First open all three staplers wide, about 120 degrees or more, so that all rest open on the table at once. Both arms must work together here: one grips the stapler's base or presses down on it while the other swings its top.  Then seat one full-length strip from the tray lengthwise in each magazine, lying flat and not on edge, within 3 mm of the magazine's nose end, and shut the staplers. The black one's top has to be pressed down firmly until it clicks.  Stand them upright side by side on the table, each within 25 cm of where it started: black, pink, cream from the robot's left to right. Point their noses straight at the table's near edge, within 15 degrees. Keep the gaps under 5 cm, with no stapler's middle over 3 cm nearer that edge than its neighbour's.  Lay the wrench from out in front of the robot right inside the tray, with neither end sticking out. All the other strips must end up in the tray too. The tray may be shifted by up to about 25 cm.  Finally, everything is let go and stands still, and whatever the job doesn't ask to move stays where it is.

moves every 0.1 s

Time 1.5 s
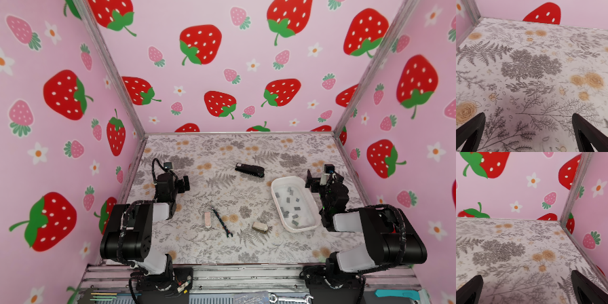C551 R599688378512517598599488490095 L435703380490549587599497513096

R499501498497499500460 L507500496500500500460
R498502496495499501460 L514499493500501500460
R496502492490497501463 L525499486501501500468
R494502490487496501484 L533495482502500500488
R493504490486495501491 L532492482503499500494
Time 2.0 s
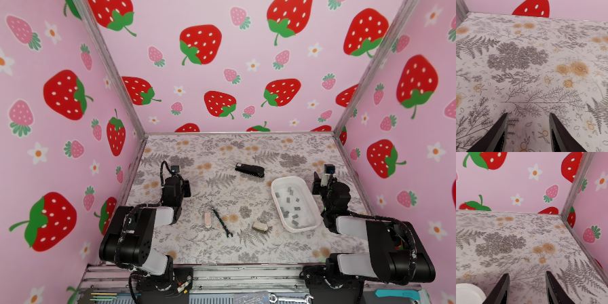C551 R599688375511525596599487492040 L444705376495550587600498508045

R492508490484494502500 L530490482503497500500
R491513488481494502500 L528491481503496500500
R491513487480494502500 L529494479502496500500
R492510487480494502500 L529495478502495500500
R492511486480494503500 L528495478502494500500
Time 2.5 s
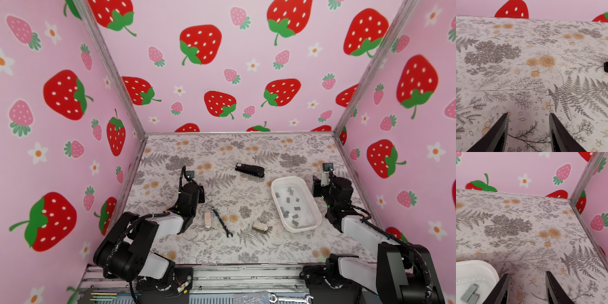C551 R597690372506541591599488499040 L459703370498548588600498504045

R492512484480494503500 L528495478502494500500
R492511483480494503500 L526495479502494500500
R491509482480493503500 L526494480502494500500
R492507483481493503500 L527492481503494499500
R492506482481494503500 L529490483504493499500
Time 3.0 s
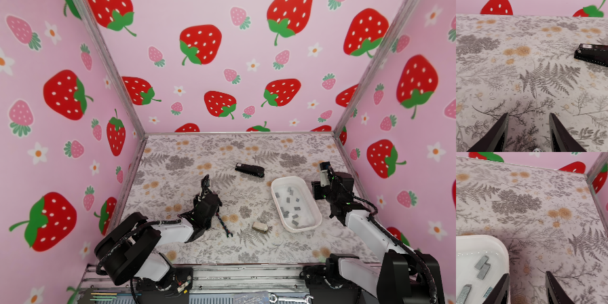C551 R594693367500562579599490507040 L475703360500547588600499500045

R491507481481494503500 L530491484503493500500
R491507481481494503500 L529494484502493501500
R491507481481494503500 L528495483502494501500
R491509481481494503500 L527496482502494502500
R491508481481494503500 L527497481502494502500
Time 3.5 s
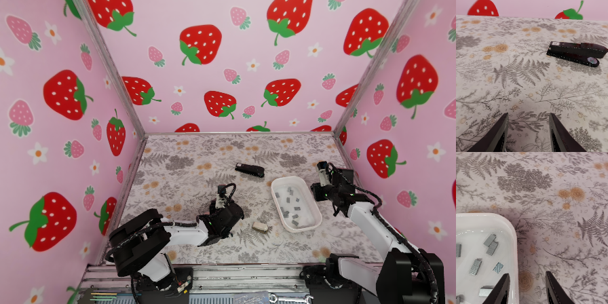C551 R593695362496576564599494514040 L492701353503545589600497499045

R491507484485494503500 L527496481503494502500
R492505486488495503500 L527496481503494502500
R493504488490496503500 L526496481503494503500
R494501492493497503500 L527496482503495503500
R494499495495497503500 L526496481503495504500
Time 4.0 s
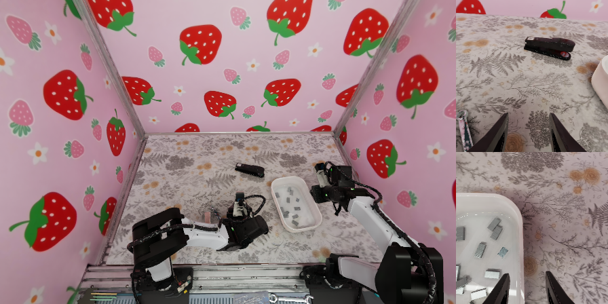C551 R591697358493585552598497518040 L511700344505544590600495497045

R495498497497498503500 L525496481503495505500
R495498498498498503500 L526496481504496505500
R496497499499498503500 L525496481504496505500
R496497499499498502500 L524497481504496506500
R496497499499498502500 L512497488504496506500
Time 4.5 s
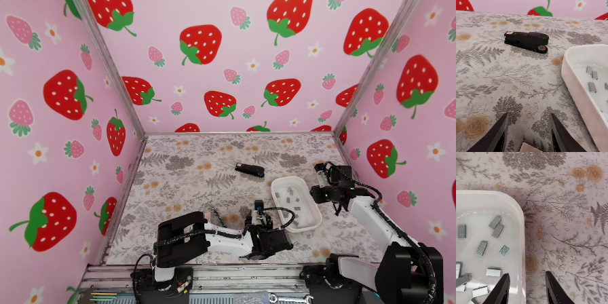C551 R591697357493585551598497518040 L528699336506544590600494497045

R496497499 L509496489504496506500
R496497499 L505496491505497507500
R496497499 L510495491505497506500
R496497499 L509496490505498506500
R496497499 L506496492505498506500
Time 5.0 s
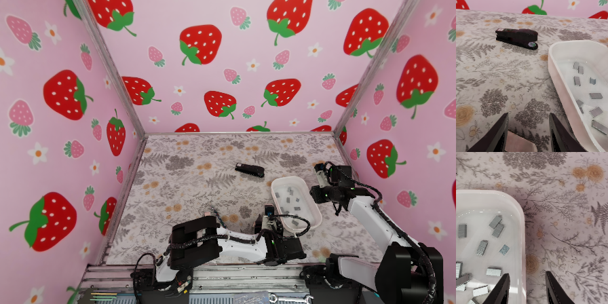C551 R591697357492586551598498519040 L535699332505544590600494497045

R497497500 L501496496505498506500
R497498500 L500495497505498506500
L499495497505498506500
L501495497505498506500
L501496496505499506500
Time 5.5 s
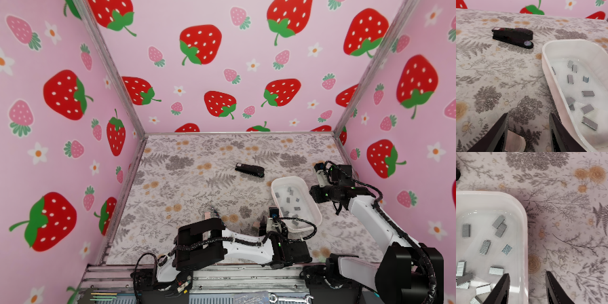C551 R590697357491586551598499520040 L539699330505544590600493497045

L500496496505499506500
L498496498505499506500
L497495499506498506500
L495495501506498506500
L494496501505498506500
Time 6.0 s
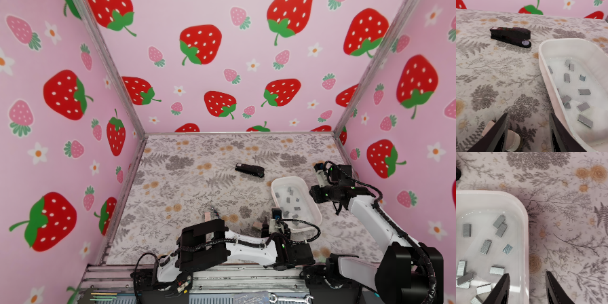C551 R590697357490586550598499520040 L541699329505543590600493497045

L493496501505499506500
L494496501505499506500
L494495501505499505500
L494496501505499506500
L494496501505499506500
L494496501505499506500
L494496501505499506500
L494495501505499506500
L495496500504499505500
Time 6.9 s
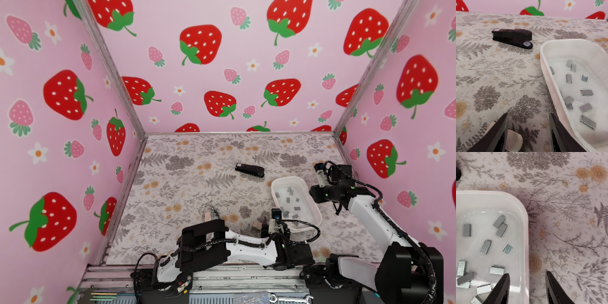C551 R590697357490586550598499520040 L540698329504542590600495498045

L496496500504499504500
L497497500504499504500
L497497500504499503500
L497497500503499503500
L496497500503500503500
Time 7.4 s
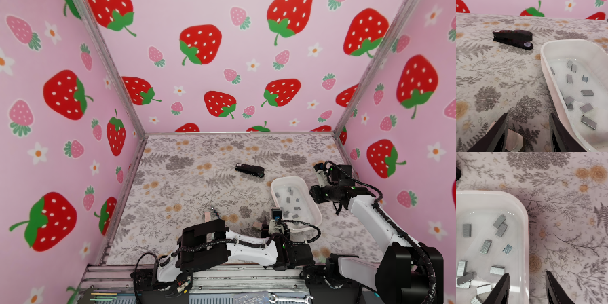C551 R590697357490586550598499520040 L540698329504542591600495498045

L496497500503500503500
L496497500503500504500
L496497500503499504500
L496497500503499504500
L496497500503500504500
L496497500503500503500
L496498500503500503500
L496498500503500504500
R499503498 L495498500503500504500
R498508496 L495498500503500504500
R497515494 L495498500503500504500
R497522493500500500500 L495498500503500505500
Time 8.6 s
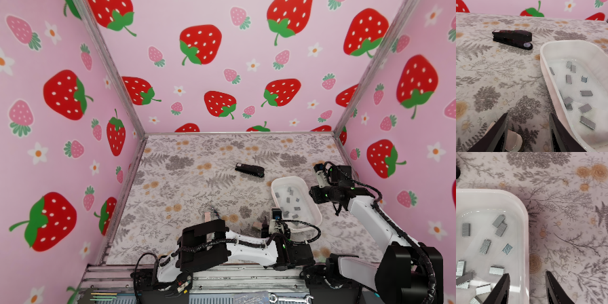C551 R590699356490586550598499520040 L540698329504542591600495498045

R497523492 L495498500503500505500
R498515496 L495498500503500505500
R499512499 L495498500503500504500
R499511501 L495498500503500504500
R499513499 L495498500503500504500
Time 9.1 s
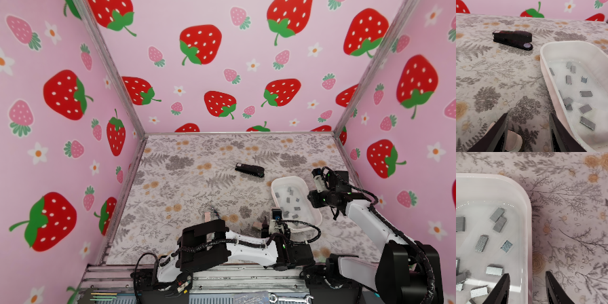C551 R590703355490586550598499521040 L540698329504541591600495498045

R499515498 L495499500503500504500
R499515498 L495499500502500504500
R499514498 L496499500502500504500
R499513498 L496499500502500504500
R499510499 L496499500502500504500
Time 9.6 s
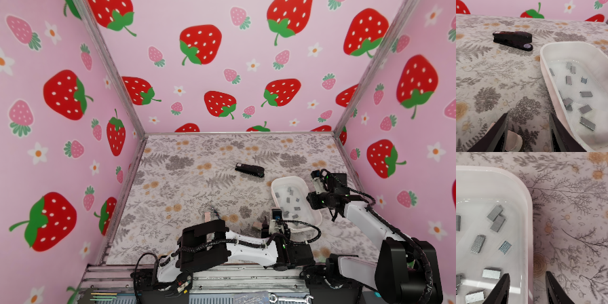C551 R589707355490586550598499521040 L540698329504541591600495498045

R499509498 L496499500502500504500
R499507498 L496499500502500504500
R500507497 L496500500502500503500
R500508496 L497500500
R500508496 L498501500
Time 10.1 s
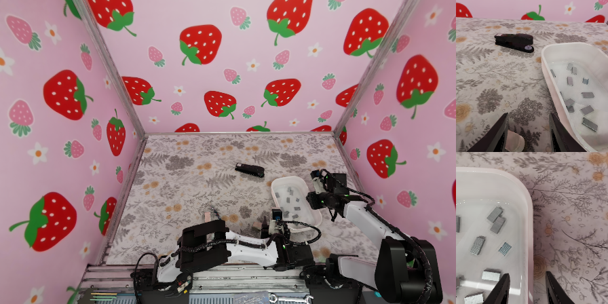C551 R589707355490585551598499521040 L539697329503540592600497498045

R500508496 L498501500
R500507496 L498502500
R500507496 L498502500
R500506496 L498502500
R500505498 L498502500
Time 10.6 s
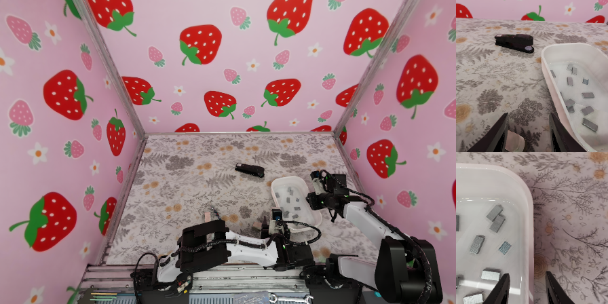C551 R589707355490586551598499521040 L539697329503539592600497498045

R500505498 L498502500
R500505498 L498502500
R500505497 L499502500
R500505497
R500504497
R500502499
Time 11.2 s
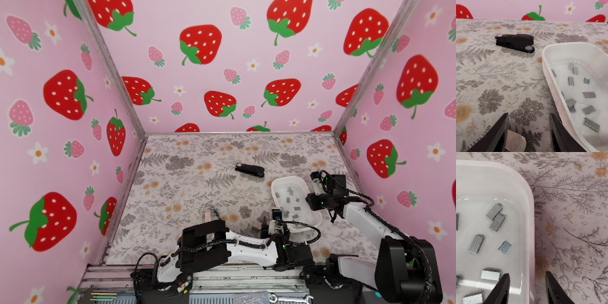C551 R589708355490586551598499521040 L539697329502539592600498498045

R500502499
R500502499
R501502499
R501502499
R501502499
R501502499
R501502499
R501502499
R501502499
R501501499500500500495
R500500500500500500495
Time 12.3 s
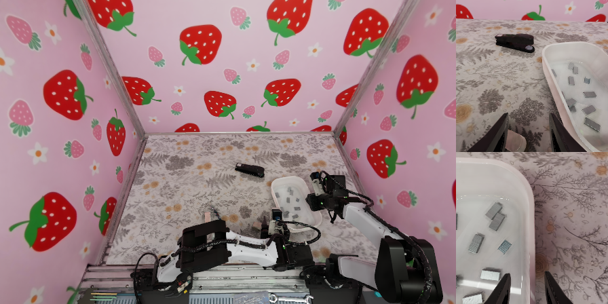C551 R589709354490586550598499520036 L539698329502539592600498498045

R500500500500499500490
R500500500500499500490
R500499500500499500490
R500499500500499500490
R500500500500499500490
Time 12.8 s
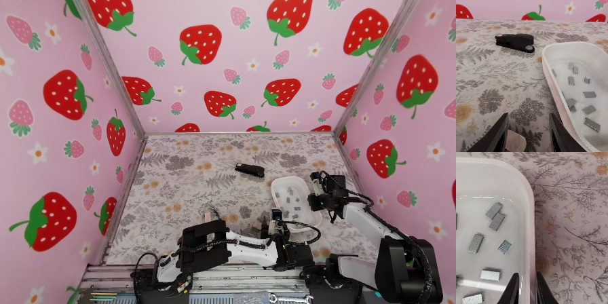C551 R589709354490586550598499520018 L539698329502539592600498498045

R500500500500499500490
R500499500500499500492
R500500500500499500493
R500500500500499500495
R500500500500499500495
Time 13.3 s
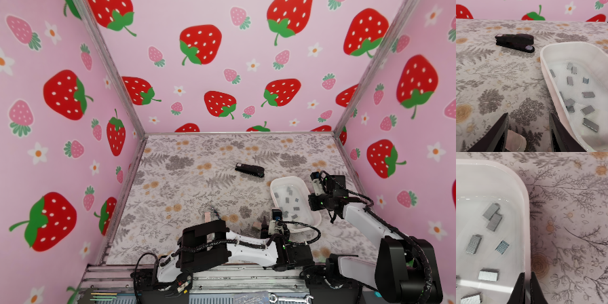C551 R589709355490586551598500520007 L539698329502539592600498498045

R500500499500499499495
R501500499500499499495
R501500499499499499505
hold
hold
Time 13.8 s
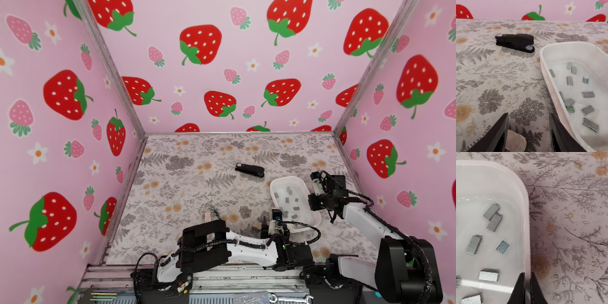C551 R589708355489585551598500520007 L539698329502539592600498498045

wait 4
R502500501
R503500502500498499500
R505499506500496499500
R507498509500495499500
R511497515500493499500
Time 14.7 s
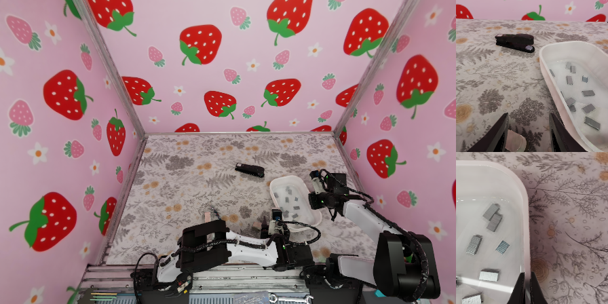C551 R589708357487586550597501524007 L539698329502539592600498498045

R513496518500492499500
R516496524501490499500
R518496528501488498500
R520496531502487498500
R521496533502486498500
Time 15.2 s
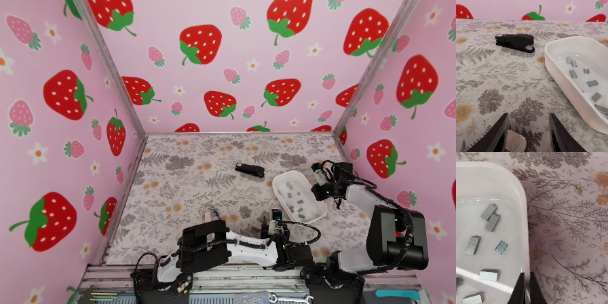C551 R595708367479586546593502537006 L539698329502539592600498498045

R522496534502485498500
R522497535502484498500
R521497533502484498500
R518498528502485498500
R514498521502487498500
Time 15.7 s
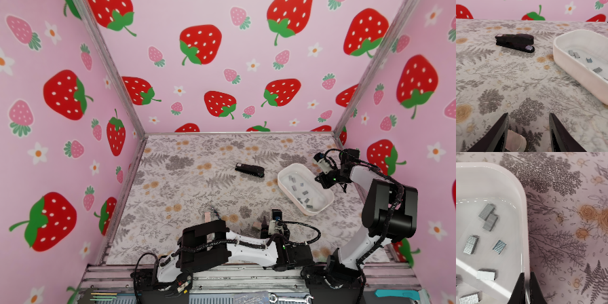C551 R602708381471586543584502554006 L539698329502539592600498498045

R512498517502489498500
R511499514502491498500
R511499512501493498500
R511499511501495498500
R511500510501496498500
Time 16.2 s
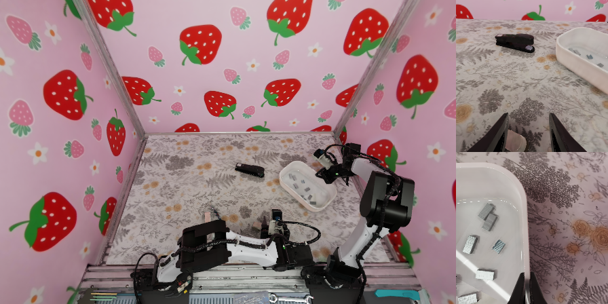C551 R604707386467586540578501563006 L539698329502539592600498498045

R510500507501498499500
R510500507501498499500
R511500508501498498500
R511500510501497498500
R510500507
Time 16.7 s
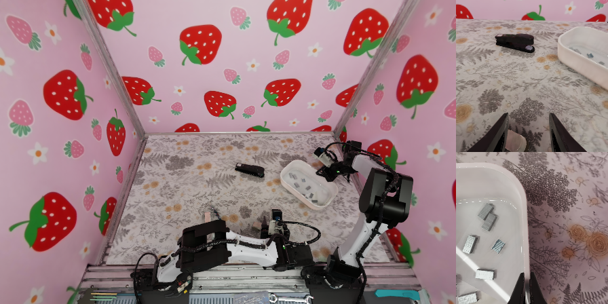C551 R605707388465586538575501566006 L539698329502539592600498498045

R509500505
R508500503
R508501502
R508501502
R508501502
R508501502501501499534
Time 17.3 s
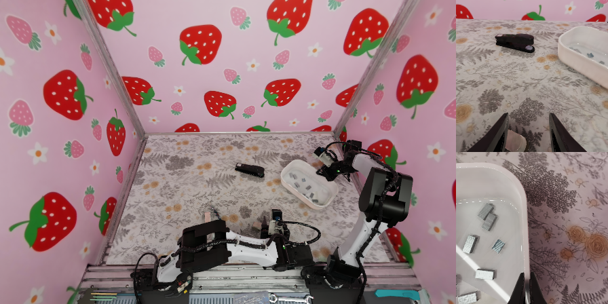C551 R606707389465586538574501567012 L539698329502539592600498498045

R508501502501501499534
R505500502501501500520
R501498502
R499498502
R499498502
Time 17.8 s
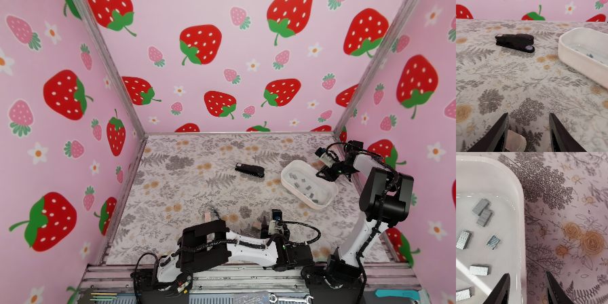C551 R608708389467586538574498568039 L539698329502539592600498498045

R499498502
R499498502
R499498502
R499498502
R499498502
R499498502
R499499501
hold
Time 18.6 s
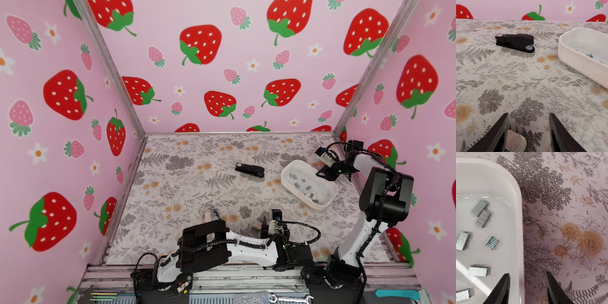C551 R608708389467586539574498567039 L539698329502539592600498498045

hold
hold
hold
hold
hold
hold
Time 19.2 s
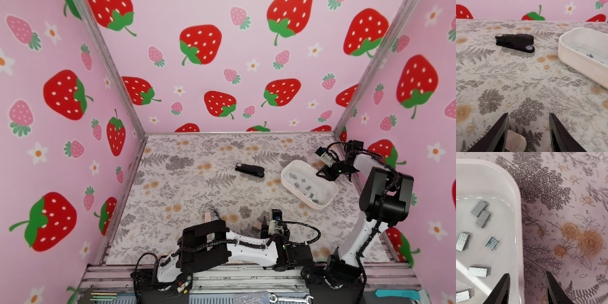C551 R608708389467586539575499566039 L539698329502539592600498498045

hold
hold
hold
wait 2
R500492500 L492501500
R500484500 L484502500
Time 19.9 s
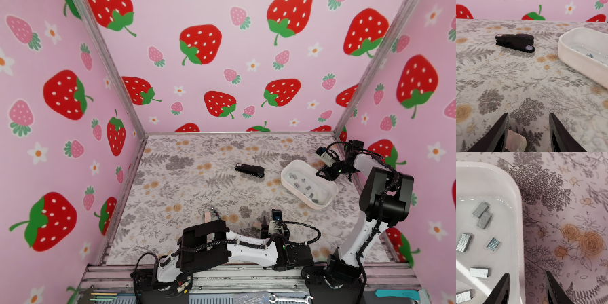C551 R608707389466585539575499567039 L538698329502539592600499498045

R499471499 L469504499
R497461496 L460500500
R496459493499500499500 L462492500500500496500
R488462486498499497500 L464490501500500494500
R482466481497498496500 L463494501500500495500
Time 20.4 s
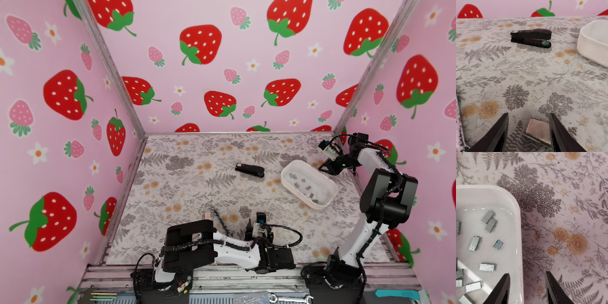C551 R607697390466585539575499566039 L523701328501540592600502498045

R479472477495497494500 L459499501500500496500
R472482473493496491500 L458500502500500497500
R468490469492496489500 L457500503500499496500
R467495465492496487500 L458500504500499496500
R467501460491496487500 L458501503500499496500
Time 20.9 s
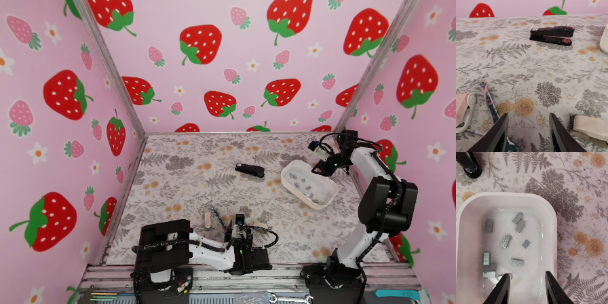C551 R596692383469589533570498571039 L507702327501539592600503498045

R470504461491496486500 L457502503500500496500
R472505462491497486500 L458503502500500497500
R472505463491497485500 L459503502499500497500
R473504462491497485500 L462503502
R474504462492497485500 L462505502
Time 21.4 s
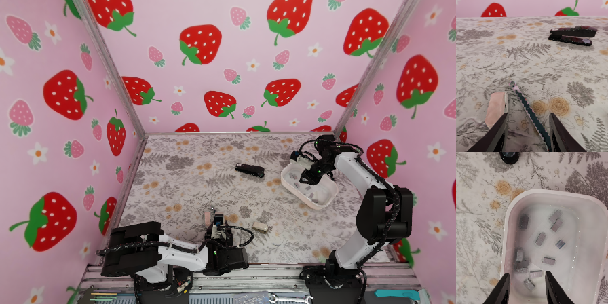C551 R579694370479596520563498578039 L487703328501538592600501498045

R475504461492498485500 L470505501
R476504461492498485500 L478506500
R477503462492498485500 L485506500
R478503462492498485500 L490506500
R478503462493498484500 L494506500
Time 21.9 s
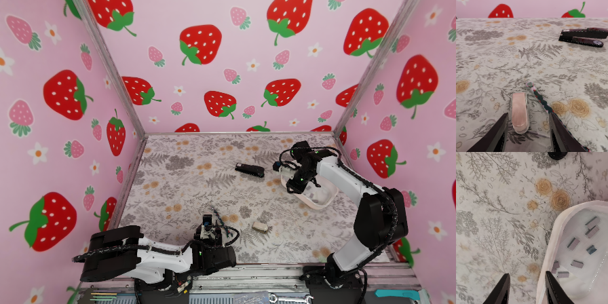C551 R564696359489599510556497583039 L479703328501537593600501499045

R479503462493498484500 L498505500497501499500
R479504463493498484500 L499506499497501499500
R480504465493498484500 L498506499497501499500
R479504467493498484500 L498506499497501499500
R478503469493497484500 L498506499497501499500
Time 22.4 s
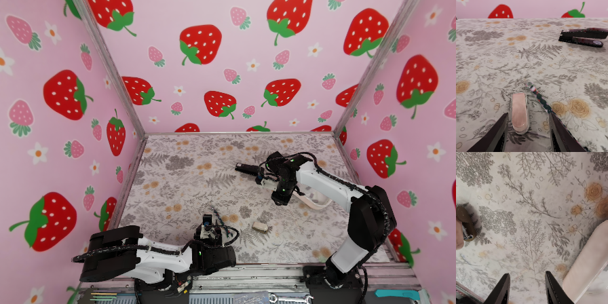C551 R549698346502600501549498587039 L479703328501537593600501499045

R479502469493497484500 L498506499497501499500
R480502469493497484500 L498506499497501498500
R492501476495499487500 L499505500497501498500
R495500478496499487500 L500503500
R497498480497499488500 L501502500
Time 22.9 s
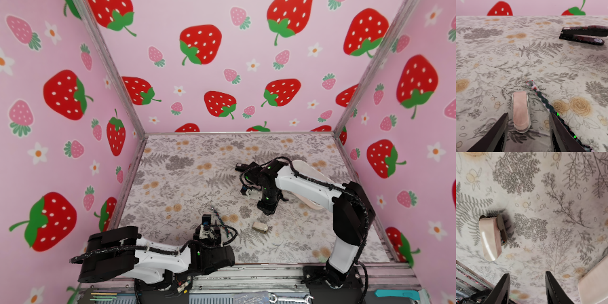C551 R538700337511599494546500589039 L479704328502539592600501498045

R494498481498497489500 L501502500
R495499481498496489500 L500502500
R499499483498497490500 L500502500
R503498488498498490500 L500502500
R505498489499498491500 L500502500
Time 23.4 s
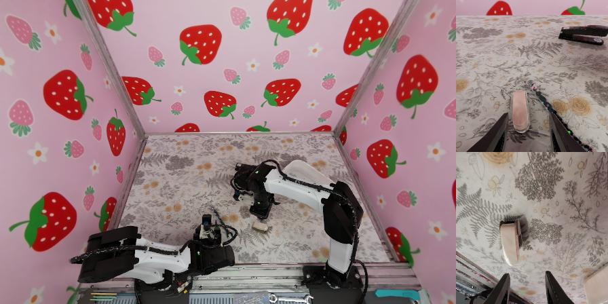C551 R532701333516598491544501590039 L479704328502539592600500498045

R505498489499498492500 L500502500
R504498489499497492500 L500502500
R503498489499497492500
R503498489499497493500
R506498490499497493500
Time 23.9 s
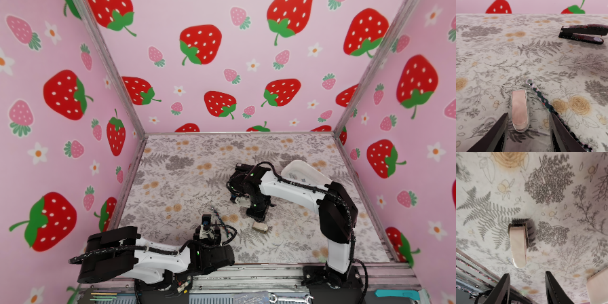C551 R530701330518598491543501590039 L479705328502540592600500498045

R508497492499497493500
R509497494500497493500
R509497494500498494500
R510497494500498494500
R510497494500497494500
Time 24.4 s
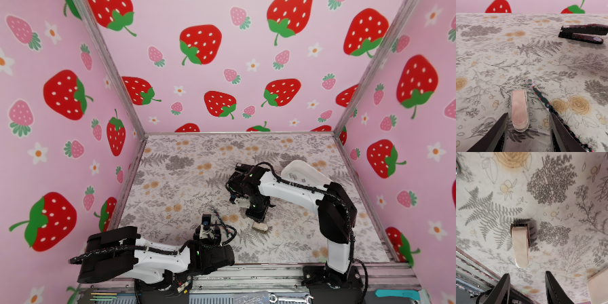C551 R529701330518598491543501590039 L479705328503540592600499497045

R510497495500497494500
R510497495500497494500
R510497494500497494500
R510497494500497494500
R510497494500497494500
R510497495500497494500
R510497495500497494500
R510497496500498494500
R509497497500498495500
R509497497500498495500
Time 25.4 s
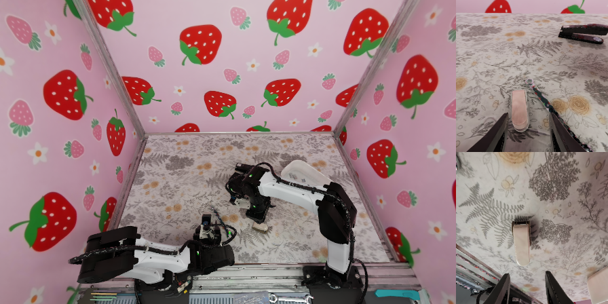C551 R530701329520598490542501591039 L479705328503540592600499497045

R508498498500498495500
R508498498501498495500
R508498498501498495500
R507498498501498496500
R507498498501498496500
R507498498501498496500
R507498498501498496500
R507498498501498496500
R507498498500498496500
R506498499500499497500
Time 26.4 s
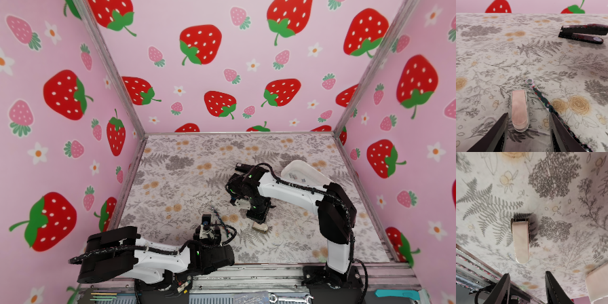C551 R531701329522597491541499591039 L479705328503540592600499497045

R505499499
R503499500
R503499500
R503499499
R503503497
R503506494499499498500
R504515489499499498500
R504523486499499498500
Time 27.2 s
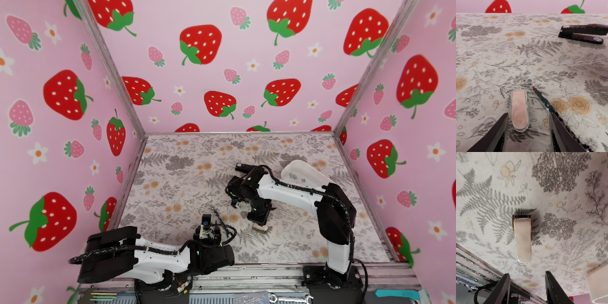C551 R533703326526596490540499592039 L479705328503540592600499497045

R502520490
R499519495
R496518499501501502500
R498521498
R497517498
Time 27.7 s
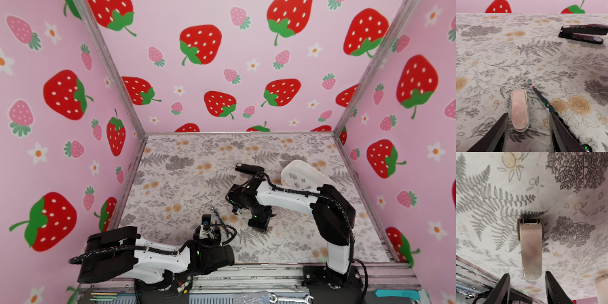C551 R533709324527596489540499592039 L479705328503540592600499497045

R497517499
R498516499
R499516499
R499516499
R498515499
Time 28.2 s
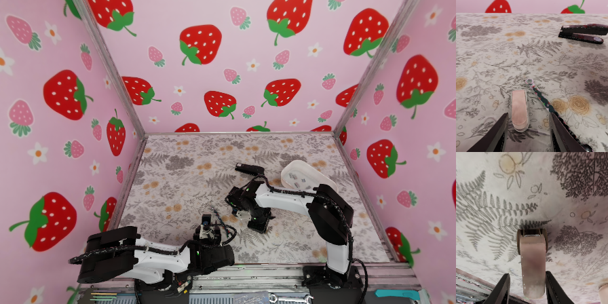C551 R533713324526596490540499592039 L479705328503540592600499497045

R499514499
R499513499
R499510499
R500508499
R500507498
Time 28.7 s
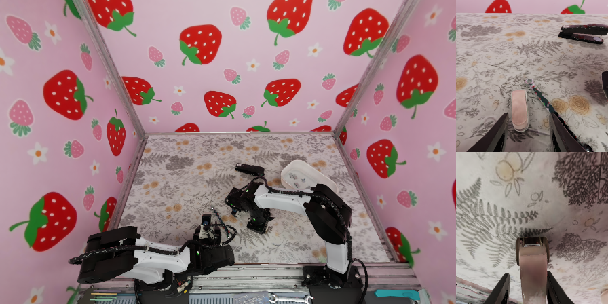C551 R533715324526596490540499592039 L479705328503540592600499497045

R501506498
R501506498
R501506498
R501506498
R501506498
R501505498
R500503498
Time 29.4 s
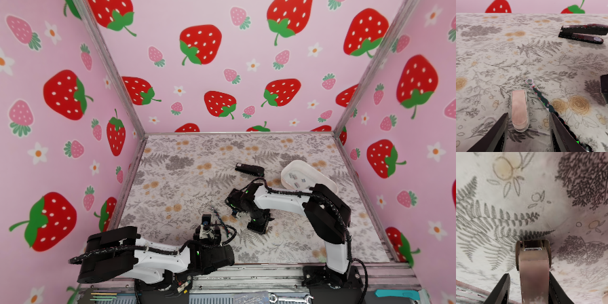C551 R533717324527596490540499592039 L479705328503540592600499497045

hold
hold
hold
R499500499499500500495
R499500499499500500495
R500500499500500500495
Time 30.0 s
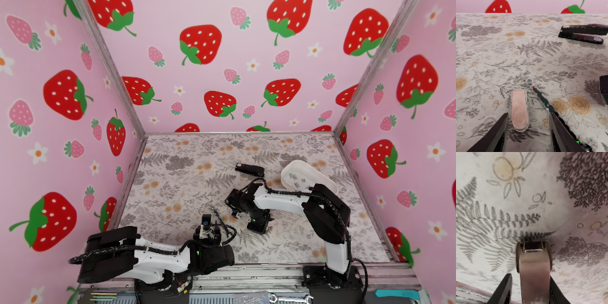C551 R533717323526596489540499592034 L479705328503540592600499497045

R500500499500500500495
R500499500500500500495
R499499500500500500495
R500499500500500500495
R500499500500500500495
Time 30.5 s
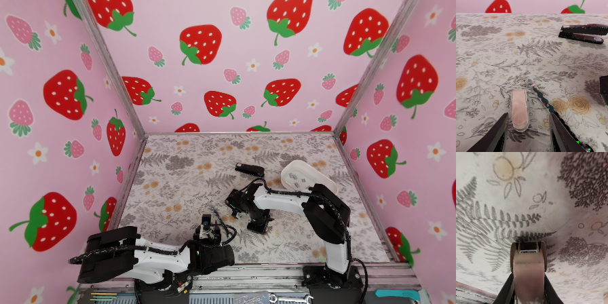C551 R533717323527596489540499592025 L479705328503540592600499497045

R500499500500500500495
R500499500500500500495
R499499500500500500495
R499499500500500500495
R500499500500500500495
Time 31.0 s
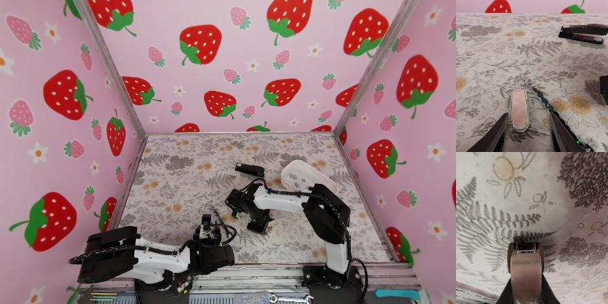C551 R533717323527596489540499591022 L479705328503540592600499497045

R500499500500500500509
hold
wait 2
R500491500
R500483500
R502472502500504500500
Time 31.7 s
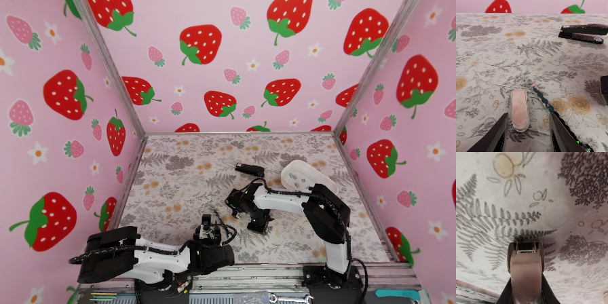C551 R533716323527596489541499591022 L479705328503540592600499497045

R503461505500508501500
R508464509500516501500
R512468510500522501500
R517478513500527501500
R517484513500528500500
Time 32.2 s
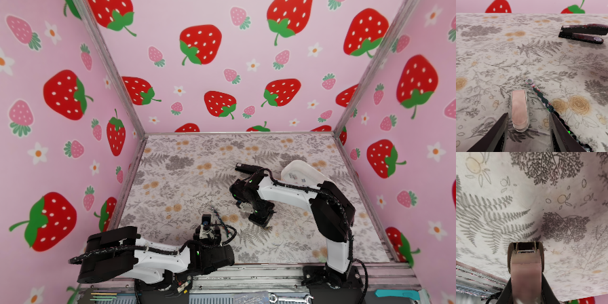C551 R536709327525595483559499581022 L479705328503540592600499497045

R515487513501528501500
R513487513501529502500
R513487513501529502500 L508500499
R513488513501530502500 L517500499
R512489511501527502500 L532500499
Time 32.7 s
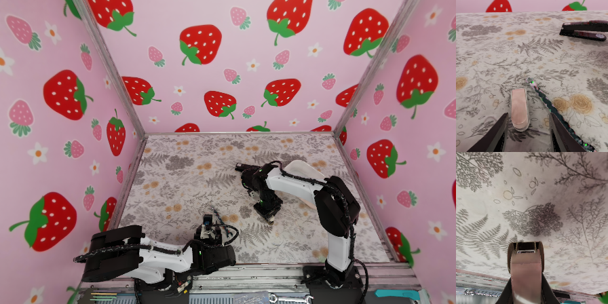C551 R541709332518595475583499556022 L480706328501541591600502498045

R511489510501525502500 L544497499
R510489508502521502500 L548496498502500496500
R509490508502520502500 L547496497502499496500
R509491508502519502500 L545496497502499497500
R508492509502520502500 L546497497502499497500
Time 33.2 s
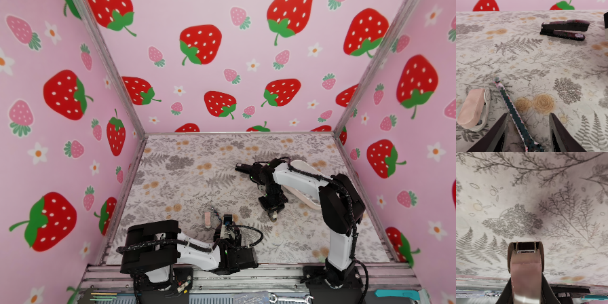C551 R545708336512595471594498533022 L499706328502541591600501498045

R506493508502515502500 L533497498
R506495508502515502500 L532498497
R506497509503516503500 L535499497
R507499510503518503500 L545499496
R506498510503514503500 L534499496
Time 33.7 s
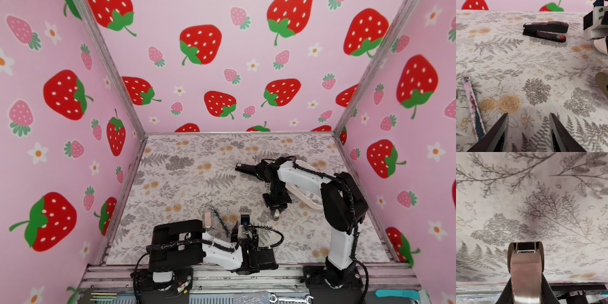C551 R548709338507595469599498514022 L514706328502541591600498498045

R503501510503512503500 L532499496
R502505509503511503500 L533499496
R503510509503512502500 L544500496
R503507508503510502500 L533500495
R501505508503507502500 L532500495
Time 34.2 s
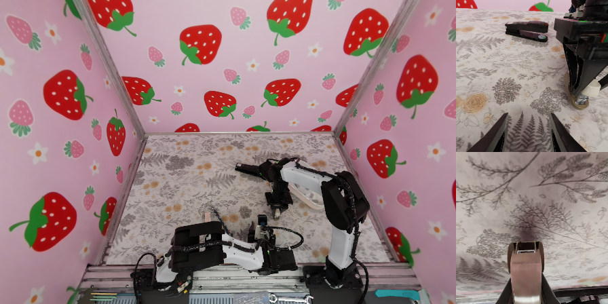C551 R549713339503595470600498503022 L529706327503541591600497498045

R500504506502504502500 L532501496
R500504505502503502500 L539501496
R501504504501502502500 L532502495
R501505504 L524503496
R501505504 L519504498
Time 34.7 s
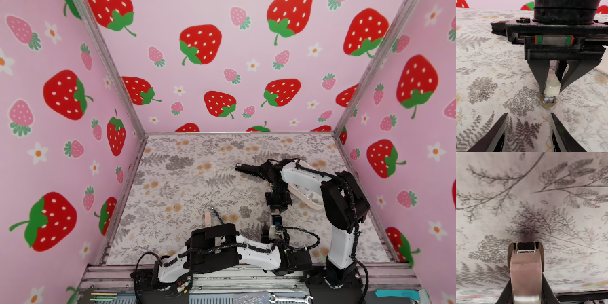C551 R549714340501596471600499501022 L541707328502541591600497499045

R502506504 L518505499
R502506503 L516505499
R502506503 L514504499
R502505503 L512503499
R502504503 L509502499
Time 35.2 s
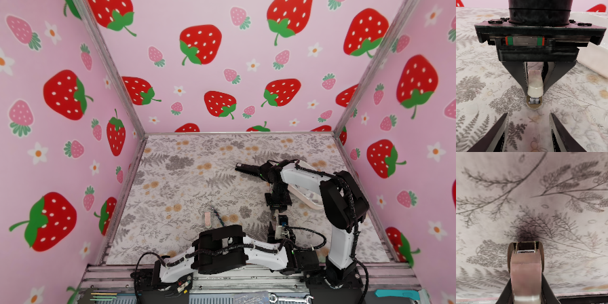C551 R549716340501596471600499501022 L547708328502541591600497499045

R502505504 L507504500
R502507503 L506506502
R502508503500502501500 L507508503
R502507503 L507506502
R502504504 L507503502
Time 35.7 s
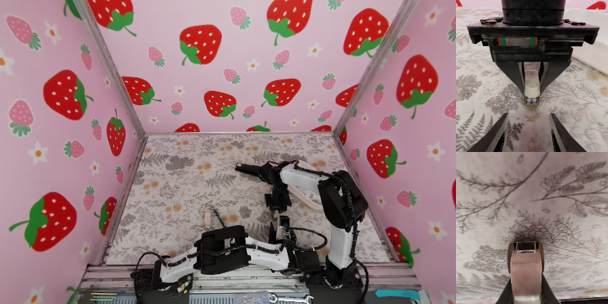C551 R549717340501596471600499501022 L548710328502541591600498498045

R502503504 L506501502
R502503504 L505501502
R502503504 L504501502
R502503504 L504502501
R502503504 L504502501
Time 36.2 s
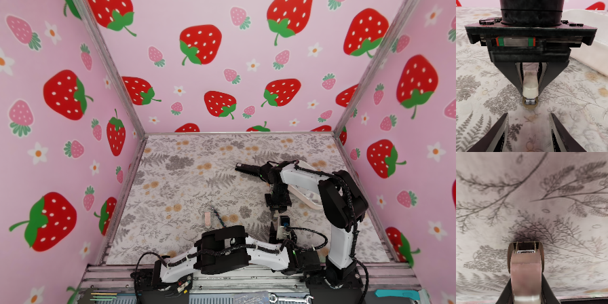C551 R549717340500596470600500500022 L548710328503541591600498498045

R502503503 L504502501
R502503503 L504502501
R502503503 L504502501
R502502503 L504502501
R502502503 L503501501
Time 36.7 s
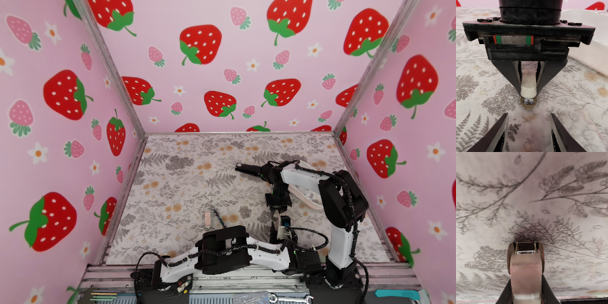C551 R549717340499595470600501499022 L549710328503540592600498498045

R502502503
R502502503
R502502503
R502502503
R502502503
R501502503
R501501502
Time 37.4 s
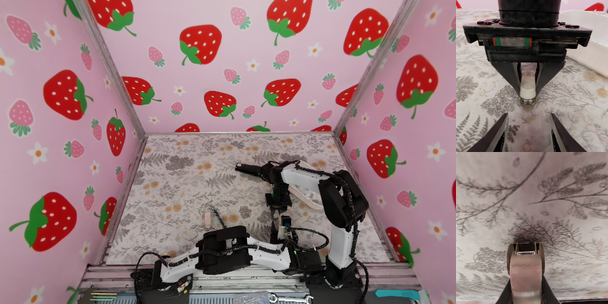C551 R549718340499595470600501499022 L549710329503539592600499498045

R501501502
L499504502
L498507504
L496514509
L493521512
L492520510
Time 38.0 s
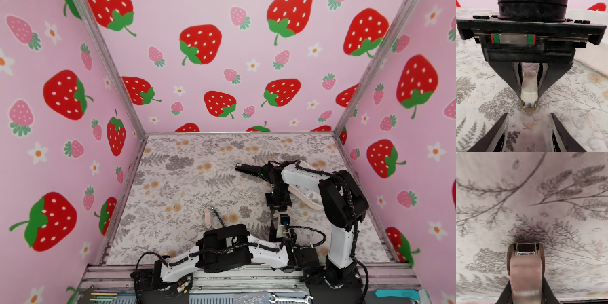C551 R549718340499596470600501499022 L548713331502539592600499498045

L494519509
L497516508
L497515508
L497514506
L497512506
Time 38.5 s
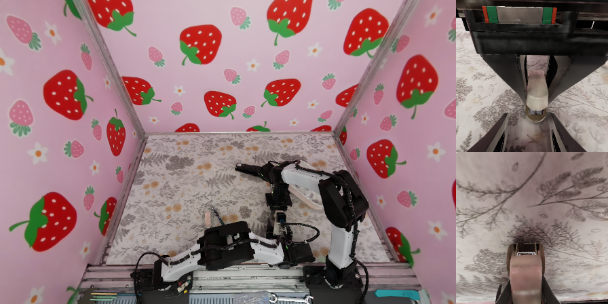C551 R549718340499596471600501499022 L547717335501538592600499499045

L499510505
L498510506
L498511506
L498512505
L498512504
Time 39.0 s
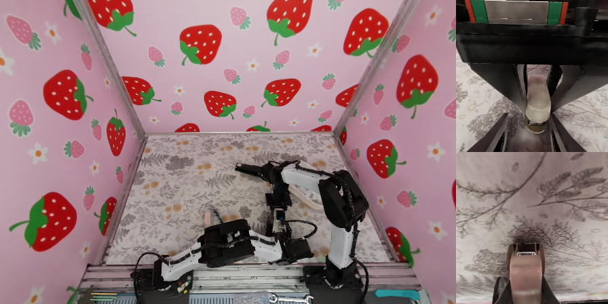C551 R549718341499596471600501499022 L547718338501537593600499499045

L498511501
L498510500
L498509500497501500500
L498509500497500500500
L498509500497500500500
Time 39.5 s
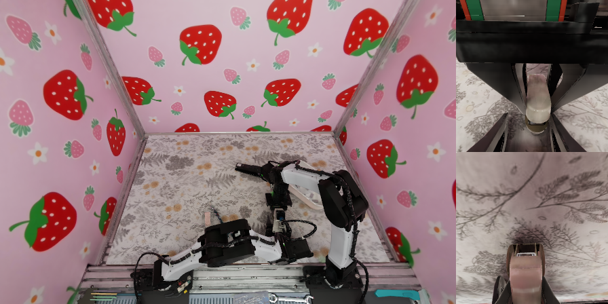C551 R549718341499596471600500499022 L547718338501537593600500499045

L498508500497500500500
L499506499497501499500
L499506499497501499500
L499506499497501499500
L499506499497501499500
L499506499497501499500
L499506499497501499500
L499506499497501499500
L499505499
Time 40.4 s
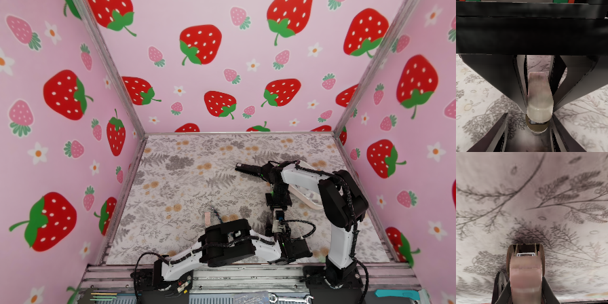C551 R549718341499596471600500499022 L547719339502538593600499499045

L498504499
L498503499
L498502499
L498502499
L498502499
L498502499
L498502499
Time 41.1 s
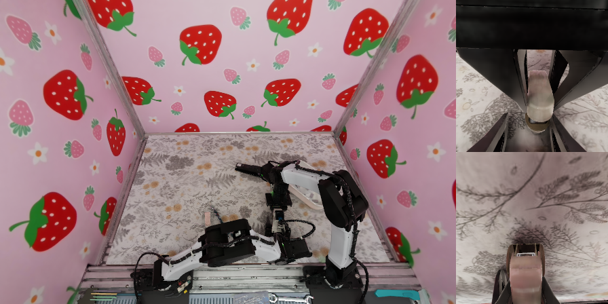C551 R549718341499596471600500499022 L547720338502538592600498498045

L498501499
L498501499
hold
L499501499
L499503499
L499506500
L499508499
L498510499
L498511499
L498511499
L498511499
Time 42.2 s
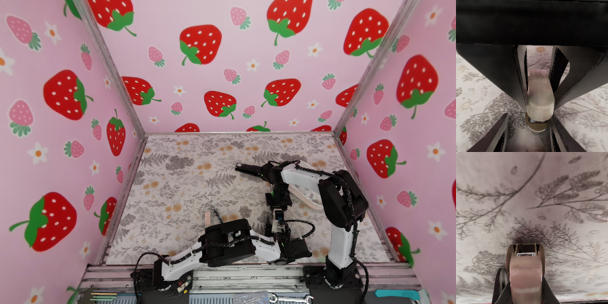C551 R549718341499596471600500499022 L547720338503538592600498498045

L498511499499500501460
L498511499499500501460
R504500499 L496511499499499503474
R504501498 L495511499499500503475
R504501498 L496511499499500503475
R504499499 L496513499499500503490
R504497500 L495516499499500504490
R503492502 L495518499499500504490
R503488503498500498500 L495521499499500504490
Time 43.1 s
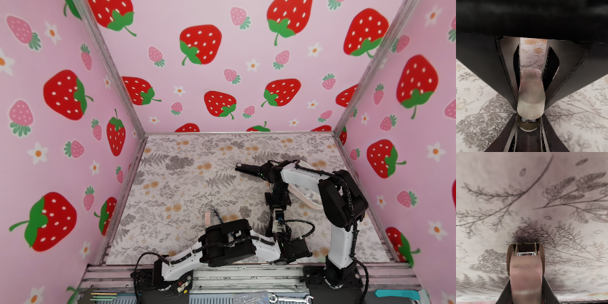C551 R548717341498596471600501498022 L548720339504537593600495498025

R503484506 L495521499498500504490
R502481508498500499500 L494521498497500505490
R502479511 L494521497496501505490
R502477514499501501500 L494522497496501505490
R502479517 L495522497495501505490
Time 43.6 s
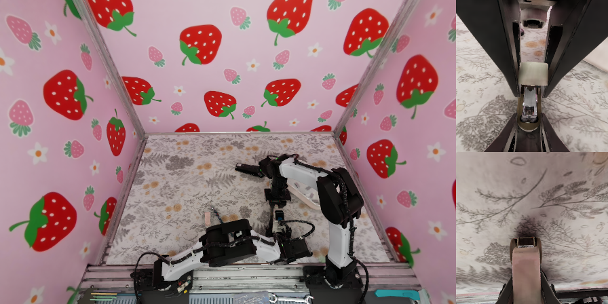C551 R549713344501595467600499499022 L548720339503535594600494499025

R502481518501501502500 L494522496495501505490
R502484520503501501500 L494522496495501505490
R502484523505501501500 L494522496495501505490
R502485527507501501500 L494522496495501505490
R503486531509501502500 L495522495495501506490
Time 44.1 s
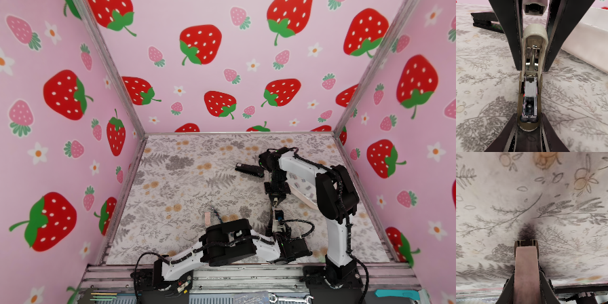C551 R548709350501595468600499500022 L548720340503535594600493499025

R503490532510501501500 L495522495495502506490
R503493533511501501500 L495522494495502506490
R503497536513501501500 L495522494495502505490
R503499538516501501500 L495522493495502506490
R503500539517501501500 L495522492495502506490
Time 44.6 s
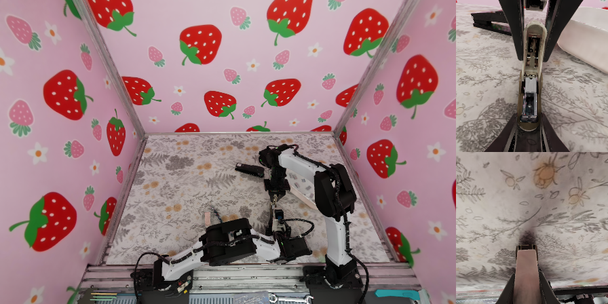C551 R548709353501595468600499500022 L548720340502535594600494500025

R503502540518501501500 L495522492495502505490
R503504541519501501500 L495522492495502506490
R503506541519501501500 L495522492495502505490
R503507539518501501500 L495522492495502506490
R503505534516501500500 L495522492495502505490
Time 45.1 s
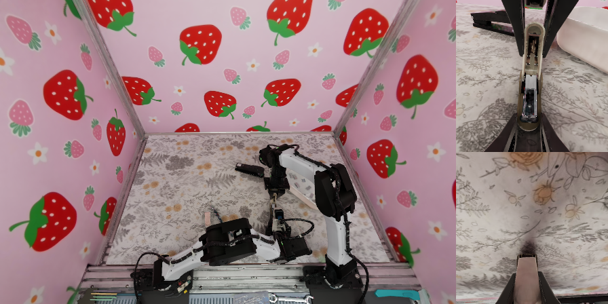C551 R548710356500596473600500500022 L548720341502535594600494500025

R504507533516501500500 L495522492495502505490
R504508534517501500500 L495522491496502505490
R504508534516501500500 L495522491496502505490
R503505532515501500500 L495522492496502505490
R503503531515501500500 L495521492496501505490
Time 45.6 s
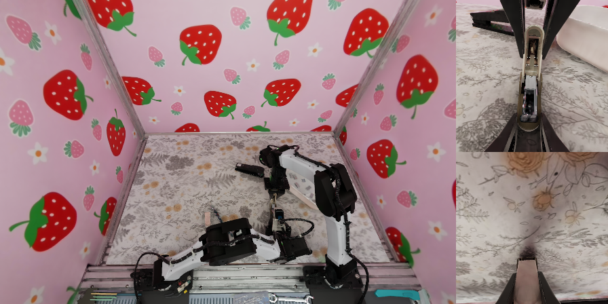C551 R549712357500597475600500499022 L548720341503536593600494499025

R503503531515501500500 L494522492496501505490
R503503531515501500500 L495521492496501505490
R503502530515501500500 L494521493496501505490
R503502530514501500500 L494521493496501504490
R503501530514501500500 L494521493497501504490
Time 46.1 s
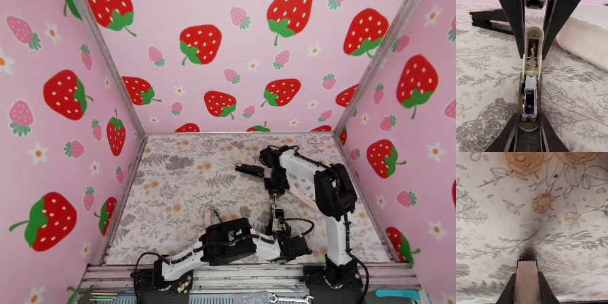C551 R549712357500597476600500499022 L548720341503536593600495499025

R503501529514501500500 L494521492497501504490
R503501529514501500500 L495521492497501504490
R502501529514501500522 L494521492497501504490
R502500529514501500522 L494521493497501504490
R500499522510501501513 L494521493497501504490
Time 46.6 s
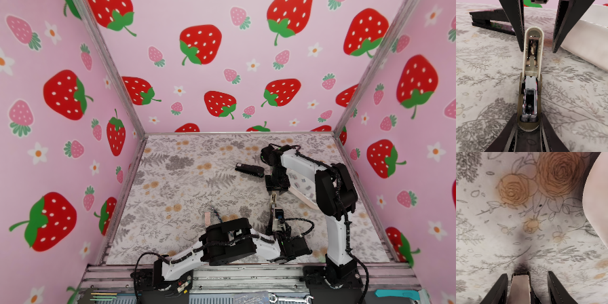C551 R551713363503599485600497498044 L548720341503536593600495499025

R494497510505500503500 L494521493497501504490
R491496505503499504500 L494521493497501504490
R491496504503500505500 L494521492497501504490
R490495503503500505500 L494518492497501504490
R490494501503500505500 L494515492497501504490
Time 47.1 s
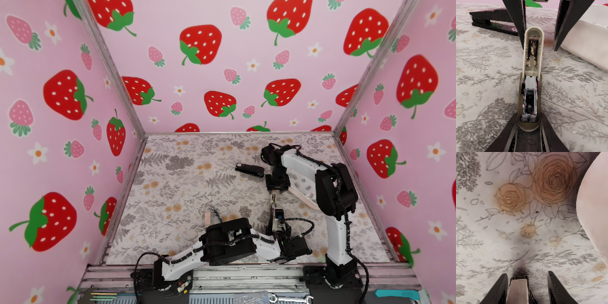C551 R552714364504599486600496498044 L548720341503536593600495499025

R490492499502499505500 L494512493497501504490
R490490497502499505500 L494509493497501504490
R490489495502499505500 L494506493497501504490
R490487494502500505500 L494503493497501504490
R491486493502500505500 L494500493497501504490
R491485492502500505500 L495497493497501504490
R491486493502500504500 L495497493497501503520
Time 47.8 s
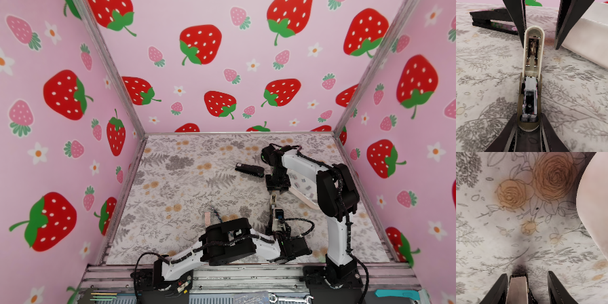C551 R552713363503599487600497498044 L547720340502537593600496499026

R491487495502500504500 L496497493497501503520
R492488496501500504500 L497497493498501502518
R492489497501500505500 L499497493
R491489497501500505500 L500497494
R490489497501500505500 L500497494
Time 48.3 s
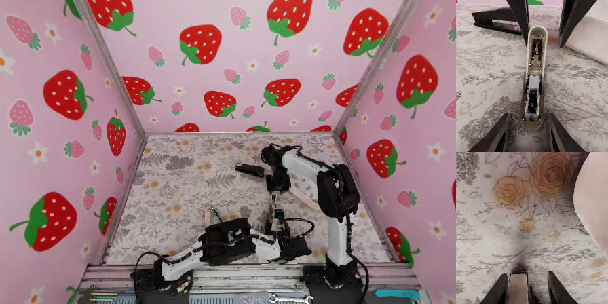C551 R552713363504599487600496498044 L546720340501538593600498499044

R489489497502500505500 L500497494
R490489497502500505500 L500497494
R490489498502500505500 L500497494
R490489498502500505500 L500497494
R490489498502500506500 L500497494
R490489498502500506500 L500497494
R490489497502500506500 L500497495
R489489497502499506500 L500497496
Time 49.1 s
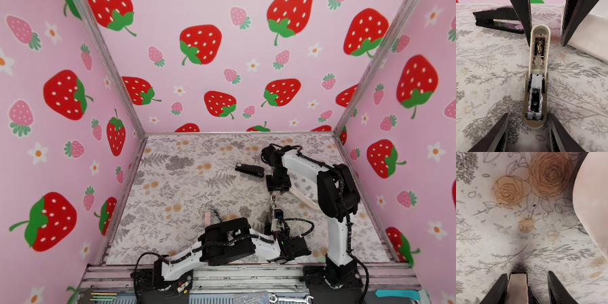C551 R552713363504599487600495498044 L545720340501539592600500499044

R489489497502499506500 L502497497
R489489498502500506500 L503497497
R489489498502500506500 L503497498
R489489498502500506500 L503497498
R488489498502499506500 L503496498
R488489498502499506500 L503497498
R491491498502500505500 L503497498
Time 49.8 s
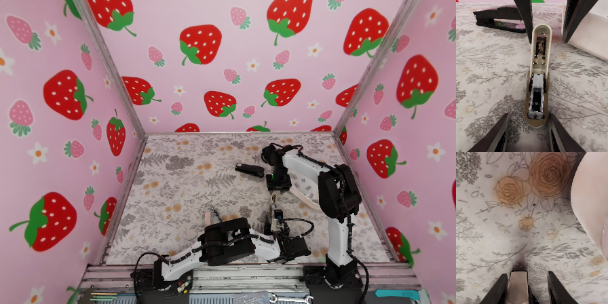C551 R552711363504599488600496498044 L545720340501539592600500499044

R491493498501500505500 L503497498
R491494498500500504500 L503496498
R491494498501500504500 L503497498
R491494498501500504500 L503497498
R491494499501500504500 L504497498
R491494498501500504500 L504497498
R491494499501500504500 L504496498
R491494499501500504500 L504496498
R491494498501500504500 L504496498
R491494499501500504500 L504496498
R491487498501500504500 L504496498
R491481498501500504500 L504497498
R490469496500501505495 L504497498
R489459494499501505495 L504497499
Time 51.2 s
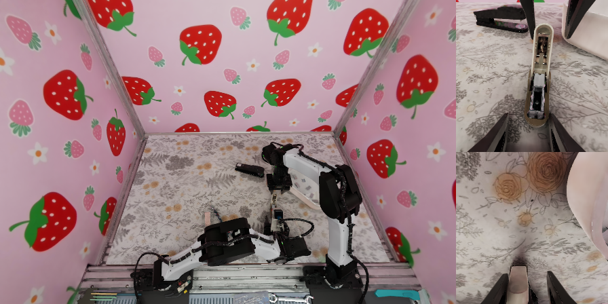C551 R552708363504599487600495498041 L545720339501539592600500499044

R488461485496504506495 L504496499
R487468475492507506495 L504496498
R487483466488508505495 L504497499
R485493465487508505495 L504497499
R486501471490506505495 L504496499
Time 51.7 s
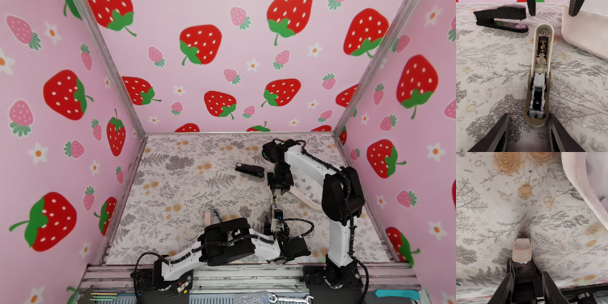C551 R551702356502598479600496491032 L545720339501539592600500499044

R488507475493504505495 L504496499
R489506484496503505495 L504497499
R488504494499502506495 L504497499
R488500505502501506495 L504496499
R489499509503501506495 L504496499
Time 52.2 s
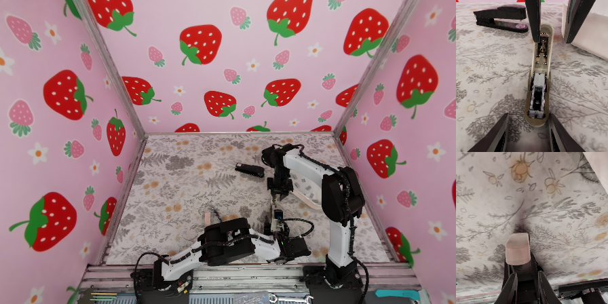C551 R551705352502597474599495489023 L545720339501539592600500499044

R491499512503501505495 L504497499
R491499515503500505495 L504497499
R491500517503500504495 L504496499
R493503517503500504495 L504497499
R495505514502500503495 L504496499
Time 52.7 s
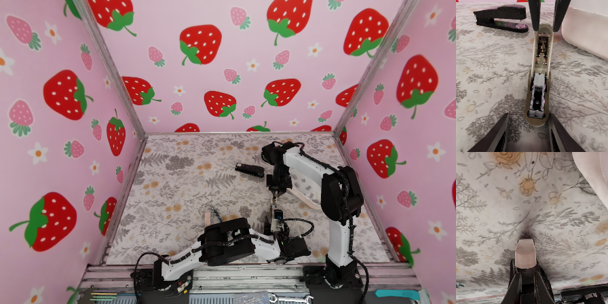C551 R550704356500597478599497488014 L545720339501539592600500499044

R495505512502500503495 L504496499
R495504514502499503495 L504497499
R494504514502499503495 L504496499
R494504513502499503495 L504496499
R495504511502499503495 L504497499
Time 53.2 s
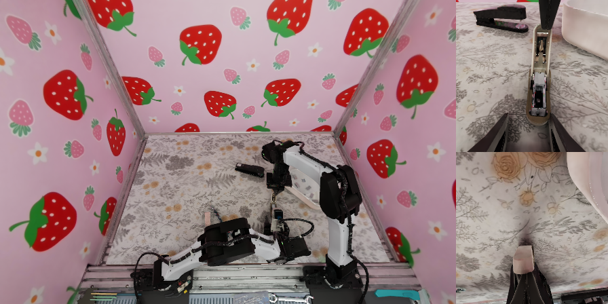C551 R550705359500598479599497488001 L545720339501539592600500499044

R494503509501499503500 L504497499
R494503508501499503500 L504496499
R493503507 L504496499
R494503506 L504496499
R494503506 L504497499
R494503506 L504497499
R494503506 L504497499
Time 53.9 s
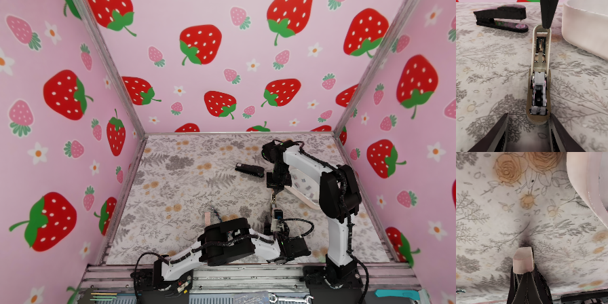C551 R550705359500598480599497488000 L545720339501539592600500499044

R494503506 L503497499
R494502504 L503497499
R495501502 L503497499
R496500501 L503497499
R496500500 L503497499
R496499500 L503497499
R496499500 L503497500
R496500500 L502497500
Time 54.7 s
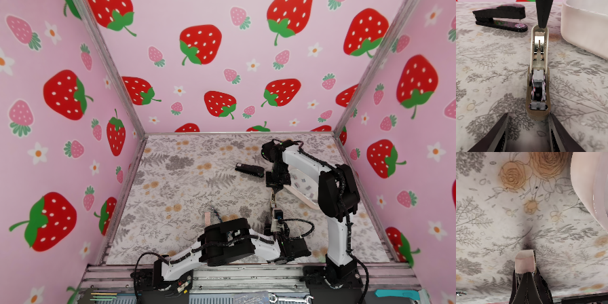C551 R550706361499598481599498489000 L545720339501540592600500499044

R496500499 L502497500
R497500499 L502497500
R497500499 L502497500
R497500499 L502497501
R497500499 L502497501
R497500499 L502497501
R497500499 L502497501
R498500499 L502497501
L502497501
L502497501
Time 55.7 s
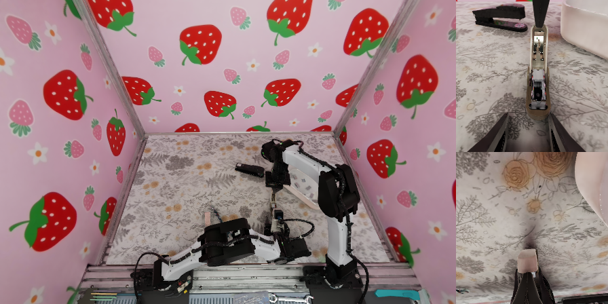C551 R549706361498598480599500489000 L545720339501540592600500499044

L502497501
L501497501
R499500497 L502497501
R499499495499500500500 L501497501
R499499491 L501497501
R499498488498500500500 L502497501
R499498486 L502497501
R499495487498501500500 L502497501
R499493487 L501497501
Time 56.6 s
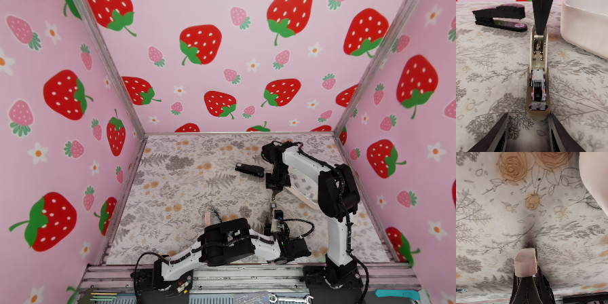C551 R549707359498597478599500488000 L545720339501540592600500499044

R498492486499501500500 L501497501
R498491487 L501497501
R498490490 L501497501
R499490491 L501497501
R499490492 L501497501
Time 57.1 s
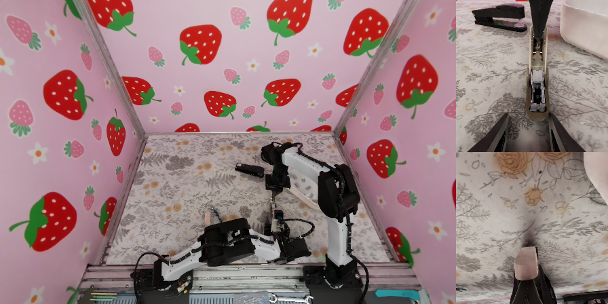C551 R549707358498597476599500488000 L546720339501540592600500499044

R500490492 L501498501
R500490492 L501498501
R500490492
R500490492
R499490492
R499492493
R500495495
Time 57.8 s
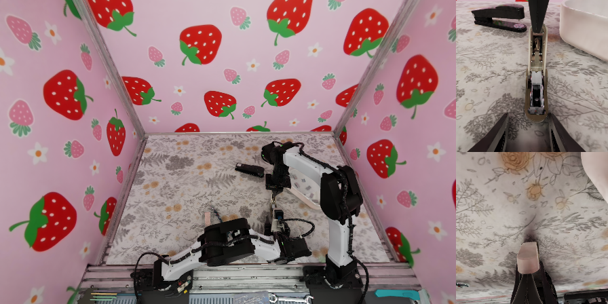C551 R548705357497598478599501488000 L546720339502540592600499499044

R501499495
R501500495
R501500495
R501499496
R501499496
R501499496
R501499496
R501499496
R501499496
R501499496
R500499497
hold
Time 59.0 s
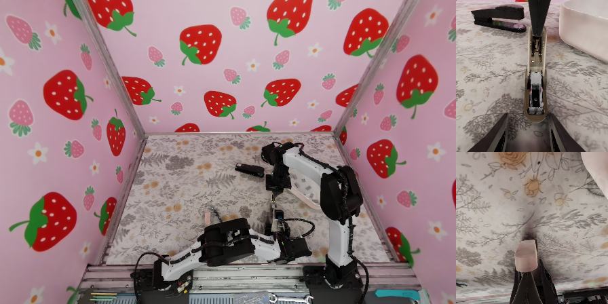C551 R549705356497597477599500487000 L546720339502540592600499499044

hold
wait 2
R500493500
R500487500501499501500
R502473501504499503540
R503460504507498505540
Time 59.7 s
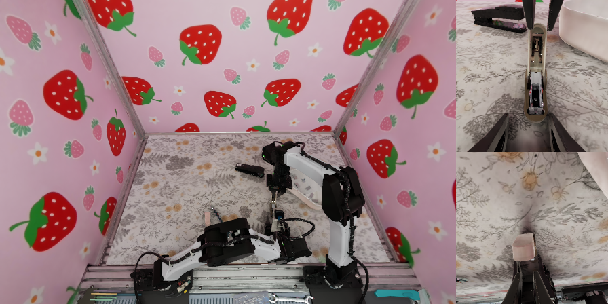C551 R549702354497597477599500488027 L546720339502540592600499499044

R502464505507499504540
R509464506509498505521
R516467504510498504513
R516475505508499503500
R525481505507499502500 L499498495
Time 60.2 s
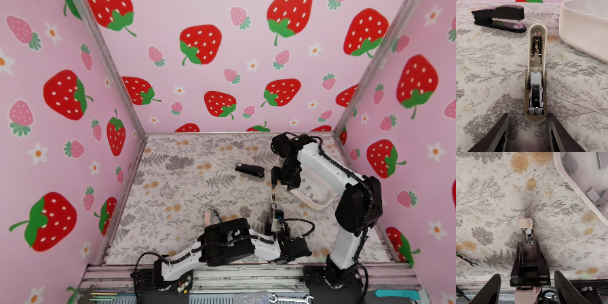C551 R552687355491599490599508489059 L546720339502539592600499499044

R533489505505499501500 L499497491
R534497505503499499500 L499488483500500502500
R530500505502498499500 L499479475
R517502505502497499500 L498466475
R510503505501497499500 L495458478
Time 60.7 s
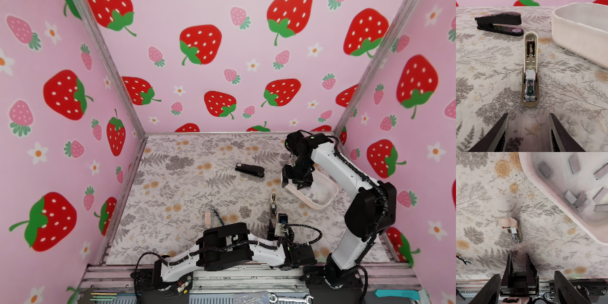C551 R561684355490599491599509488059 L548713332503539592600499497044

R506503506501497499500 L492465486
R505502506 L488466493500498502515
R505502507 L485467495500498503515
R505502507 L485468496499499504509
R505502507 L485462496
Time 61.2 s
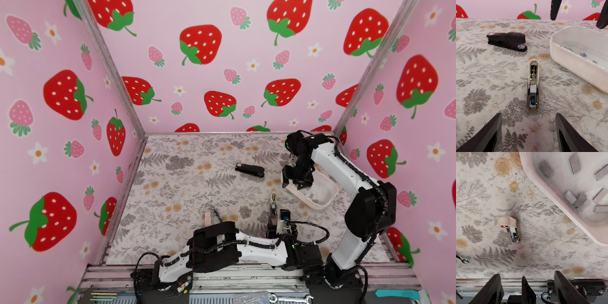C551 R562684355490599491599509490059 L546697330502539592600498498059

R505502507 L484461497
R505502507 L483465497
R504502507 L480475497
R502502506 L478485497500499503500
R500502505 L477493497500499504500
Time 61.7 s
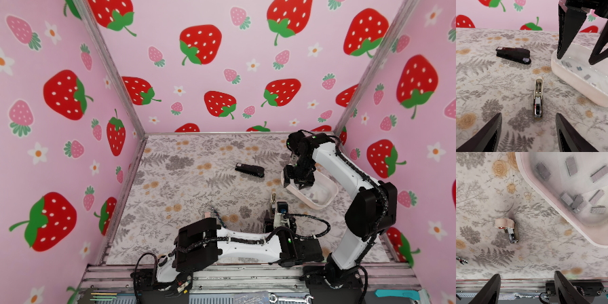C551 R563684355490599491599509490059 L541683329503539592600496499059

R499502505 L477500497500499505500
R499502505 L480503498499500504500
R499502505 L483505498499500503500
R499502505 L485505498
R499502505 L487506499
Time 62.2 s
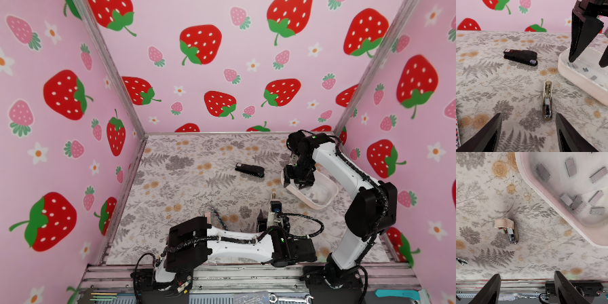C551 R563684355490599492599509490059 L535681329502539592600498499059

R499502504 L487508499
R499501503 L487508499
R499501502 L490508499
L493507499
L495508499499500503500
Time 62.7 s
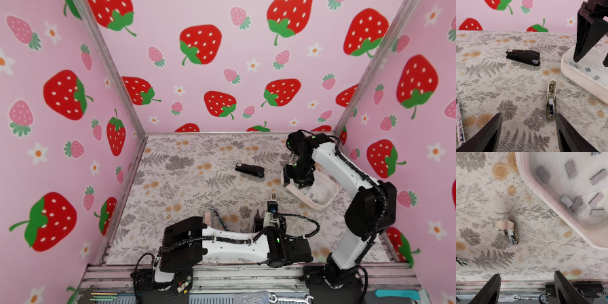C551 R563685356490599492599509490059 L532681329502539592600498499059

L495508499499500503500
L495508499499500503500
L496508499
L496508499
L496508499
L496508499
L496508499
L496508500
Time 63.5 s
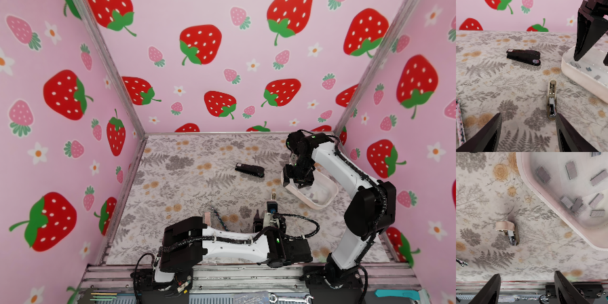C551 R563685356490599492599509491059 L532682329502539592600499499059

L497507500
L498505500
L499504499
L499504499
L500503499
L500503500
L500503500
L500503500
L500503499
L500503499
L500503499
L500503500
L499503500
L500503500
L492503501500500501485
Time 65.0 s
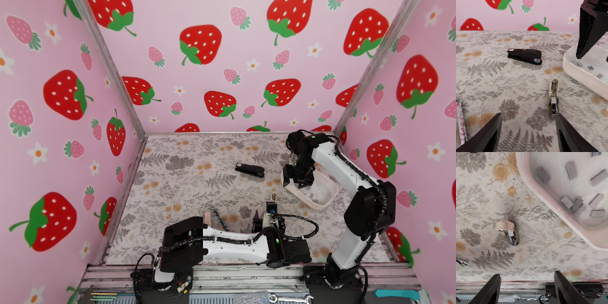C551 R563685356490599492599509491059 L531683329501539592600500499056

L485504503500500501485
L471504507500500501491
L465500511
L466498513
L467498513
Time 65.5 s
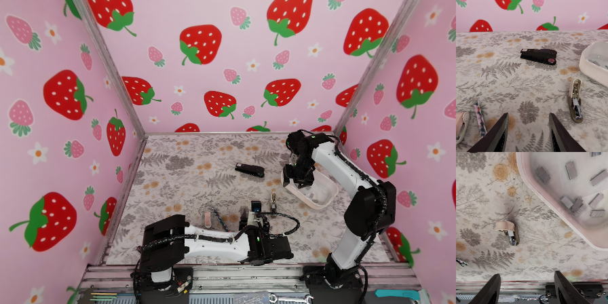C551 R563685356490599492599509491059 L518684331499539592600502500045

L468501512
L466504512
R495501499501500500495 L466504513498502499500
R490502498501500500495 L467504513498503499500
R487503497502500499495 L468505512498504499500
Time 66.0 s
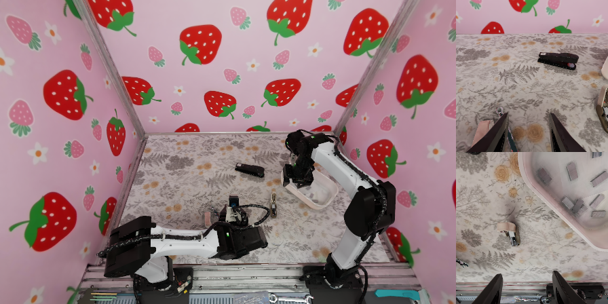C551 R562685356491599493599509491054 L499684336498537593600502501045

R477505494502499499495 L470505512498504499500
R469508491503498499495 L471505512498505499500
R466510489503499499495 L472504512498505499500
R463512488503499498495 L472504512498505499500
R462511490504500498495 L473503513498506499500
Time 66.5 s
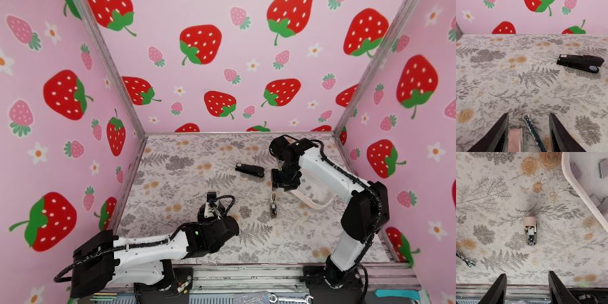C551 R548687353492600497600508497045 L481685340497538593600502503045

R462512491504500498495 L474504513498506500500
R462514491504501498500 L474504512498507500500
R461513492504501498500 L475503512498508500500
R461512493505501499500 L476503512499509500500
R460510494506501499500 L476502513499509500500
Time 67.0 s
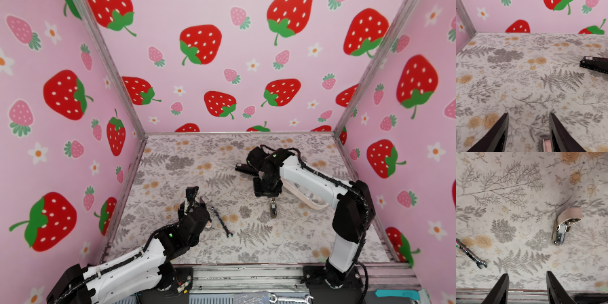C551 R531692348494600500600506502042 L462687345493539592600502506045

R458507496507501500500 L478502514499510500500
R458505497507501500500 L480501514499511499500
R458506496507501500500 L481500514500513499500
R459507496506501499500 L482499515501514499500
R460507495506500499500 L484496515502515499500
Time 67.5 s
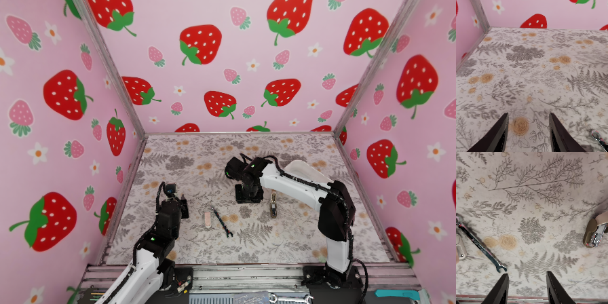C551 R514695344495600506600504506042 L443689348489543590599502511045

R459507495506500499500 L485493517504516498500
R460507494506500499500 L485491518505516498500
R461507494506500499500 L485491519506516499500
R461507494506500498500 L486489520507517499500
R461507493506500498500 L486484521508516500500
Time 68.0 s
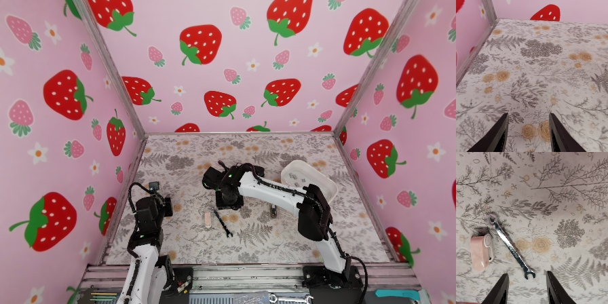C551 R496698341494599513599504510042 L428694351491549587599500510045

R463507493506500497500 L485478523510516501500
R469507492506500497500 L491471523512515502500
R476506493505500498500 L496466522514514503500
R483505495504501498500 L501466520515513503500
R487503497504501498500 L501470517513511503500
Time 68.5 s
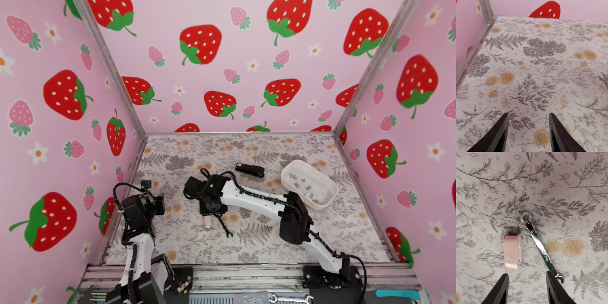C551 R482701338494598518599504512042 L422695353497549587600498504045

R489503499504501498500 L500473516511509503500
R493503498503501498500 L500473515511508503500
R495503497503500498500 L501474515511507503500
R496502498503500499500 L502475513510507503500
R494502498 L503476513510506503500
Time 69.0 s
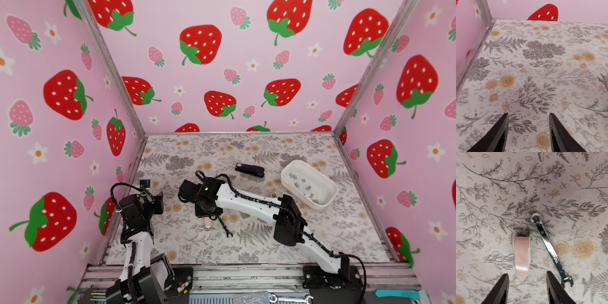C551 R478701337494598520599504513042 L421694354499548588600498502045

R493502499 L503476512510506502500
R491503499503501500500 L503476512510506502500
R496503498 L503477512509506502500
R499502498 L503477512509506502500
L503477512509506502500
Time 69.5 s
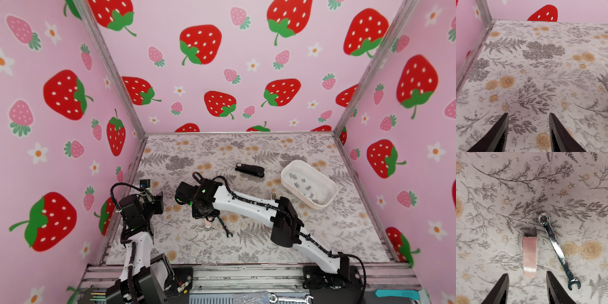C551 R475702336492597522599505513042 L421694354499547588600498502045

L503477512509506502500
R502501500 L503477512509506502500
R502502500 L503477512509506502500
R501502500 L502479510508505502500
R501502499 L501485507506504502500
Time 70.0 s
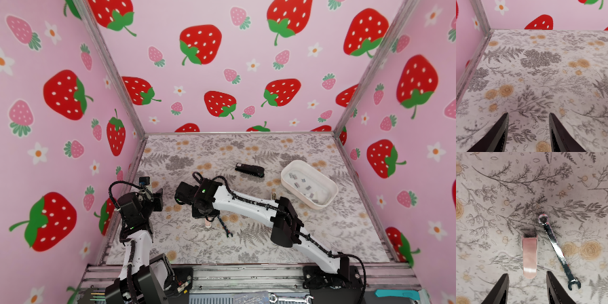C551 R475702337493597522599505513042 L421690357502543590600499498045

R502502499 L501492504504502501500
R501502499 L501496502
R501502500 L501498501
R501502499
R501502500
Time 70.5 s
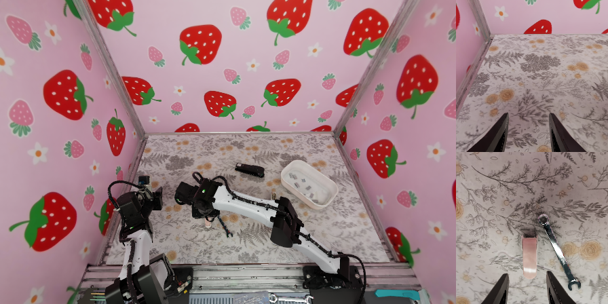C551 R475702337493597522599505513042 L421688357502541591600500498045

R501502499
R501502499
R501502499
R501502500
R501502499
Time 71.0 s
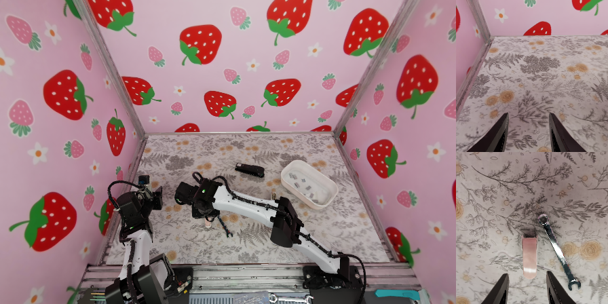C551 R475702337493597522599505513042 L422688358503540592600500497045

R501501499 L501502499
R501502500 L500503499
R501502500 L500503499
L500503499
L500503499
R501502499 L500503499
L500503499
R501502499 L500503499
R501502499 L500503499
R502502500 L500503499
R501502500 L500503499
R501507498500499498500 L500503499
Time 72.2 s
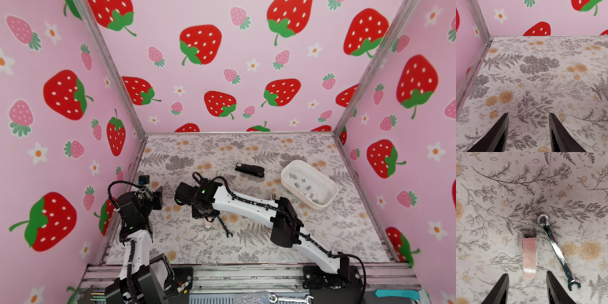C551 R475702337493597523599504513042 L422688358503540592600500497045

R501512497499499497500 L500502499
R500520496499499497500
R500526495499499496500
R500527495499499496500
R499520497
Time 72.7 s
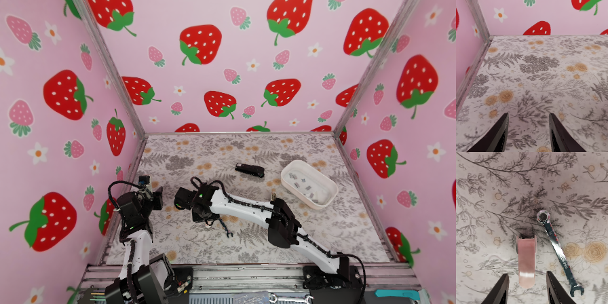C551 R476709335497598522599500514042 L422688358503540592600500497045

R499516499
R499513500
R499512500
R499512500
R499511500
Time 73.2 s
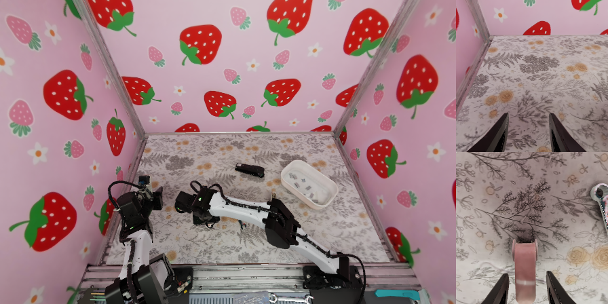C551 R476714335499598521599498514042 L422688358503540592600500497045

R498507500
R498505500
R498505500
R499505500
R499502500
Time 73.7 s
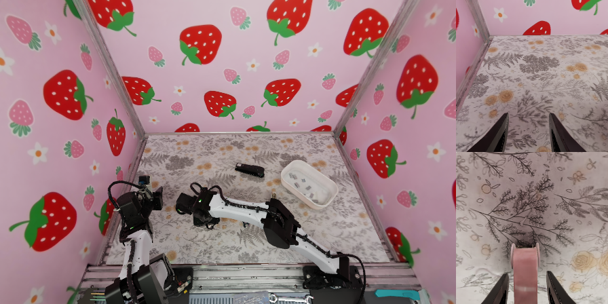C551 R476717335498598521599499514042 L422688357503540592600500497045

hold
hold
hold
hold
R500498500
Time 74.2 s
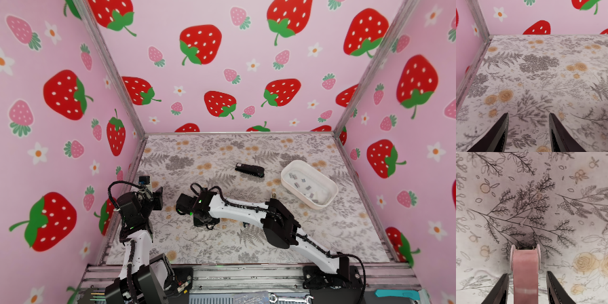C551 R476718335498598521599499514042 L422688357503540592600500497045

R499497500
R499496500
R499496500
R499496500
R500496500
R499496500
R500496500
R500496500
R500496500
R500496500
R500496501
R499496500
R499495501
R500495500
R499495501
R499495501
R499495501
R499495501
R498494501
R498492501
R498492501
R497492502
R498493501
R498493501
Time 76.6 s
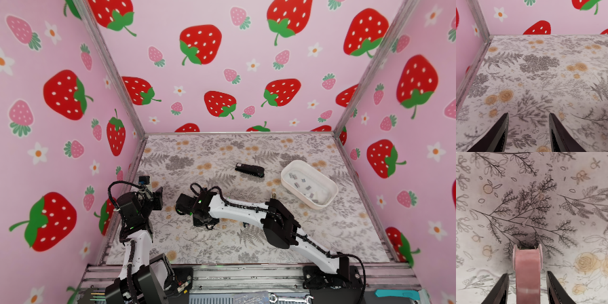C551 R475717335498598522599499514041 L422688357503540592600500497045

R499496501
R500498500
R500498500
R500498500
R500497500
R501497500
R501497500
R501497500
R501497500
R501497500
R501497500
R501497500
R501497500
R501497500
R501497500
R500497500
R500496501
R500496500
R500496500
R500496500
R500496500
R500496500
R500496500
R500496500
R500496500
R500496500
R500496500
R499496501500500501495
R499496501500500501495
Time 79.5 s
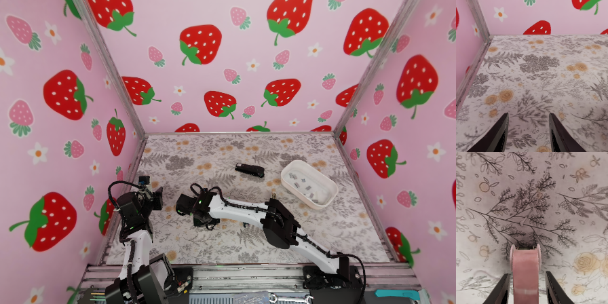C551 R476718335499598521599498514039 L422688357503540592600500497045

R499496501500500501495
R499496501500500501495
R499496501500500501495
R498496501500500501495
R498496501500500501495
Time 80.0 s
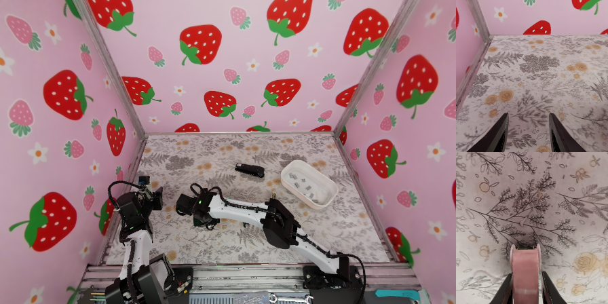C551 R476718335499598521599498514029 L422688357503540592600500497045

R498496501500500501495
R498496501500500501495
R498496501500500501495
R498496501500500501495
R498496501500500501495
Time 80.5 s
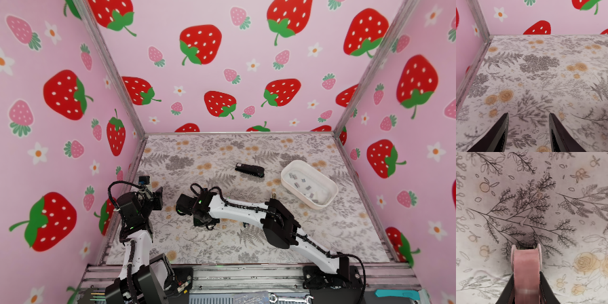C551 R476718335498598522599499514022 L422688357503540592600500497045

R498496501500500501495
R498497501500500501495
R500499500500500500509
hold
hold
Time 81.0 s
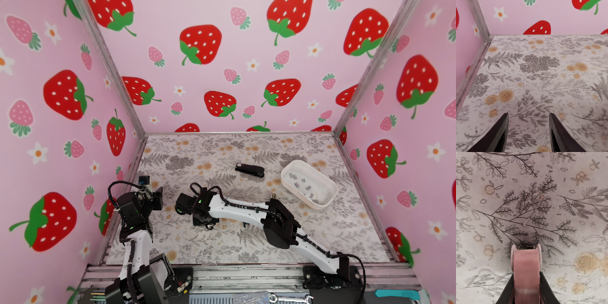C551 R475717335498598522599499514022 L422688357503540592600500497045

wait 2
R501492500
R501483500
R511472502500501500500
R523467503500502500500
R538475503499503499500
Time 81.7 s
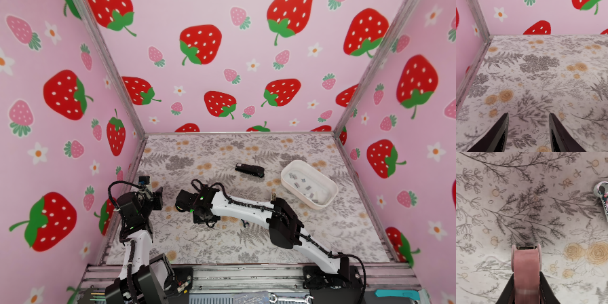C551 R478708334497597522599500514022 L422688357503540592600500497045

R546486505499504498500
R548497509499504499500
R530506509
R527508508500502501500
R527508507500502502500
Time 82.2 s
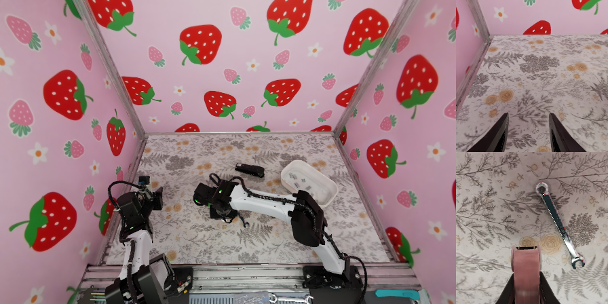C551 R495704336500598522600498508022 L422688357503540592600500497045

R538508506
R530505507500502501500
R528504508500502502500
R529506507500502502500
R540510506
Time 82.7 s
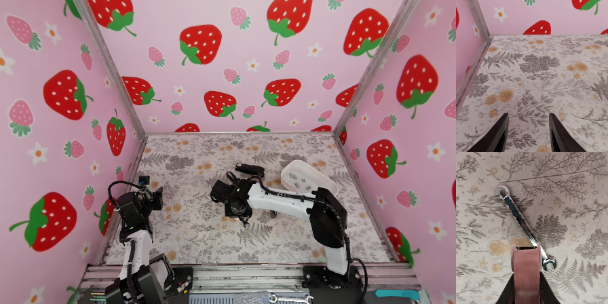C551 R510704338501598522600498503022 L422688357503540592600500497045

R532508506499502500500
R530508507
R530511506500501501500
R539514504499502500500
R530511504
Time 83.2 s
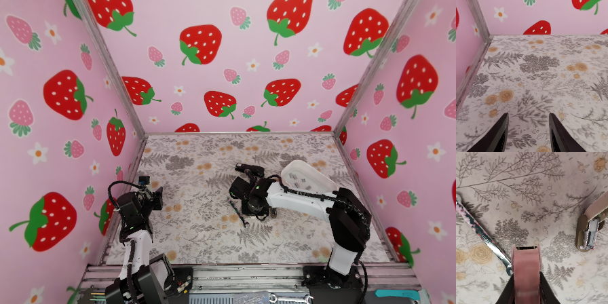C551 R525705340503598522600498498022 L422688357503540592600500497045

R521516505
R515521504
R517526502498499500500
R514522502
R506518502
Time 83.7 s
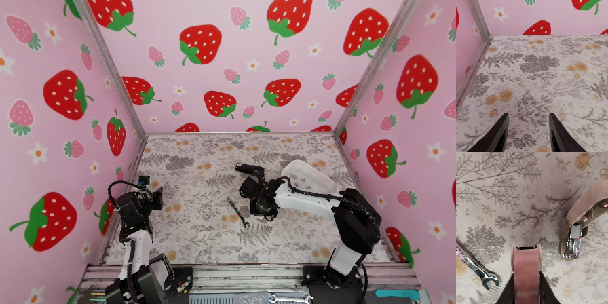C551 R533709341503598522600497497022 L422688357503540592600500497045

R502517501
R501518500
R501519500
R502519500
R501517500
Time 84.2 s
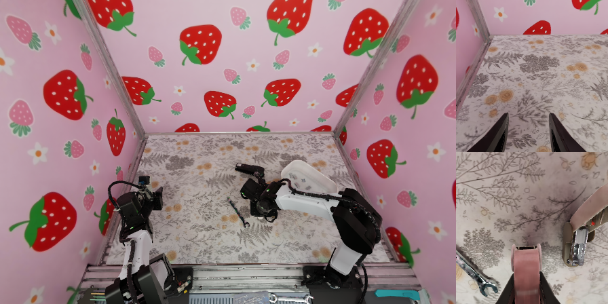C551 R532712342501597523600499498022 L422688357503540592600500497045

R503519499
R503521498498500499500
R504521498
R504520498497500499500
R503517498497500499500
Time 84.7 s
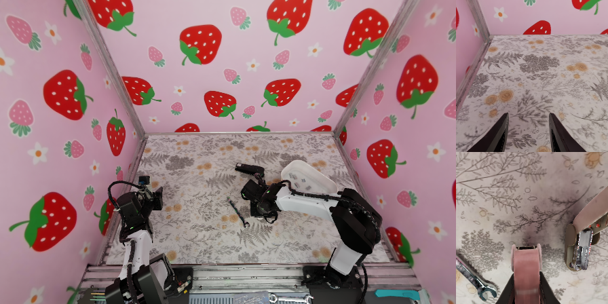C551 R532713342500597524600501498022 L422688357503540592600500497045

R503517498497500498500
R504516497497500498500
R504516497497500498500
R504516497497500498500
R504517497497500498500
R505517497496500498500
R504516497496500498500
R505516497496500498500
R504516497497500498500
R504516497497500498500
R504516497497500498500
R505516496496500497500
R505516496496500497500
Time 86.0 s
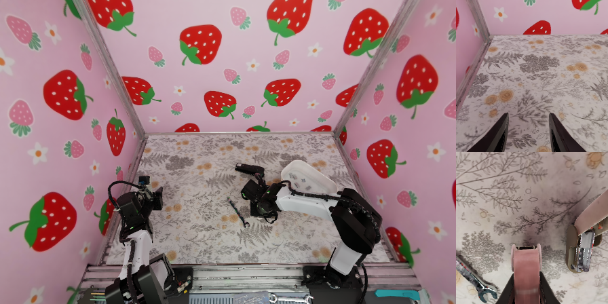C551 R532714342500597524600501498022 L422688357503540592600500497045

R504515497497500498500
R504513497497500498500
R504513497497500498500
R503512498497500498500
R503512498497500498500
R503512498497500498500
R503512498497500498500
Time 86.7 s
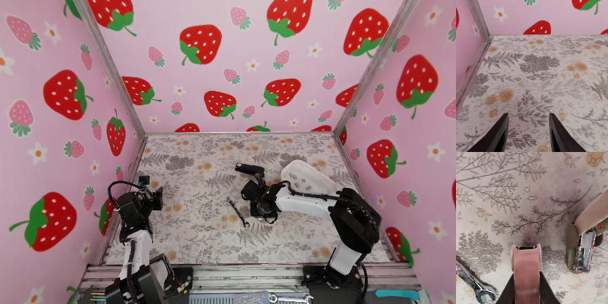C551 R532715342500597523600500498022 L422688357503540592600500497045

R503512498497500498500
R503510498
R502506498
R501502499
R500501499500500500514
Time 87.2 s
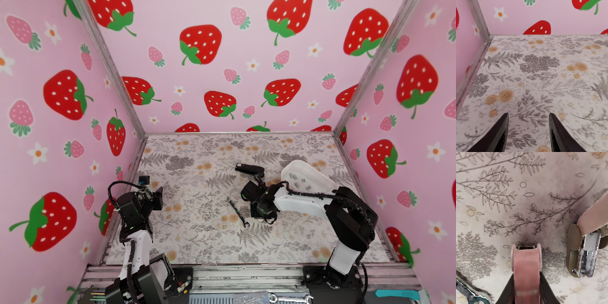C551 R533717341502598521600499497025 L422688357503540592600500497045

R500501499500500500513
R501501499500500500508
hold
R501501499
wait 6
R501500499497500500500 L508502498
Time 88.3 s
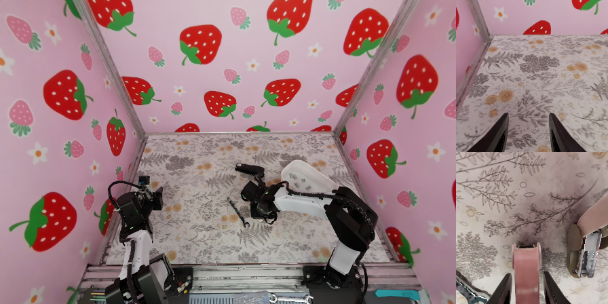C551 R533717341501598521600499497035 L422688357503540592600500497045

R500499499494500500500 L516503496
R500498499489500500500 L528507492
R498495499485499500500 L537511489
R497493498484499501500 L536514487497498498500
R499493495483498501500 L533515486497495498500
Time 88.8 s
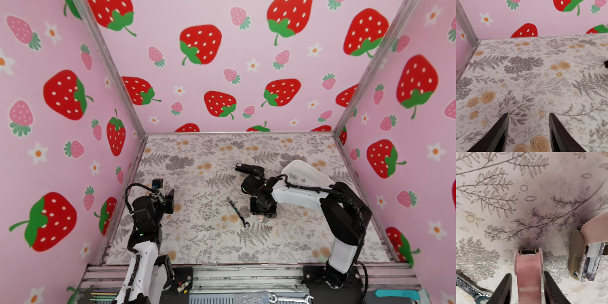C551 R533717343500600509600500496035 L436688355507537593600502492045

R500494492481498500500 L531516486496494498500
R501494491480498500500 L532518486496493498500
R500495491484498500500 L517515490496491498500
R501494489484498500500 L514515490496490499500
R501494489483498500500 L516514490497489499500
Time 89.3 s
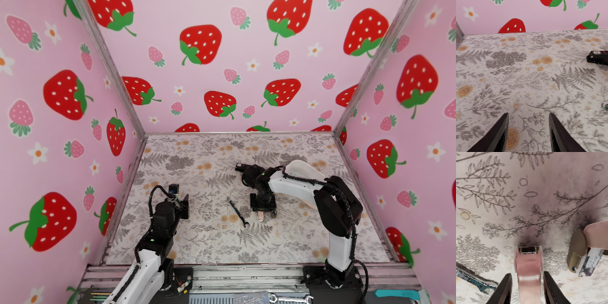C551 R532716343499600492600500496035 L451692350509539592599501490045

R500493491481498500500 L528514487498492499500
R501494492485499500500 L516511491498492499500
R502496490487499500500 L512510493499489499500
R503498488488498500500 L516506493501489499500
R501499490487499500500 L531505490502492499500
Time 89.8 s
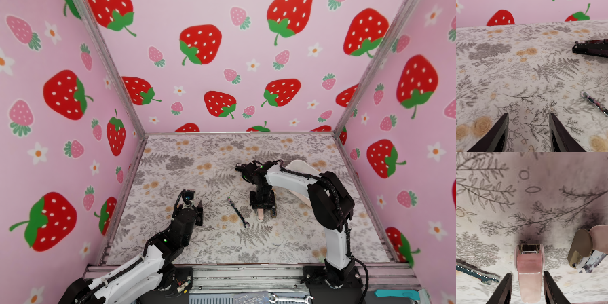C551 R532716342499598478600500496035 L465697345509543590599503488045

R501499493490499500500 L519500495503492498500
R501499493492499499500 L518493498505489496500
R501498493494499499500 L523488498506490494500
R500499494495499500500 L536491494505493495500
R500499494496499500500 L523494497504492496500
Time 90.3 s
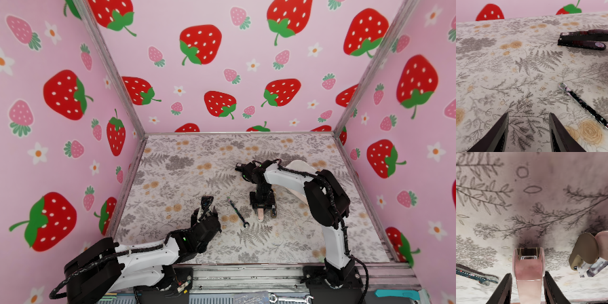C551 R533717342499596473600500497035 L478700341508544590599504489045

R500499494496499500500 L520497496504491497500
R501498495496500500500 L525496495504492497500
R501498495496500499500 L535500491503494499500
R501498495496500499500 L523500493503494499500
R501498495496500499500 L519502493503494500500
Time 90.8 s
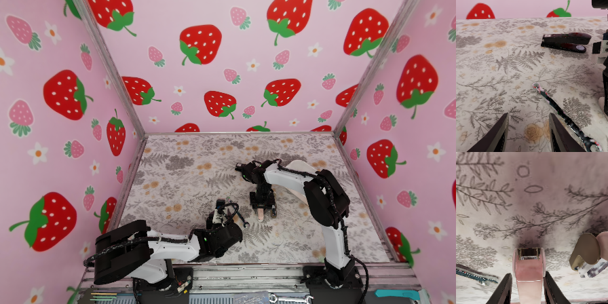C551 R532717342499596473600500497035 L492700339508541591600499492045

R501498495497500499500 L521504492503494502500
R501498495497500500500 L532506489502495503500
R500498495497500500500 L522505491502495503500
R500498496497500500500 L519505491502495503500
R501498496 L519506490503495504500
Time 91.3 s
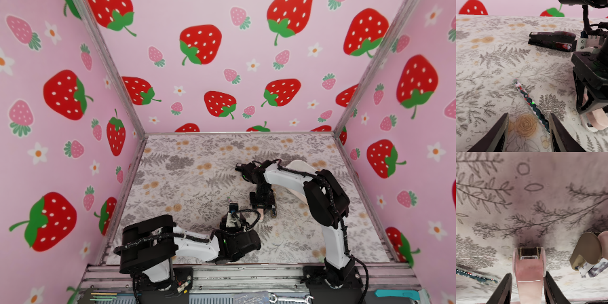C551 R532717342499596472600500497035 L505702336507541591600496493045

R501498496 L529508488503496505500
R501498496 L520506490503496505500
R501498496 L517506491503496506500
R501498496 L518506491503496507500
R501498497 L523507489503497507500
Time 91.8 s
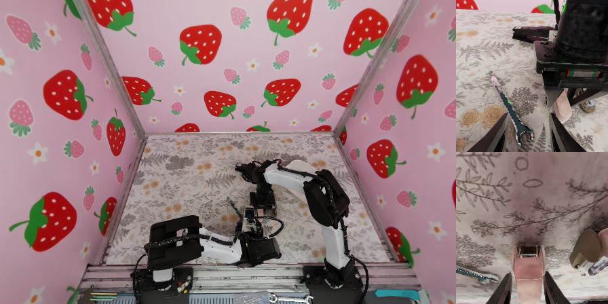C551 R533717341499596471600500497035 L520704332507542590600494495045

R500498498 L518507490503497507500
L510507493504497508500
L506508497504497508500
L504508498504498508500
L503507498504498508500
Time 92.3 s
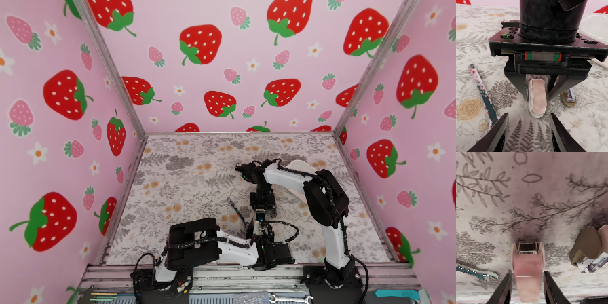C551 R533717341499595470600500497035 L528706330506543590600494496045

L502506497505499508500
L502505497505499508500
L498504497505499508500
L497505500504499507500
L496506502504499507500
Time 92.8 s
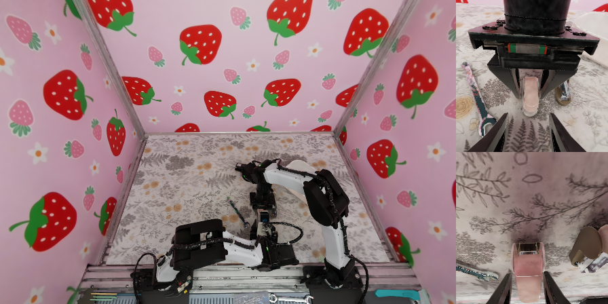C551 R533717341499595470600500497035 L531708330506543590600494496045

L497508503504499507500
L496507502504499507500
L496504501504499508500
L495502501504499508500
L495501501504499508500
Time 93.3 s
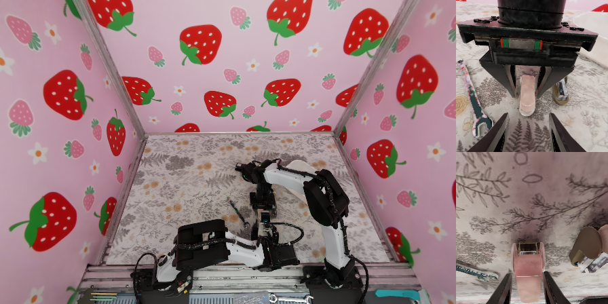C551 R533717341499595470600500497035 L533709330507542590600493496045

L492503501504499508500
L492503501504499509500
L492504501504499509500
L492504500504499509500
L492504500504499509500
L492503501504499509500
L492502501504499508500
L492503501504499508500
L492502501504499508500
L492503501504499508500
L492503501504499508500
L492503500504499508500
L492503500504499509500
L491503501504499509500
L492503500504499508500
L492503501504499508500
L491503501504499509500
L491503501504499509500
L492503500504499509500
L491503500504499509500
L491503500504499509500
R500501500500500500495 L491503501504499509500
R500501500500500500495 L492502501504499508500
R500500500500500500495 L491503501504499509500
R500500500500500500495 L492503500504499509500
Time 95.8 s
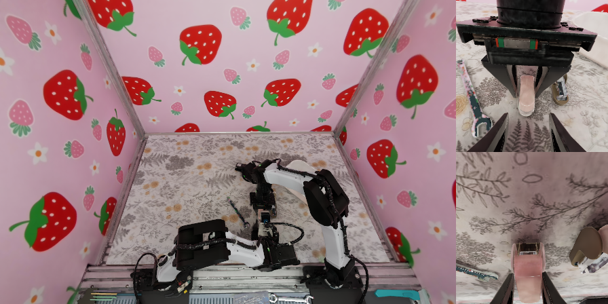C551 R533717341499595470600500497029 L533709330507542590600493496045

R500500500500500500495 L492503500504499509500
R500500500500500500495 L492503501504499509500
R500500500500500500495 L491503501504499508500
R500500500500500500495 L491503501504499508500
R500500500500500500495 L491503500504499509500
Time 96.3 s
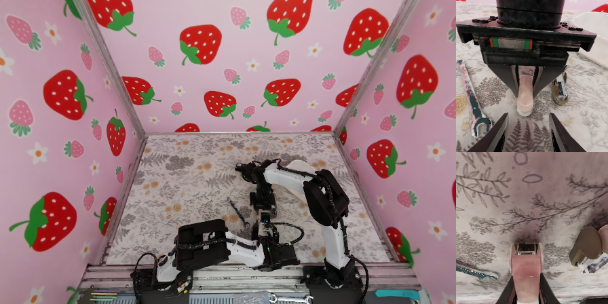C551 R533717341499595470600500497022 L533709330507542590600493496045

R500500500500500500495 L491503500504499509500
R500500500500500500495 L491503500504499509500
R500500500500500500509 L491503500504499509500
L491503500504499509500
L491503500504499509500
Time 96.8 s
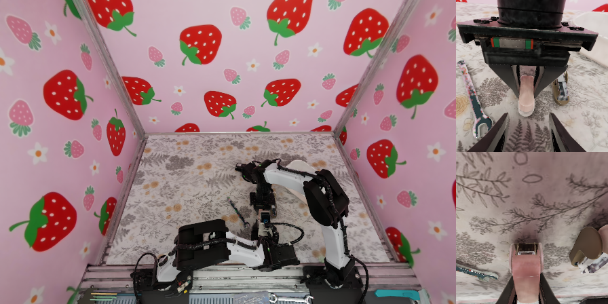C551 R533717341499595470600500497022 L532709330506542591600495496045

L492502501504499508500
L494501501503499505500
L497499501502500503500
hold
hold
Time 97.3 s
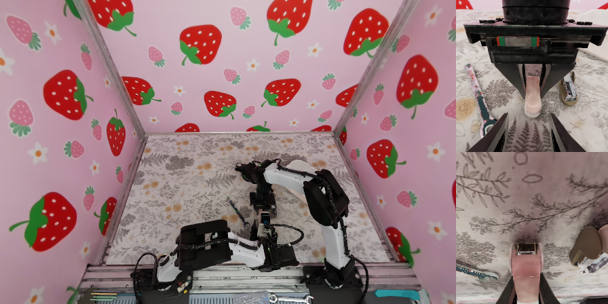C551 R533717341499595470600500497022 L531710331503540592600500497045

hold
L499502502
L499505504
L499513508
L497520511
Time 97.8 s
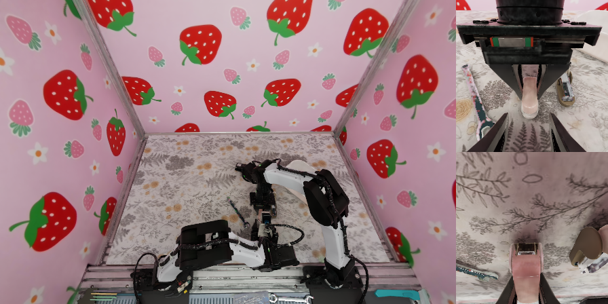C551 R533717341499595470600500497022 L532711331504539592600500496045

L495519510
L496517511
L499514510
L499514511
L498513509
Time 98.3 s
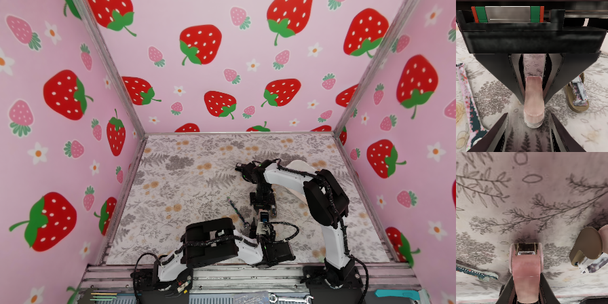C551 R533717341499595470600500497022 L531715335503538592600501497045

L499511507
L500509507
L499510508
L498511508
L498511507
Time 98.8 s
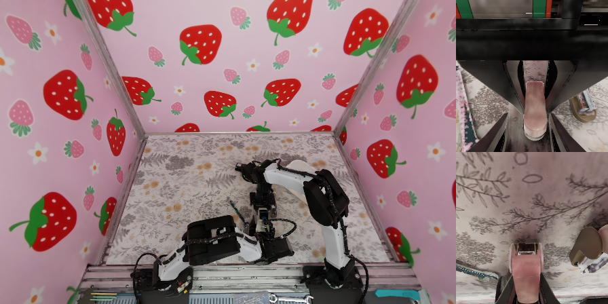C551 R533717341499595470600500497022 L530717338502537593600501497045

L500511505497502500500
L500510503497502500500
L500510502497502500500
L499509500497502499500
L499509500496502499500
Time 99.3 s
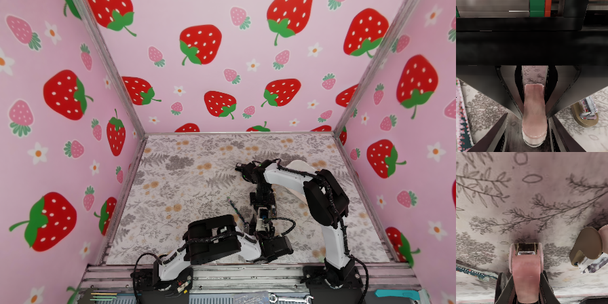C551 R533717341499595470600500497022 L530717340502536593600501497045

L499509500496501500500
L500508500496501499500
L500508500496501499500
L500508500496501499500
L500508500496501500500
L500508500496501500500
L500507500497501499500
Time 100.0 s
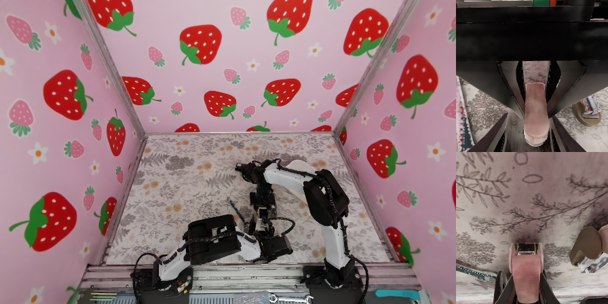C551 R533717341499595470600500497022 L530718340502537593600502497045

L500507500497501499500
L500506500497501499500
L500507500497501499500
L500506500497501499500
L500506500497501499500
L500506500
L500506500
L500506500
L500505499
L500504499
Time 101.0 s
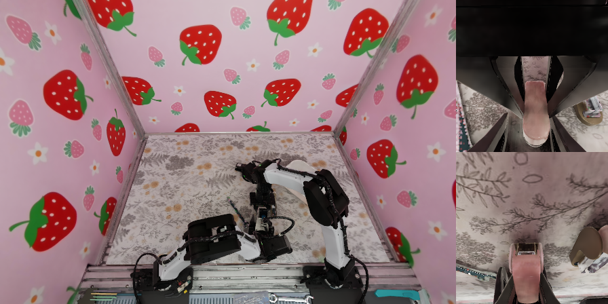C551 R533717341499595470600500497022 L530719340503539592600501496045

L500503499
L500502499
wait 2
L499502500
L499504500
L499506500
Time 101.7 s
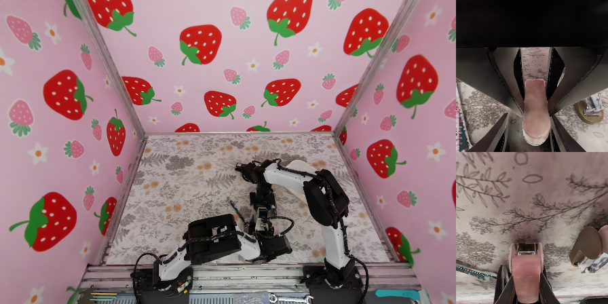C551 R533717341499595470600500497022 L530720340503540592600501496045

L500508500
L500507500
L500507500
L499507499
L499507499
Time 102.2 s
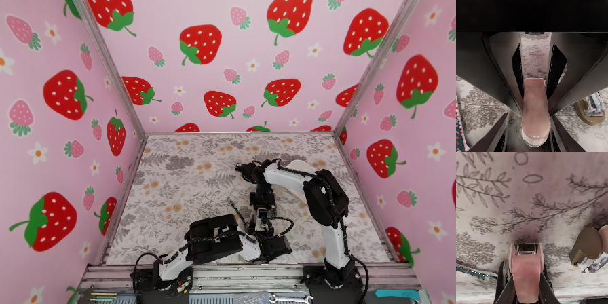C551 R533717341499595470600500497022 L531720340503538592600500496045

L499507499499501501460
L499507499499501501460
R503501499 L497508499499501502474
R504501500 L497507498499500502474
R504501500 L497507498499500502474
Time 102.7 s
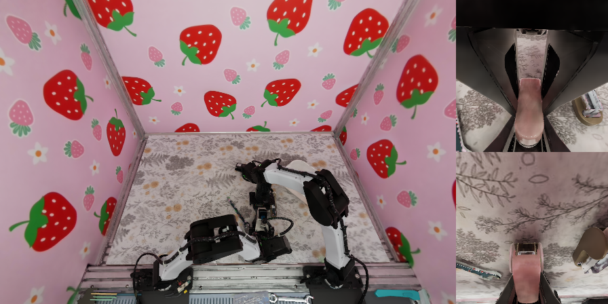C551 R532716341497595470600502497022 L531720340504538592600499496026

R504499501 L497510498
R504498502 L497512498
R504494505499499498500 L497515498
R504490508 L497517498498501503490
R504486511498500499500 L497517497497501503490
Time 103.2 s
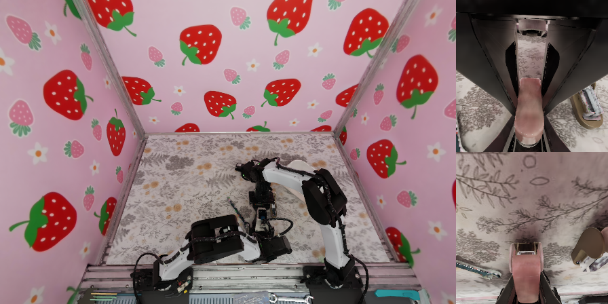C551 R532716341499595468600500498022 L531720340504536593600497497026

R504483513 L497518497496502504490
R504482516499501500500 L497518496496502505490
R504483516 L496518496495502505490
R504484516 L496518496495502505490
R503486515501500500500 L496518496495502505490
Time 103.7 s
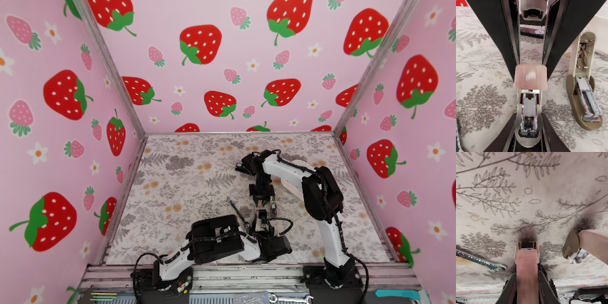C551 R532711348499595467600500497022 L531720341503535594600497497026

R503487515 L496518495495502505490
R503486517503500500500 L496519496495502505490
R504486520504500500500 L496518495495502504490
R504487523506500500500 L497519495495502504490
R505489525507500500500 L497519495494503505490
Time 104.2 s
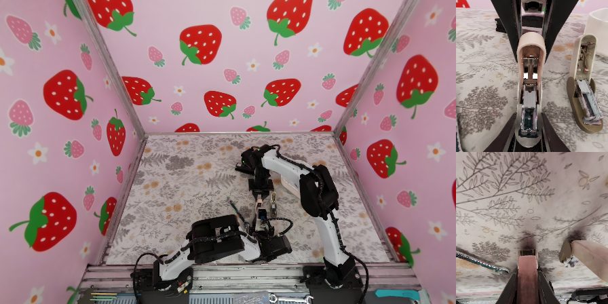C551 R532709354500595470600499498022 L531719341503534594600496499026

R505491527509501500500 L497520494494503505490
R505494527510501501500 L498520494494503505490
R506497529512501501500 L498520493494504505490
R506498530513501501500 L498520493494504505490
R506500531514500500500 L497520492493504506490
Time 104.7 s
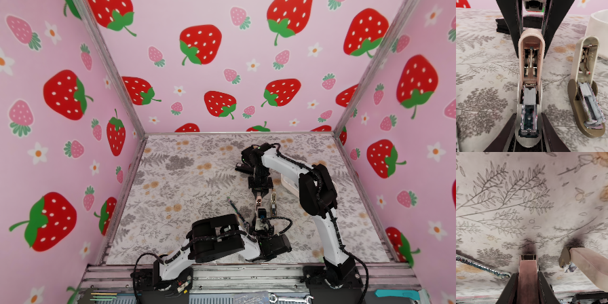C551 R531710356499596472600500497022 L531719342502533594600496499026

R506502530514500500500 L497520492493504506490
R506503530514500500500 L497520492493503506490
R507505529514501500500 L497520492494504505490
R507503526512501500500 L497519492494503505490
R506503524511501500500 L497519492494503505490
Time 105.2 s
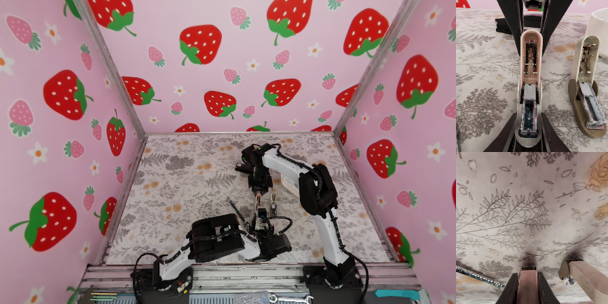C551 R532712360499597478600500498022 L531720342502534594600497499026

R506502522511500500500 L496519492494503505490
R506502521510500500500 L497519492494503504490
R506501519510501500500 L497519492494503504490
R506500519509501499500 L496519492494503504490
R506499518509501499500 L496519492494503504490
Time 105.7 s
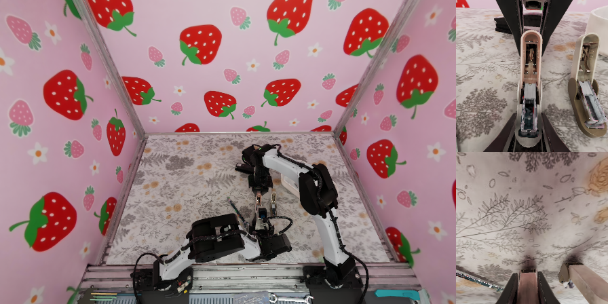C551 R532713361499598479600500498022 L531720342502535594600498498026

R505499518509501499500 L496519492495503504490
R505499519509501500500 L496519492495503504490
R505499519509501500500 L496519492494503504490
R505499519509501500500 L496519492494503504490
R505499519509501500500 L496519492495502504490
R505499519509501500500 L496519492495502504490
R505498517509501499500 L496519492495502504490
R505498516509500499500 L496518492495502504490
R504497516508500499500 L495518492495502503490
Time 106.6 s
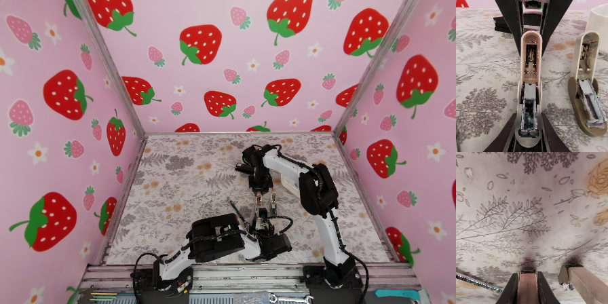C551 R532713361499598479600501498022 L531720342502535594600498498026

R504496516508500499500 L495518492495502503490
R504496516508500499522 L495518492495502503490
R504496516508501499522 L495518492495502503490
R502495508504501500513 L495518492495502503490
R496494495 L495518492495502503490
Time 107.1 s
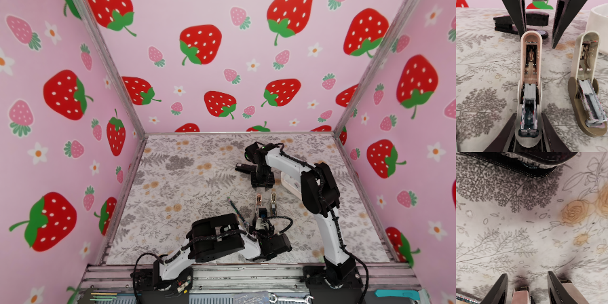C551 R536714369502599490600498496044 L531720342502535594600499498026

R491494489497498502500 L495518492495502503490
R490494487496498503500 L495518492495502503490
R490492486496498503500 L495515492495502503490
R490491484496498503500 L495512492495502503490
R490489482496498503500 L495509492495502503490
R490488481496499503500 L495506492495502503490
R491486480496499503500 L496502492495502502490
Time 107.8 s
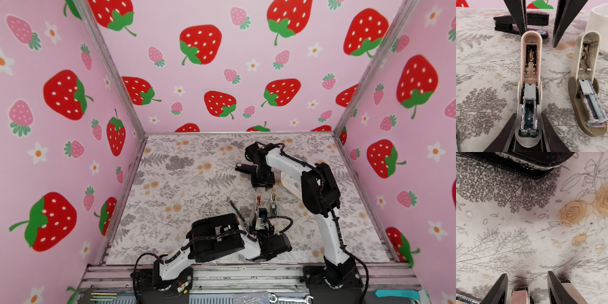C551 R536714369502600491600498496044 L531720342502536593600498498026

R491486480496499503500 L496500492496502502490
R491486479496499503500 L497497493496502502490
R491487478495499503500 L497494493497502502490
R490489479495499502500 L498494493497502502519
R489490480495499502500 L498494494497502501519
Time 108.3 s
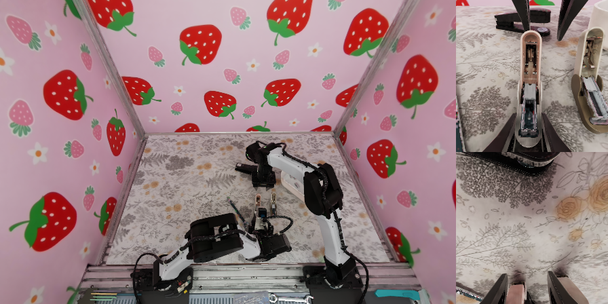C551 R536712368501600492600498496044 L530720341502538593600501498035

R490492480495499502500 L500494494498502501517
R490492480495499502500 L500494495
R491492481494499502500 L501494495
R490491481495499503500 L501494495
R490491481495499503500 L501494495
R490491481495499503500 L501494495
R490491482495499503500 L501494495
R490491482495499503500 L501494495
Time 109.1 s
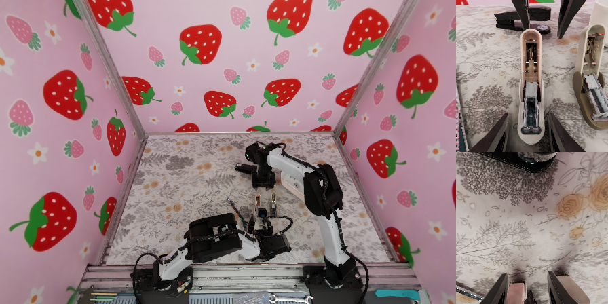C551 R536711367502600492600498497044 L529720341502539592600503497044

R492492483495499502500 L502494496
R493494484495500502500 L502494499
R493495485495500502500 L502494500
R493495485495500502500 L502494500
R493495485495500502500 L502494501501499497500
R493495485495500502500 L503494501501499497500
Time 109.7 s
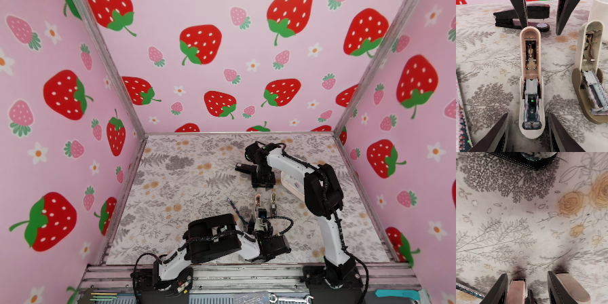C551 R536711367502600492600498497044 L529720340502540592600503496044

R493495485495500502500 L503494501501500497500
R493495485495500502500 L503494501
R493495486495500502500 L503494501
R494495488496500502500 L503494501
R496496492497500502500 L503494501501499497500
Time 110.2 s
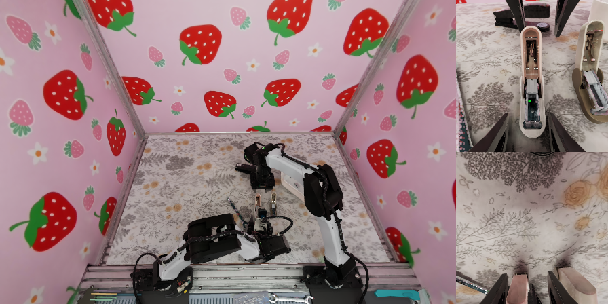C551 R534710364501599489600499497044 L529720340503540591600503496044

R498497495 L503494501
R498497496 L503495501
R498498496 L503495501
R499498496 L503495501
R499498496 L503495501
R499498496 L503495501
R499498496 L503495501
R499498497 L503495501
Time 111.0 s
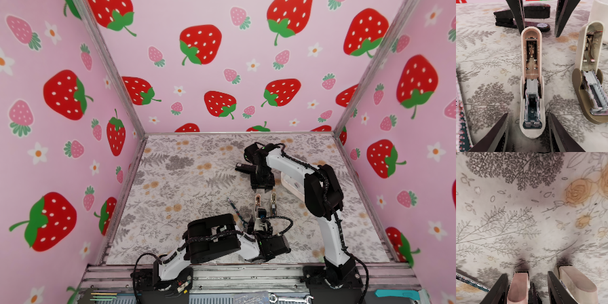C551 R534710364500599488600499497044 L529720340503540591600502496044

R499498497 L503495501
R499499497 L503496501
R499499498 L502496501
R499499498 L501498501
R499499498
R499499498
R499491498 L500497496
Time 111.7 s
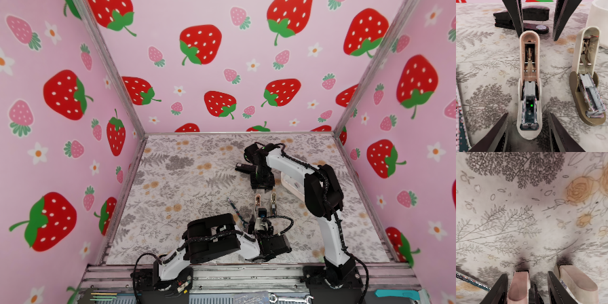C551 R534710364500599488600500497044 L530719340503540591600501496044

R499484498 L500496492
R497468498502499501495 L499487484
R493455499505497503495 L498479478
R486454494508492503495 L495466478
R481459489510488503500 L491459480502498502500
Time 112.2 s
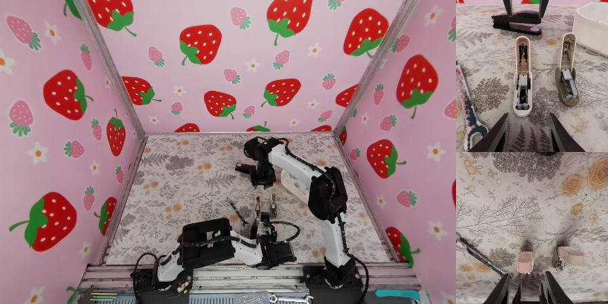C551 R532698362497600492600503500038 L532712332507542591600498494044

R476476484510484502500 L479464484503497503516
R473489484511481501500 L468473485503496505516
R474499486511480500500 L457490484503496506509
R474504490512480500500 L449504482502496507500
R479503498511485501500 L454510486502497508500
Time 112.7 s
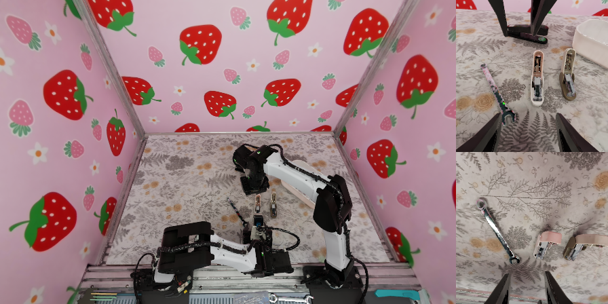C551 R521693352496600500597504523038 L523703324506542591600496496060

R477503499513484503500 L462509490503497506500
R475504498514483503500 L470506493503497504500
R478503500512486503500 L476504496504497504500
R477506501512487503500 L483503499504498504500
R481509505511490503500 L487502502504499505500
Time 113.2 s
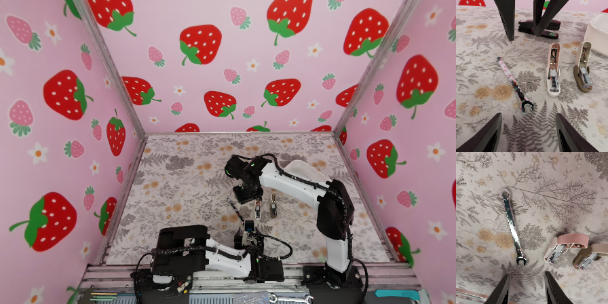C551 R515696346494600508592502540038 L517704321504542591600496498060

R484511505510491503500 L489502503504499505500
R483509506510492503500 L490501503504499505500
R483506506509492503500 L490501503504499505500
R486502508508495503500 L491501503504500505500
R488501508507496503500 L491501503504500506500
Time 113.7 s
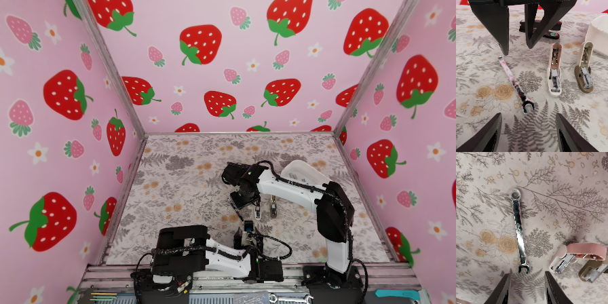C551 R512700345492599512588501547038 L516705321503542591600496498060

R490503508507496502500 L491501503504500506500
R490505506507495502500 L491501502503500505500
R489506505507495502500 L491501502503500505500
R490504506506496502500 L491501503504500506500
R490500508506497503500 L491502503504500506500
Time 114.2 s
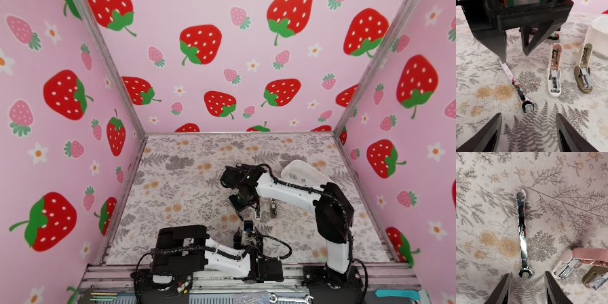C551 R510702344491599514586500551038 L516704321503542591600495498060

R492498509505498503500 L491503503503500506500
R493499508505498502500 L491503502503500506500
R494498507505498502500 L491503502503500506500
R495499507505498502500 L491503503503500506500
R495498507504499501500 L491502503504500506500
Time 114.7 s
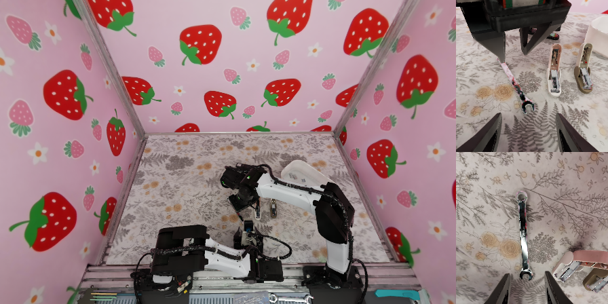C551 R510702344491598515586501551038 L516704321503542591600495498060

R494498508504499501500 L491503502503500506500
R494498508504499501500 L491503502503500506500
R494498508504499502500 L491503503503500506500
R494498508504499501500 L491503503503500506500
R494498508504499501500 L491503502503500506500
R494498508504499501500 L491503502503500506500
R494498508504499501500 L491503503503500506500
R494498508504499501500 L491503503503500506500
R493498507504499502500 L491503502503500506500
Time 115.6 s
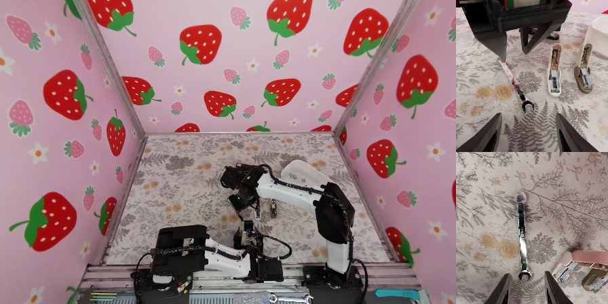C551 R510702345491598516586500551038 L516704321503542591600495498060

R493498506503499502500 L491503502503500506500
R494498505 L491503503503500506500
R496499503 L491503503503500506500
R496499503 L491503502503500506500
R496499503 L491503502503500506500
R496500503 L491503503503500506500
R496499503 L491503503503500506500
R497500502 L491502502503500506500
R497500503 L491503502503500506500
R497500502 L491503502503500506500
R496505501 L491503502503500506500
R496510500 L491503503503500506500
R495523498501498500500 L491503502503500506500
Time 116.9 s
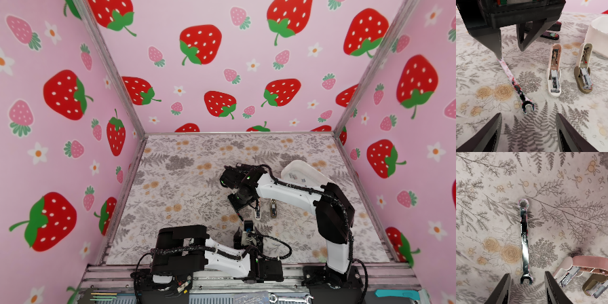C551 R508702346488598518585500552038 L516704321503542591600495498060

R497535496 L491503503504500506500
R498532496 L491503502503500506500
R498533499 L491503502503500506500
R497532501 L491503503503500506500
R499535500 L491503503503500506500
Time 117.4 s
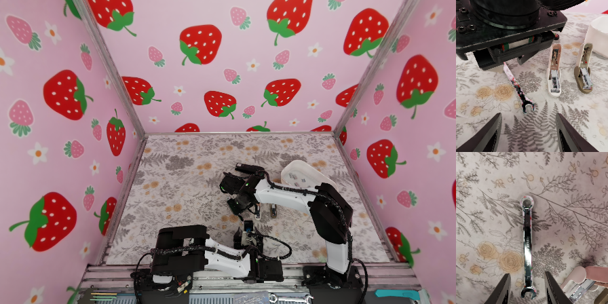C551 R508710345488597519585500553038 L516704321503542591600495498060

R500532499 L491503502503500506500
R500528499 L491503502503500506500
R500525499 L491503503503500506500
R500524499 L491502503503500506500
R501525499 L491503502503500506500
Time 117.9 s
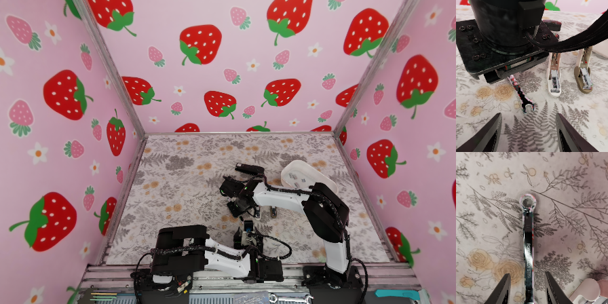C551 R507715345487597520584500554038 L516704321503542591600495498060

R502524498 L491503502503500506500
R503524498 L491503503503500506500
R503523497 L491503503503500506500
R503521497 L491503502503500506500
R504518497 L491503502503500506500
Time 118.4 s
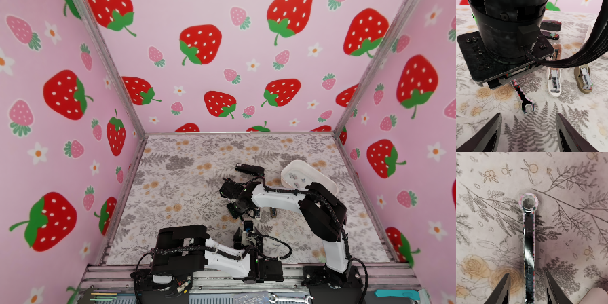C551 R507718345487597520584501554038 L516704321503542591600495498060

R504516497 L491503503503500506500
R504516497 L491503503503500506500
R504516497498500498500 L491503502503500506500
R505516497498500498500 L491503502503500506500
R505516497498500497500 L491503503503500506500
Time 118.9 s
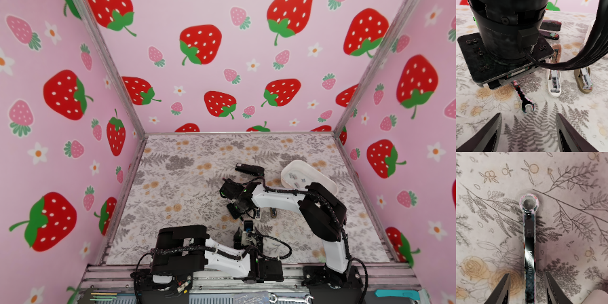C551 R507719345486597520584501554038 L516704321503542591600495498060

R505515497498500497500 L491502502503500506500
R504514497498500497500 L491503502503500506500
R504514497498500497500 L491503503503500506500
R504514497498500497500 L491503502503500506500
R504514497498500497500 L491503503503500506500
R504514497498500497500 L491503503503500506500
R504512498 L491503502503500506500
R503508498 L491503502503500506500
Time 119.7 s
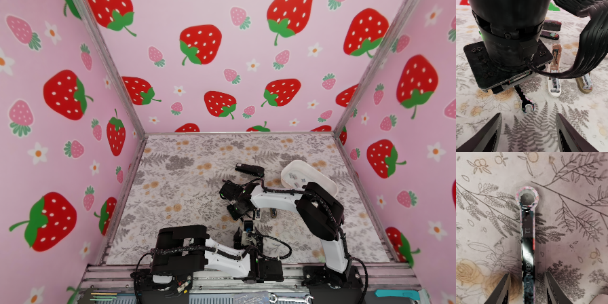C551 R507722345489598519584500554038 L516704321503542591600495498060

R502504499 L491503502503500506500
R502504499 L491503503503500506500
R502504499 L491503503503500506500
R502504499 L491503502503500506500
R502504499 L491503502503500506500
R502504499 L491503503503500506500
R502504499 L491503503503500506500
R502503499 L491503502503500506500
R502503499 L491503502503500506500
R502504499 L491503503503500506500
R501502499499500500462 L491503503503500506500
R502500499499500500462 L491503502503500506500
R502500498499500500484 L491503503503500506500
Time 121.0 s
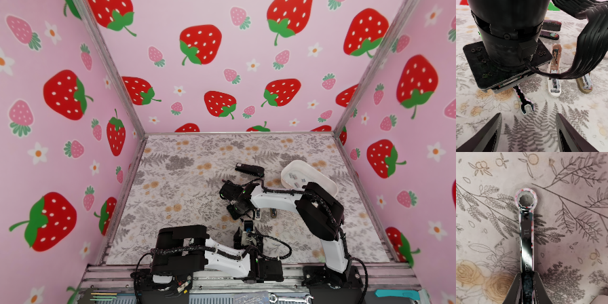C551 R507722345488597519584499554013 L516704321503542591600495498060

R502500498498500500487 L491503503503500506500
R503500498498500500487 L491503502503500506500
R502500498498500500487 L491503502503500506500
R502500498 L491503503503500506500
R502500498 L491503503503500506500
R502500498 L491503502503500506500
R502500498 L491503502503500506500
R502500498 L491503503503500506500
R502500498 L491503502503500506500
R502500498 L491503502503500506500
R502500498 L491503502503500506500
R502500498 L491503503503500506500
R502500498 L491503503503500506500
R502500497 L492502502503500506500
R502500497 L493501502503500505500
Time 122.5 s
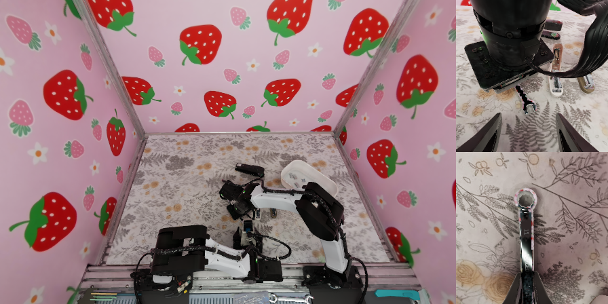C551 R507722345488597519584499554013 L515704321503542591600496499060

R502500497 L493501502503500505500
R502500497 L494501502503500505500
R501500497 L494501502503500505500
R501500497 L494502502503500505500
R502500497 L494502502503500505500
R501500497 L494502502503500505500
R502500497 L494502502503500505500
R502500497 L494502502503500505500
R502500497 L494503502502500504500
R501500497 L496503501501500504500
R501500497 L497503501
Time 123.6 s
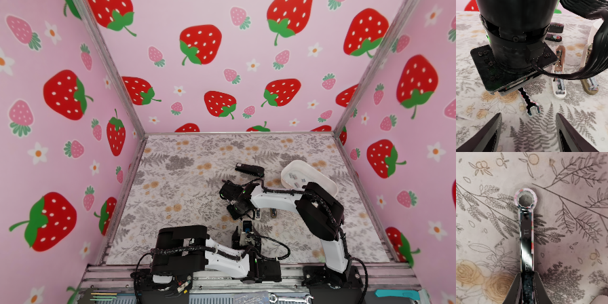C551 R507722345488597519584499554013 L514704322502540592600498499060

R502500497 L499503501
R502500497 L499503500
R502500497 L499503501
R502492497 L499503501
R503485498 L500503500
R507471500 L500503500
R511457503500499500490 L500503500
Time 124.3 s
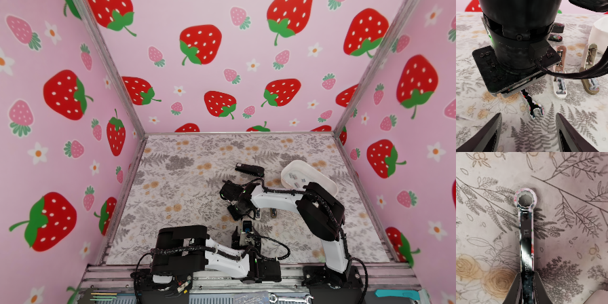C551 R509721343491598516584499555013 L514704322502540592600499499060

R511451508 L500503501
R512444516504499503490 L500503500
R514443520505499505490 L500503500
R518444520504499504490 L500503500
R524449521504498504490 L495500500
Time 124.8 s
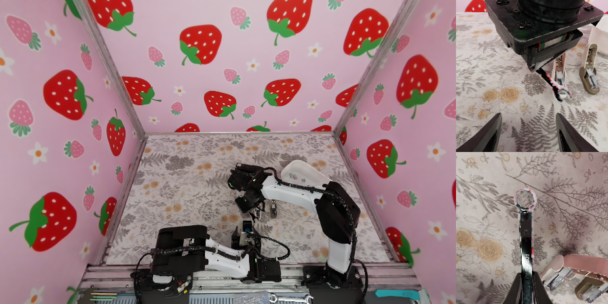C551 R517707346492599514584499555013 L514704322502540592600499499060

R528454522505497504490 L491498500
R528460520505497503490 L488496500
R531468520505496503490 L480488500
R534477519504496502490 L475481500
R537483520503495502490 L471477500
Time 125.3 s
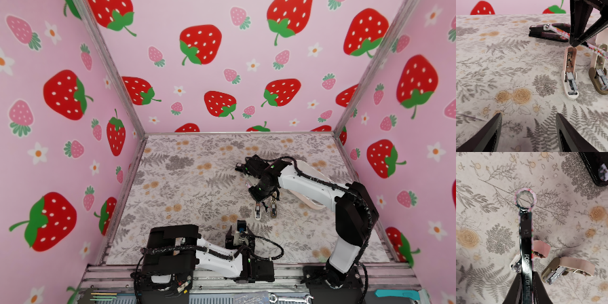C551 R531699353490598515583500556013 L507702322501540592600501499060

R539485521504495502490 L469477500
R537485521504495503490 L466479500
R536485521505494503490 L464480499
R536484522506494503490 L465480499
R536485522506494503490 L466481499
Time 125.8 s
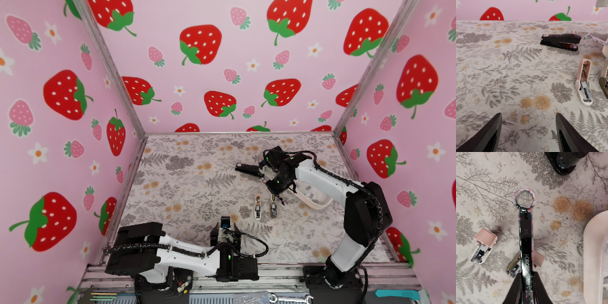C551 R548699359490599513582501558013 L494693321502540592600500498060

R536485522506494503490 L466482499
R536485523506493503490 L472487499
R537486523505493503490 L478490500
R537486522505493502490 L483493500
R537486522505493502490 L488497500
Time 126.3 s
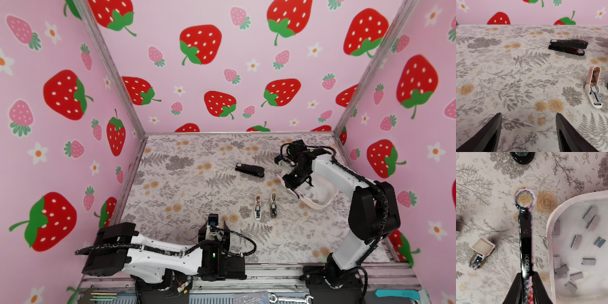C551 R565699366488599512580502560013 L485688321502540592600500498060

R536485524506493502490 L493498500
R536486527506493502490 L496500500
R536488528505493502490 L498500500
R537490527504494501490 L498500499
R537491525504494501490
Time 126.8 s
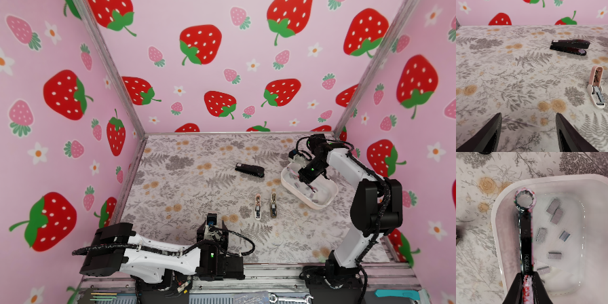C551 R582698373487598514577502563013 L484688321501540592600501498060

R536496524504494501490
R536502524504494501490
R530505521504494501490
R523514519504495501490
R516520519505495501490
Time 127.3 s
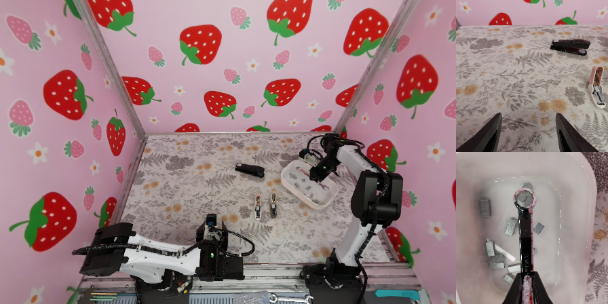C551 R595703378486598512575503566013 L484688321501540592600501499060

R510517518506496501490
R506521514505497501490
R504519512505499501490
R503518511505499501490
R503513512505500501490
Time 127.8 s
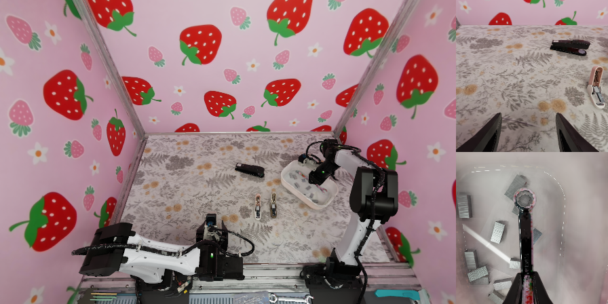C551 R596713379485598512573503569013 L484688321501540592600500499060

R503510512505500500490
R503507512505500500490
R502507511504500500490
R502505509504501501490
R502505509503501501490
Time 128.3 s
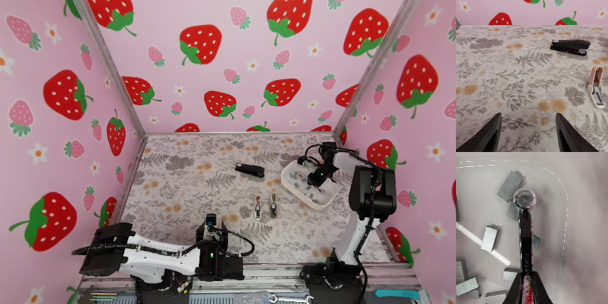C551 R596717379485598513573502569013 L484688321501540592600500499060

R502505508503501501490
R502505509503501501490
R502506508503501501490
R502503508503501501490
R502501508503501501490
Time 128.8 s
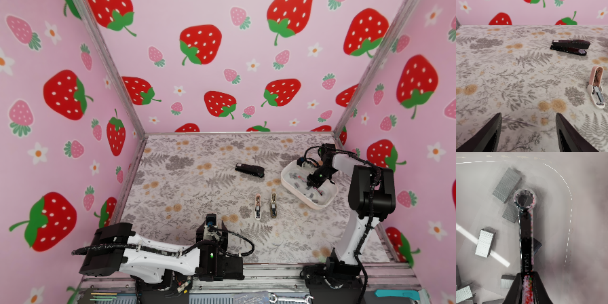C551 R596719380485598514572502569013 L484688321501540592600500499060

R503499508
R503499507
R503499507
R503499507
R503499507
R503499506
R503499506
R503499506
R502498506
R502498505
R502498505
R502498505
R502498505
R502498505
R502498505
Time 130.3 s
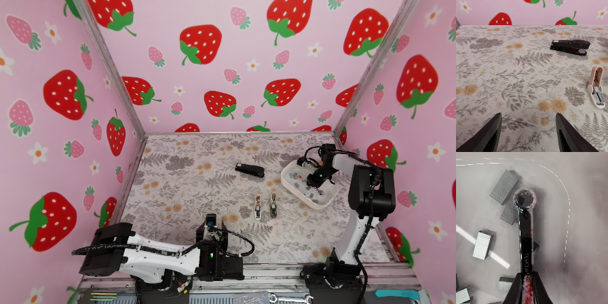C551 R596720380484598515573502569013 L484688321501540592600500499060

R502498505
R502498504
R502498504
R501498503
R501498503
R501498502
R500498502
R500497502
R500497502501500499515
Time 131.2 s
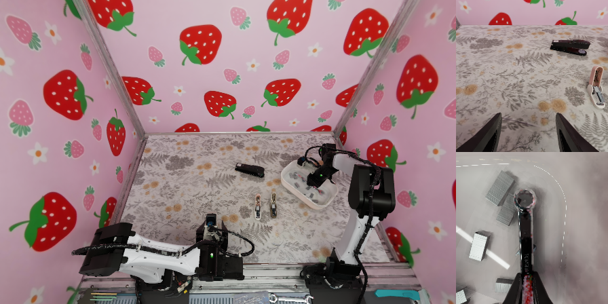C551 R597720381484598515573502568013 L484688321501540592600500499060

R500497502501500499515
R500498502501500499513
R500498502
R500497502
R500497502
R500498502
R500498502
R500498502
R500497502
R500498502
R500498502
R500498501
R500498501
R500498501
R500498501
R500498501
R500498501
R500498501
R501498501
R501498501
R501498501
R500498501
R500498501
R501498501
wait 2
R500491500 L494505501
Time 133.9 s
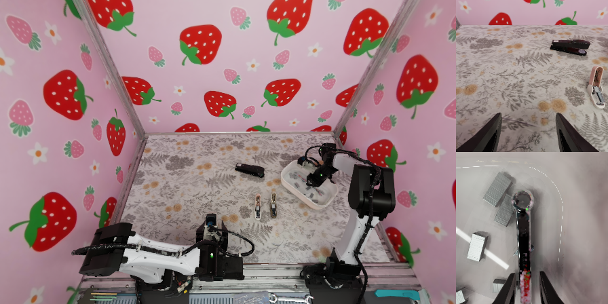C551 R597720382484597516573501568027 L484688321501540592600500499060

R500483500 L488510501500501500500
R500468500 L480517501500502500500
R500457498 L477520501500503500500
R499452496 L479520501
R496450494499499500500 L485516500500503500500
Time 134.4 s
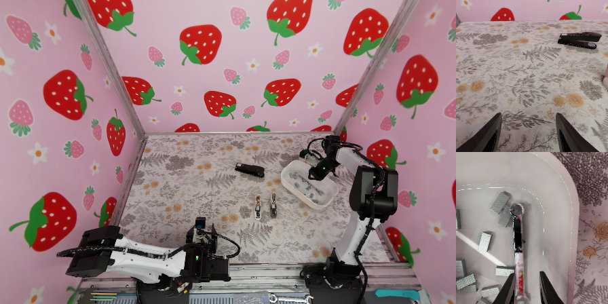C551 R598708385485597519573498568027 L474695321503539592600501496060

R494451491 L490512500
R493458490497499500500 L492509500
R479467492497496500521 L496505501
R467475495497493500521 L500503501
R468484495497493501511 L502501501
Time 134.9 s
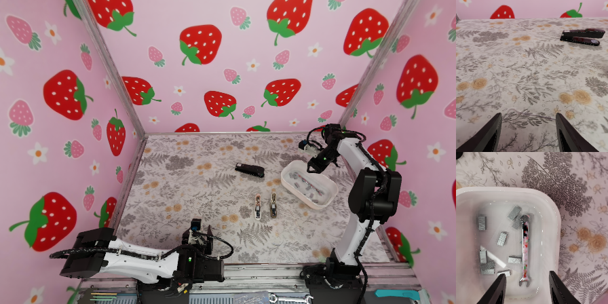C551 R593695386485597519571498571047 L471698321505539592600500494060

R466493498497493501500
R465502500496493501500
R459506504496492500500
R468508503496494500500
R468510503496494500500
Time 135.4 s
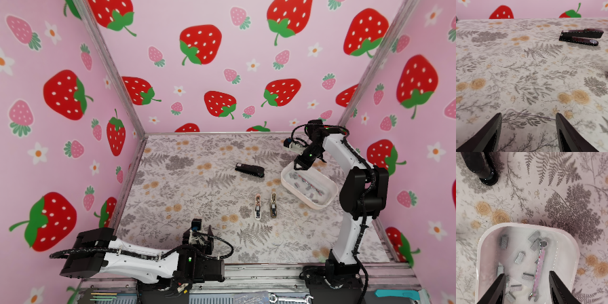C551 R577693388482597516561498579047 L472698321506539592600500494060

R469509504497494500500
R463509508498493500500
R470508504497494500500
R468508503497494500500
R468508505497494500500
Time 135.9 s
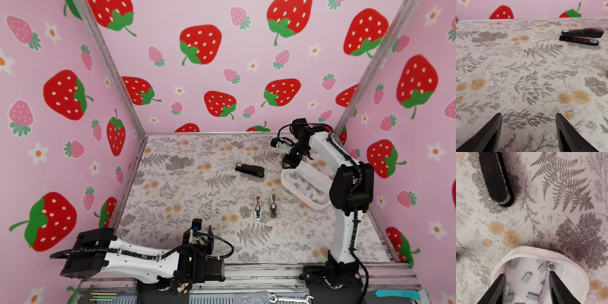C551 R564694392480597514553498584047 L472698321505539592600501494060

R461509507497492500500
R470509503497494499500
R468510501496493499500
R468509502497493499500
R463509507497492499500
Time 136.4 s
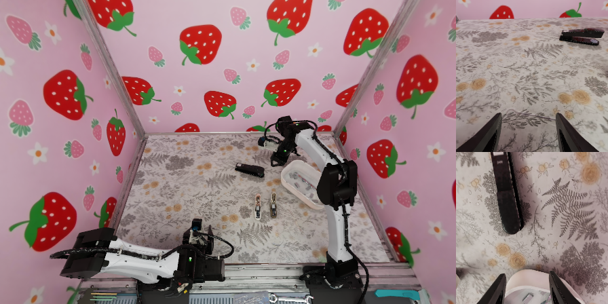C551 R550695396479597513545497589047 L472698321505539592600501494060

R472510502497494499500
R473511499497494499500
R478510497497495499500
R477508501499495500500
R478509501499495500500
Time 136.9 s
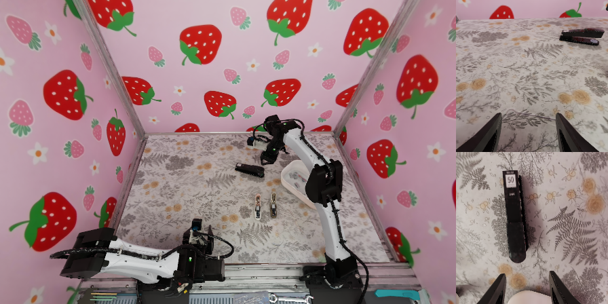C551 R539696399477597513538496592047 L472698321505539592600501494060

R481509499499495500500
R486509498498496499500
R489508498498497499500
R491508498499497500500
R491509498499497500500
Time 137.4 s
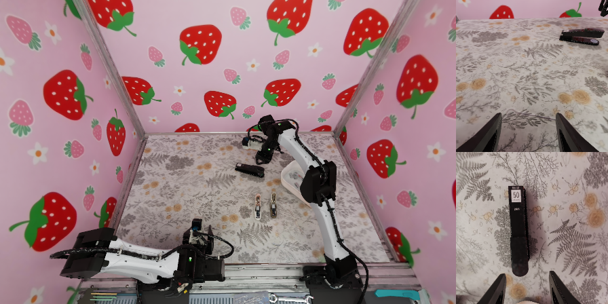C551 R534697400476596514535495594047 L472698321505539592600501494060

R490509498500497500500
R488509499500497500500
R489509500500497500500
R492510499
R495509500
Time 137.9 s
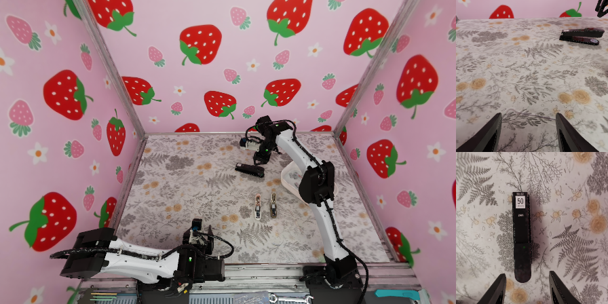C551 R532697400476596514533495594047 L472698321505539592600501494060

R497507500
R497507500
R497507500
R497507500
R497507500
R497507500
R497507500
R497507500
R497507500
R497506500
R497504500
R498501500
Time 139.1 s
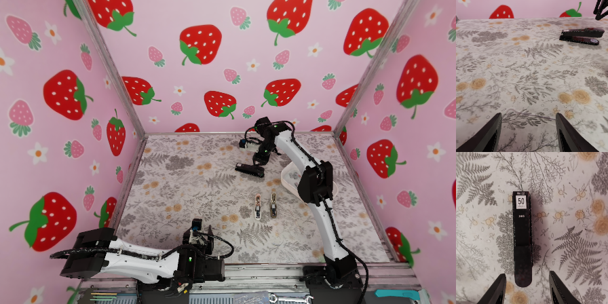C551 R532699400476596513533496594047 L472698321505539592600501494060

hold
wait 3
R499504498499499500500
R498509496497499499500
R497519495496500498500
R497526494495500498500
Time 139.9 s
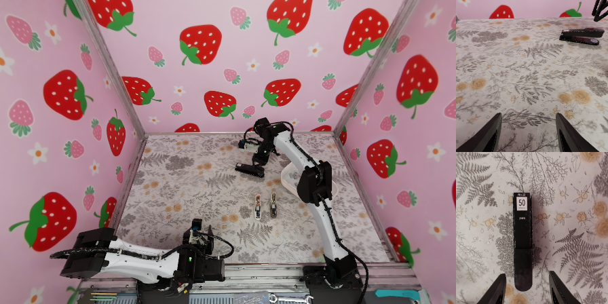C551 R530701400477596512532496595047 L472698321505539592600501494060

R498528494494500498500
R500522495495500498500
R501519497497501499500
R501516497
R501515497
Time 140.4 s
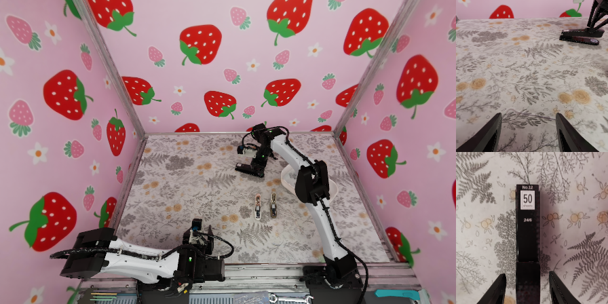C551 R530710398479597507531500595047 L472698321505539592600501494060

R500509498499501500500
R499505500
R499504499
R500506498
R501509496
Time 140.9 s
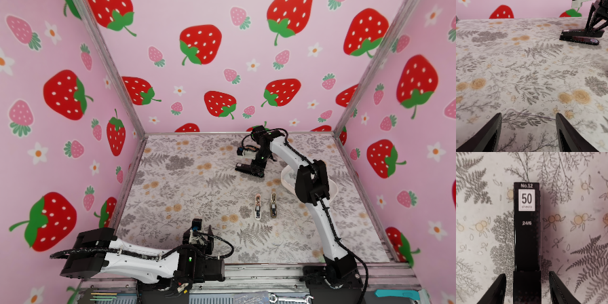C551 R530713399478597508531499595047 L472698321505539592600501494060

R501506496
R501504497
R501500497
R501499497
R501499497
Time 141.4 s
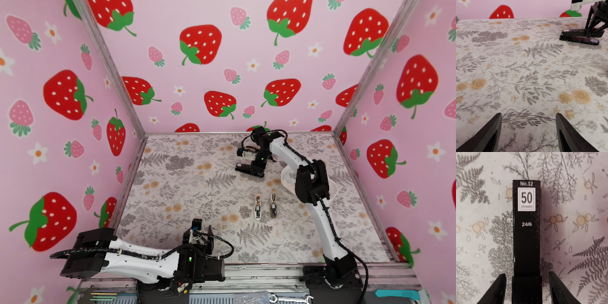C551 R530714399478597508531499595047 L472698321505539592600501494060

R501500496
R501500496
R501499496
R501500496
R502500496
R502500496
R502500496
R502500496
R502500496
R501499497
R501497498
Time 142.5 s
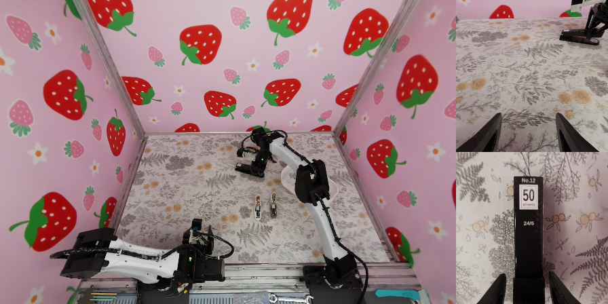C551 R530715398479597507531500595047 L472698321505539592600501494060

R500496498
R500496499
R500496499
R500496499
R500496499
R501496499
R500496499
R500496499
R500496499
R500495498
R500493498
R500493498
R500493498
R500493499
R500493499
R500495500
R500496500
R500496500
R500496500
R500496499
R500496499
R500496499
R500496499
R500496499
R500496499
R500496499
R500496499
R500496499
R500496499
R500496500
R500496500
R500496500
R500495500
R500496500
R500496500
R500495500
R500495500
R500495500
R500495500
R500495500
R500495500
R500495500
R500495500500500500494
R500495501500500500494
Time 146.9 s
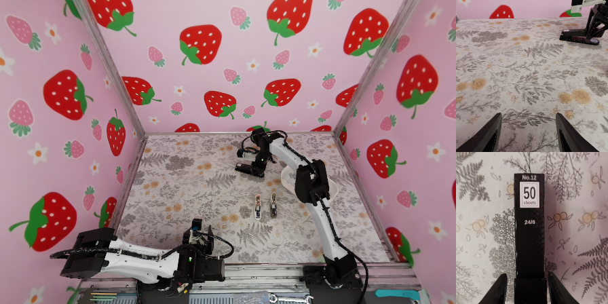C551 R530716398479598507532501595044 L472698321505539592600501494060

R499494501501500500488
R499494503501500501488
R499494503502500501488
R498494503502500501488
R499495503501500501488
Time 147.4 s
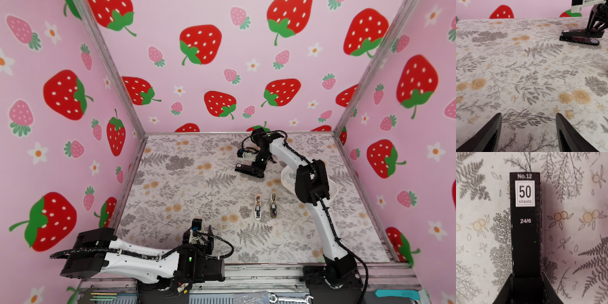C551 R530715397479598506532501595026 L472698321505539592600501494060

R499495502501500501488
R499495502501500501494
R499495502501500501494
R499495502501500501494
R499495502501500501504
R499495502
R499495502
R499495502
R499495502
R499495502
R499495503
R498495503
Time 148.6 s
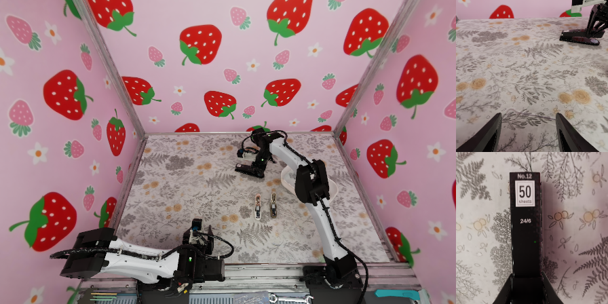C551 R531715397479598506532501595026 L472698321505539592600501494060

R498495503
R498496503
R498496504
R498496504
R498497504
R498496504
R498497504
R498497504
R498497504
R498497504
R498496504
R498496504
R498497504
R498497504
R498497504
R498497504
R498488504
R498480503
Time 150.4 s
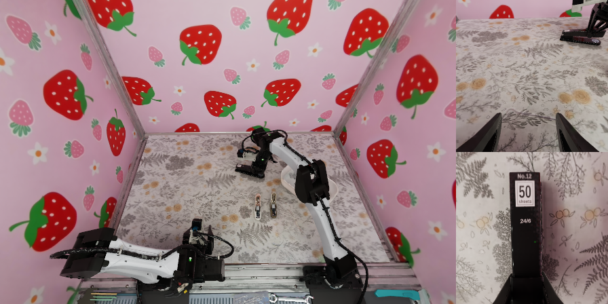C551 R531714397479598506532501595026 L472698321505539592600501494060

R496464497502504501500
R495454488501508500500
R493446473499515500500
R490436464500520500500
R490441459501525500500
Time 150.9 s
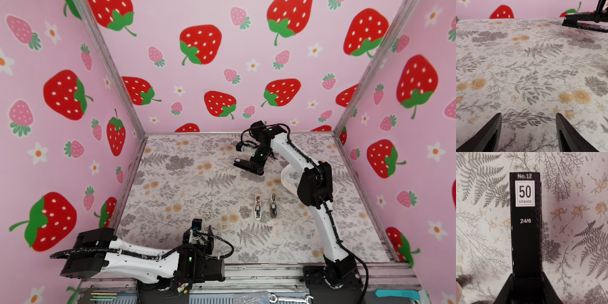C551 R527697391479597509544501590026 L472698321505539592600501494060

R492455456501528499500
R494479457499530498500
R494496462499532498500
R493503467500533499500
R492502470503533499500
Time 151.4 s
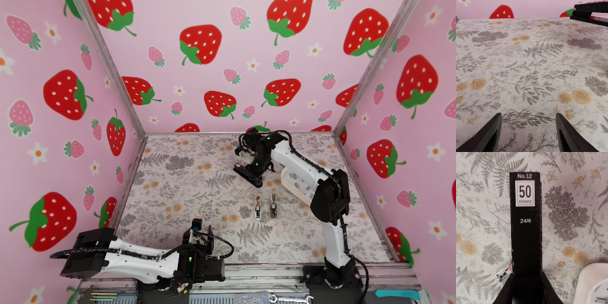C551 R524689370486598510570503571026 L472698321505539592600501494060

R490498472505533500500
R489495473506533501500
R490497472506534501500
R491500471505534500500
R493510472505533500500
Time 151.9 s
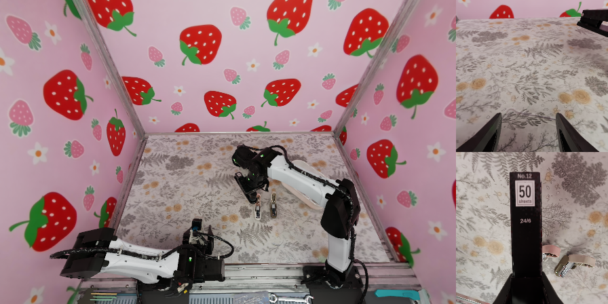C551 R518689353491599515590502543026 L472698321505539592600501494060

R494519474505532499500
R497519483505526499500
R497523488506524500500
R496526490507523500500
R496531487507523500500
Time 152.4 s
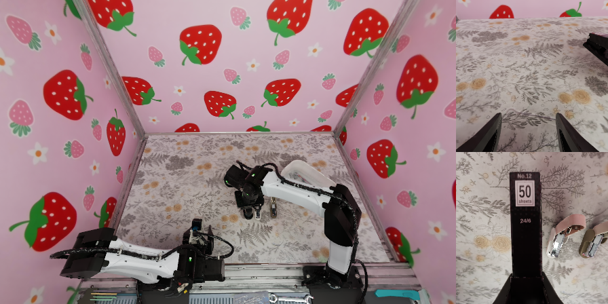C551 R517698341498599515599499516026 L472698321505539592600501494060

R495532488506520500500
R495529493506517500500
R498526499507515500500
R499525502507512499500
R501521503506508498500
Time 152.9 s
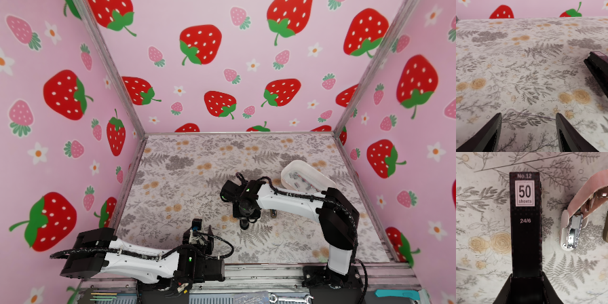C551 R514706335498599517600502500026 L472698321505539592600501494060

R502519505505505497500
R503519507505504496500
R505521507504503495500
R506524505504502494500
R507524505504501494500
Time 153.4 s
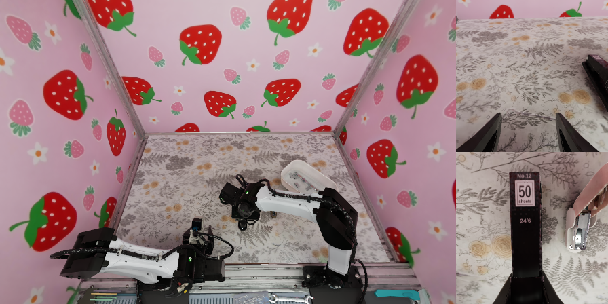C551 R513709335497598518600503496026 L472698321505539592600501494060

R507521505504501494500
R506520505504501495500
R506520505504501495500
R506521505504501494500
R507519505504501494500
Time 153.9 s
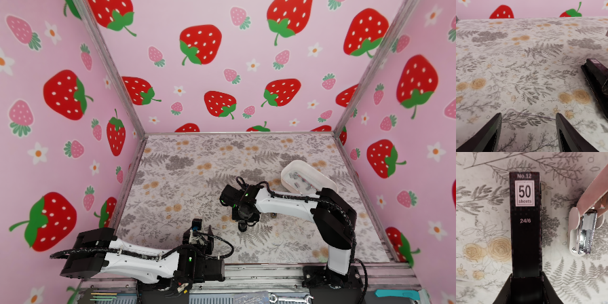C551 R513712335497598518600504495026 L472698321505539592600501494060

R506516505504501494500
R507514505504500494500
R507513505504500494500
R507513505503500494500
R507513505503500494500
R507513505503500494500
R507513505503500494500
R507513505503500494500
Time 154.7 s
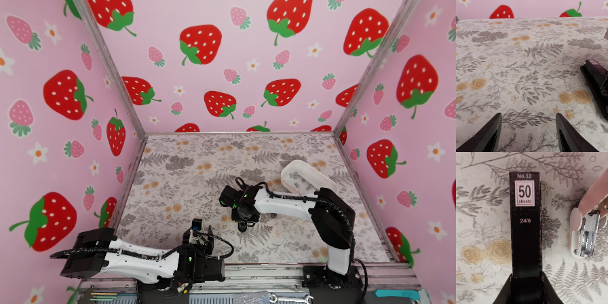C551 R513713336499598519600502495026 L472698321505539592600501494060

R507512504503500495500
R505507503503500497500
R504503501
R503502500
R503502499
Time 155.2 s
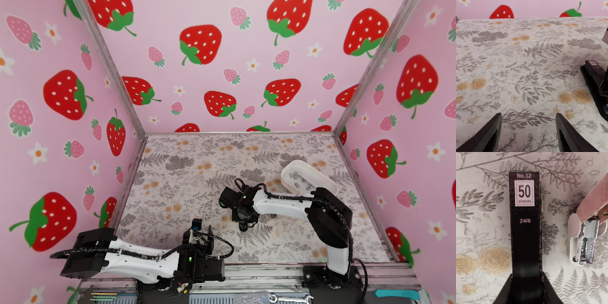C551 R514715337501598521600500495026 L472698321505539592600501494060

R503502499
R503502499
R503502499
R503502499
R503502499
R503502499
R503502499500500499516
R503502499500500498516
R502501499499500499511
hold
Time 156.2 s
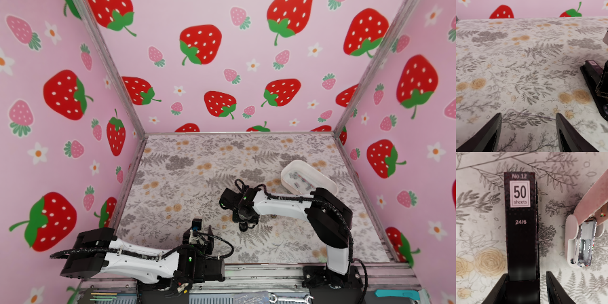C551 R515716337502597523600499495041 L472698321505539592600501494060

R498499499
R498499499
R498499499
R498499499
R498499499
R498499499
R498499499
R498499499
R498499499
R498499500
R498499500
hold
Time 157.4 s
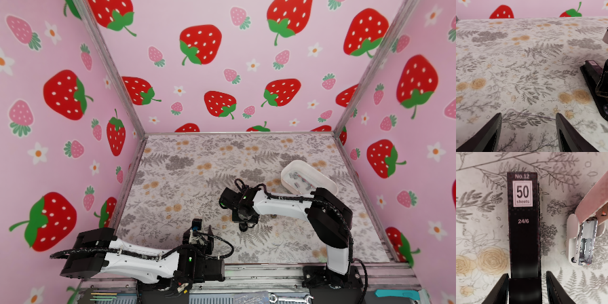C551 R515715337502598522600500495041 L472698321505539592600501494060

hold
hold
R499500500497500500500 L507501499
R499498500494500500500 L514503499
R499496499490500501500 L529505498
R501495499486500501500 L542505497500500496500
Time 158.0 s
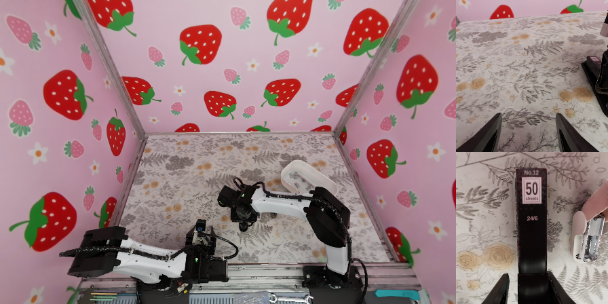C551 R513715336501598518600500495041 L474700321503540592600506494060

R504496499485500500500 L543503497500500493500
R504496497484499500500 L546503496500500492500
R504497493483499499500 L547503496500501491500
R504496492482498499500 L548505496500501493500
R504499493484499499500 L548506496500501493500
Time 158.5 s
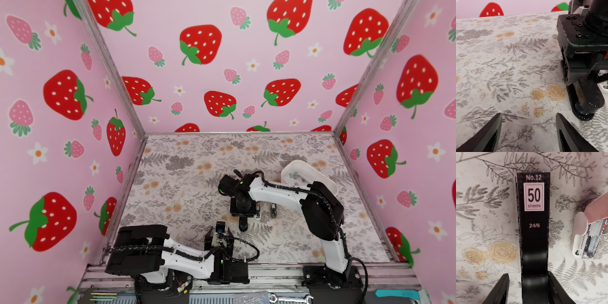C551 R512712337500600499600500494041 L491703321503540592600506495060

R505501493487499500500 L546505496500501494500
R505503493489499500500 L543505495500501494500
R504503494491499500500 L533503496500501495500
R503503496494499500500 L526504497500500496500
R503503497496499500500 L522505499500500497500
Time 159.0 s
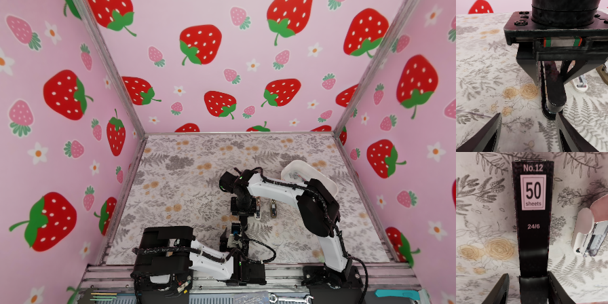C551 R513713336499599490600500495041 L504706320504540592600503495060

R504503498 L520506500500500497500
R504504498 L517505501500500497500
R504504498 L516503500
R504505499 L515503500
R504505499 L512504502
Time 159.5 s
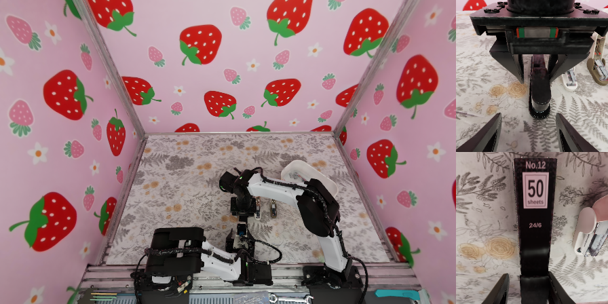C551 R513713336499599489600501495041 L509708320505540592600501495060

R504505499 L509505504
R504504499 L508506505
R504503499 L506504504
R504503499 L505503502
R504503498 L504502501
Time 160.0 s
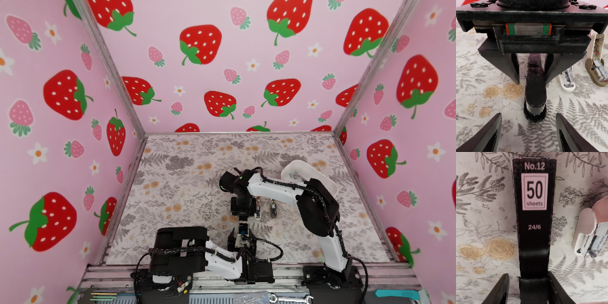C551 R513713336499599489600501495041 L511709322505539592600500495060

R504503498 L503502501
R504503498 L502502501
R504503498 L501502500
R504503498 L501502500
R503503499 L501502500
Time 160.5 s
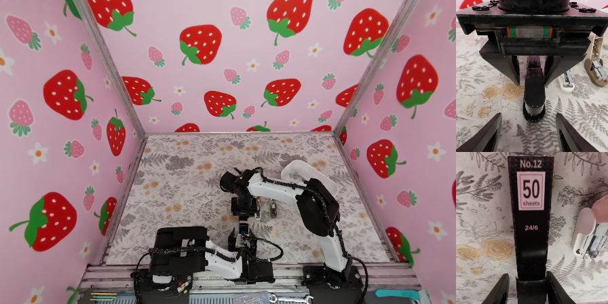C551 R513714336499599488600500495041 L511709322505539592600500494060

R502502499 L501502500
L501502500
L501502500
L501502500
hold
R500500500500500500494
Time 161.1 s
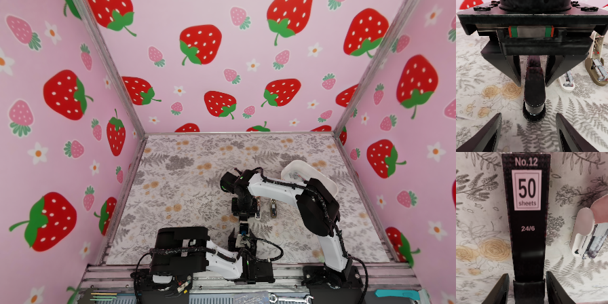C551 R514714336500599487600500495040 L511710322505539592600500494060

R499500500500500500494
R499500500500500500488
R499500500500500500488
R499500500500500500488
R499500500500500500488
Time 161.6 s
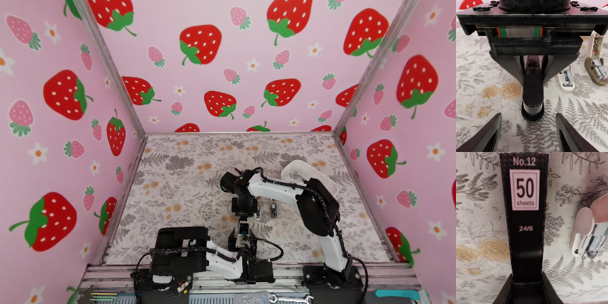C551 R514714336500599487600500495027 L511710322505539592600500494060

R499500500500500500494
R499500500500500500494
R499500500500500500494
R499500500500500500504
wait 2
L500503502
L500506505
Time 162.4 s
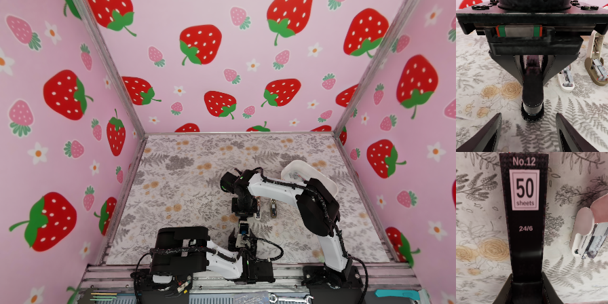C551 R514714336500599487600500495026 L512710322505540592600500494060

L499513509
L498518512
L497516509
L499515509
L501512509
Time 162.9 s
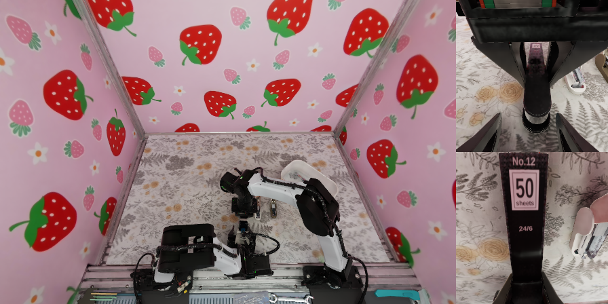C551 R514714336500599487600499495026 L511715326504540592600502495060

L500512509
L500509507
L502506505
L501505506
L499506507
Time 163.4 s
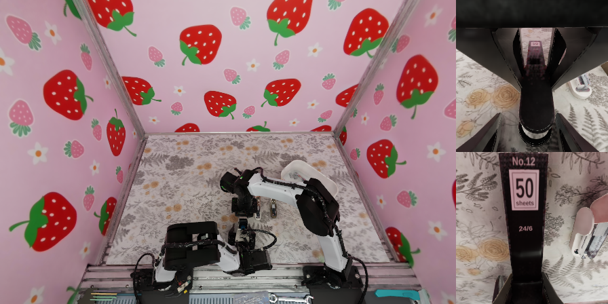C551 R514714336500599487600499495026 L511718329504540592600501495060

L498506507
L499505506
L500504505
L500503503
L499503501
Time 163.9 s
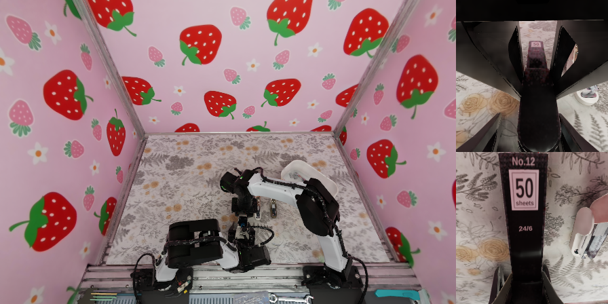C551 R514714336500599487600499495026 L511719332505540592600501495060

L498502499
L498502499
L498502499
L498502499
L498502499
L498502499
L498502499
L498502499
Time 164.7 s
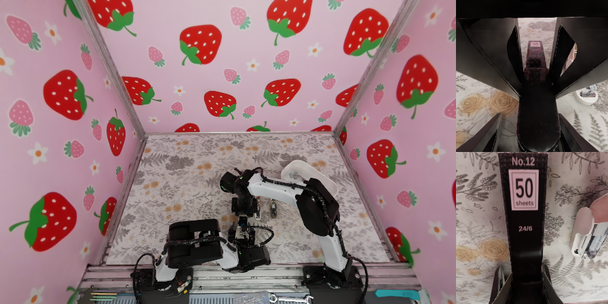C551 R514714336500599487600499495026 L511720332505540592600501494060

L498502499
hold
hold
hold
L500501500
L500503500
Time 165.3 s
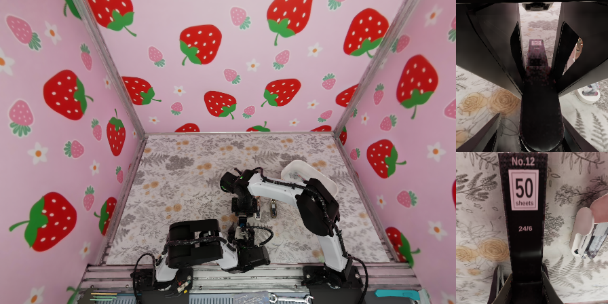C551 R514714336500599487600499495026 L511720332505540592600501494060

L500506500
L500508500
L499509500
L499511499
L499511498
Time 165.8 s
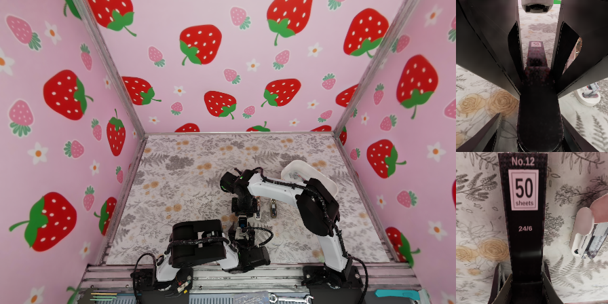C551 R514714336500599487600499495026 L511720332505537593600500495060

L498511498
L498511497497501501460
L498511497496502501460
R502500499 L497511497496501502460
R505501499 L497511497496501502463
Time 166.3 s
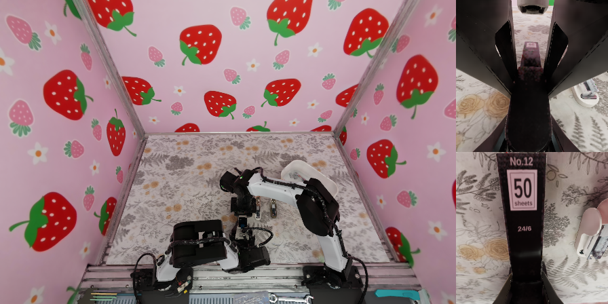C551 R512714336498599487600502495026 L511720333505536593600500495038

R505501499 L497511497496501502463
R505501499 L497511497496501502463
R504498500 L497513497496501502490
R504496501 L497514497496501502490
R504490505497499498500 L497518497496501502490
R505484508496499498500 L497522497496501502490
R505478511495500499500 L497523497496501502490
R505473513496500500500 L497526496494502503490
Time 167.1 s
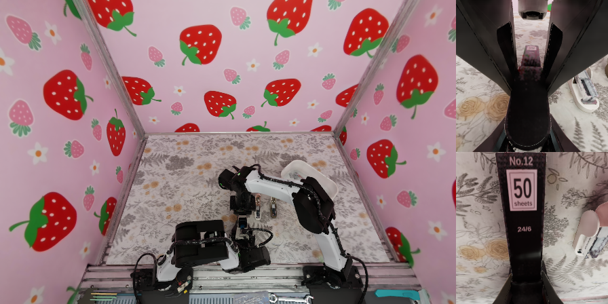C551 R512713337500598482600499496026 L511719333503532595600498497038

R505469514496501501500 L497526494493503503490
R506466516497501501500 L497527493491504504490
R506468517 L497528493490504504490
R506470517502502502500 L497529492489505504490
R506475516504502502500 L498529492489505504490
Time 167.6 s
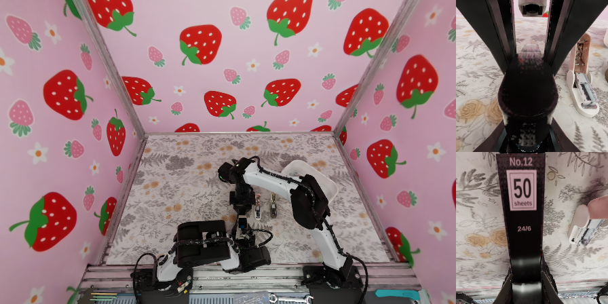C551 R512707338501596473600499498026 L511719334502529596600498498038

R506480516506503502500 L497529492489505504490
R505484516507503501500 L497529492489504504490
R505486516507503501500 L496529492489504503490
R505487515507503501500 L496527492489504503490
R505489514508503501500 L497525492489504503490
R505492511509503501500 L497522492489504503490
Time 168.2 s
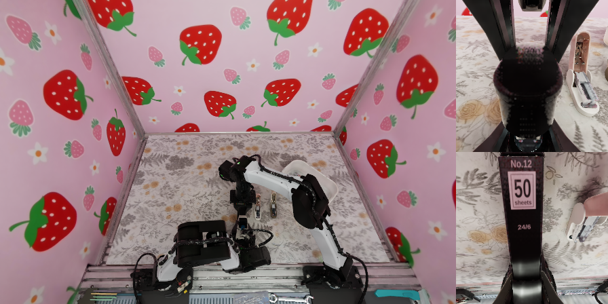C551 R512706338500596472600499498026 L512719334503529596600499498038

R505495509510503501500 L497518492489504503490
R504496508510503500500 L497517492489504502490
R504494507510502500500 L496514492490504502490
R504491507509502500516 L496514493491503502490
R504489508509502500516 L495514493492502502490
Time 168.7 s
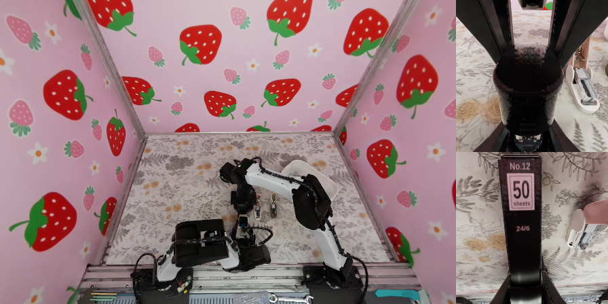C551 R513709339500597477600499496036 L512720334504533594600499496038

R503487507507502500511 L495513493493502502490
R502485504505502501500 L495513493493502502490
R502485502504502502500 L495513493494502502490
R501485501503502502500 L495512493494502502490
R501485500503502502500 L495512493494502502490
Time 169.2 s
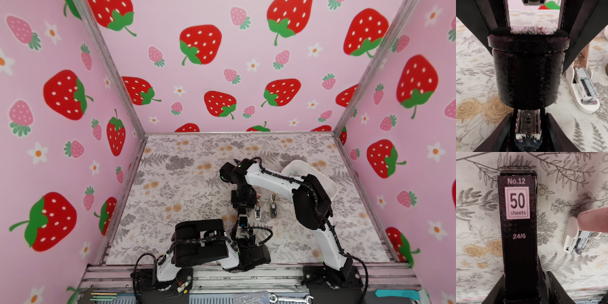C551 R514709341502598480600497496041 L512720334504534594600499496038

R501485500503501502500 L495512493494502502490
R501484497504501502500 L495512493494502502490
R501483494504501502500 L495512493494502502490
R500482491505502502500 L495512493494502502490
R499481490505501503500 L495512493494502502490
R499481490506501503500 L495512493494502502490
R499482491505502503500 L495512493494502502490
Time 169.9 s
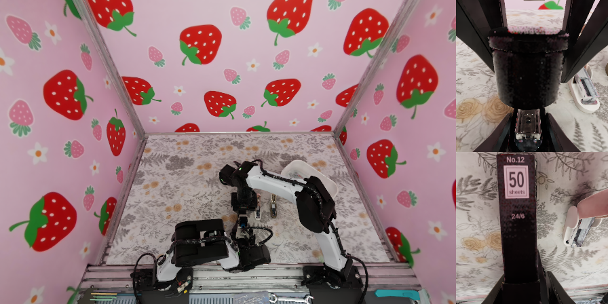C551 R514708338502598482600498497041 L512720334504534594600499496038

R500483492505502502500 L495512493494502502490
R499484493505502502500 L495512493494502502490
R500485495504502502500 L495512493494502502490
R500486497504502502500 L495512493494502502490
R501486499503502502500 L495512493494502502490
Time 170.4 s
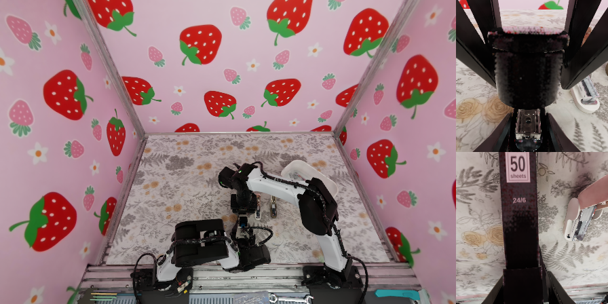C551 R513707336502599484600498496041 L512720334504534594600499496038

R501486499503502502500 L495512493494502502490
R501486498503501502500 L495512493494502502490
R501486498503501502500 L495512493494502502490
R501486498503501503500 L495512493494502502490
R501486498503501503500 L495512493494502502490
R501486498503501503500 L495512493494502502490
R500486498503501503500 L495512493494502502490
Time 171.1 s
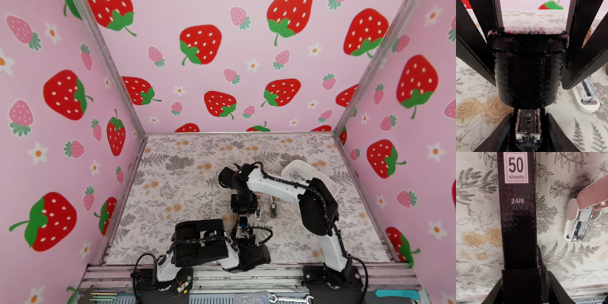C551 R514707336502599485600498496041 L512720334504534594600499496038

R500486498502501502500 L495512493494502502490
R501486498502501502500 L495512493494502502490
R501486498502501502500 L495512493494502502490
R501486498502501502500 L495512493494502502490
R501486498502501502500 L495512493494502502490
R501486498502501502500 L495512493494502502490
R501487498502501502500 L495512493494502502490
R501491498 L495512493494502502490
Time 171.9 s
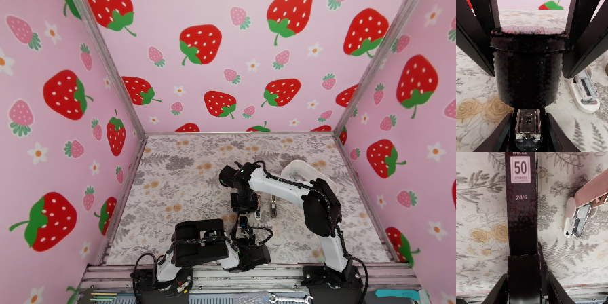C551 R513704336499599487600501495041 L512720334504534594600499496038

R502497497 L495512493494502502490
R503501497 L495512493494502502490
R503502497 L495512493494502502490
R503502498 L495512493494502502490
R503502498 L495512493494502502490
R502501498 L495512493494502502490
R502502498 L495512493494502502490
R502501498499500499495 L495512493494502502490
R502502498499500499495 L495512493494502502490
R502502498499500499494 L495512493494502502490
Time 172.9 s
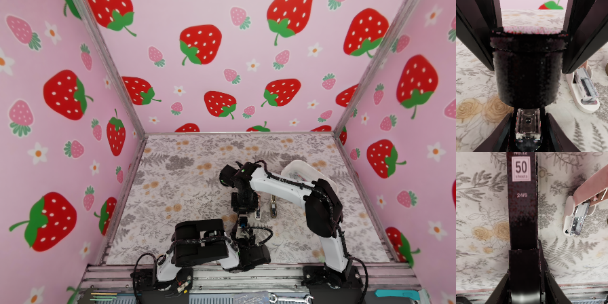C551 R513703336498599487600501495036 L512720334504534594600499496038

R502502498499500499494 L495512493494502502490
R502501498499500499494 L495512493494502502490
R502502498500500499494 L495512493494502502490
R502502498500500499494 L495512493494502502490
R502502498499500499494 L495512493494502502490
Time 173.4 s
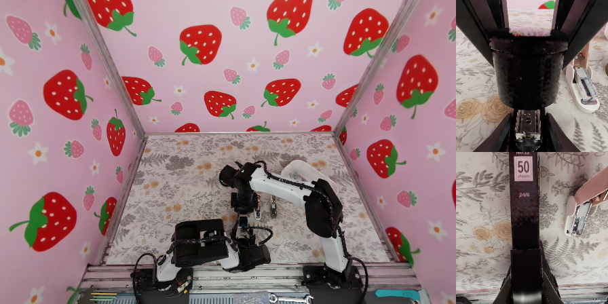C551 R513703336498599487600501495026 L512720334504534594600499496038

R504501498499500498494 L495512494494502502490
R504501498499500498495 L495512494494502502490
R503501498499500498495 L495512493494502502490
R504501498499500498507 L495512493494502502490
R503501498 L495512494494502502490
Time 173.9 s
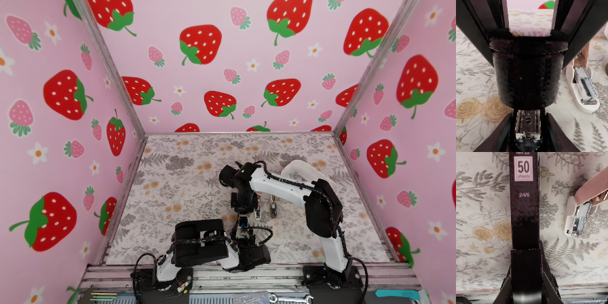C551 R513703336498599488600501495026 L512720334504534594600499496038

R504501498 L495512493494502502490
R504501498 L495512493494502502490
R504501498 L495512493494502502490
R504501498 L495512494494502502490
R503501498 L495512493494502502490
R503501498 L495512494494502502490
R503501498 L495512494494502502490
R503501498 L495512493494502502490
R503501498 L495512493494502502490
R503501498 L495512494494502502490
R503501498 L495512493494502502490
R503501499 L495512493494502502490
R503501499 L495512494494502502490
R503501499 L495512494494502502490
R503501498 L495512493494502502490
R503501499 L495512493494502502490
R503501499 L495512494494502502490
R503501499 L495512494494502502490
R503501499 L495512493494502502490
R503501498 L495512493494502502490
R503501499 L495512494494502502490
R503501499 L495512494494502502490
R503501499 L495512493494502502490
R503495504 L495512493494502502490
R504490509500500499500 L495512494494502502490
R504482520502500499500 L495512494494502502490
R503475529504500500500 L495512494494501502490
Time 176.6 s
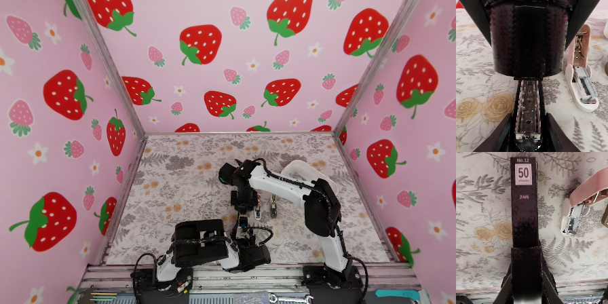C551 R513700338500599488600499495026 L512720334504534594600500496038

R502476531505500500500 L495512494494502501490
R503479539509500501500 L495512494494502501490
R503483545512500500500 L495512494494502502490
R503486547513500500500 L495512494494502502490
R503491555515500500500 L495512494494501502490
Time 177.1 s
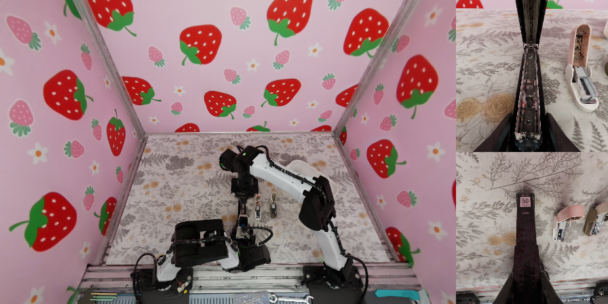C551 R514692348500600493600499495026 L512720334504534594600499495038

R503496561517500500500 L495512494494501502490
R503500562516500500500 L495512494494501502490
R503508565516500500500 L495512494495501501490
R502516566515500500500 L494511494495501501490
R502520562513500499500 L494511494495501501490
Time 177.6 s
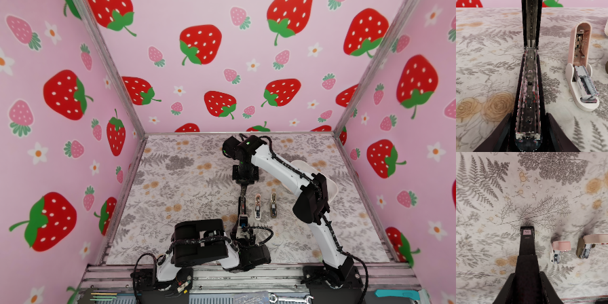C551 R515689364499600505600501495026 L512720334504535594600500495038

R502529561512500499500 L494511494495501501490
R502538559509499499500 L494511494495501501490
R501541551506499499500 L494511494495501501490
R501549545503499498500 L494511494495501501490
R501554537 L494511494495501501490
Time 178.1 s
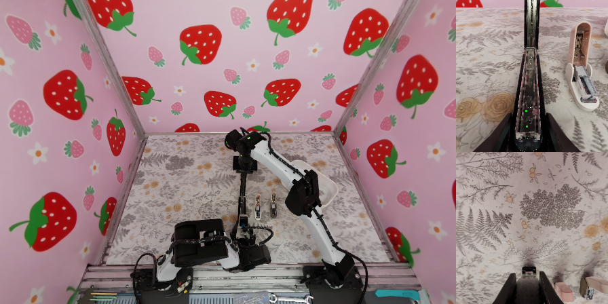C551 R515696382500599516600501494026 L512720334504535594600500495038

R501553528 L494511494495501501490
R500555519496498499500 L494511494495501501490
R500553512494498500500 L494511495495501501490
R499549508494498501500 L494511495495501501490
R499542504494498501500 L494511495495501501490
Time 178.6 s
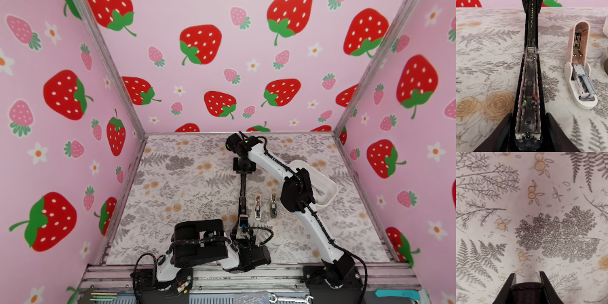C551 R516710390501599517600500494026 L512720333505535593600500495038

R499538501495498501500 L494511494495501501490
R499535499495498501500 L494511495495501501490
R499533498495498501500 L494511495495501501490
R499527498495498500500 L494509495496501501490
R499523497495498500500 L494507495496501501490
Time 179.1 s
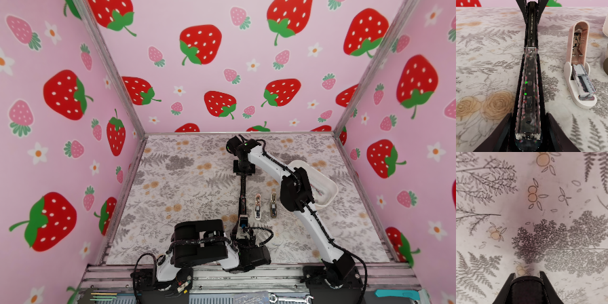C551 R516716391501599516600500494026 L512720333505535593600500494038

R499520497495498500500 L494505495495501501490
R499517496496498501500 L494501495496501501490
R498514497496498501500 L494499496496500502490
R498513497497498501500 L494497496496500502490
R498512498497498501500 L494496497497500502490
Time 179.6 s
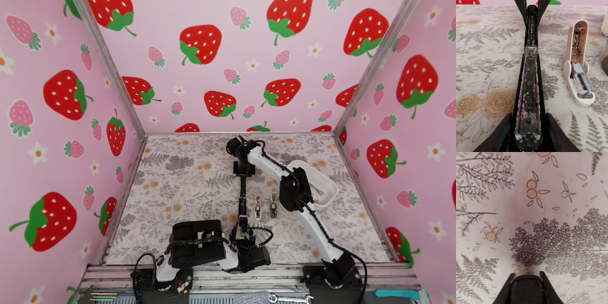C551 R516718391501599514600500493026 L512720332506537593600499494038

R499512499498498501518 L495497498497500502523
R499511500498498501518 L495497499498500502523
R497511502499498502512 L496497499498500501521
R493508507502498504500 L499496499
R491508509503498504500 L499496499
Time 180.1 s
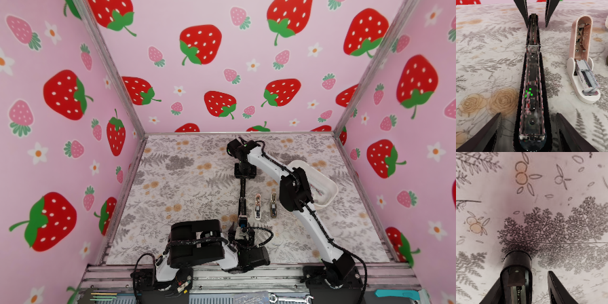C551 R519719388505599509600496494044 L511720332505538592600502494060

R490508510503499505500 L499496499
R490506512504499505500 L499496499
R490506512504499505500 L499496499
R490506512504499505500 L499496499
R490506512504499505500 L499496500
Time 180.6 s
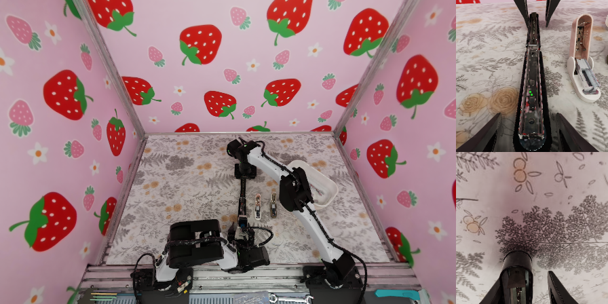C551 R519720387505600509600496494044 L511720332505539592600503493060

R490506512504499505500 L500496500
R489506511504499505500 L500496500
R490505510503499505500 L500496500
R493504508502499504500 L500496500
R494502506502499503500 L500496500
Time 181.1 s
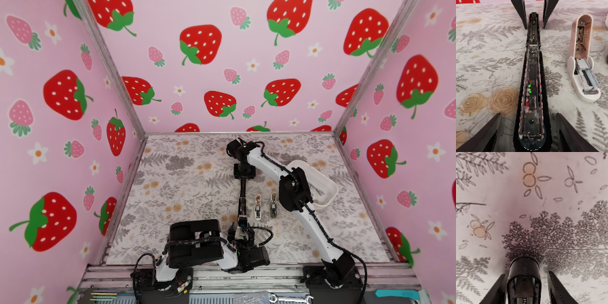C551 R517721388503600509600498495044 L511720332505539592600503493060

R495501506502500503500 L500496500
R495500507503500502500 L500496500
R495500506502500502500 L500496501
R496501506502500502500 L501497501
R495500507503500503500 L501498501
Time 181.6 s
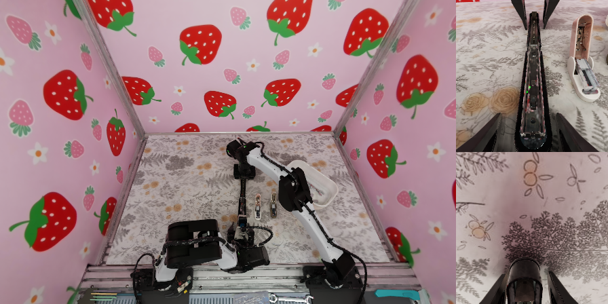C551 R517721388503600509600498495044 L510720331506540591600502493060

R495498507503500503500 L501498501
R495498507503500503500 L501498501
R496498506503500502500 L501498501
R496498506503500502500 L501498501
R496498506503500502500 L501498501
R496498506503500502500 L501498501
R496498506503500502500 L501498501
R497498505502500502500 L501498501
R498498504 L501498501
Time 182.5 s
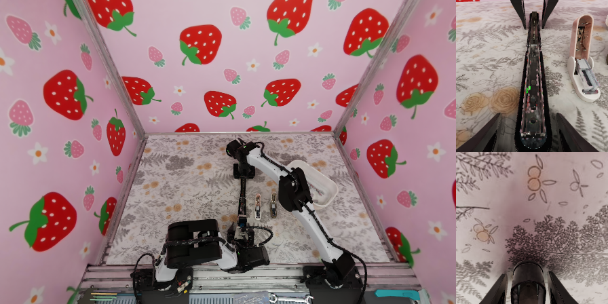C551 R517722389502599511600499495044 L510720331506540591600502493060

R499498502 L501498501
R499498502 L501498501
R499498502 L501498501
R499490502502500502500 L500496496
R499482502503500503500 L500494491
R501463501505501504500 L499483482
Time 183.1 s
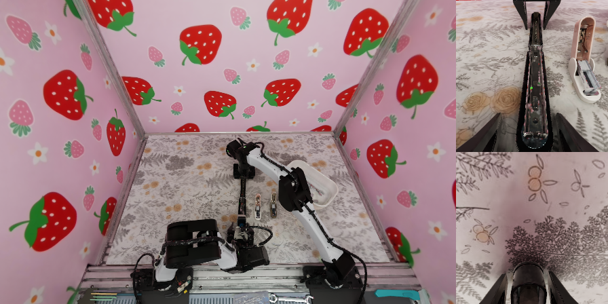C551 R517722389502599511600499495044 L510719331505541591600501494060

R502443501507501506500 L499473474
R511427500508503506495 L497457475
R520420498509505506495 L490447481503498502500
R532435493506507503494 L478448494503497505485
R541455490504509501494 L472453502503498507485
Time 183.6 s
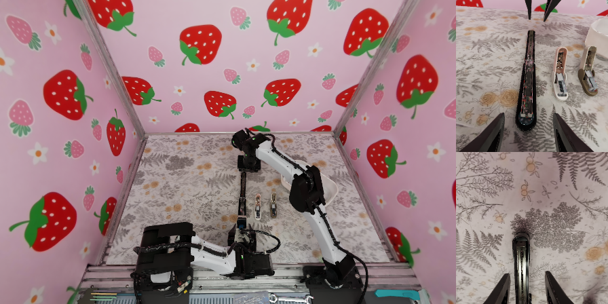C551 R522702388497598517600504493037 L511702324509541591600493494049

R543472490503510500494 L469460506503499509491
R544482490503511499494 L469463509503500509500
R541483494505511501494 L466467511503500510500
R541482496507512501494 L465469512503500511500
R529481501508509502500 L475480508502501511500
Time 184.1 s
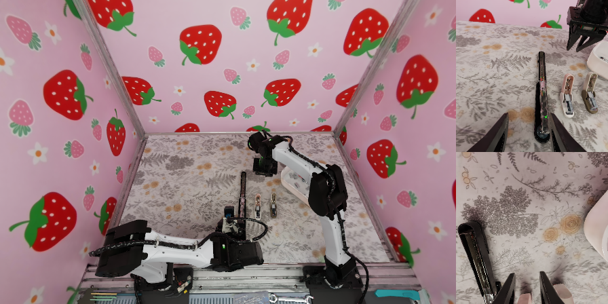C551 R539700380503599514598500482027 L500686327507540592600491496045

R530482501508509502500 L475484509501501511500
R532484499508510501500 L471487510501502512500
R541486494506511500500 L466484513500502511500
R545484495507512500500 L463488514500502509500
R545484496507512500500 L464495515499503509500
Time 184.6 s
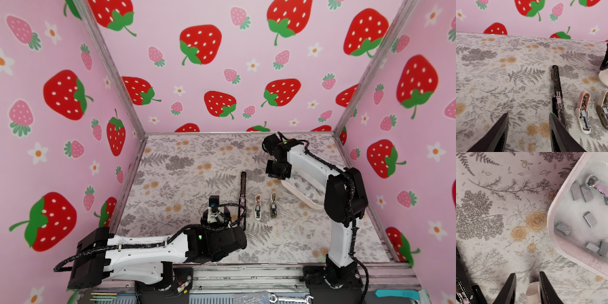C551 R554700376505599515596499471026 L487677333503537593600494499045

R544485495507512500500 L464503516498504509500
R543487494507511500500 L467505516498505508500
R543488493506511499500 L471503517498507506500
R543489493506511499500 L473504517498508506500
R531488498506508499500 L487503512498509505500
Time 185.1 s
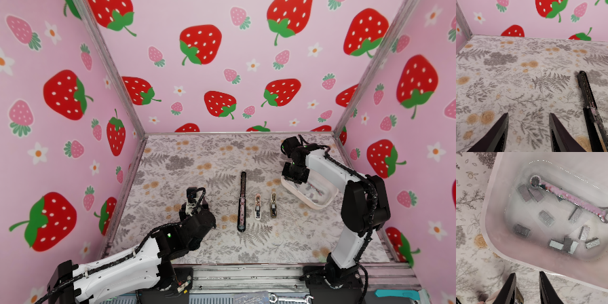C551 R571699371509598516591499458026 L467678340497538592600497504045

R532489497506508499500 L490502512499510505500
R535490495506508499500 L489502513499510504500
R541491492505509498500 L481503516499508504500
R532490495505506498500 L492500511499509502500
R526491498505505498500 L503498509500511501500
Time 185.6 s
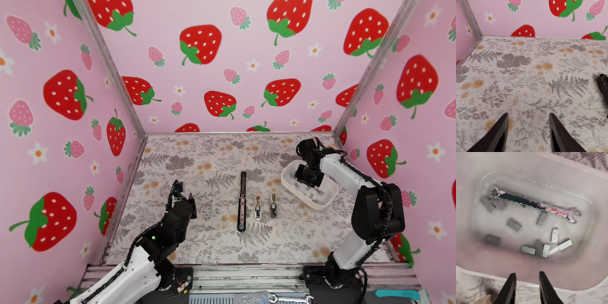C551 R583698368511598516586498449026 L456678344496540592600500505045

R523495498505504499500 L509498507501511501500
R525496497504505499500 L506499507501509501500
R524495497505505499500 L505497506501507500500
R518493500505503499500 L505495506502507500500
R514493501505502499500 L507495506502507500500
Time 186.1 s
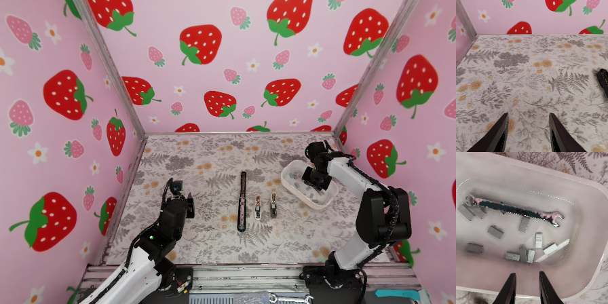C551 R591700366513598516583498444026 L454680346499542591600502501045

R512494502504502499500 L508494505503506500500
R511496501504502499500 L509495504503506499500
R511496500504502499500 L509494504503505499500
R511496500504502499500 L508495504502504499500
R510495501505502499500 L508494504503504499500
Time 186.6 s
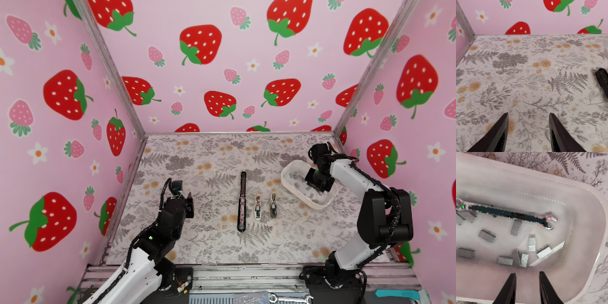C551 R594702365513598516582498443026 L454680346500542591600501499045

R508494503505502499500 L508493504503504499500
R506493503504501499500 L508493504503504499500
R505492504504501499500 L508493504503504499500
R504492503504501499500 L508493504503504499500
R504492503504501499500 L508493504503504499500
R504492503504501499500 L508493504503504499500
R504492503504501499500 L508493504503504499500
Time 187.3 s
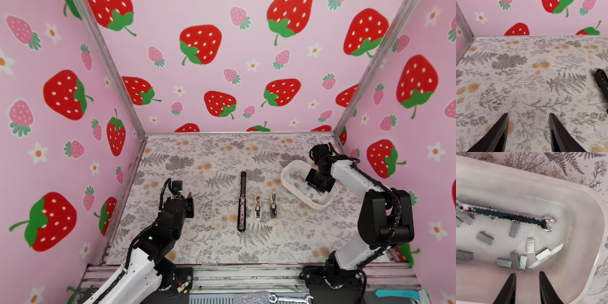C551 R595702365514598517582498443026 L455679346502541591600501498045

R504492503504501499500 L506494503502503499500
R504493502503501499500 L505496502
R504494502 L503498502
R504495501 L502498501
R504495501 L502498501
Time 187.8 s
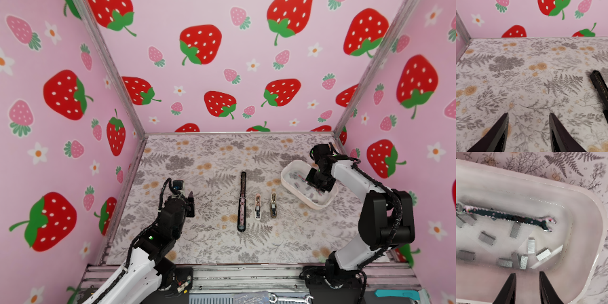C551 R595701365514597518582499442026 L456679347504540592600500496045

R504495501 L501498501
R504495501 L501498501
R504495501 L501498501
R503495501 L501498501
R501496501 L501498501
R500498501 L501498501
L501498501
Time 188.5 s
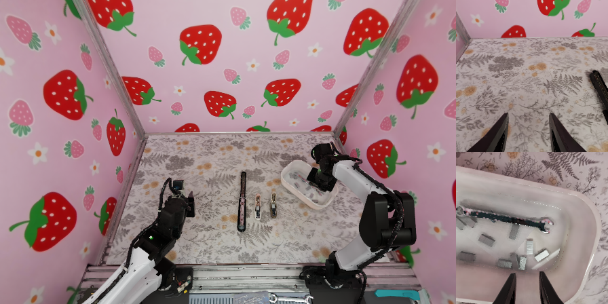C551 R596700365514597519581499442026 L456679347504540592600500496045

L501498501
L500497500
L500497500
L500497500
L500497500
L500497500
R500505501 L500497500
R501511502 L500497500
R502524502500499500500 L500497500
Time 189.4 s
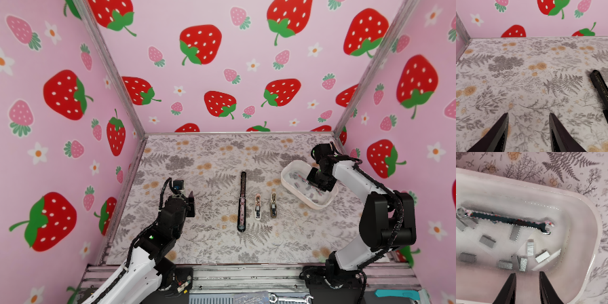C551 R596701366515597520581500442026 L456679347504540591600500496045

R503537501 L500497500
R503533501 L500498500
R503533503 L500498500
R502529505
R502531504500499500500
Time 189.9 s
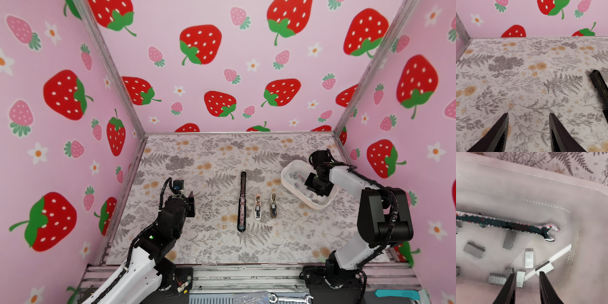C551 R596711365515597520582500442026 L456679347504540591600501496045

R502528502
R502524502
R501520502
R501519501
R501520499
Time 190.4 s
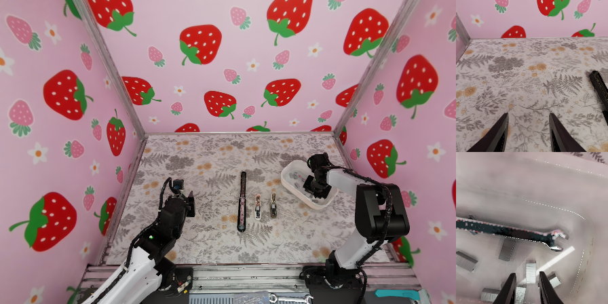C551 R597716366515597521582500443026 L456678347504540592600500496045

R501520498
R501517497
R501517497
R501517497
R501515497
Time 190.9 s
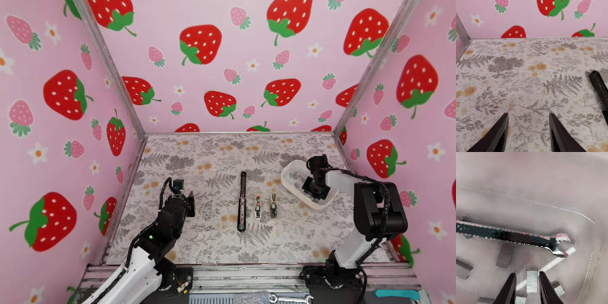C551 R597719367515597522582500443026 L456678347504540592600500496045

R501514496
R501511496
R501511496
R501511495
R501511495
R501511495
R501511495
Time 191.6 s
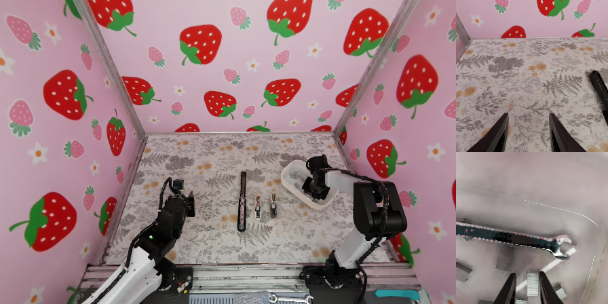C551 R597720367515596522582501443026 L456678347504540592600500496045

R501511495
R501509495
R501506497
R501505497
R501503497499500500473
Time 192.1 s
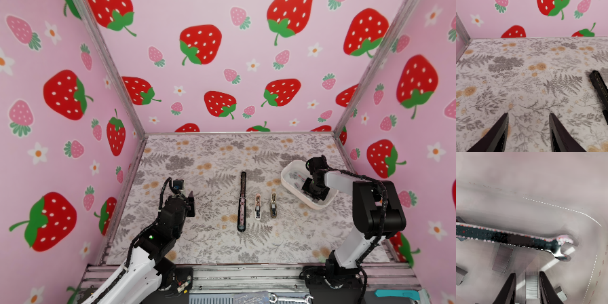C551 R597721367515597521582499443018 L456678347504540591600500496045

R501500497499500500473
R499500497499500501490
R499500496498500501489
R499500496498500501489
R499500496
R499500496
R499500496
R499500496
R499500497
R499500498
R499500498
R499500498
R499500498
R499500498
R499500498
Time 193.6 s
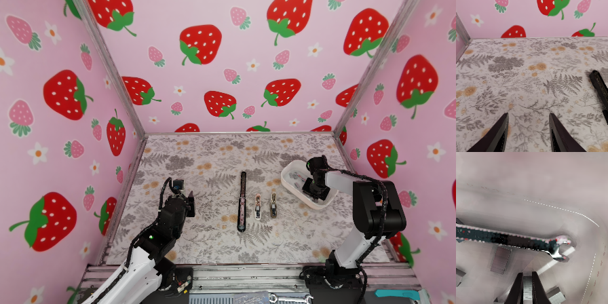C551 R597721366515597521582500443011 L456678347504540591600500496045

hold
R499491499
R500483500
R500462502
R500441507504500500490
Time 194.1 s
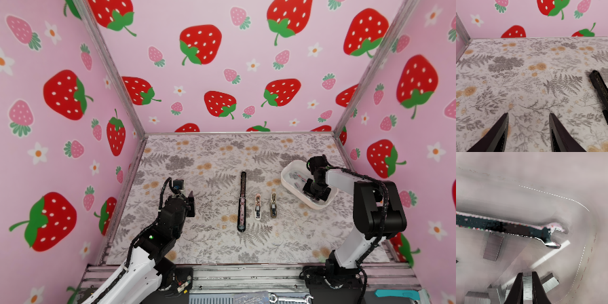C551 R597717364514598514582496443011 L456678347504540591600500496045

R498425510507499499490
R496422506506499499490
R484442494503497498490
R473460486501495497490
R472477485500495497490
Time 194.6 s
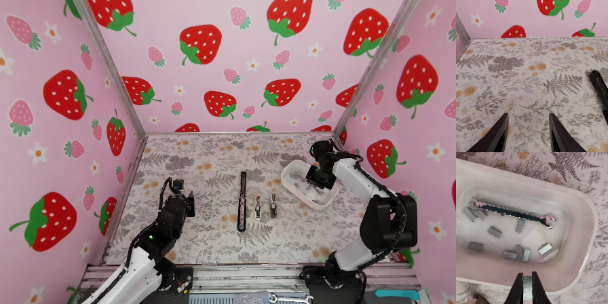C551 R591695363513597519585499447011 L456678347504540591600500496045

R470485487502495497490
R469487492506496496490
R464488492508495496490
R471491495508497497490
R474494494507498497490
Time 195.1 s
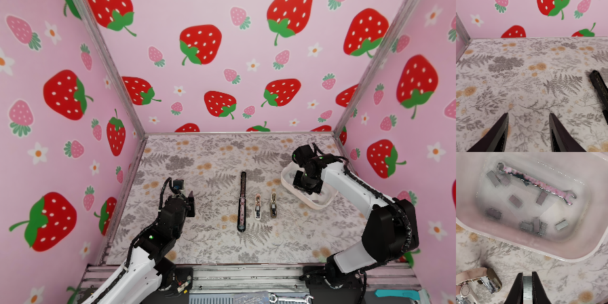C551 R577693357513597520590497457011 L456678347504540591600500496045

R472495494508498496490
R465494491508496496490
R471494494508497497490
R473493495508498498490
R471494495508498497490
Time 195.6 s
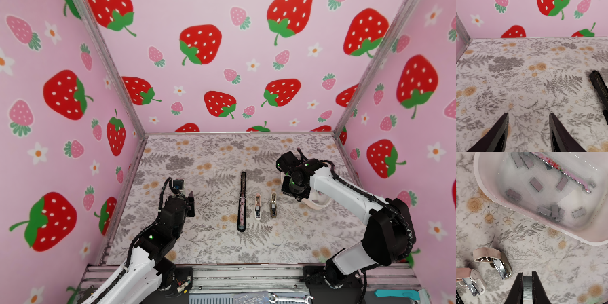C551 R565693352514596523593495464011 L456678347504540591600500496045

R464494492509497497490
R470494496508497498490
R470494498508498498490
R467494499508498498490
R459493497509496498490
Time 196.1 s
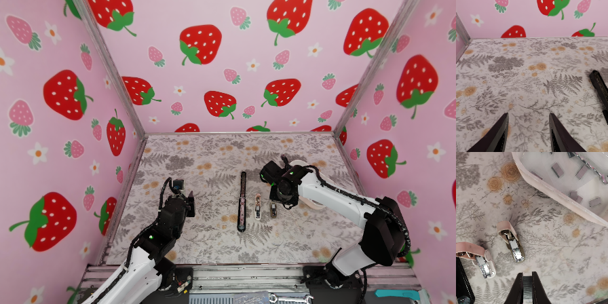C551 R551693346515595527596492473011 L456678347504540591600500496045

R466494499508497499490
R468494499508498499490
R466493498508498498490
R458493496509496498490
R465494497508497499490
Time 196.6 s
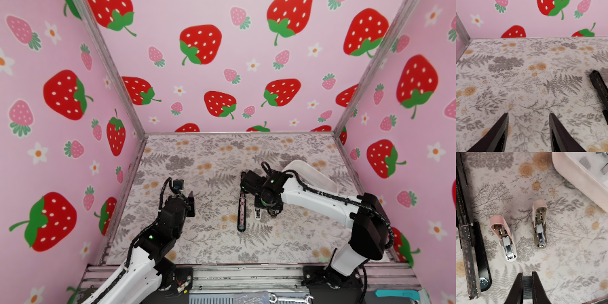C551 R537693341515594530598491481011 L456678347504540591600500496045

R467495497508497499490
R466496496508497499490
R461497496508496499490
R467497496508496499490
R474501499507498499490
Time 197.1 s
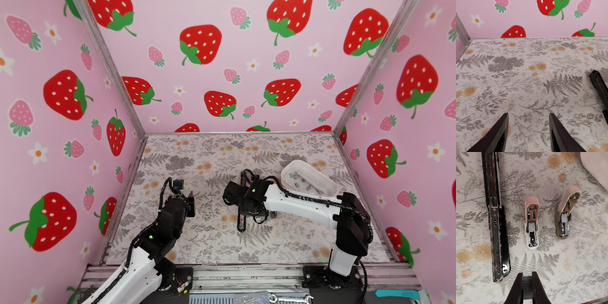C551 R524693337514593533599489488011 L456678347504540591600500496045

R479504501507499499490
R479506501507499500490
R479506500507498501490
R480503502507499502490
R481500505508499503490
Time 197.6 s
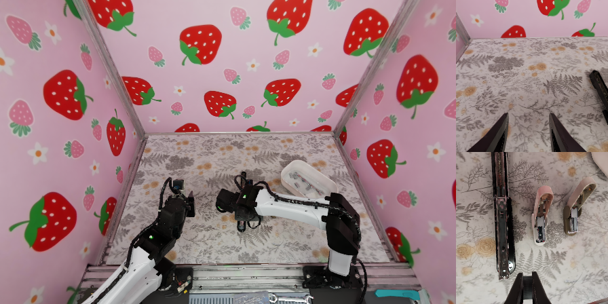C551 R520697334517593534599486491011 L456678347504540591600500496045

R483501506508500503490
R484502506507500503490
R485503506507500503490
R485504506507500503490
R486503506507499503490
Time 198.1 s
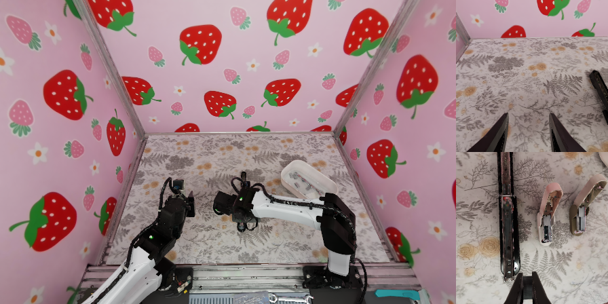C551 R518699334516592535599486492011 L456678347504540591600500496045

R488501506507500503490
R490500506507500502490
R492500506506500502490
R492500506506500501490
R492500506506500502490
R492500505506500502490
R492499505506500502490
R493499505506500501490
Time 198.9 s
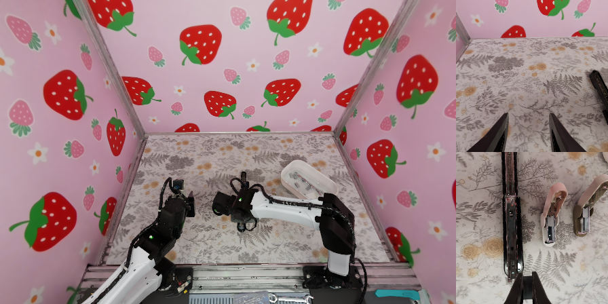C551 R517700334515592536599487492011 L456678347504540591600500496045

R493499505506500501490
R493499505506500501490
R493499505506500501490
R493499505506500501490
R493499505505500502490
R495499504504500502490
R497498503
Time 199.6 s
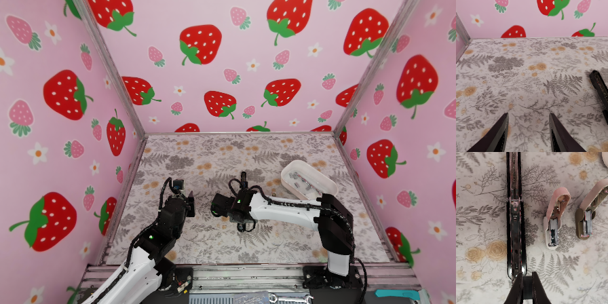C551 R515700335515591540599488491011 L456678347504540591600500496045

R498499502
hold
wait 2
R499503499
R498506498
R497513496
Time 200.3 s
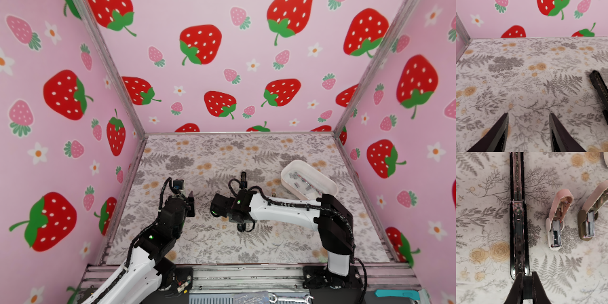C551 R514700335513590541599489491011 L456678347504540591600500496045

R497519495
R498518496
R499517497
R499514499
R500514499
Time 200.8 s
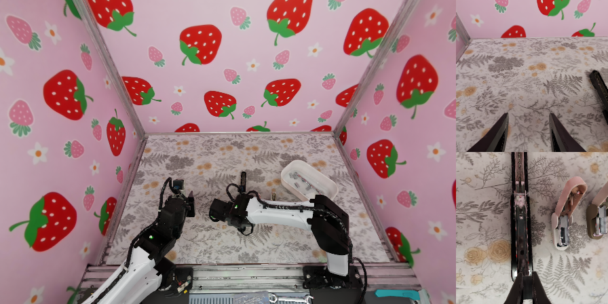C551 R513705334514590541599489491011 L456678347504540591600500496045

R500513499
R501512499
R501512499
R501512499
R501511499
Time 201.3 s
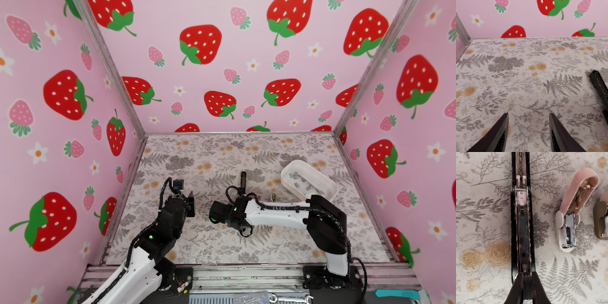C551 R513709334513590541599489491011 L456678347504540591600500496045

R502509499
R502506499
R502505499
R503504499
R503504498
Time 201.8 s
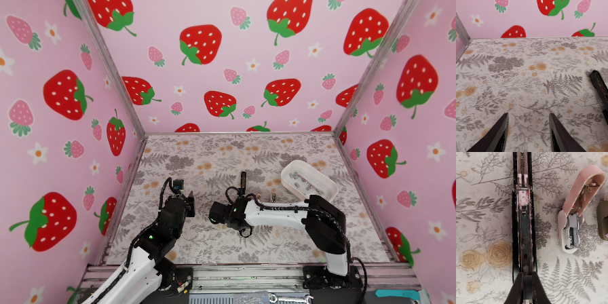C551 R512710334513590541599490491011 L456678347504540591600500496045

R504504498
R504504498
R504504498
R504504498
R503504498
R504504498
R503503498
R503503498
R503502498
R503502498
R503502498
R503503498
R503503498
R503503498
R503503498
R503502498
R503502498
R502502498
R502502498
R502502499
R502502498
R501502498
R501502498
R499502498
R498502498
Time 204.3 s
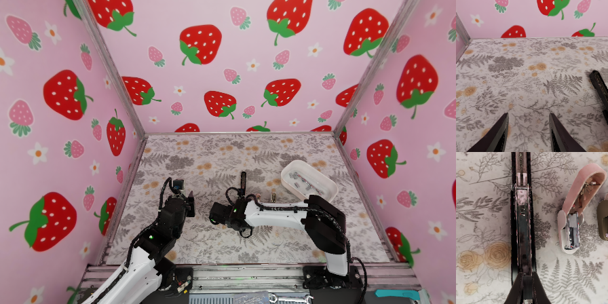C551 R513711334513590542599489491011 L456678347504540591600500496045

R496502498
R495501497
R495499497
R495497496
R495497495
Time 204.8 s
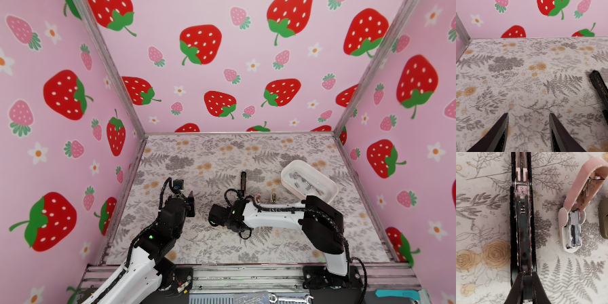C551 R513712333515590542599488491011 L456678347504540591600500496045

R495497494
R496497495
R496497496
R497497497
R497497497
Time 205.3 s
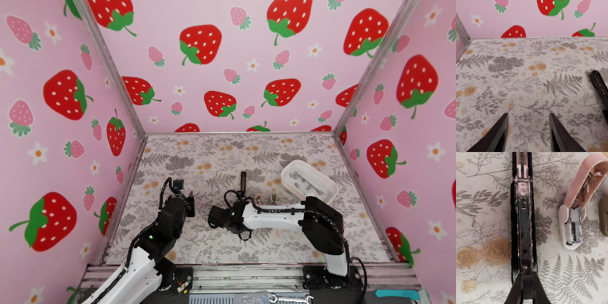C551 R512712332515590542599488491011 L456678347504540591600500496045

R497497497
R497497497
R497497498
R497497498
R497497498
R497497498
R497497498
R497498499
R497499499
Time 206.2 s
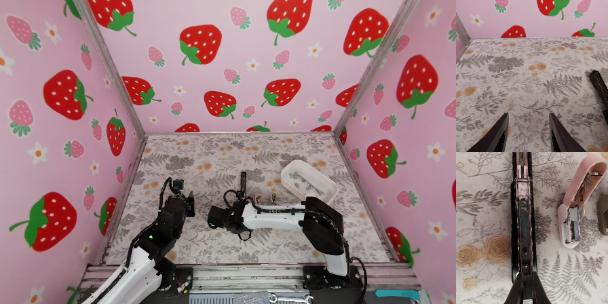C551 R512711332515590542599488491011 L456678347504540591600500496045

R497500499
R498500499
R498500499
R498501499
R498500499
R498500499
R498500499
R498501499
R498500499
R498500499
R498501499
R498500499
R498500499
R498500499
R498499499
R498497499
R498493499
R498489499
R498482500
R500476501
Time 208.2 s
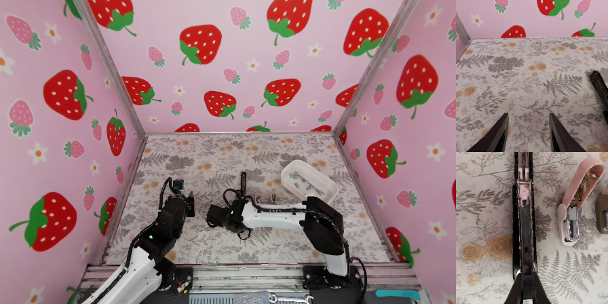C551 R512710332515590540599488491011 L456678347504540591600500496045

R503472505
R506470508
R508473510
R508474511
R507480511
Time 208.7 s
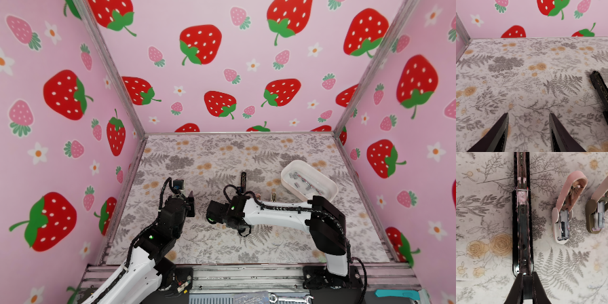C551 R512704332516591539599487492011 L456678347504540591600500496045

R505484509
R502486507
R501486506502500502490
R501486507502500503490
R501486507502500503490
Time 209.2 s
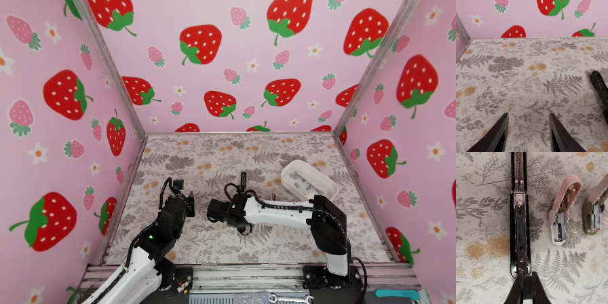C551 R513703332516591539599486492011 L456678347504540591600500496045

R501487507502500503490
R501487507502500503490
R501487507502500503490
R501487507502500503490
R502487507502500503490
R502487507503500503490
R501488506502501502490
R501491505
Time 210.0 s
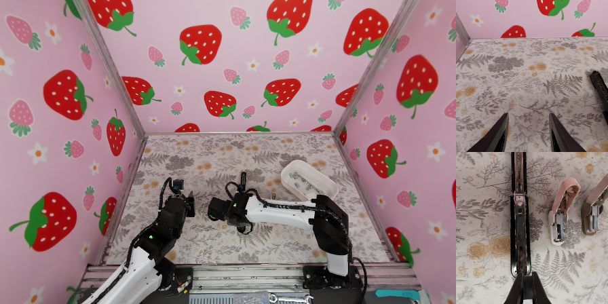C551 R513702333515591539599487492011 L456678347504540591600500496045

R501492505
R501494505
R501494505
R501494505
R501494505
R501494505
R501494505
R501494505
R500495504
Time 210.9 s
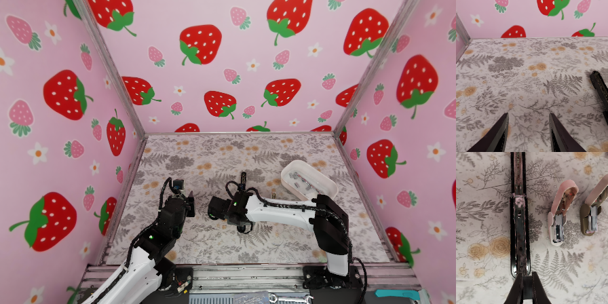C551 R513701333515591539599487491011 L456678347504540591600500496045

R500495503
R500495502
R500496502
R500496502
R500499501
R500502501
R499509500
R499515499
R500516498
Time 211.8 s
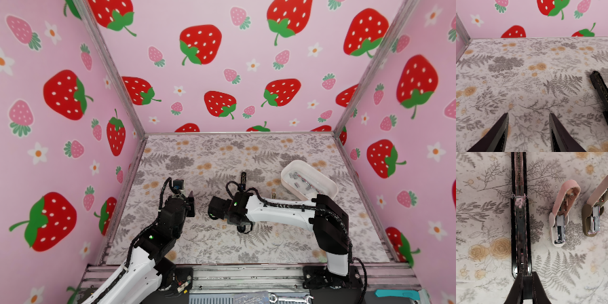C551 R513702334515591539599488491011 L456678347504540591600500496045

R500518498
R499517498
R499518498
R499517498
R499518499
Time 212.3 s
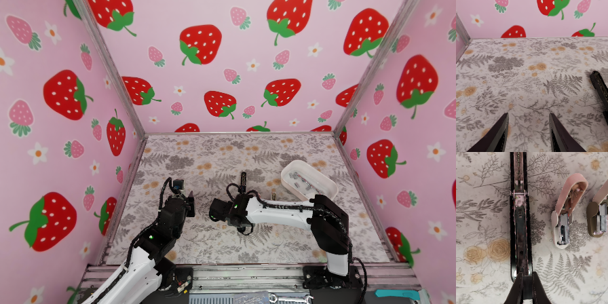C551 R513705334514591539599489491011 L456678347504540591600500496045

R500518499
R501520498
R501519498
R501519498
R502517498
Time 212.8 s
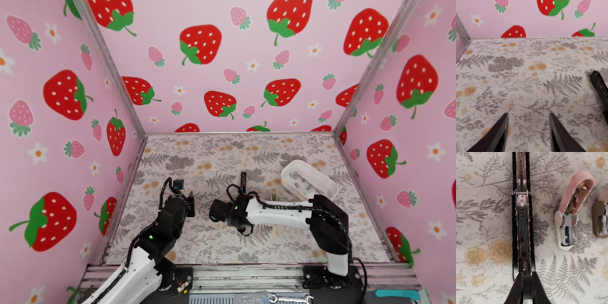C551 R513707334512591540599491491011 L456678347504540591600500496045

R502517498
R503516498
R502515498
R502515497
R503515497
R503515497
R503515498
R503515497
R503515497
R503515497
R503515498
R503515498
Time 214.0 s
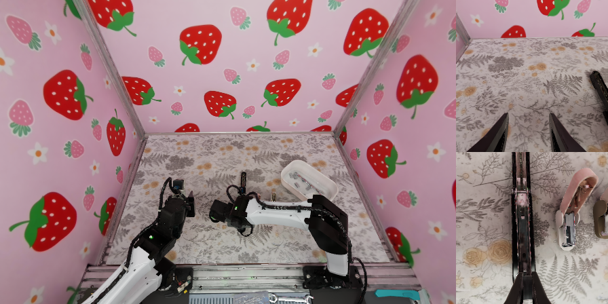C551 R513708334513591540599490491011 L456678347504540591600500496045

R503513498
R502509499
R502508499
R502508499
R502508499
R502508499
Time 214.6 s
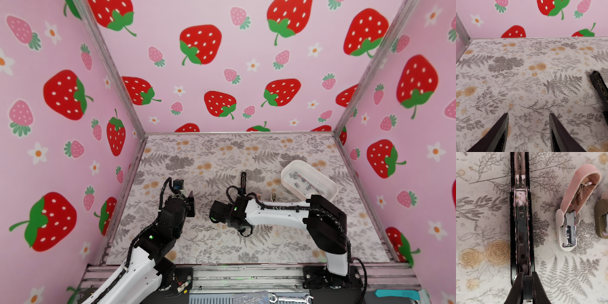C551 R513710334513591540599489491011 L456678347504540591600500496045

R502507499
R501504499
R501503499
R500503499
R501503499
R501503499
R501503499
R501503499
R501503499
R501504499
R500504498
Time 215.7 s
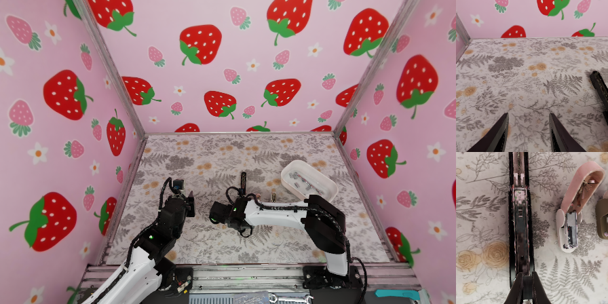C551 R513711334514591540599489490011 L456678347504540591600500496045

R499503498
R498501498
R496501498
R494500497
R492499496
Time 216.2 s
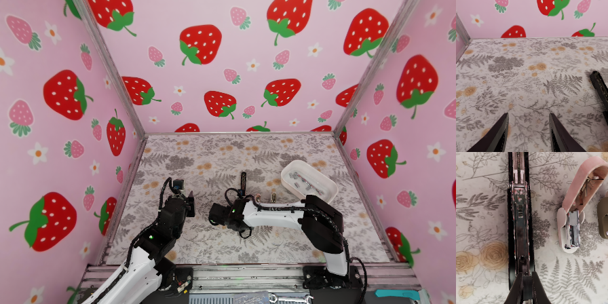C551 R513712334516590541599487490011 L456678347504540591600500496045

R492497495
R493495495
R495495494
R496495494
R497495494
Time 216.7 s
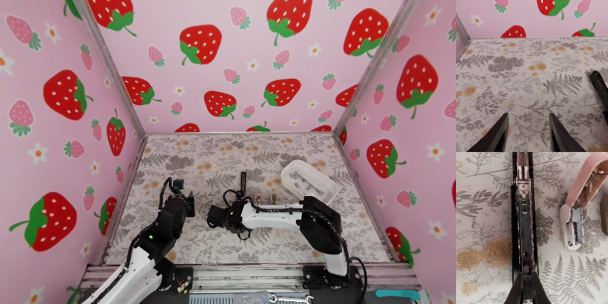C551 R512713332515590541599488490011 L456678347504540591600500496045

R497496494
R497496494
R497496495
R497496495
R497496495
R497496495
R497496495
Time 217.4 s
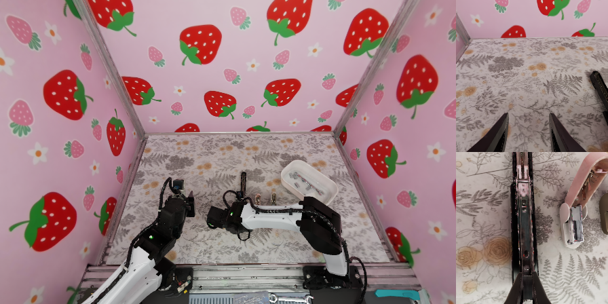C551 R512712332516590542599487490011 L456678347504540591600500496045

R497496496
R497497497
R498498498
R498499498
R498499498
R498499498
R498499498
R498499498
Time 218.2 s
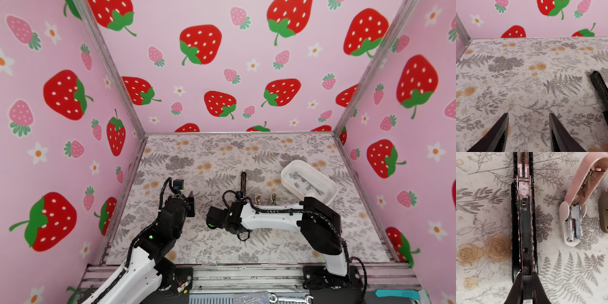C551 R512712331516590541599487490011 L456678347504540591600500496045

R498499499
R498499499
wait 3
R500499501
hold
R501499503
R502498504
R503498505501501501490
R504498506
R504498506
R504498506
R504498505
R504498505
R504498505
R504498505
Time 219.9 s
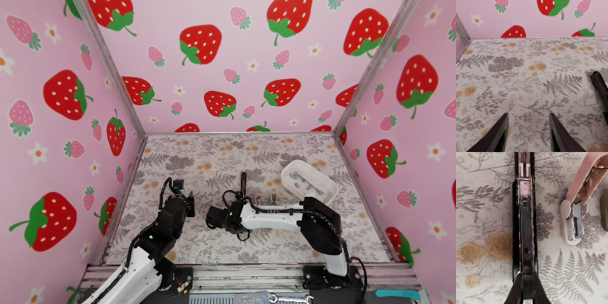C551 R511712331515590540599488490011 L456678347504540591600500496045

R504498505
R504498505
R503498505
R503498504
R502498503
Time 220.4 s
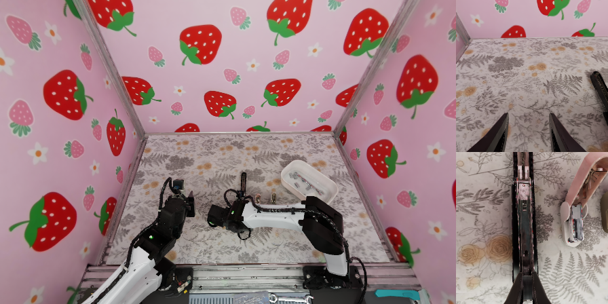C551 R512711332514591540599489490011 L456678347504540591600500496045

R502499502
R502499502
R502499502
R502499502
R502499502
R502499502
R502499502
R502499501
R502499501
R501499501
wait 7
R499500501
R498500501
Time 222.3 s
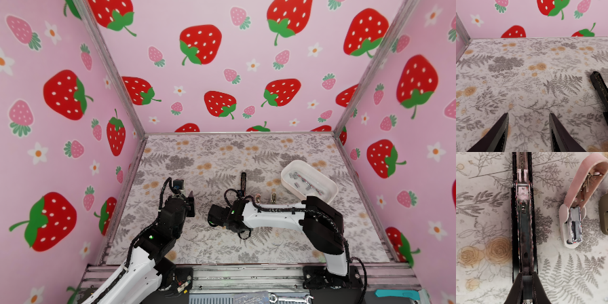C551 R512711332514590541599489490011 L456678347504540591600500496045

R497500500
R496500500
R496500499
R496500497
R496501496
R496501494
R496501495
R497501495
R497501495
R497501495
R497501495
R497501495
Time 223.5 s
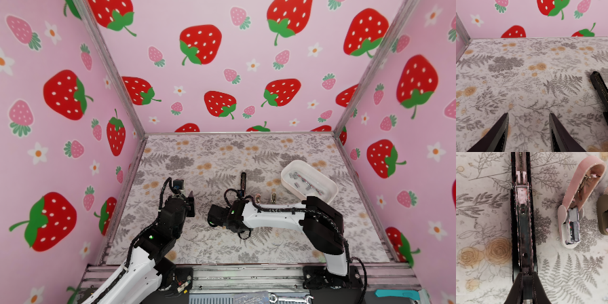C551 R512711332515590541599489489011 L456678347504540591600500496045

R497501495
R496502496
R496502498
R497502500
R497503500
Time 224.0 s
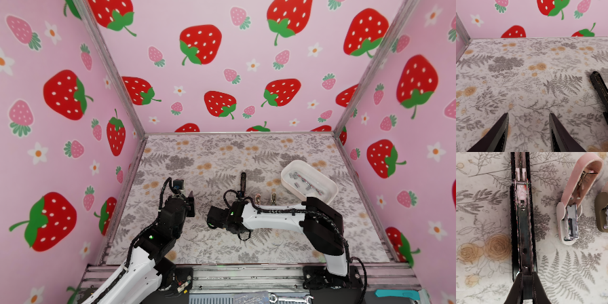C551 R512710331515590541599488490011 L456678347504540591600500496045

R497503500
R496503500
R496503500
R496503500
R496503500
R496503500
R497503500
R497503500
R498502500
R498502500
R498502500
R498502500
R498502500
R498502500
R498502500
R498502500
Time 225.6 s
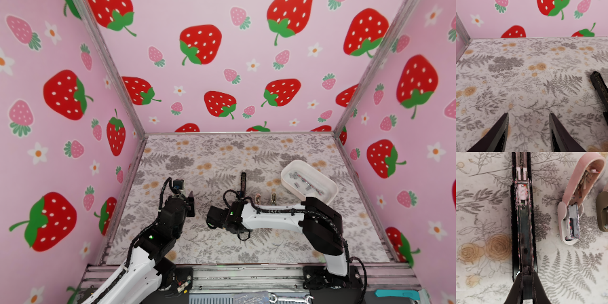C551 R512711331515590541599488489011 L456678347504540591600500496045

R498502500
R499502500
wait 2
R500500500
R500498500
R500494500
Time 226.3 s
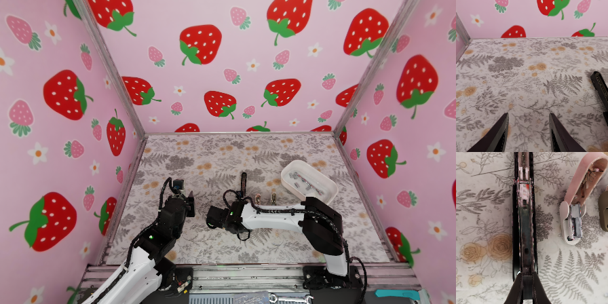C551 R511711331514590541599489489011 L456678347504540591600500496045

R500490500
R502484500
R504478501
R507473503
R510470504
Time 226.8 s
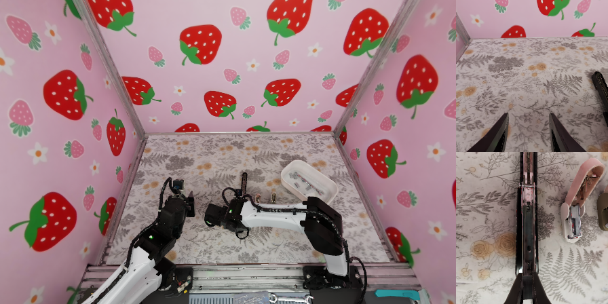C551 R510707331514591540599490490011 L456678347504540591600500496045

R513472505
R514474505501499499490
R512477505
R510480505
R508483504
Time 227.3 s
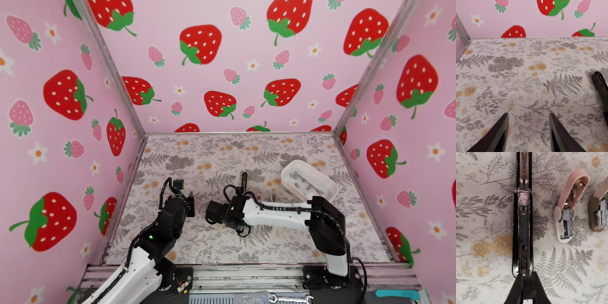C551 R511704332514591539599489490011 L456678347504540591600500496045

R508484503
R507484504
R507484504
R507484504
R507484504
R507484504
R507484504
R507484504
R506486503
R504491502
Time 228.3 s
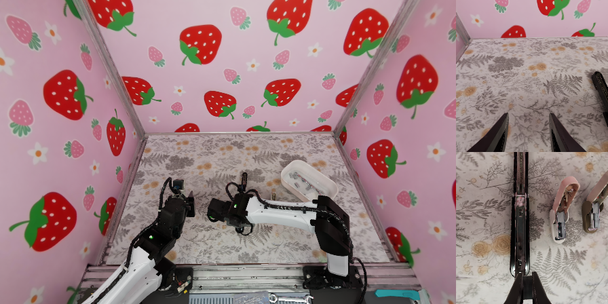C551 R513700332513591540599490490011 L456678347504540591600500496045

R502496501
R501500502
hold
hold
hold
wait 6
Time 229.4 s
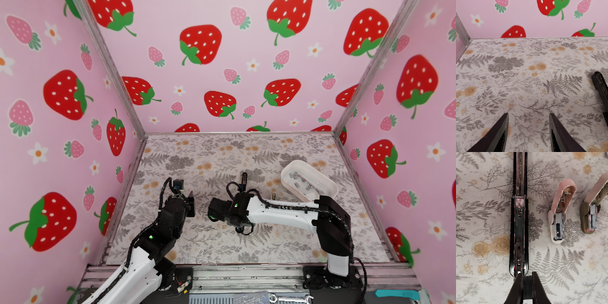C551 R513700332514591540599489490011 L456678347504540591600500496045

hold
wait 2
R499504500
R498507500499501499490
R497514500499503499490
R496520499499504499490
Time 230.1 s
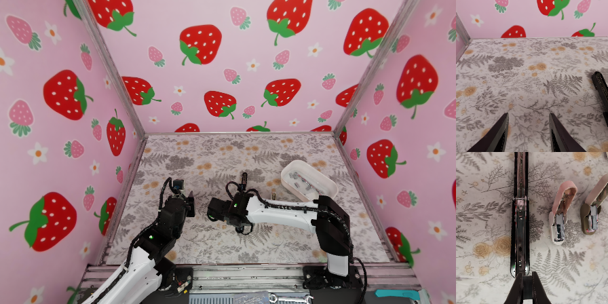C551 R512700333514590541599489490011 L456678347504540591600500496045

R498521499499504499490
R498520499500503500490
R498519498500503501490
R499521498
R501521497
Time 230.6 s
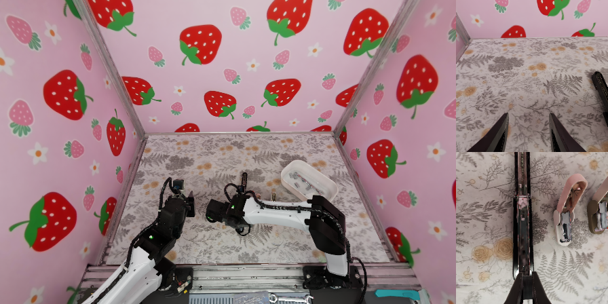C551 R511704333514590541599490488011 L456678347504540591600500496045

R501521497
R502521497
R502520497
R503519496
R503518497
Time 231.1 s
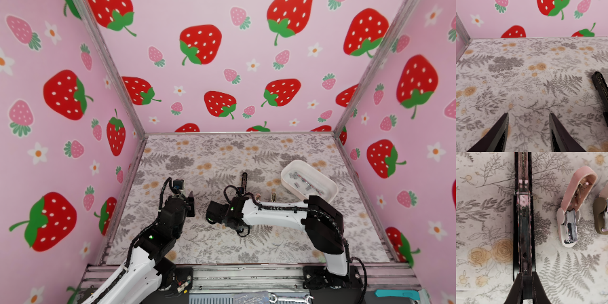C551 R511707333514590541599490487011 L456678347504540591600500496045

R503515497
R503514496
R503513496
R504513496
R504513496499502498490
R504513496499502498490
R504513496499501498490
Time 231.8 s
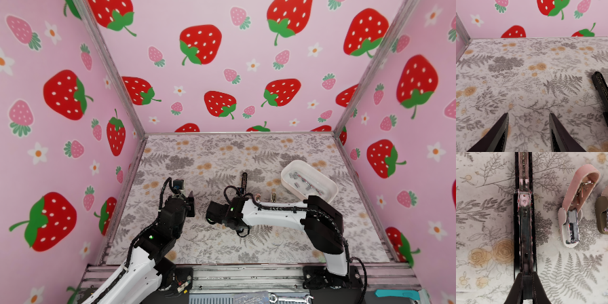C551 R511708333514590541599491487011 L456678347504540591600500496045

R504513496
R504512496
R504512496499501498490
R504512496499501497490
R504512496499501497490
R504512496
R503511496
R503510496
R503509496
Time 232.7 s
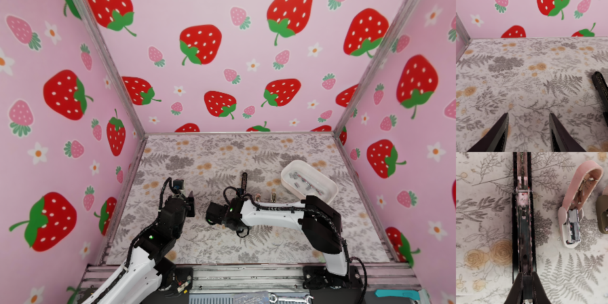C551 R511709333515590540599490486011 L456678347504540591600500496045

R503507497
R503506497
R503506497
R503506497
R503506497
R503506497
R503506497
R503505498
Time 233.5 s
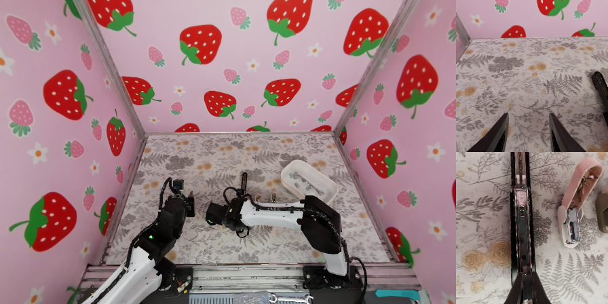C551 R511710333516590540598489486011 L456678347504540591600500496045

R503504499
R502504498
R502504498
R502504498
R502504499
R501504498
R501504498
R501505498
R500505498
R499506498
R498506498
R497506497
R495504497
R494503496
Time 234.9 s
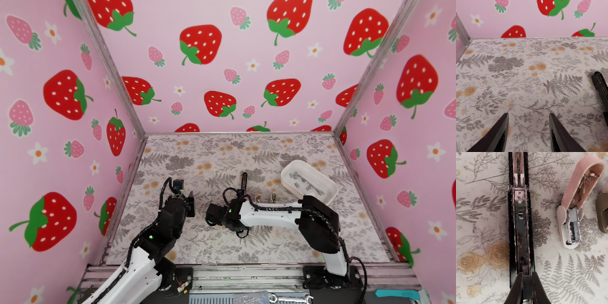C551 R512711333517590540598488485011 L456678347504540591600500496045

R493502494
R494501493
R494500491
R495501491
R496501491
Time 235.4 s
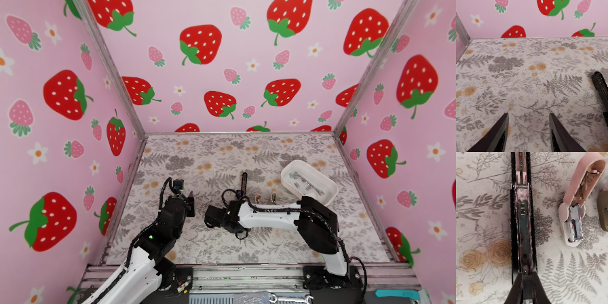C551 R511711332517589542598488485011 L456678347504540591600500496045

R496501492
R497501493
R497501493497499501490
R497501493497499501490
R497501493497499501490
R497501493497499501490
R497501493497499501490
R497501493497499501490
R497501493497499501490
R497501493497499501490
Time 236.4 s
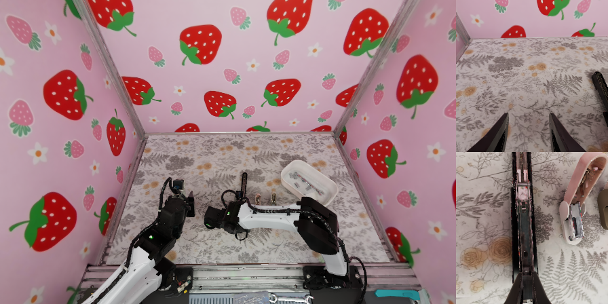C551 R510711332517589541598488485011 L456678347504540591600500496045

R498501495
R499501497
hold
hold
hold
R500499500
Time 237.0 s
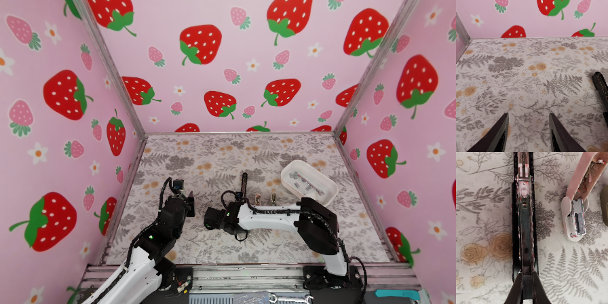C551 R510712331516590540598489486011 L456678347504540591600500496045

R501499501
R502499502
R503498504
R503498505
R504497506
R504497506
R504497506
R504497505
R504497505
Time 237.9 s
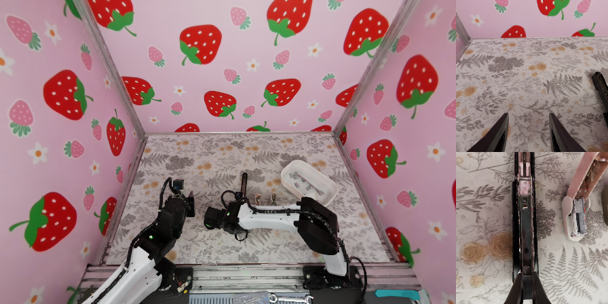C551 R510712330516591539598488486011 L456678347504540591600500496045

R504497505
R504497506
R504497505
R504496505
R504496505
R504496505
R504496505
R504496506
R504496505
R504496505
R504496505
R504496505
R504496506
R504496505
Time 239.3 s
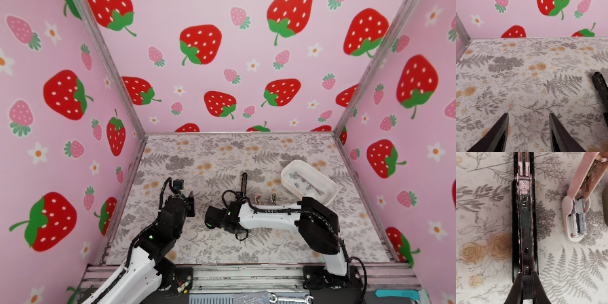C551 R510712331516591539598489487011 L456678347504540591600500496045

R503496505
R502497504
R501497503
R502497504
R502497503
R502497503
R502497503
R501497503
R502497504
R502497504
R502497504
R503498504
R503498505
R503498505
R503499505
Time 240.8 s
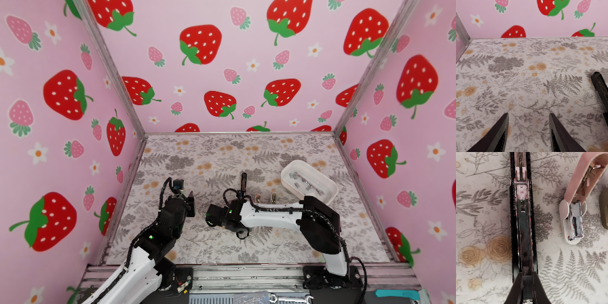C551 R511711332515591539598489486011 L456678347504540591600500496045

R503499505
R502499504
R502499504
R501499503
R501499503
R501499503
R501499503
R501499503
R501499503
R501499502
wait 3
R501498501
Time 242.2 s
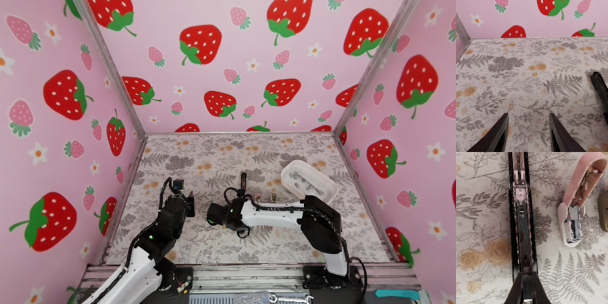C551 R512711333515591539598489486011 L456678347504540591600500496045

R500497501
R500494501
R500490501
R500483500
R500477501
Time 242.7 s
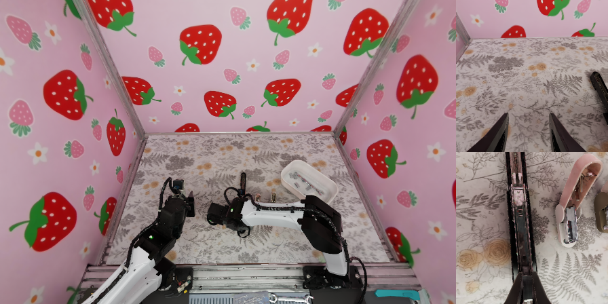C551 R513710333517591539598488486011 L456678347504540591600500496045

R499471501501499500490
R499468502501498501490
R501471501501497501490
R502477501501497501490
R501484501
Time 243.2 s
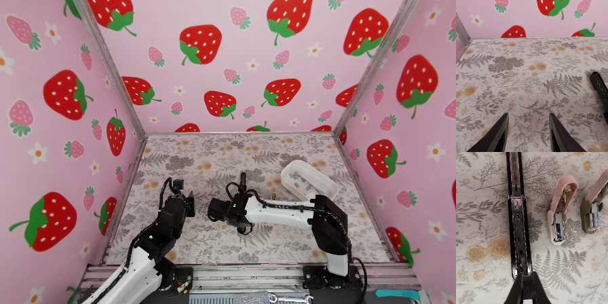C551 R513703333516591539599488488011 L456678347504540591600500496045

R499490501
R497493501
R497493501
R497493501
R496493501
R496493501
R496493502
R496493502
R496493501
R496493501
R496493501
R496493501
R496493501
R496493501
R496494501
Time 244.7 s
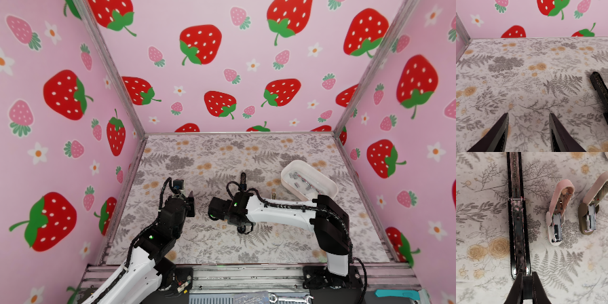C551 R514701333516591539599488489011 L456678347504540591600500496045

R497496501
R498498500
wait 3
R500503498
R500507498
R501514496500499501490
R502520495
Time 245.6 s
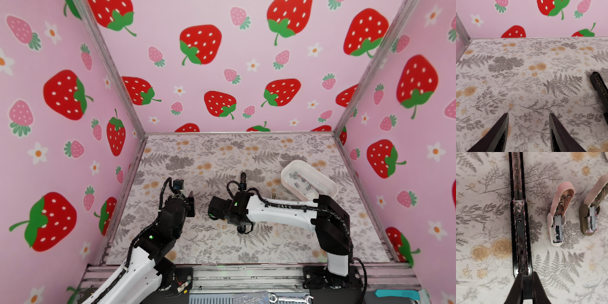C551 R514701333515590540599489489011 L456678347504540591600500496045

R502520495
R499518497501499501490
R497517498
R499518497
R499516496
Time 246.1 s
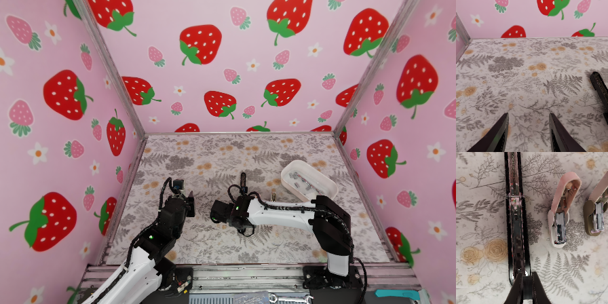C551 R515706333514590541599490489011 L456678347504540591600500496045

R499516497
R499516497
R499517497
R500517497
R500516497
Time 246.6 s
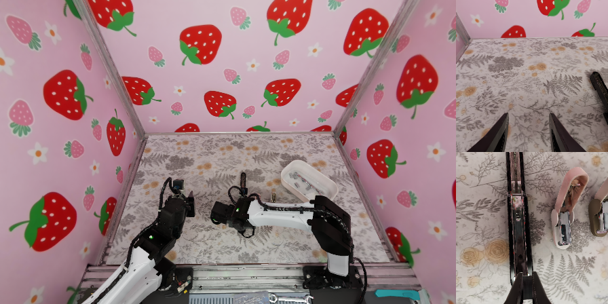C551 R514707333512590542599491489011 L456678347504540591600500496045

R501515496
R501514496
R501514496
R502514496
R502514496
R502514496
R502514496
R502514496
R502514496
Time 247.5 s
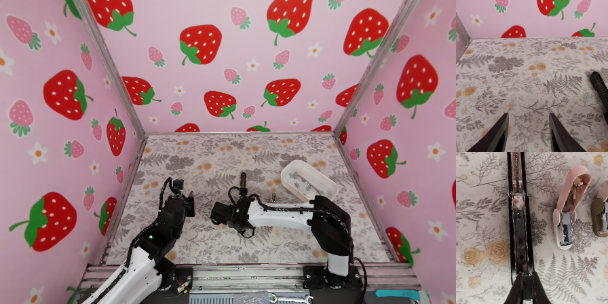C551 R514708333512590542599492489011 L456678347504540591600500496045

R502513496
R502511498
R501507499
R501504499
R501504499
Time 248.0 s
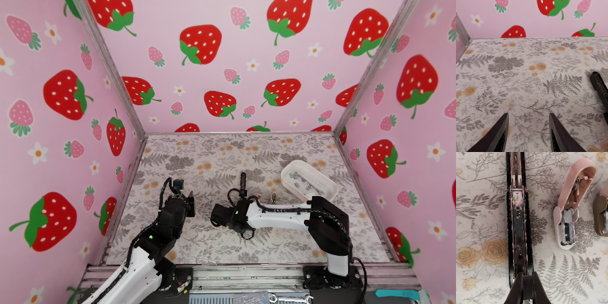C551 R514710332513590542599491490011 L456678347504540591600500496045

R501504499
R501504499
R501504499
R501505499
R501504499
R501504499
R501504499
R501504499
R501504499
R501504499
R501503499
R501502499
R501501499
R501501499
R501501499
R500501498
R498501498
R496502497
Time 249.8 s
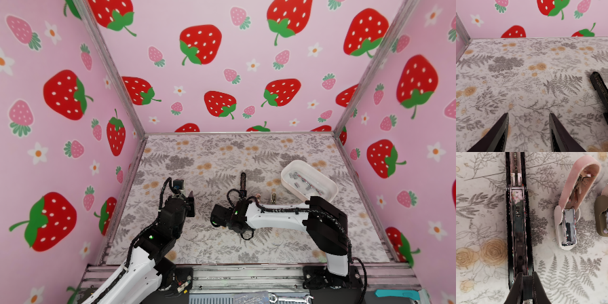C551 R514711332514590542599490490011 L456678347504540591600500496045

R494501497
R493499496
R492497496
R493495495500500502490
R494495495
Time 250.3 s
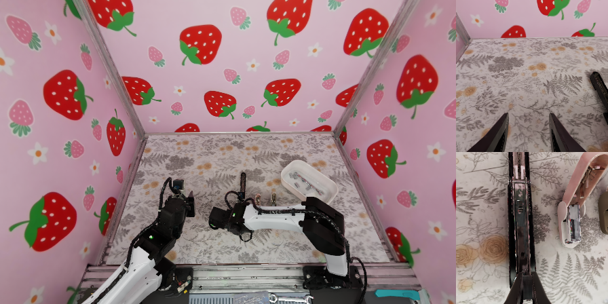C551 R513713331514590542599488491011 L456678347504540591600500496045

R496495494
R496495495
R497495495
R498495497
R498495497
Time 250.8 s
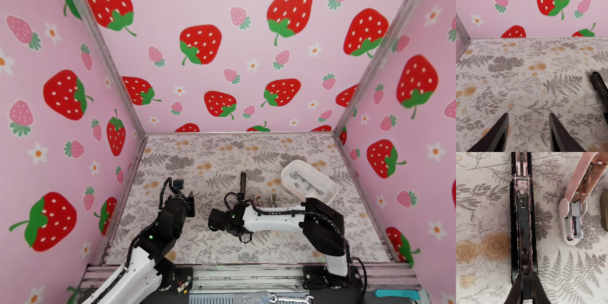C551 R512713330514590542599489491011 L456678347504540591600500496045

R498495497
R498495497
R498495498
R498495498
R498495498
R498495498
R498495498
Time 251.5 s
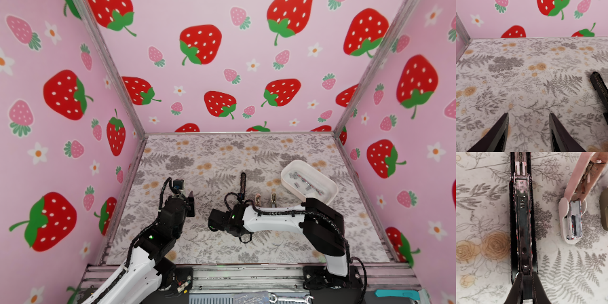C551 R512713330514590542599489491011 L456678347504540591600500496045

R498495498
R498496498
R498497499
R499498499
R499498500
R499498500
R499498500
R499498500
R498498500
R499498500
R499498500
R498498500
R498498500
R499498500
R498498500
R498498500
R498498500500500501514
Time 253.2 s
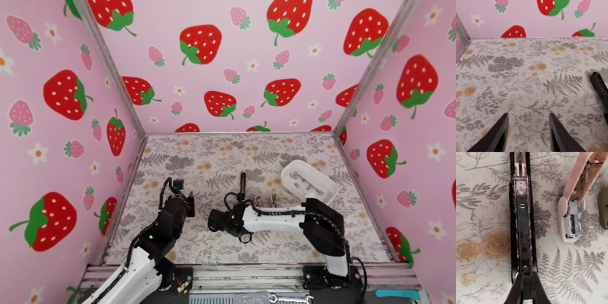C551 R512712330514590542599489490011 L456678347504540591600500496045

R499498500500500501508
R499498500500500501506
R499498501
R499497502
R499497503
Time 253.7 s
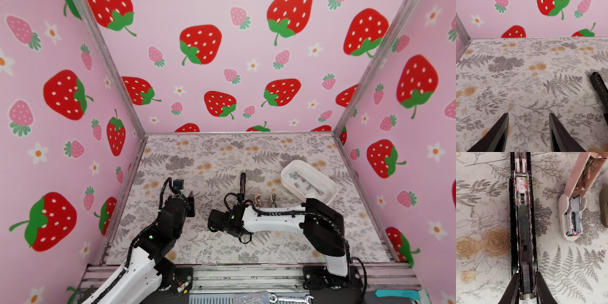C551 R512712329514590541599489491019 L456678347504540591600500496045

R499497502
R499497502
R499497503
R499497503
R499497503
R499497503
R499497503
R500497503
R499497503
R499497503
R499497503
R499497503
R499497503
R499497503
R500498503
R500498502
R501498502
R500498502
R501498502
R500498502
R501498502
R501498502
R501498502
R501498502
R501498502
R500498502
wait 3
R500497501
R500495501
R500491500498500501493
R500487500496500502493
R500488499491499503500
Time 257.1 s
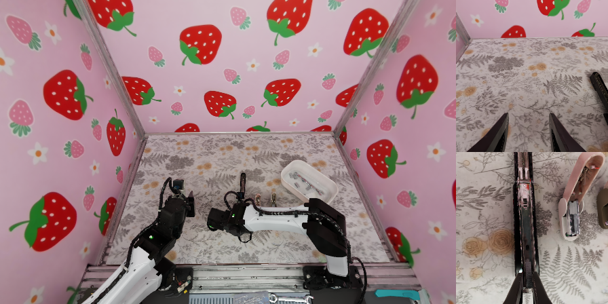C551 R511709330512590541599491491012 L456678347504540591600500496045

R501491497485499504500
R502497496480499504500
R501501494476498505500
R500502491474497506500
R499502489472497507500
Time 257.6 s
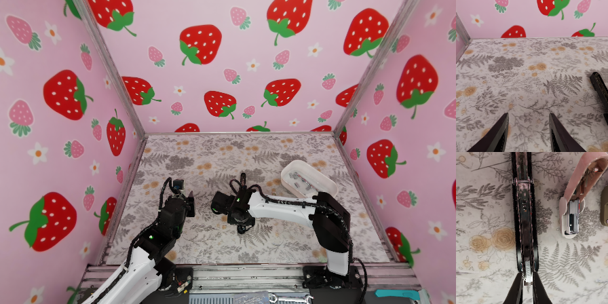C551 R512706331506597522599496490012 L456678347504540591600500496045

R498503487473497507500
R497504487474496506500
R497507486479496504500
R498510486483496502500
R499514487487497500500
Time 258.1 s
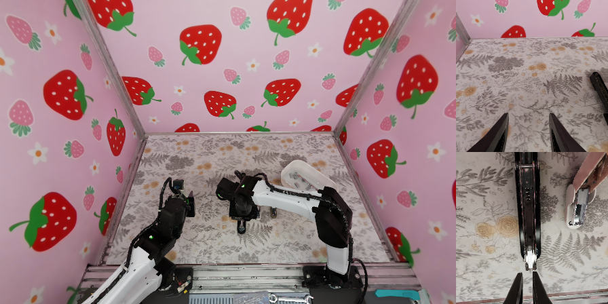C551 R511703330499600503600502491012 L456678347504540591600500496045

R499514490490497499500
R499514493492498499500
R499513494493498499500
R499512495493499499500
R500512496494499499500
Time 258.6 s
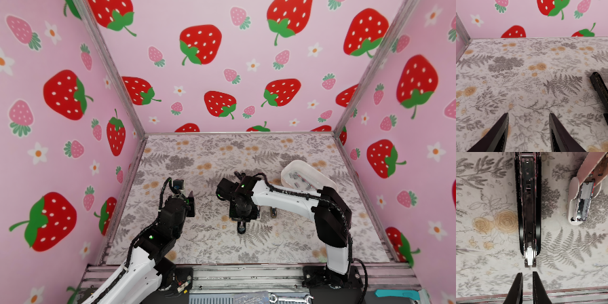C551 R511704329498600500600502492012 L456678347504540591600500496045

R500512496494499499500
R500512496494499499500
R499512496494499499500
R499512496494499499500
R499512496494499499500
R499512496494499499500
R499512496494499499500
R500511496495499499500
R500506497497499500500
R500502498
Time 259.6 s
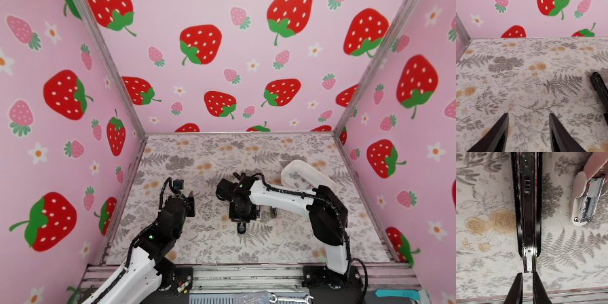C551 R511706329500600496600500493012 L456678347504540591600500496045

hold
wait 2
R501502499
R501503499498500500500
R502506500497500500500
R502509500495500500500
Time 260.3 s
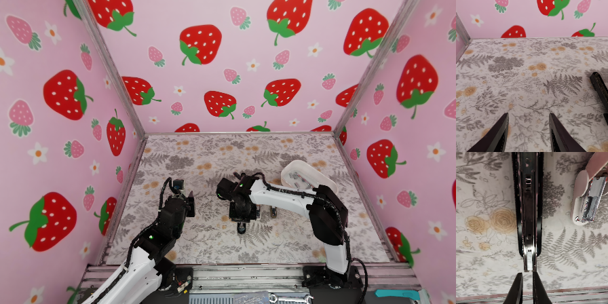C551 R511707329499600494600501493012 L456678347504540591600500496045

R503511499496500500500
R502512498496500500500
R501512497
R500512498
R501512498
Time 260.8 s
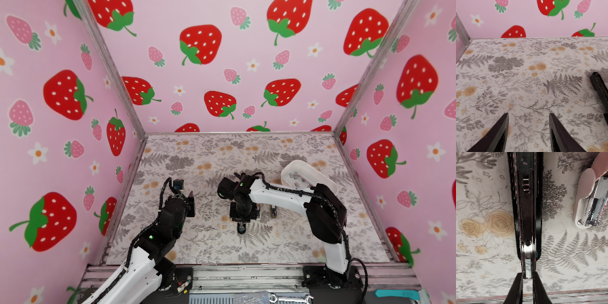C551 R512709329498600491600501492012 L456678347504540591600500496045

R501511498
R502509498
R502507499
R502506499
R502506498
R502506498
R502506498
R502506498
R502506498
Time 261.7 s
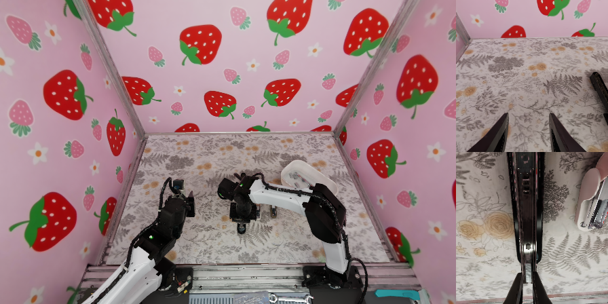C551 R512710329498600491600501493012 L456678347504540591600500496045

R502505498
R501504499
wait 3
R500502500
R500503500
R500503500500500500487
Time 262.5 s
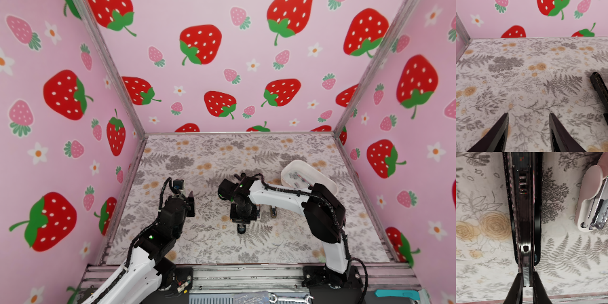C551 R512711329499600490600501493008 L456678347504540591600500496045

R500502500500500500487
R499502500
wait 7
R500499499
R500498499
R500495499
R500493499
R500489499
R500485499
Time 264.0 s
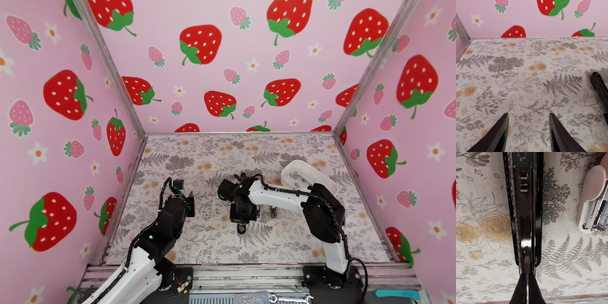C551 R512712329499599490600501493004 L456678347504540591600500496045

R500479499
R500475499
R501475499
R501477499
R502481498
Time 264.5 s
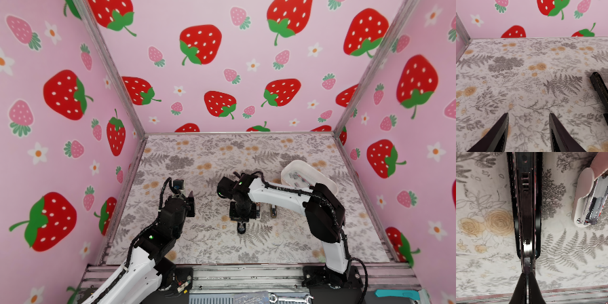C551 R512708329499599489600500493004 L456678347504540591600500496045

R501483499
R501484499
R500484500
R499484500
R499484500
R499485500
R499485500
R499485500
R499485500
R499485500
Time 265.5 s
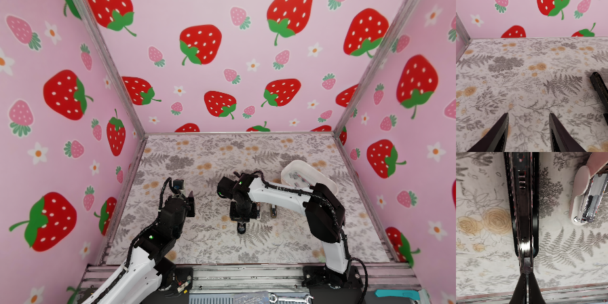C551 R512708328500599489600499493004 L456678347504540591600500496045

R499485500
R499486500
R499488500
R500490500
R499493500
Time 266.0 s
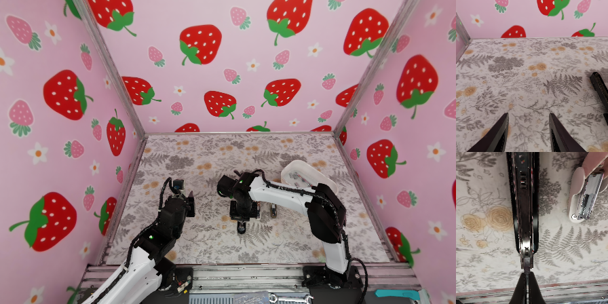C551 R512706329500599489600499493004 L456678347504540591600500496045

R499494500
R499494500
R499494500
R499494500
R499494500
R499494500
R499494500
R499495500
R499496500
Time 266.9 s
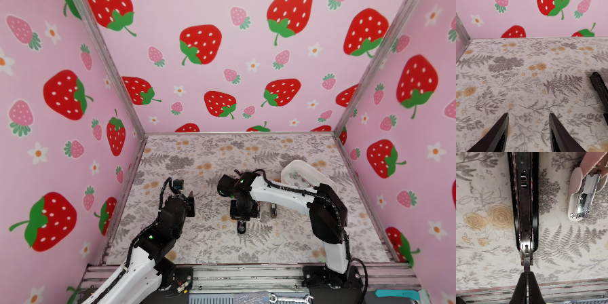C551 R512704329499599490600500493004 L456678347504540591600500496045

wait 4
R495500502501500502496
R491500502501499505496
R480501505503498512496
R470501507504498518496
R465504508505497523496
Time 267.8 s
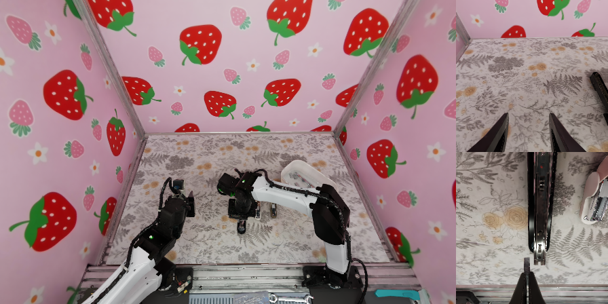C551 R508703330489599492599511493004 L456678347504540591600500496045

R464508508505497526496
R464514508504498528496
R464517509504498529496
R464517512505499530496
R466515514505499529496
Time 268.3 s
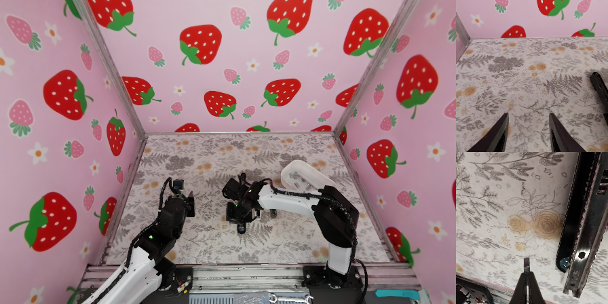C551 R500711329464593493593536495004 L456678347504540591600500496045

R471507513505499523496
R475504512505500519496
R479504510504500515496
R486510507503500511496
R490510506502500508496
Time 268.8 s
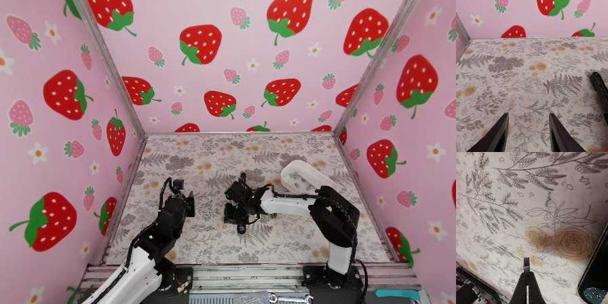C551 R495714331450586496586550497004 L456678347504540591600500496045

R492512506501501506496
R494514505500501504496
R496518504500501503496
R498519503
R499521502
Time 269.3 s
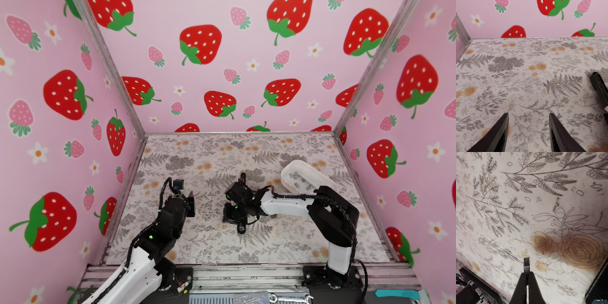C551 R493714332447585498585553497004 L456678347504540591600500496045

R499519502
R498517503
R499516502
R499515502
R500515502
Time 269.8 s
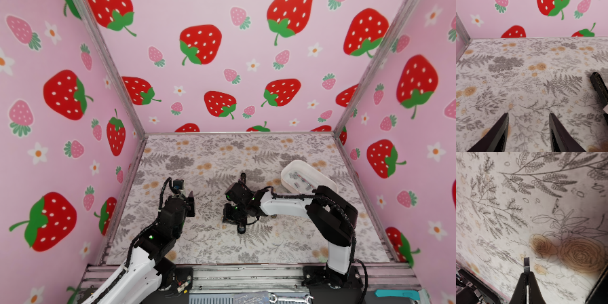C551 R493715332446584498584554498004 L456678347504540591600500496045

R500514502
R500515502
R500515502
R500515501
R500515502
R500515502
R500515502
R500515501
R500515501
R500512501
R499508502
R498507502
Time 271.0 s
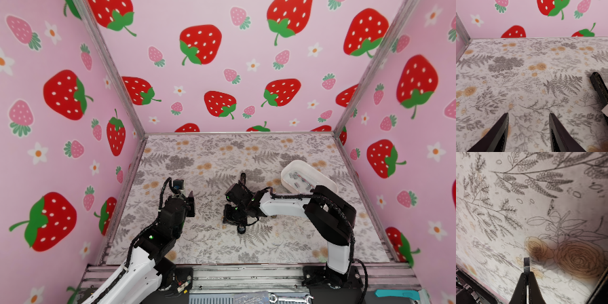C551 R493717332447585498585553497004 L456678347504540591600500496045

R499507502
R499507502
R499507502
R499507502
R499507501
R499507501
R499507501
R499507502
R499507501
R499507501
R500506501
R500506501499500501518
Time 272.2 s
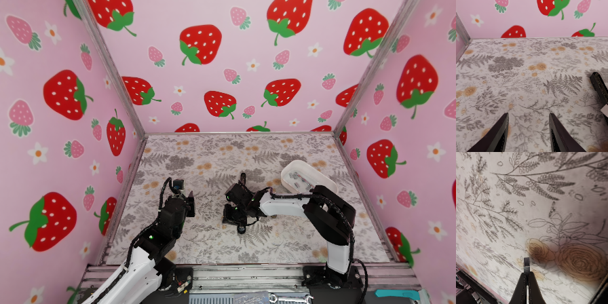C551 R493717332446584498584554497006 L456678347504540591600500496045

R500506501499500500518
R500506501499500500514
R500506500
R500505500
R500505501
R501503500
R502501500
R505496501500500499500
R508491501
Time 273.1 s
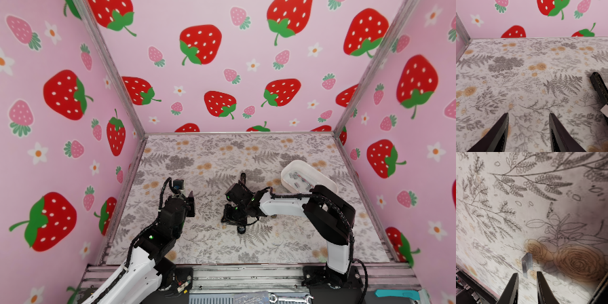C551 R493718332447585497585553496021 L456678347504540591600500496045

R508486501503501494500
R506479502506501491500
R501474504510502486500
R497472505512502483500
R498474503513503479500
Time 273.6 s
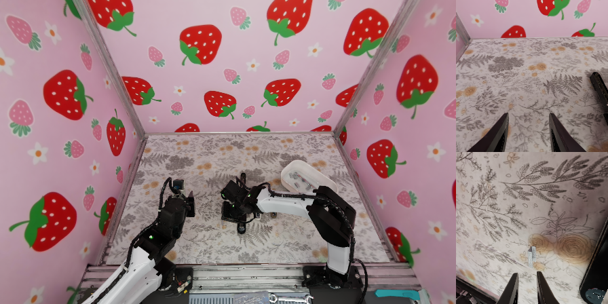C551 R493711334457590504590543498021 L456678347504540591600500496045

R504481503512504476500
R510491503511506473500
R515498502511506470500
R516498501511506470500
R516495502511506472500
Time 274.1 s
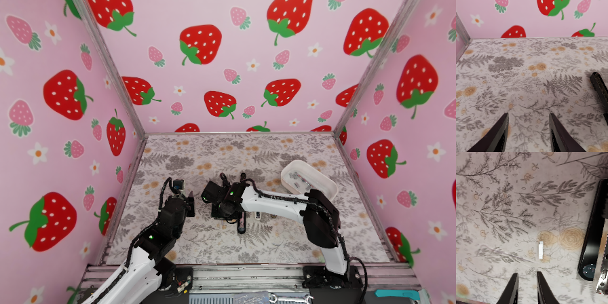C551 R490704334478596516597522500021 L456678347504540591600500496045

R516495502510506476500
R517497503508505479500
R518500502506504484500
R515502502504502489500
R513503501503501492500
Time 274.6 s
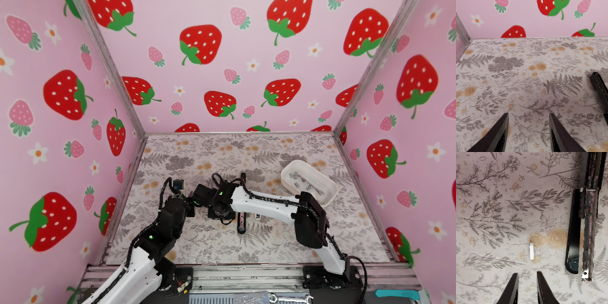C551 R491701335496597524600505496021 L456678347504540591600500496045

R509502501503501494500
R507502501503501495500
R506502501503501495500
R505502501503500495500
R505502501503500496500
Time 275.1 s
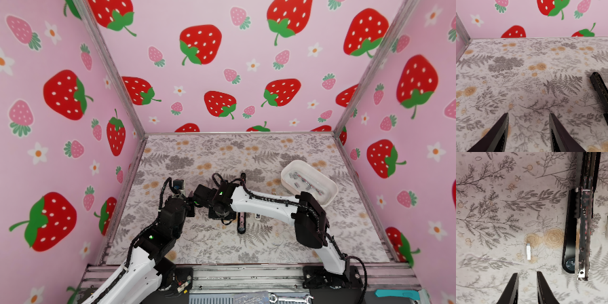C551 R492701335497597524600504496021 L456678347504540591600500496045

R504502501502500496500
R504502501502500496500
R504502501503500496500
R504502501503500496500
R504502501503500496500
R504502501502500496500
R504502501502500496500
R503502500502500497500
R502502501502500497500
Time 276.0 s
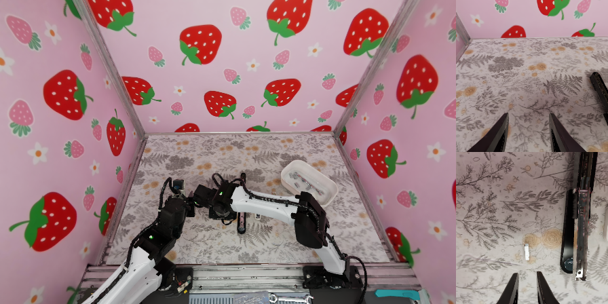C551 R493701335498597524600503496021 L456678347504540591600500496045

R502502501502500497500
R502502500502500497500
R502502500502500497500
R502502500502500497500
R502502500502500497500
R502502500
R501502500
hold
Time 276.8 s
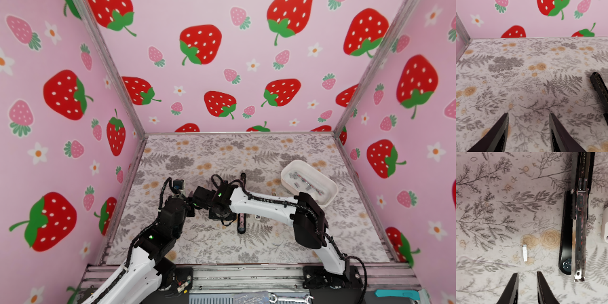C551 R493702335500597526600501496021 L456678347504540591600500496045

hold
hold
hold
R500504500498500500508
R500508500496499501508
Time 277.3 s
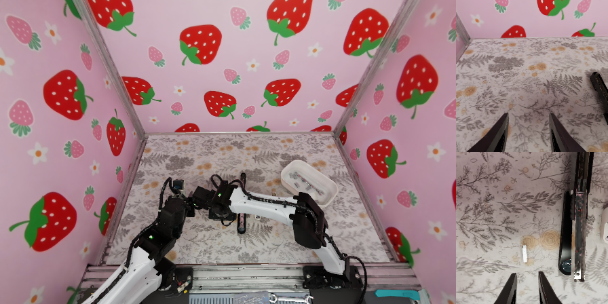C551 R493702335501596526600500496026 L456678347504540591600500496045

R500508500496499501505
R499508499496499501500
R499508498496499500500
R500508498496499500500
R500507499497499500500
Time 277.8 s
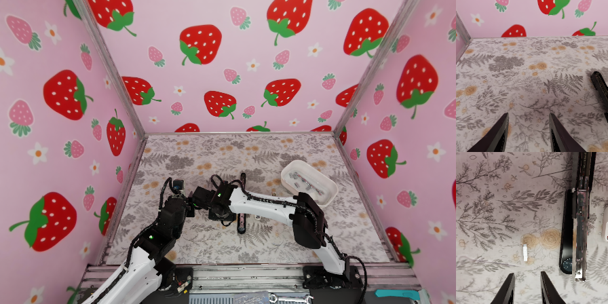C551 R493702334501597525600500496029 L456679347503541591600501496045

R499506499497499500500
R499506499497499500500
R499506499497499500500
R500506499497499500500 L501499501
R500507499497499500500 L502499501
R500506499 L502499501
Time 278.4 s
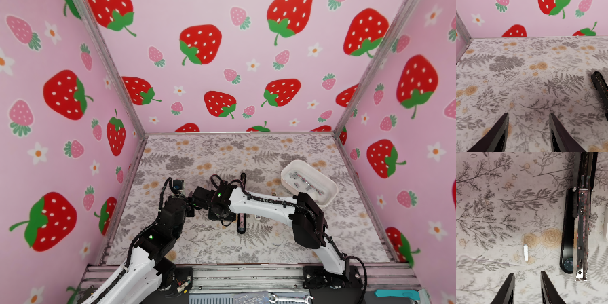C551 R493702334500597525600501496029 L456679347503541591600501496045

R500506500 L501498500
R501506500 L501498500
R501506500 L501498501
R500506500
R501506500 L502499501
R501506500 L502498500
R501506500 L501498500
R501506500 L501498501
R501506500
R501506500 L502499501
R501505500 L502498500
R502504500 L502497500
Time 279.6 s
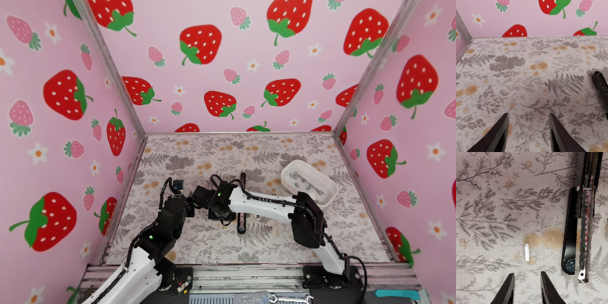C551 R492703334499597523600501497029 L456679347503541591600501497045

R502503499 L502497501
R502502499 L501498501
R502502499 L501498501
R502502499 L496497501502499500500
R502502499 L491498502501498500500
R502502499 L479499504501494500500
R502501499 L472500504501492500500
R502498499 L476501503500493500500
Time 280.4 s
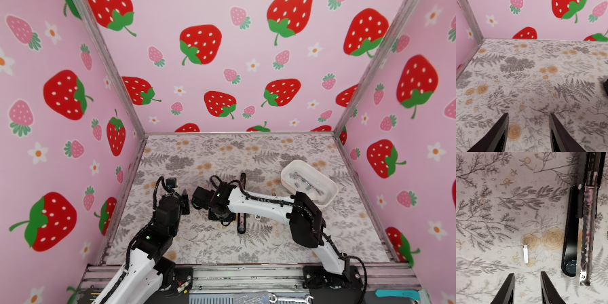C551 R493705334501597522600500497029 L448677348495539592600500506045

R501496499 L481504502499495501500
R501496500 L485506501498497501500
R500495500 L485507501498497502500
R500495500 L487506501498497502500
R500495500 L490506501
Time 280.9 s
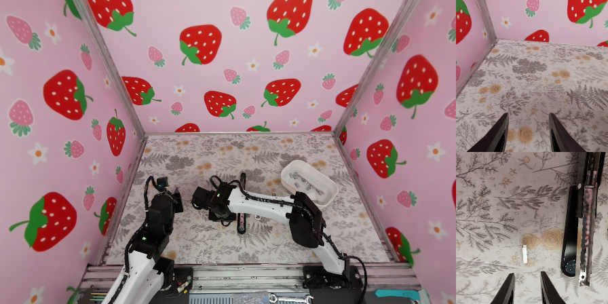C551 R493705334501598522600500497029 L441677349488538592599499513045

R500495500 L493506501498499501500
R500495500 L493506501
R500495500 L494506501498499501500
R500495500 L492506501
R500495500 L494506501498499501500
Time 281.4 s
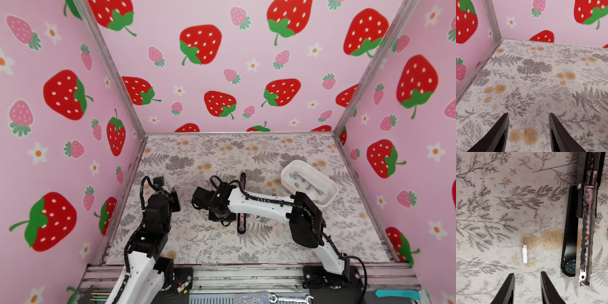C551 R493705334501598522600500497029 L438677349485538591599499517045

R500495500 L496506500
R500495500 L499506500
R500495500 L500506500
R500495500 L500506500
R500495500 L500506500
R500495500 L500506500
R499495500 L500506500
R499495500 L500506500
R499496500 L500506500
R499496500 L500506500
R499496500 L500505500
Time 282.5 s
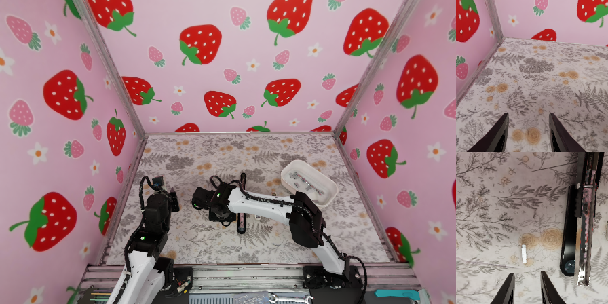C551 R493705334502598522600499497029 L437678349484539591599500517045

R499496500 L500502500
R499496500
R499496500
R499498500
hold
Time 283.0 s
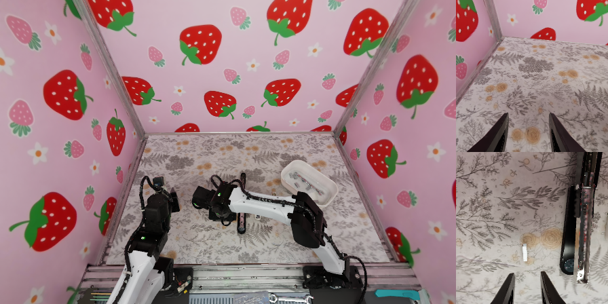C551 R493704334500597522600500497029 L437678349485540591599500516045

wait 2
R500505501
R500509501501499500500
R500519500502498500500
R499524501503497500500
R497518503504498501500
R494515505504498502500
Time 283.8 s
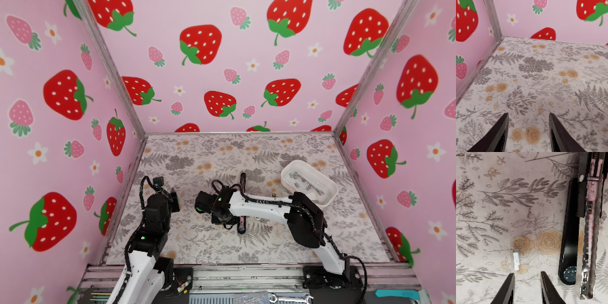C551 R495711333502597522600498498029 L437678349485540591599500516045

R493514505504498502500
R494516504504498501500
R496514503503498501500
R496513503503499501500
R496514502
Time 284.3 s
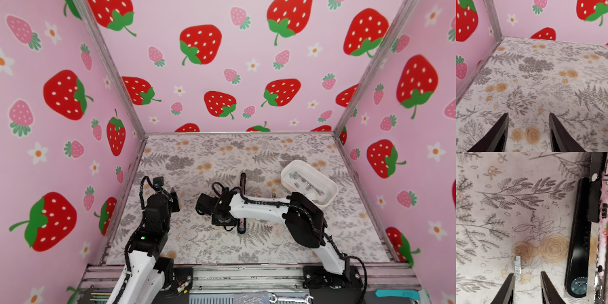C551 R495715334501597524600500499029 L437678349485540591599500516045

R496513502
R496514502
R497514502
R498515501
R499514501
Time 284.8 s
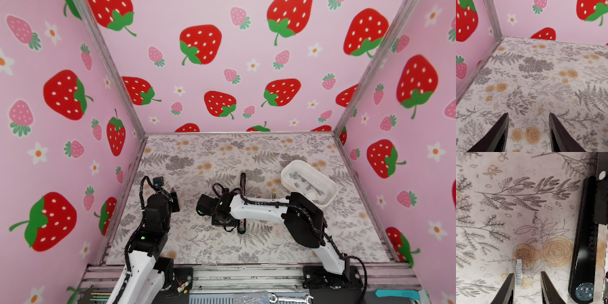C551 R494717334499597525600501498029 L437678349485540591599500516045

R499513501
R499511501
R499511501501499497500
R499511501501499497500
R499511501501499497500
R499511501
R498511501
R498511501
R498511501
R498511501
R498511501
R498510501
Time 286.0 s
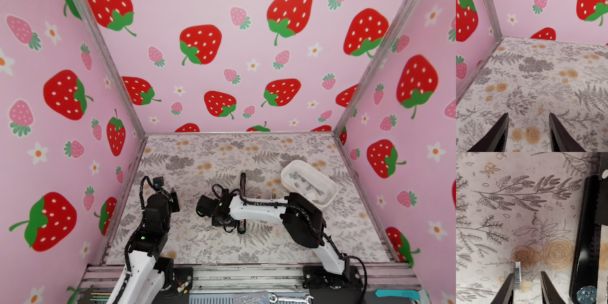C551 R494718334500597525600500499029 L437678349485540591599500516045

R498507501
R498503501
R498499501
R498498501
R499499500
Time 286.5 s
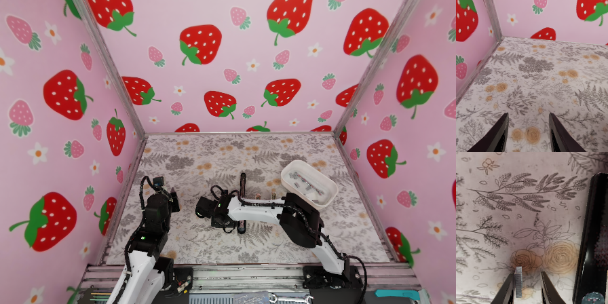C551 R494720334501597526600499499029 L437678349485540591599500516045

R499499500
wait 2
R500498500
R500498500
R502497500
R503496500
R505496500
R507496500
R510496499
R512496499
R511493500
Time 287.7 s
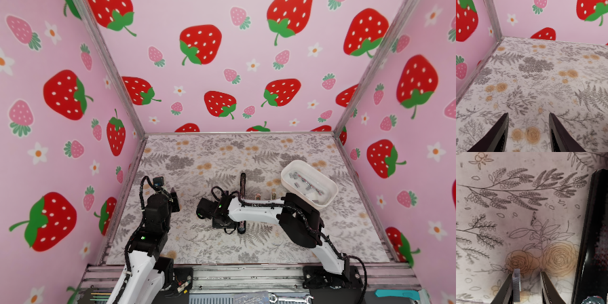C551 R495721334502597525600498500029 L437678349485540591599500516045

R508490501
R507490500
R506490500
R505490500
R505490500
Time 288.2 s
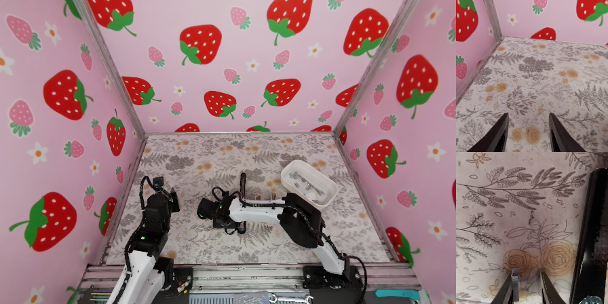C551 R495721334502597526600498501029 L437678349485540591599500516045

R505488500
R504486500
R502481500
R500475501
R498470501
R496468502
R499472501
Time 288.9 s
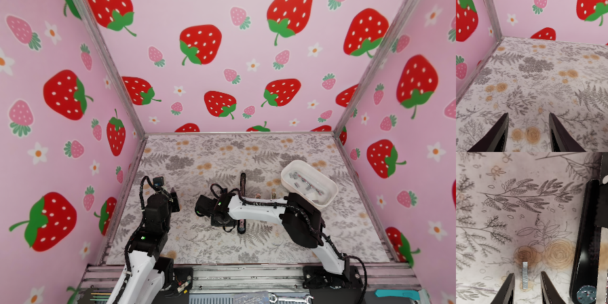C551 R493716335500597526600499501029 L437678349485540591599500516045

R502477500
R504483498
R505487498
R505489498
R504490499
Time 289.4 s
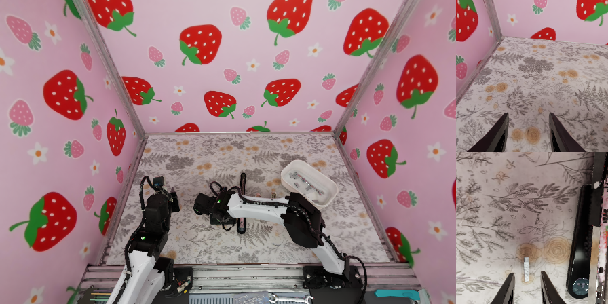C551 R493714335501597526600498501029 L437678349485540591599500516045

R503490499
R503490499
R503490499
R503490499
R503490499
R503490499
R502490499
R502490499
R501493500
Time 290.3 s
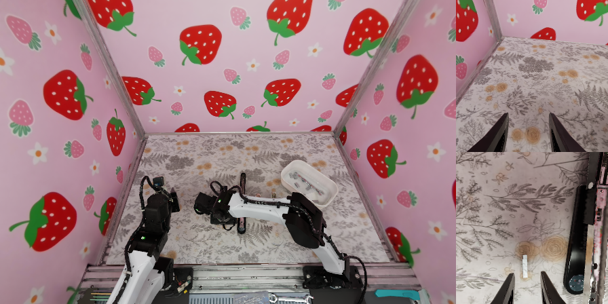C551 R494712335501597526600499501029 L437678349485540591599500516045

R501495500
R501497500
R501497500
R500497500
R500497500
R500497500
R500497500
R500497500
R500497500
R500497500
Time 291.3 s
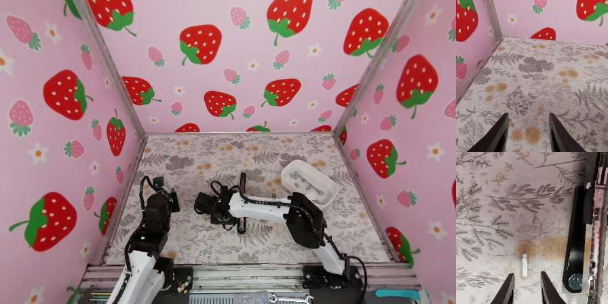C551 R494712335501597526600499500029 L437678349485540591599500516045

R500498500
hold
hold
hold
hold
R500505499498500500490
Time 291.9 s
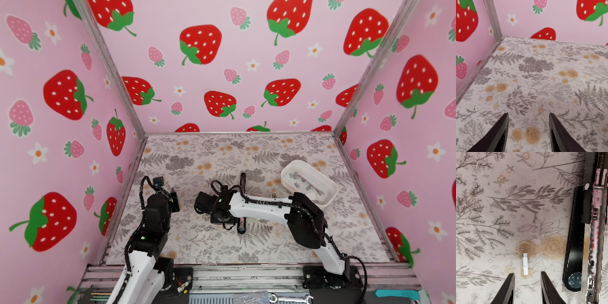C551 R494711335500597526600500500027 L437678349485540591599500516045

R500508499497500500490
R499513498496500500494
R498517496494499500500
R497520495494499500500
R498521496494499499500
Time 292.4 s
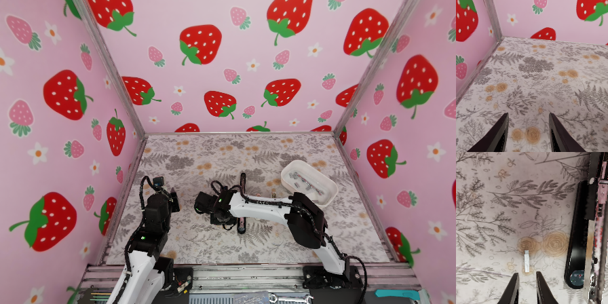C551 R493711333499597523600501500020 L437678349485540591599500516045

R500523498495500498500
R501526498495500498500
R501529499496500498500
R502529499496500497500
R502528500496500497500
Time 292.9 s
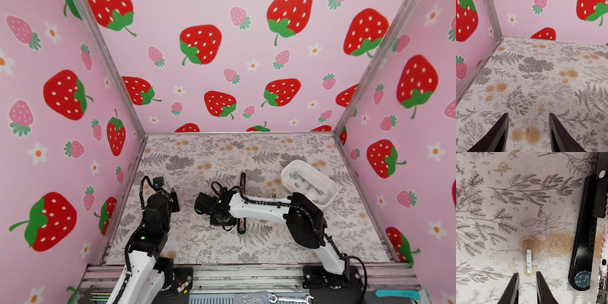C551 R493713333498598522600502500020 L437678349485540591599500516045

R502527500496500497500
R502524500497500497500
R503523500497500497500
R504523500497500497500
R504522500497500497500
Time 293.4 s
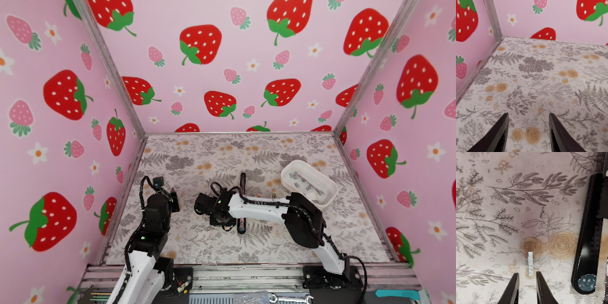C551 R492714333498598522600502500020 L437678349485540591599500516045

R504522500497500497500
R504521500497500497500
R504521500497500497500
R504520500497500496500
R504520500497500497500
R504520500497500497500
R503520500497500497500
R504520500497500496500
R504520500497500497500
R504520500497500497500
R503520500497500497500
R504520500497500497500
R504520500497500497500
R504520500497500497500
R504520500497500496500
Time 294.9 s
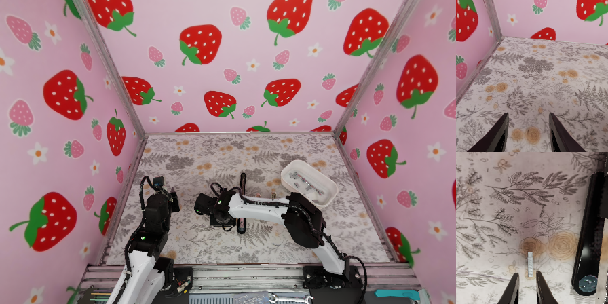C551 R492715333498598521600502500020 L437678349485540591599500516045

R504520500497500496500
R504518500497499497500
R502513500498499498500
R502511500
R502511499
R502511499
R502514500
R502517500
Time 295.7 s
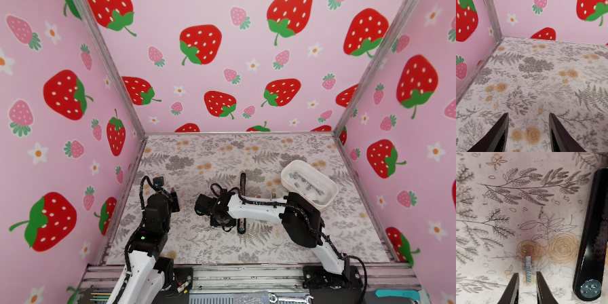C551 R493717333499598521600501500020 L437678349485540591599500516045

R502517500
R502516500498499498500
R502515500498499498500
R503514500498499498500
R503514499498499497500
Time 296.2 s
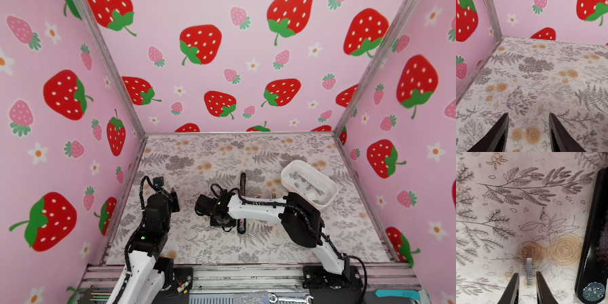C551 R492718333499598521600501500020 L437678349485540591599500516045

R503511499498499497500
R503507499498499497500
R502507499498499498500
R501507499
R501507500
R501507500
R501507500
R501507500
R501507500
R501507500
R501505500
R500502500
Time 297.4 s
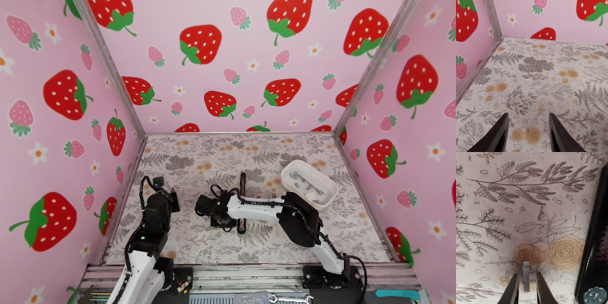C551 R493720333500598519600500501020 L437678349485540591599500516045

hold
hold
hold
hold
R500500500500501500480
R500500500500501500480
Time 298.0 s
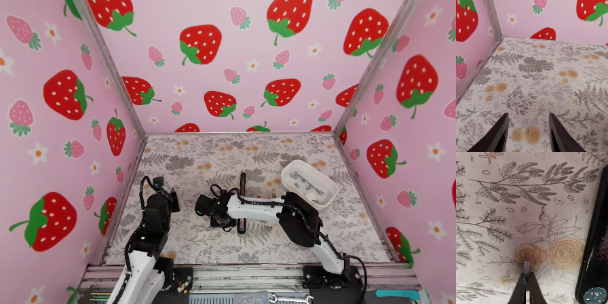C551 R493720333500598519600500501005 L437678349485540591599500516045

R500500500500501500494
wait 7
R500498500
R500495500
R499492500500500504496
R498489499500500507496
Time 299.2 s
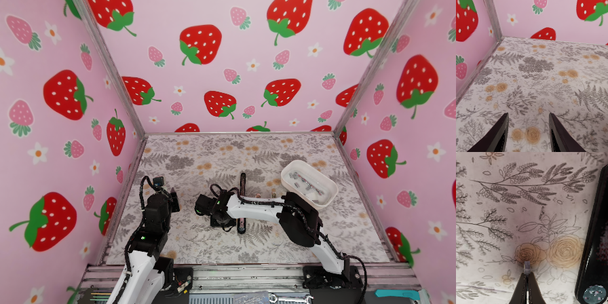C551 R493719333500598519600500500004 L437678349485540591599500516045

R494489500500499514496
R490486501501499520496
R485485501501499525496
R479484503502499529496
R474483504502498532496
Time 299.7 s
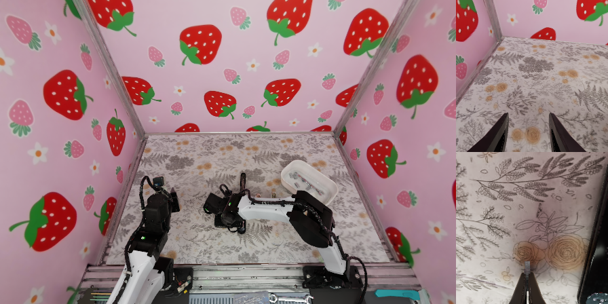C551 R494720332485597517599515498004 L437678349485540591599500516045

R471483504502498533496
R469482505503498534496
R468481505503498535496
R469480504503498535496
R470480504503498534496
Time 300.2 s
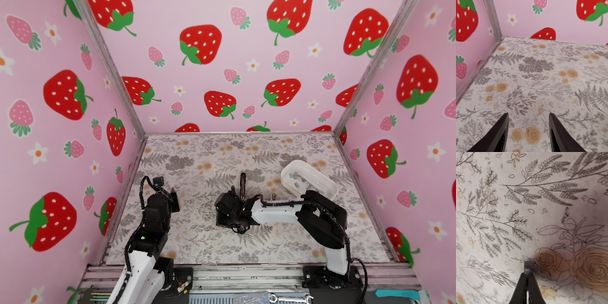C551 R488720333453586518588548498004 L437678349485540591599500516044

R472485503503498532496
R475489502503498528496
R480489501503498522496
R483493501503498517496
R486495502503498513496
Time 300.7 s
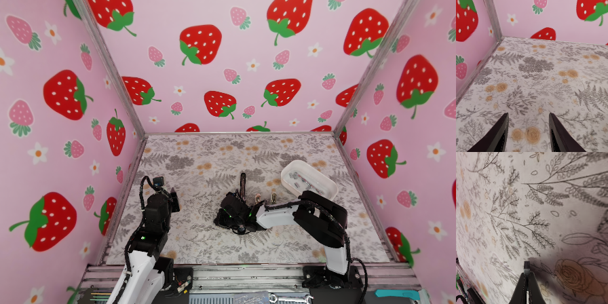C551 R483720334434573518574567498004 L437678349485540591599500516044

R489498502503498510496
R493501501502499508496
R495502500502499507496
R498504499502499505496
R499506498501499504496
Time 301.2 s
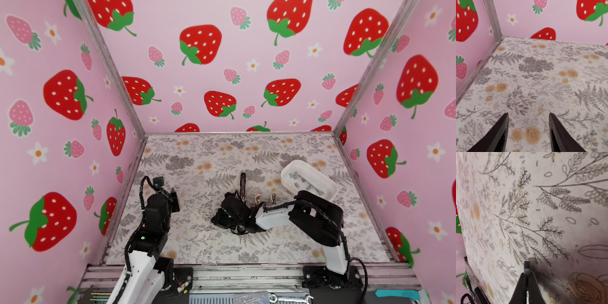C551 R480720335429568519569572499004 L437678349485540591599500516044

R501506498501499503496
R502506497
R503506497
R503506497
R503506497
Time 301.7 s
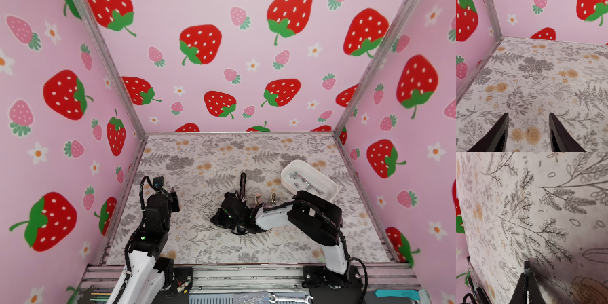C551 R479720335428567520568573499004 L437678349485540591599500516044

R504506497
R504506497
R504506497
R504506497
R504506497
R503506497
R503506497
R503506497
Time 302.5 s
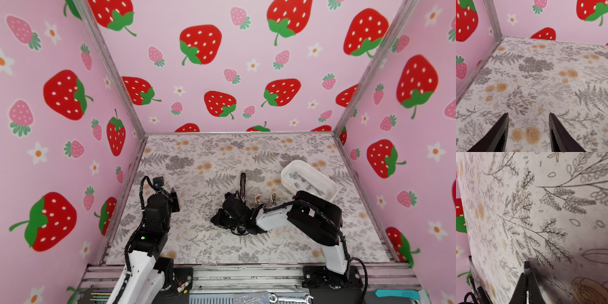C551 R479720335427565520566575500004 L437678349485540591599500516044

R503506497
R503506497
R503506497
R503506497499499497496
R503506497499499497496
R503506497499499497496
R503505497
R503506497
R503505497
R503505497
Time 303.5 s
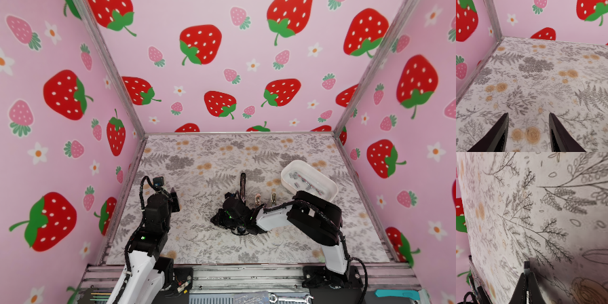C551 R479720335427565520566575501004 L437678349485540591599500516044

R503505497
R503506497
R503503497
R503502498
R503502497499499498514
R503502497499499498507
R503501498
R504502498
R503501498
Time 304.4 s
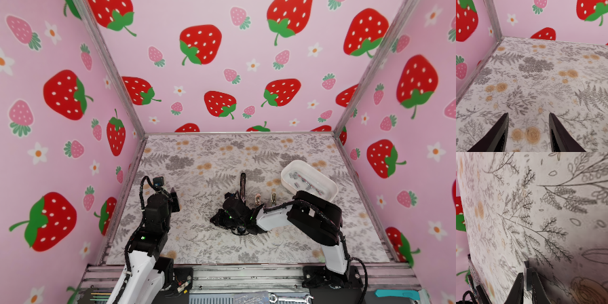C551 R480720335427565519567575501010 L437678349485540591599500516044

R503501498
R503501498
R504500498
R505499498
R507498497
R510496497
R512493496499501497500
R513491496499501496500
R510488498499501491515
R507486500501502487515
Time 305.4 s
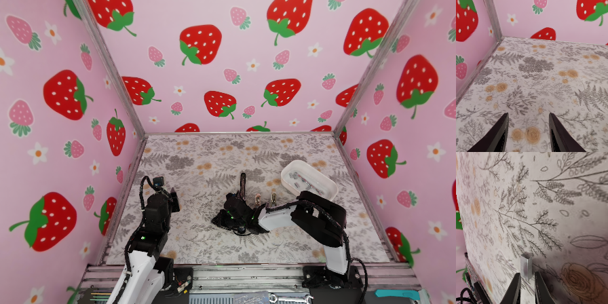C551 R482719333429569518570572501020 L437678349485540591599500516044

R504485502502502481509
R504485503503503476500
R502482504504503474500
R499479505505503475500
R498480506506502475500
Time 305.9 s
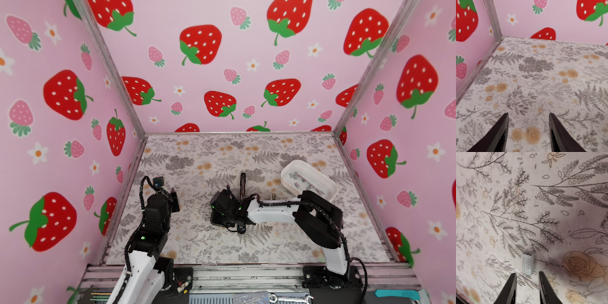C551 R482717334453587518588547500025 L437678349485540591599500516044

R501482505506502474500
R502481505506503474500
R502479505506503474500
R503478505506503475500
R505478504506503475500
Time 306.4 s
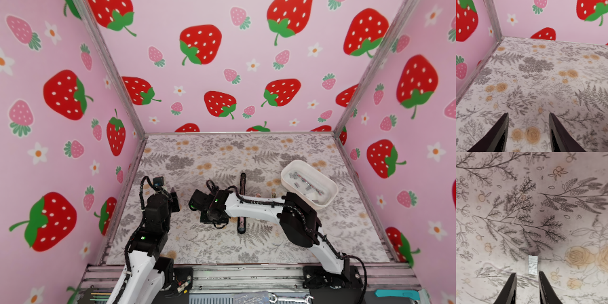C551 R479714335484596521599516502025 L437678349485540591599500516044

R508480503505503480500
R510481502505503484500
R511483502505503490500
R506483502505503495500
R501483503505503500500
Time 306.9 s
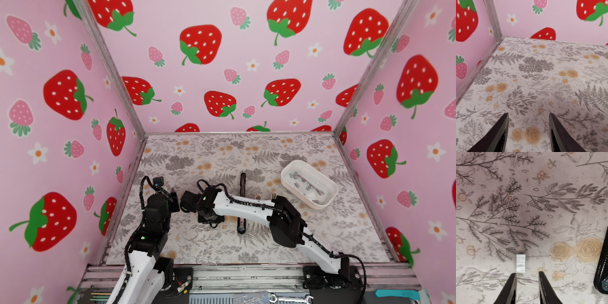C551 R482713335502598521600497502025 L437678349485540591599500516044

R496483504505503503500
R493483505506502504500
R492483505506502504500
R491483505506502505500
R491483505506502505500
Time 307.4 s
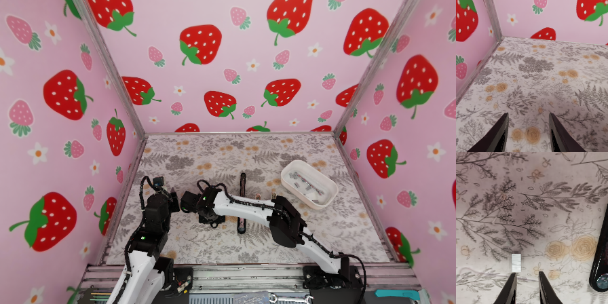C551 R483713335504598521600495502025 L437678349485540591599500516044

R490483505506502505500
R490483505506502505500
R490483505506502505500
R490483505506502505500
R490483505506502505500
R491485504505502505500
R495489503503502504500
R497491503502501503500
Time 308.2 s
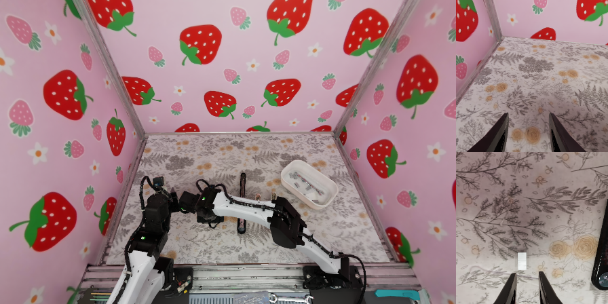C551 R481711335502597524600497501025 L437678349485540591599500516044

R497491503502501503500
R497491503502501503500
R497491503501501503500
R497492502501501503500
R497492502501500503500
R497492502
R497492502
R497492502
R497492502
R497497502
R496502501501501503500
R496512501
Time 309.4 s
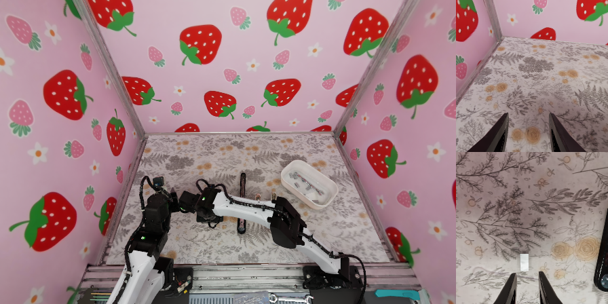C551 R481711336501597525600499500025 L437678349485540591599500516044

R498519500
R498521499500502501500
R497515499
R496515500
R499518499
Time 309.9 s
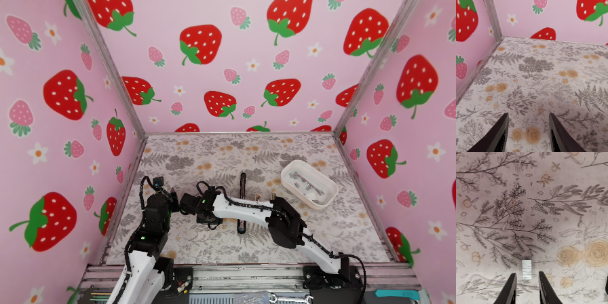C551 R480715336500597526600501499025 L437678349485540591599500516044

R501521498
R502522498
R501521498
R501519498
R502518498
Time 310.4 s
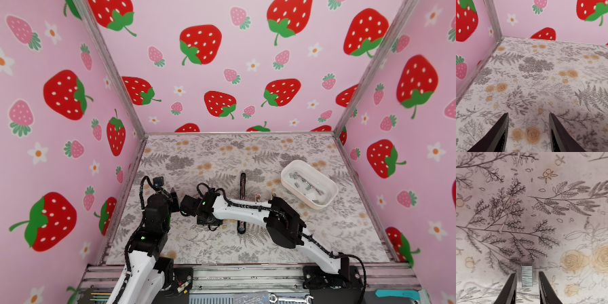C551 R480718336500597526600501498025 L437678349485540591599500516044

R502519498
R502517498
R502515498
R503514497
R504513497
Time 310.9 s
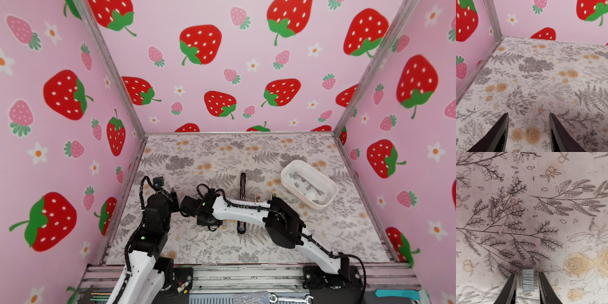C551 R479720336499597526600501498025 L437678349485540591599500516044

R504513497
R504512497
R503511498
R503511498
R503511498
R503511497
R503511497
R503511497
R503511498
R503511498
R503511498
R503511498
R503511498
R503511498
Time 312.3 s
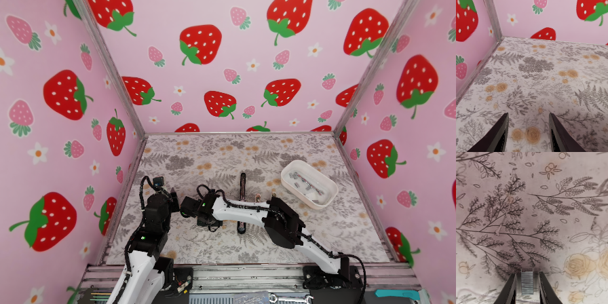C551 R480721336500597526600501498025 L437678349485540591599500516044

R503508498
R502506498
R502506498
R502506498
R502506498
R502506498
R502506498
R502504498499500499474
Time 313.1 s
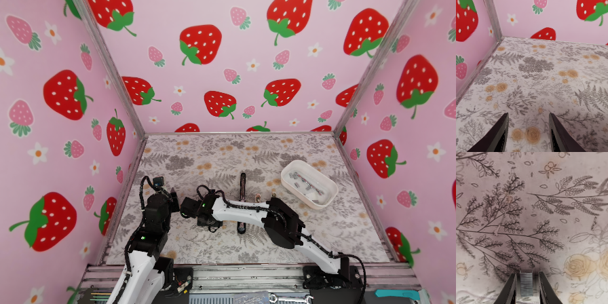C551 R480721336501596526600500498018 L437678349485540591599500516044

R502502498499500499474
R500501499499500500489
R500501498499500500489
R500501498499500500489
R500501498
R500502499
R500501498
R500501498
R500501498
R500501498
R500502498
R500501498
R500501498
R500502498
R500501498
R500501498
R500501498
R500501498
R500501498
R500501498
R500501498
hold
R500494499 L497499504
R500486498 L494498508
R502472499 L489494517
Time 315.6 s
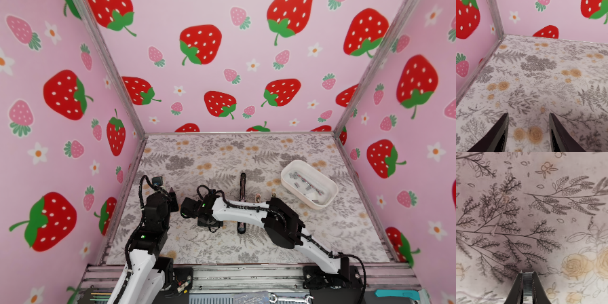C551 R481721336502596526600499498011 L435680350483542589598501519044

R503457499500500500490 L488487524
R502453500 L491482525504503501500
R509446500502501501490 L493477526506504501500
R518443498503501500490 L492478527506505501500
R520440499504501500490 L491476525507504501500
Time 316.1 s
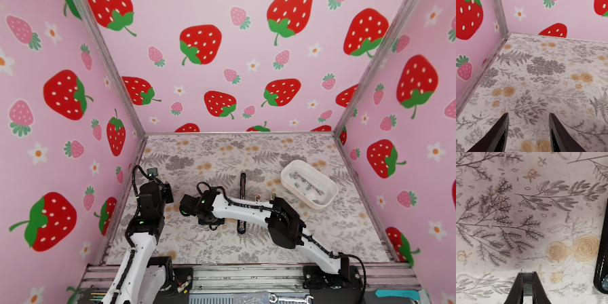C551 R484713335506597525600495497011 L428679358481545587598501521044

R528439500507501501490 L494479522506504501500
R537446500509502500490 L498481518506504501500
R538456500509502499490 L499483514505504501500
R538465502510502500490 L500486510505503501500
R537472503510502501490 L501487507504503501500
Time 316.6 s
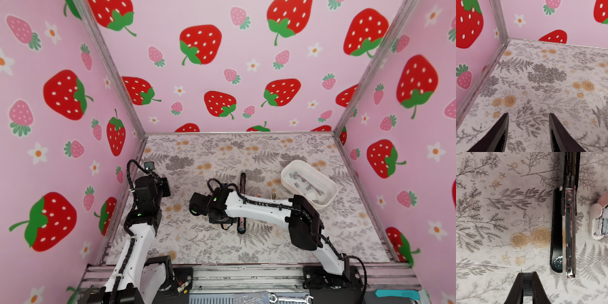C551 R498703332511595529599489496011 L426677363483543588598501519044

R537476503510502500490 L502489505504503501500
R522475506510502503490 L502490504503502501500
R516476508510502505490 L501490504503502501500
R515479508509502504490 L501490504503502501500
R516481507509502504490 L502490504503502501500
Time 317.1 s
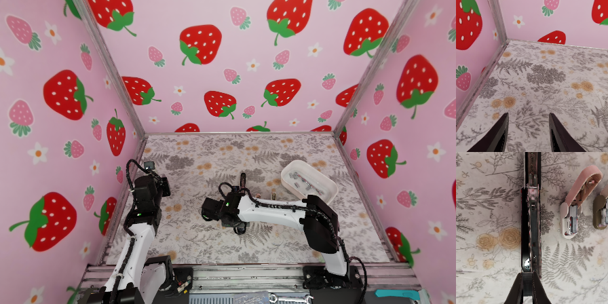C551 R509703331516593533599486494011 L426676363483543589598501518044

R513479508508502504490 L501491504503501501500
R511479508508502504490 L501491504503501501500
R508479508507502504490 L501491504503501501500
R506479508507501504490 L501491504503501501500
R506481508507501504490 L501490504503501501500
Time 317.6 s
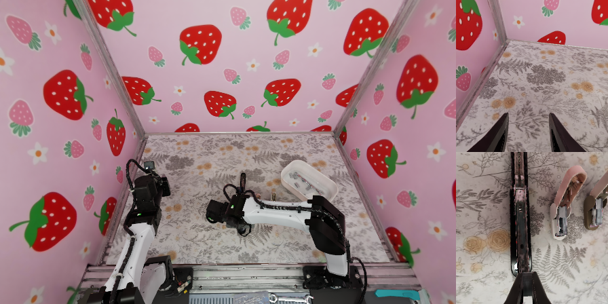C551 R513704331517592536599485493011 L426676363483543589598501518044

R507482507507501504490 L501491503503501501500
R508483507506501504490 L501493502
R505482508506501504490 L502496501
R502481508506501505490 L502497501
R499480508506501505490 L502497501
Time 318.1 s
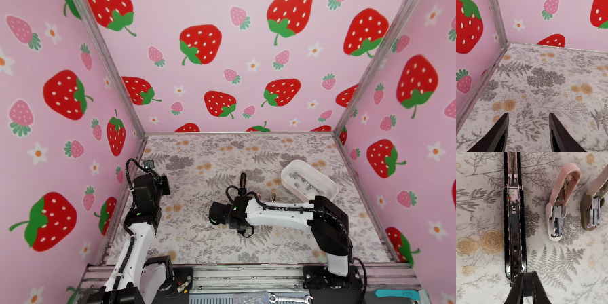C551 R515705330517591537599485492011 L426675364483541589598501518044

R500479508505501504490 L501497501
R500479508505501504490 L501497501
R500479508505501504490 L501497501
R500479507505501504490 L501497501
R500479508505501504490 L501497501
R500479508505501504490 L501497501
R500479508505501504490 L501497501
R500479507505501504490 L500498500
R500479507505501504490
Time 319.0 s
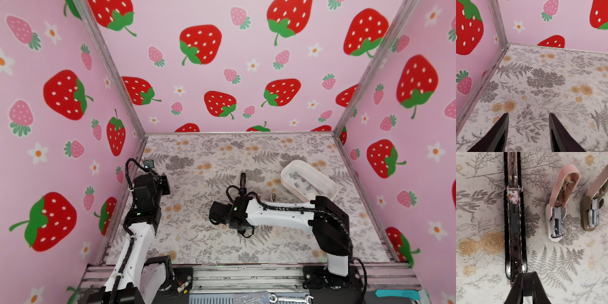C551 R515704331516591538599486492011 L426674364483541590598501518044

R499481506505500504490
R499484506504500503490
R500486505503500502490
R500486505503500502490
R500486505503500502490
R500486505503500502490
R499486505503500502490
R499486505503500502490
R499487504503500502490
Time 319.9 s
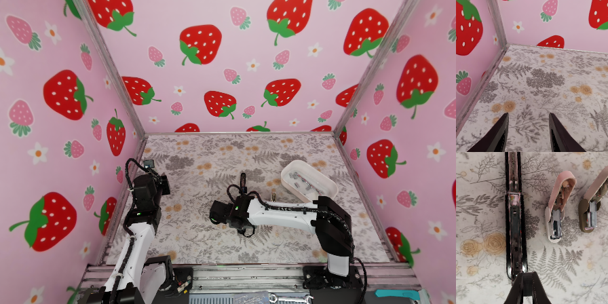C551 R515703331516591539599487492011 L426674364484540590598501518044

R499487504502500502490
R499488503502500502490
R499488503502500502490
R499488503502500502490
R499488503502500502490
R499488503502500502490
R499489503
R499492503
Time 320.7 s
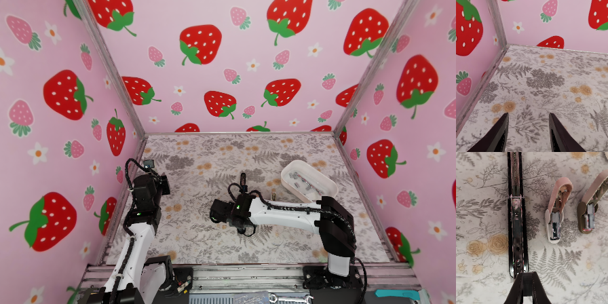C551 R514700332514590541599489491011 L426674364484540590598501517044

R500497502
hold
R502502500
R501502500
R501502500
R501502501
hold
R501502500
R501502500
R501502500
R501502500
R501502500
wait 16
R500504500
R499507499
R498514498
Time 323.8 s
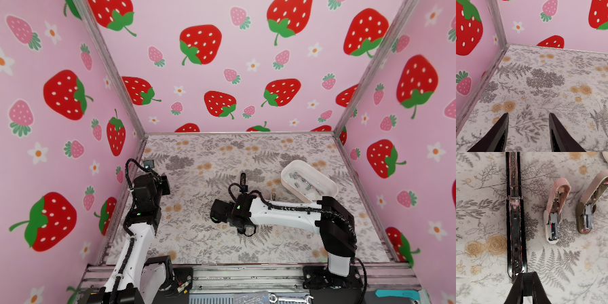C551 R515700332514590541599488491011 L426674364484540590598501517044

R497519497
R496517497
R495517498
R493516498
R495518498
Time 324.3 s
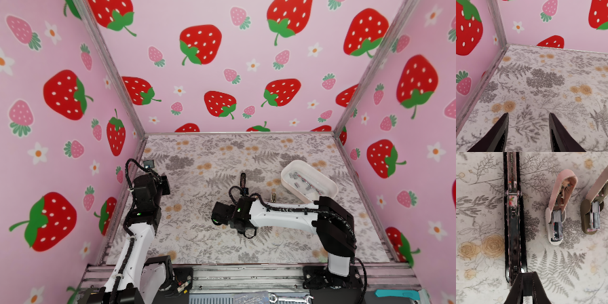C551 R516705331514590541599489491011 L426674364484540590598501517044

R495517498
R495516498
R495515498
R496515498
R497514498
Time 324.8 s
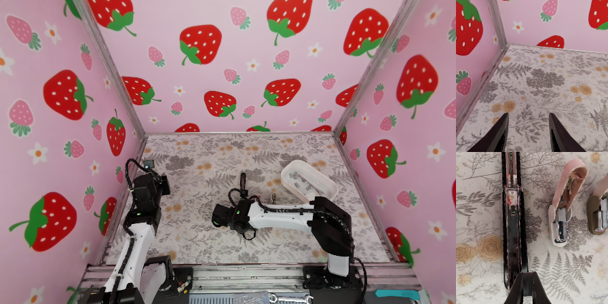C551 R516709331514590541599489491011 L426674364484540590598501517044

R496512498
R496510498
R496508498
R497507498
R498507497
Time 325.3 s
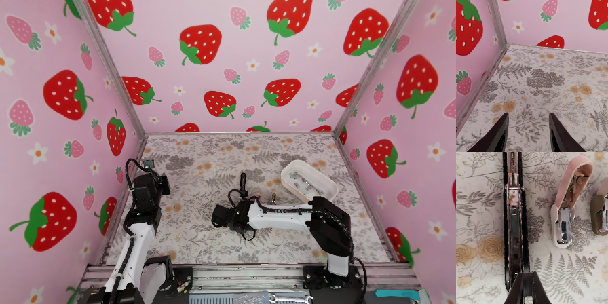C551 R515710332513590541599489491011 L426674364484540590598501517044

R498507497
R498507497
R498507497
R498507498
R498507498
R498507497
R498507497
R499506497
R499507497
R499506497
R499506497
R499507497
R499507497
R499506497
R499507497
R499507497
R499507497
R499507497
R499507497
R499506497
R499503497
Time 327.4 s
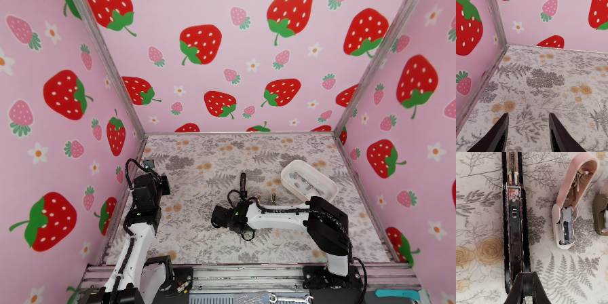C551 R515712332514590542599489490011 L426674364484540590598501517044

R499501497
R499500497
R499500497
R499500497
R498501497
R497501497
R495500498
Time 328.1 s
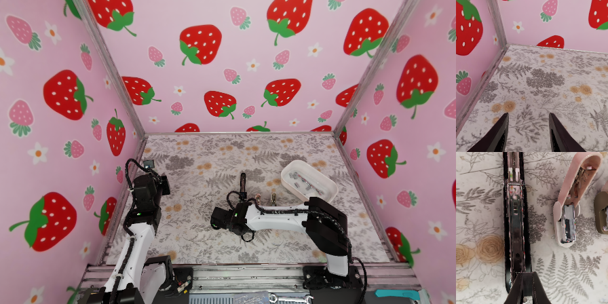C551 R514712331514590542599488491011 L426674364484540590598501517044

R493499498
R492497498
R492496498
R492496498
R494496497
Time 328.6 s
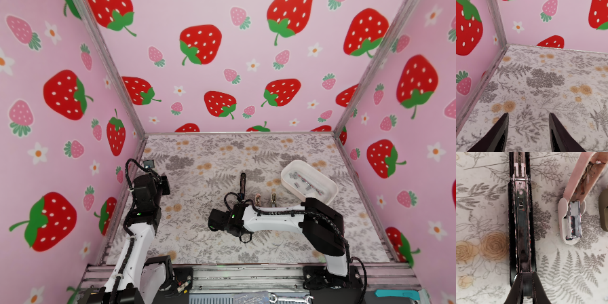C551 R513713330515590542599488491011 L426674364484540590598501517044

R495496496
R497496496
R497496495
R498496496
R498496496
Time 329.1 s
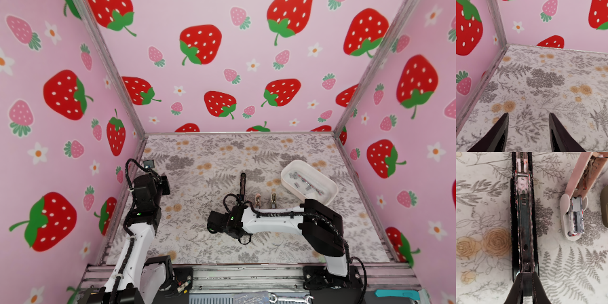C551 R512713329514590542599488491011 L426674364484540590598501517044

R499496497
R499496498
R499496498
R499496498
R499496498
R499496498
R499496498
R499497498
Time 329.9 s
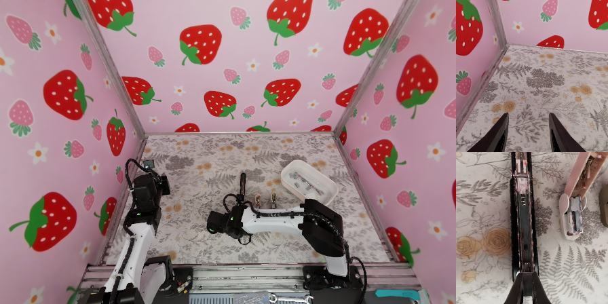C551 R512712329515590542599488490011 L426674364484540590598501517044

R499498498
R499499498
R499499499
R499499499
R498499499
R498499499
R499499499
hold
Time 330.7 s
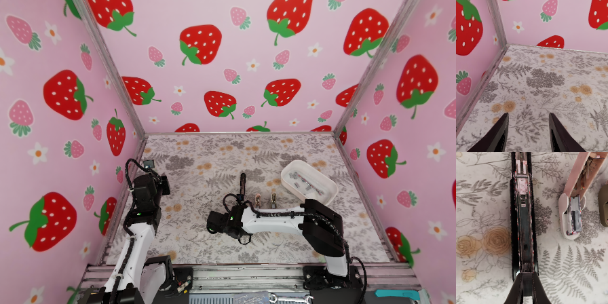C551 R512712329515590542599488491011 L426674364484540590598501517044

hold
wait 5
R499499499500500501514
R499499500500500501508
R499499500500500501506
R500498503
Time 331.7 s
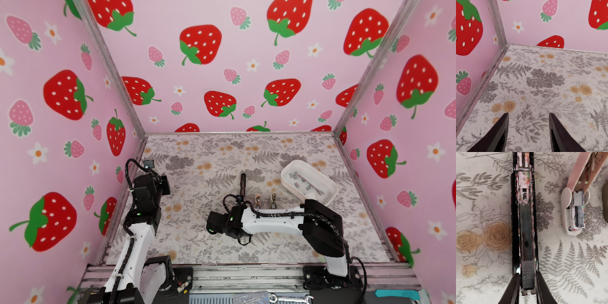C551 R511713327514591539599488491019 L426674364484540590598501517044

R500497504
R501497505
R501497505503500500500
R501497505503500500500
R501497505503500500500
R501497505503500500500
R501497505503500500500
R501497505503500500500
R501497505503500500500
R501497505503500500500
R501497505
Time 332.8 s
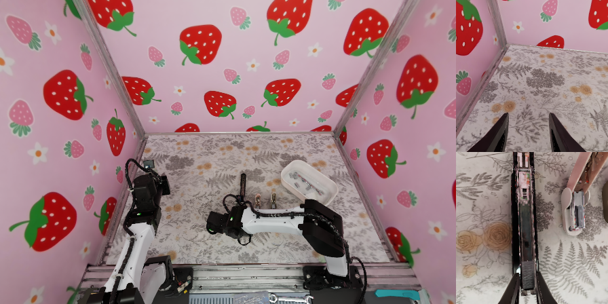C551 R511713327514591539599488491019 L426674364484540590598501517044

R501497504
R500498502
R500498502
R500498501
R500498501
R500498501
R500498501
R500498501
R500498501
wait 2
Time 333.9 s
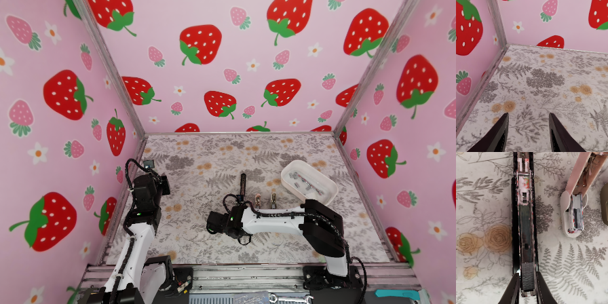C551 R511712328514590541599489491019 L426674364484540590598501517044

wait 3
R500494500
R500487500
R503472502500500500507
R505458505500499500507
R515455513499497501500
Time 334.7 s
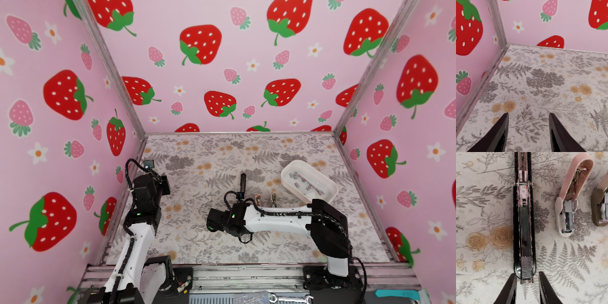C551 R511704328512590542599491492025 L426674364484540590598501517044

R528459521498494500500
R539476526496493498500
R542492525494491497500
R537503521493489497500
R530507521493488499500
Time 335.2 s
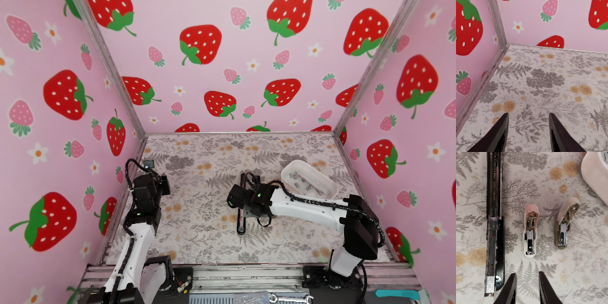C551 R528695339512591541599489496025 L426674364484540590598501517044

R526505523494488502500
R524503524495488503500
R524503525495487504500
R523503525495486504500
R522503526495486504500
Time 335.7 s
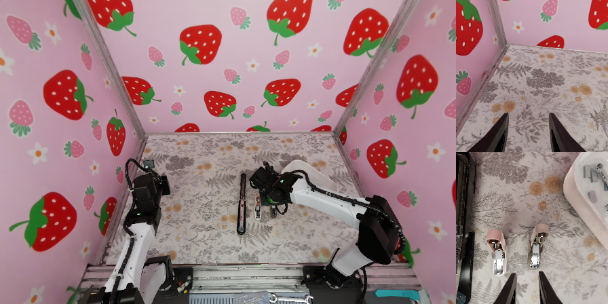C551 R544695350509593537599489505025 L426674364484540590598501517044

R522503526495486504500
R521503526495486505500
R522503526495485505500
R522502526496485505500
R521501527496485505500
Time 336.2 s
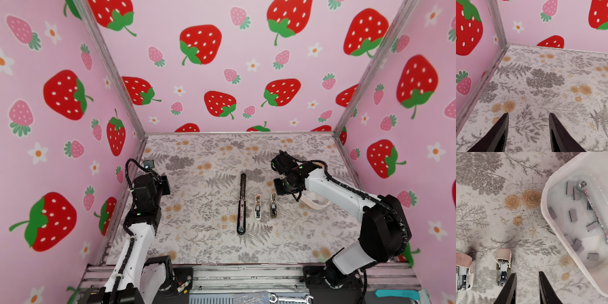C551 R559695360505595532598490515025 L426674364484540590598501517044

R520501528497485506500
R520500530497485506500
R520500534497485506500
R518501534497485506500
R508502524498487506500
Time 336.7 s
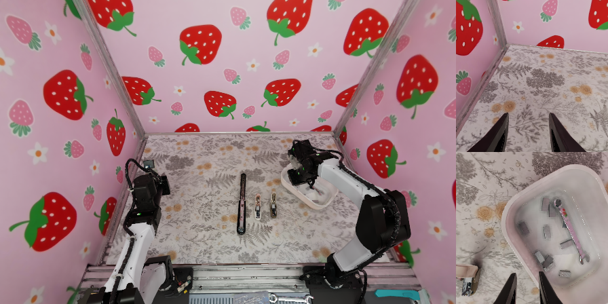C551 R573695371501596529597492524025 L426674364484540590598501517044

R505505519497488506500
R504507516497489506500
R505507519497491506500
R507507518498493505500
R503506516498493505500
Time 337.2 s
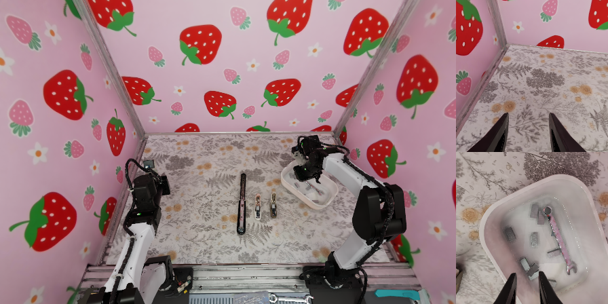C551 R579696376498596527594493532025 L426674364484540590598501517044

R499505513499494506500
R498506512499495506500
R497507511498495506500
R497508512499496506500
R497508512499496506500
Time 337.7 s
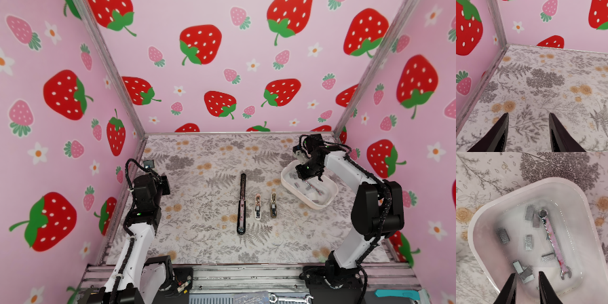C551 R581698377497597525593494535025 L426674364484540590598501517044

R497508511499496506500
R496506511500497506500
R494505511500497505500
R492503511501498505500
R492503510501498506500
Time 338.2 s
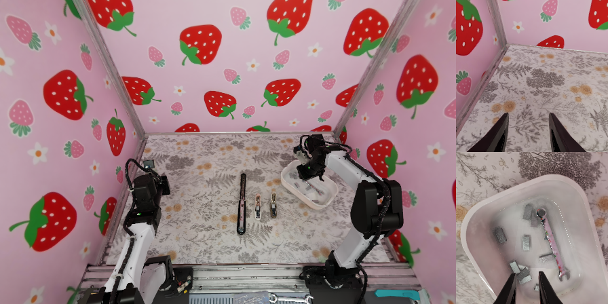C551 R583699378497597524593494537025 L426674364484540590598501517044

R492503510500498506500
R492503510500498506500
R492503510501498506500
R492503509500498505500
R492503509500499505500
R493503509500499505500
R492503509500499505500
R492504509500499505500
R492504509500499505500
R493504509500499505500
R492504509500499505500
R492504509500499505500
R493504509500499505500
R493504509500499505500
R493504508500499505500
R492504509500499505500
R493504509500499505500
R493504509500499505500
R493504509500499505500
R493504508500499505500
R492504508500499505500
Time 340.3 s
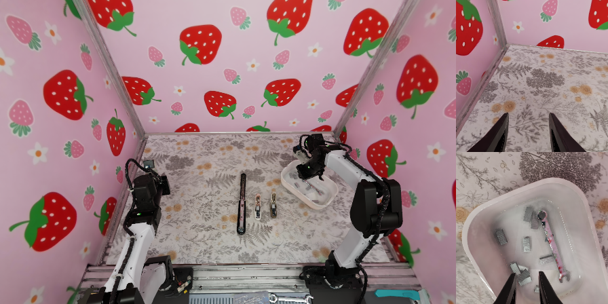C551 R582699378496597524593495537025 L426674364484540590598501517044

R493503507500499505500
R494501507501499505500
R494501507501499505500
R495501507501499504500
R495501507501499504500
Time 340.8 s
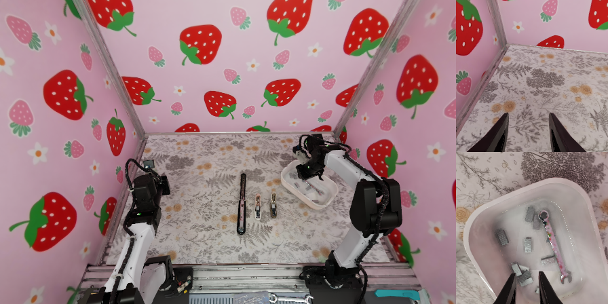C551 R582699378495597524593496538025 L426674364484540590598501517044

R495501507501499504500
R496507507501499504500
R497512507501499504500
R498526507501498504500
R499540504499498504500
R498536502499498503500
R497534504500498504500
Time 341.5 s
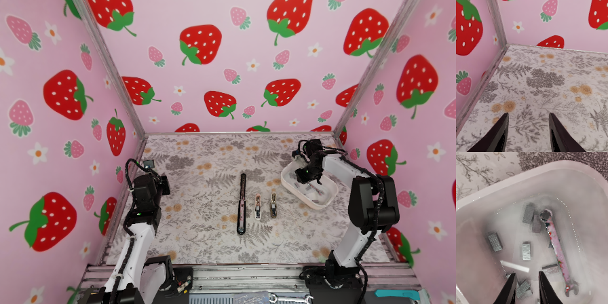C551 R583708378495597523592496538025 L426674364484540590598501517044

R496527507502498504500
R496528507502499504500
R496526505501499504500
R496523504500499504500
R496519504501499504500
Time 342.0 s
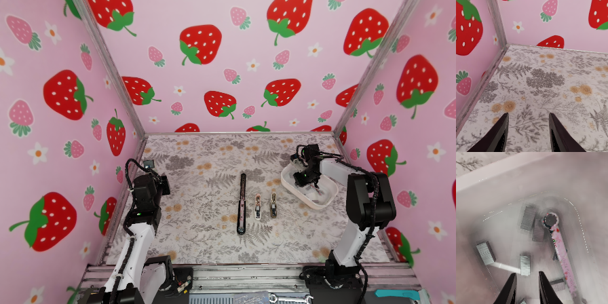C551 R583715380494597524592496538025 L426674364484540590598501517044

R496518503500499504500
R496519501500499504500
R496518501499499503500
R496516501499499503500
R496516501499499503500
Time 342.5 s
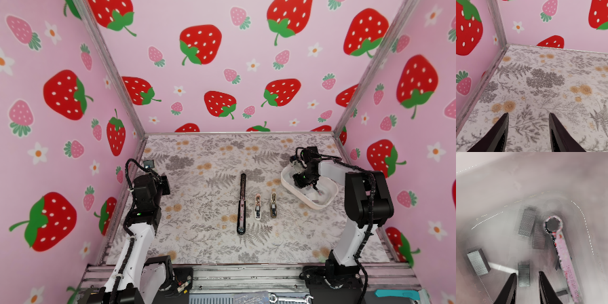C551 R583719380494597525592496538025 L426674364484540590598501517044

R496516500499499503500
R496515499499499503500
R496512499499499503500
R496510499499499503500
R496509499499499503500
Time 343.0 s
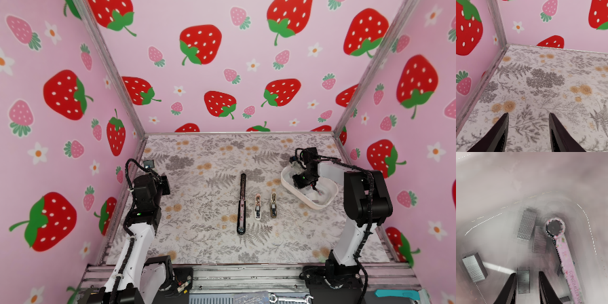C551 R583720381494596526592495538025 L426674364484540590598501517044

R496509498499499503500
R496508498499499503500
R497506498499499503500
R497506498
R497506498
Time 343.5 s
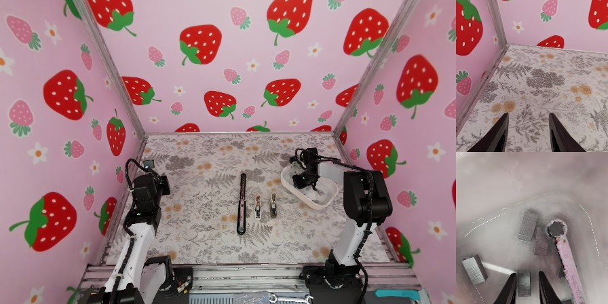C551 R583721381493596526592497538025 L426674364484540590598501517044

R497506497
R497504497498499502474
R497502497498499502474
R498502497498499501489
R498502497498500501489
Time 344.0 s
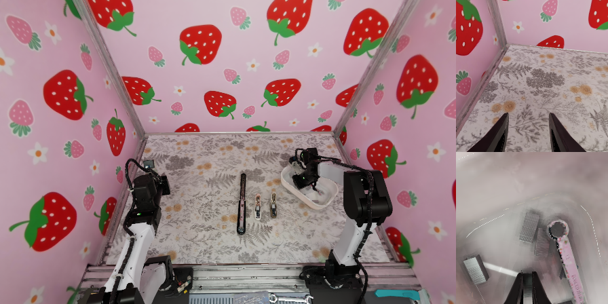C551 R582721381492596526592497539011 L426674364484540590598501517044

R498502497498500501489
R498502497
R498502497
R498502497
R498502497
R498502497
R498502497
R498502498
R499502498
R498501498
R499501498
R499501498
R498501499
R498501499
R499501499
R499501499
R499501499
R499501499
R499501499
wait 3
R499493499
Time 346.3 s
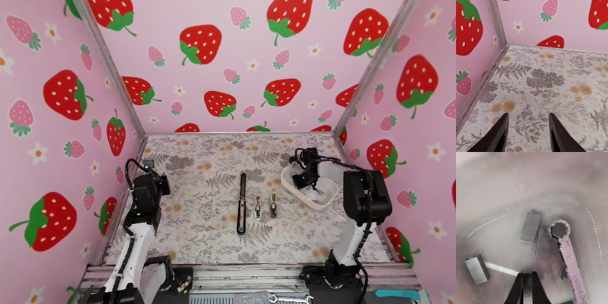C551 R582721381491596525592498539011 L426674364484540590598501517044

R499484500
R500464500
R501444503
R500426505505501499490
R498416503507501499490
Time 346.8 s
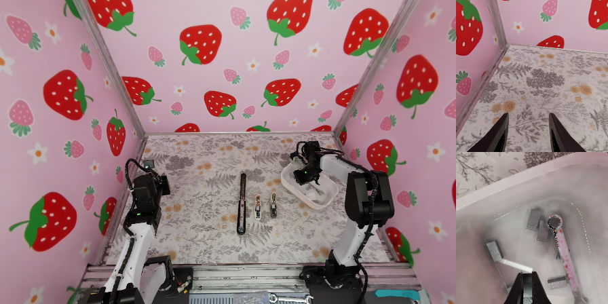C551 R581709380490597521592501539011 L426674364484540590598501517044

R488429492508504499490
R479447481508507498490
R479467479507507498490
R478480478508510497490
R479487480510513496490
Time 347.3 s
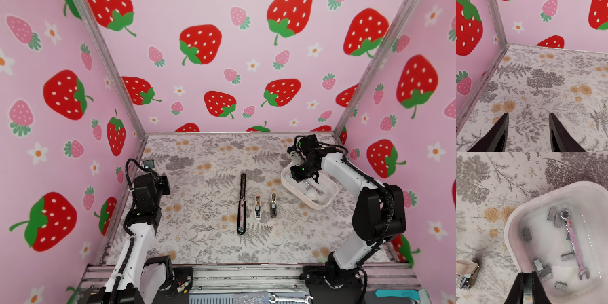C551 R572695372491596525593500536011 L426674364484540590598501517044

R476489480513516496490
R481485491515513497490
R482482496517515498490
R480482497518516499490
R475484491519517498490
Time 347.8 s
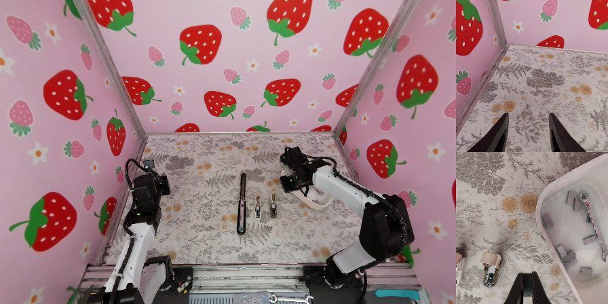C551 R560696362497595531596494526011 L426674364484540590598501517044

R480483495517514499490
R482482496518516500490
R481481496519517500490
R475483490520518500490
R480482495518514501490
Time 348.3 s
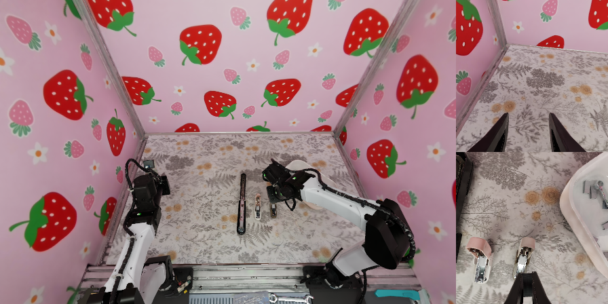C551 R547696353503592539598490517011 L426674364484540590598501517044

R483487496518516501490
R483492495518518501490
R478496491518517500490
R485497495514514500490
R493500502514514500490
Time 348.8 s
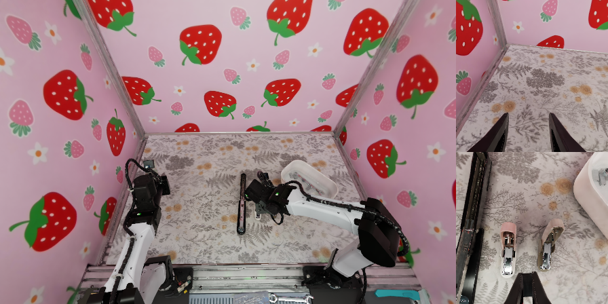C551 R537698345508588547599488505011 L426674364484540590598501517044

R497500506514513501490
R494501505514510501490
R492502503513508501490
R494500505512507502490
R496498507512507502490
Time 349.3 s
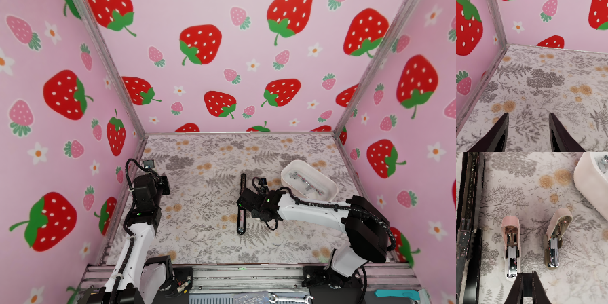C551 R535703343513586549599487497011 L426674364484540590598501517044

R497497508512506502490
R497497508511505501490
R498498508511504501490
R498498508511504501490
R499496508510503501490
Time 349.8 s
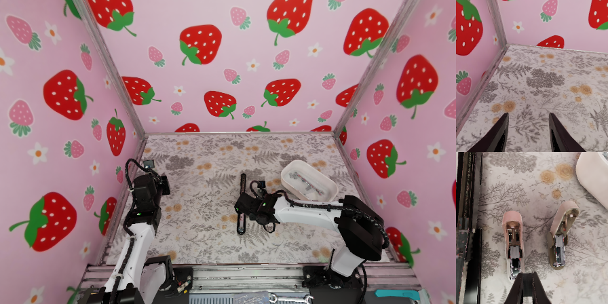C551 R534706342515585551599487493011 L426674364484540590598501517044

R499493509510503501490
R500491509510502501490
R501491509510502500490
R501491509510502500490
R501490509509502500490
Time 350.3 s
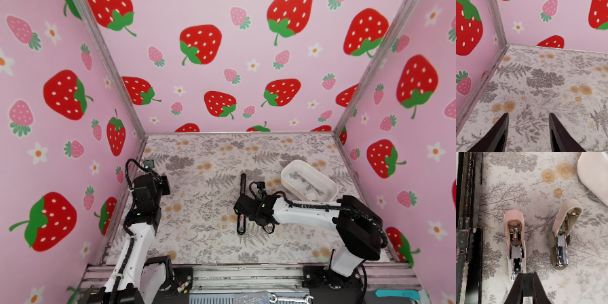C551 R533707342515585551599488493011 L426674364484540590598501517044

R501490509509502500490
R501490509509502500490
R501490509509502500490
R501490509509502500490
R501490509509502500490
R501491509508501500490
R501492507507501500490
R502494505505501500490
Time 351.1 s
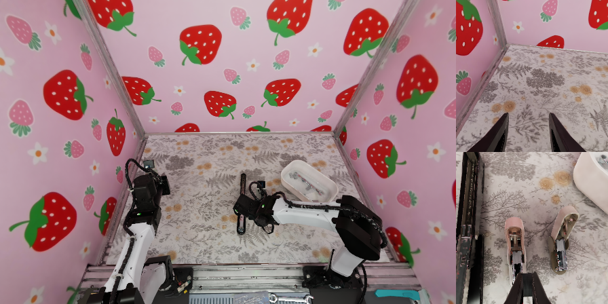C551 R533706344515582555599488491011 L426674364484540590598501517044

R502495503503500500490
R501495502
R501495502
R501495502
R501495502
R501495502
R501495502
R501495502
R501496502
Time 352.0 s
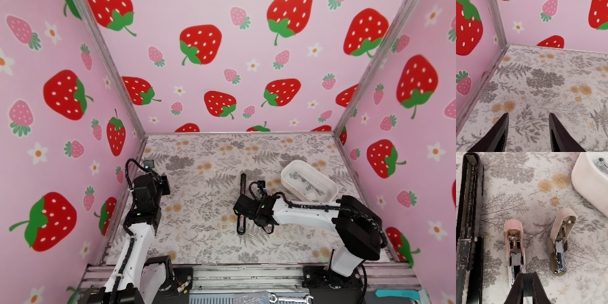C551 R534706344516581556599487490011 L426674364484540590598501517044

R500496501
R500497501
R500497501
R500498501
R500501500
R499504500
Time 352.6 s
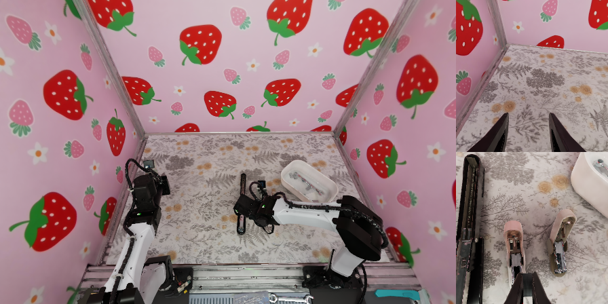C551 R534705344516581557599488490011 L426674364484540590598501517044

R498512500501501501490
R497517500
R497516499
R497518499
R497517500
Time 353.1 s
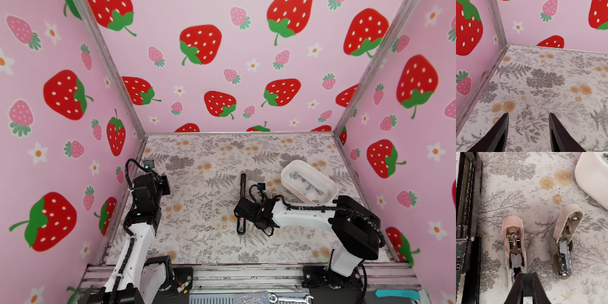C551 R533709344515580558599489490011 L426674364484540590598501517044

R497518500
R498516500
R498515500
R498514500
R499515499
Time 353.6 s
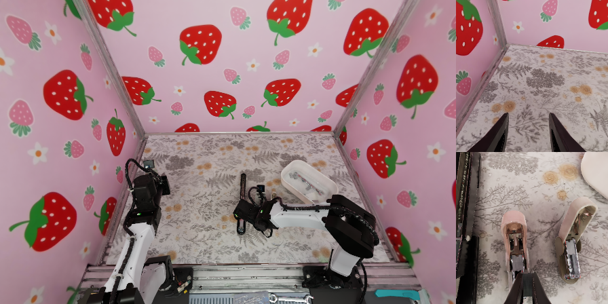C551 R533713344515580558599489490011 L426674364484540590598501517044

R499514499
R499512499
R499510499
R500508499
R501508499
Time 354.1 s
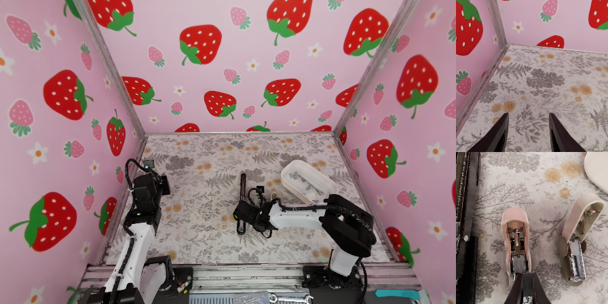C551 R533715344514580559599490490011 L426674364484540590598501517044

R501508498
R501508498
R501508498
R501508498
R501508498
R501508498
R501508498
R501507498
R501504499
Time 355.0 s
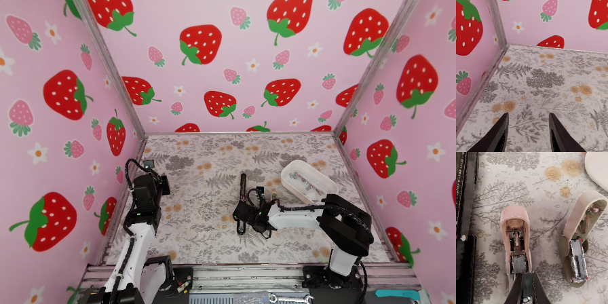C551 R533716344515579559599489489011 L426674364484540590598501517044

R501504498
R501504498
R501504498
R501504498
R501504498
R501504498
R501503498
R500503498
R499503498
R497503498
R495503497
R494504496
R492504496497500501490
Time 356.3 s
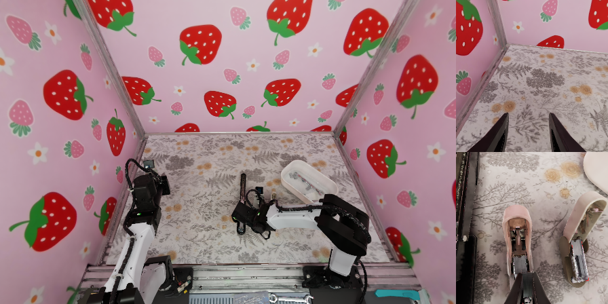C551 R532716345516578560599488489011 L426674364484540590598501517044

R493504494496500501490
R493504493496500501490
R495504491496500501490
R496503491496500501490
R497503491496500501490
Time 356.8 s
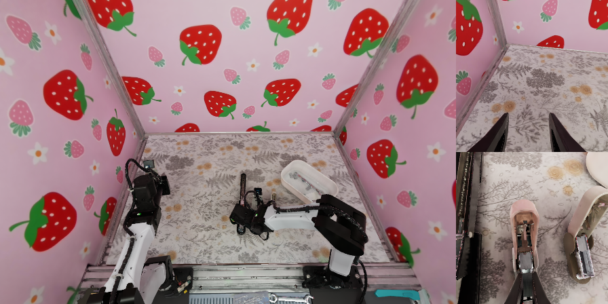C551 R531716344516578560599489488011 L426674364484540590598501517044

R498502492496500501490
R498502493496499501490
R498502493496499500490
R498502494496499500490
R499502494496499500490
R499502494496499500490
R498502494496499500490
R498502494496499500490
R499502494496499500490
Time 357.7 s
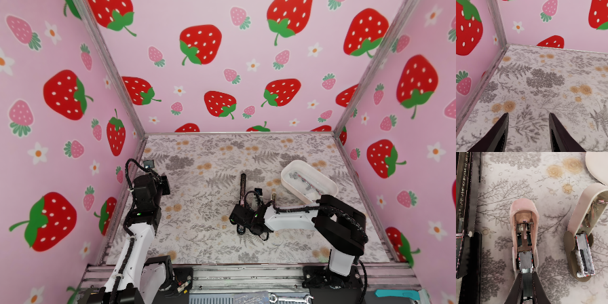C551 R531716343516578560599489487011 L426674364484540590598501517044

R499502494496498500490
R499502494496498500490
R498501494496498500490
R499502494496498500490
R499502494496498500490
R499502494496498500490
R499502494496498500490
R498502494496498500490
R499502494496498500490
R499501494496499500490
R499501494496499500490
R499501494496499500490
R499501495497499500490
R499501495497499500490
R499501496497499500490
R499501496497499500490
R499501496497499500490
R499501496497499500514
R499501496497499500508
R499501497498499500506
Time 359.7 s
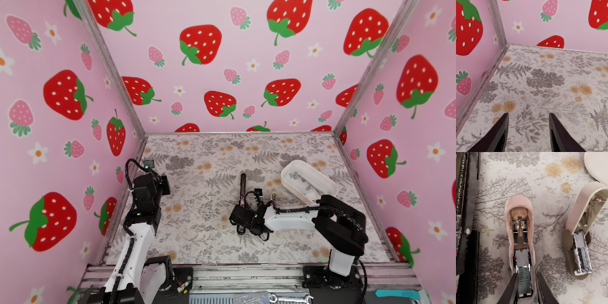C551 R531716343517579559598488487020 L426674364484540590598501517044

R497501498
R498501498
R498501498
R498501498
R498501498
R498501499
R499500499
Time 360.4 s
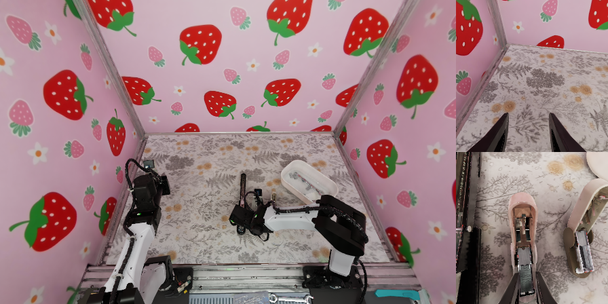C551 R531716342517579559599488488019 L426674364484540590598501517044

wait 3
R499493499
R499486499
R502470501499501501507
R506454504499502502507
R516441514501507504500
R525435523502511506500
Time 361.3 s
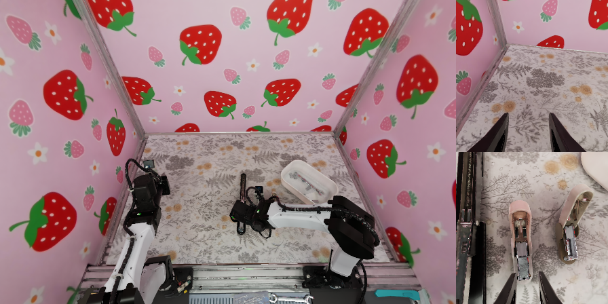C551 R532708340515584552599489488025 L426674364484540590598501517044

R539448529502515505500
R545464528501517503500
R542476525500515503500
R539481525500515504500
R539481528501515505500
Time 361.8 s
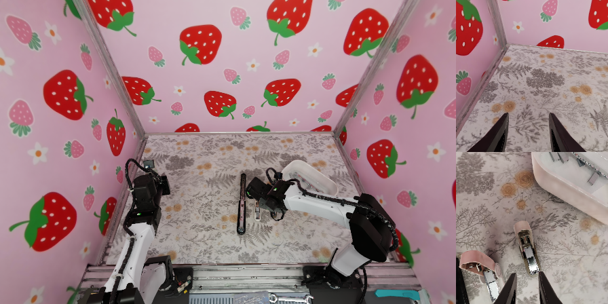C551 R548701348522588542594491468025 L426674364484540590598501517044

R539481529503515506500
R539481530503515506500
R539481531503515506500
R539482531503515505500
R539482532504515505500
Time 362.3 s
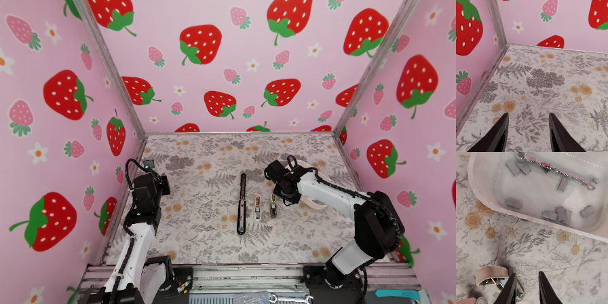C551 R564700356524592531585495448025 L426674364484540590598501517044

R539483531503515505500
R540486531502514504500
R541488531501514503500
R542490530501514503500
R542490529500514502500
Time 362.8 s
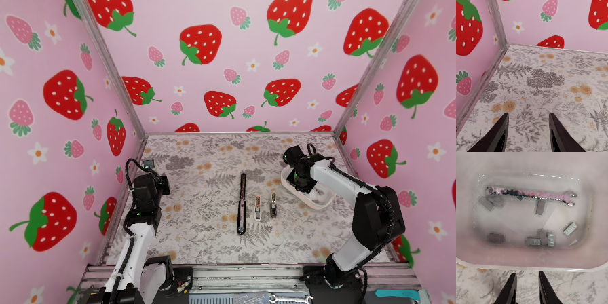C551 R578699365522595521573498431025 L426674364484540590598501517044

R530489522502510501500
R527491520502508500500
R525493518502508500500
R527494520502508499500
R528494520503508499500
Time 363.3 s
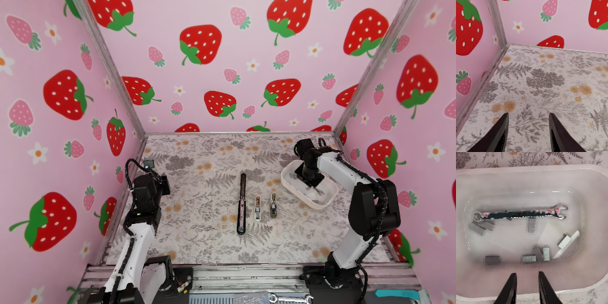C551 R586699369520597515565499424025 L426674364484540590598501517044

R524493517503506498500
R520492515504505498500
R518492515504504497500
R518493514504504497500
R518494514504504497500
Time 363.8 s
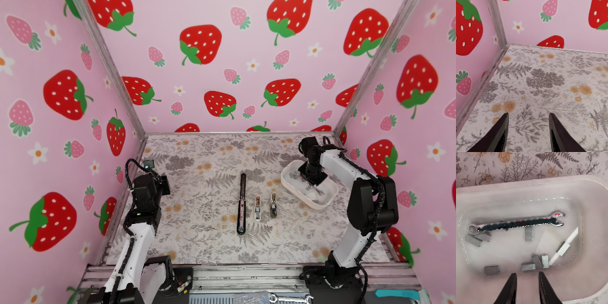C551 R590701372518598512561498420025 L426674364484540590598501517044

R519495514504504497500
R518495514504504496500
R516493514505503496500
R514491513506503496500
R513489513506502496500
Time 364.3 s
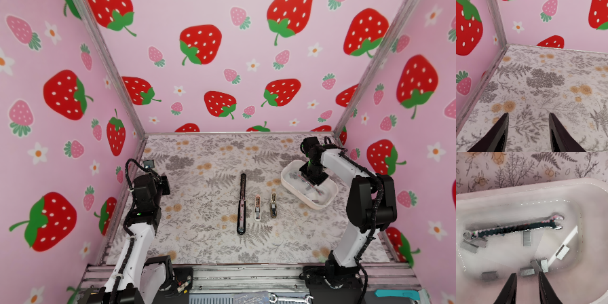C551 R592702372518598510559497419025 L426674364484540590598501517044

R513489513506502496500
R513489513506502496500
R513489513506502496500
R513489513506502495500
R512491511505502495500
R509494507504501496500
R507496505503501496500
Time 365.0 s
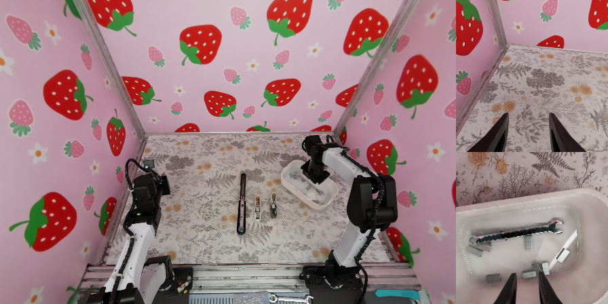C551 R593701374519598512558499418025 L426674364484540590598501517044

R507496505503501496500
R507496504503501496500
R507496504502501497500
R507496504502501497500
R506496504502501497500
R506496504502500497500
R506496504503500497500
R506496504503500497500
R506496504502501497500
R506496504502501497500
R506496504502501497500
R506496504502501497500
R506496504502501497500
R506496504502501497500
R506497503502501497500
R504498502502501497500
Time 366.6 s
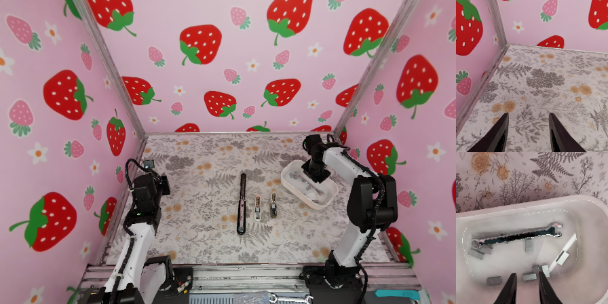C551 R595700375520597513558499418025 L426674364484540590598501517044

R503499501
R501499501
hold
hold
hold
R501505500
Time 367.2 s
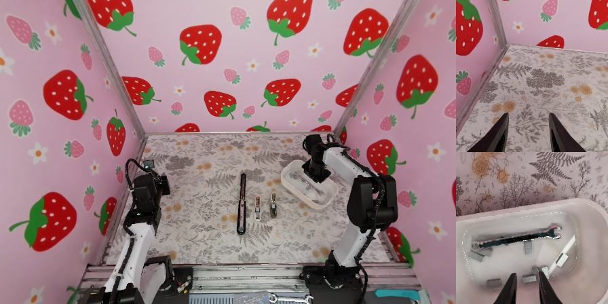C551 R595700375522597513557499418025 L426674364484540590598501517044

R502510500
R503521499
R504528498
R504528498
R504526500
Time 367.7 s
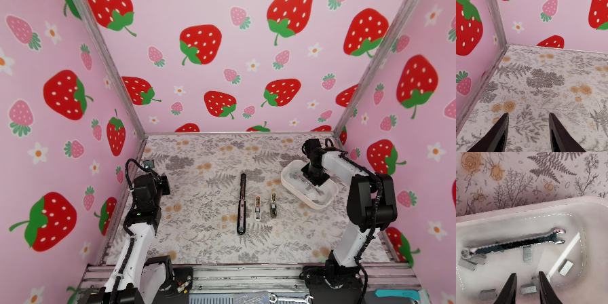C551 R596706375522597514557499418025 L426674364484540590598501517044

R503523501
R502520501
R502519500499500500500
R502517499
R502515498
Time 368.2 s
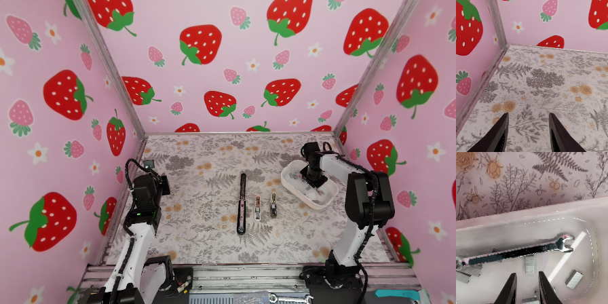C551 R596712376522596515557500418025 L426674364484540590598501517044

R502514496
R501515496
R501516496
R501514496
R501511495
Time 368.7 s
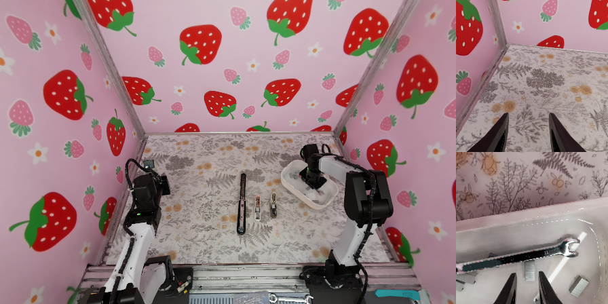C551 R596715376522596515557500418025 L426674364484540590598501517044

R501508495
R501507495
R501506495
R501506495
R501506495
R501507495
R501506495
R501506495
R501506495
R501506495
R501506495
R501505496
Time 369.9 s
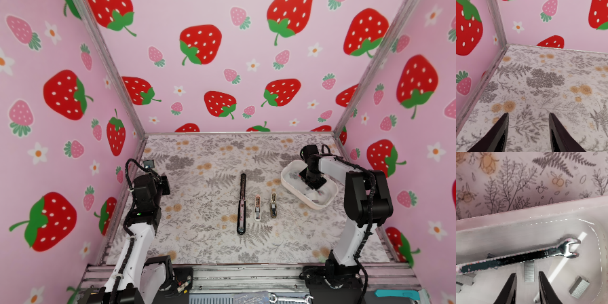C551 R596715376522596515557500418025 L426674364484540590598501517044

R501505496
R501504497
R501504497
R501504497
R500504497
R500503497
R500503497
R500503497
R500503497
R500503497
R500503498
R500502499
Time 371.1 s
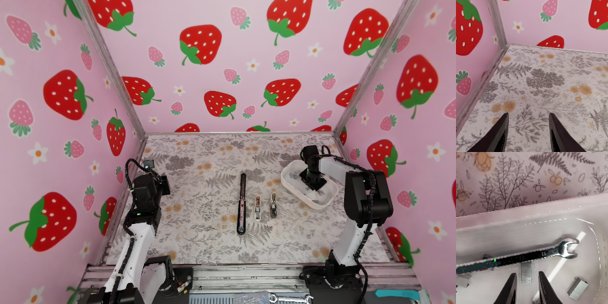C551 R597716375522597514557499418025 L426674364484540590598501517044

hold
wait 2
R500502499500500500495
R499504499500500500495
R499507499
R499509500
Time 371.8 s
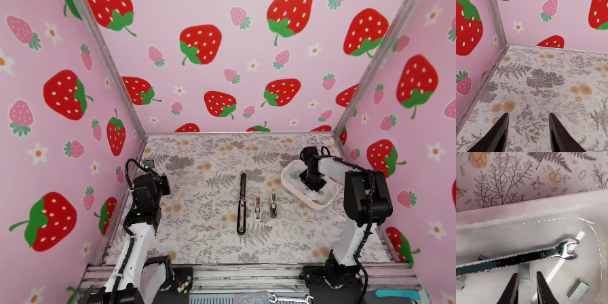C551 R597718374522597513557498418021 L426674364484540590598501517044

R498508501
R498507501
R498507502
R498508502
R498507501
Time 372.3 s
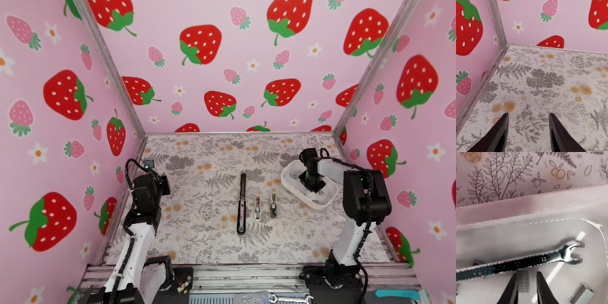C551 R597720375522597514557499418021 L426674364484540590598501517044

R498509501
R498510500
R498506501
R498506501
R498506501
R498506501
R498506501
R498505501
R498505501
R498506501
R498503501500500501479
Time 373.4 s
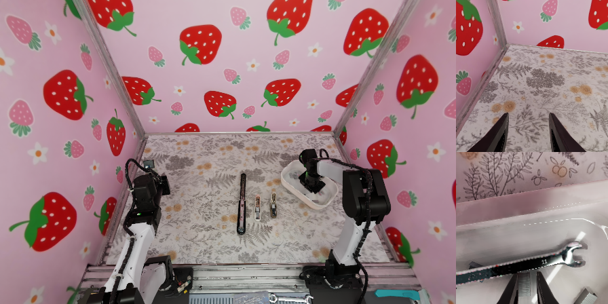C551 R597721375522597514557499418016 L426674364484540590598501517044

R498501501500500501479
R498502499500500501489
R498502499500500501489
R498502499500500501489
R498502499
R498502499
R498502499
R498502499
R498502499
R498502499
R498502499
R498497499
R498492499
R497476499
R497461499
R498440501
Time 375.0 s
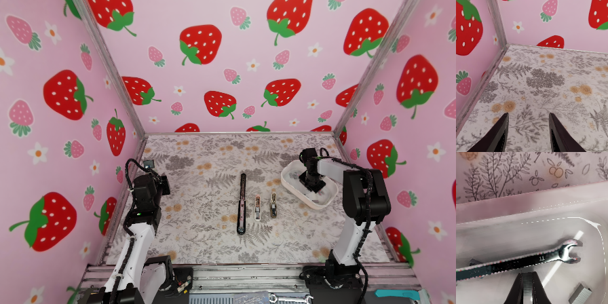C551 R597720374522597512557497418011 L426674364484540590598501517044

R498423504
R494423500503498500490
R490432492502495499490
R480454479501489497490
R471469473502483494490
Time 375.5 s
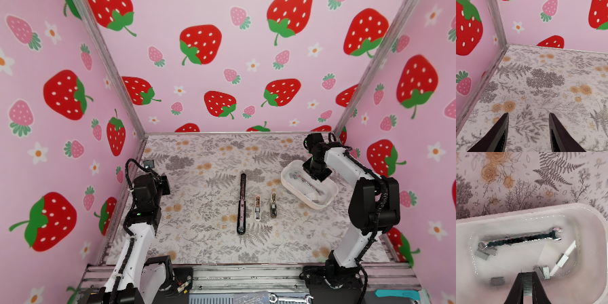C551 R594696375522596518561501421011 L426674364484540590598501517044

R464479471505479493490
R463486472506478492490
R477488484506485493490
R476487490509484494490
R473487490511483493490
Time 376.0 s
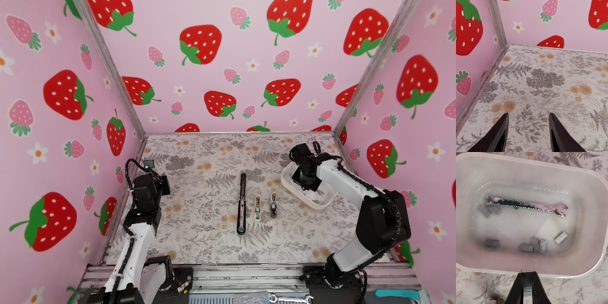C551 R581695364524594525579497438011 L426674364484540590598501517044

R479487491510486495490
R473485491511484495490
R471485491512483495490
R479488492510487495490
R473487490510485495490
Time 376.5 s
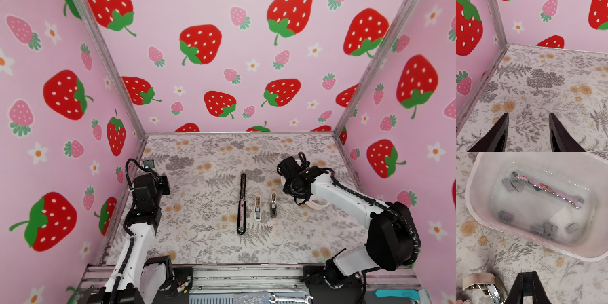C551 R570695357522590537590495458011 L426674364484540590598501517044

R471486490511484495490
R478487492510487496490
R474492490510485496490
R475496491511486496490
R478498492510488496490
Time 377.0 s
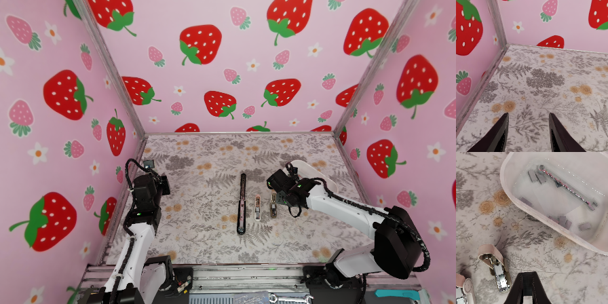C551 R560697350520586546597490477011 L426674364484540590598501517044

R479501495509489498490
R484501500509492500490
R486503501509493500490
R486501501508494500490
R486498502508495501490
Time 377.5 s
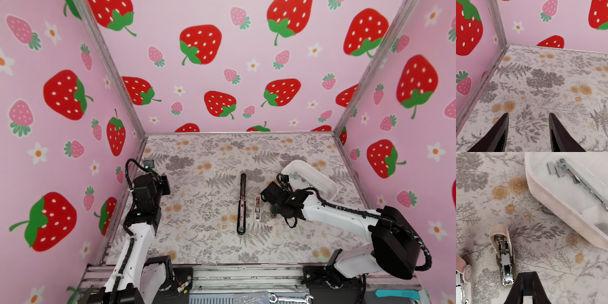C551 R556702347518584551598487487011 L426674364484540590598501517044

R488497503507496501490
R490499503506497501490
R492500503505498500490
R492501503505498500490
R493502502505498500490
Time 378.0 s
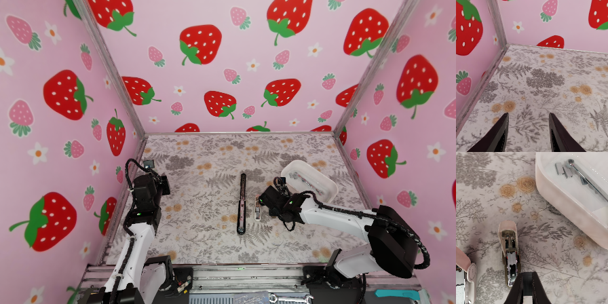C551 R553705346515582554599488490011 L426674364484540590598501517044

R494500502504498500490
R494497503504499500490
R494494504504499501490
R495493504504499501490
R496493504504499501490
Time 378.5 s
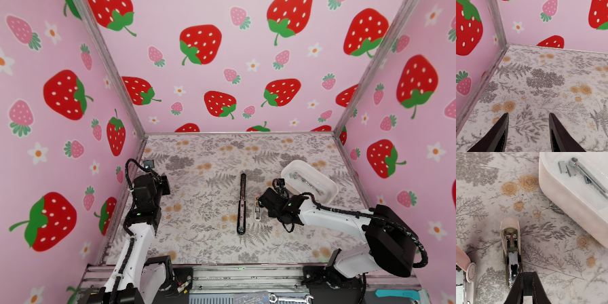C551 R552706346515582555599488491011 L426674364484540590598501517044

R496493503504500501490
R497493503504500501490
R497493503503500500490
R497493503503500500490
R497493503503500500490
R497493503503500500490
R497493503503500500490
R497493503503500500490
R497493503503500501490
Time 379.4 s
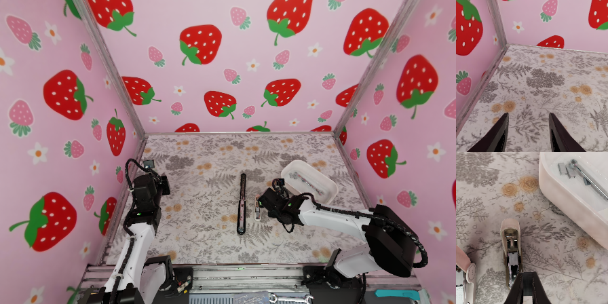C551 R552706346515581556599487492011 L426674364484540590598501517044

R497494503
R497495503
R497495502
R497495502
R496495502
R496495502
R497495502
R497495502
R497495503
R497495503
R497495502
R497495503
R497495503
R497495502
R497495502
R497495503
R497495503
R497495503
R497495502
R497495503
R497495502
R497495502
R497495503
R497495502
R497495503
R497495502
R497495502
R497495502
R497495502
R497495502
R497495502
R497495502
R498496502
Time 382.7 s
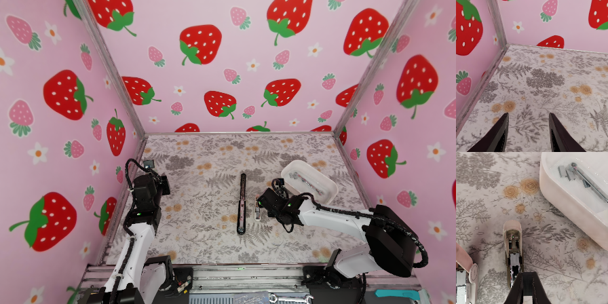C551 R552705347515581557599487492011 L426674364484540590598501517044

R499497502
R499498501
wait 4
R500503500
R499506499
R498514498500502500490
R499521497
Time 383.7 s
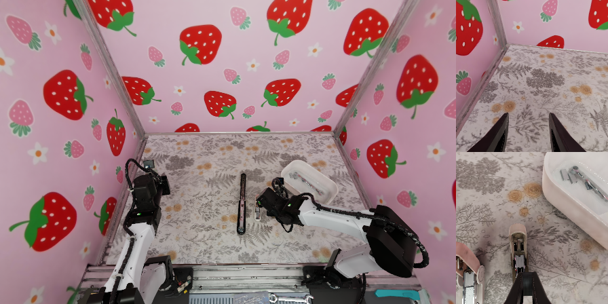C551 R550704348513580559599491491011 L426674364484540590598501517044

R501523496499502498490
R504526495498502497490
R505524495498502497490
R505524495498501497490
R505522495498501497490
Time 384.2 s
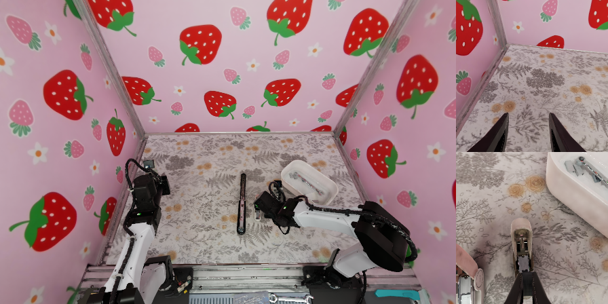C551 R549710347514580559599491489011 L426674364484540590598501517044

R506521495498501497490
R506520496498500497490
R507521495498500497490
R507520495497500497490
R507518495497500497490
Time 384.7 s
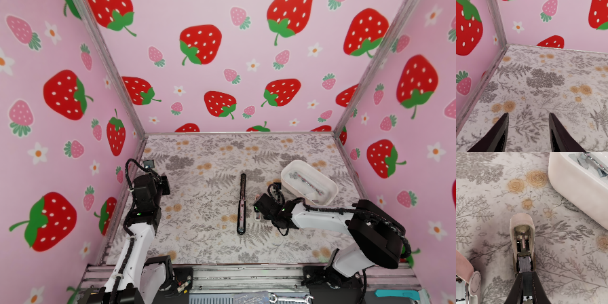C551 R549713348514579559599491488011 L426674364484540590598501517044

R507516495497500497490
R507514495497500497490
R508514494497500496490
R508514494497500496490
R509514494496500496490
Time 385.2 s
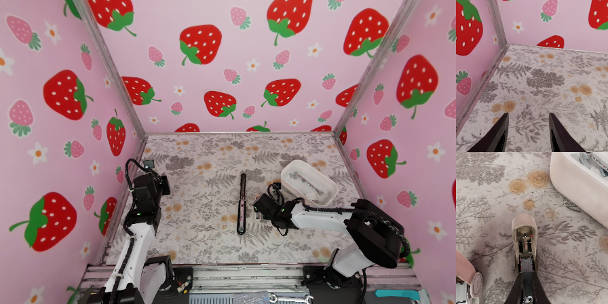C551 R548713348513579560599492488011 L426674364484540590598501517044

R509514493496500496490
R509514493496500496490
R509514493496500496490
R509514493496500496490
R509514493496500496490
R508512494497500496490
R504507497
R503504498
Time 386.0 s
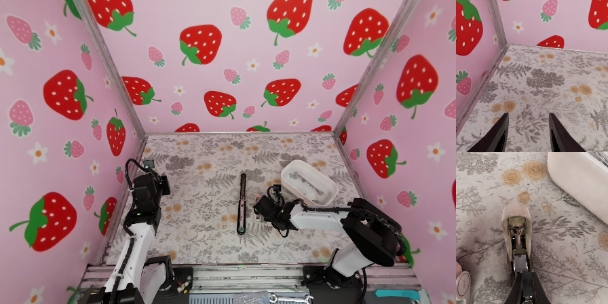C551 R550716347516580558599489489011 L426674364484540590598501517044

R502502499
R502502499
R502502499
R502502499
R502502499
R502502499
R502502499
R501502499
R501502498
R501502498
R501502499
R502502499
R501502498
R500502498
R498502498
R496502497
R495502497
R494502496
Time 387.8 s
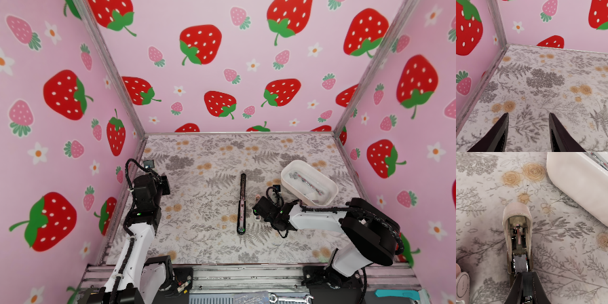C551 R550716347517579559598487488011 L426674364484540590598501517044

R494502495
R493502493497500502490
R494502492497500502490
R495502491497500501490
R496502492497500501490
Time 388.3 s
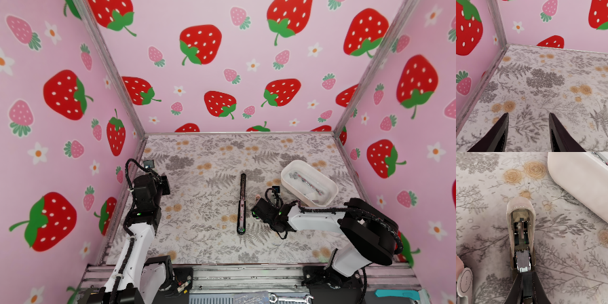C551 R549716346517579559598488488011 L426674364484540590598501517044

R497501493497499501490
R497501495497499501490
R498501496497499501490
R497501496497499501490
R497501496497499501490
R497501496497499501490
R497501496497499501490
R497501496497499501490
R497501496497499501490
R497500497
R497500497
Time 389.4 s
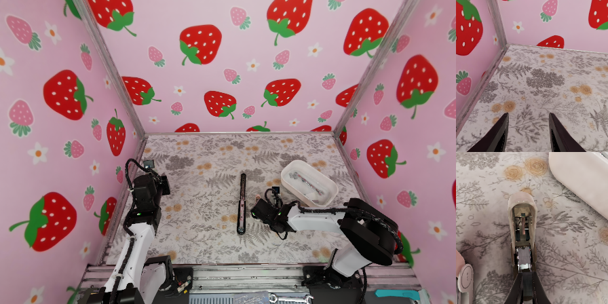C551 R549716345517579559598488488011 L426674364484540590598501517044

R497500498
R497500498
R497500498
R498500498
R497500498
R498500498
R498500498
R498500499
R498500499
R498500499
R498500499
R498500499
R498499499
R498499499
R498500499
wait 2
R498499500
R497500500
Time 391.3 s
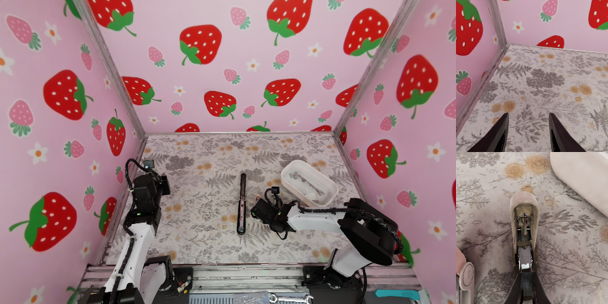C551 R548716344517580557599488488011 L426674364484540590598501517044

R497500500
R497499501
R498500501
R498500501
hold
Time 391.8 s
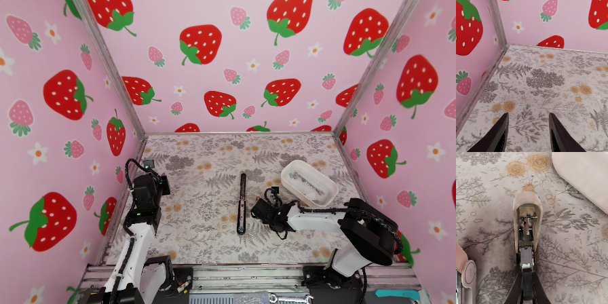C551 R548717344516581557599488489011 L426674364484540590598501517044

hold
hold
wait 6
R500500501501501500514
R500500501501501500508
R500500501501501501506
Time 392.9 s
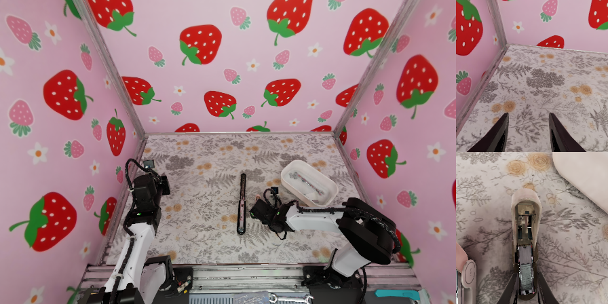C551 R548717344517581556599487489020 L426674364484540590598501517044

R500498501
R500496502
R500495503
R500495503
R500495503
R501495503
R501495503
R501495503
R501495503
R501495503
R501496502
R501496502
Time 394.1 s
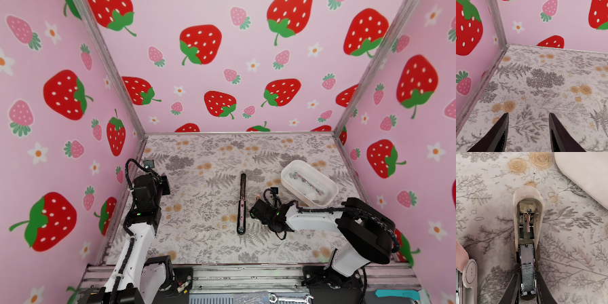C551 R547717344516581556599488489019 L426674364484540590598501517044

R501497501
R502498501
R502498501
R502498501
R502498501
R502498501
R502498501
R502498500
R502498500
R502499500
R503500501
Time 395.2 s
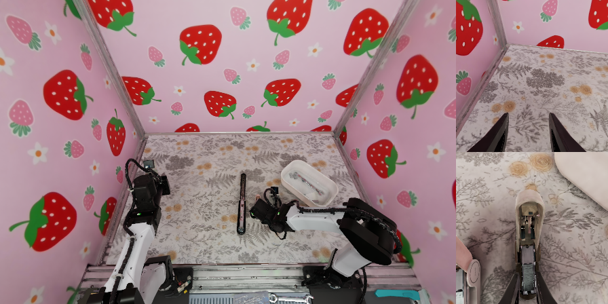C551 R547717344515581557599489489019 L426674364484540590598501517044

R503500500
R503500500
R502500500
R502500500
R502499500
R502499501
R503499501
R502499501
R502493500 L508502498
R502487500 L516504496500501500500
R502478501499500499500 L528509491500502499500
R502470503 L533514487
R500468504498500499500 L532516486499499499500
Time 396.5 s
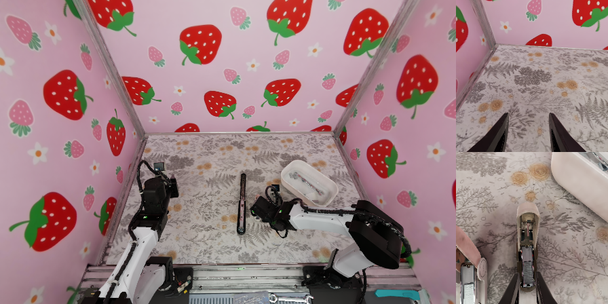C551 R547712344515581557599490489019 L436675362489540591599501511044

R503471506494499499481 L530516486499497499500
R505475508490499499481 L528516485499495499500
R506477509487499499494 L529516484499495499500
R503484504488498500500 L516512488500494499500
R502489504486497500500 L514513489500493500500
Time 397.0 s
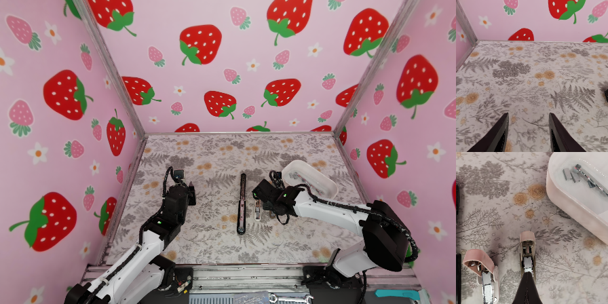C551 R547700350513585552599493487000 L454679357495540592600501505044

R503495504484496500500 L517515489499493500500
R502493510482497501500 L529517487499495500500
R500498506485497501500 L518514490500494500500
R499503504484496501500 L516512491501493499500
R500506503482495501500 L518510490502493499500
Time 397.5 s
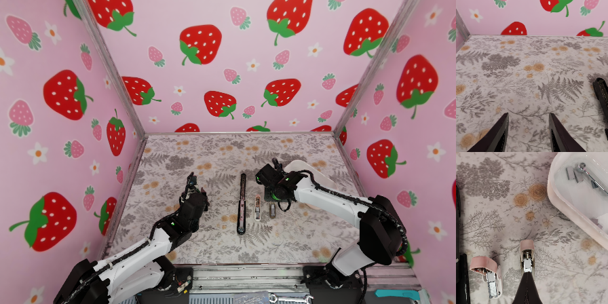C551 R548696354510591539599494488000 L466684353496541591600501504044

R500505509481496502500 L528513488501495499500
R499504507485497502500 L519509491502495499500
R499505505484496503500 L518504493503494498500
R499506504483496503500 L523500494504494497500
R499505509482497503500 L533503491503496498500
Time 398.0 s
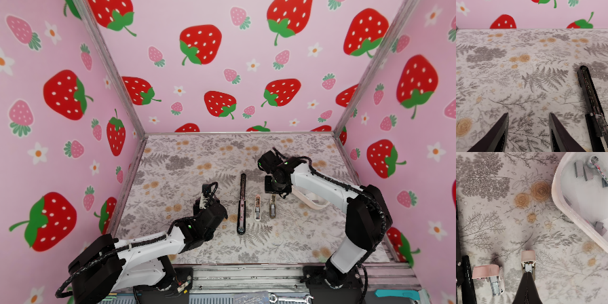C551 R548696360507597525599496489000 L480690348499542591600502501044

R499505505485497503500 L523502494503495499500
R499505503484496503500 L520503494503495499500
R500505502483496503500 L522504492503495499500
R500504506482497503500 L530507490502496500500
R500505502485497503500 L521506492502496501500
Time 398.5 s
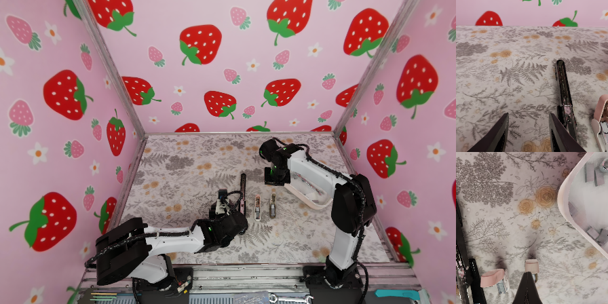C551 R548696367503599512600498490000 L494693344502541591600499498044

R500505497487497502500 L518507492502496501500
R500505494488497502500 L520508491502496502500
R499504497489498502500 L530511488502497503500
R500505498490498502500 L520509491502497504500
R501505496492498501500 L517509491502497504500
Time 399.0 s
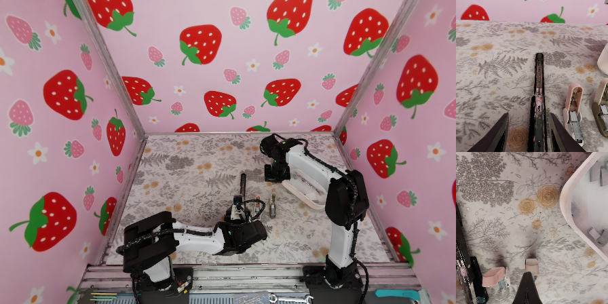C551 R548697368501600505600499491000 L508696341505541591600496497044

R501505494493498501500 L518509491502497504500
R500504494494499501500 L528512489502498505500
R500504495494499501500 L519510491502498505500
R500504495495499500500 L516511491503497506500
R500504496495499500500 L518510491503497506500
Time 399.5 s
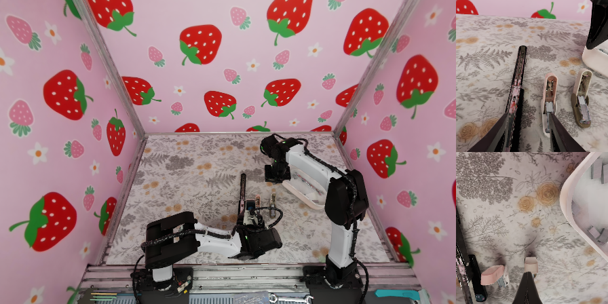C551 R548697367501600503600499492000 L521700337507542591600494495044

R500504496495499501500 L527512489503498506500
R500504496495499501500 L517511491503498506500
R500504497495499501500 L515511491503498507500
R500504497495499500500 L516511491504498507500
R500504497495499500500 L523512490504499507500
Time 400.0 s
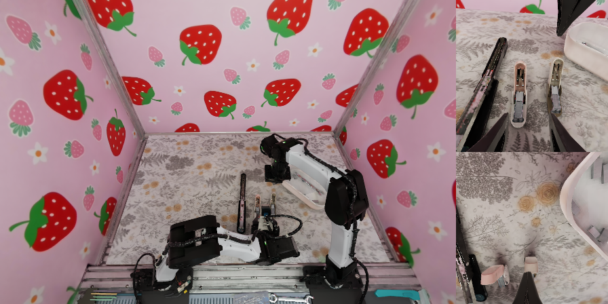C551 R548697367501600503600499492000 L535703333509542590600493493044

R500504497495499500500 L516511491504499507500
R500505496495499500500 L509512495504499508500
R500505496495499500500 L505510499504498508500
R500504497496499501500 L505511500504498508500
R500503497497499501500 L503510500504498508500
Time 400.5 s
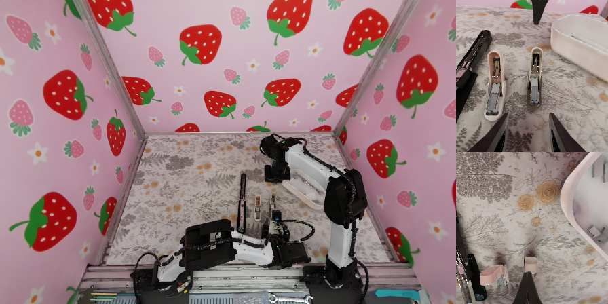C551 R548697367502600502600498492000 L544707331510542590599492492044

R500502497497499501500 L500509499504498508500
R500502497497500501500 L498508499504498508500
R500502497497500501500 L496506500504498508500
R500502497497500501500 L494508501504499508500
R500502498497500501500 L493509503504499508500
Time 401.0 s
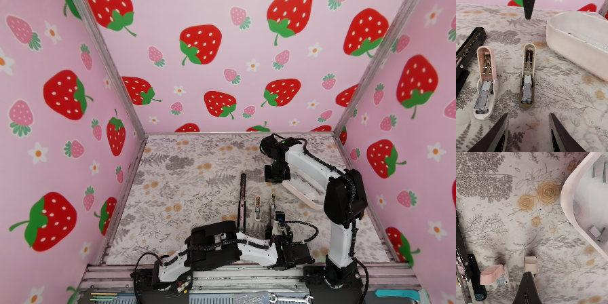C551 R548697367501600501600499492000 L547708331511542590599492492044

R500502497497500501500 L494511505504498507500
R500502498 L493511504504498508500
R500502498 L491509504504498509500
R500502498 L492505503504499508500
R500502498 L492502503504499507500
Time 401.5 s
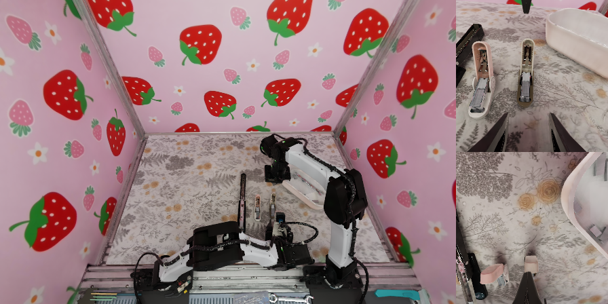C551 R548697367501600501600499492000 L547711331511542590599492491044

R500502498 L492502502504499507500
R500502498 L490503502504498508500
R500502499 L489503502504498508500
L489504502503498509500
L489504502503498509500
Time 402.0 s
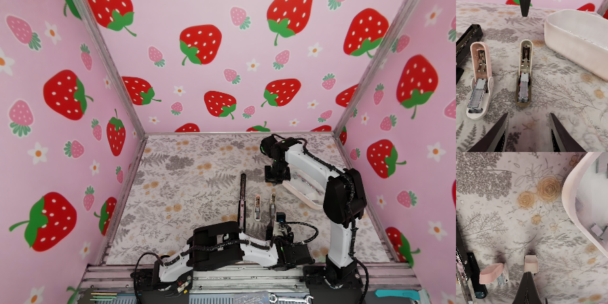C551 R548698366501600499600499492000 L548710331512542590599492491044

L489503503504498508500
L490504502504498508500
L490503502504498508500
L490504502504498508500
L489504503504498508500
L489504503504498508500
L489503503504498508500
L489504502504498508500
L489504502504498508500
L489504502504498508500
L489504503503498508500
L489504503504498508500
L490504502503498508500
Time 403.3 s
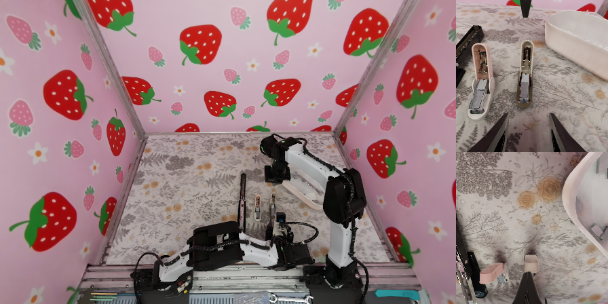C551 R548698366501600499600499493000 L547710331511541590599492491044

L491504501503499508500
L491504502503499507500
L492504502503499507500
L492504502503499507500
R501505501 L492507503502499507500
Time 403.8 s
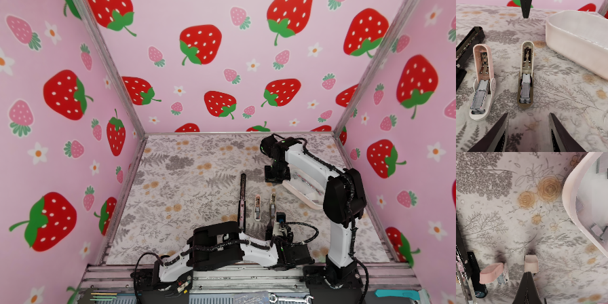C551 R548698366501600499600499493000 L547710331511541591599493491044

R503509502499500500500 L493509506502499506500
R504519503498500500500 L494516511502499506500
R505527503497500500500 L494521515502499506500
R504525501 L493521515502499507500
R502524500 L492520514502499507500
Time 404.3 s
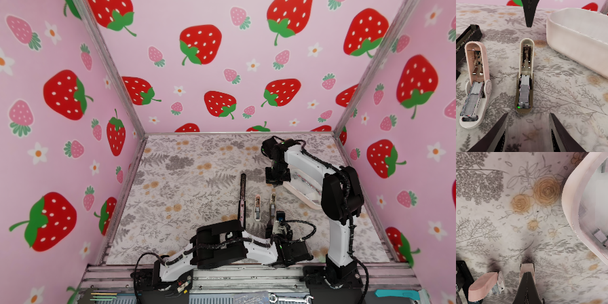C551 R550704367501600496600498492000 L548713335510540591599494492044

R500520500 L494518512501500506500
R499519500 L494517512501500506500
R500517500 L493517510500500506500
R500515500 L492516509500500506500
R500513499 L492516509500500506500
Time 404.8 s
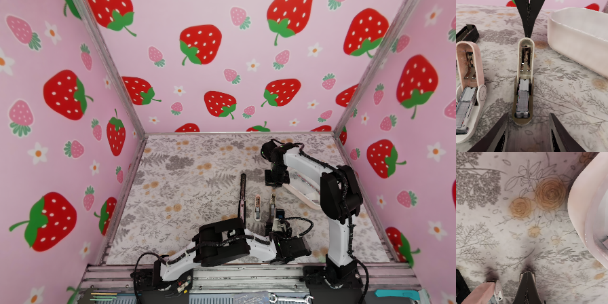C551 R550708368501600496600499492000 L548716338510538592599494492044

R500512498 L493516509499500506500
R500511498 L493517509499500506500
R500510498 L493516508499500506500
R500508498 L494515507499501506500
R501507497 L494514505498501506500
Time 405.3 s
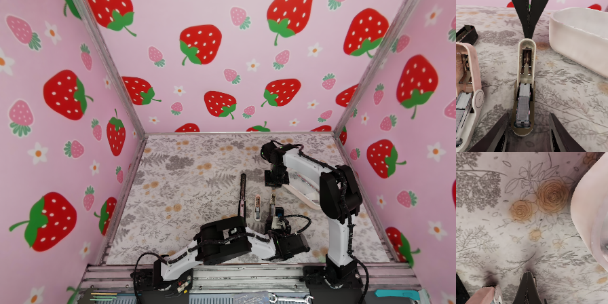C551 R550710368500600497600499492000 L548717341509537592600494492044

R501507497 L494513503498501506500
R501507497 L493513501498501506500
R501506496 L493513501498501506500
R501506496 L493513501498501506500
R501506496 L493514501498501506500
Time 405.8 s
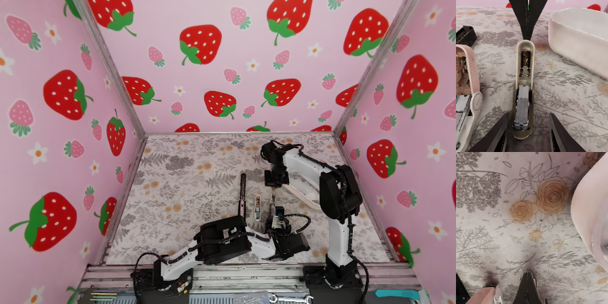C551 R549710368500600497600499492000 L549717341510537592600494492044

R501506496 L492514501498500506500
R501506496 L492514501498500506500
R501507496 L492514501498500506500
R501505497 L492514501498500506500
R500503499 L492513501498500506500
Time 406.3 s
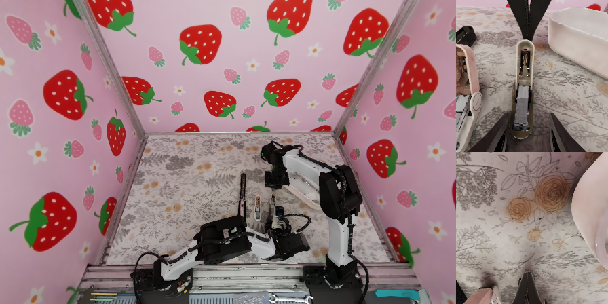C551 R550711367501600496600499492000 L549717341510537592600495492044

L492513501498500506500
L492512500498500505500
L493510500498500505500
L493510500498500504500
L493510500498500504500
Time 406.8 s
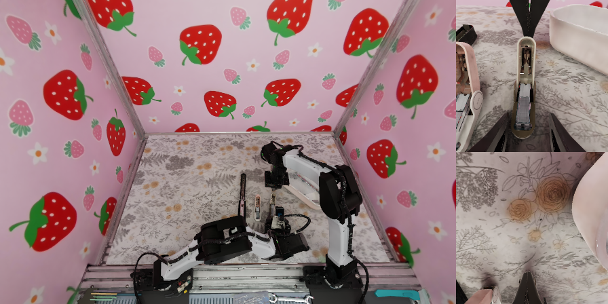C551 R550711368501600496600499492000 L548718342509538592600496492044

L494510500498500504500
L494509500498500504500
L494509500498500504500
L494509500498500504500
L494509501499500504500
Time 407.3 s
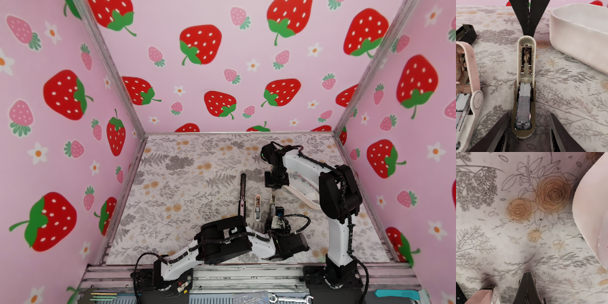C551 R550711367501600496600499492000 L548718341509538592600496492044

L494509501499500504500
L494509500499500504500
L494509501499500503500
L494509501499500503500
L493511501499500504500
L491513501499500504500
L491513501499500504500
L492512502499500504500
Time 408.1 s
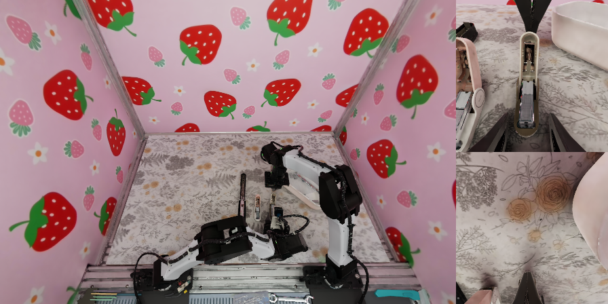C551 R550711367501600496600499492000 L547719341509538592600496492044

L494510502499500503500
L494508501499500503500
L494508501499500503500
L496506500499500504500
L498503500499500503500
L498503500499500503500
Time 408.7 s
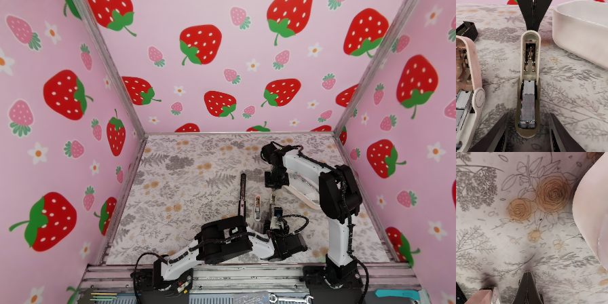C551 R550711367501600496600499492000 L547719342509538592600497492044

L498503500499500503500
L499502500499500503500
L499502500
hold
L499502500
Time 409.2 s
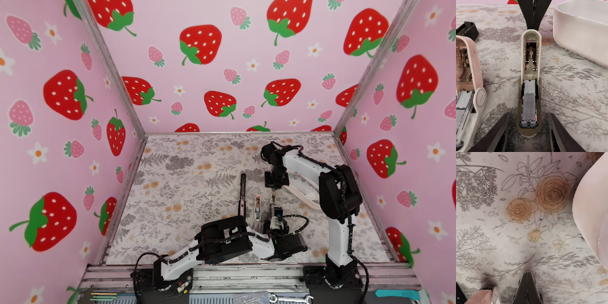C551 R550711367501600496600499492000 L547720342508538592600498492044

hold
hold
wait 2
L500503500
L500505500
L500508500
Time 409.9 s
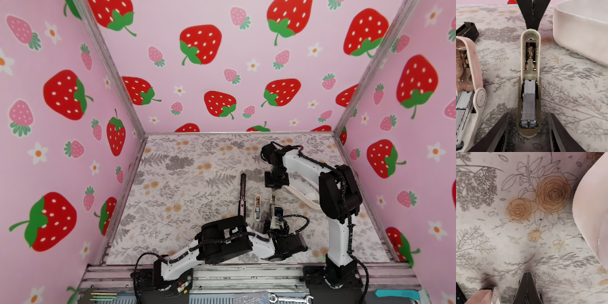C551 R550711367501600496600499492000 L547720342508539592600499492044

L500512500
L500511500
L500512500
L499512499
L499512499
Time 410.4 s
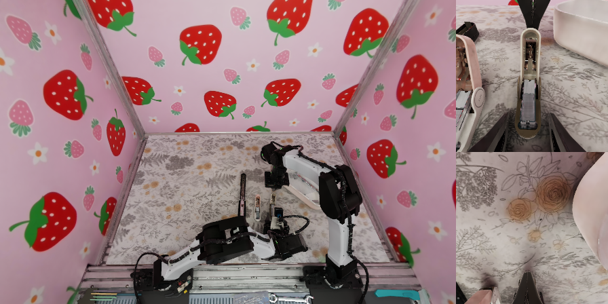C551 R550711367501600496600499492000 L547720342507537592600498493044

L499512499498501501460
L499512499498501501460
L499512498497502501474
L499512498497502501474
L499512498497502501474
R500500496498500500500 L499512498497502501490
R499499492 L499512498497502501490
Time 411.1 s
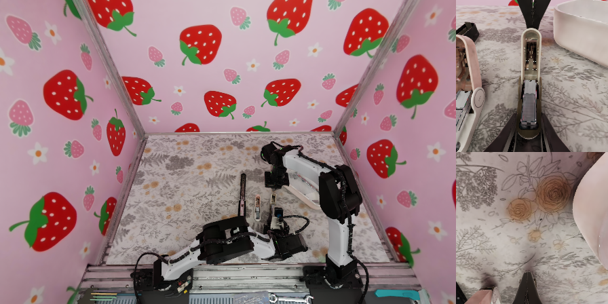C551 R550711367501600496600499492000 L547720342507537593600498493026

R499497482496500500500 L498512498497501501490
R499495473494500500500 L498512498497501501490
R498489466492501501500 L498512498497501502490
R495481463491501502500 L498512498497501502490
R494475463491501503500 L498512498497501502490
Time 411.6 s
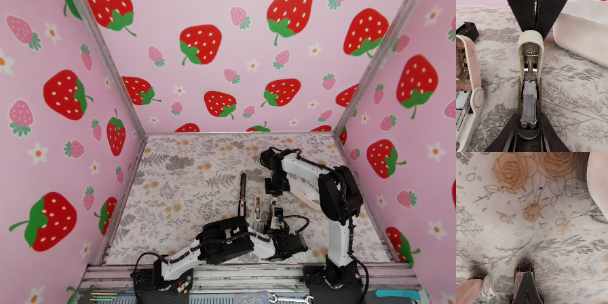C551 R550713358501599486600498494000 L547720342507537593600498493026

R495474463490502503500 L498512498497501502490
R497483464490502502500 L498512498497501502490
R498490465489502501500 L498512499498501502490
R498501474492502501500 L498512499498501502490
R498507482495502501500 L498512498498501502490
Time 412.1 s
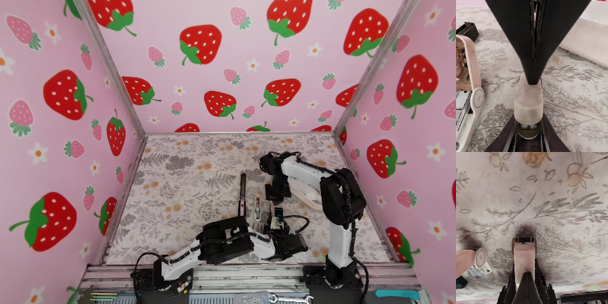C551 R549712347500597474600498493000 L547720342507537593600498493026

R498513489 L498512498497501502490
R498518493 L498512498497502502490
R498517496 L498512498497501502490
R498519496 L498512498497501502490
R498519496 L498510498497501501490
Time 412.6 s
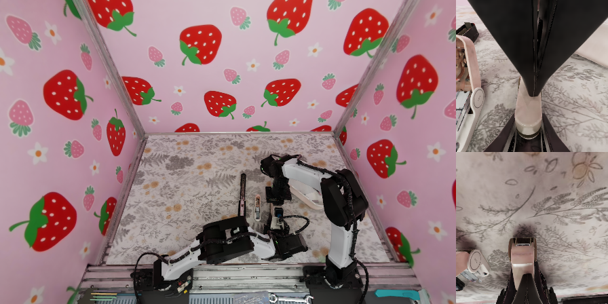C551 R549713346499597475600500493000 L547720342507537593600498493026

R498519496 L498508498497501501490
R498519496 L498504498497501501490
R499519495 L498500498497501501490
R498519495 L498498498497501501490
R498518495 L498496498497501501490
R498513495 L498496498497501501490
R498508495 L499496498
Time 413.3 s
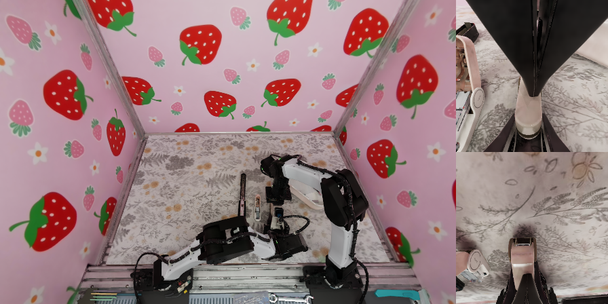C551 R549713346499597475600500493000 L547720342507537593600499493026

R498501496 L499496498498501500519
R498496496 L499496498498501500519
R498492497 L499496499498501500517
R498489496 L497496499
R497486497 L496496499
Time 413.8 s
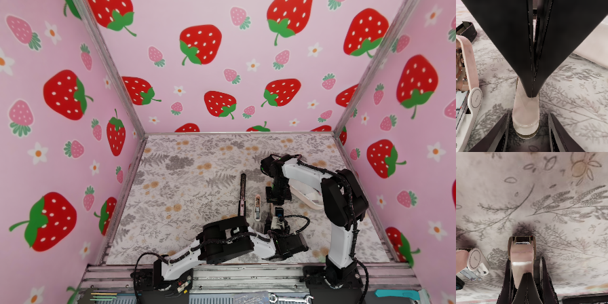C551 R549713346499597474600499493000 L548720342508538592600498493043

R497487497 L496496499
R497486498 L496496499
R498485497 L496496499
R498483498 L496497499
R498483498 L497496499
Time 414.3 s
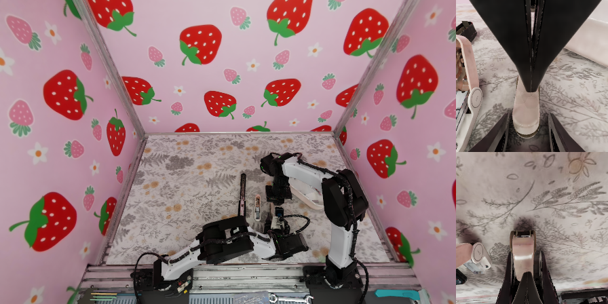C551 R549710346499596473600499493000 L548720342508539592600499492044

R498485498 L496496499
R498488497 L496497499
R498488498 L497496499
R497489499 L497496500
R497489499 L497496500
R497489499 L497496500
R497489499 L497496500
R497489499 L497496499
R497489499 L497496500
R497489499 L497496500
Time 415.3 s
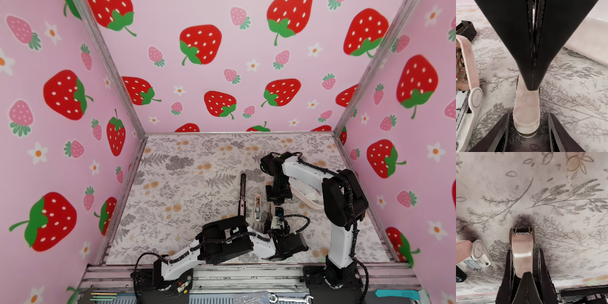C551 R549710345500596472600498493000 L547720342508539592600499492044

R497489499 L497496499
R498490499 L497496500
R499492499 L497496500
R500494500 L497496500
R500495500 L497496500
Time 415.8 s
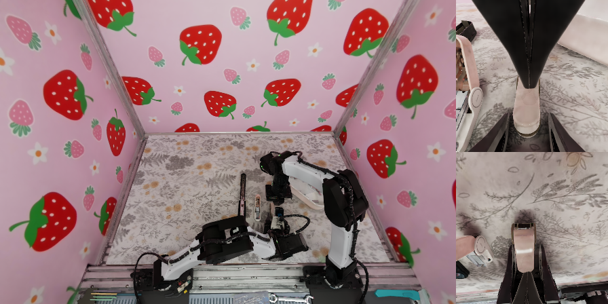C551 R549708345500596472600498492000 L547720342508539592600499492044

R499495501 L497496500
R499495501 L497496500
R499495501 L498496500
R499496501 L499496501
R500496501 L500496501
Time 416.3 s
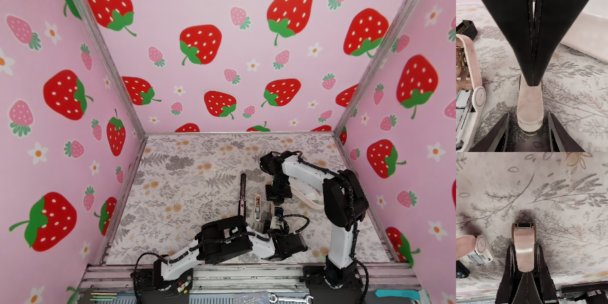C551 R548708345499596472600498492000 L547720341508540591600500491044

R500496501 L500496501
R500497501 L500496501
R500497501 L500496501
R500497501 L500496501
R500497501 L500496501
R499490501 L499495496
R499484501 L499493490
R494476508504499501500 L498485479
R490472513506499500500 L497477469
R483478523509499499500 L490472467
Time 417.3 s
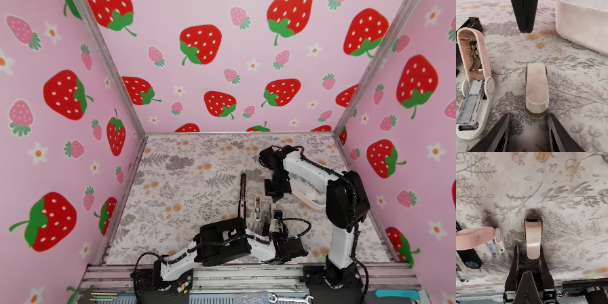C551 R545700349497597478600502493000 L545719336507543590600502491044

R481487528510499497500 L483469473503498497500
R485499527509499496500 L480472484504497497500
R488510525507499494500 L478479494505496497500
R491514523506500494500 L477485498505496498500
R490513524506500495500 L478487500506496498500
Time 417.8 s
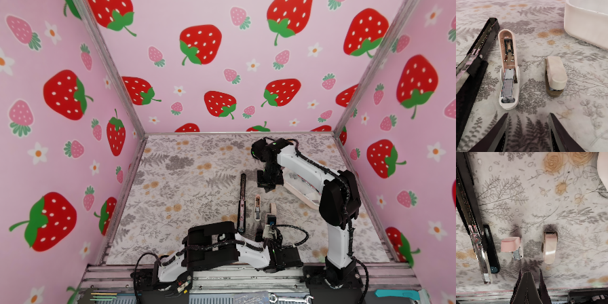C551 R538695357497599489600502495000 L536715329506545589600502492044

R490511523506500496500 L484486501506497497500
R492511521506500497500 L489484501507497496500
R494512517505500497500 L494484502507498496500
R495512516505500497500 L497484502507498495500
R494512517505500497500 L497484502507498496500
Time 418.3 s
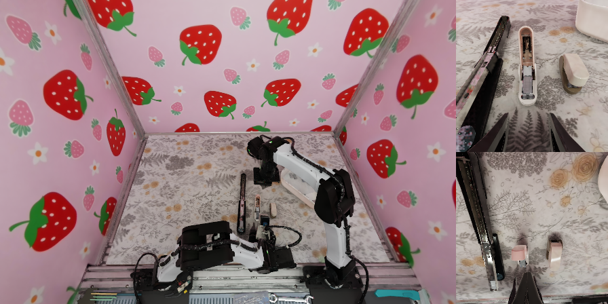C551 R535695361498600493600502495000 L530715329504545589600503493044

R493512517505500497500 L497484502507498495500
R493512518505500498500 L497484502507498495500
R494512516504500498500 L497484502507498496500
R496512514504500498500 L501484502507498496500
R497512512503500498500 L503485503507498496500
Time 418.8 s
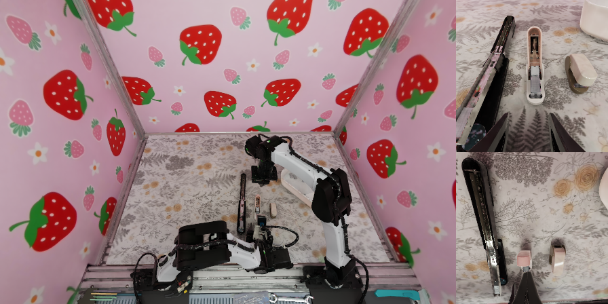C551 R533695363498600496600502495000 L527715329504545589600502494044

R498512510503500498500 L504485503507499496500
R498512510502500498500 L504485503507499496500
R498512510502500498500 L504485503507499497500
R498512510502500498500 L505485503507499497500
R498512509502500498500 L505485503507499497500
R498512509502500497500 L505485503507499497500
R498512509502500498500 L505485503507499497500
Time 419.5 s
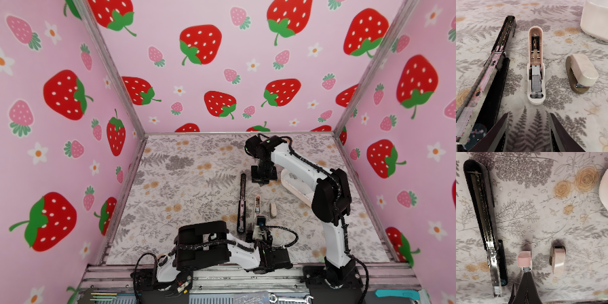C551 R533695364498600497600502496000 L527715329504545589600502494044

R498512509502500498500 L505485503507499497500
R499512509 L505486502506499497500
R499512509 L504489502505499498500
R499512509 L504492501503500498500
R499511508 L504494501
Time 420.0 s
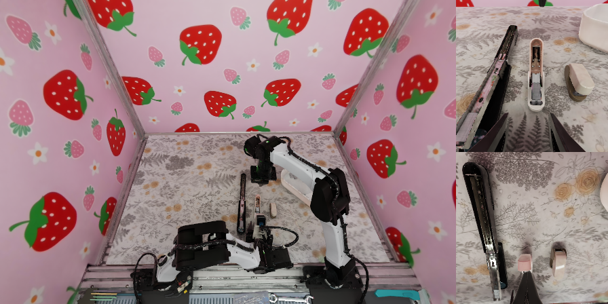C551 R533696365499600498600501496000 L527712330504540591600500496044

R499508506 L504496500
R500503504 L503496500
L502498500
L502498500
L502498500
L501498500
L501498500
L501498500
L501498500
L501498500
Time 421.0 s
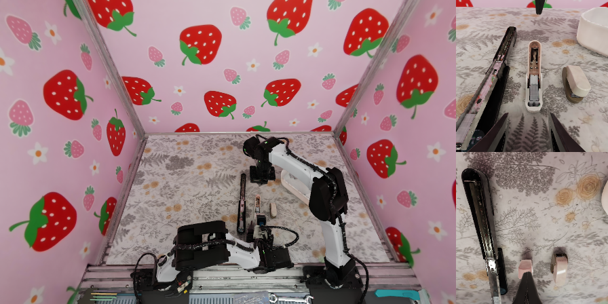C551 R533698366500600499600500496000 L528712330504540592600499496044

hold
hold
hold
hold
R500505498 L502502501
R500509497498500500500 L502505503
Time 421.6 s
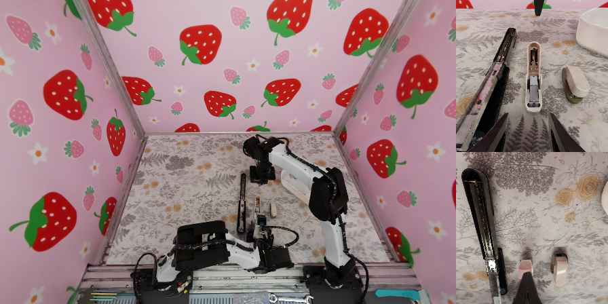C551 R533698366500600499600500496000 L528711330505539592600499495044

R500519495497500500500 L503512507
R500526494496499500500 L504518510
R500525495497499500500 L502520510
R499523497 L499525511499499504500
R497519499 L498527510498499504500
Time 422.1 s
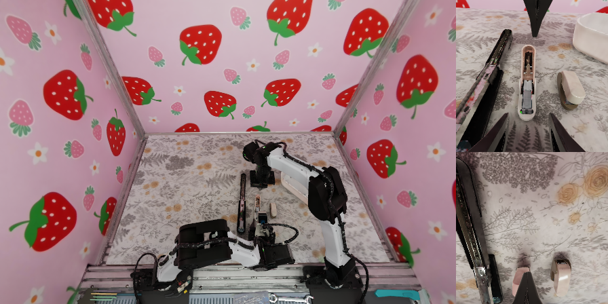C551 R534705365502600496600498496000 L530712333506538592600496495044

R497518499 L499526509498499504500
R497515500 L499523508498500503500
R498513499 L500521508498500503500
R498512499 L500520508498500503500
R499512498 L499522509498500503500
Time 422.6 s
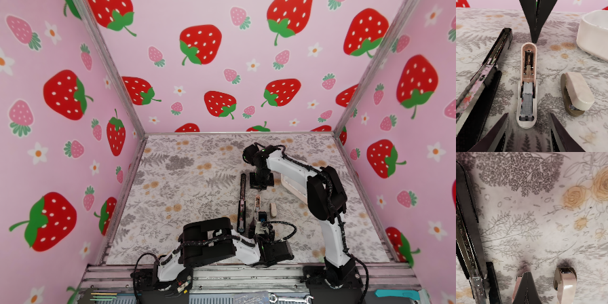C551 R533709365501600497600499496000 L530715336504537593600497497044

R499510498 L499521507497501503500
R499509497 L499520507497501503500
R500507497 L499520506497501503500
R500506496 L498521504497501503500
R500506496 L497522502496501504500
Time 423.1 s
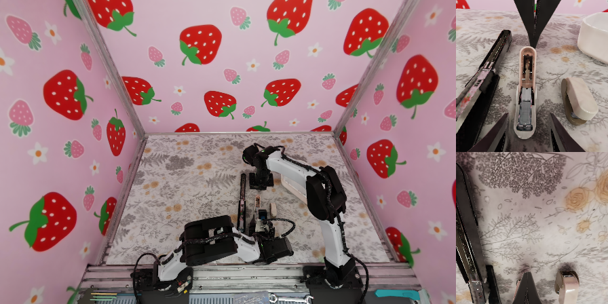C551 R533710365501600498600499496000 L531715338504536593600496497044

R500505496 L497521500496501504500
R500505496 L497521500496501504500
R500505496 L497521500496501504500
R500505496 L497521500496501504500
R500505496 L497521500496501504500
R500505496 L497521500496501504500
R499503497 L497518500496501503500
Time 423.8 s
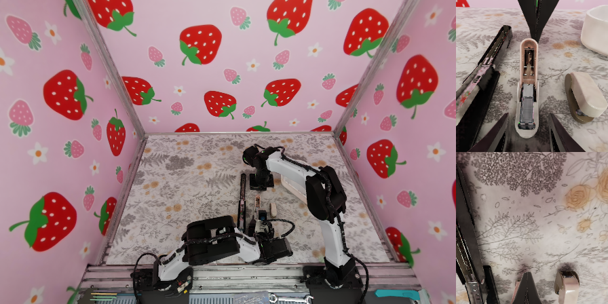C551 R533711365501600497600499496000 L530718338503537593600499497044

R499502498 L499511500497501501500
L500505499
L500503499
L500503499
L500503499
L500502499
L500502499
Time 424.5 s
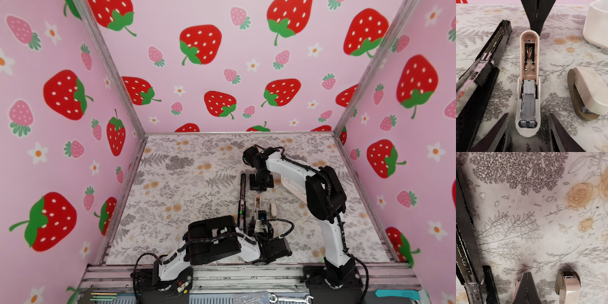C551 R533711364501600496600499496000 L530719338503539592600499497044

L500502499
L500502499
L500502499
L500502499
hold
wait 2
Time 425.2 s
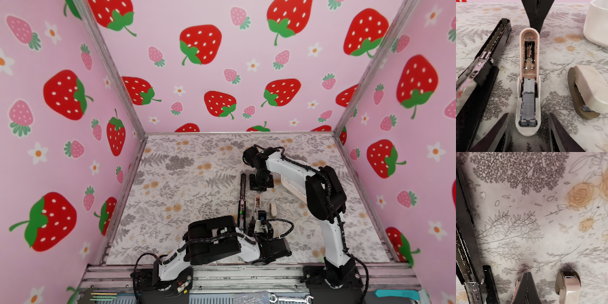C551 R533711364500600496600499496000 L530720338504539592600500496044

L500501500500500500460
L500501500500500500460
L500500500500500500475
L500500500500500500475
L500500500500500500475
hold
L501500500
L502500500
L503500500
L504500500
L504500500
L504500500
L504500500
L504502500
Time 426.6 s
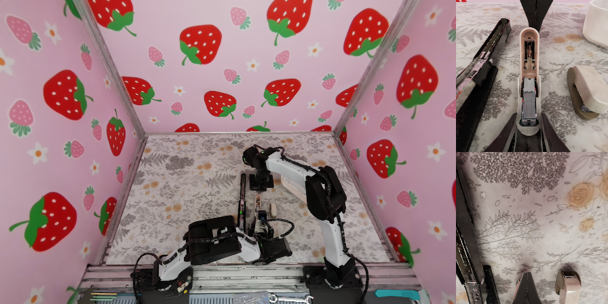C551 R533711364500600496600499496000 L530720338504539592600499496026

L503503500
L501507499
L501510499
L500512499
L500513498
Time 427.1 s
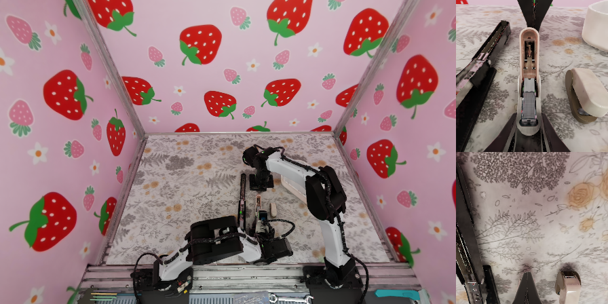C551 R533711364500600496600499496000 L531720339503537593600498497026

R500499496498500500500 L500513497497502501490
R500499492 L499513497497502502490
R499497483496500500500 L499513497496502502490
R499495473494500500500 L499513497496502502490
R499489466491501501500 L499513496496502502490
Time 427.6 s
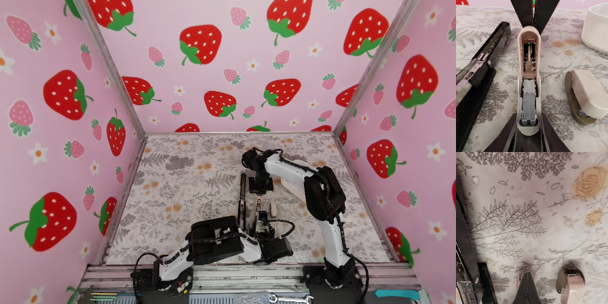C551 R533714360502600491600498498000 L531720339503536593600497498026

R499481463490501501500 L499513496496502502490
R499474464490502502500 L499513497496502502490
R499472464490502502500 L499513497496502503490
R501480464489503502500 L499513497496502503490
R502489466489503501500 L499513496496502503490
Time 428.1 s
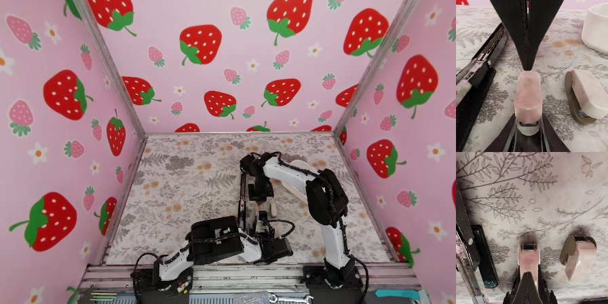C551 R531711348501598479600498499000 L531720339503536593600497498026

R503500474492503501500 L499513496496502502490
R502506482495503501500 L499513496496502502490
R501511489497502502500 L499513496496502503490
R500516492498502501500 L499513496496502503490
R499517493498502501500 L498513497496502502490
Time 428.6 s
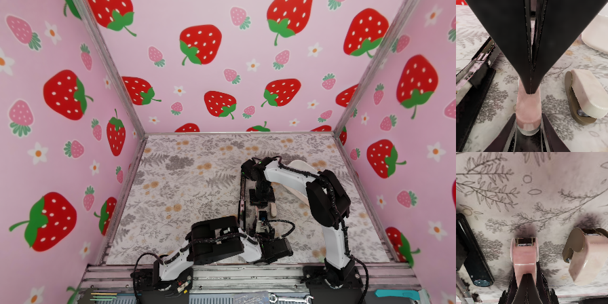C551 R532713344500597476600499498000 L531720339503536593600498498026

R499520493497502500500 L499513497496502502490
R499519493496502500500 L499511496496502502490
R499519493496501500500 L499509497496502502490
R500519492496501500500 L499505497496502502490
R500519492495501499500 L499501497496502502490
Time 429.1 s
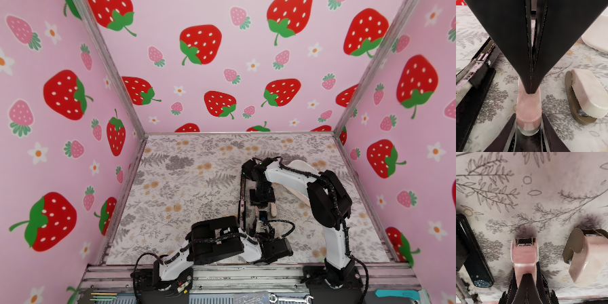C551 R532713344499597477600500498000 L531720339503536593600498498026

R500519492495501499500 L499499497496502502490
R499519492495501499500 L499497497496502501490
R499514493495501499500 L499497497496502501490
R499508493495501499500 L500497497496502500490
R499501493495501499500 L500497497496502500520
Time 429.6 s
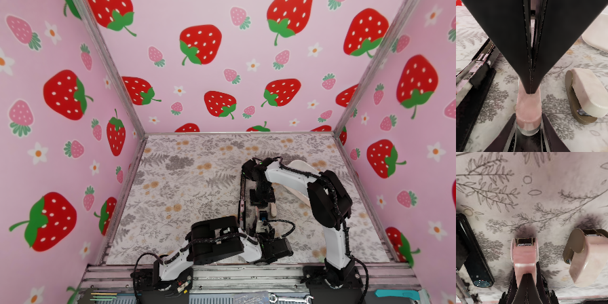C551 R532713344499597477600500497000 L531720339503536593600499497026

R499496493495501499500 L500497497496502500520
R499492493495501499500 L500497497497502500517
R500489493496501499500 L499496498
R500486495497501499500 L499496498
R500487497 L499496498
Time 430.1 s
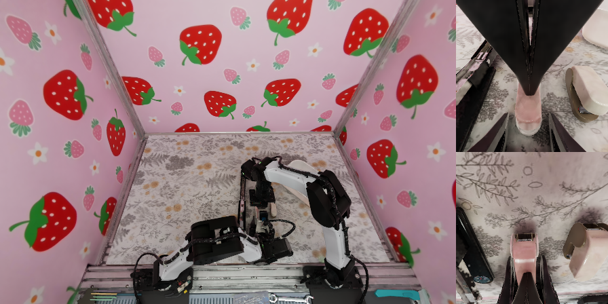C551 R532712343500597474600499498000 L531720339503538593600500497044

R500486498 L499496498
R500485497 L499496498
R500483497 L499496498
R500483497 L500496498
R500485498 L500496499
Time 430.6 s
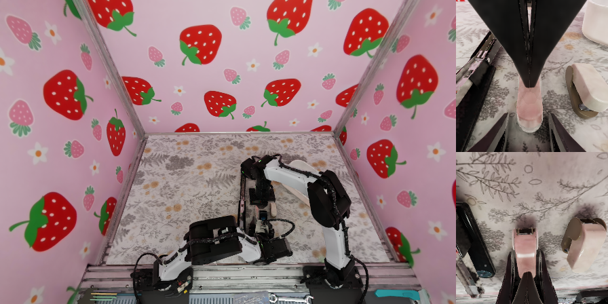C551 R532710343501596474600499498000 L531720338504540592600500495044

R501488497 L500496500
R500489498 L501496500
R500489498 L501496501
R500489498 L501496501
R500489498 L501496500
R500489498 L501496500
R500489498 L501496501
R500489499 L501496500
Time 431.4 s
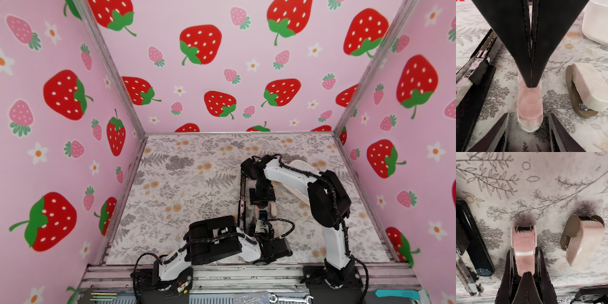C551 R532709342501596473600498498000 L531720338504540591600501495044

R499490499 L501496500
R499491500 L501496500
R500493500 L501496501
R499493500 L501496500
R499493500 L501496501
R499493500 L501496500
R499493501 L501496501
R499493501 L501496500
R499493501 L501496501
R499494501 L501496501
R499494500 L501496501
R499494500 L501496500
R499494500 L501496500
R499494500 L501496500
R499494500 L501496501
R499494501 L500496501
R499488502 L500495496
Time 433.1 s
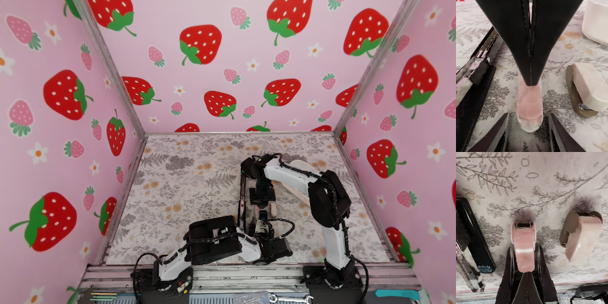C551 R532708342501596472600498497000 L531720338504540591600501495044

R498482504502501502500 L500494491
R494479516506501501540 L500490480
R491478527509501501540 L500485469
R488488537512501499534 L501481465502499498500
R489503542512502497509 L500478467503497497500
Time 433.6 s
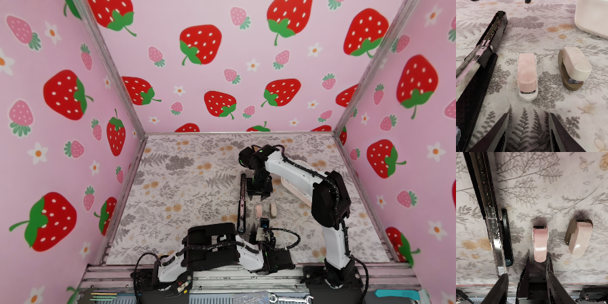C551 R526698350495598483600504496045 L531719328506543590600501493044

R492518543510502494505 L497477472504496497500
R497522532507502494500 L494481483505495498500
R494519536510502495500 L489483487505496499515
R491515541512502496500 L486483489505497500515
R486516551515502497500 L486481487506498499509
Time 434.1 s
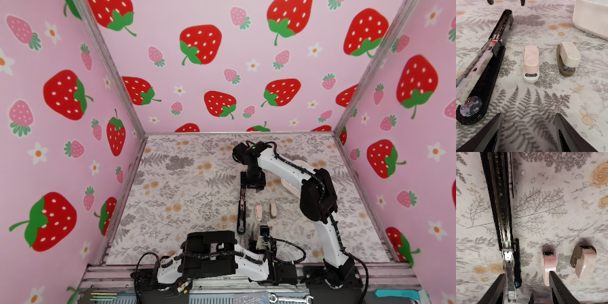C551 R522702362498600493600501496047 L529715320505544589600500495059

R490517542512502497500 L490482489506499499500
R492518541512502497500 L481486493506499499500
R491517543513502497500 L473490498506499500500
R489516547515502498500 L469491500506500500500
R493515539512502498500 L479490501506500500500
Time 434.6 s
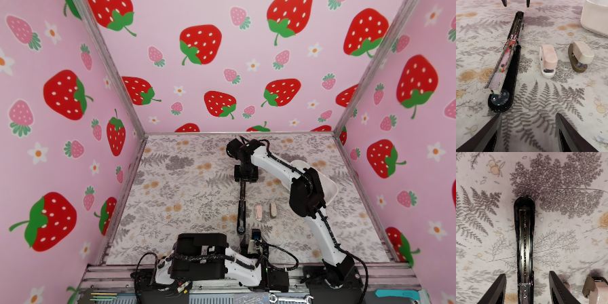C551 R516705375499600506600501495047 L521713316504544590600500495059

R497514531509502497500 L483491501506501499500
R498512526508502498500 L485492501506501498500
R499511525507502498500 L482493501506501499500
R501512521506502498500 L487492501506501498500
R501512520506502498500 L491492502506501498500
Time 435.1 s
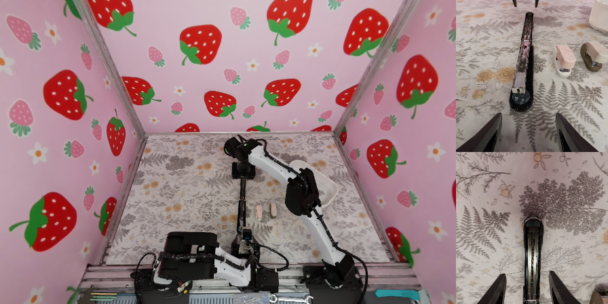C551 R514706380499599512600501495047 L513713316505544589600500495059

R502512518505502497500 L493492502506501498500
R502511516504502498500 L494493502506501499500
R502511515504502498500 L494493502506501499500
R504511512503502498500 L493493501506501499500
R504510512503502498500 L493493501506501500500
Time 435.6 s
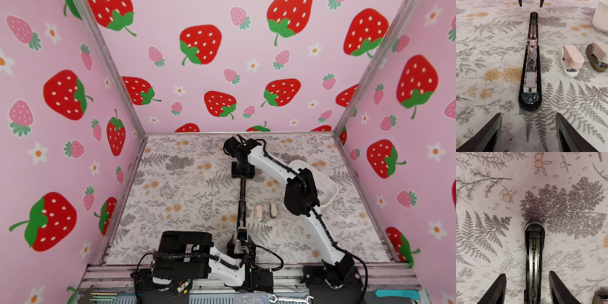C551 R514707381500599513600501495047 L510713316506544589600499494059

R504510512503502498500 L496492501506501500500
R504510512503502498500 L499493502506501500500
R504511512503502498500 L500493502506501500500
R504510511503502498500 L500493502506501500500
R503509511503502498500 L501493502506501500500
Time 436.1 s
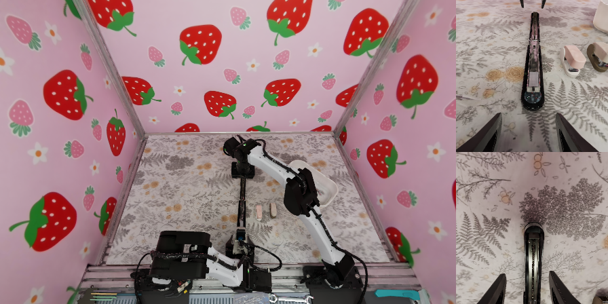C551 R514707381501599514600500495047 L509713316506544589600498494059

R503508510502502499500 L501493502506501500500
R503508509 L501493502506500501500
R503507509 L500493502506500501500
R503507509 L500493502506501501500
R503507509 L501493502506501501500
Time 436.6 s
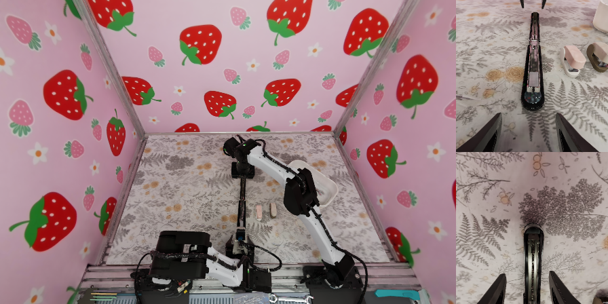C551 R514708382501599514600500494047 L509713316506544589600498494059

R503507509 L501493502506501501500
R503507509 L501493502506500501500
R502507509 L501493502506501501500
R502507509 L501493502506501501500
R503507509 L501493502506501501500
R503506509 L501493502506500501500
R502506509 L501493502506500501500
R502507509 L501494502505500501500
R502507509 L501495502505500501500
R503507508 L501495501504500500500
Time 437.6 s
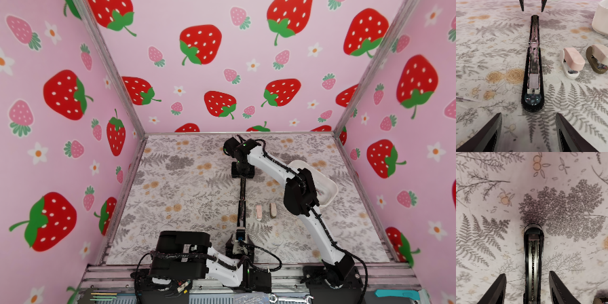C551 R514708382501599514600500494047 L509712316506543590600498494059

R503507508 L501495501504500500500
R503507508 L501496501504500501500
R503507508 L501496501504500501500
R503507508 L501496501504500500500
R503507508 L501496501504500500500
R504511509 L502498503504501500500
R506516510501502499500 L502501505504501500500
R508526509499502499500 L503508510504501501500
R510534507497502499500 L503512514504501501500
R508532506497501499500 L503511514504501501500
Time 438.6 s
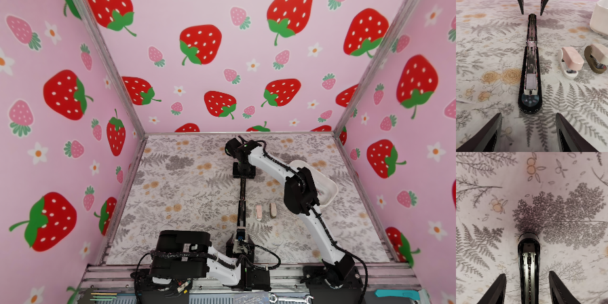C551 R516712384501599513600500492047 L510714318509542590600497492059

R504529504 L503512514504501502500
R500524504 L504512513504501502500
R499523502 L504512513504500502500
R499520502 L502510511503500503500
R500518501 L502508510503500502500
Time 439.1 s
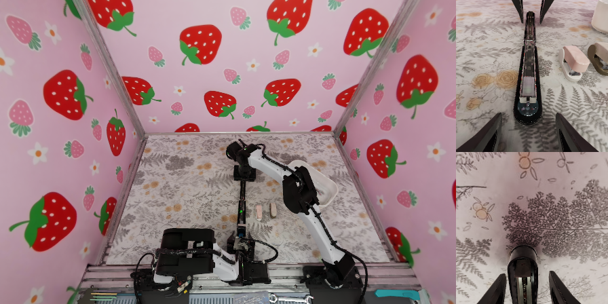C551 R517718384502599513600499491047 L511717321510541591600497491059

R500517501 L500508511503500502500
R500516501 L499509512502499503500
R500515501 L499509511502499503500
R501513501 L500508509502500503500
R501512500 L500508508
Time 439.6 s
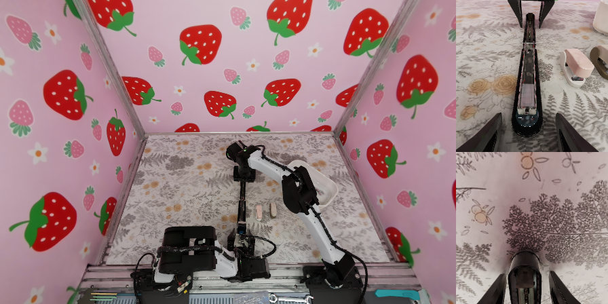C551 R517720385501599514600500491047 L511718324510540591600497491059

R502512499 L499508506
R502511499 L499508505
R502511499 L499507503
R502511499 L498507503
R502511499 L497508503
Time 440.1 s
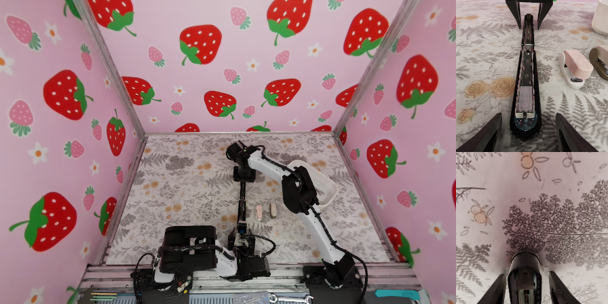C551 R516720385501599514600500491047 L512718325510540591599497490059

R502511499 L497508503
R502511499 L497508503
R502510499 L496508503
R502509499 L496508503
R502507500 L497506503
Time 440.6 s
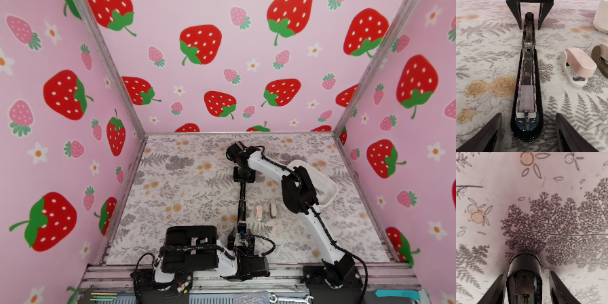C551 R517721385501599513600500491047 L511719325510540591600498490059

R502507500 L498504502
R502507500 L499504502
R502507500 L498504502
R502507500 L498504502
R502507500 L498504502
R502506500 L498504502
R501505499 L498504502
R501505499 L498503501
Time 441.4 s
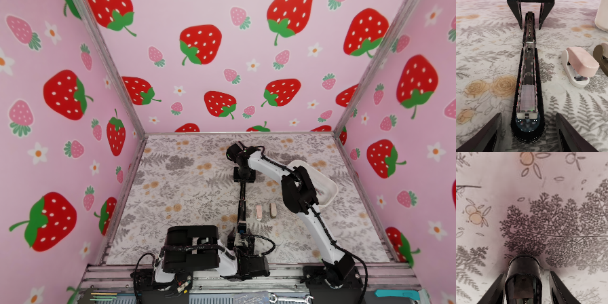C551 R517722385501599513600500492047 L511720325509540591600499490059

R501505499 L499502501
R501505499
R501505500
R501505499499500499495
R501505499499500499495
R501505500499500499494
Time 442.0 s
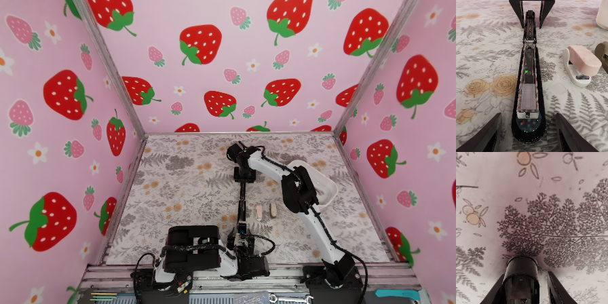C551 R517722385502599513600500492042 L511720325509540591600500490059

R499505500500500500494
R499505500500500500494
R498505500500500500494
R497504500500500501494
R497505500500500501494
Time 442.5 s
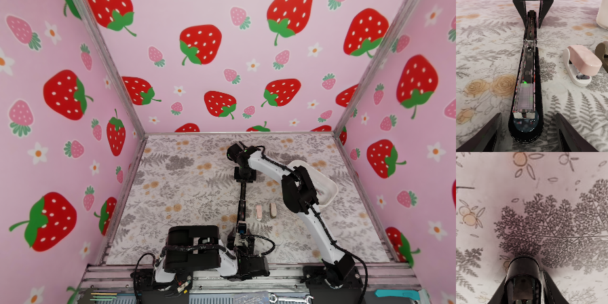C551 R518722385502599513600499491032 L511720326509540591600500491059

R497505499500500501494
R497505499500500500494
R498505499500500500494
R497504499499500500494
R497505499499500501495
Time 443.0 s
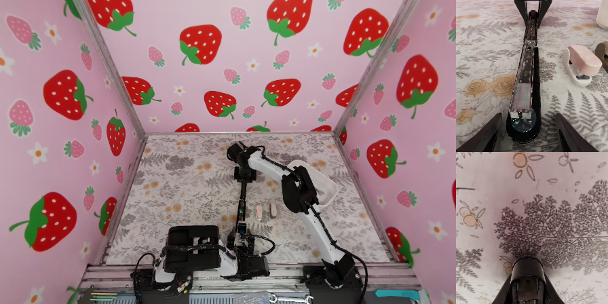C551 R518722385502599513600499491027 L511720326509540591600500491059

R497505499499500501495
R497504499499500500507
R498504499
R498504499
R498504499
R498504499
R497504499
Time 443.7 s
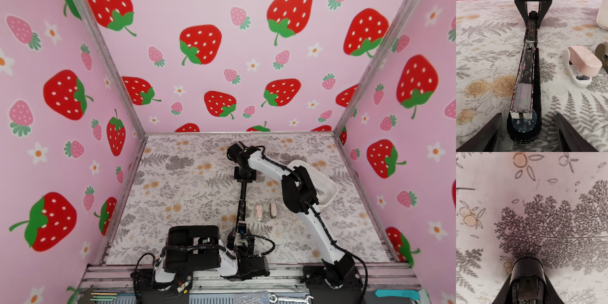C551 R518722385502599513600499491027 L511720326509540591600500491059

R498504499
R498504499
R498504499
R498504499 L500501500
R498504499 L500503500
R498504499 L500506500
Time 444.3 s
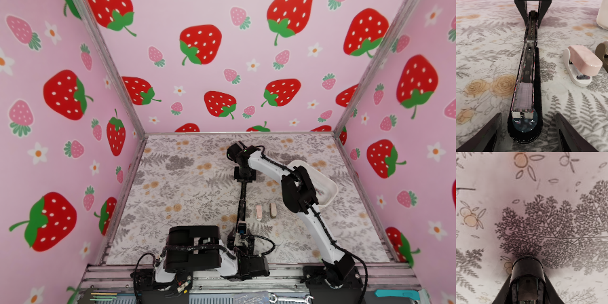C551 R518722385502599513600499491027 L511720326509539592600500491059

R498504499 L500509500
R498504499 L500509499
R499504499 L500511499
R499504500 L500510498496501500500
R499504500 L501511497496501500500
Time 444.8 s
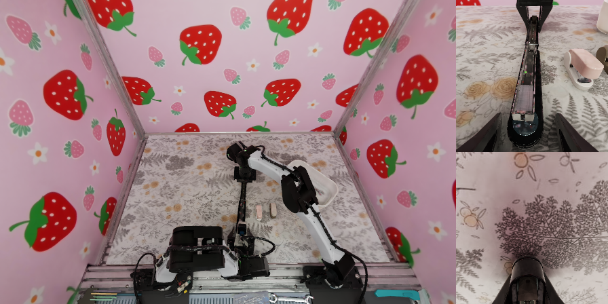C551 R518722385503599512600499491027 L511720326508536593600500492059

R499504499 L500511497495501500460
R499504499 L500511497495501500460
R499504499 L500511496494502500460
R499504499 L501512496494502500463
R500504499 L500512496494502500463
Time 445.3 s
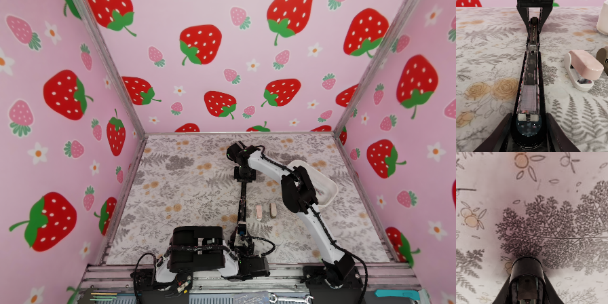C551 R518722385502599512600499491027 L511720327507535593600500492038

R500504499 L500512496494502500463
R500497500503500500500 L500512496494502500490
R499491500505500500500 L500512496494502500490
R499476499510500499500 L500512496494502500490
R500462498514500499500 L500511496494502500490
R500459497514500498500 L500511496494502500490
R499446492515499498500 L500511496494502500490
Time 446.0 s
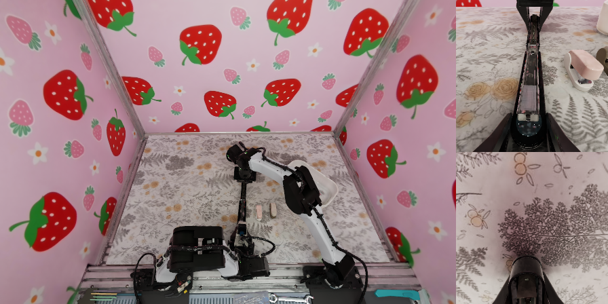C551 R518720386503598521599499489026 L511720327507535593600500492038

R498437485514499499500 L500511496494502500490
R498434481513499500500 L500511496494502500490
R497432471510498500500 L500511496494502500490
R496437462506498500500 L500511496494502500490
R496447461504497500500 L500511496494502500490
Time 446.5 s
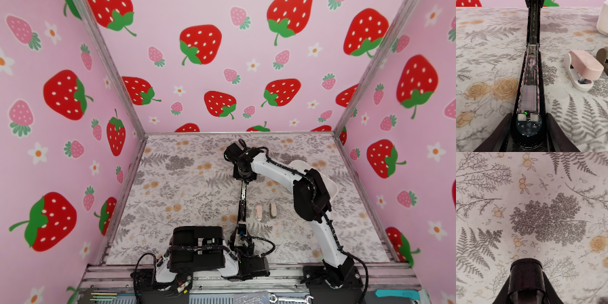C551 R517704381506594534599498488026 L511720327507535593600499492038

R495455454500497501500 L500511496494502501490
R495461447497497501500 L500511496494502501490
R496466447495497502500 L501511496494502501490
R495472441490497502500 L501512496494502501490
R496478437486498502500 L501512496494502501490
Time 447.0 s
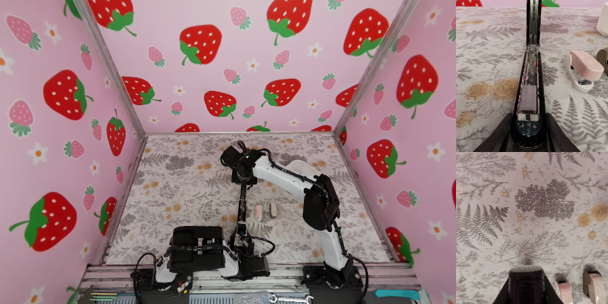C551 R515694370506594535599498489026 L511720327507535594600499493038

R496484443486498502500 L501512496494502501490
R497488446485498503500 L501512496494502502490
R497492450485498503500 L501512496494502501490
R498496454485498503500 L501510496494502502490
R498499457485498503500 L501508496494502502490
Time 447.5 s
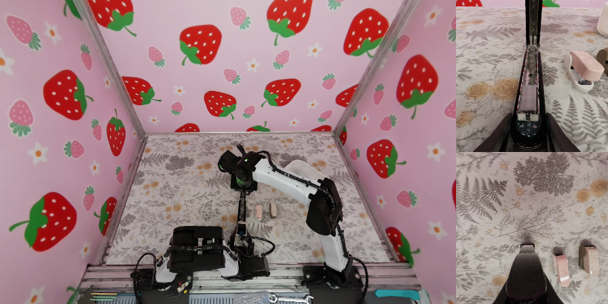C551 R514691359505596526599498489026 L511720327507535594600499493038

R497504454483498503500 L501504496494502501490
R497508449481498503500 L502499496494502501490
R497509450481498503500 L502498496494502501490
R498510454482499502500 L502496496494502501490
R499507467487499502500 L502496496495502500490
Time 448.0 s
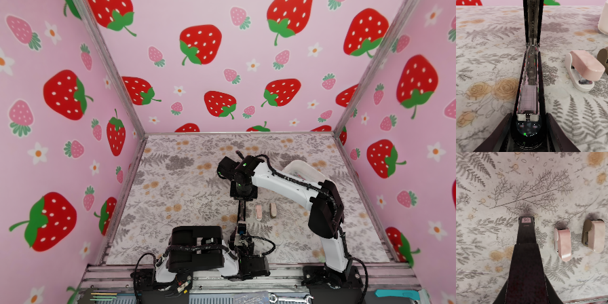C551 R513693347503599511600498491026 L511720327507536593600500493038

R501503479491500502500 L502497496495502500490
R502500488495500501500 L502497496496502500523
R502498492 L502497496496502500523
R501498493 L503497497496502499521
R502498494 L503495497498502498500
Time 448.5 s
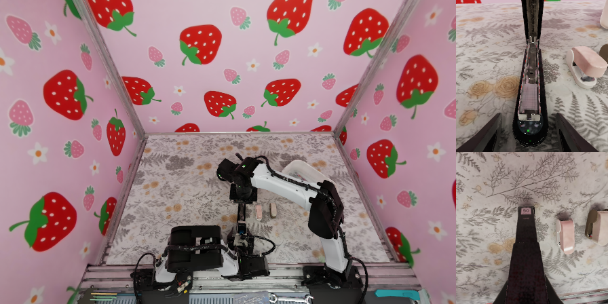C551 R513694344502600507600499491026 L510720326506538592600501492059

R502498494 L504495497498502498500
R502498494 L503495498498501498500
R501499493 L503495494498501498500
R501499492498499501500 L503496490498502498500
R501501489497499501500 L502494481498502498500
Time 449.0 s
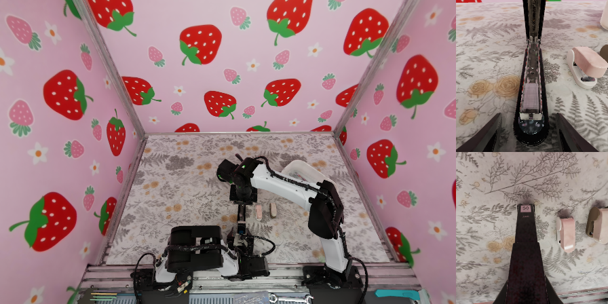C551 R513695343502600504600499491026 L510720326507538592600501493060

R501503488496500501500 L501492473
R500504487495500502500 L500488468
R500504488495500502500 L498484468
R500506487495500502500 L495483476
R500508487496500501500 L494483483
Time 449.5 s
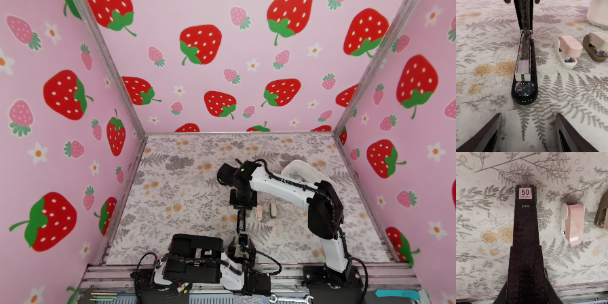C551 R512699337500600495600499492026 L511719315509540591599500490060

R501513486497500501500 L493486491
R501515487498501501500 L495487495
R501512491 L498489496
R500506494500501502500 L501489496
R500503496 L503489496
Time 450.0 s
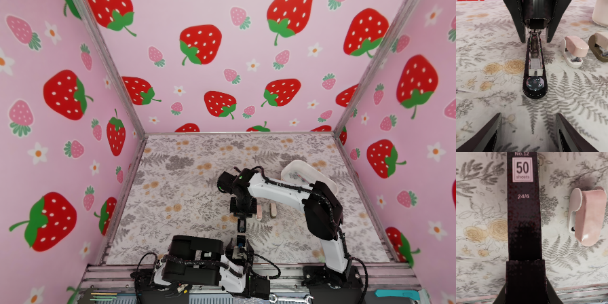C551 R513707333501599490600498492026 L509718314507539592600501492059

R501503496 L504489496
R501502496 L504489496
R501501497501501501500 L504489496
R501499497 L504489496
R502501496 L504489496
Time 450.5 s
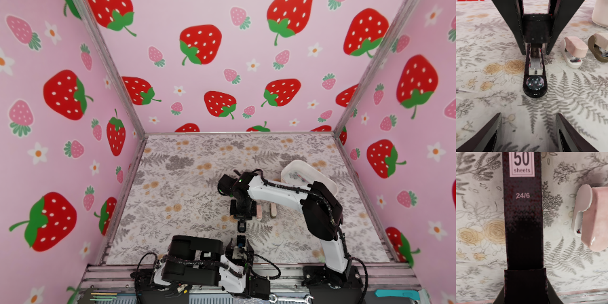C551 R513710332500599489600499492026 L509718314507539592600501492060

R502502495 L504490497
R502500496 L503492498
R502498497 L502492498
R502497497 L503492498
R502497497 L502493498
R502497497 L503492498
R502497497 L503493498
R502497497 L503492498
R502497497 L503492498
R502497497 L503492498
R502497497 L502493498
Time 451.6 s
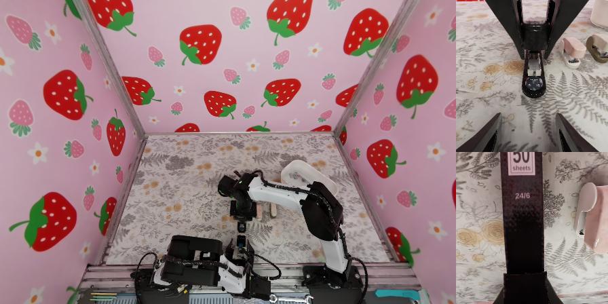C551 R512711331500599489600499492026 L509717314507539592600501492060

R502497497 L503493498
R502497497 L502494498
R502497497 L502495498
R502497497 L502495498
R502497497 L502495499
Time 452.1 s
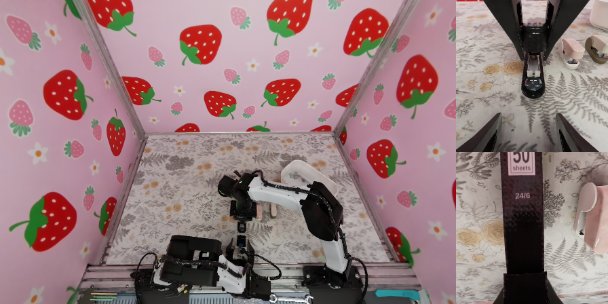C551 R512711331500599489600499492026 L509717314508539592600500492060

R502497497 L502495499
R502497497 L502495499
R502497497 L502495499
R502497497 L502495499
R502497497 L502495499
R502497497 L502495499
R502497497 L501496499
R502497497 L501497499
R502497497
R502497497
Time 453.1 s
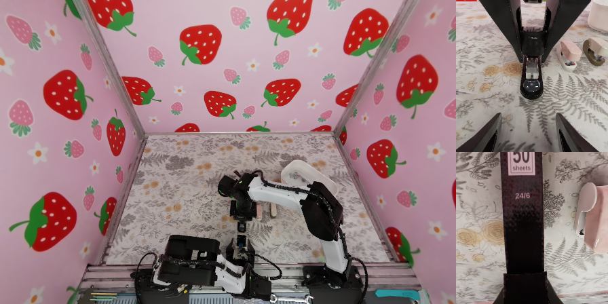C551 R512711331500599489600499492026 L510715313508539592600499492060

R502497497
R502496497
R502494498
R503492501
R503491504501500500500
R503490507
R503490508501498500500
R502492510
R502494510
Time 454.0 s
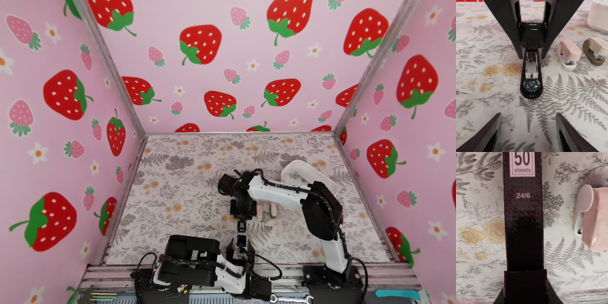C551 R512709332500599488600499493026 L510715313508539592600499491060

R502495511501497500500
R503495512502497500500
R503495511502498500500
R503495510
R503495509
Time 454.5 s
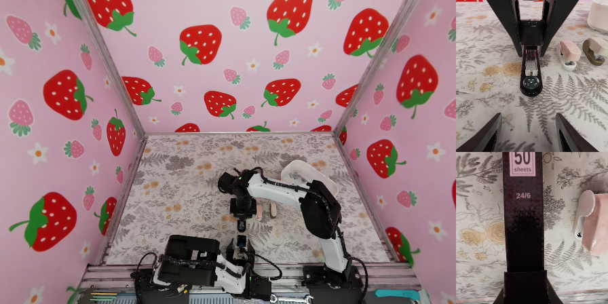C551 R512709333500599487600500495026 L510715313508539592600499491060

R503495508
R503495508
R503495508
R503495508
R503495508
R502495508
R502496506
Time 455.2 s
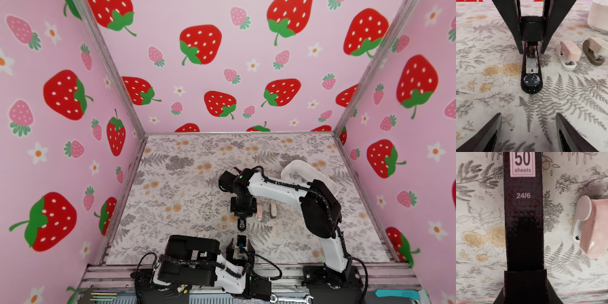C551 R513709334499599488600500495026 L510715313508539592600499491060

R501496503
R501496501
R501496501
R501496501
R501496501
R501496501
R500496501
R500496500
R500496500
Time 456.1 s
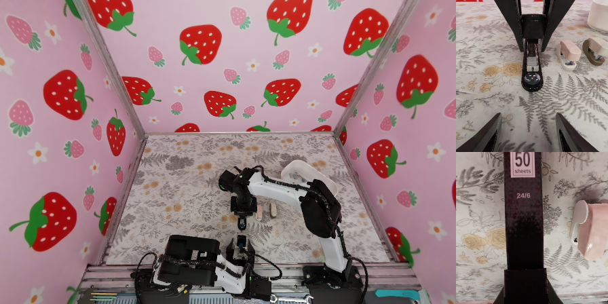C551 R513709335500599489600499495026 L510715313508539592600499491060

R500497499
R500497499
R500497499
R500497499
R500497499
R500497499
R500497499
R500497499
R500498499500500500516
R500498499500500500516
R500499498500500501509
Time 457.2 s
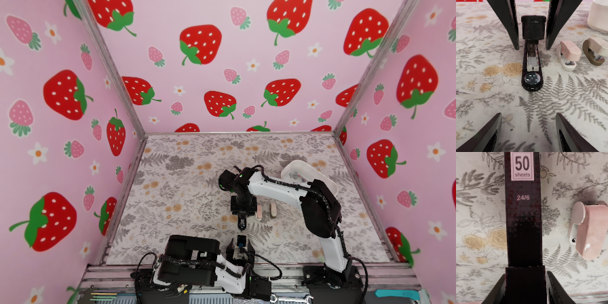C551 R513708336501599490600499495041 L510715313508539592600499491060

R500499498
R500499497
R499499497
R499492497
R500486497
R500473501498500501500
R500462504
R502464507
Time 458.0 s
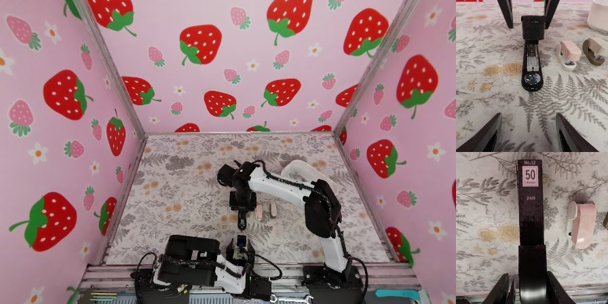C551 R511700338498600491600501495041 L510715313508539592600499491060

R507475505496499499500
R509492499495499498500
R507501496495499497500
R504507494495499498460
R502507495496499498460
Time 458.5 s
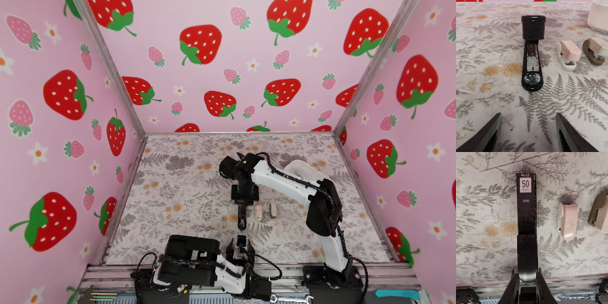C551 R513694339499600491600500495010 L510715313508539592600499491060

R500508496497499499480
R499508497497499499500
R499508497497499500500
R499508497497499500500
R499510496497499500500
R499513496497499500500
R499519493497499500500
R498525491497499500500
R497528488
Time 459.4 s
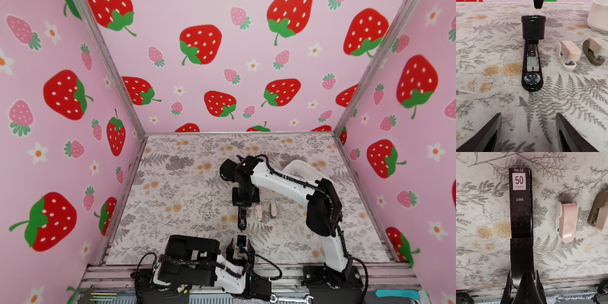C551 R515698338502599489600498495000 L510715313508539592600499491060

R495526488
R494525487
R493527486
R493531486
R494537485
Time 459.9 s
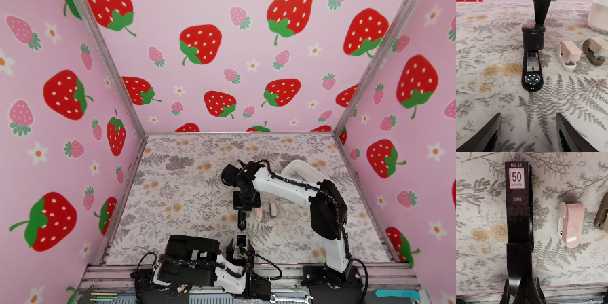C551 R515701337499600492600501495000 L510715313508539592600499491060

R494542485496500499500
R495546484495499498500
R495542488495500498500
R494528494497500501500
R494520495497501502500
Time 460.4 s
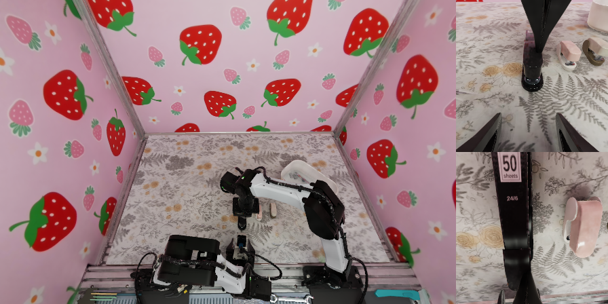C551 R515709334502600490600498496000 L510715313508539592600499491060

R495520494497501501500
R495520494497501501500
R495520495497501501500
R495514494497500501500
R495509494497500501500
R495494494497500501500
R494480495497500502500
R494465495497500502500
R497458493497500501500
R501464490496500500500
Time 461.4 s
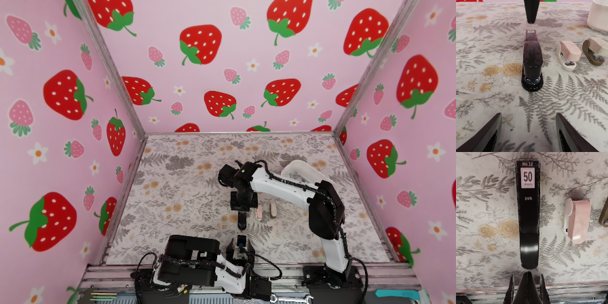C551 R512698336499600492600501496000 L510715313508539592600499491060

R504472488496500500500
R505485487495500499500
R504491488496500500500
R501494490497500501500
R498495492498500502500
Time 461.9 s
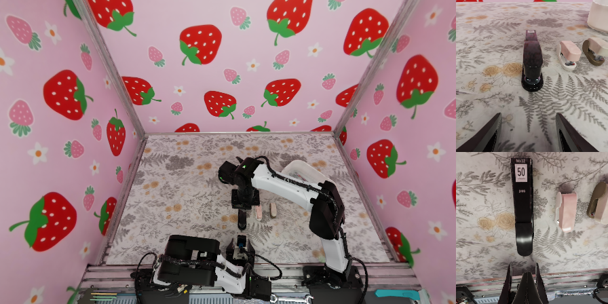C551 R514694335501600490600498496000 L510715313508539592600499491060

R497495492498500502500
R497495493498500503500
R497495493498500503500
R497495493498500503500
R496495493498500503500
R496495493498500503500
R496495493498500503500
R496495493498500503500
R496495493498500503500
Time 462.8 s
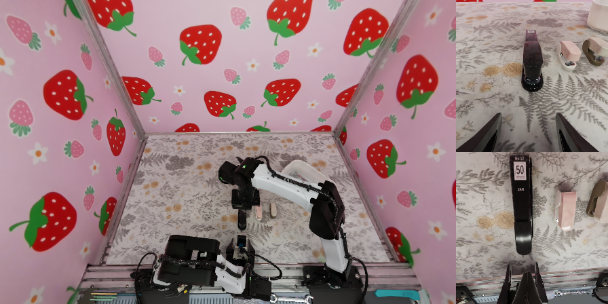C551 R514694334501599489600498496000 L510715313508539592600499491060

R497495494499500503500
R497496496
R499498497
hold
R500502499
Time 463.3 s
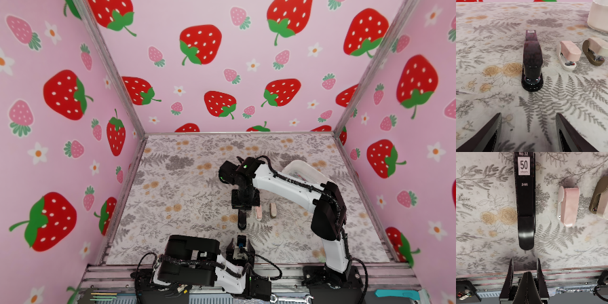C551 R513692333499599489600500496000 L510715313508539592600499491060

R500502499
R500502499
R500502499
R500502499
R500502499
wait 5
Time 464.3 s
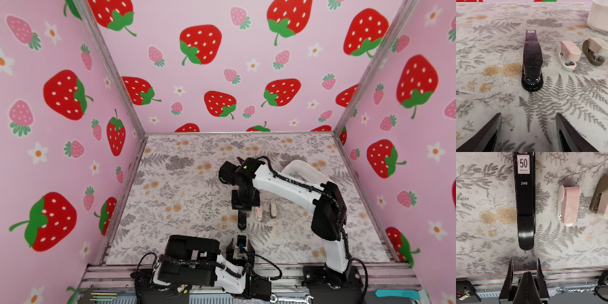C551 R513693333499599489600500496000 L510715313508539592600499491060

hold
hold
R500500500500500500540 L500494500
R500500500500500500540 L500487500
R500500500500500500540 L499472500
R500500500500500500521 L498461500
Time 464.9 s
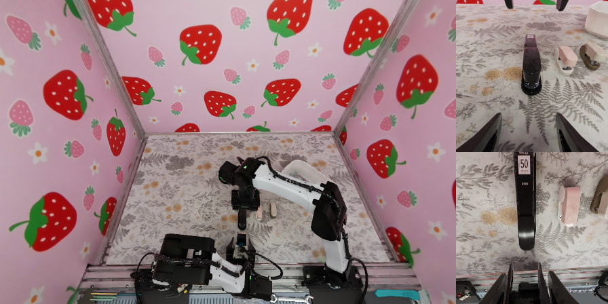C551 R513693333499599489600500496051 L510710313509539591600497491060

R500500500500500500514 L497466500
L493466500500500503500
L489466500500499505500
L489467500500499505500
L486463500500500504500
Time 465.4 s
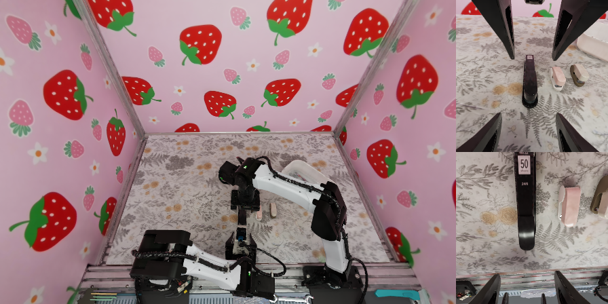C551 R513693333499599489600501496059 L510695313510539591600495492060

L481466500500500504500
L481471500500500505500
L480479500500500504500
L479487500500499504500
L479492500500499504500
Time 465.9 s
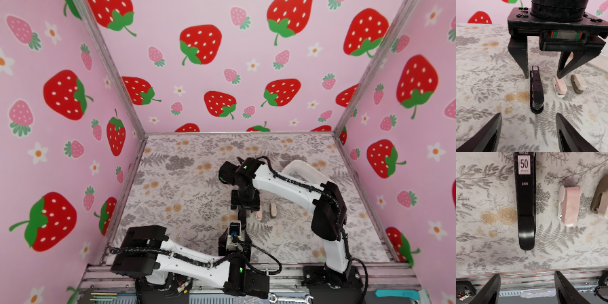C551 R513693333499599489600501496059 L505685313510539591600495491060

L479496501500499504500
L481499501500500505500
L483502501500500505500
L485503500500500504500
L485504500500500504500
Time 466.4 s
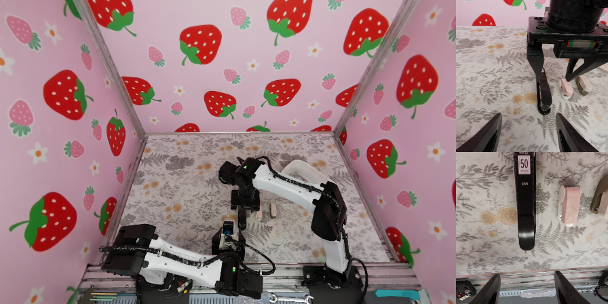C551 R513693333499599489600501496059 L499683313509539592600496491060

L485504500500499503500
L487504501500499503500
L490504501500499503500
L492505500500500503500
L494504500499500503500
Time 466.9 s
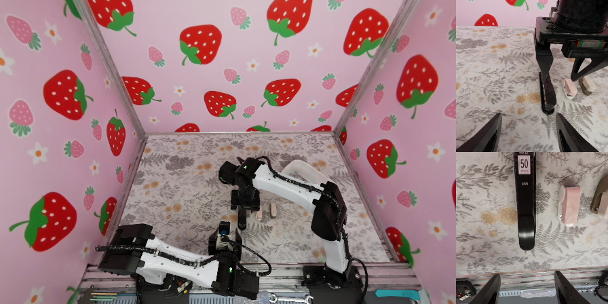C551 R513693333499599489600501496059 L497683313509539592600496492060

L494504500499500503500
L495504501499500503500
L495505501500500504500
L495505500500500504500
L495506500500500504500
L496505500500500504500
L496505501500500504500
L496505501500500504500
L495505501500500504500
L496505501500499504500
L496505501500499504500
L496505501500500504500
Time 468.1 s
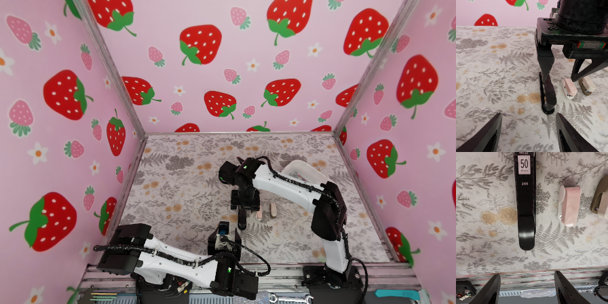C551 R513693333499599489600501496059 L496682313510539592600496491060

L496505501500500504500
L496505500500500504500
L496505501500500504500
L496505501500500504500
L496505500500500504500
L496505500500500504500
L496505501499500504500
L496505501500500504500
L496505501500500504500
L496505500500500504500
L496505501500500504500
L496505501500500504500
L496505501500500504500
L496505501500500504500
L496505501500500504500
L497505500499500503500
L497504500499500503500
L497504500499500503500
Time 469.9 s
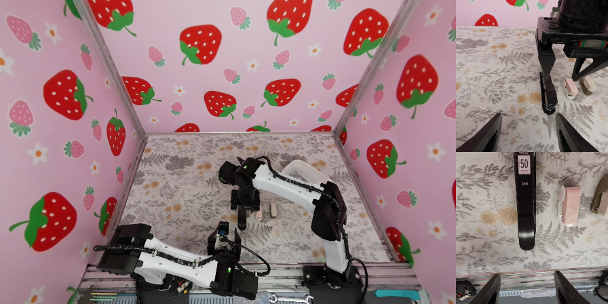C551 R513693333499599489600501496059 L496683313509539592600496491060

L497504500499500503500
L497504500499500503500
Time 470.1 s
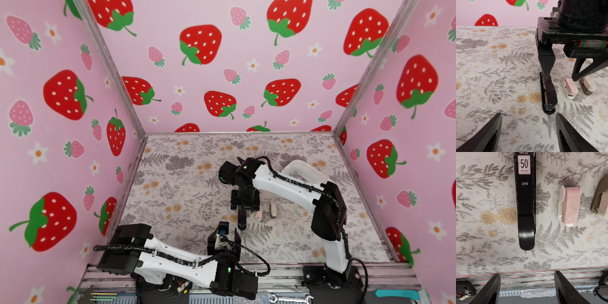C551 R513693333499599489600501496059 L496683313509539592600496491060

done
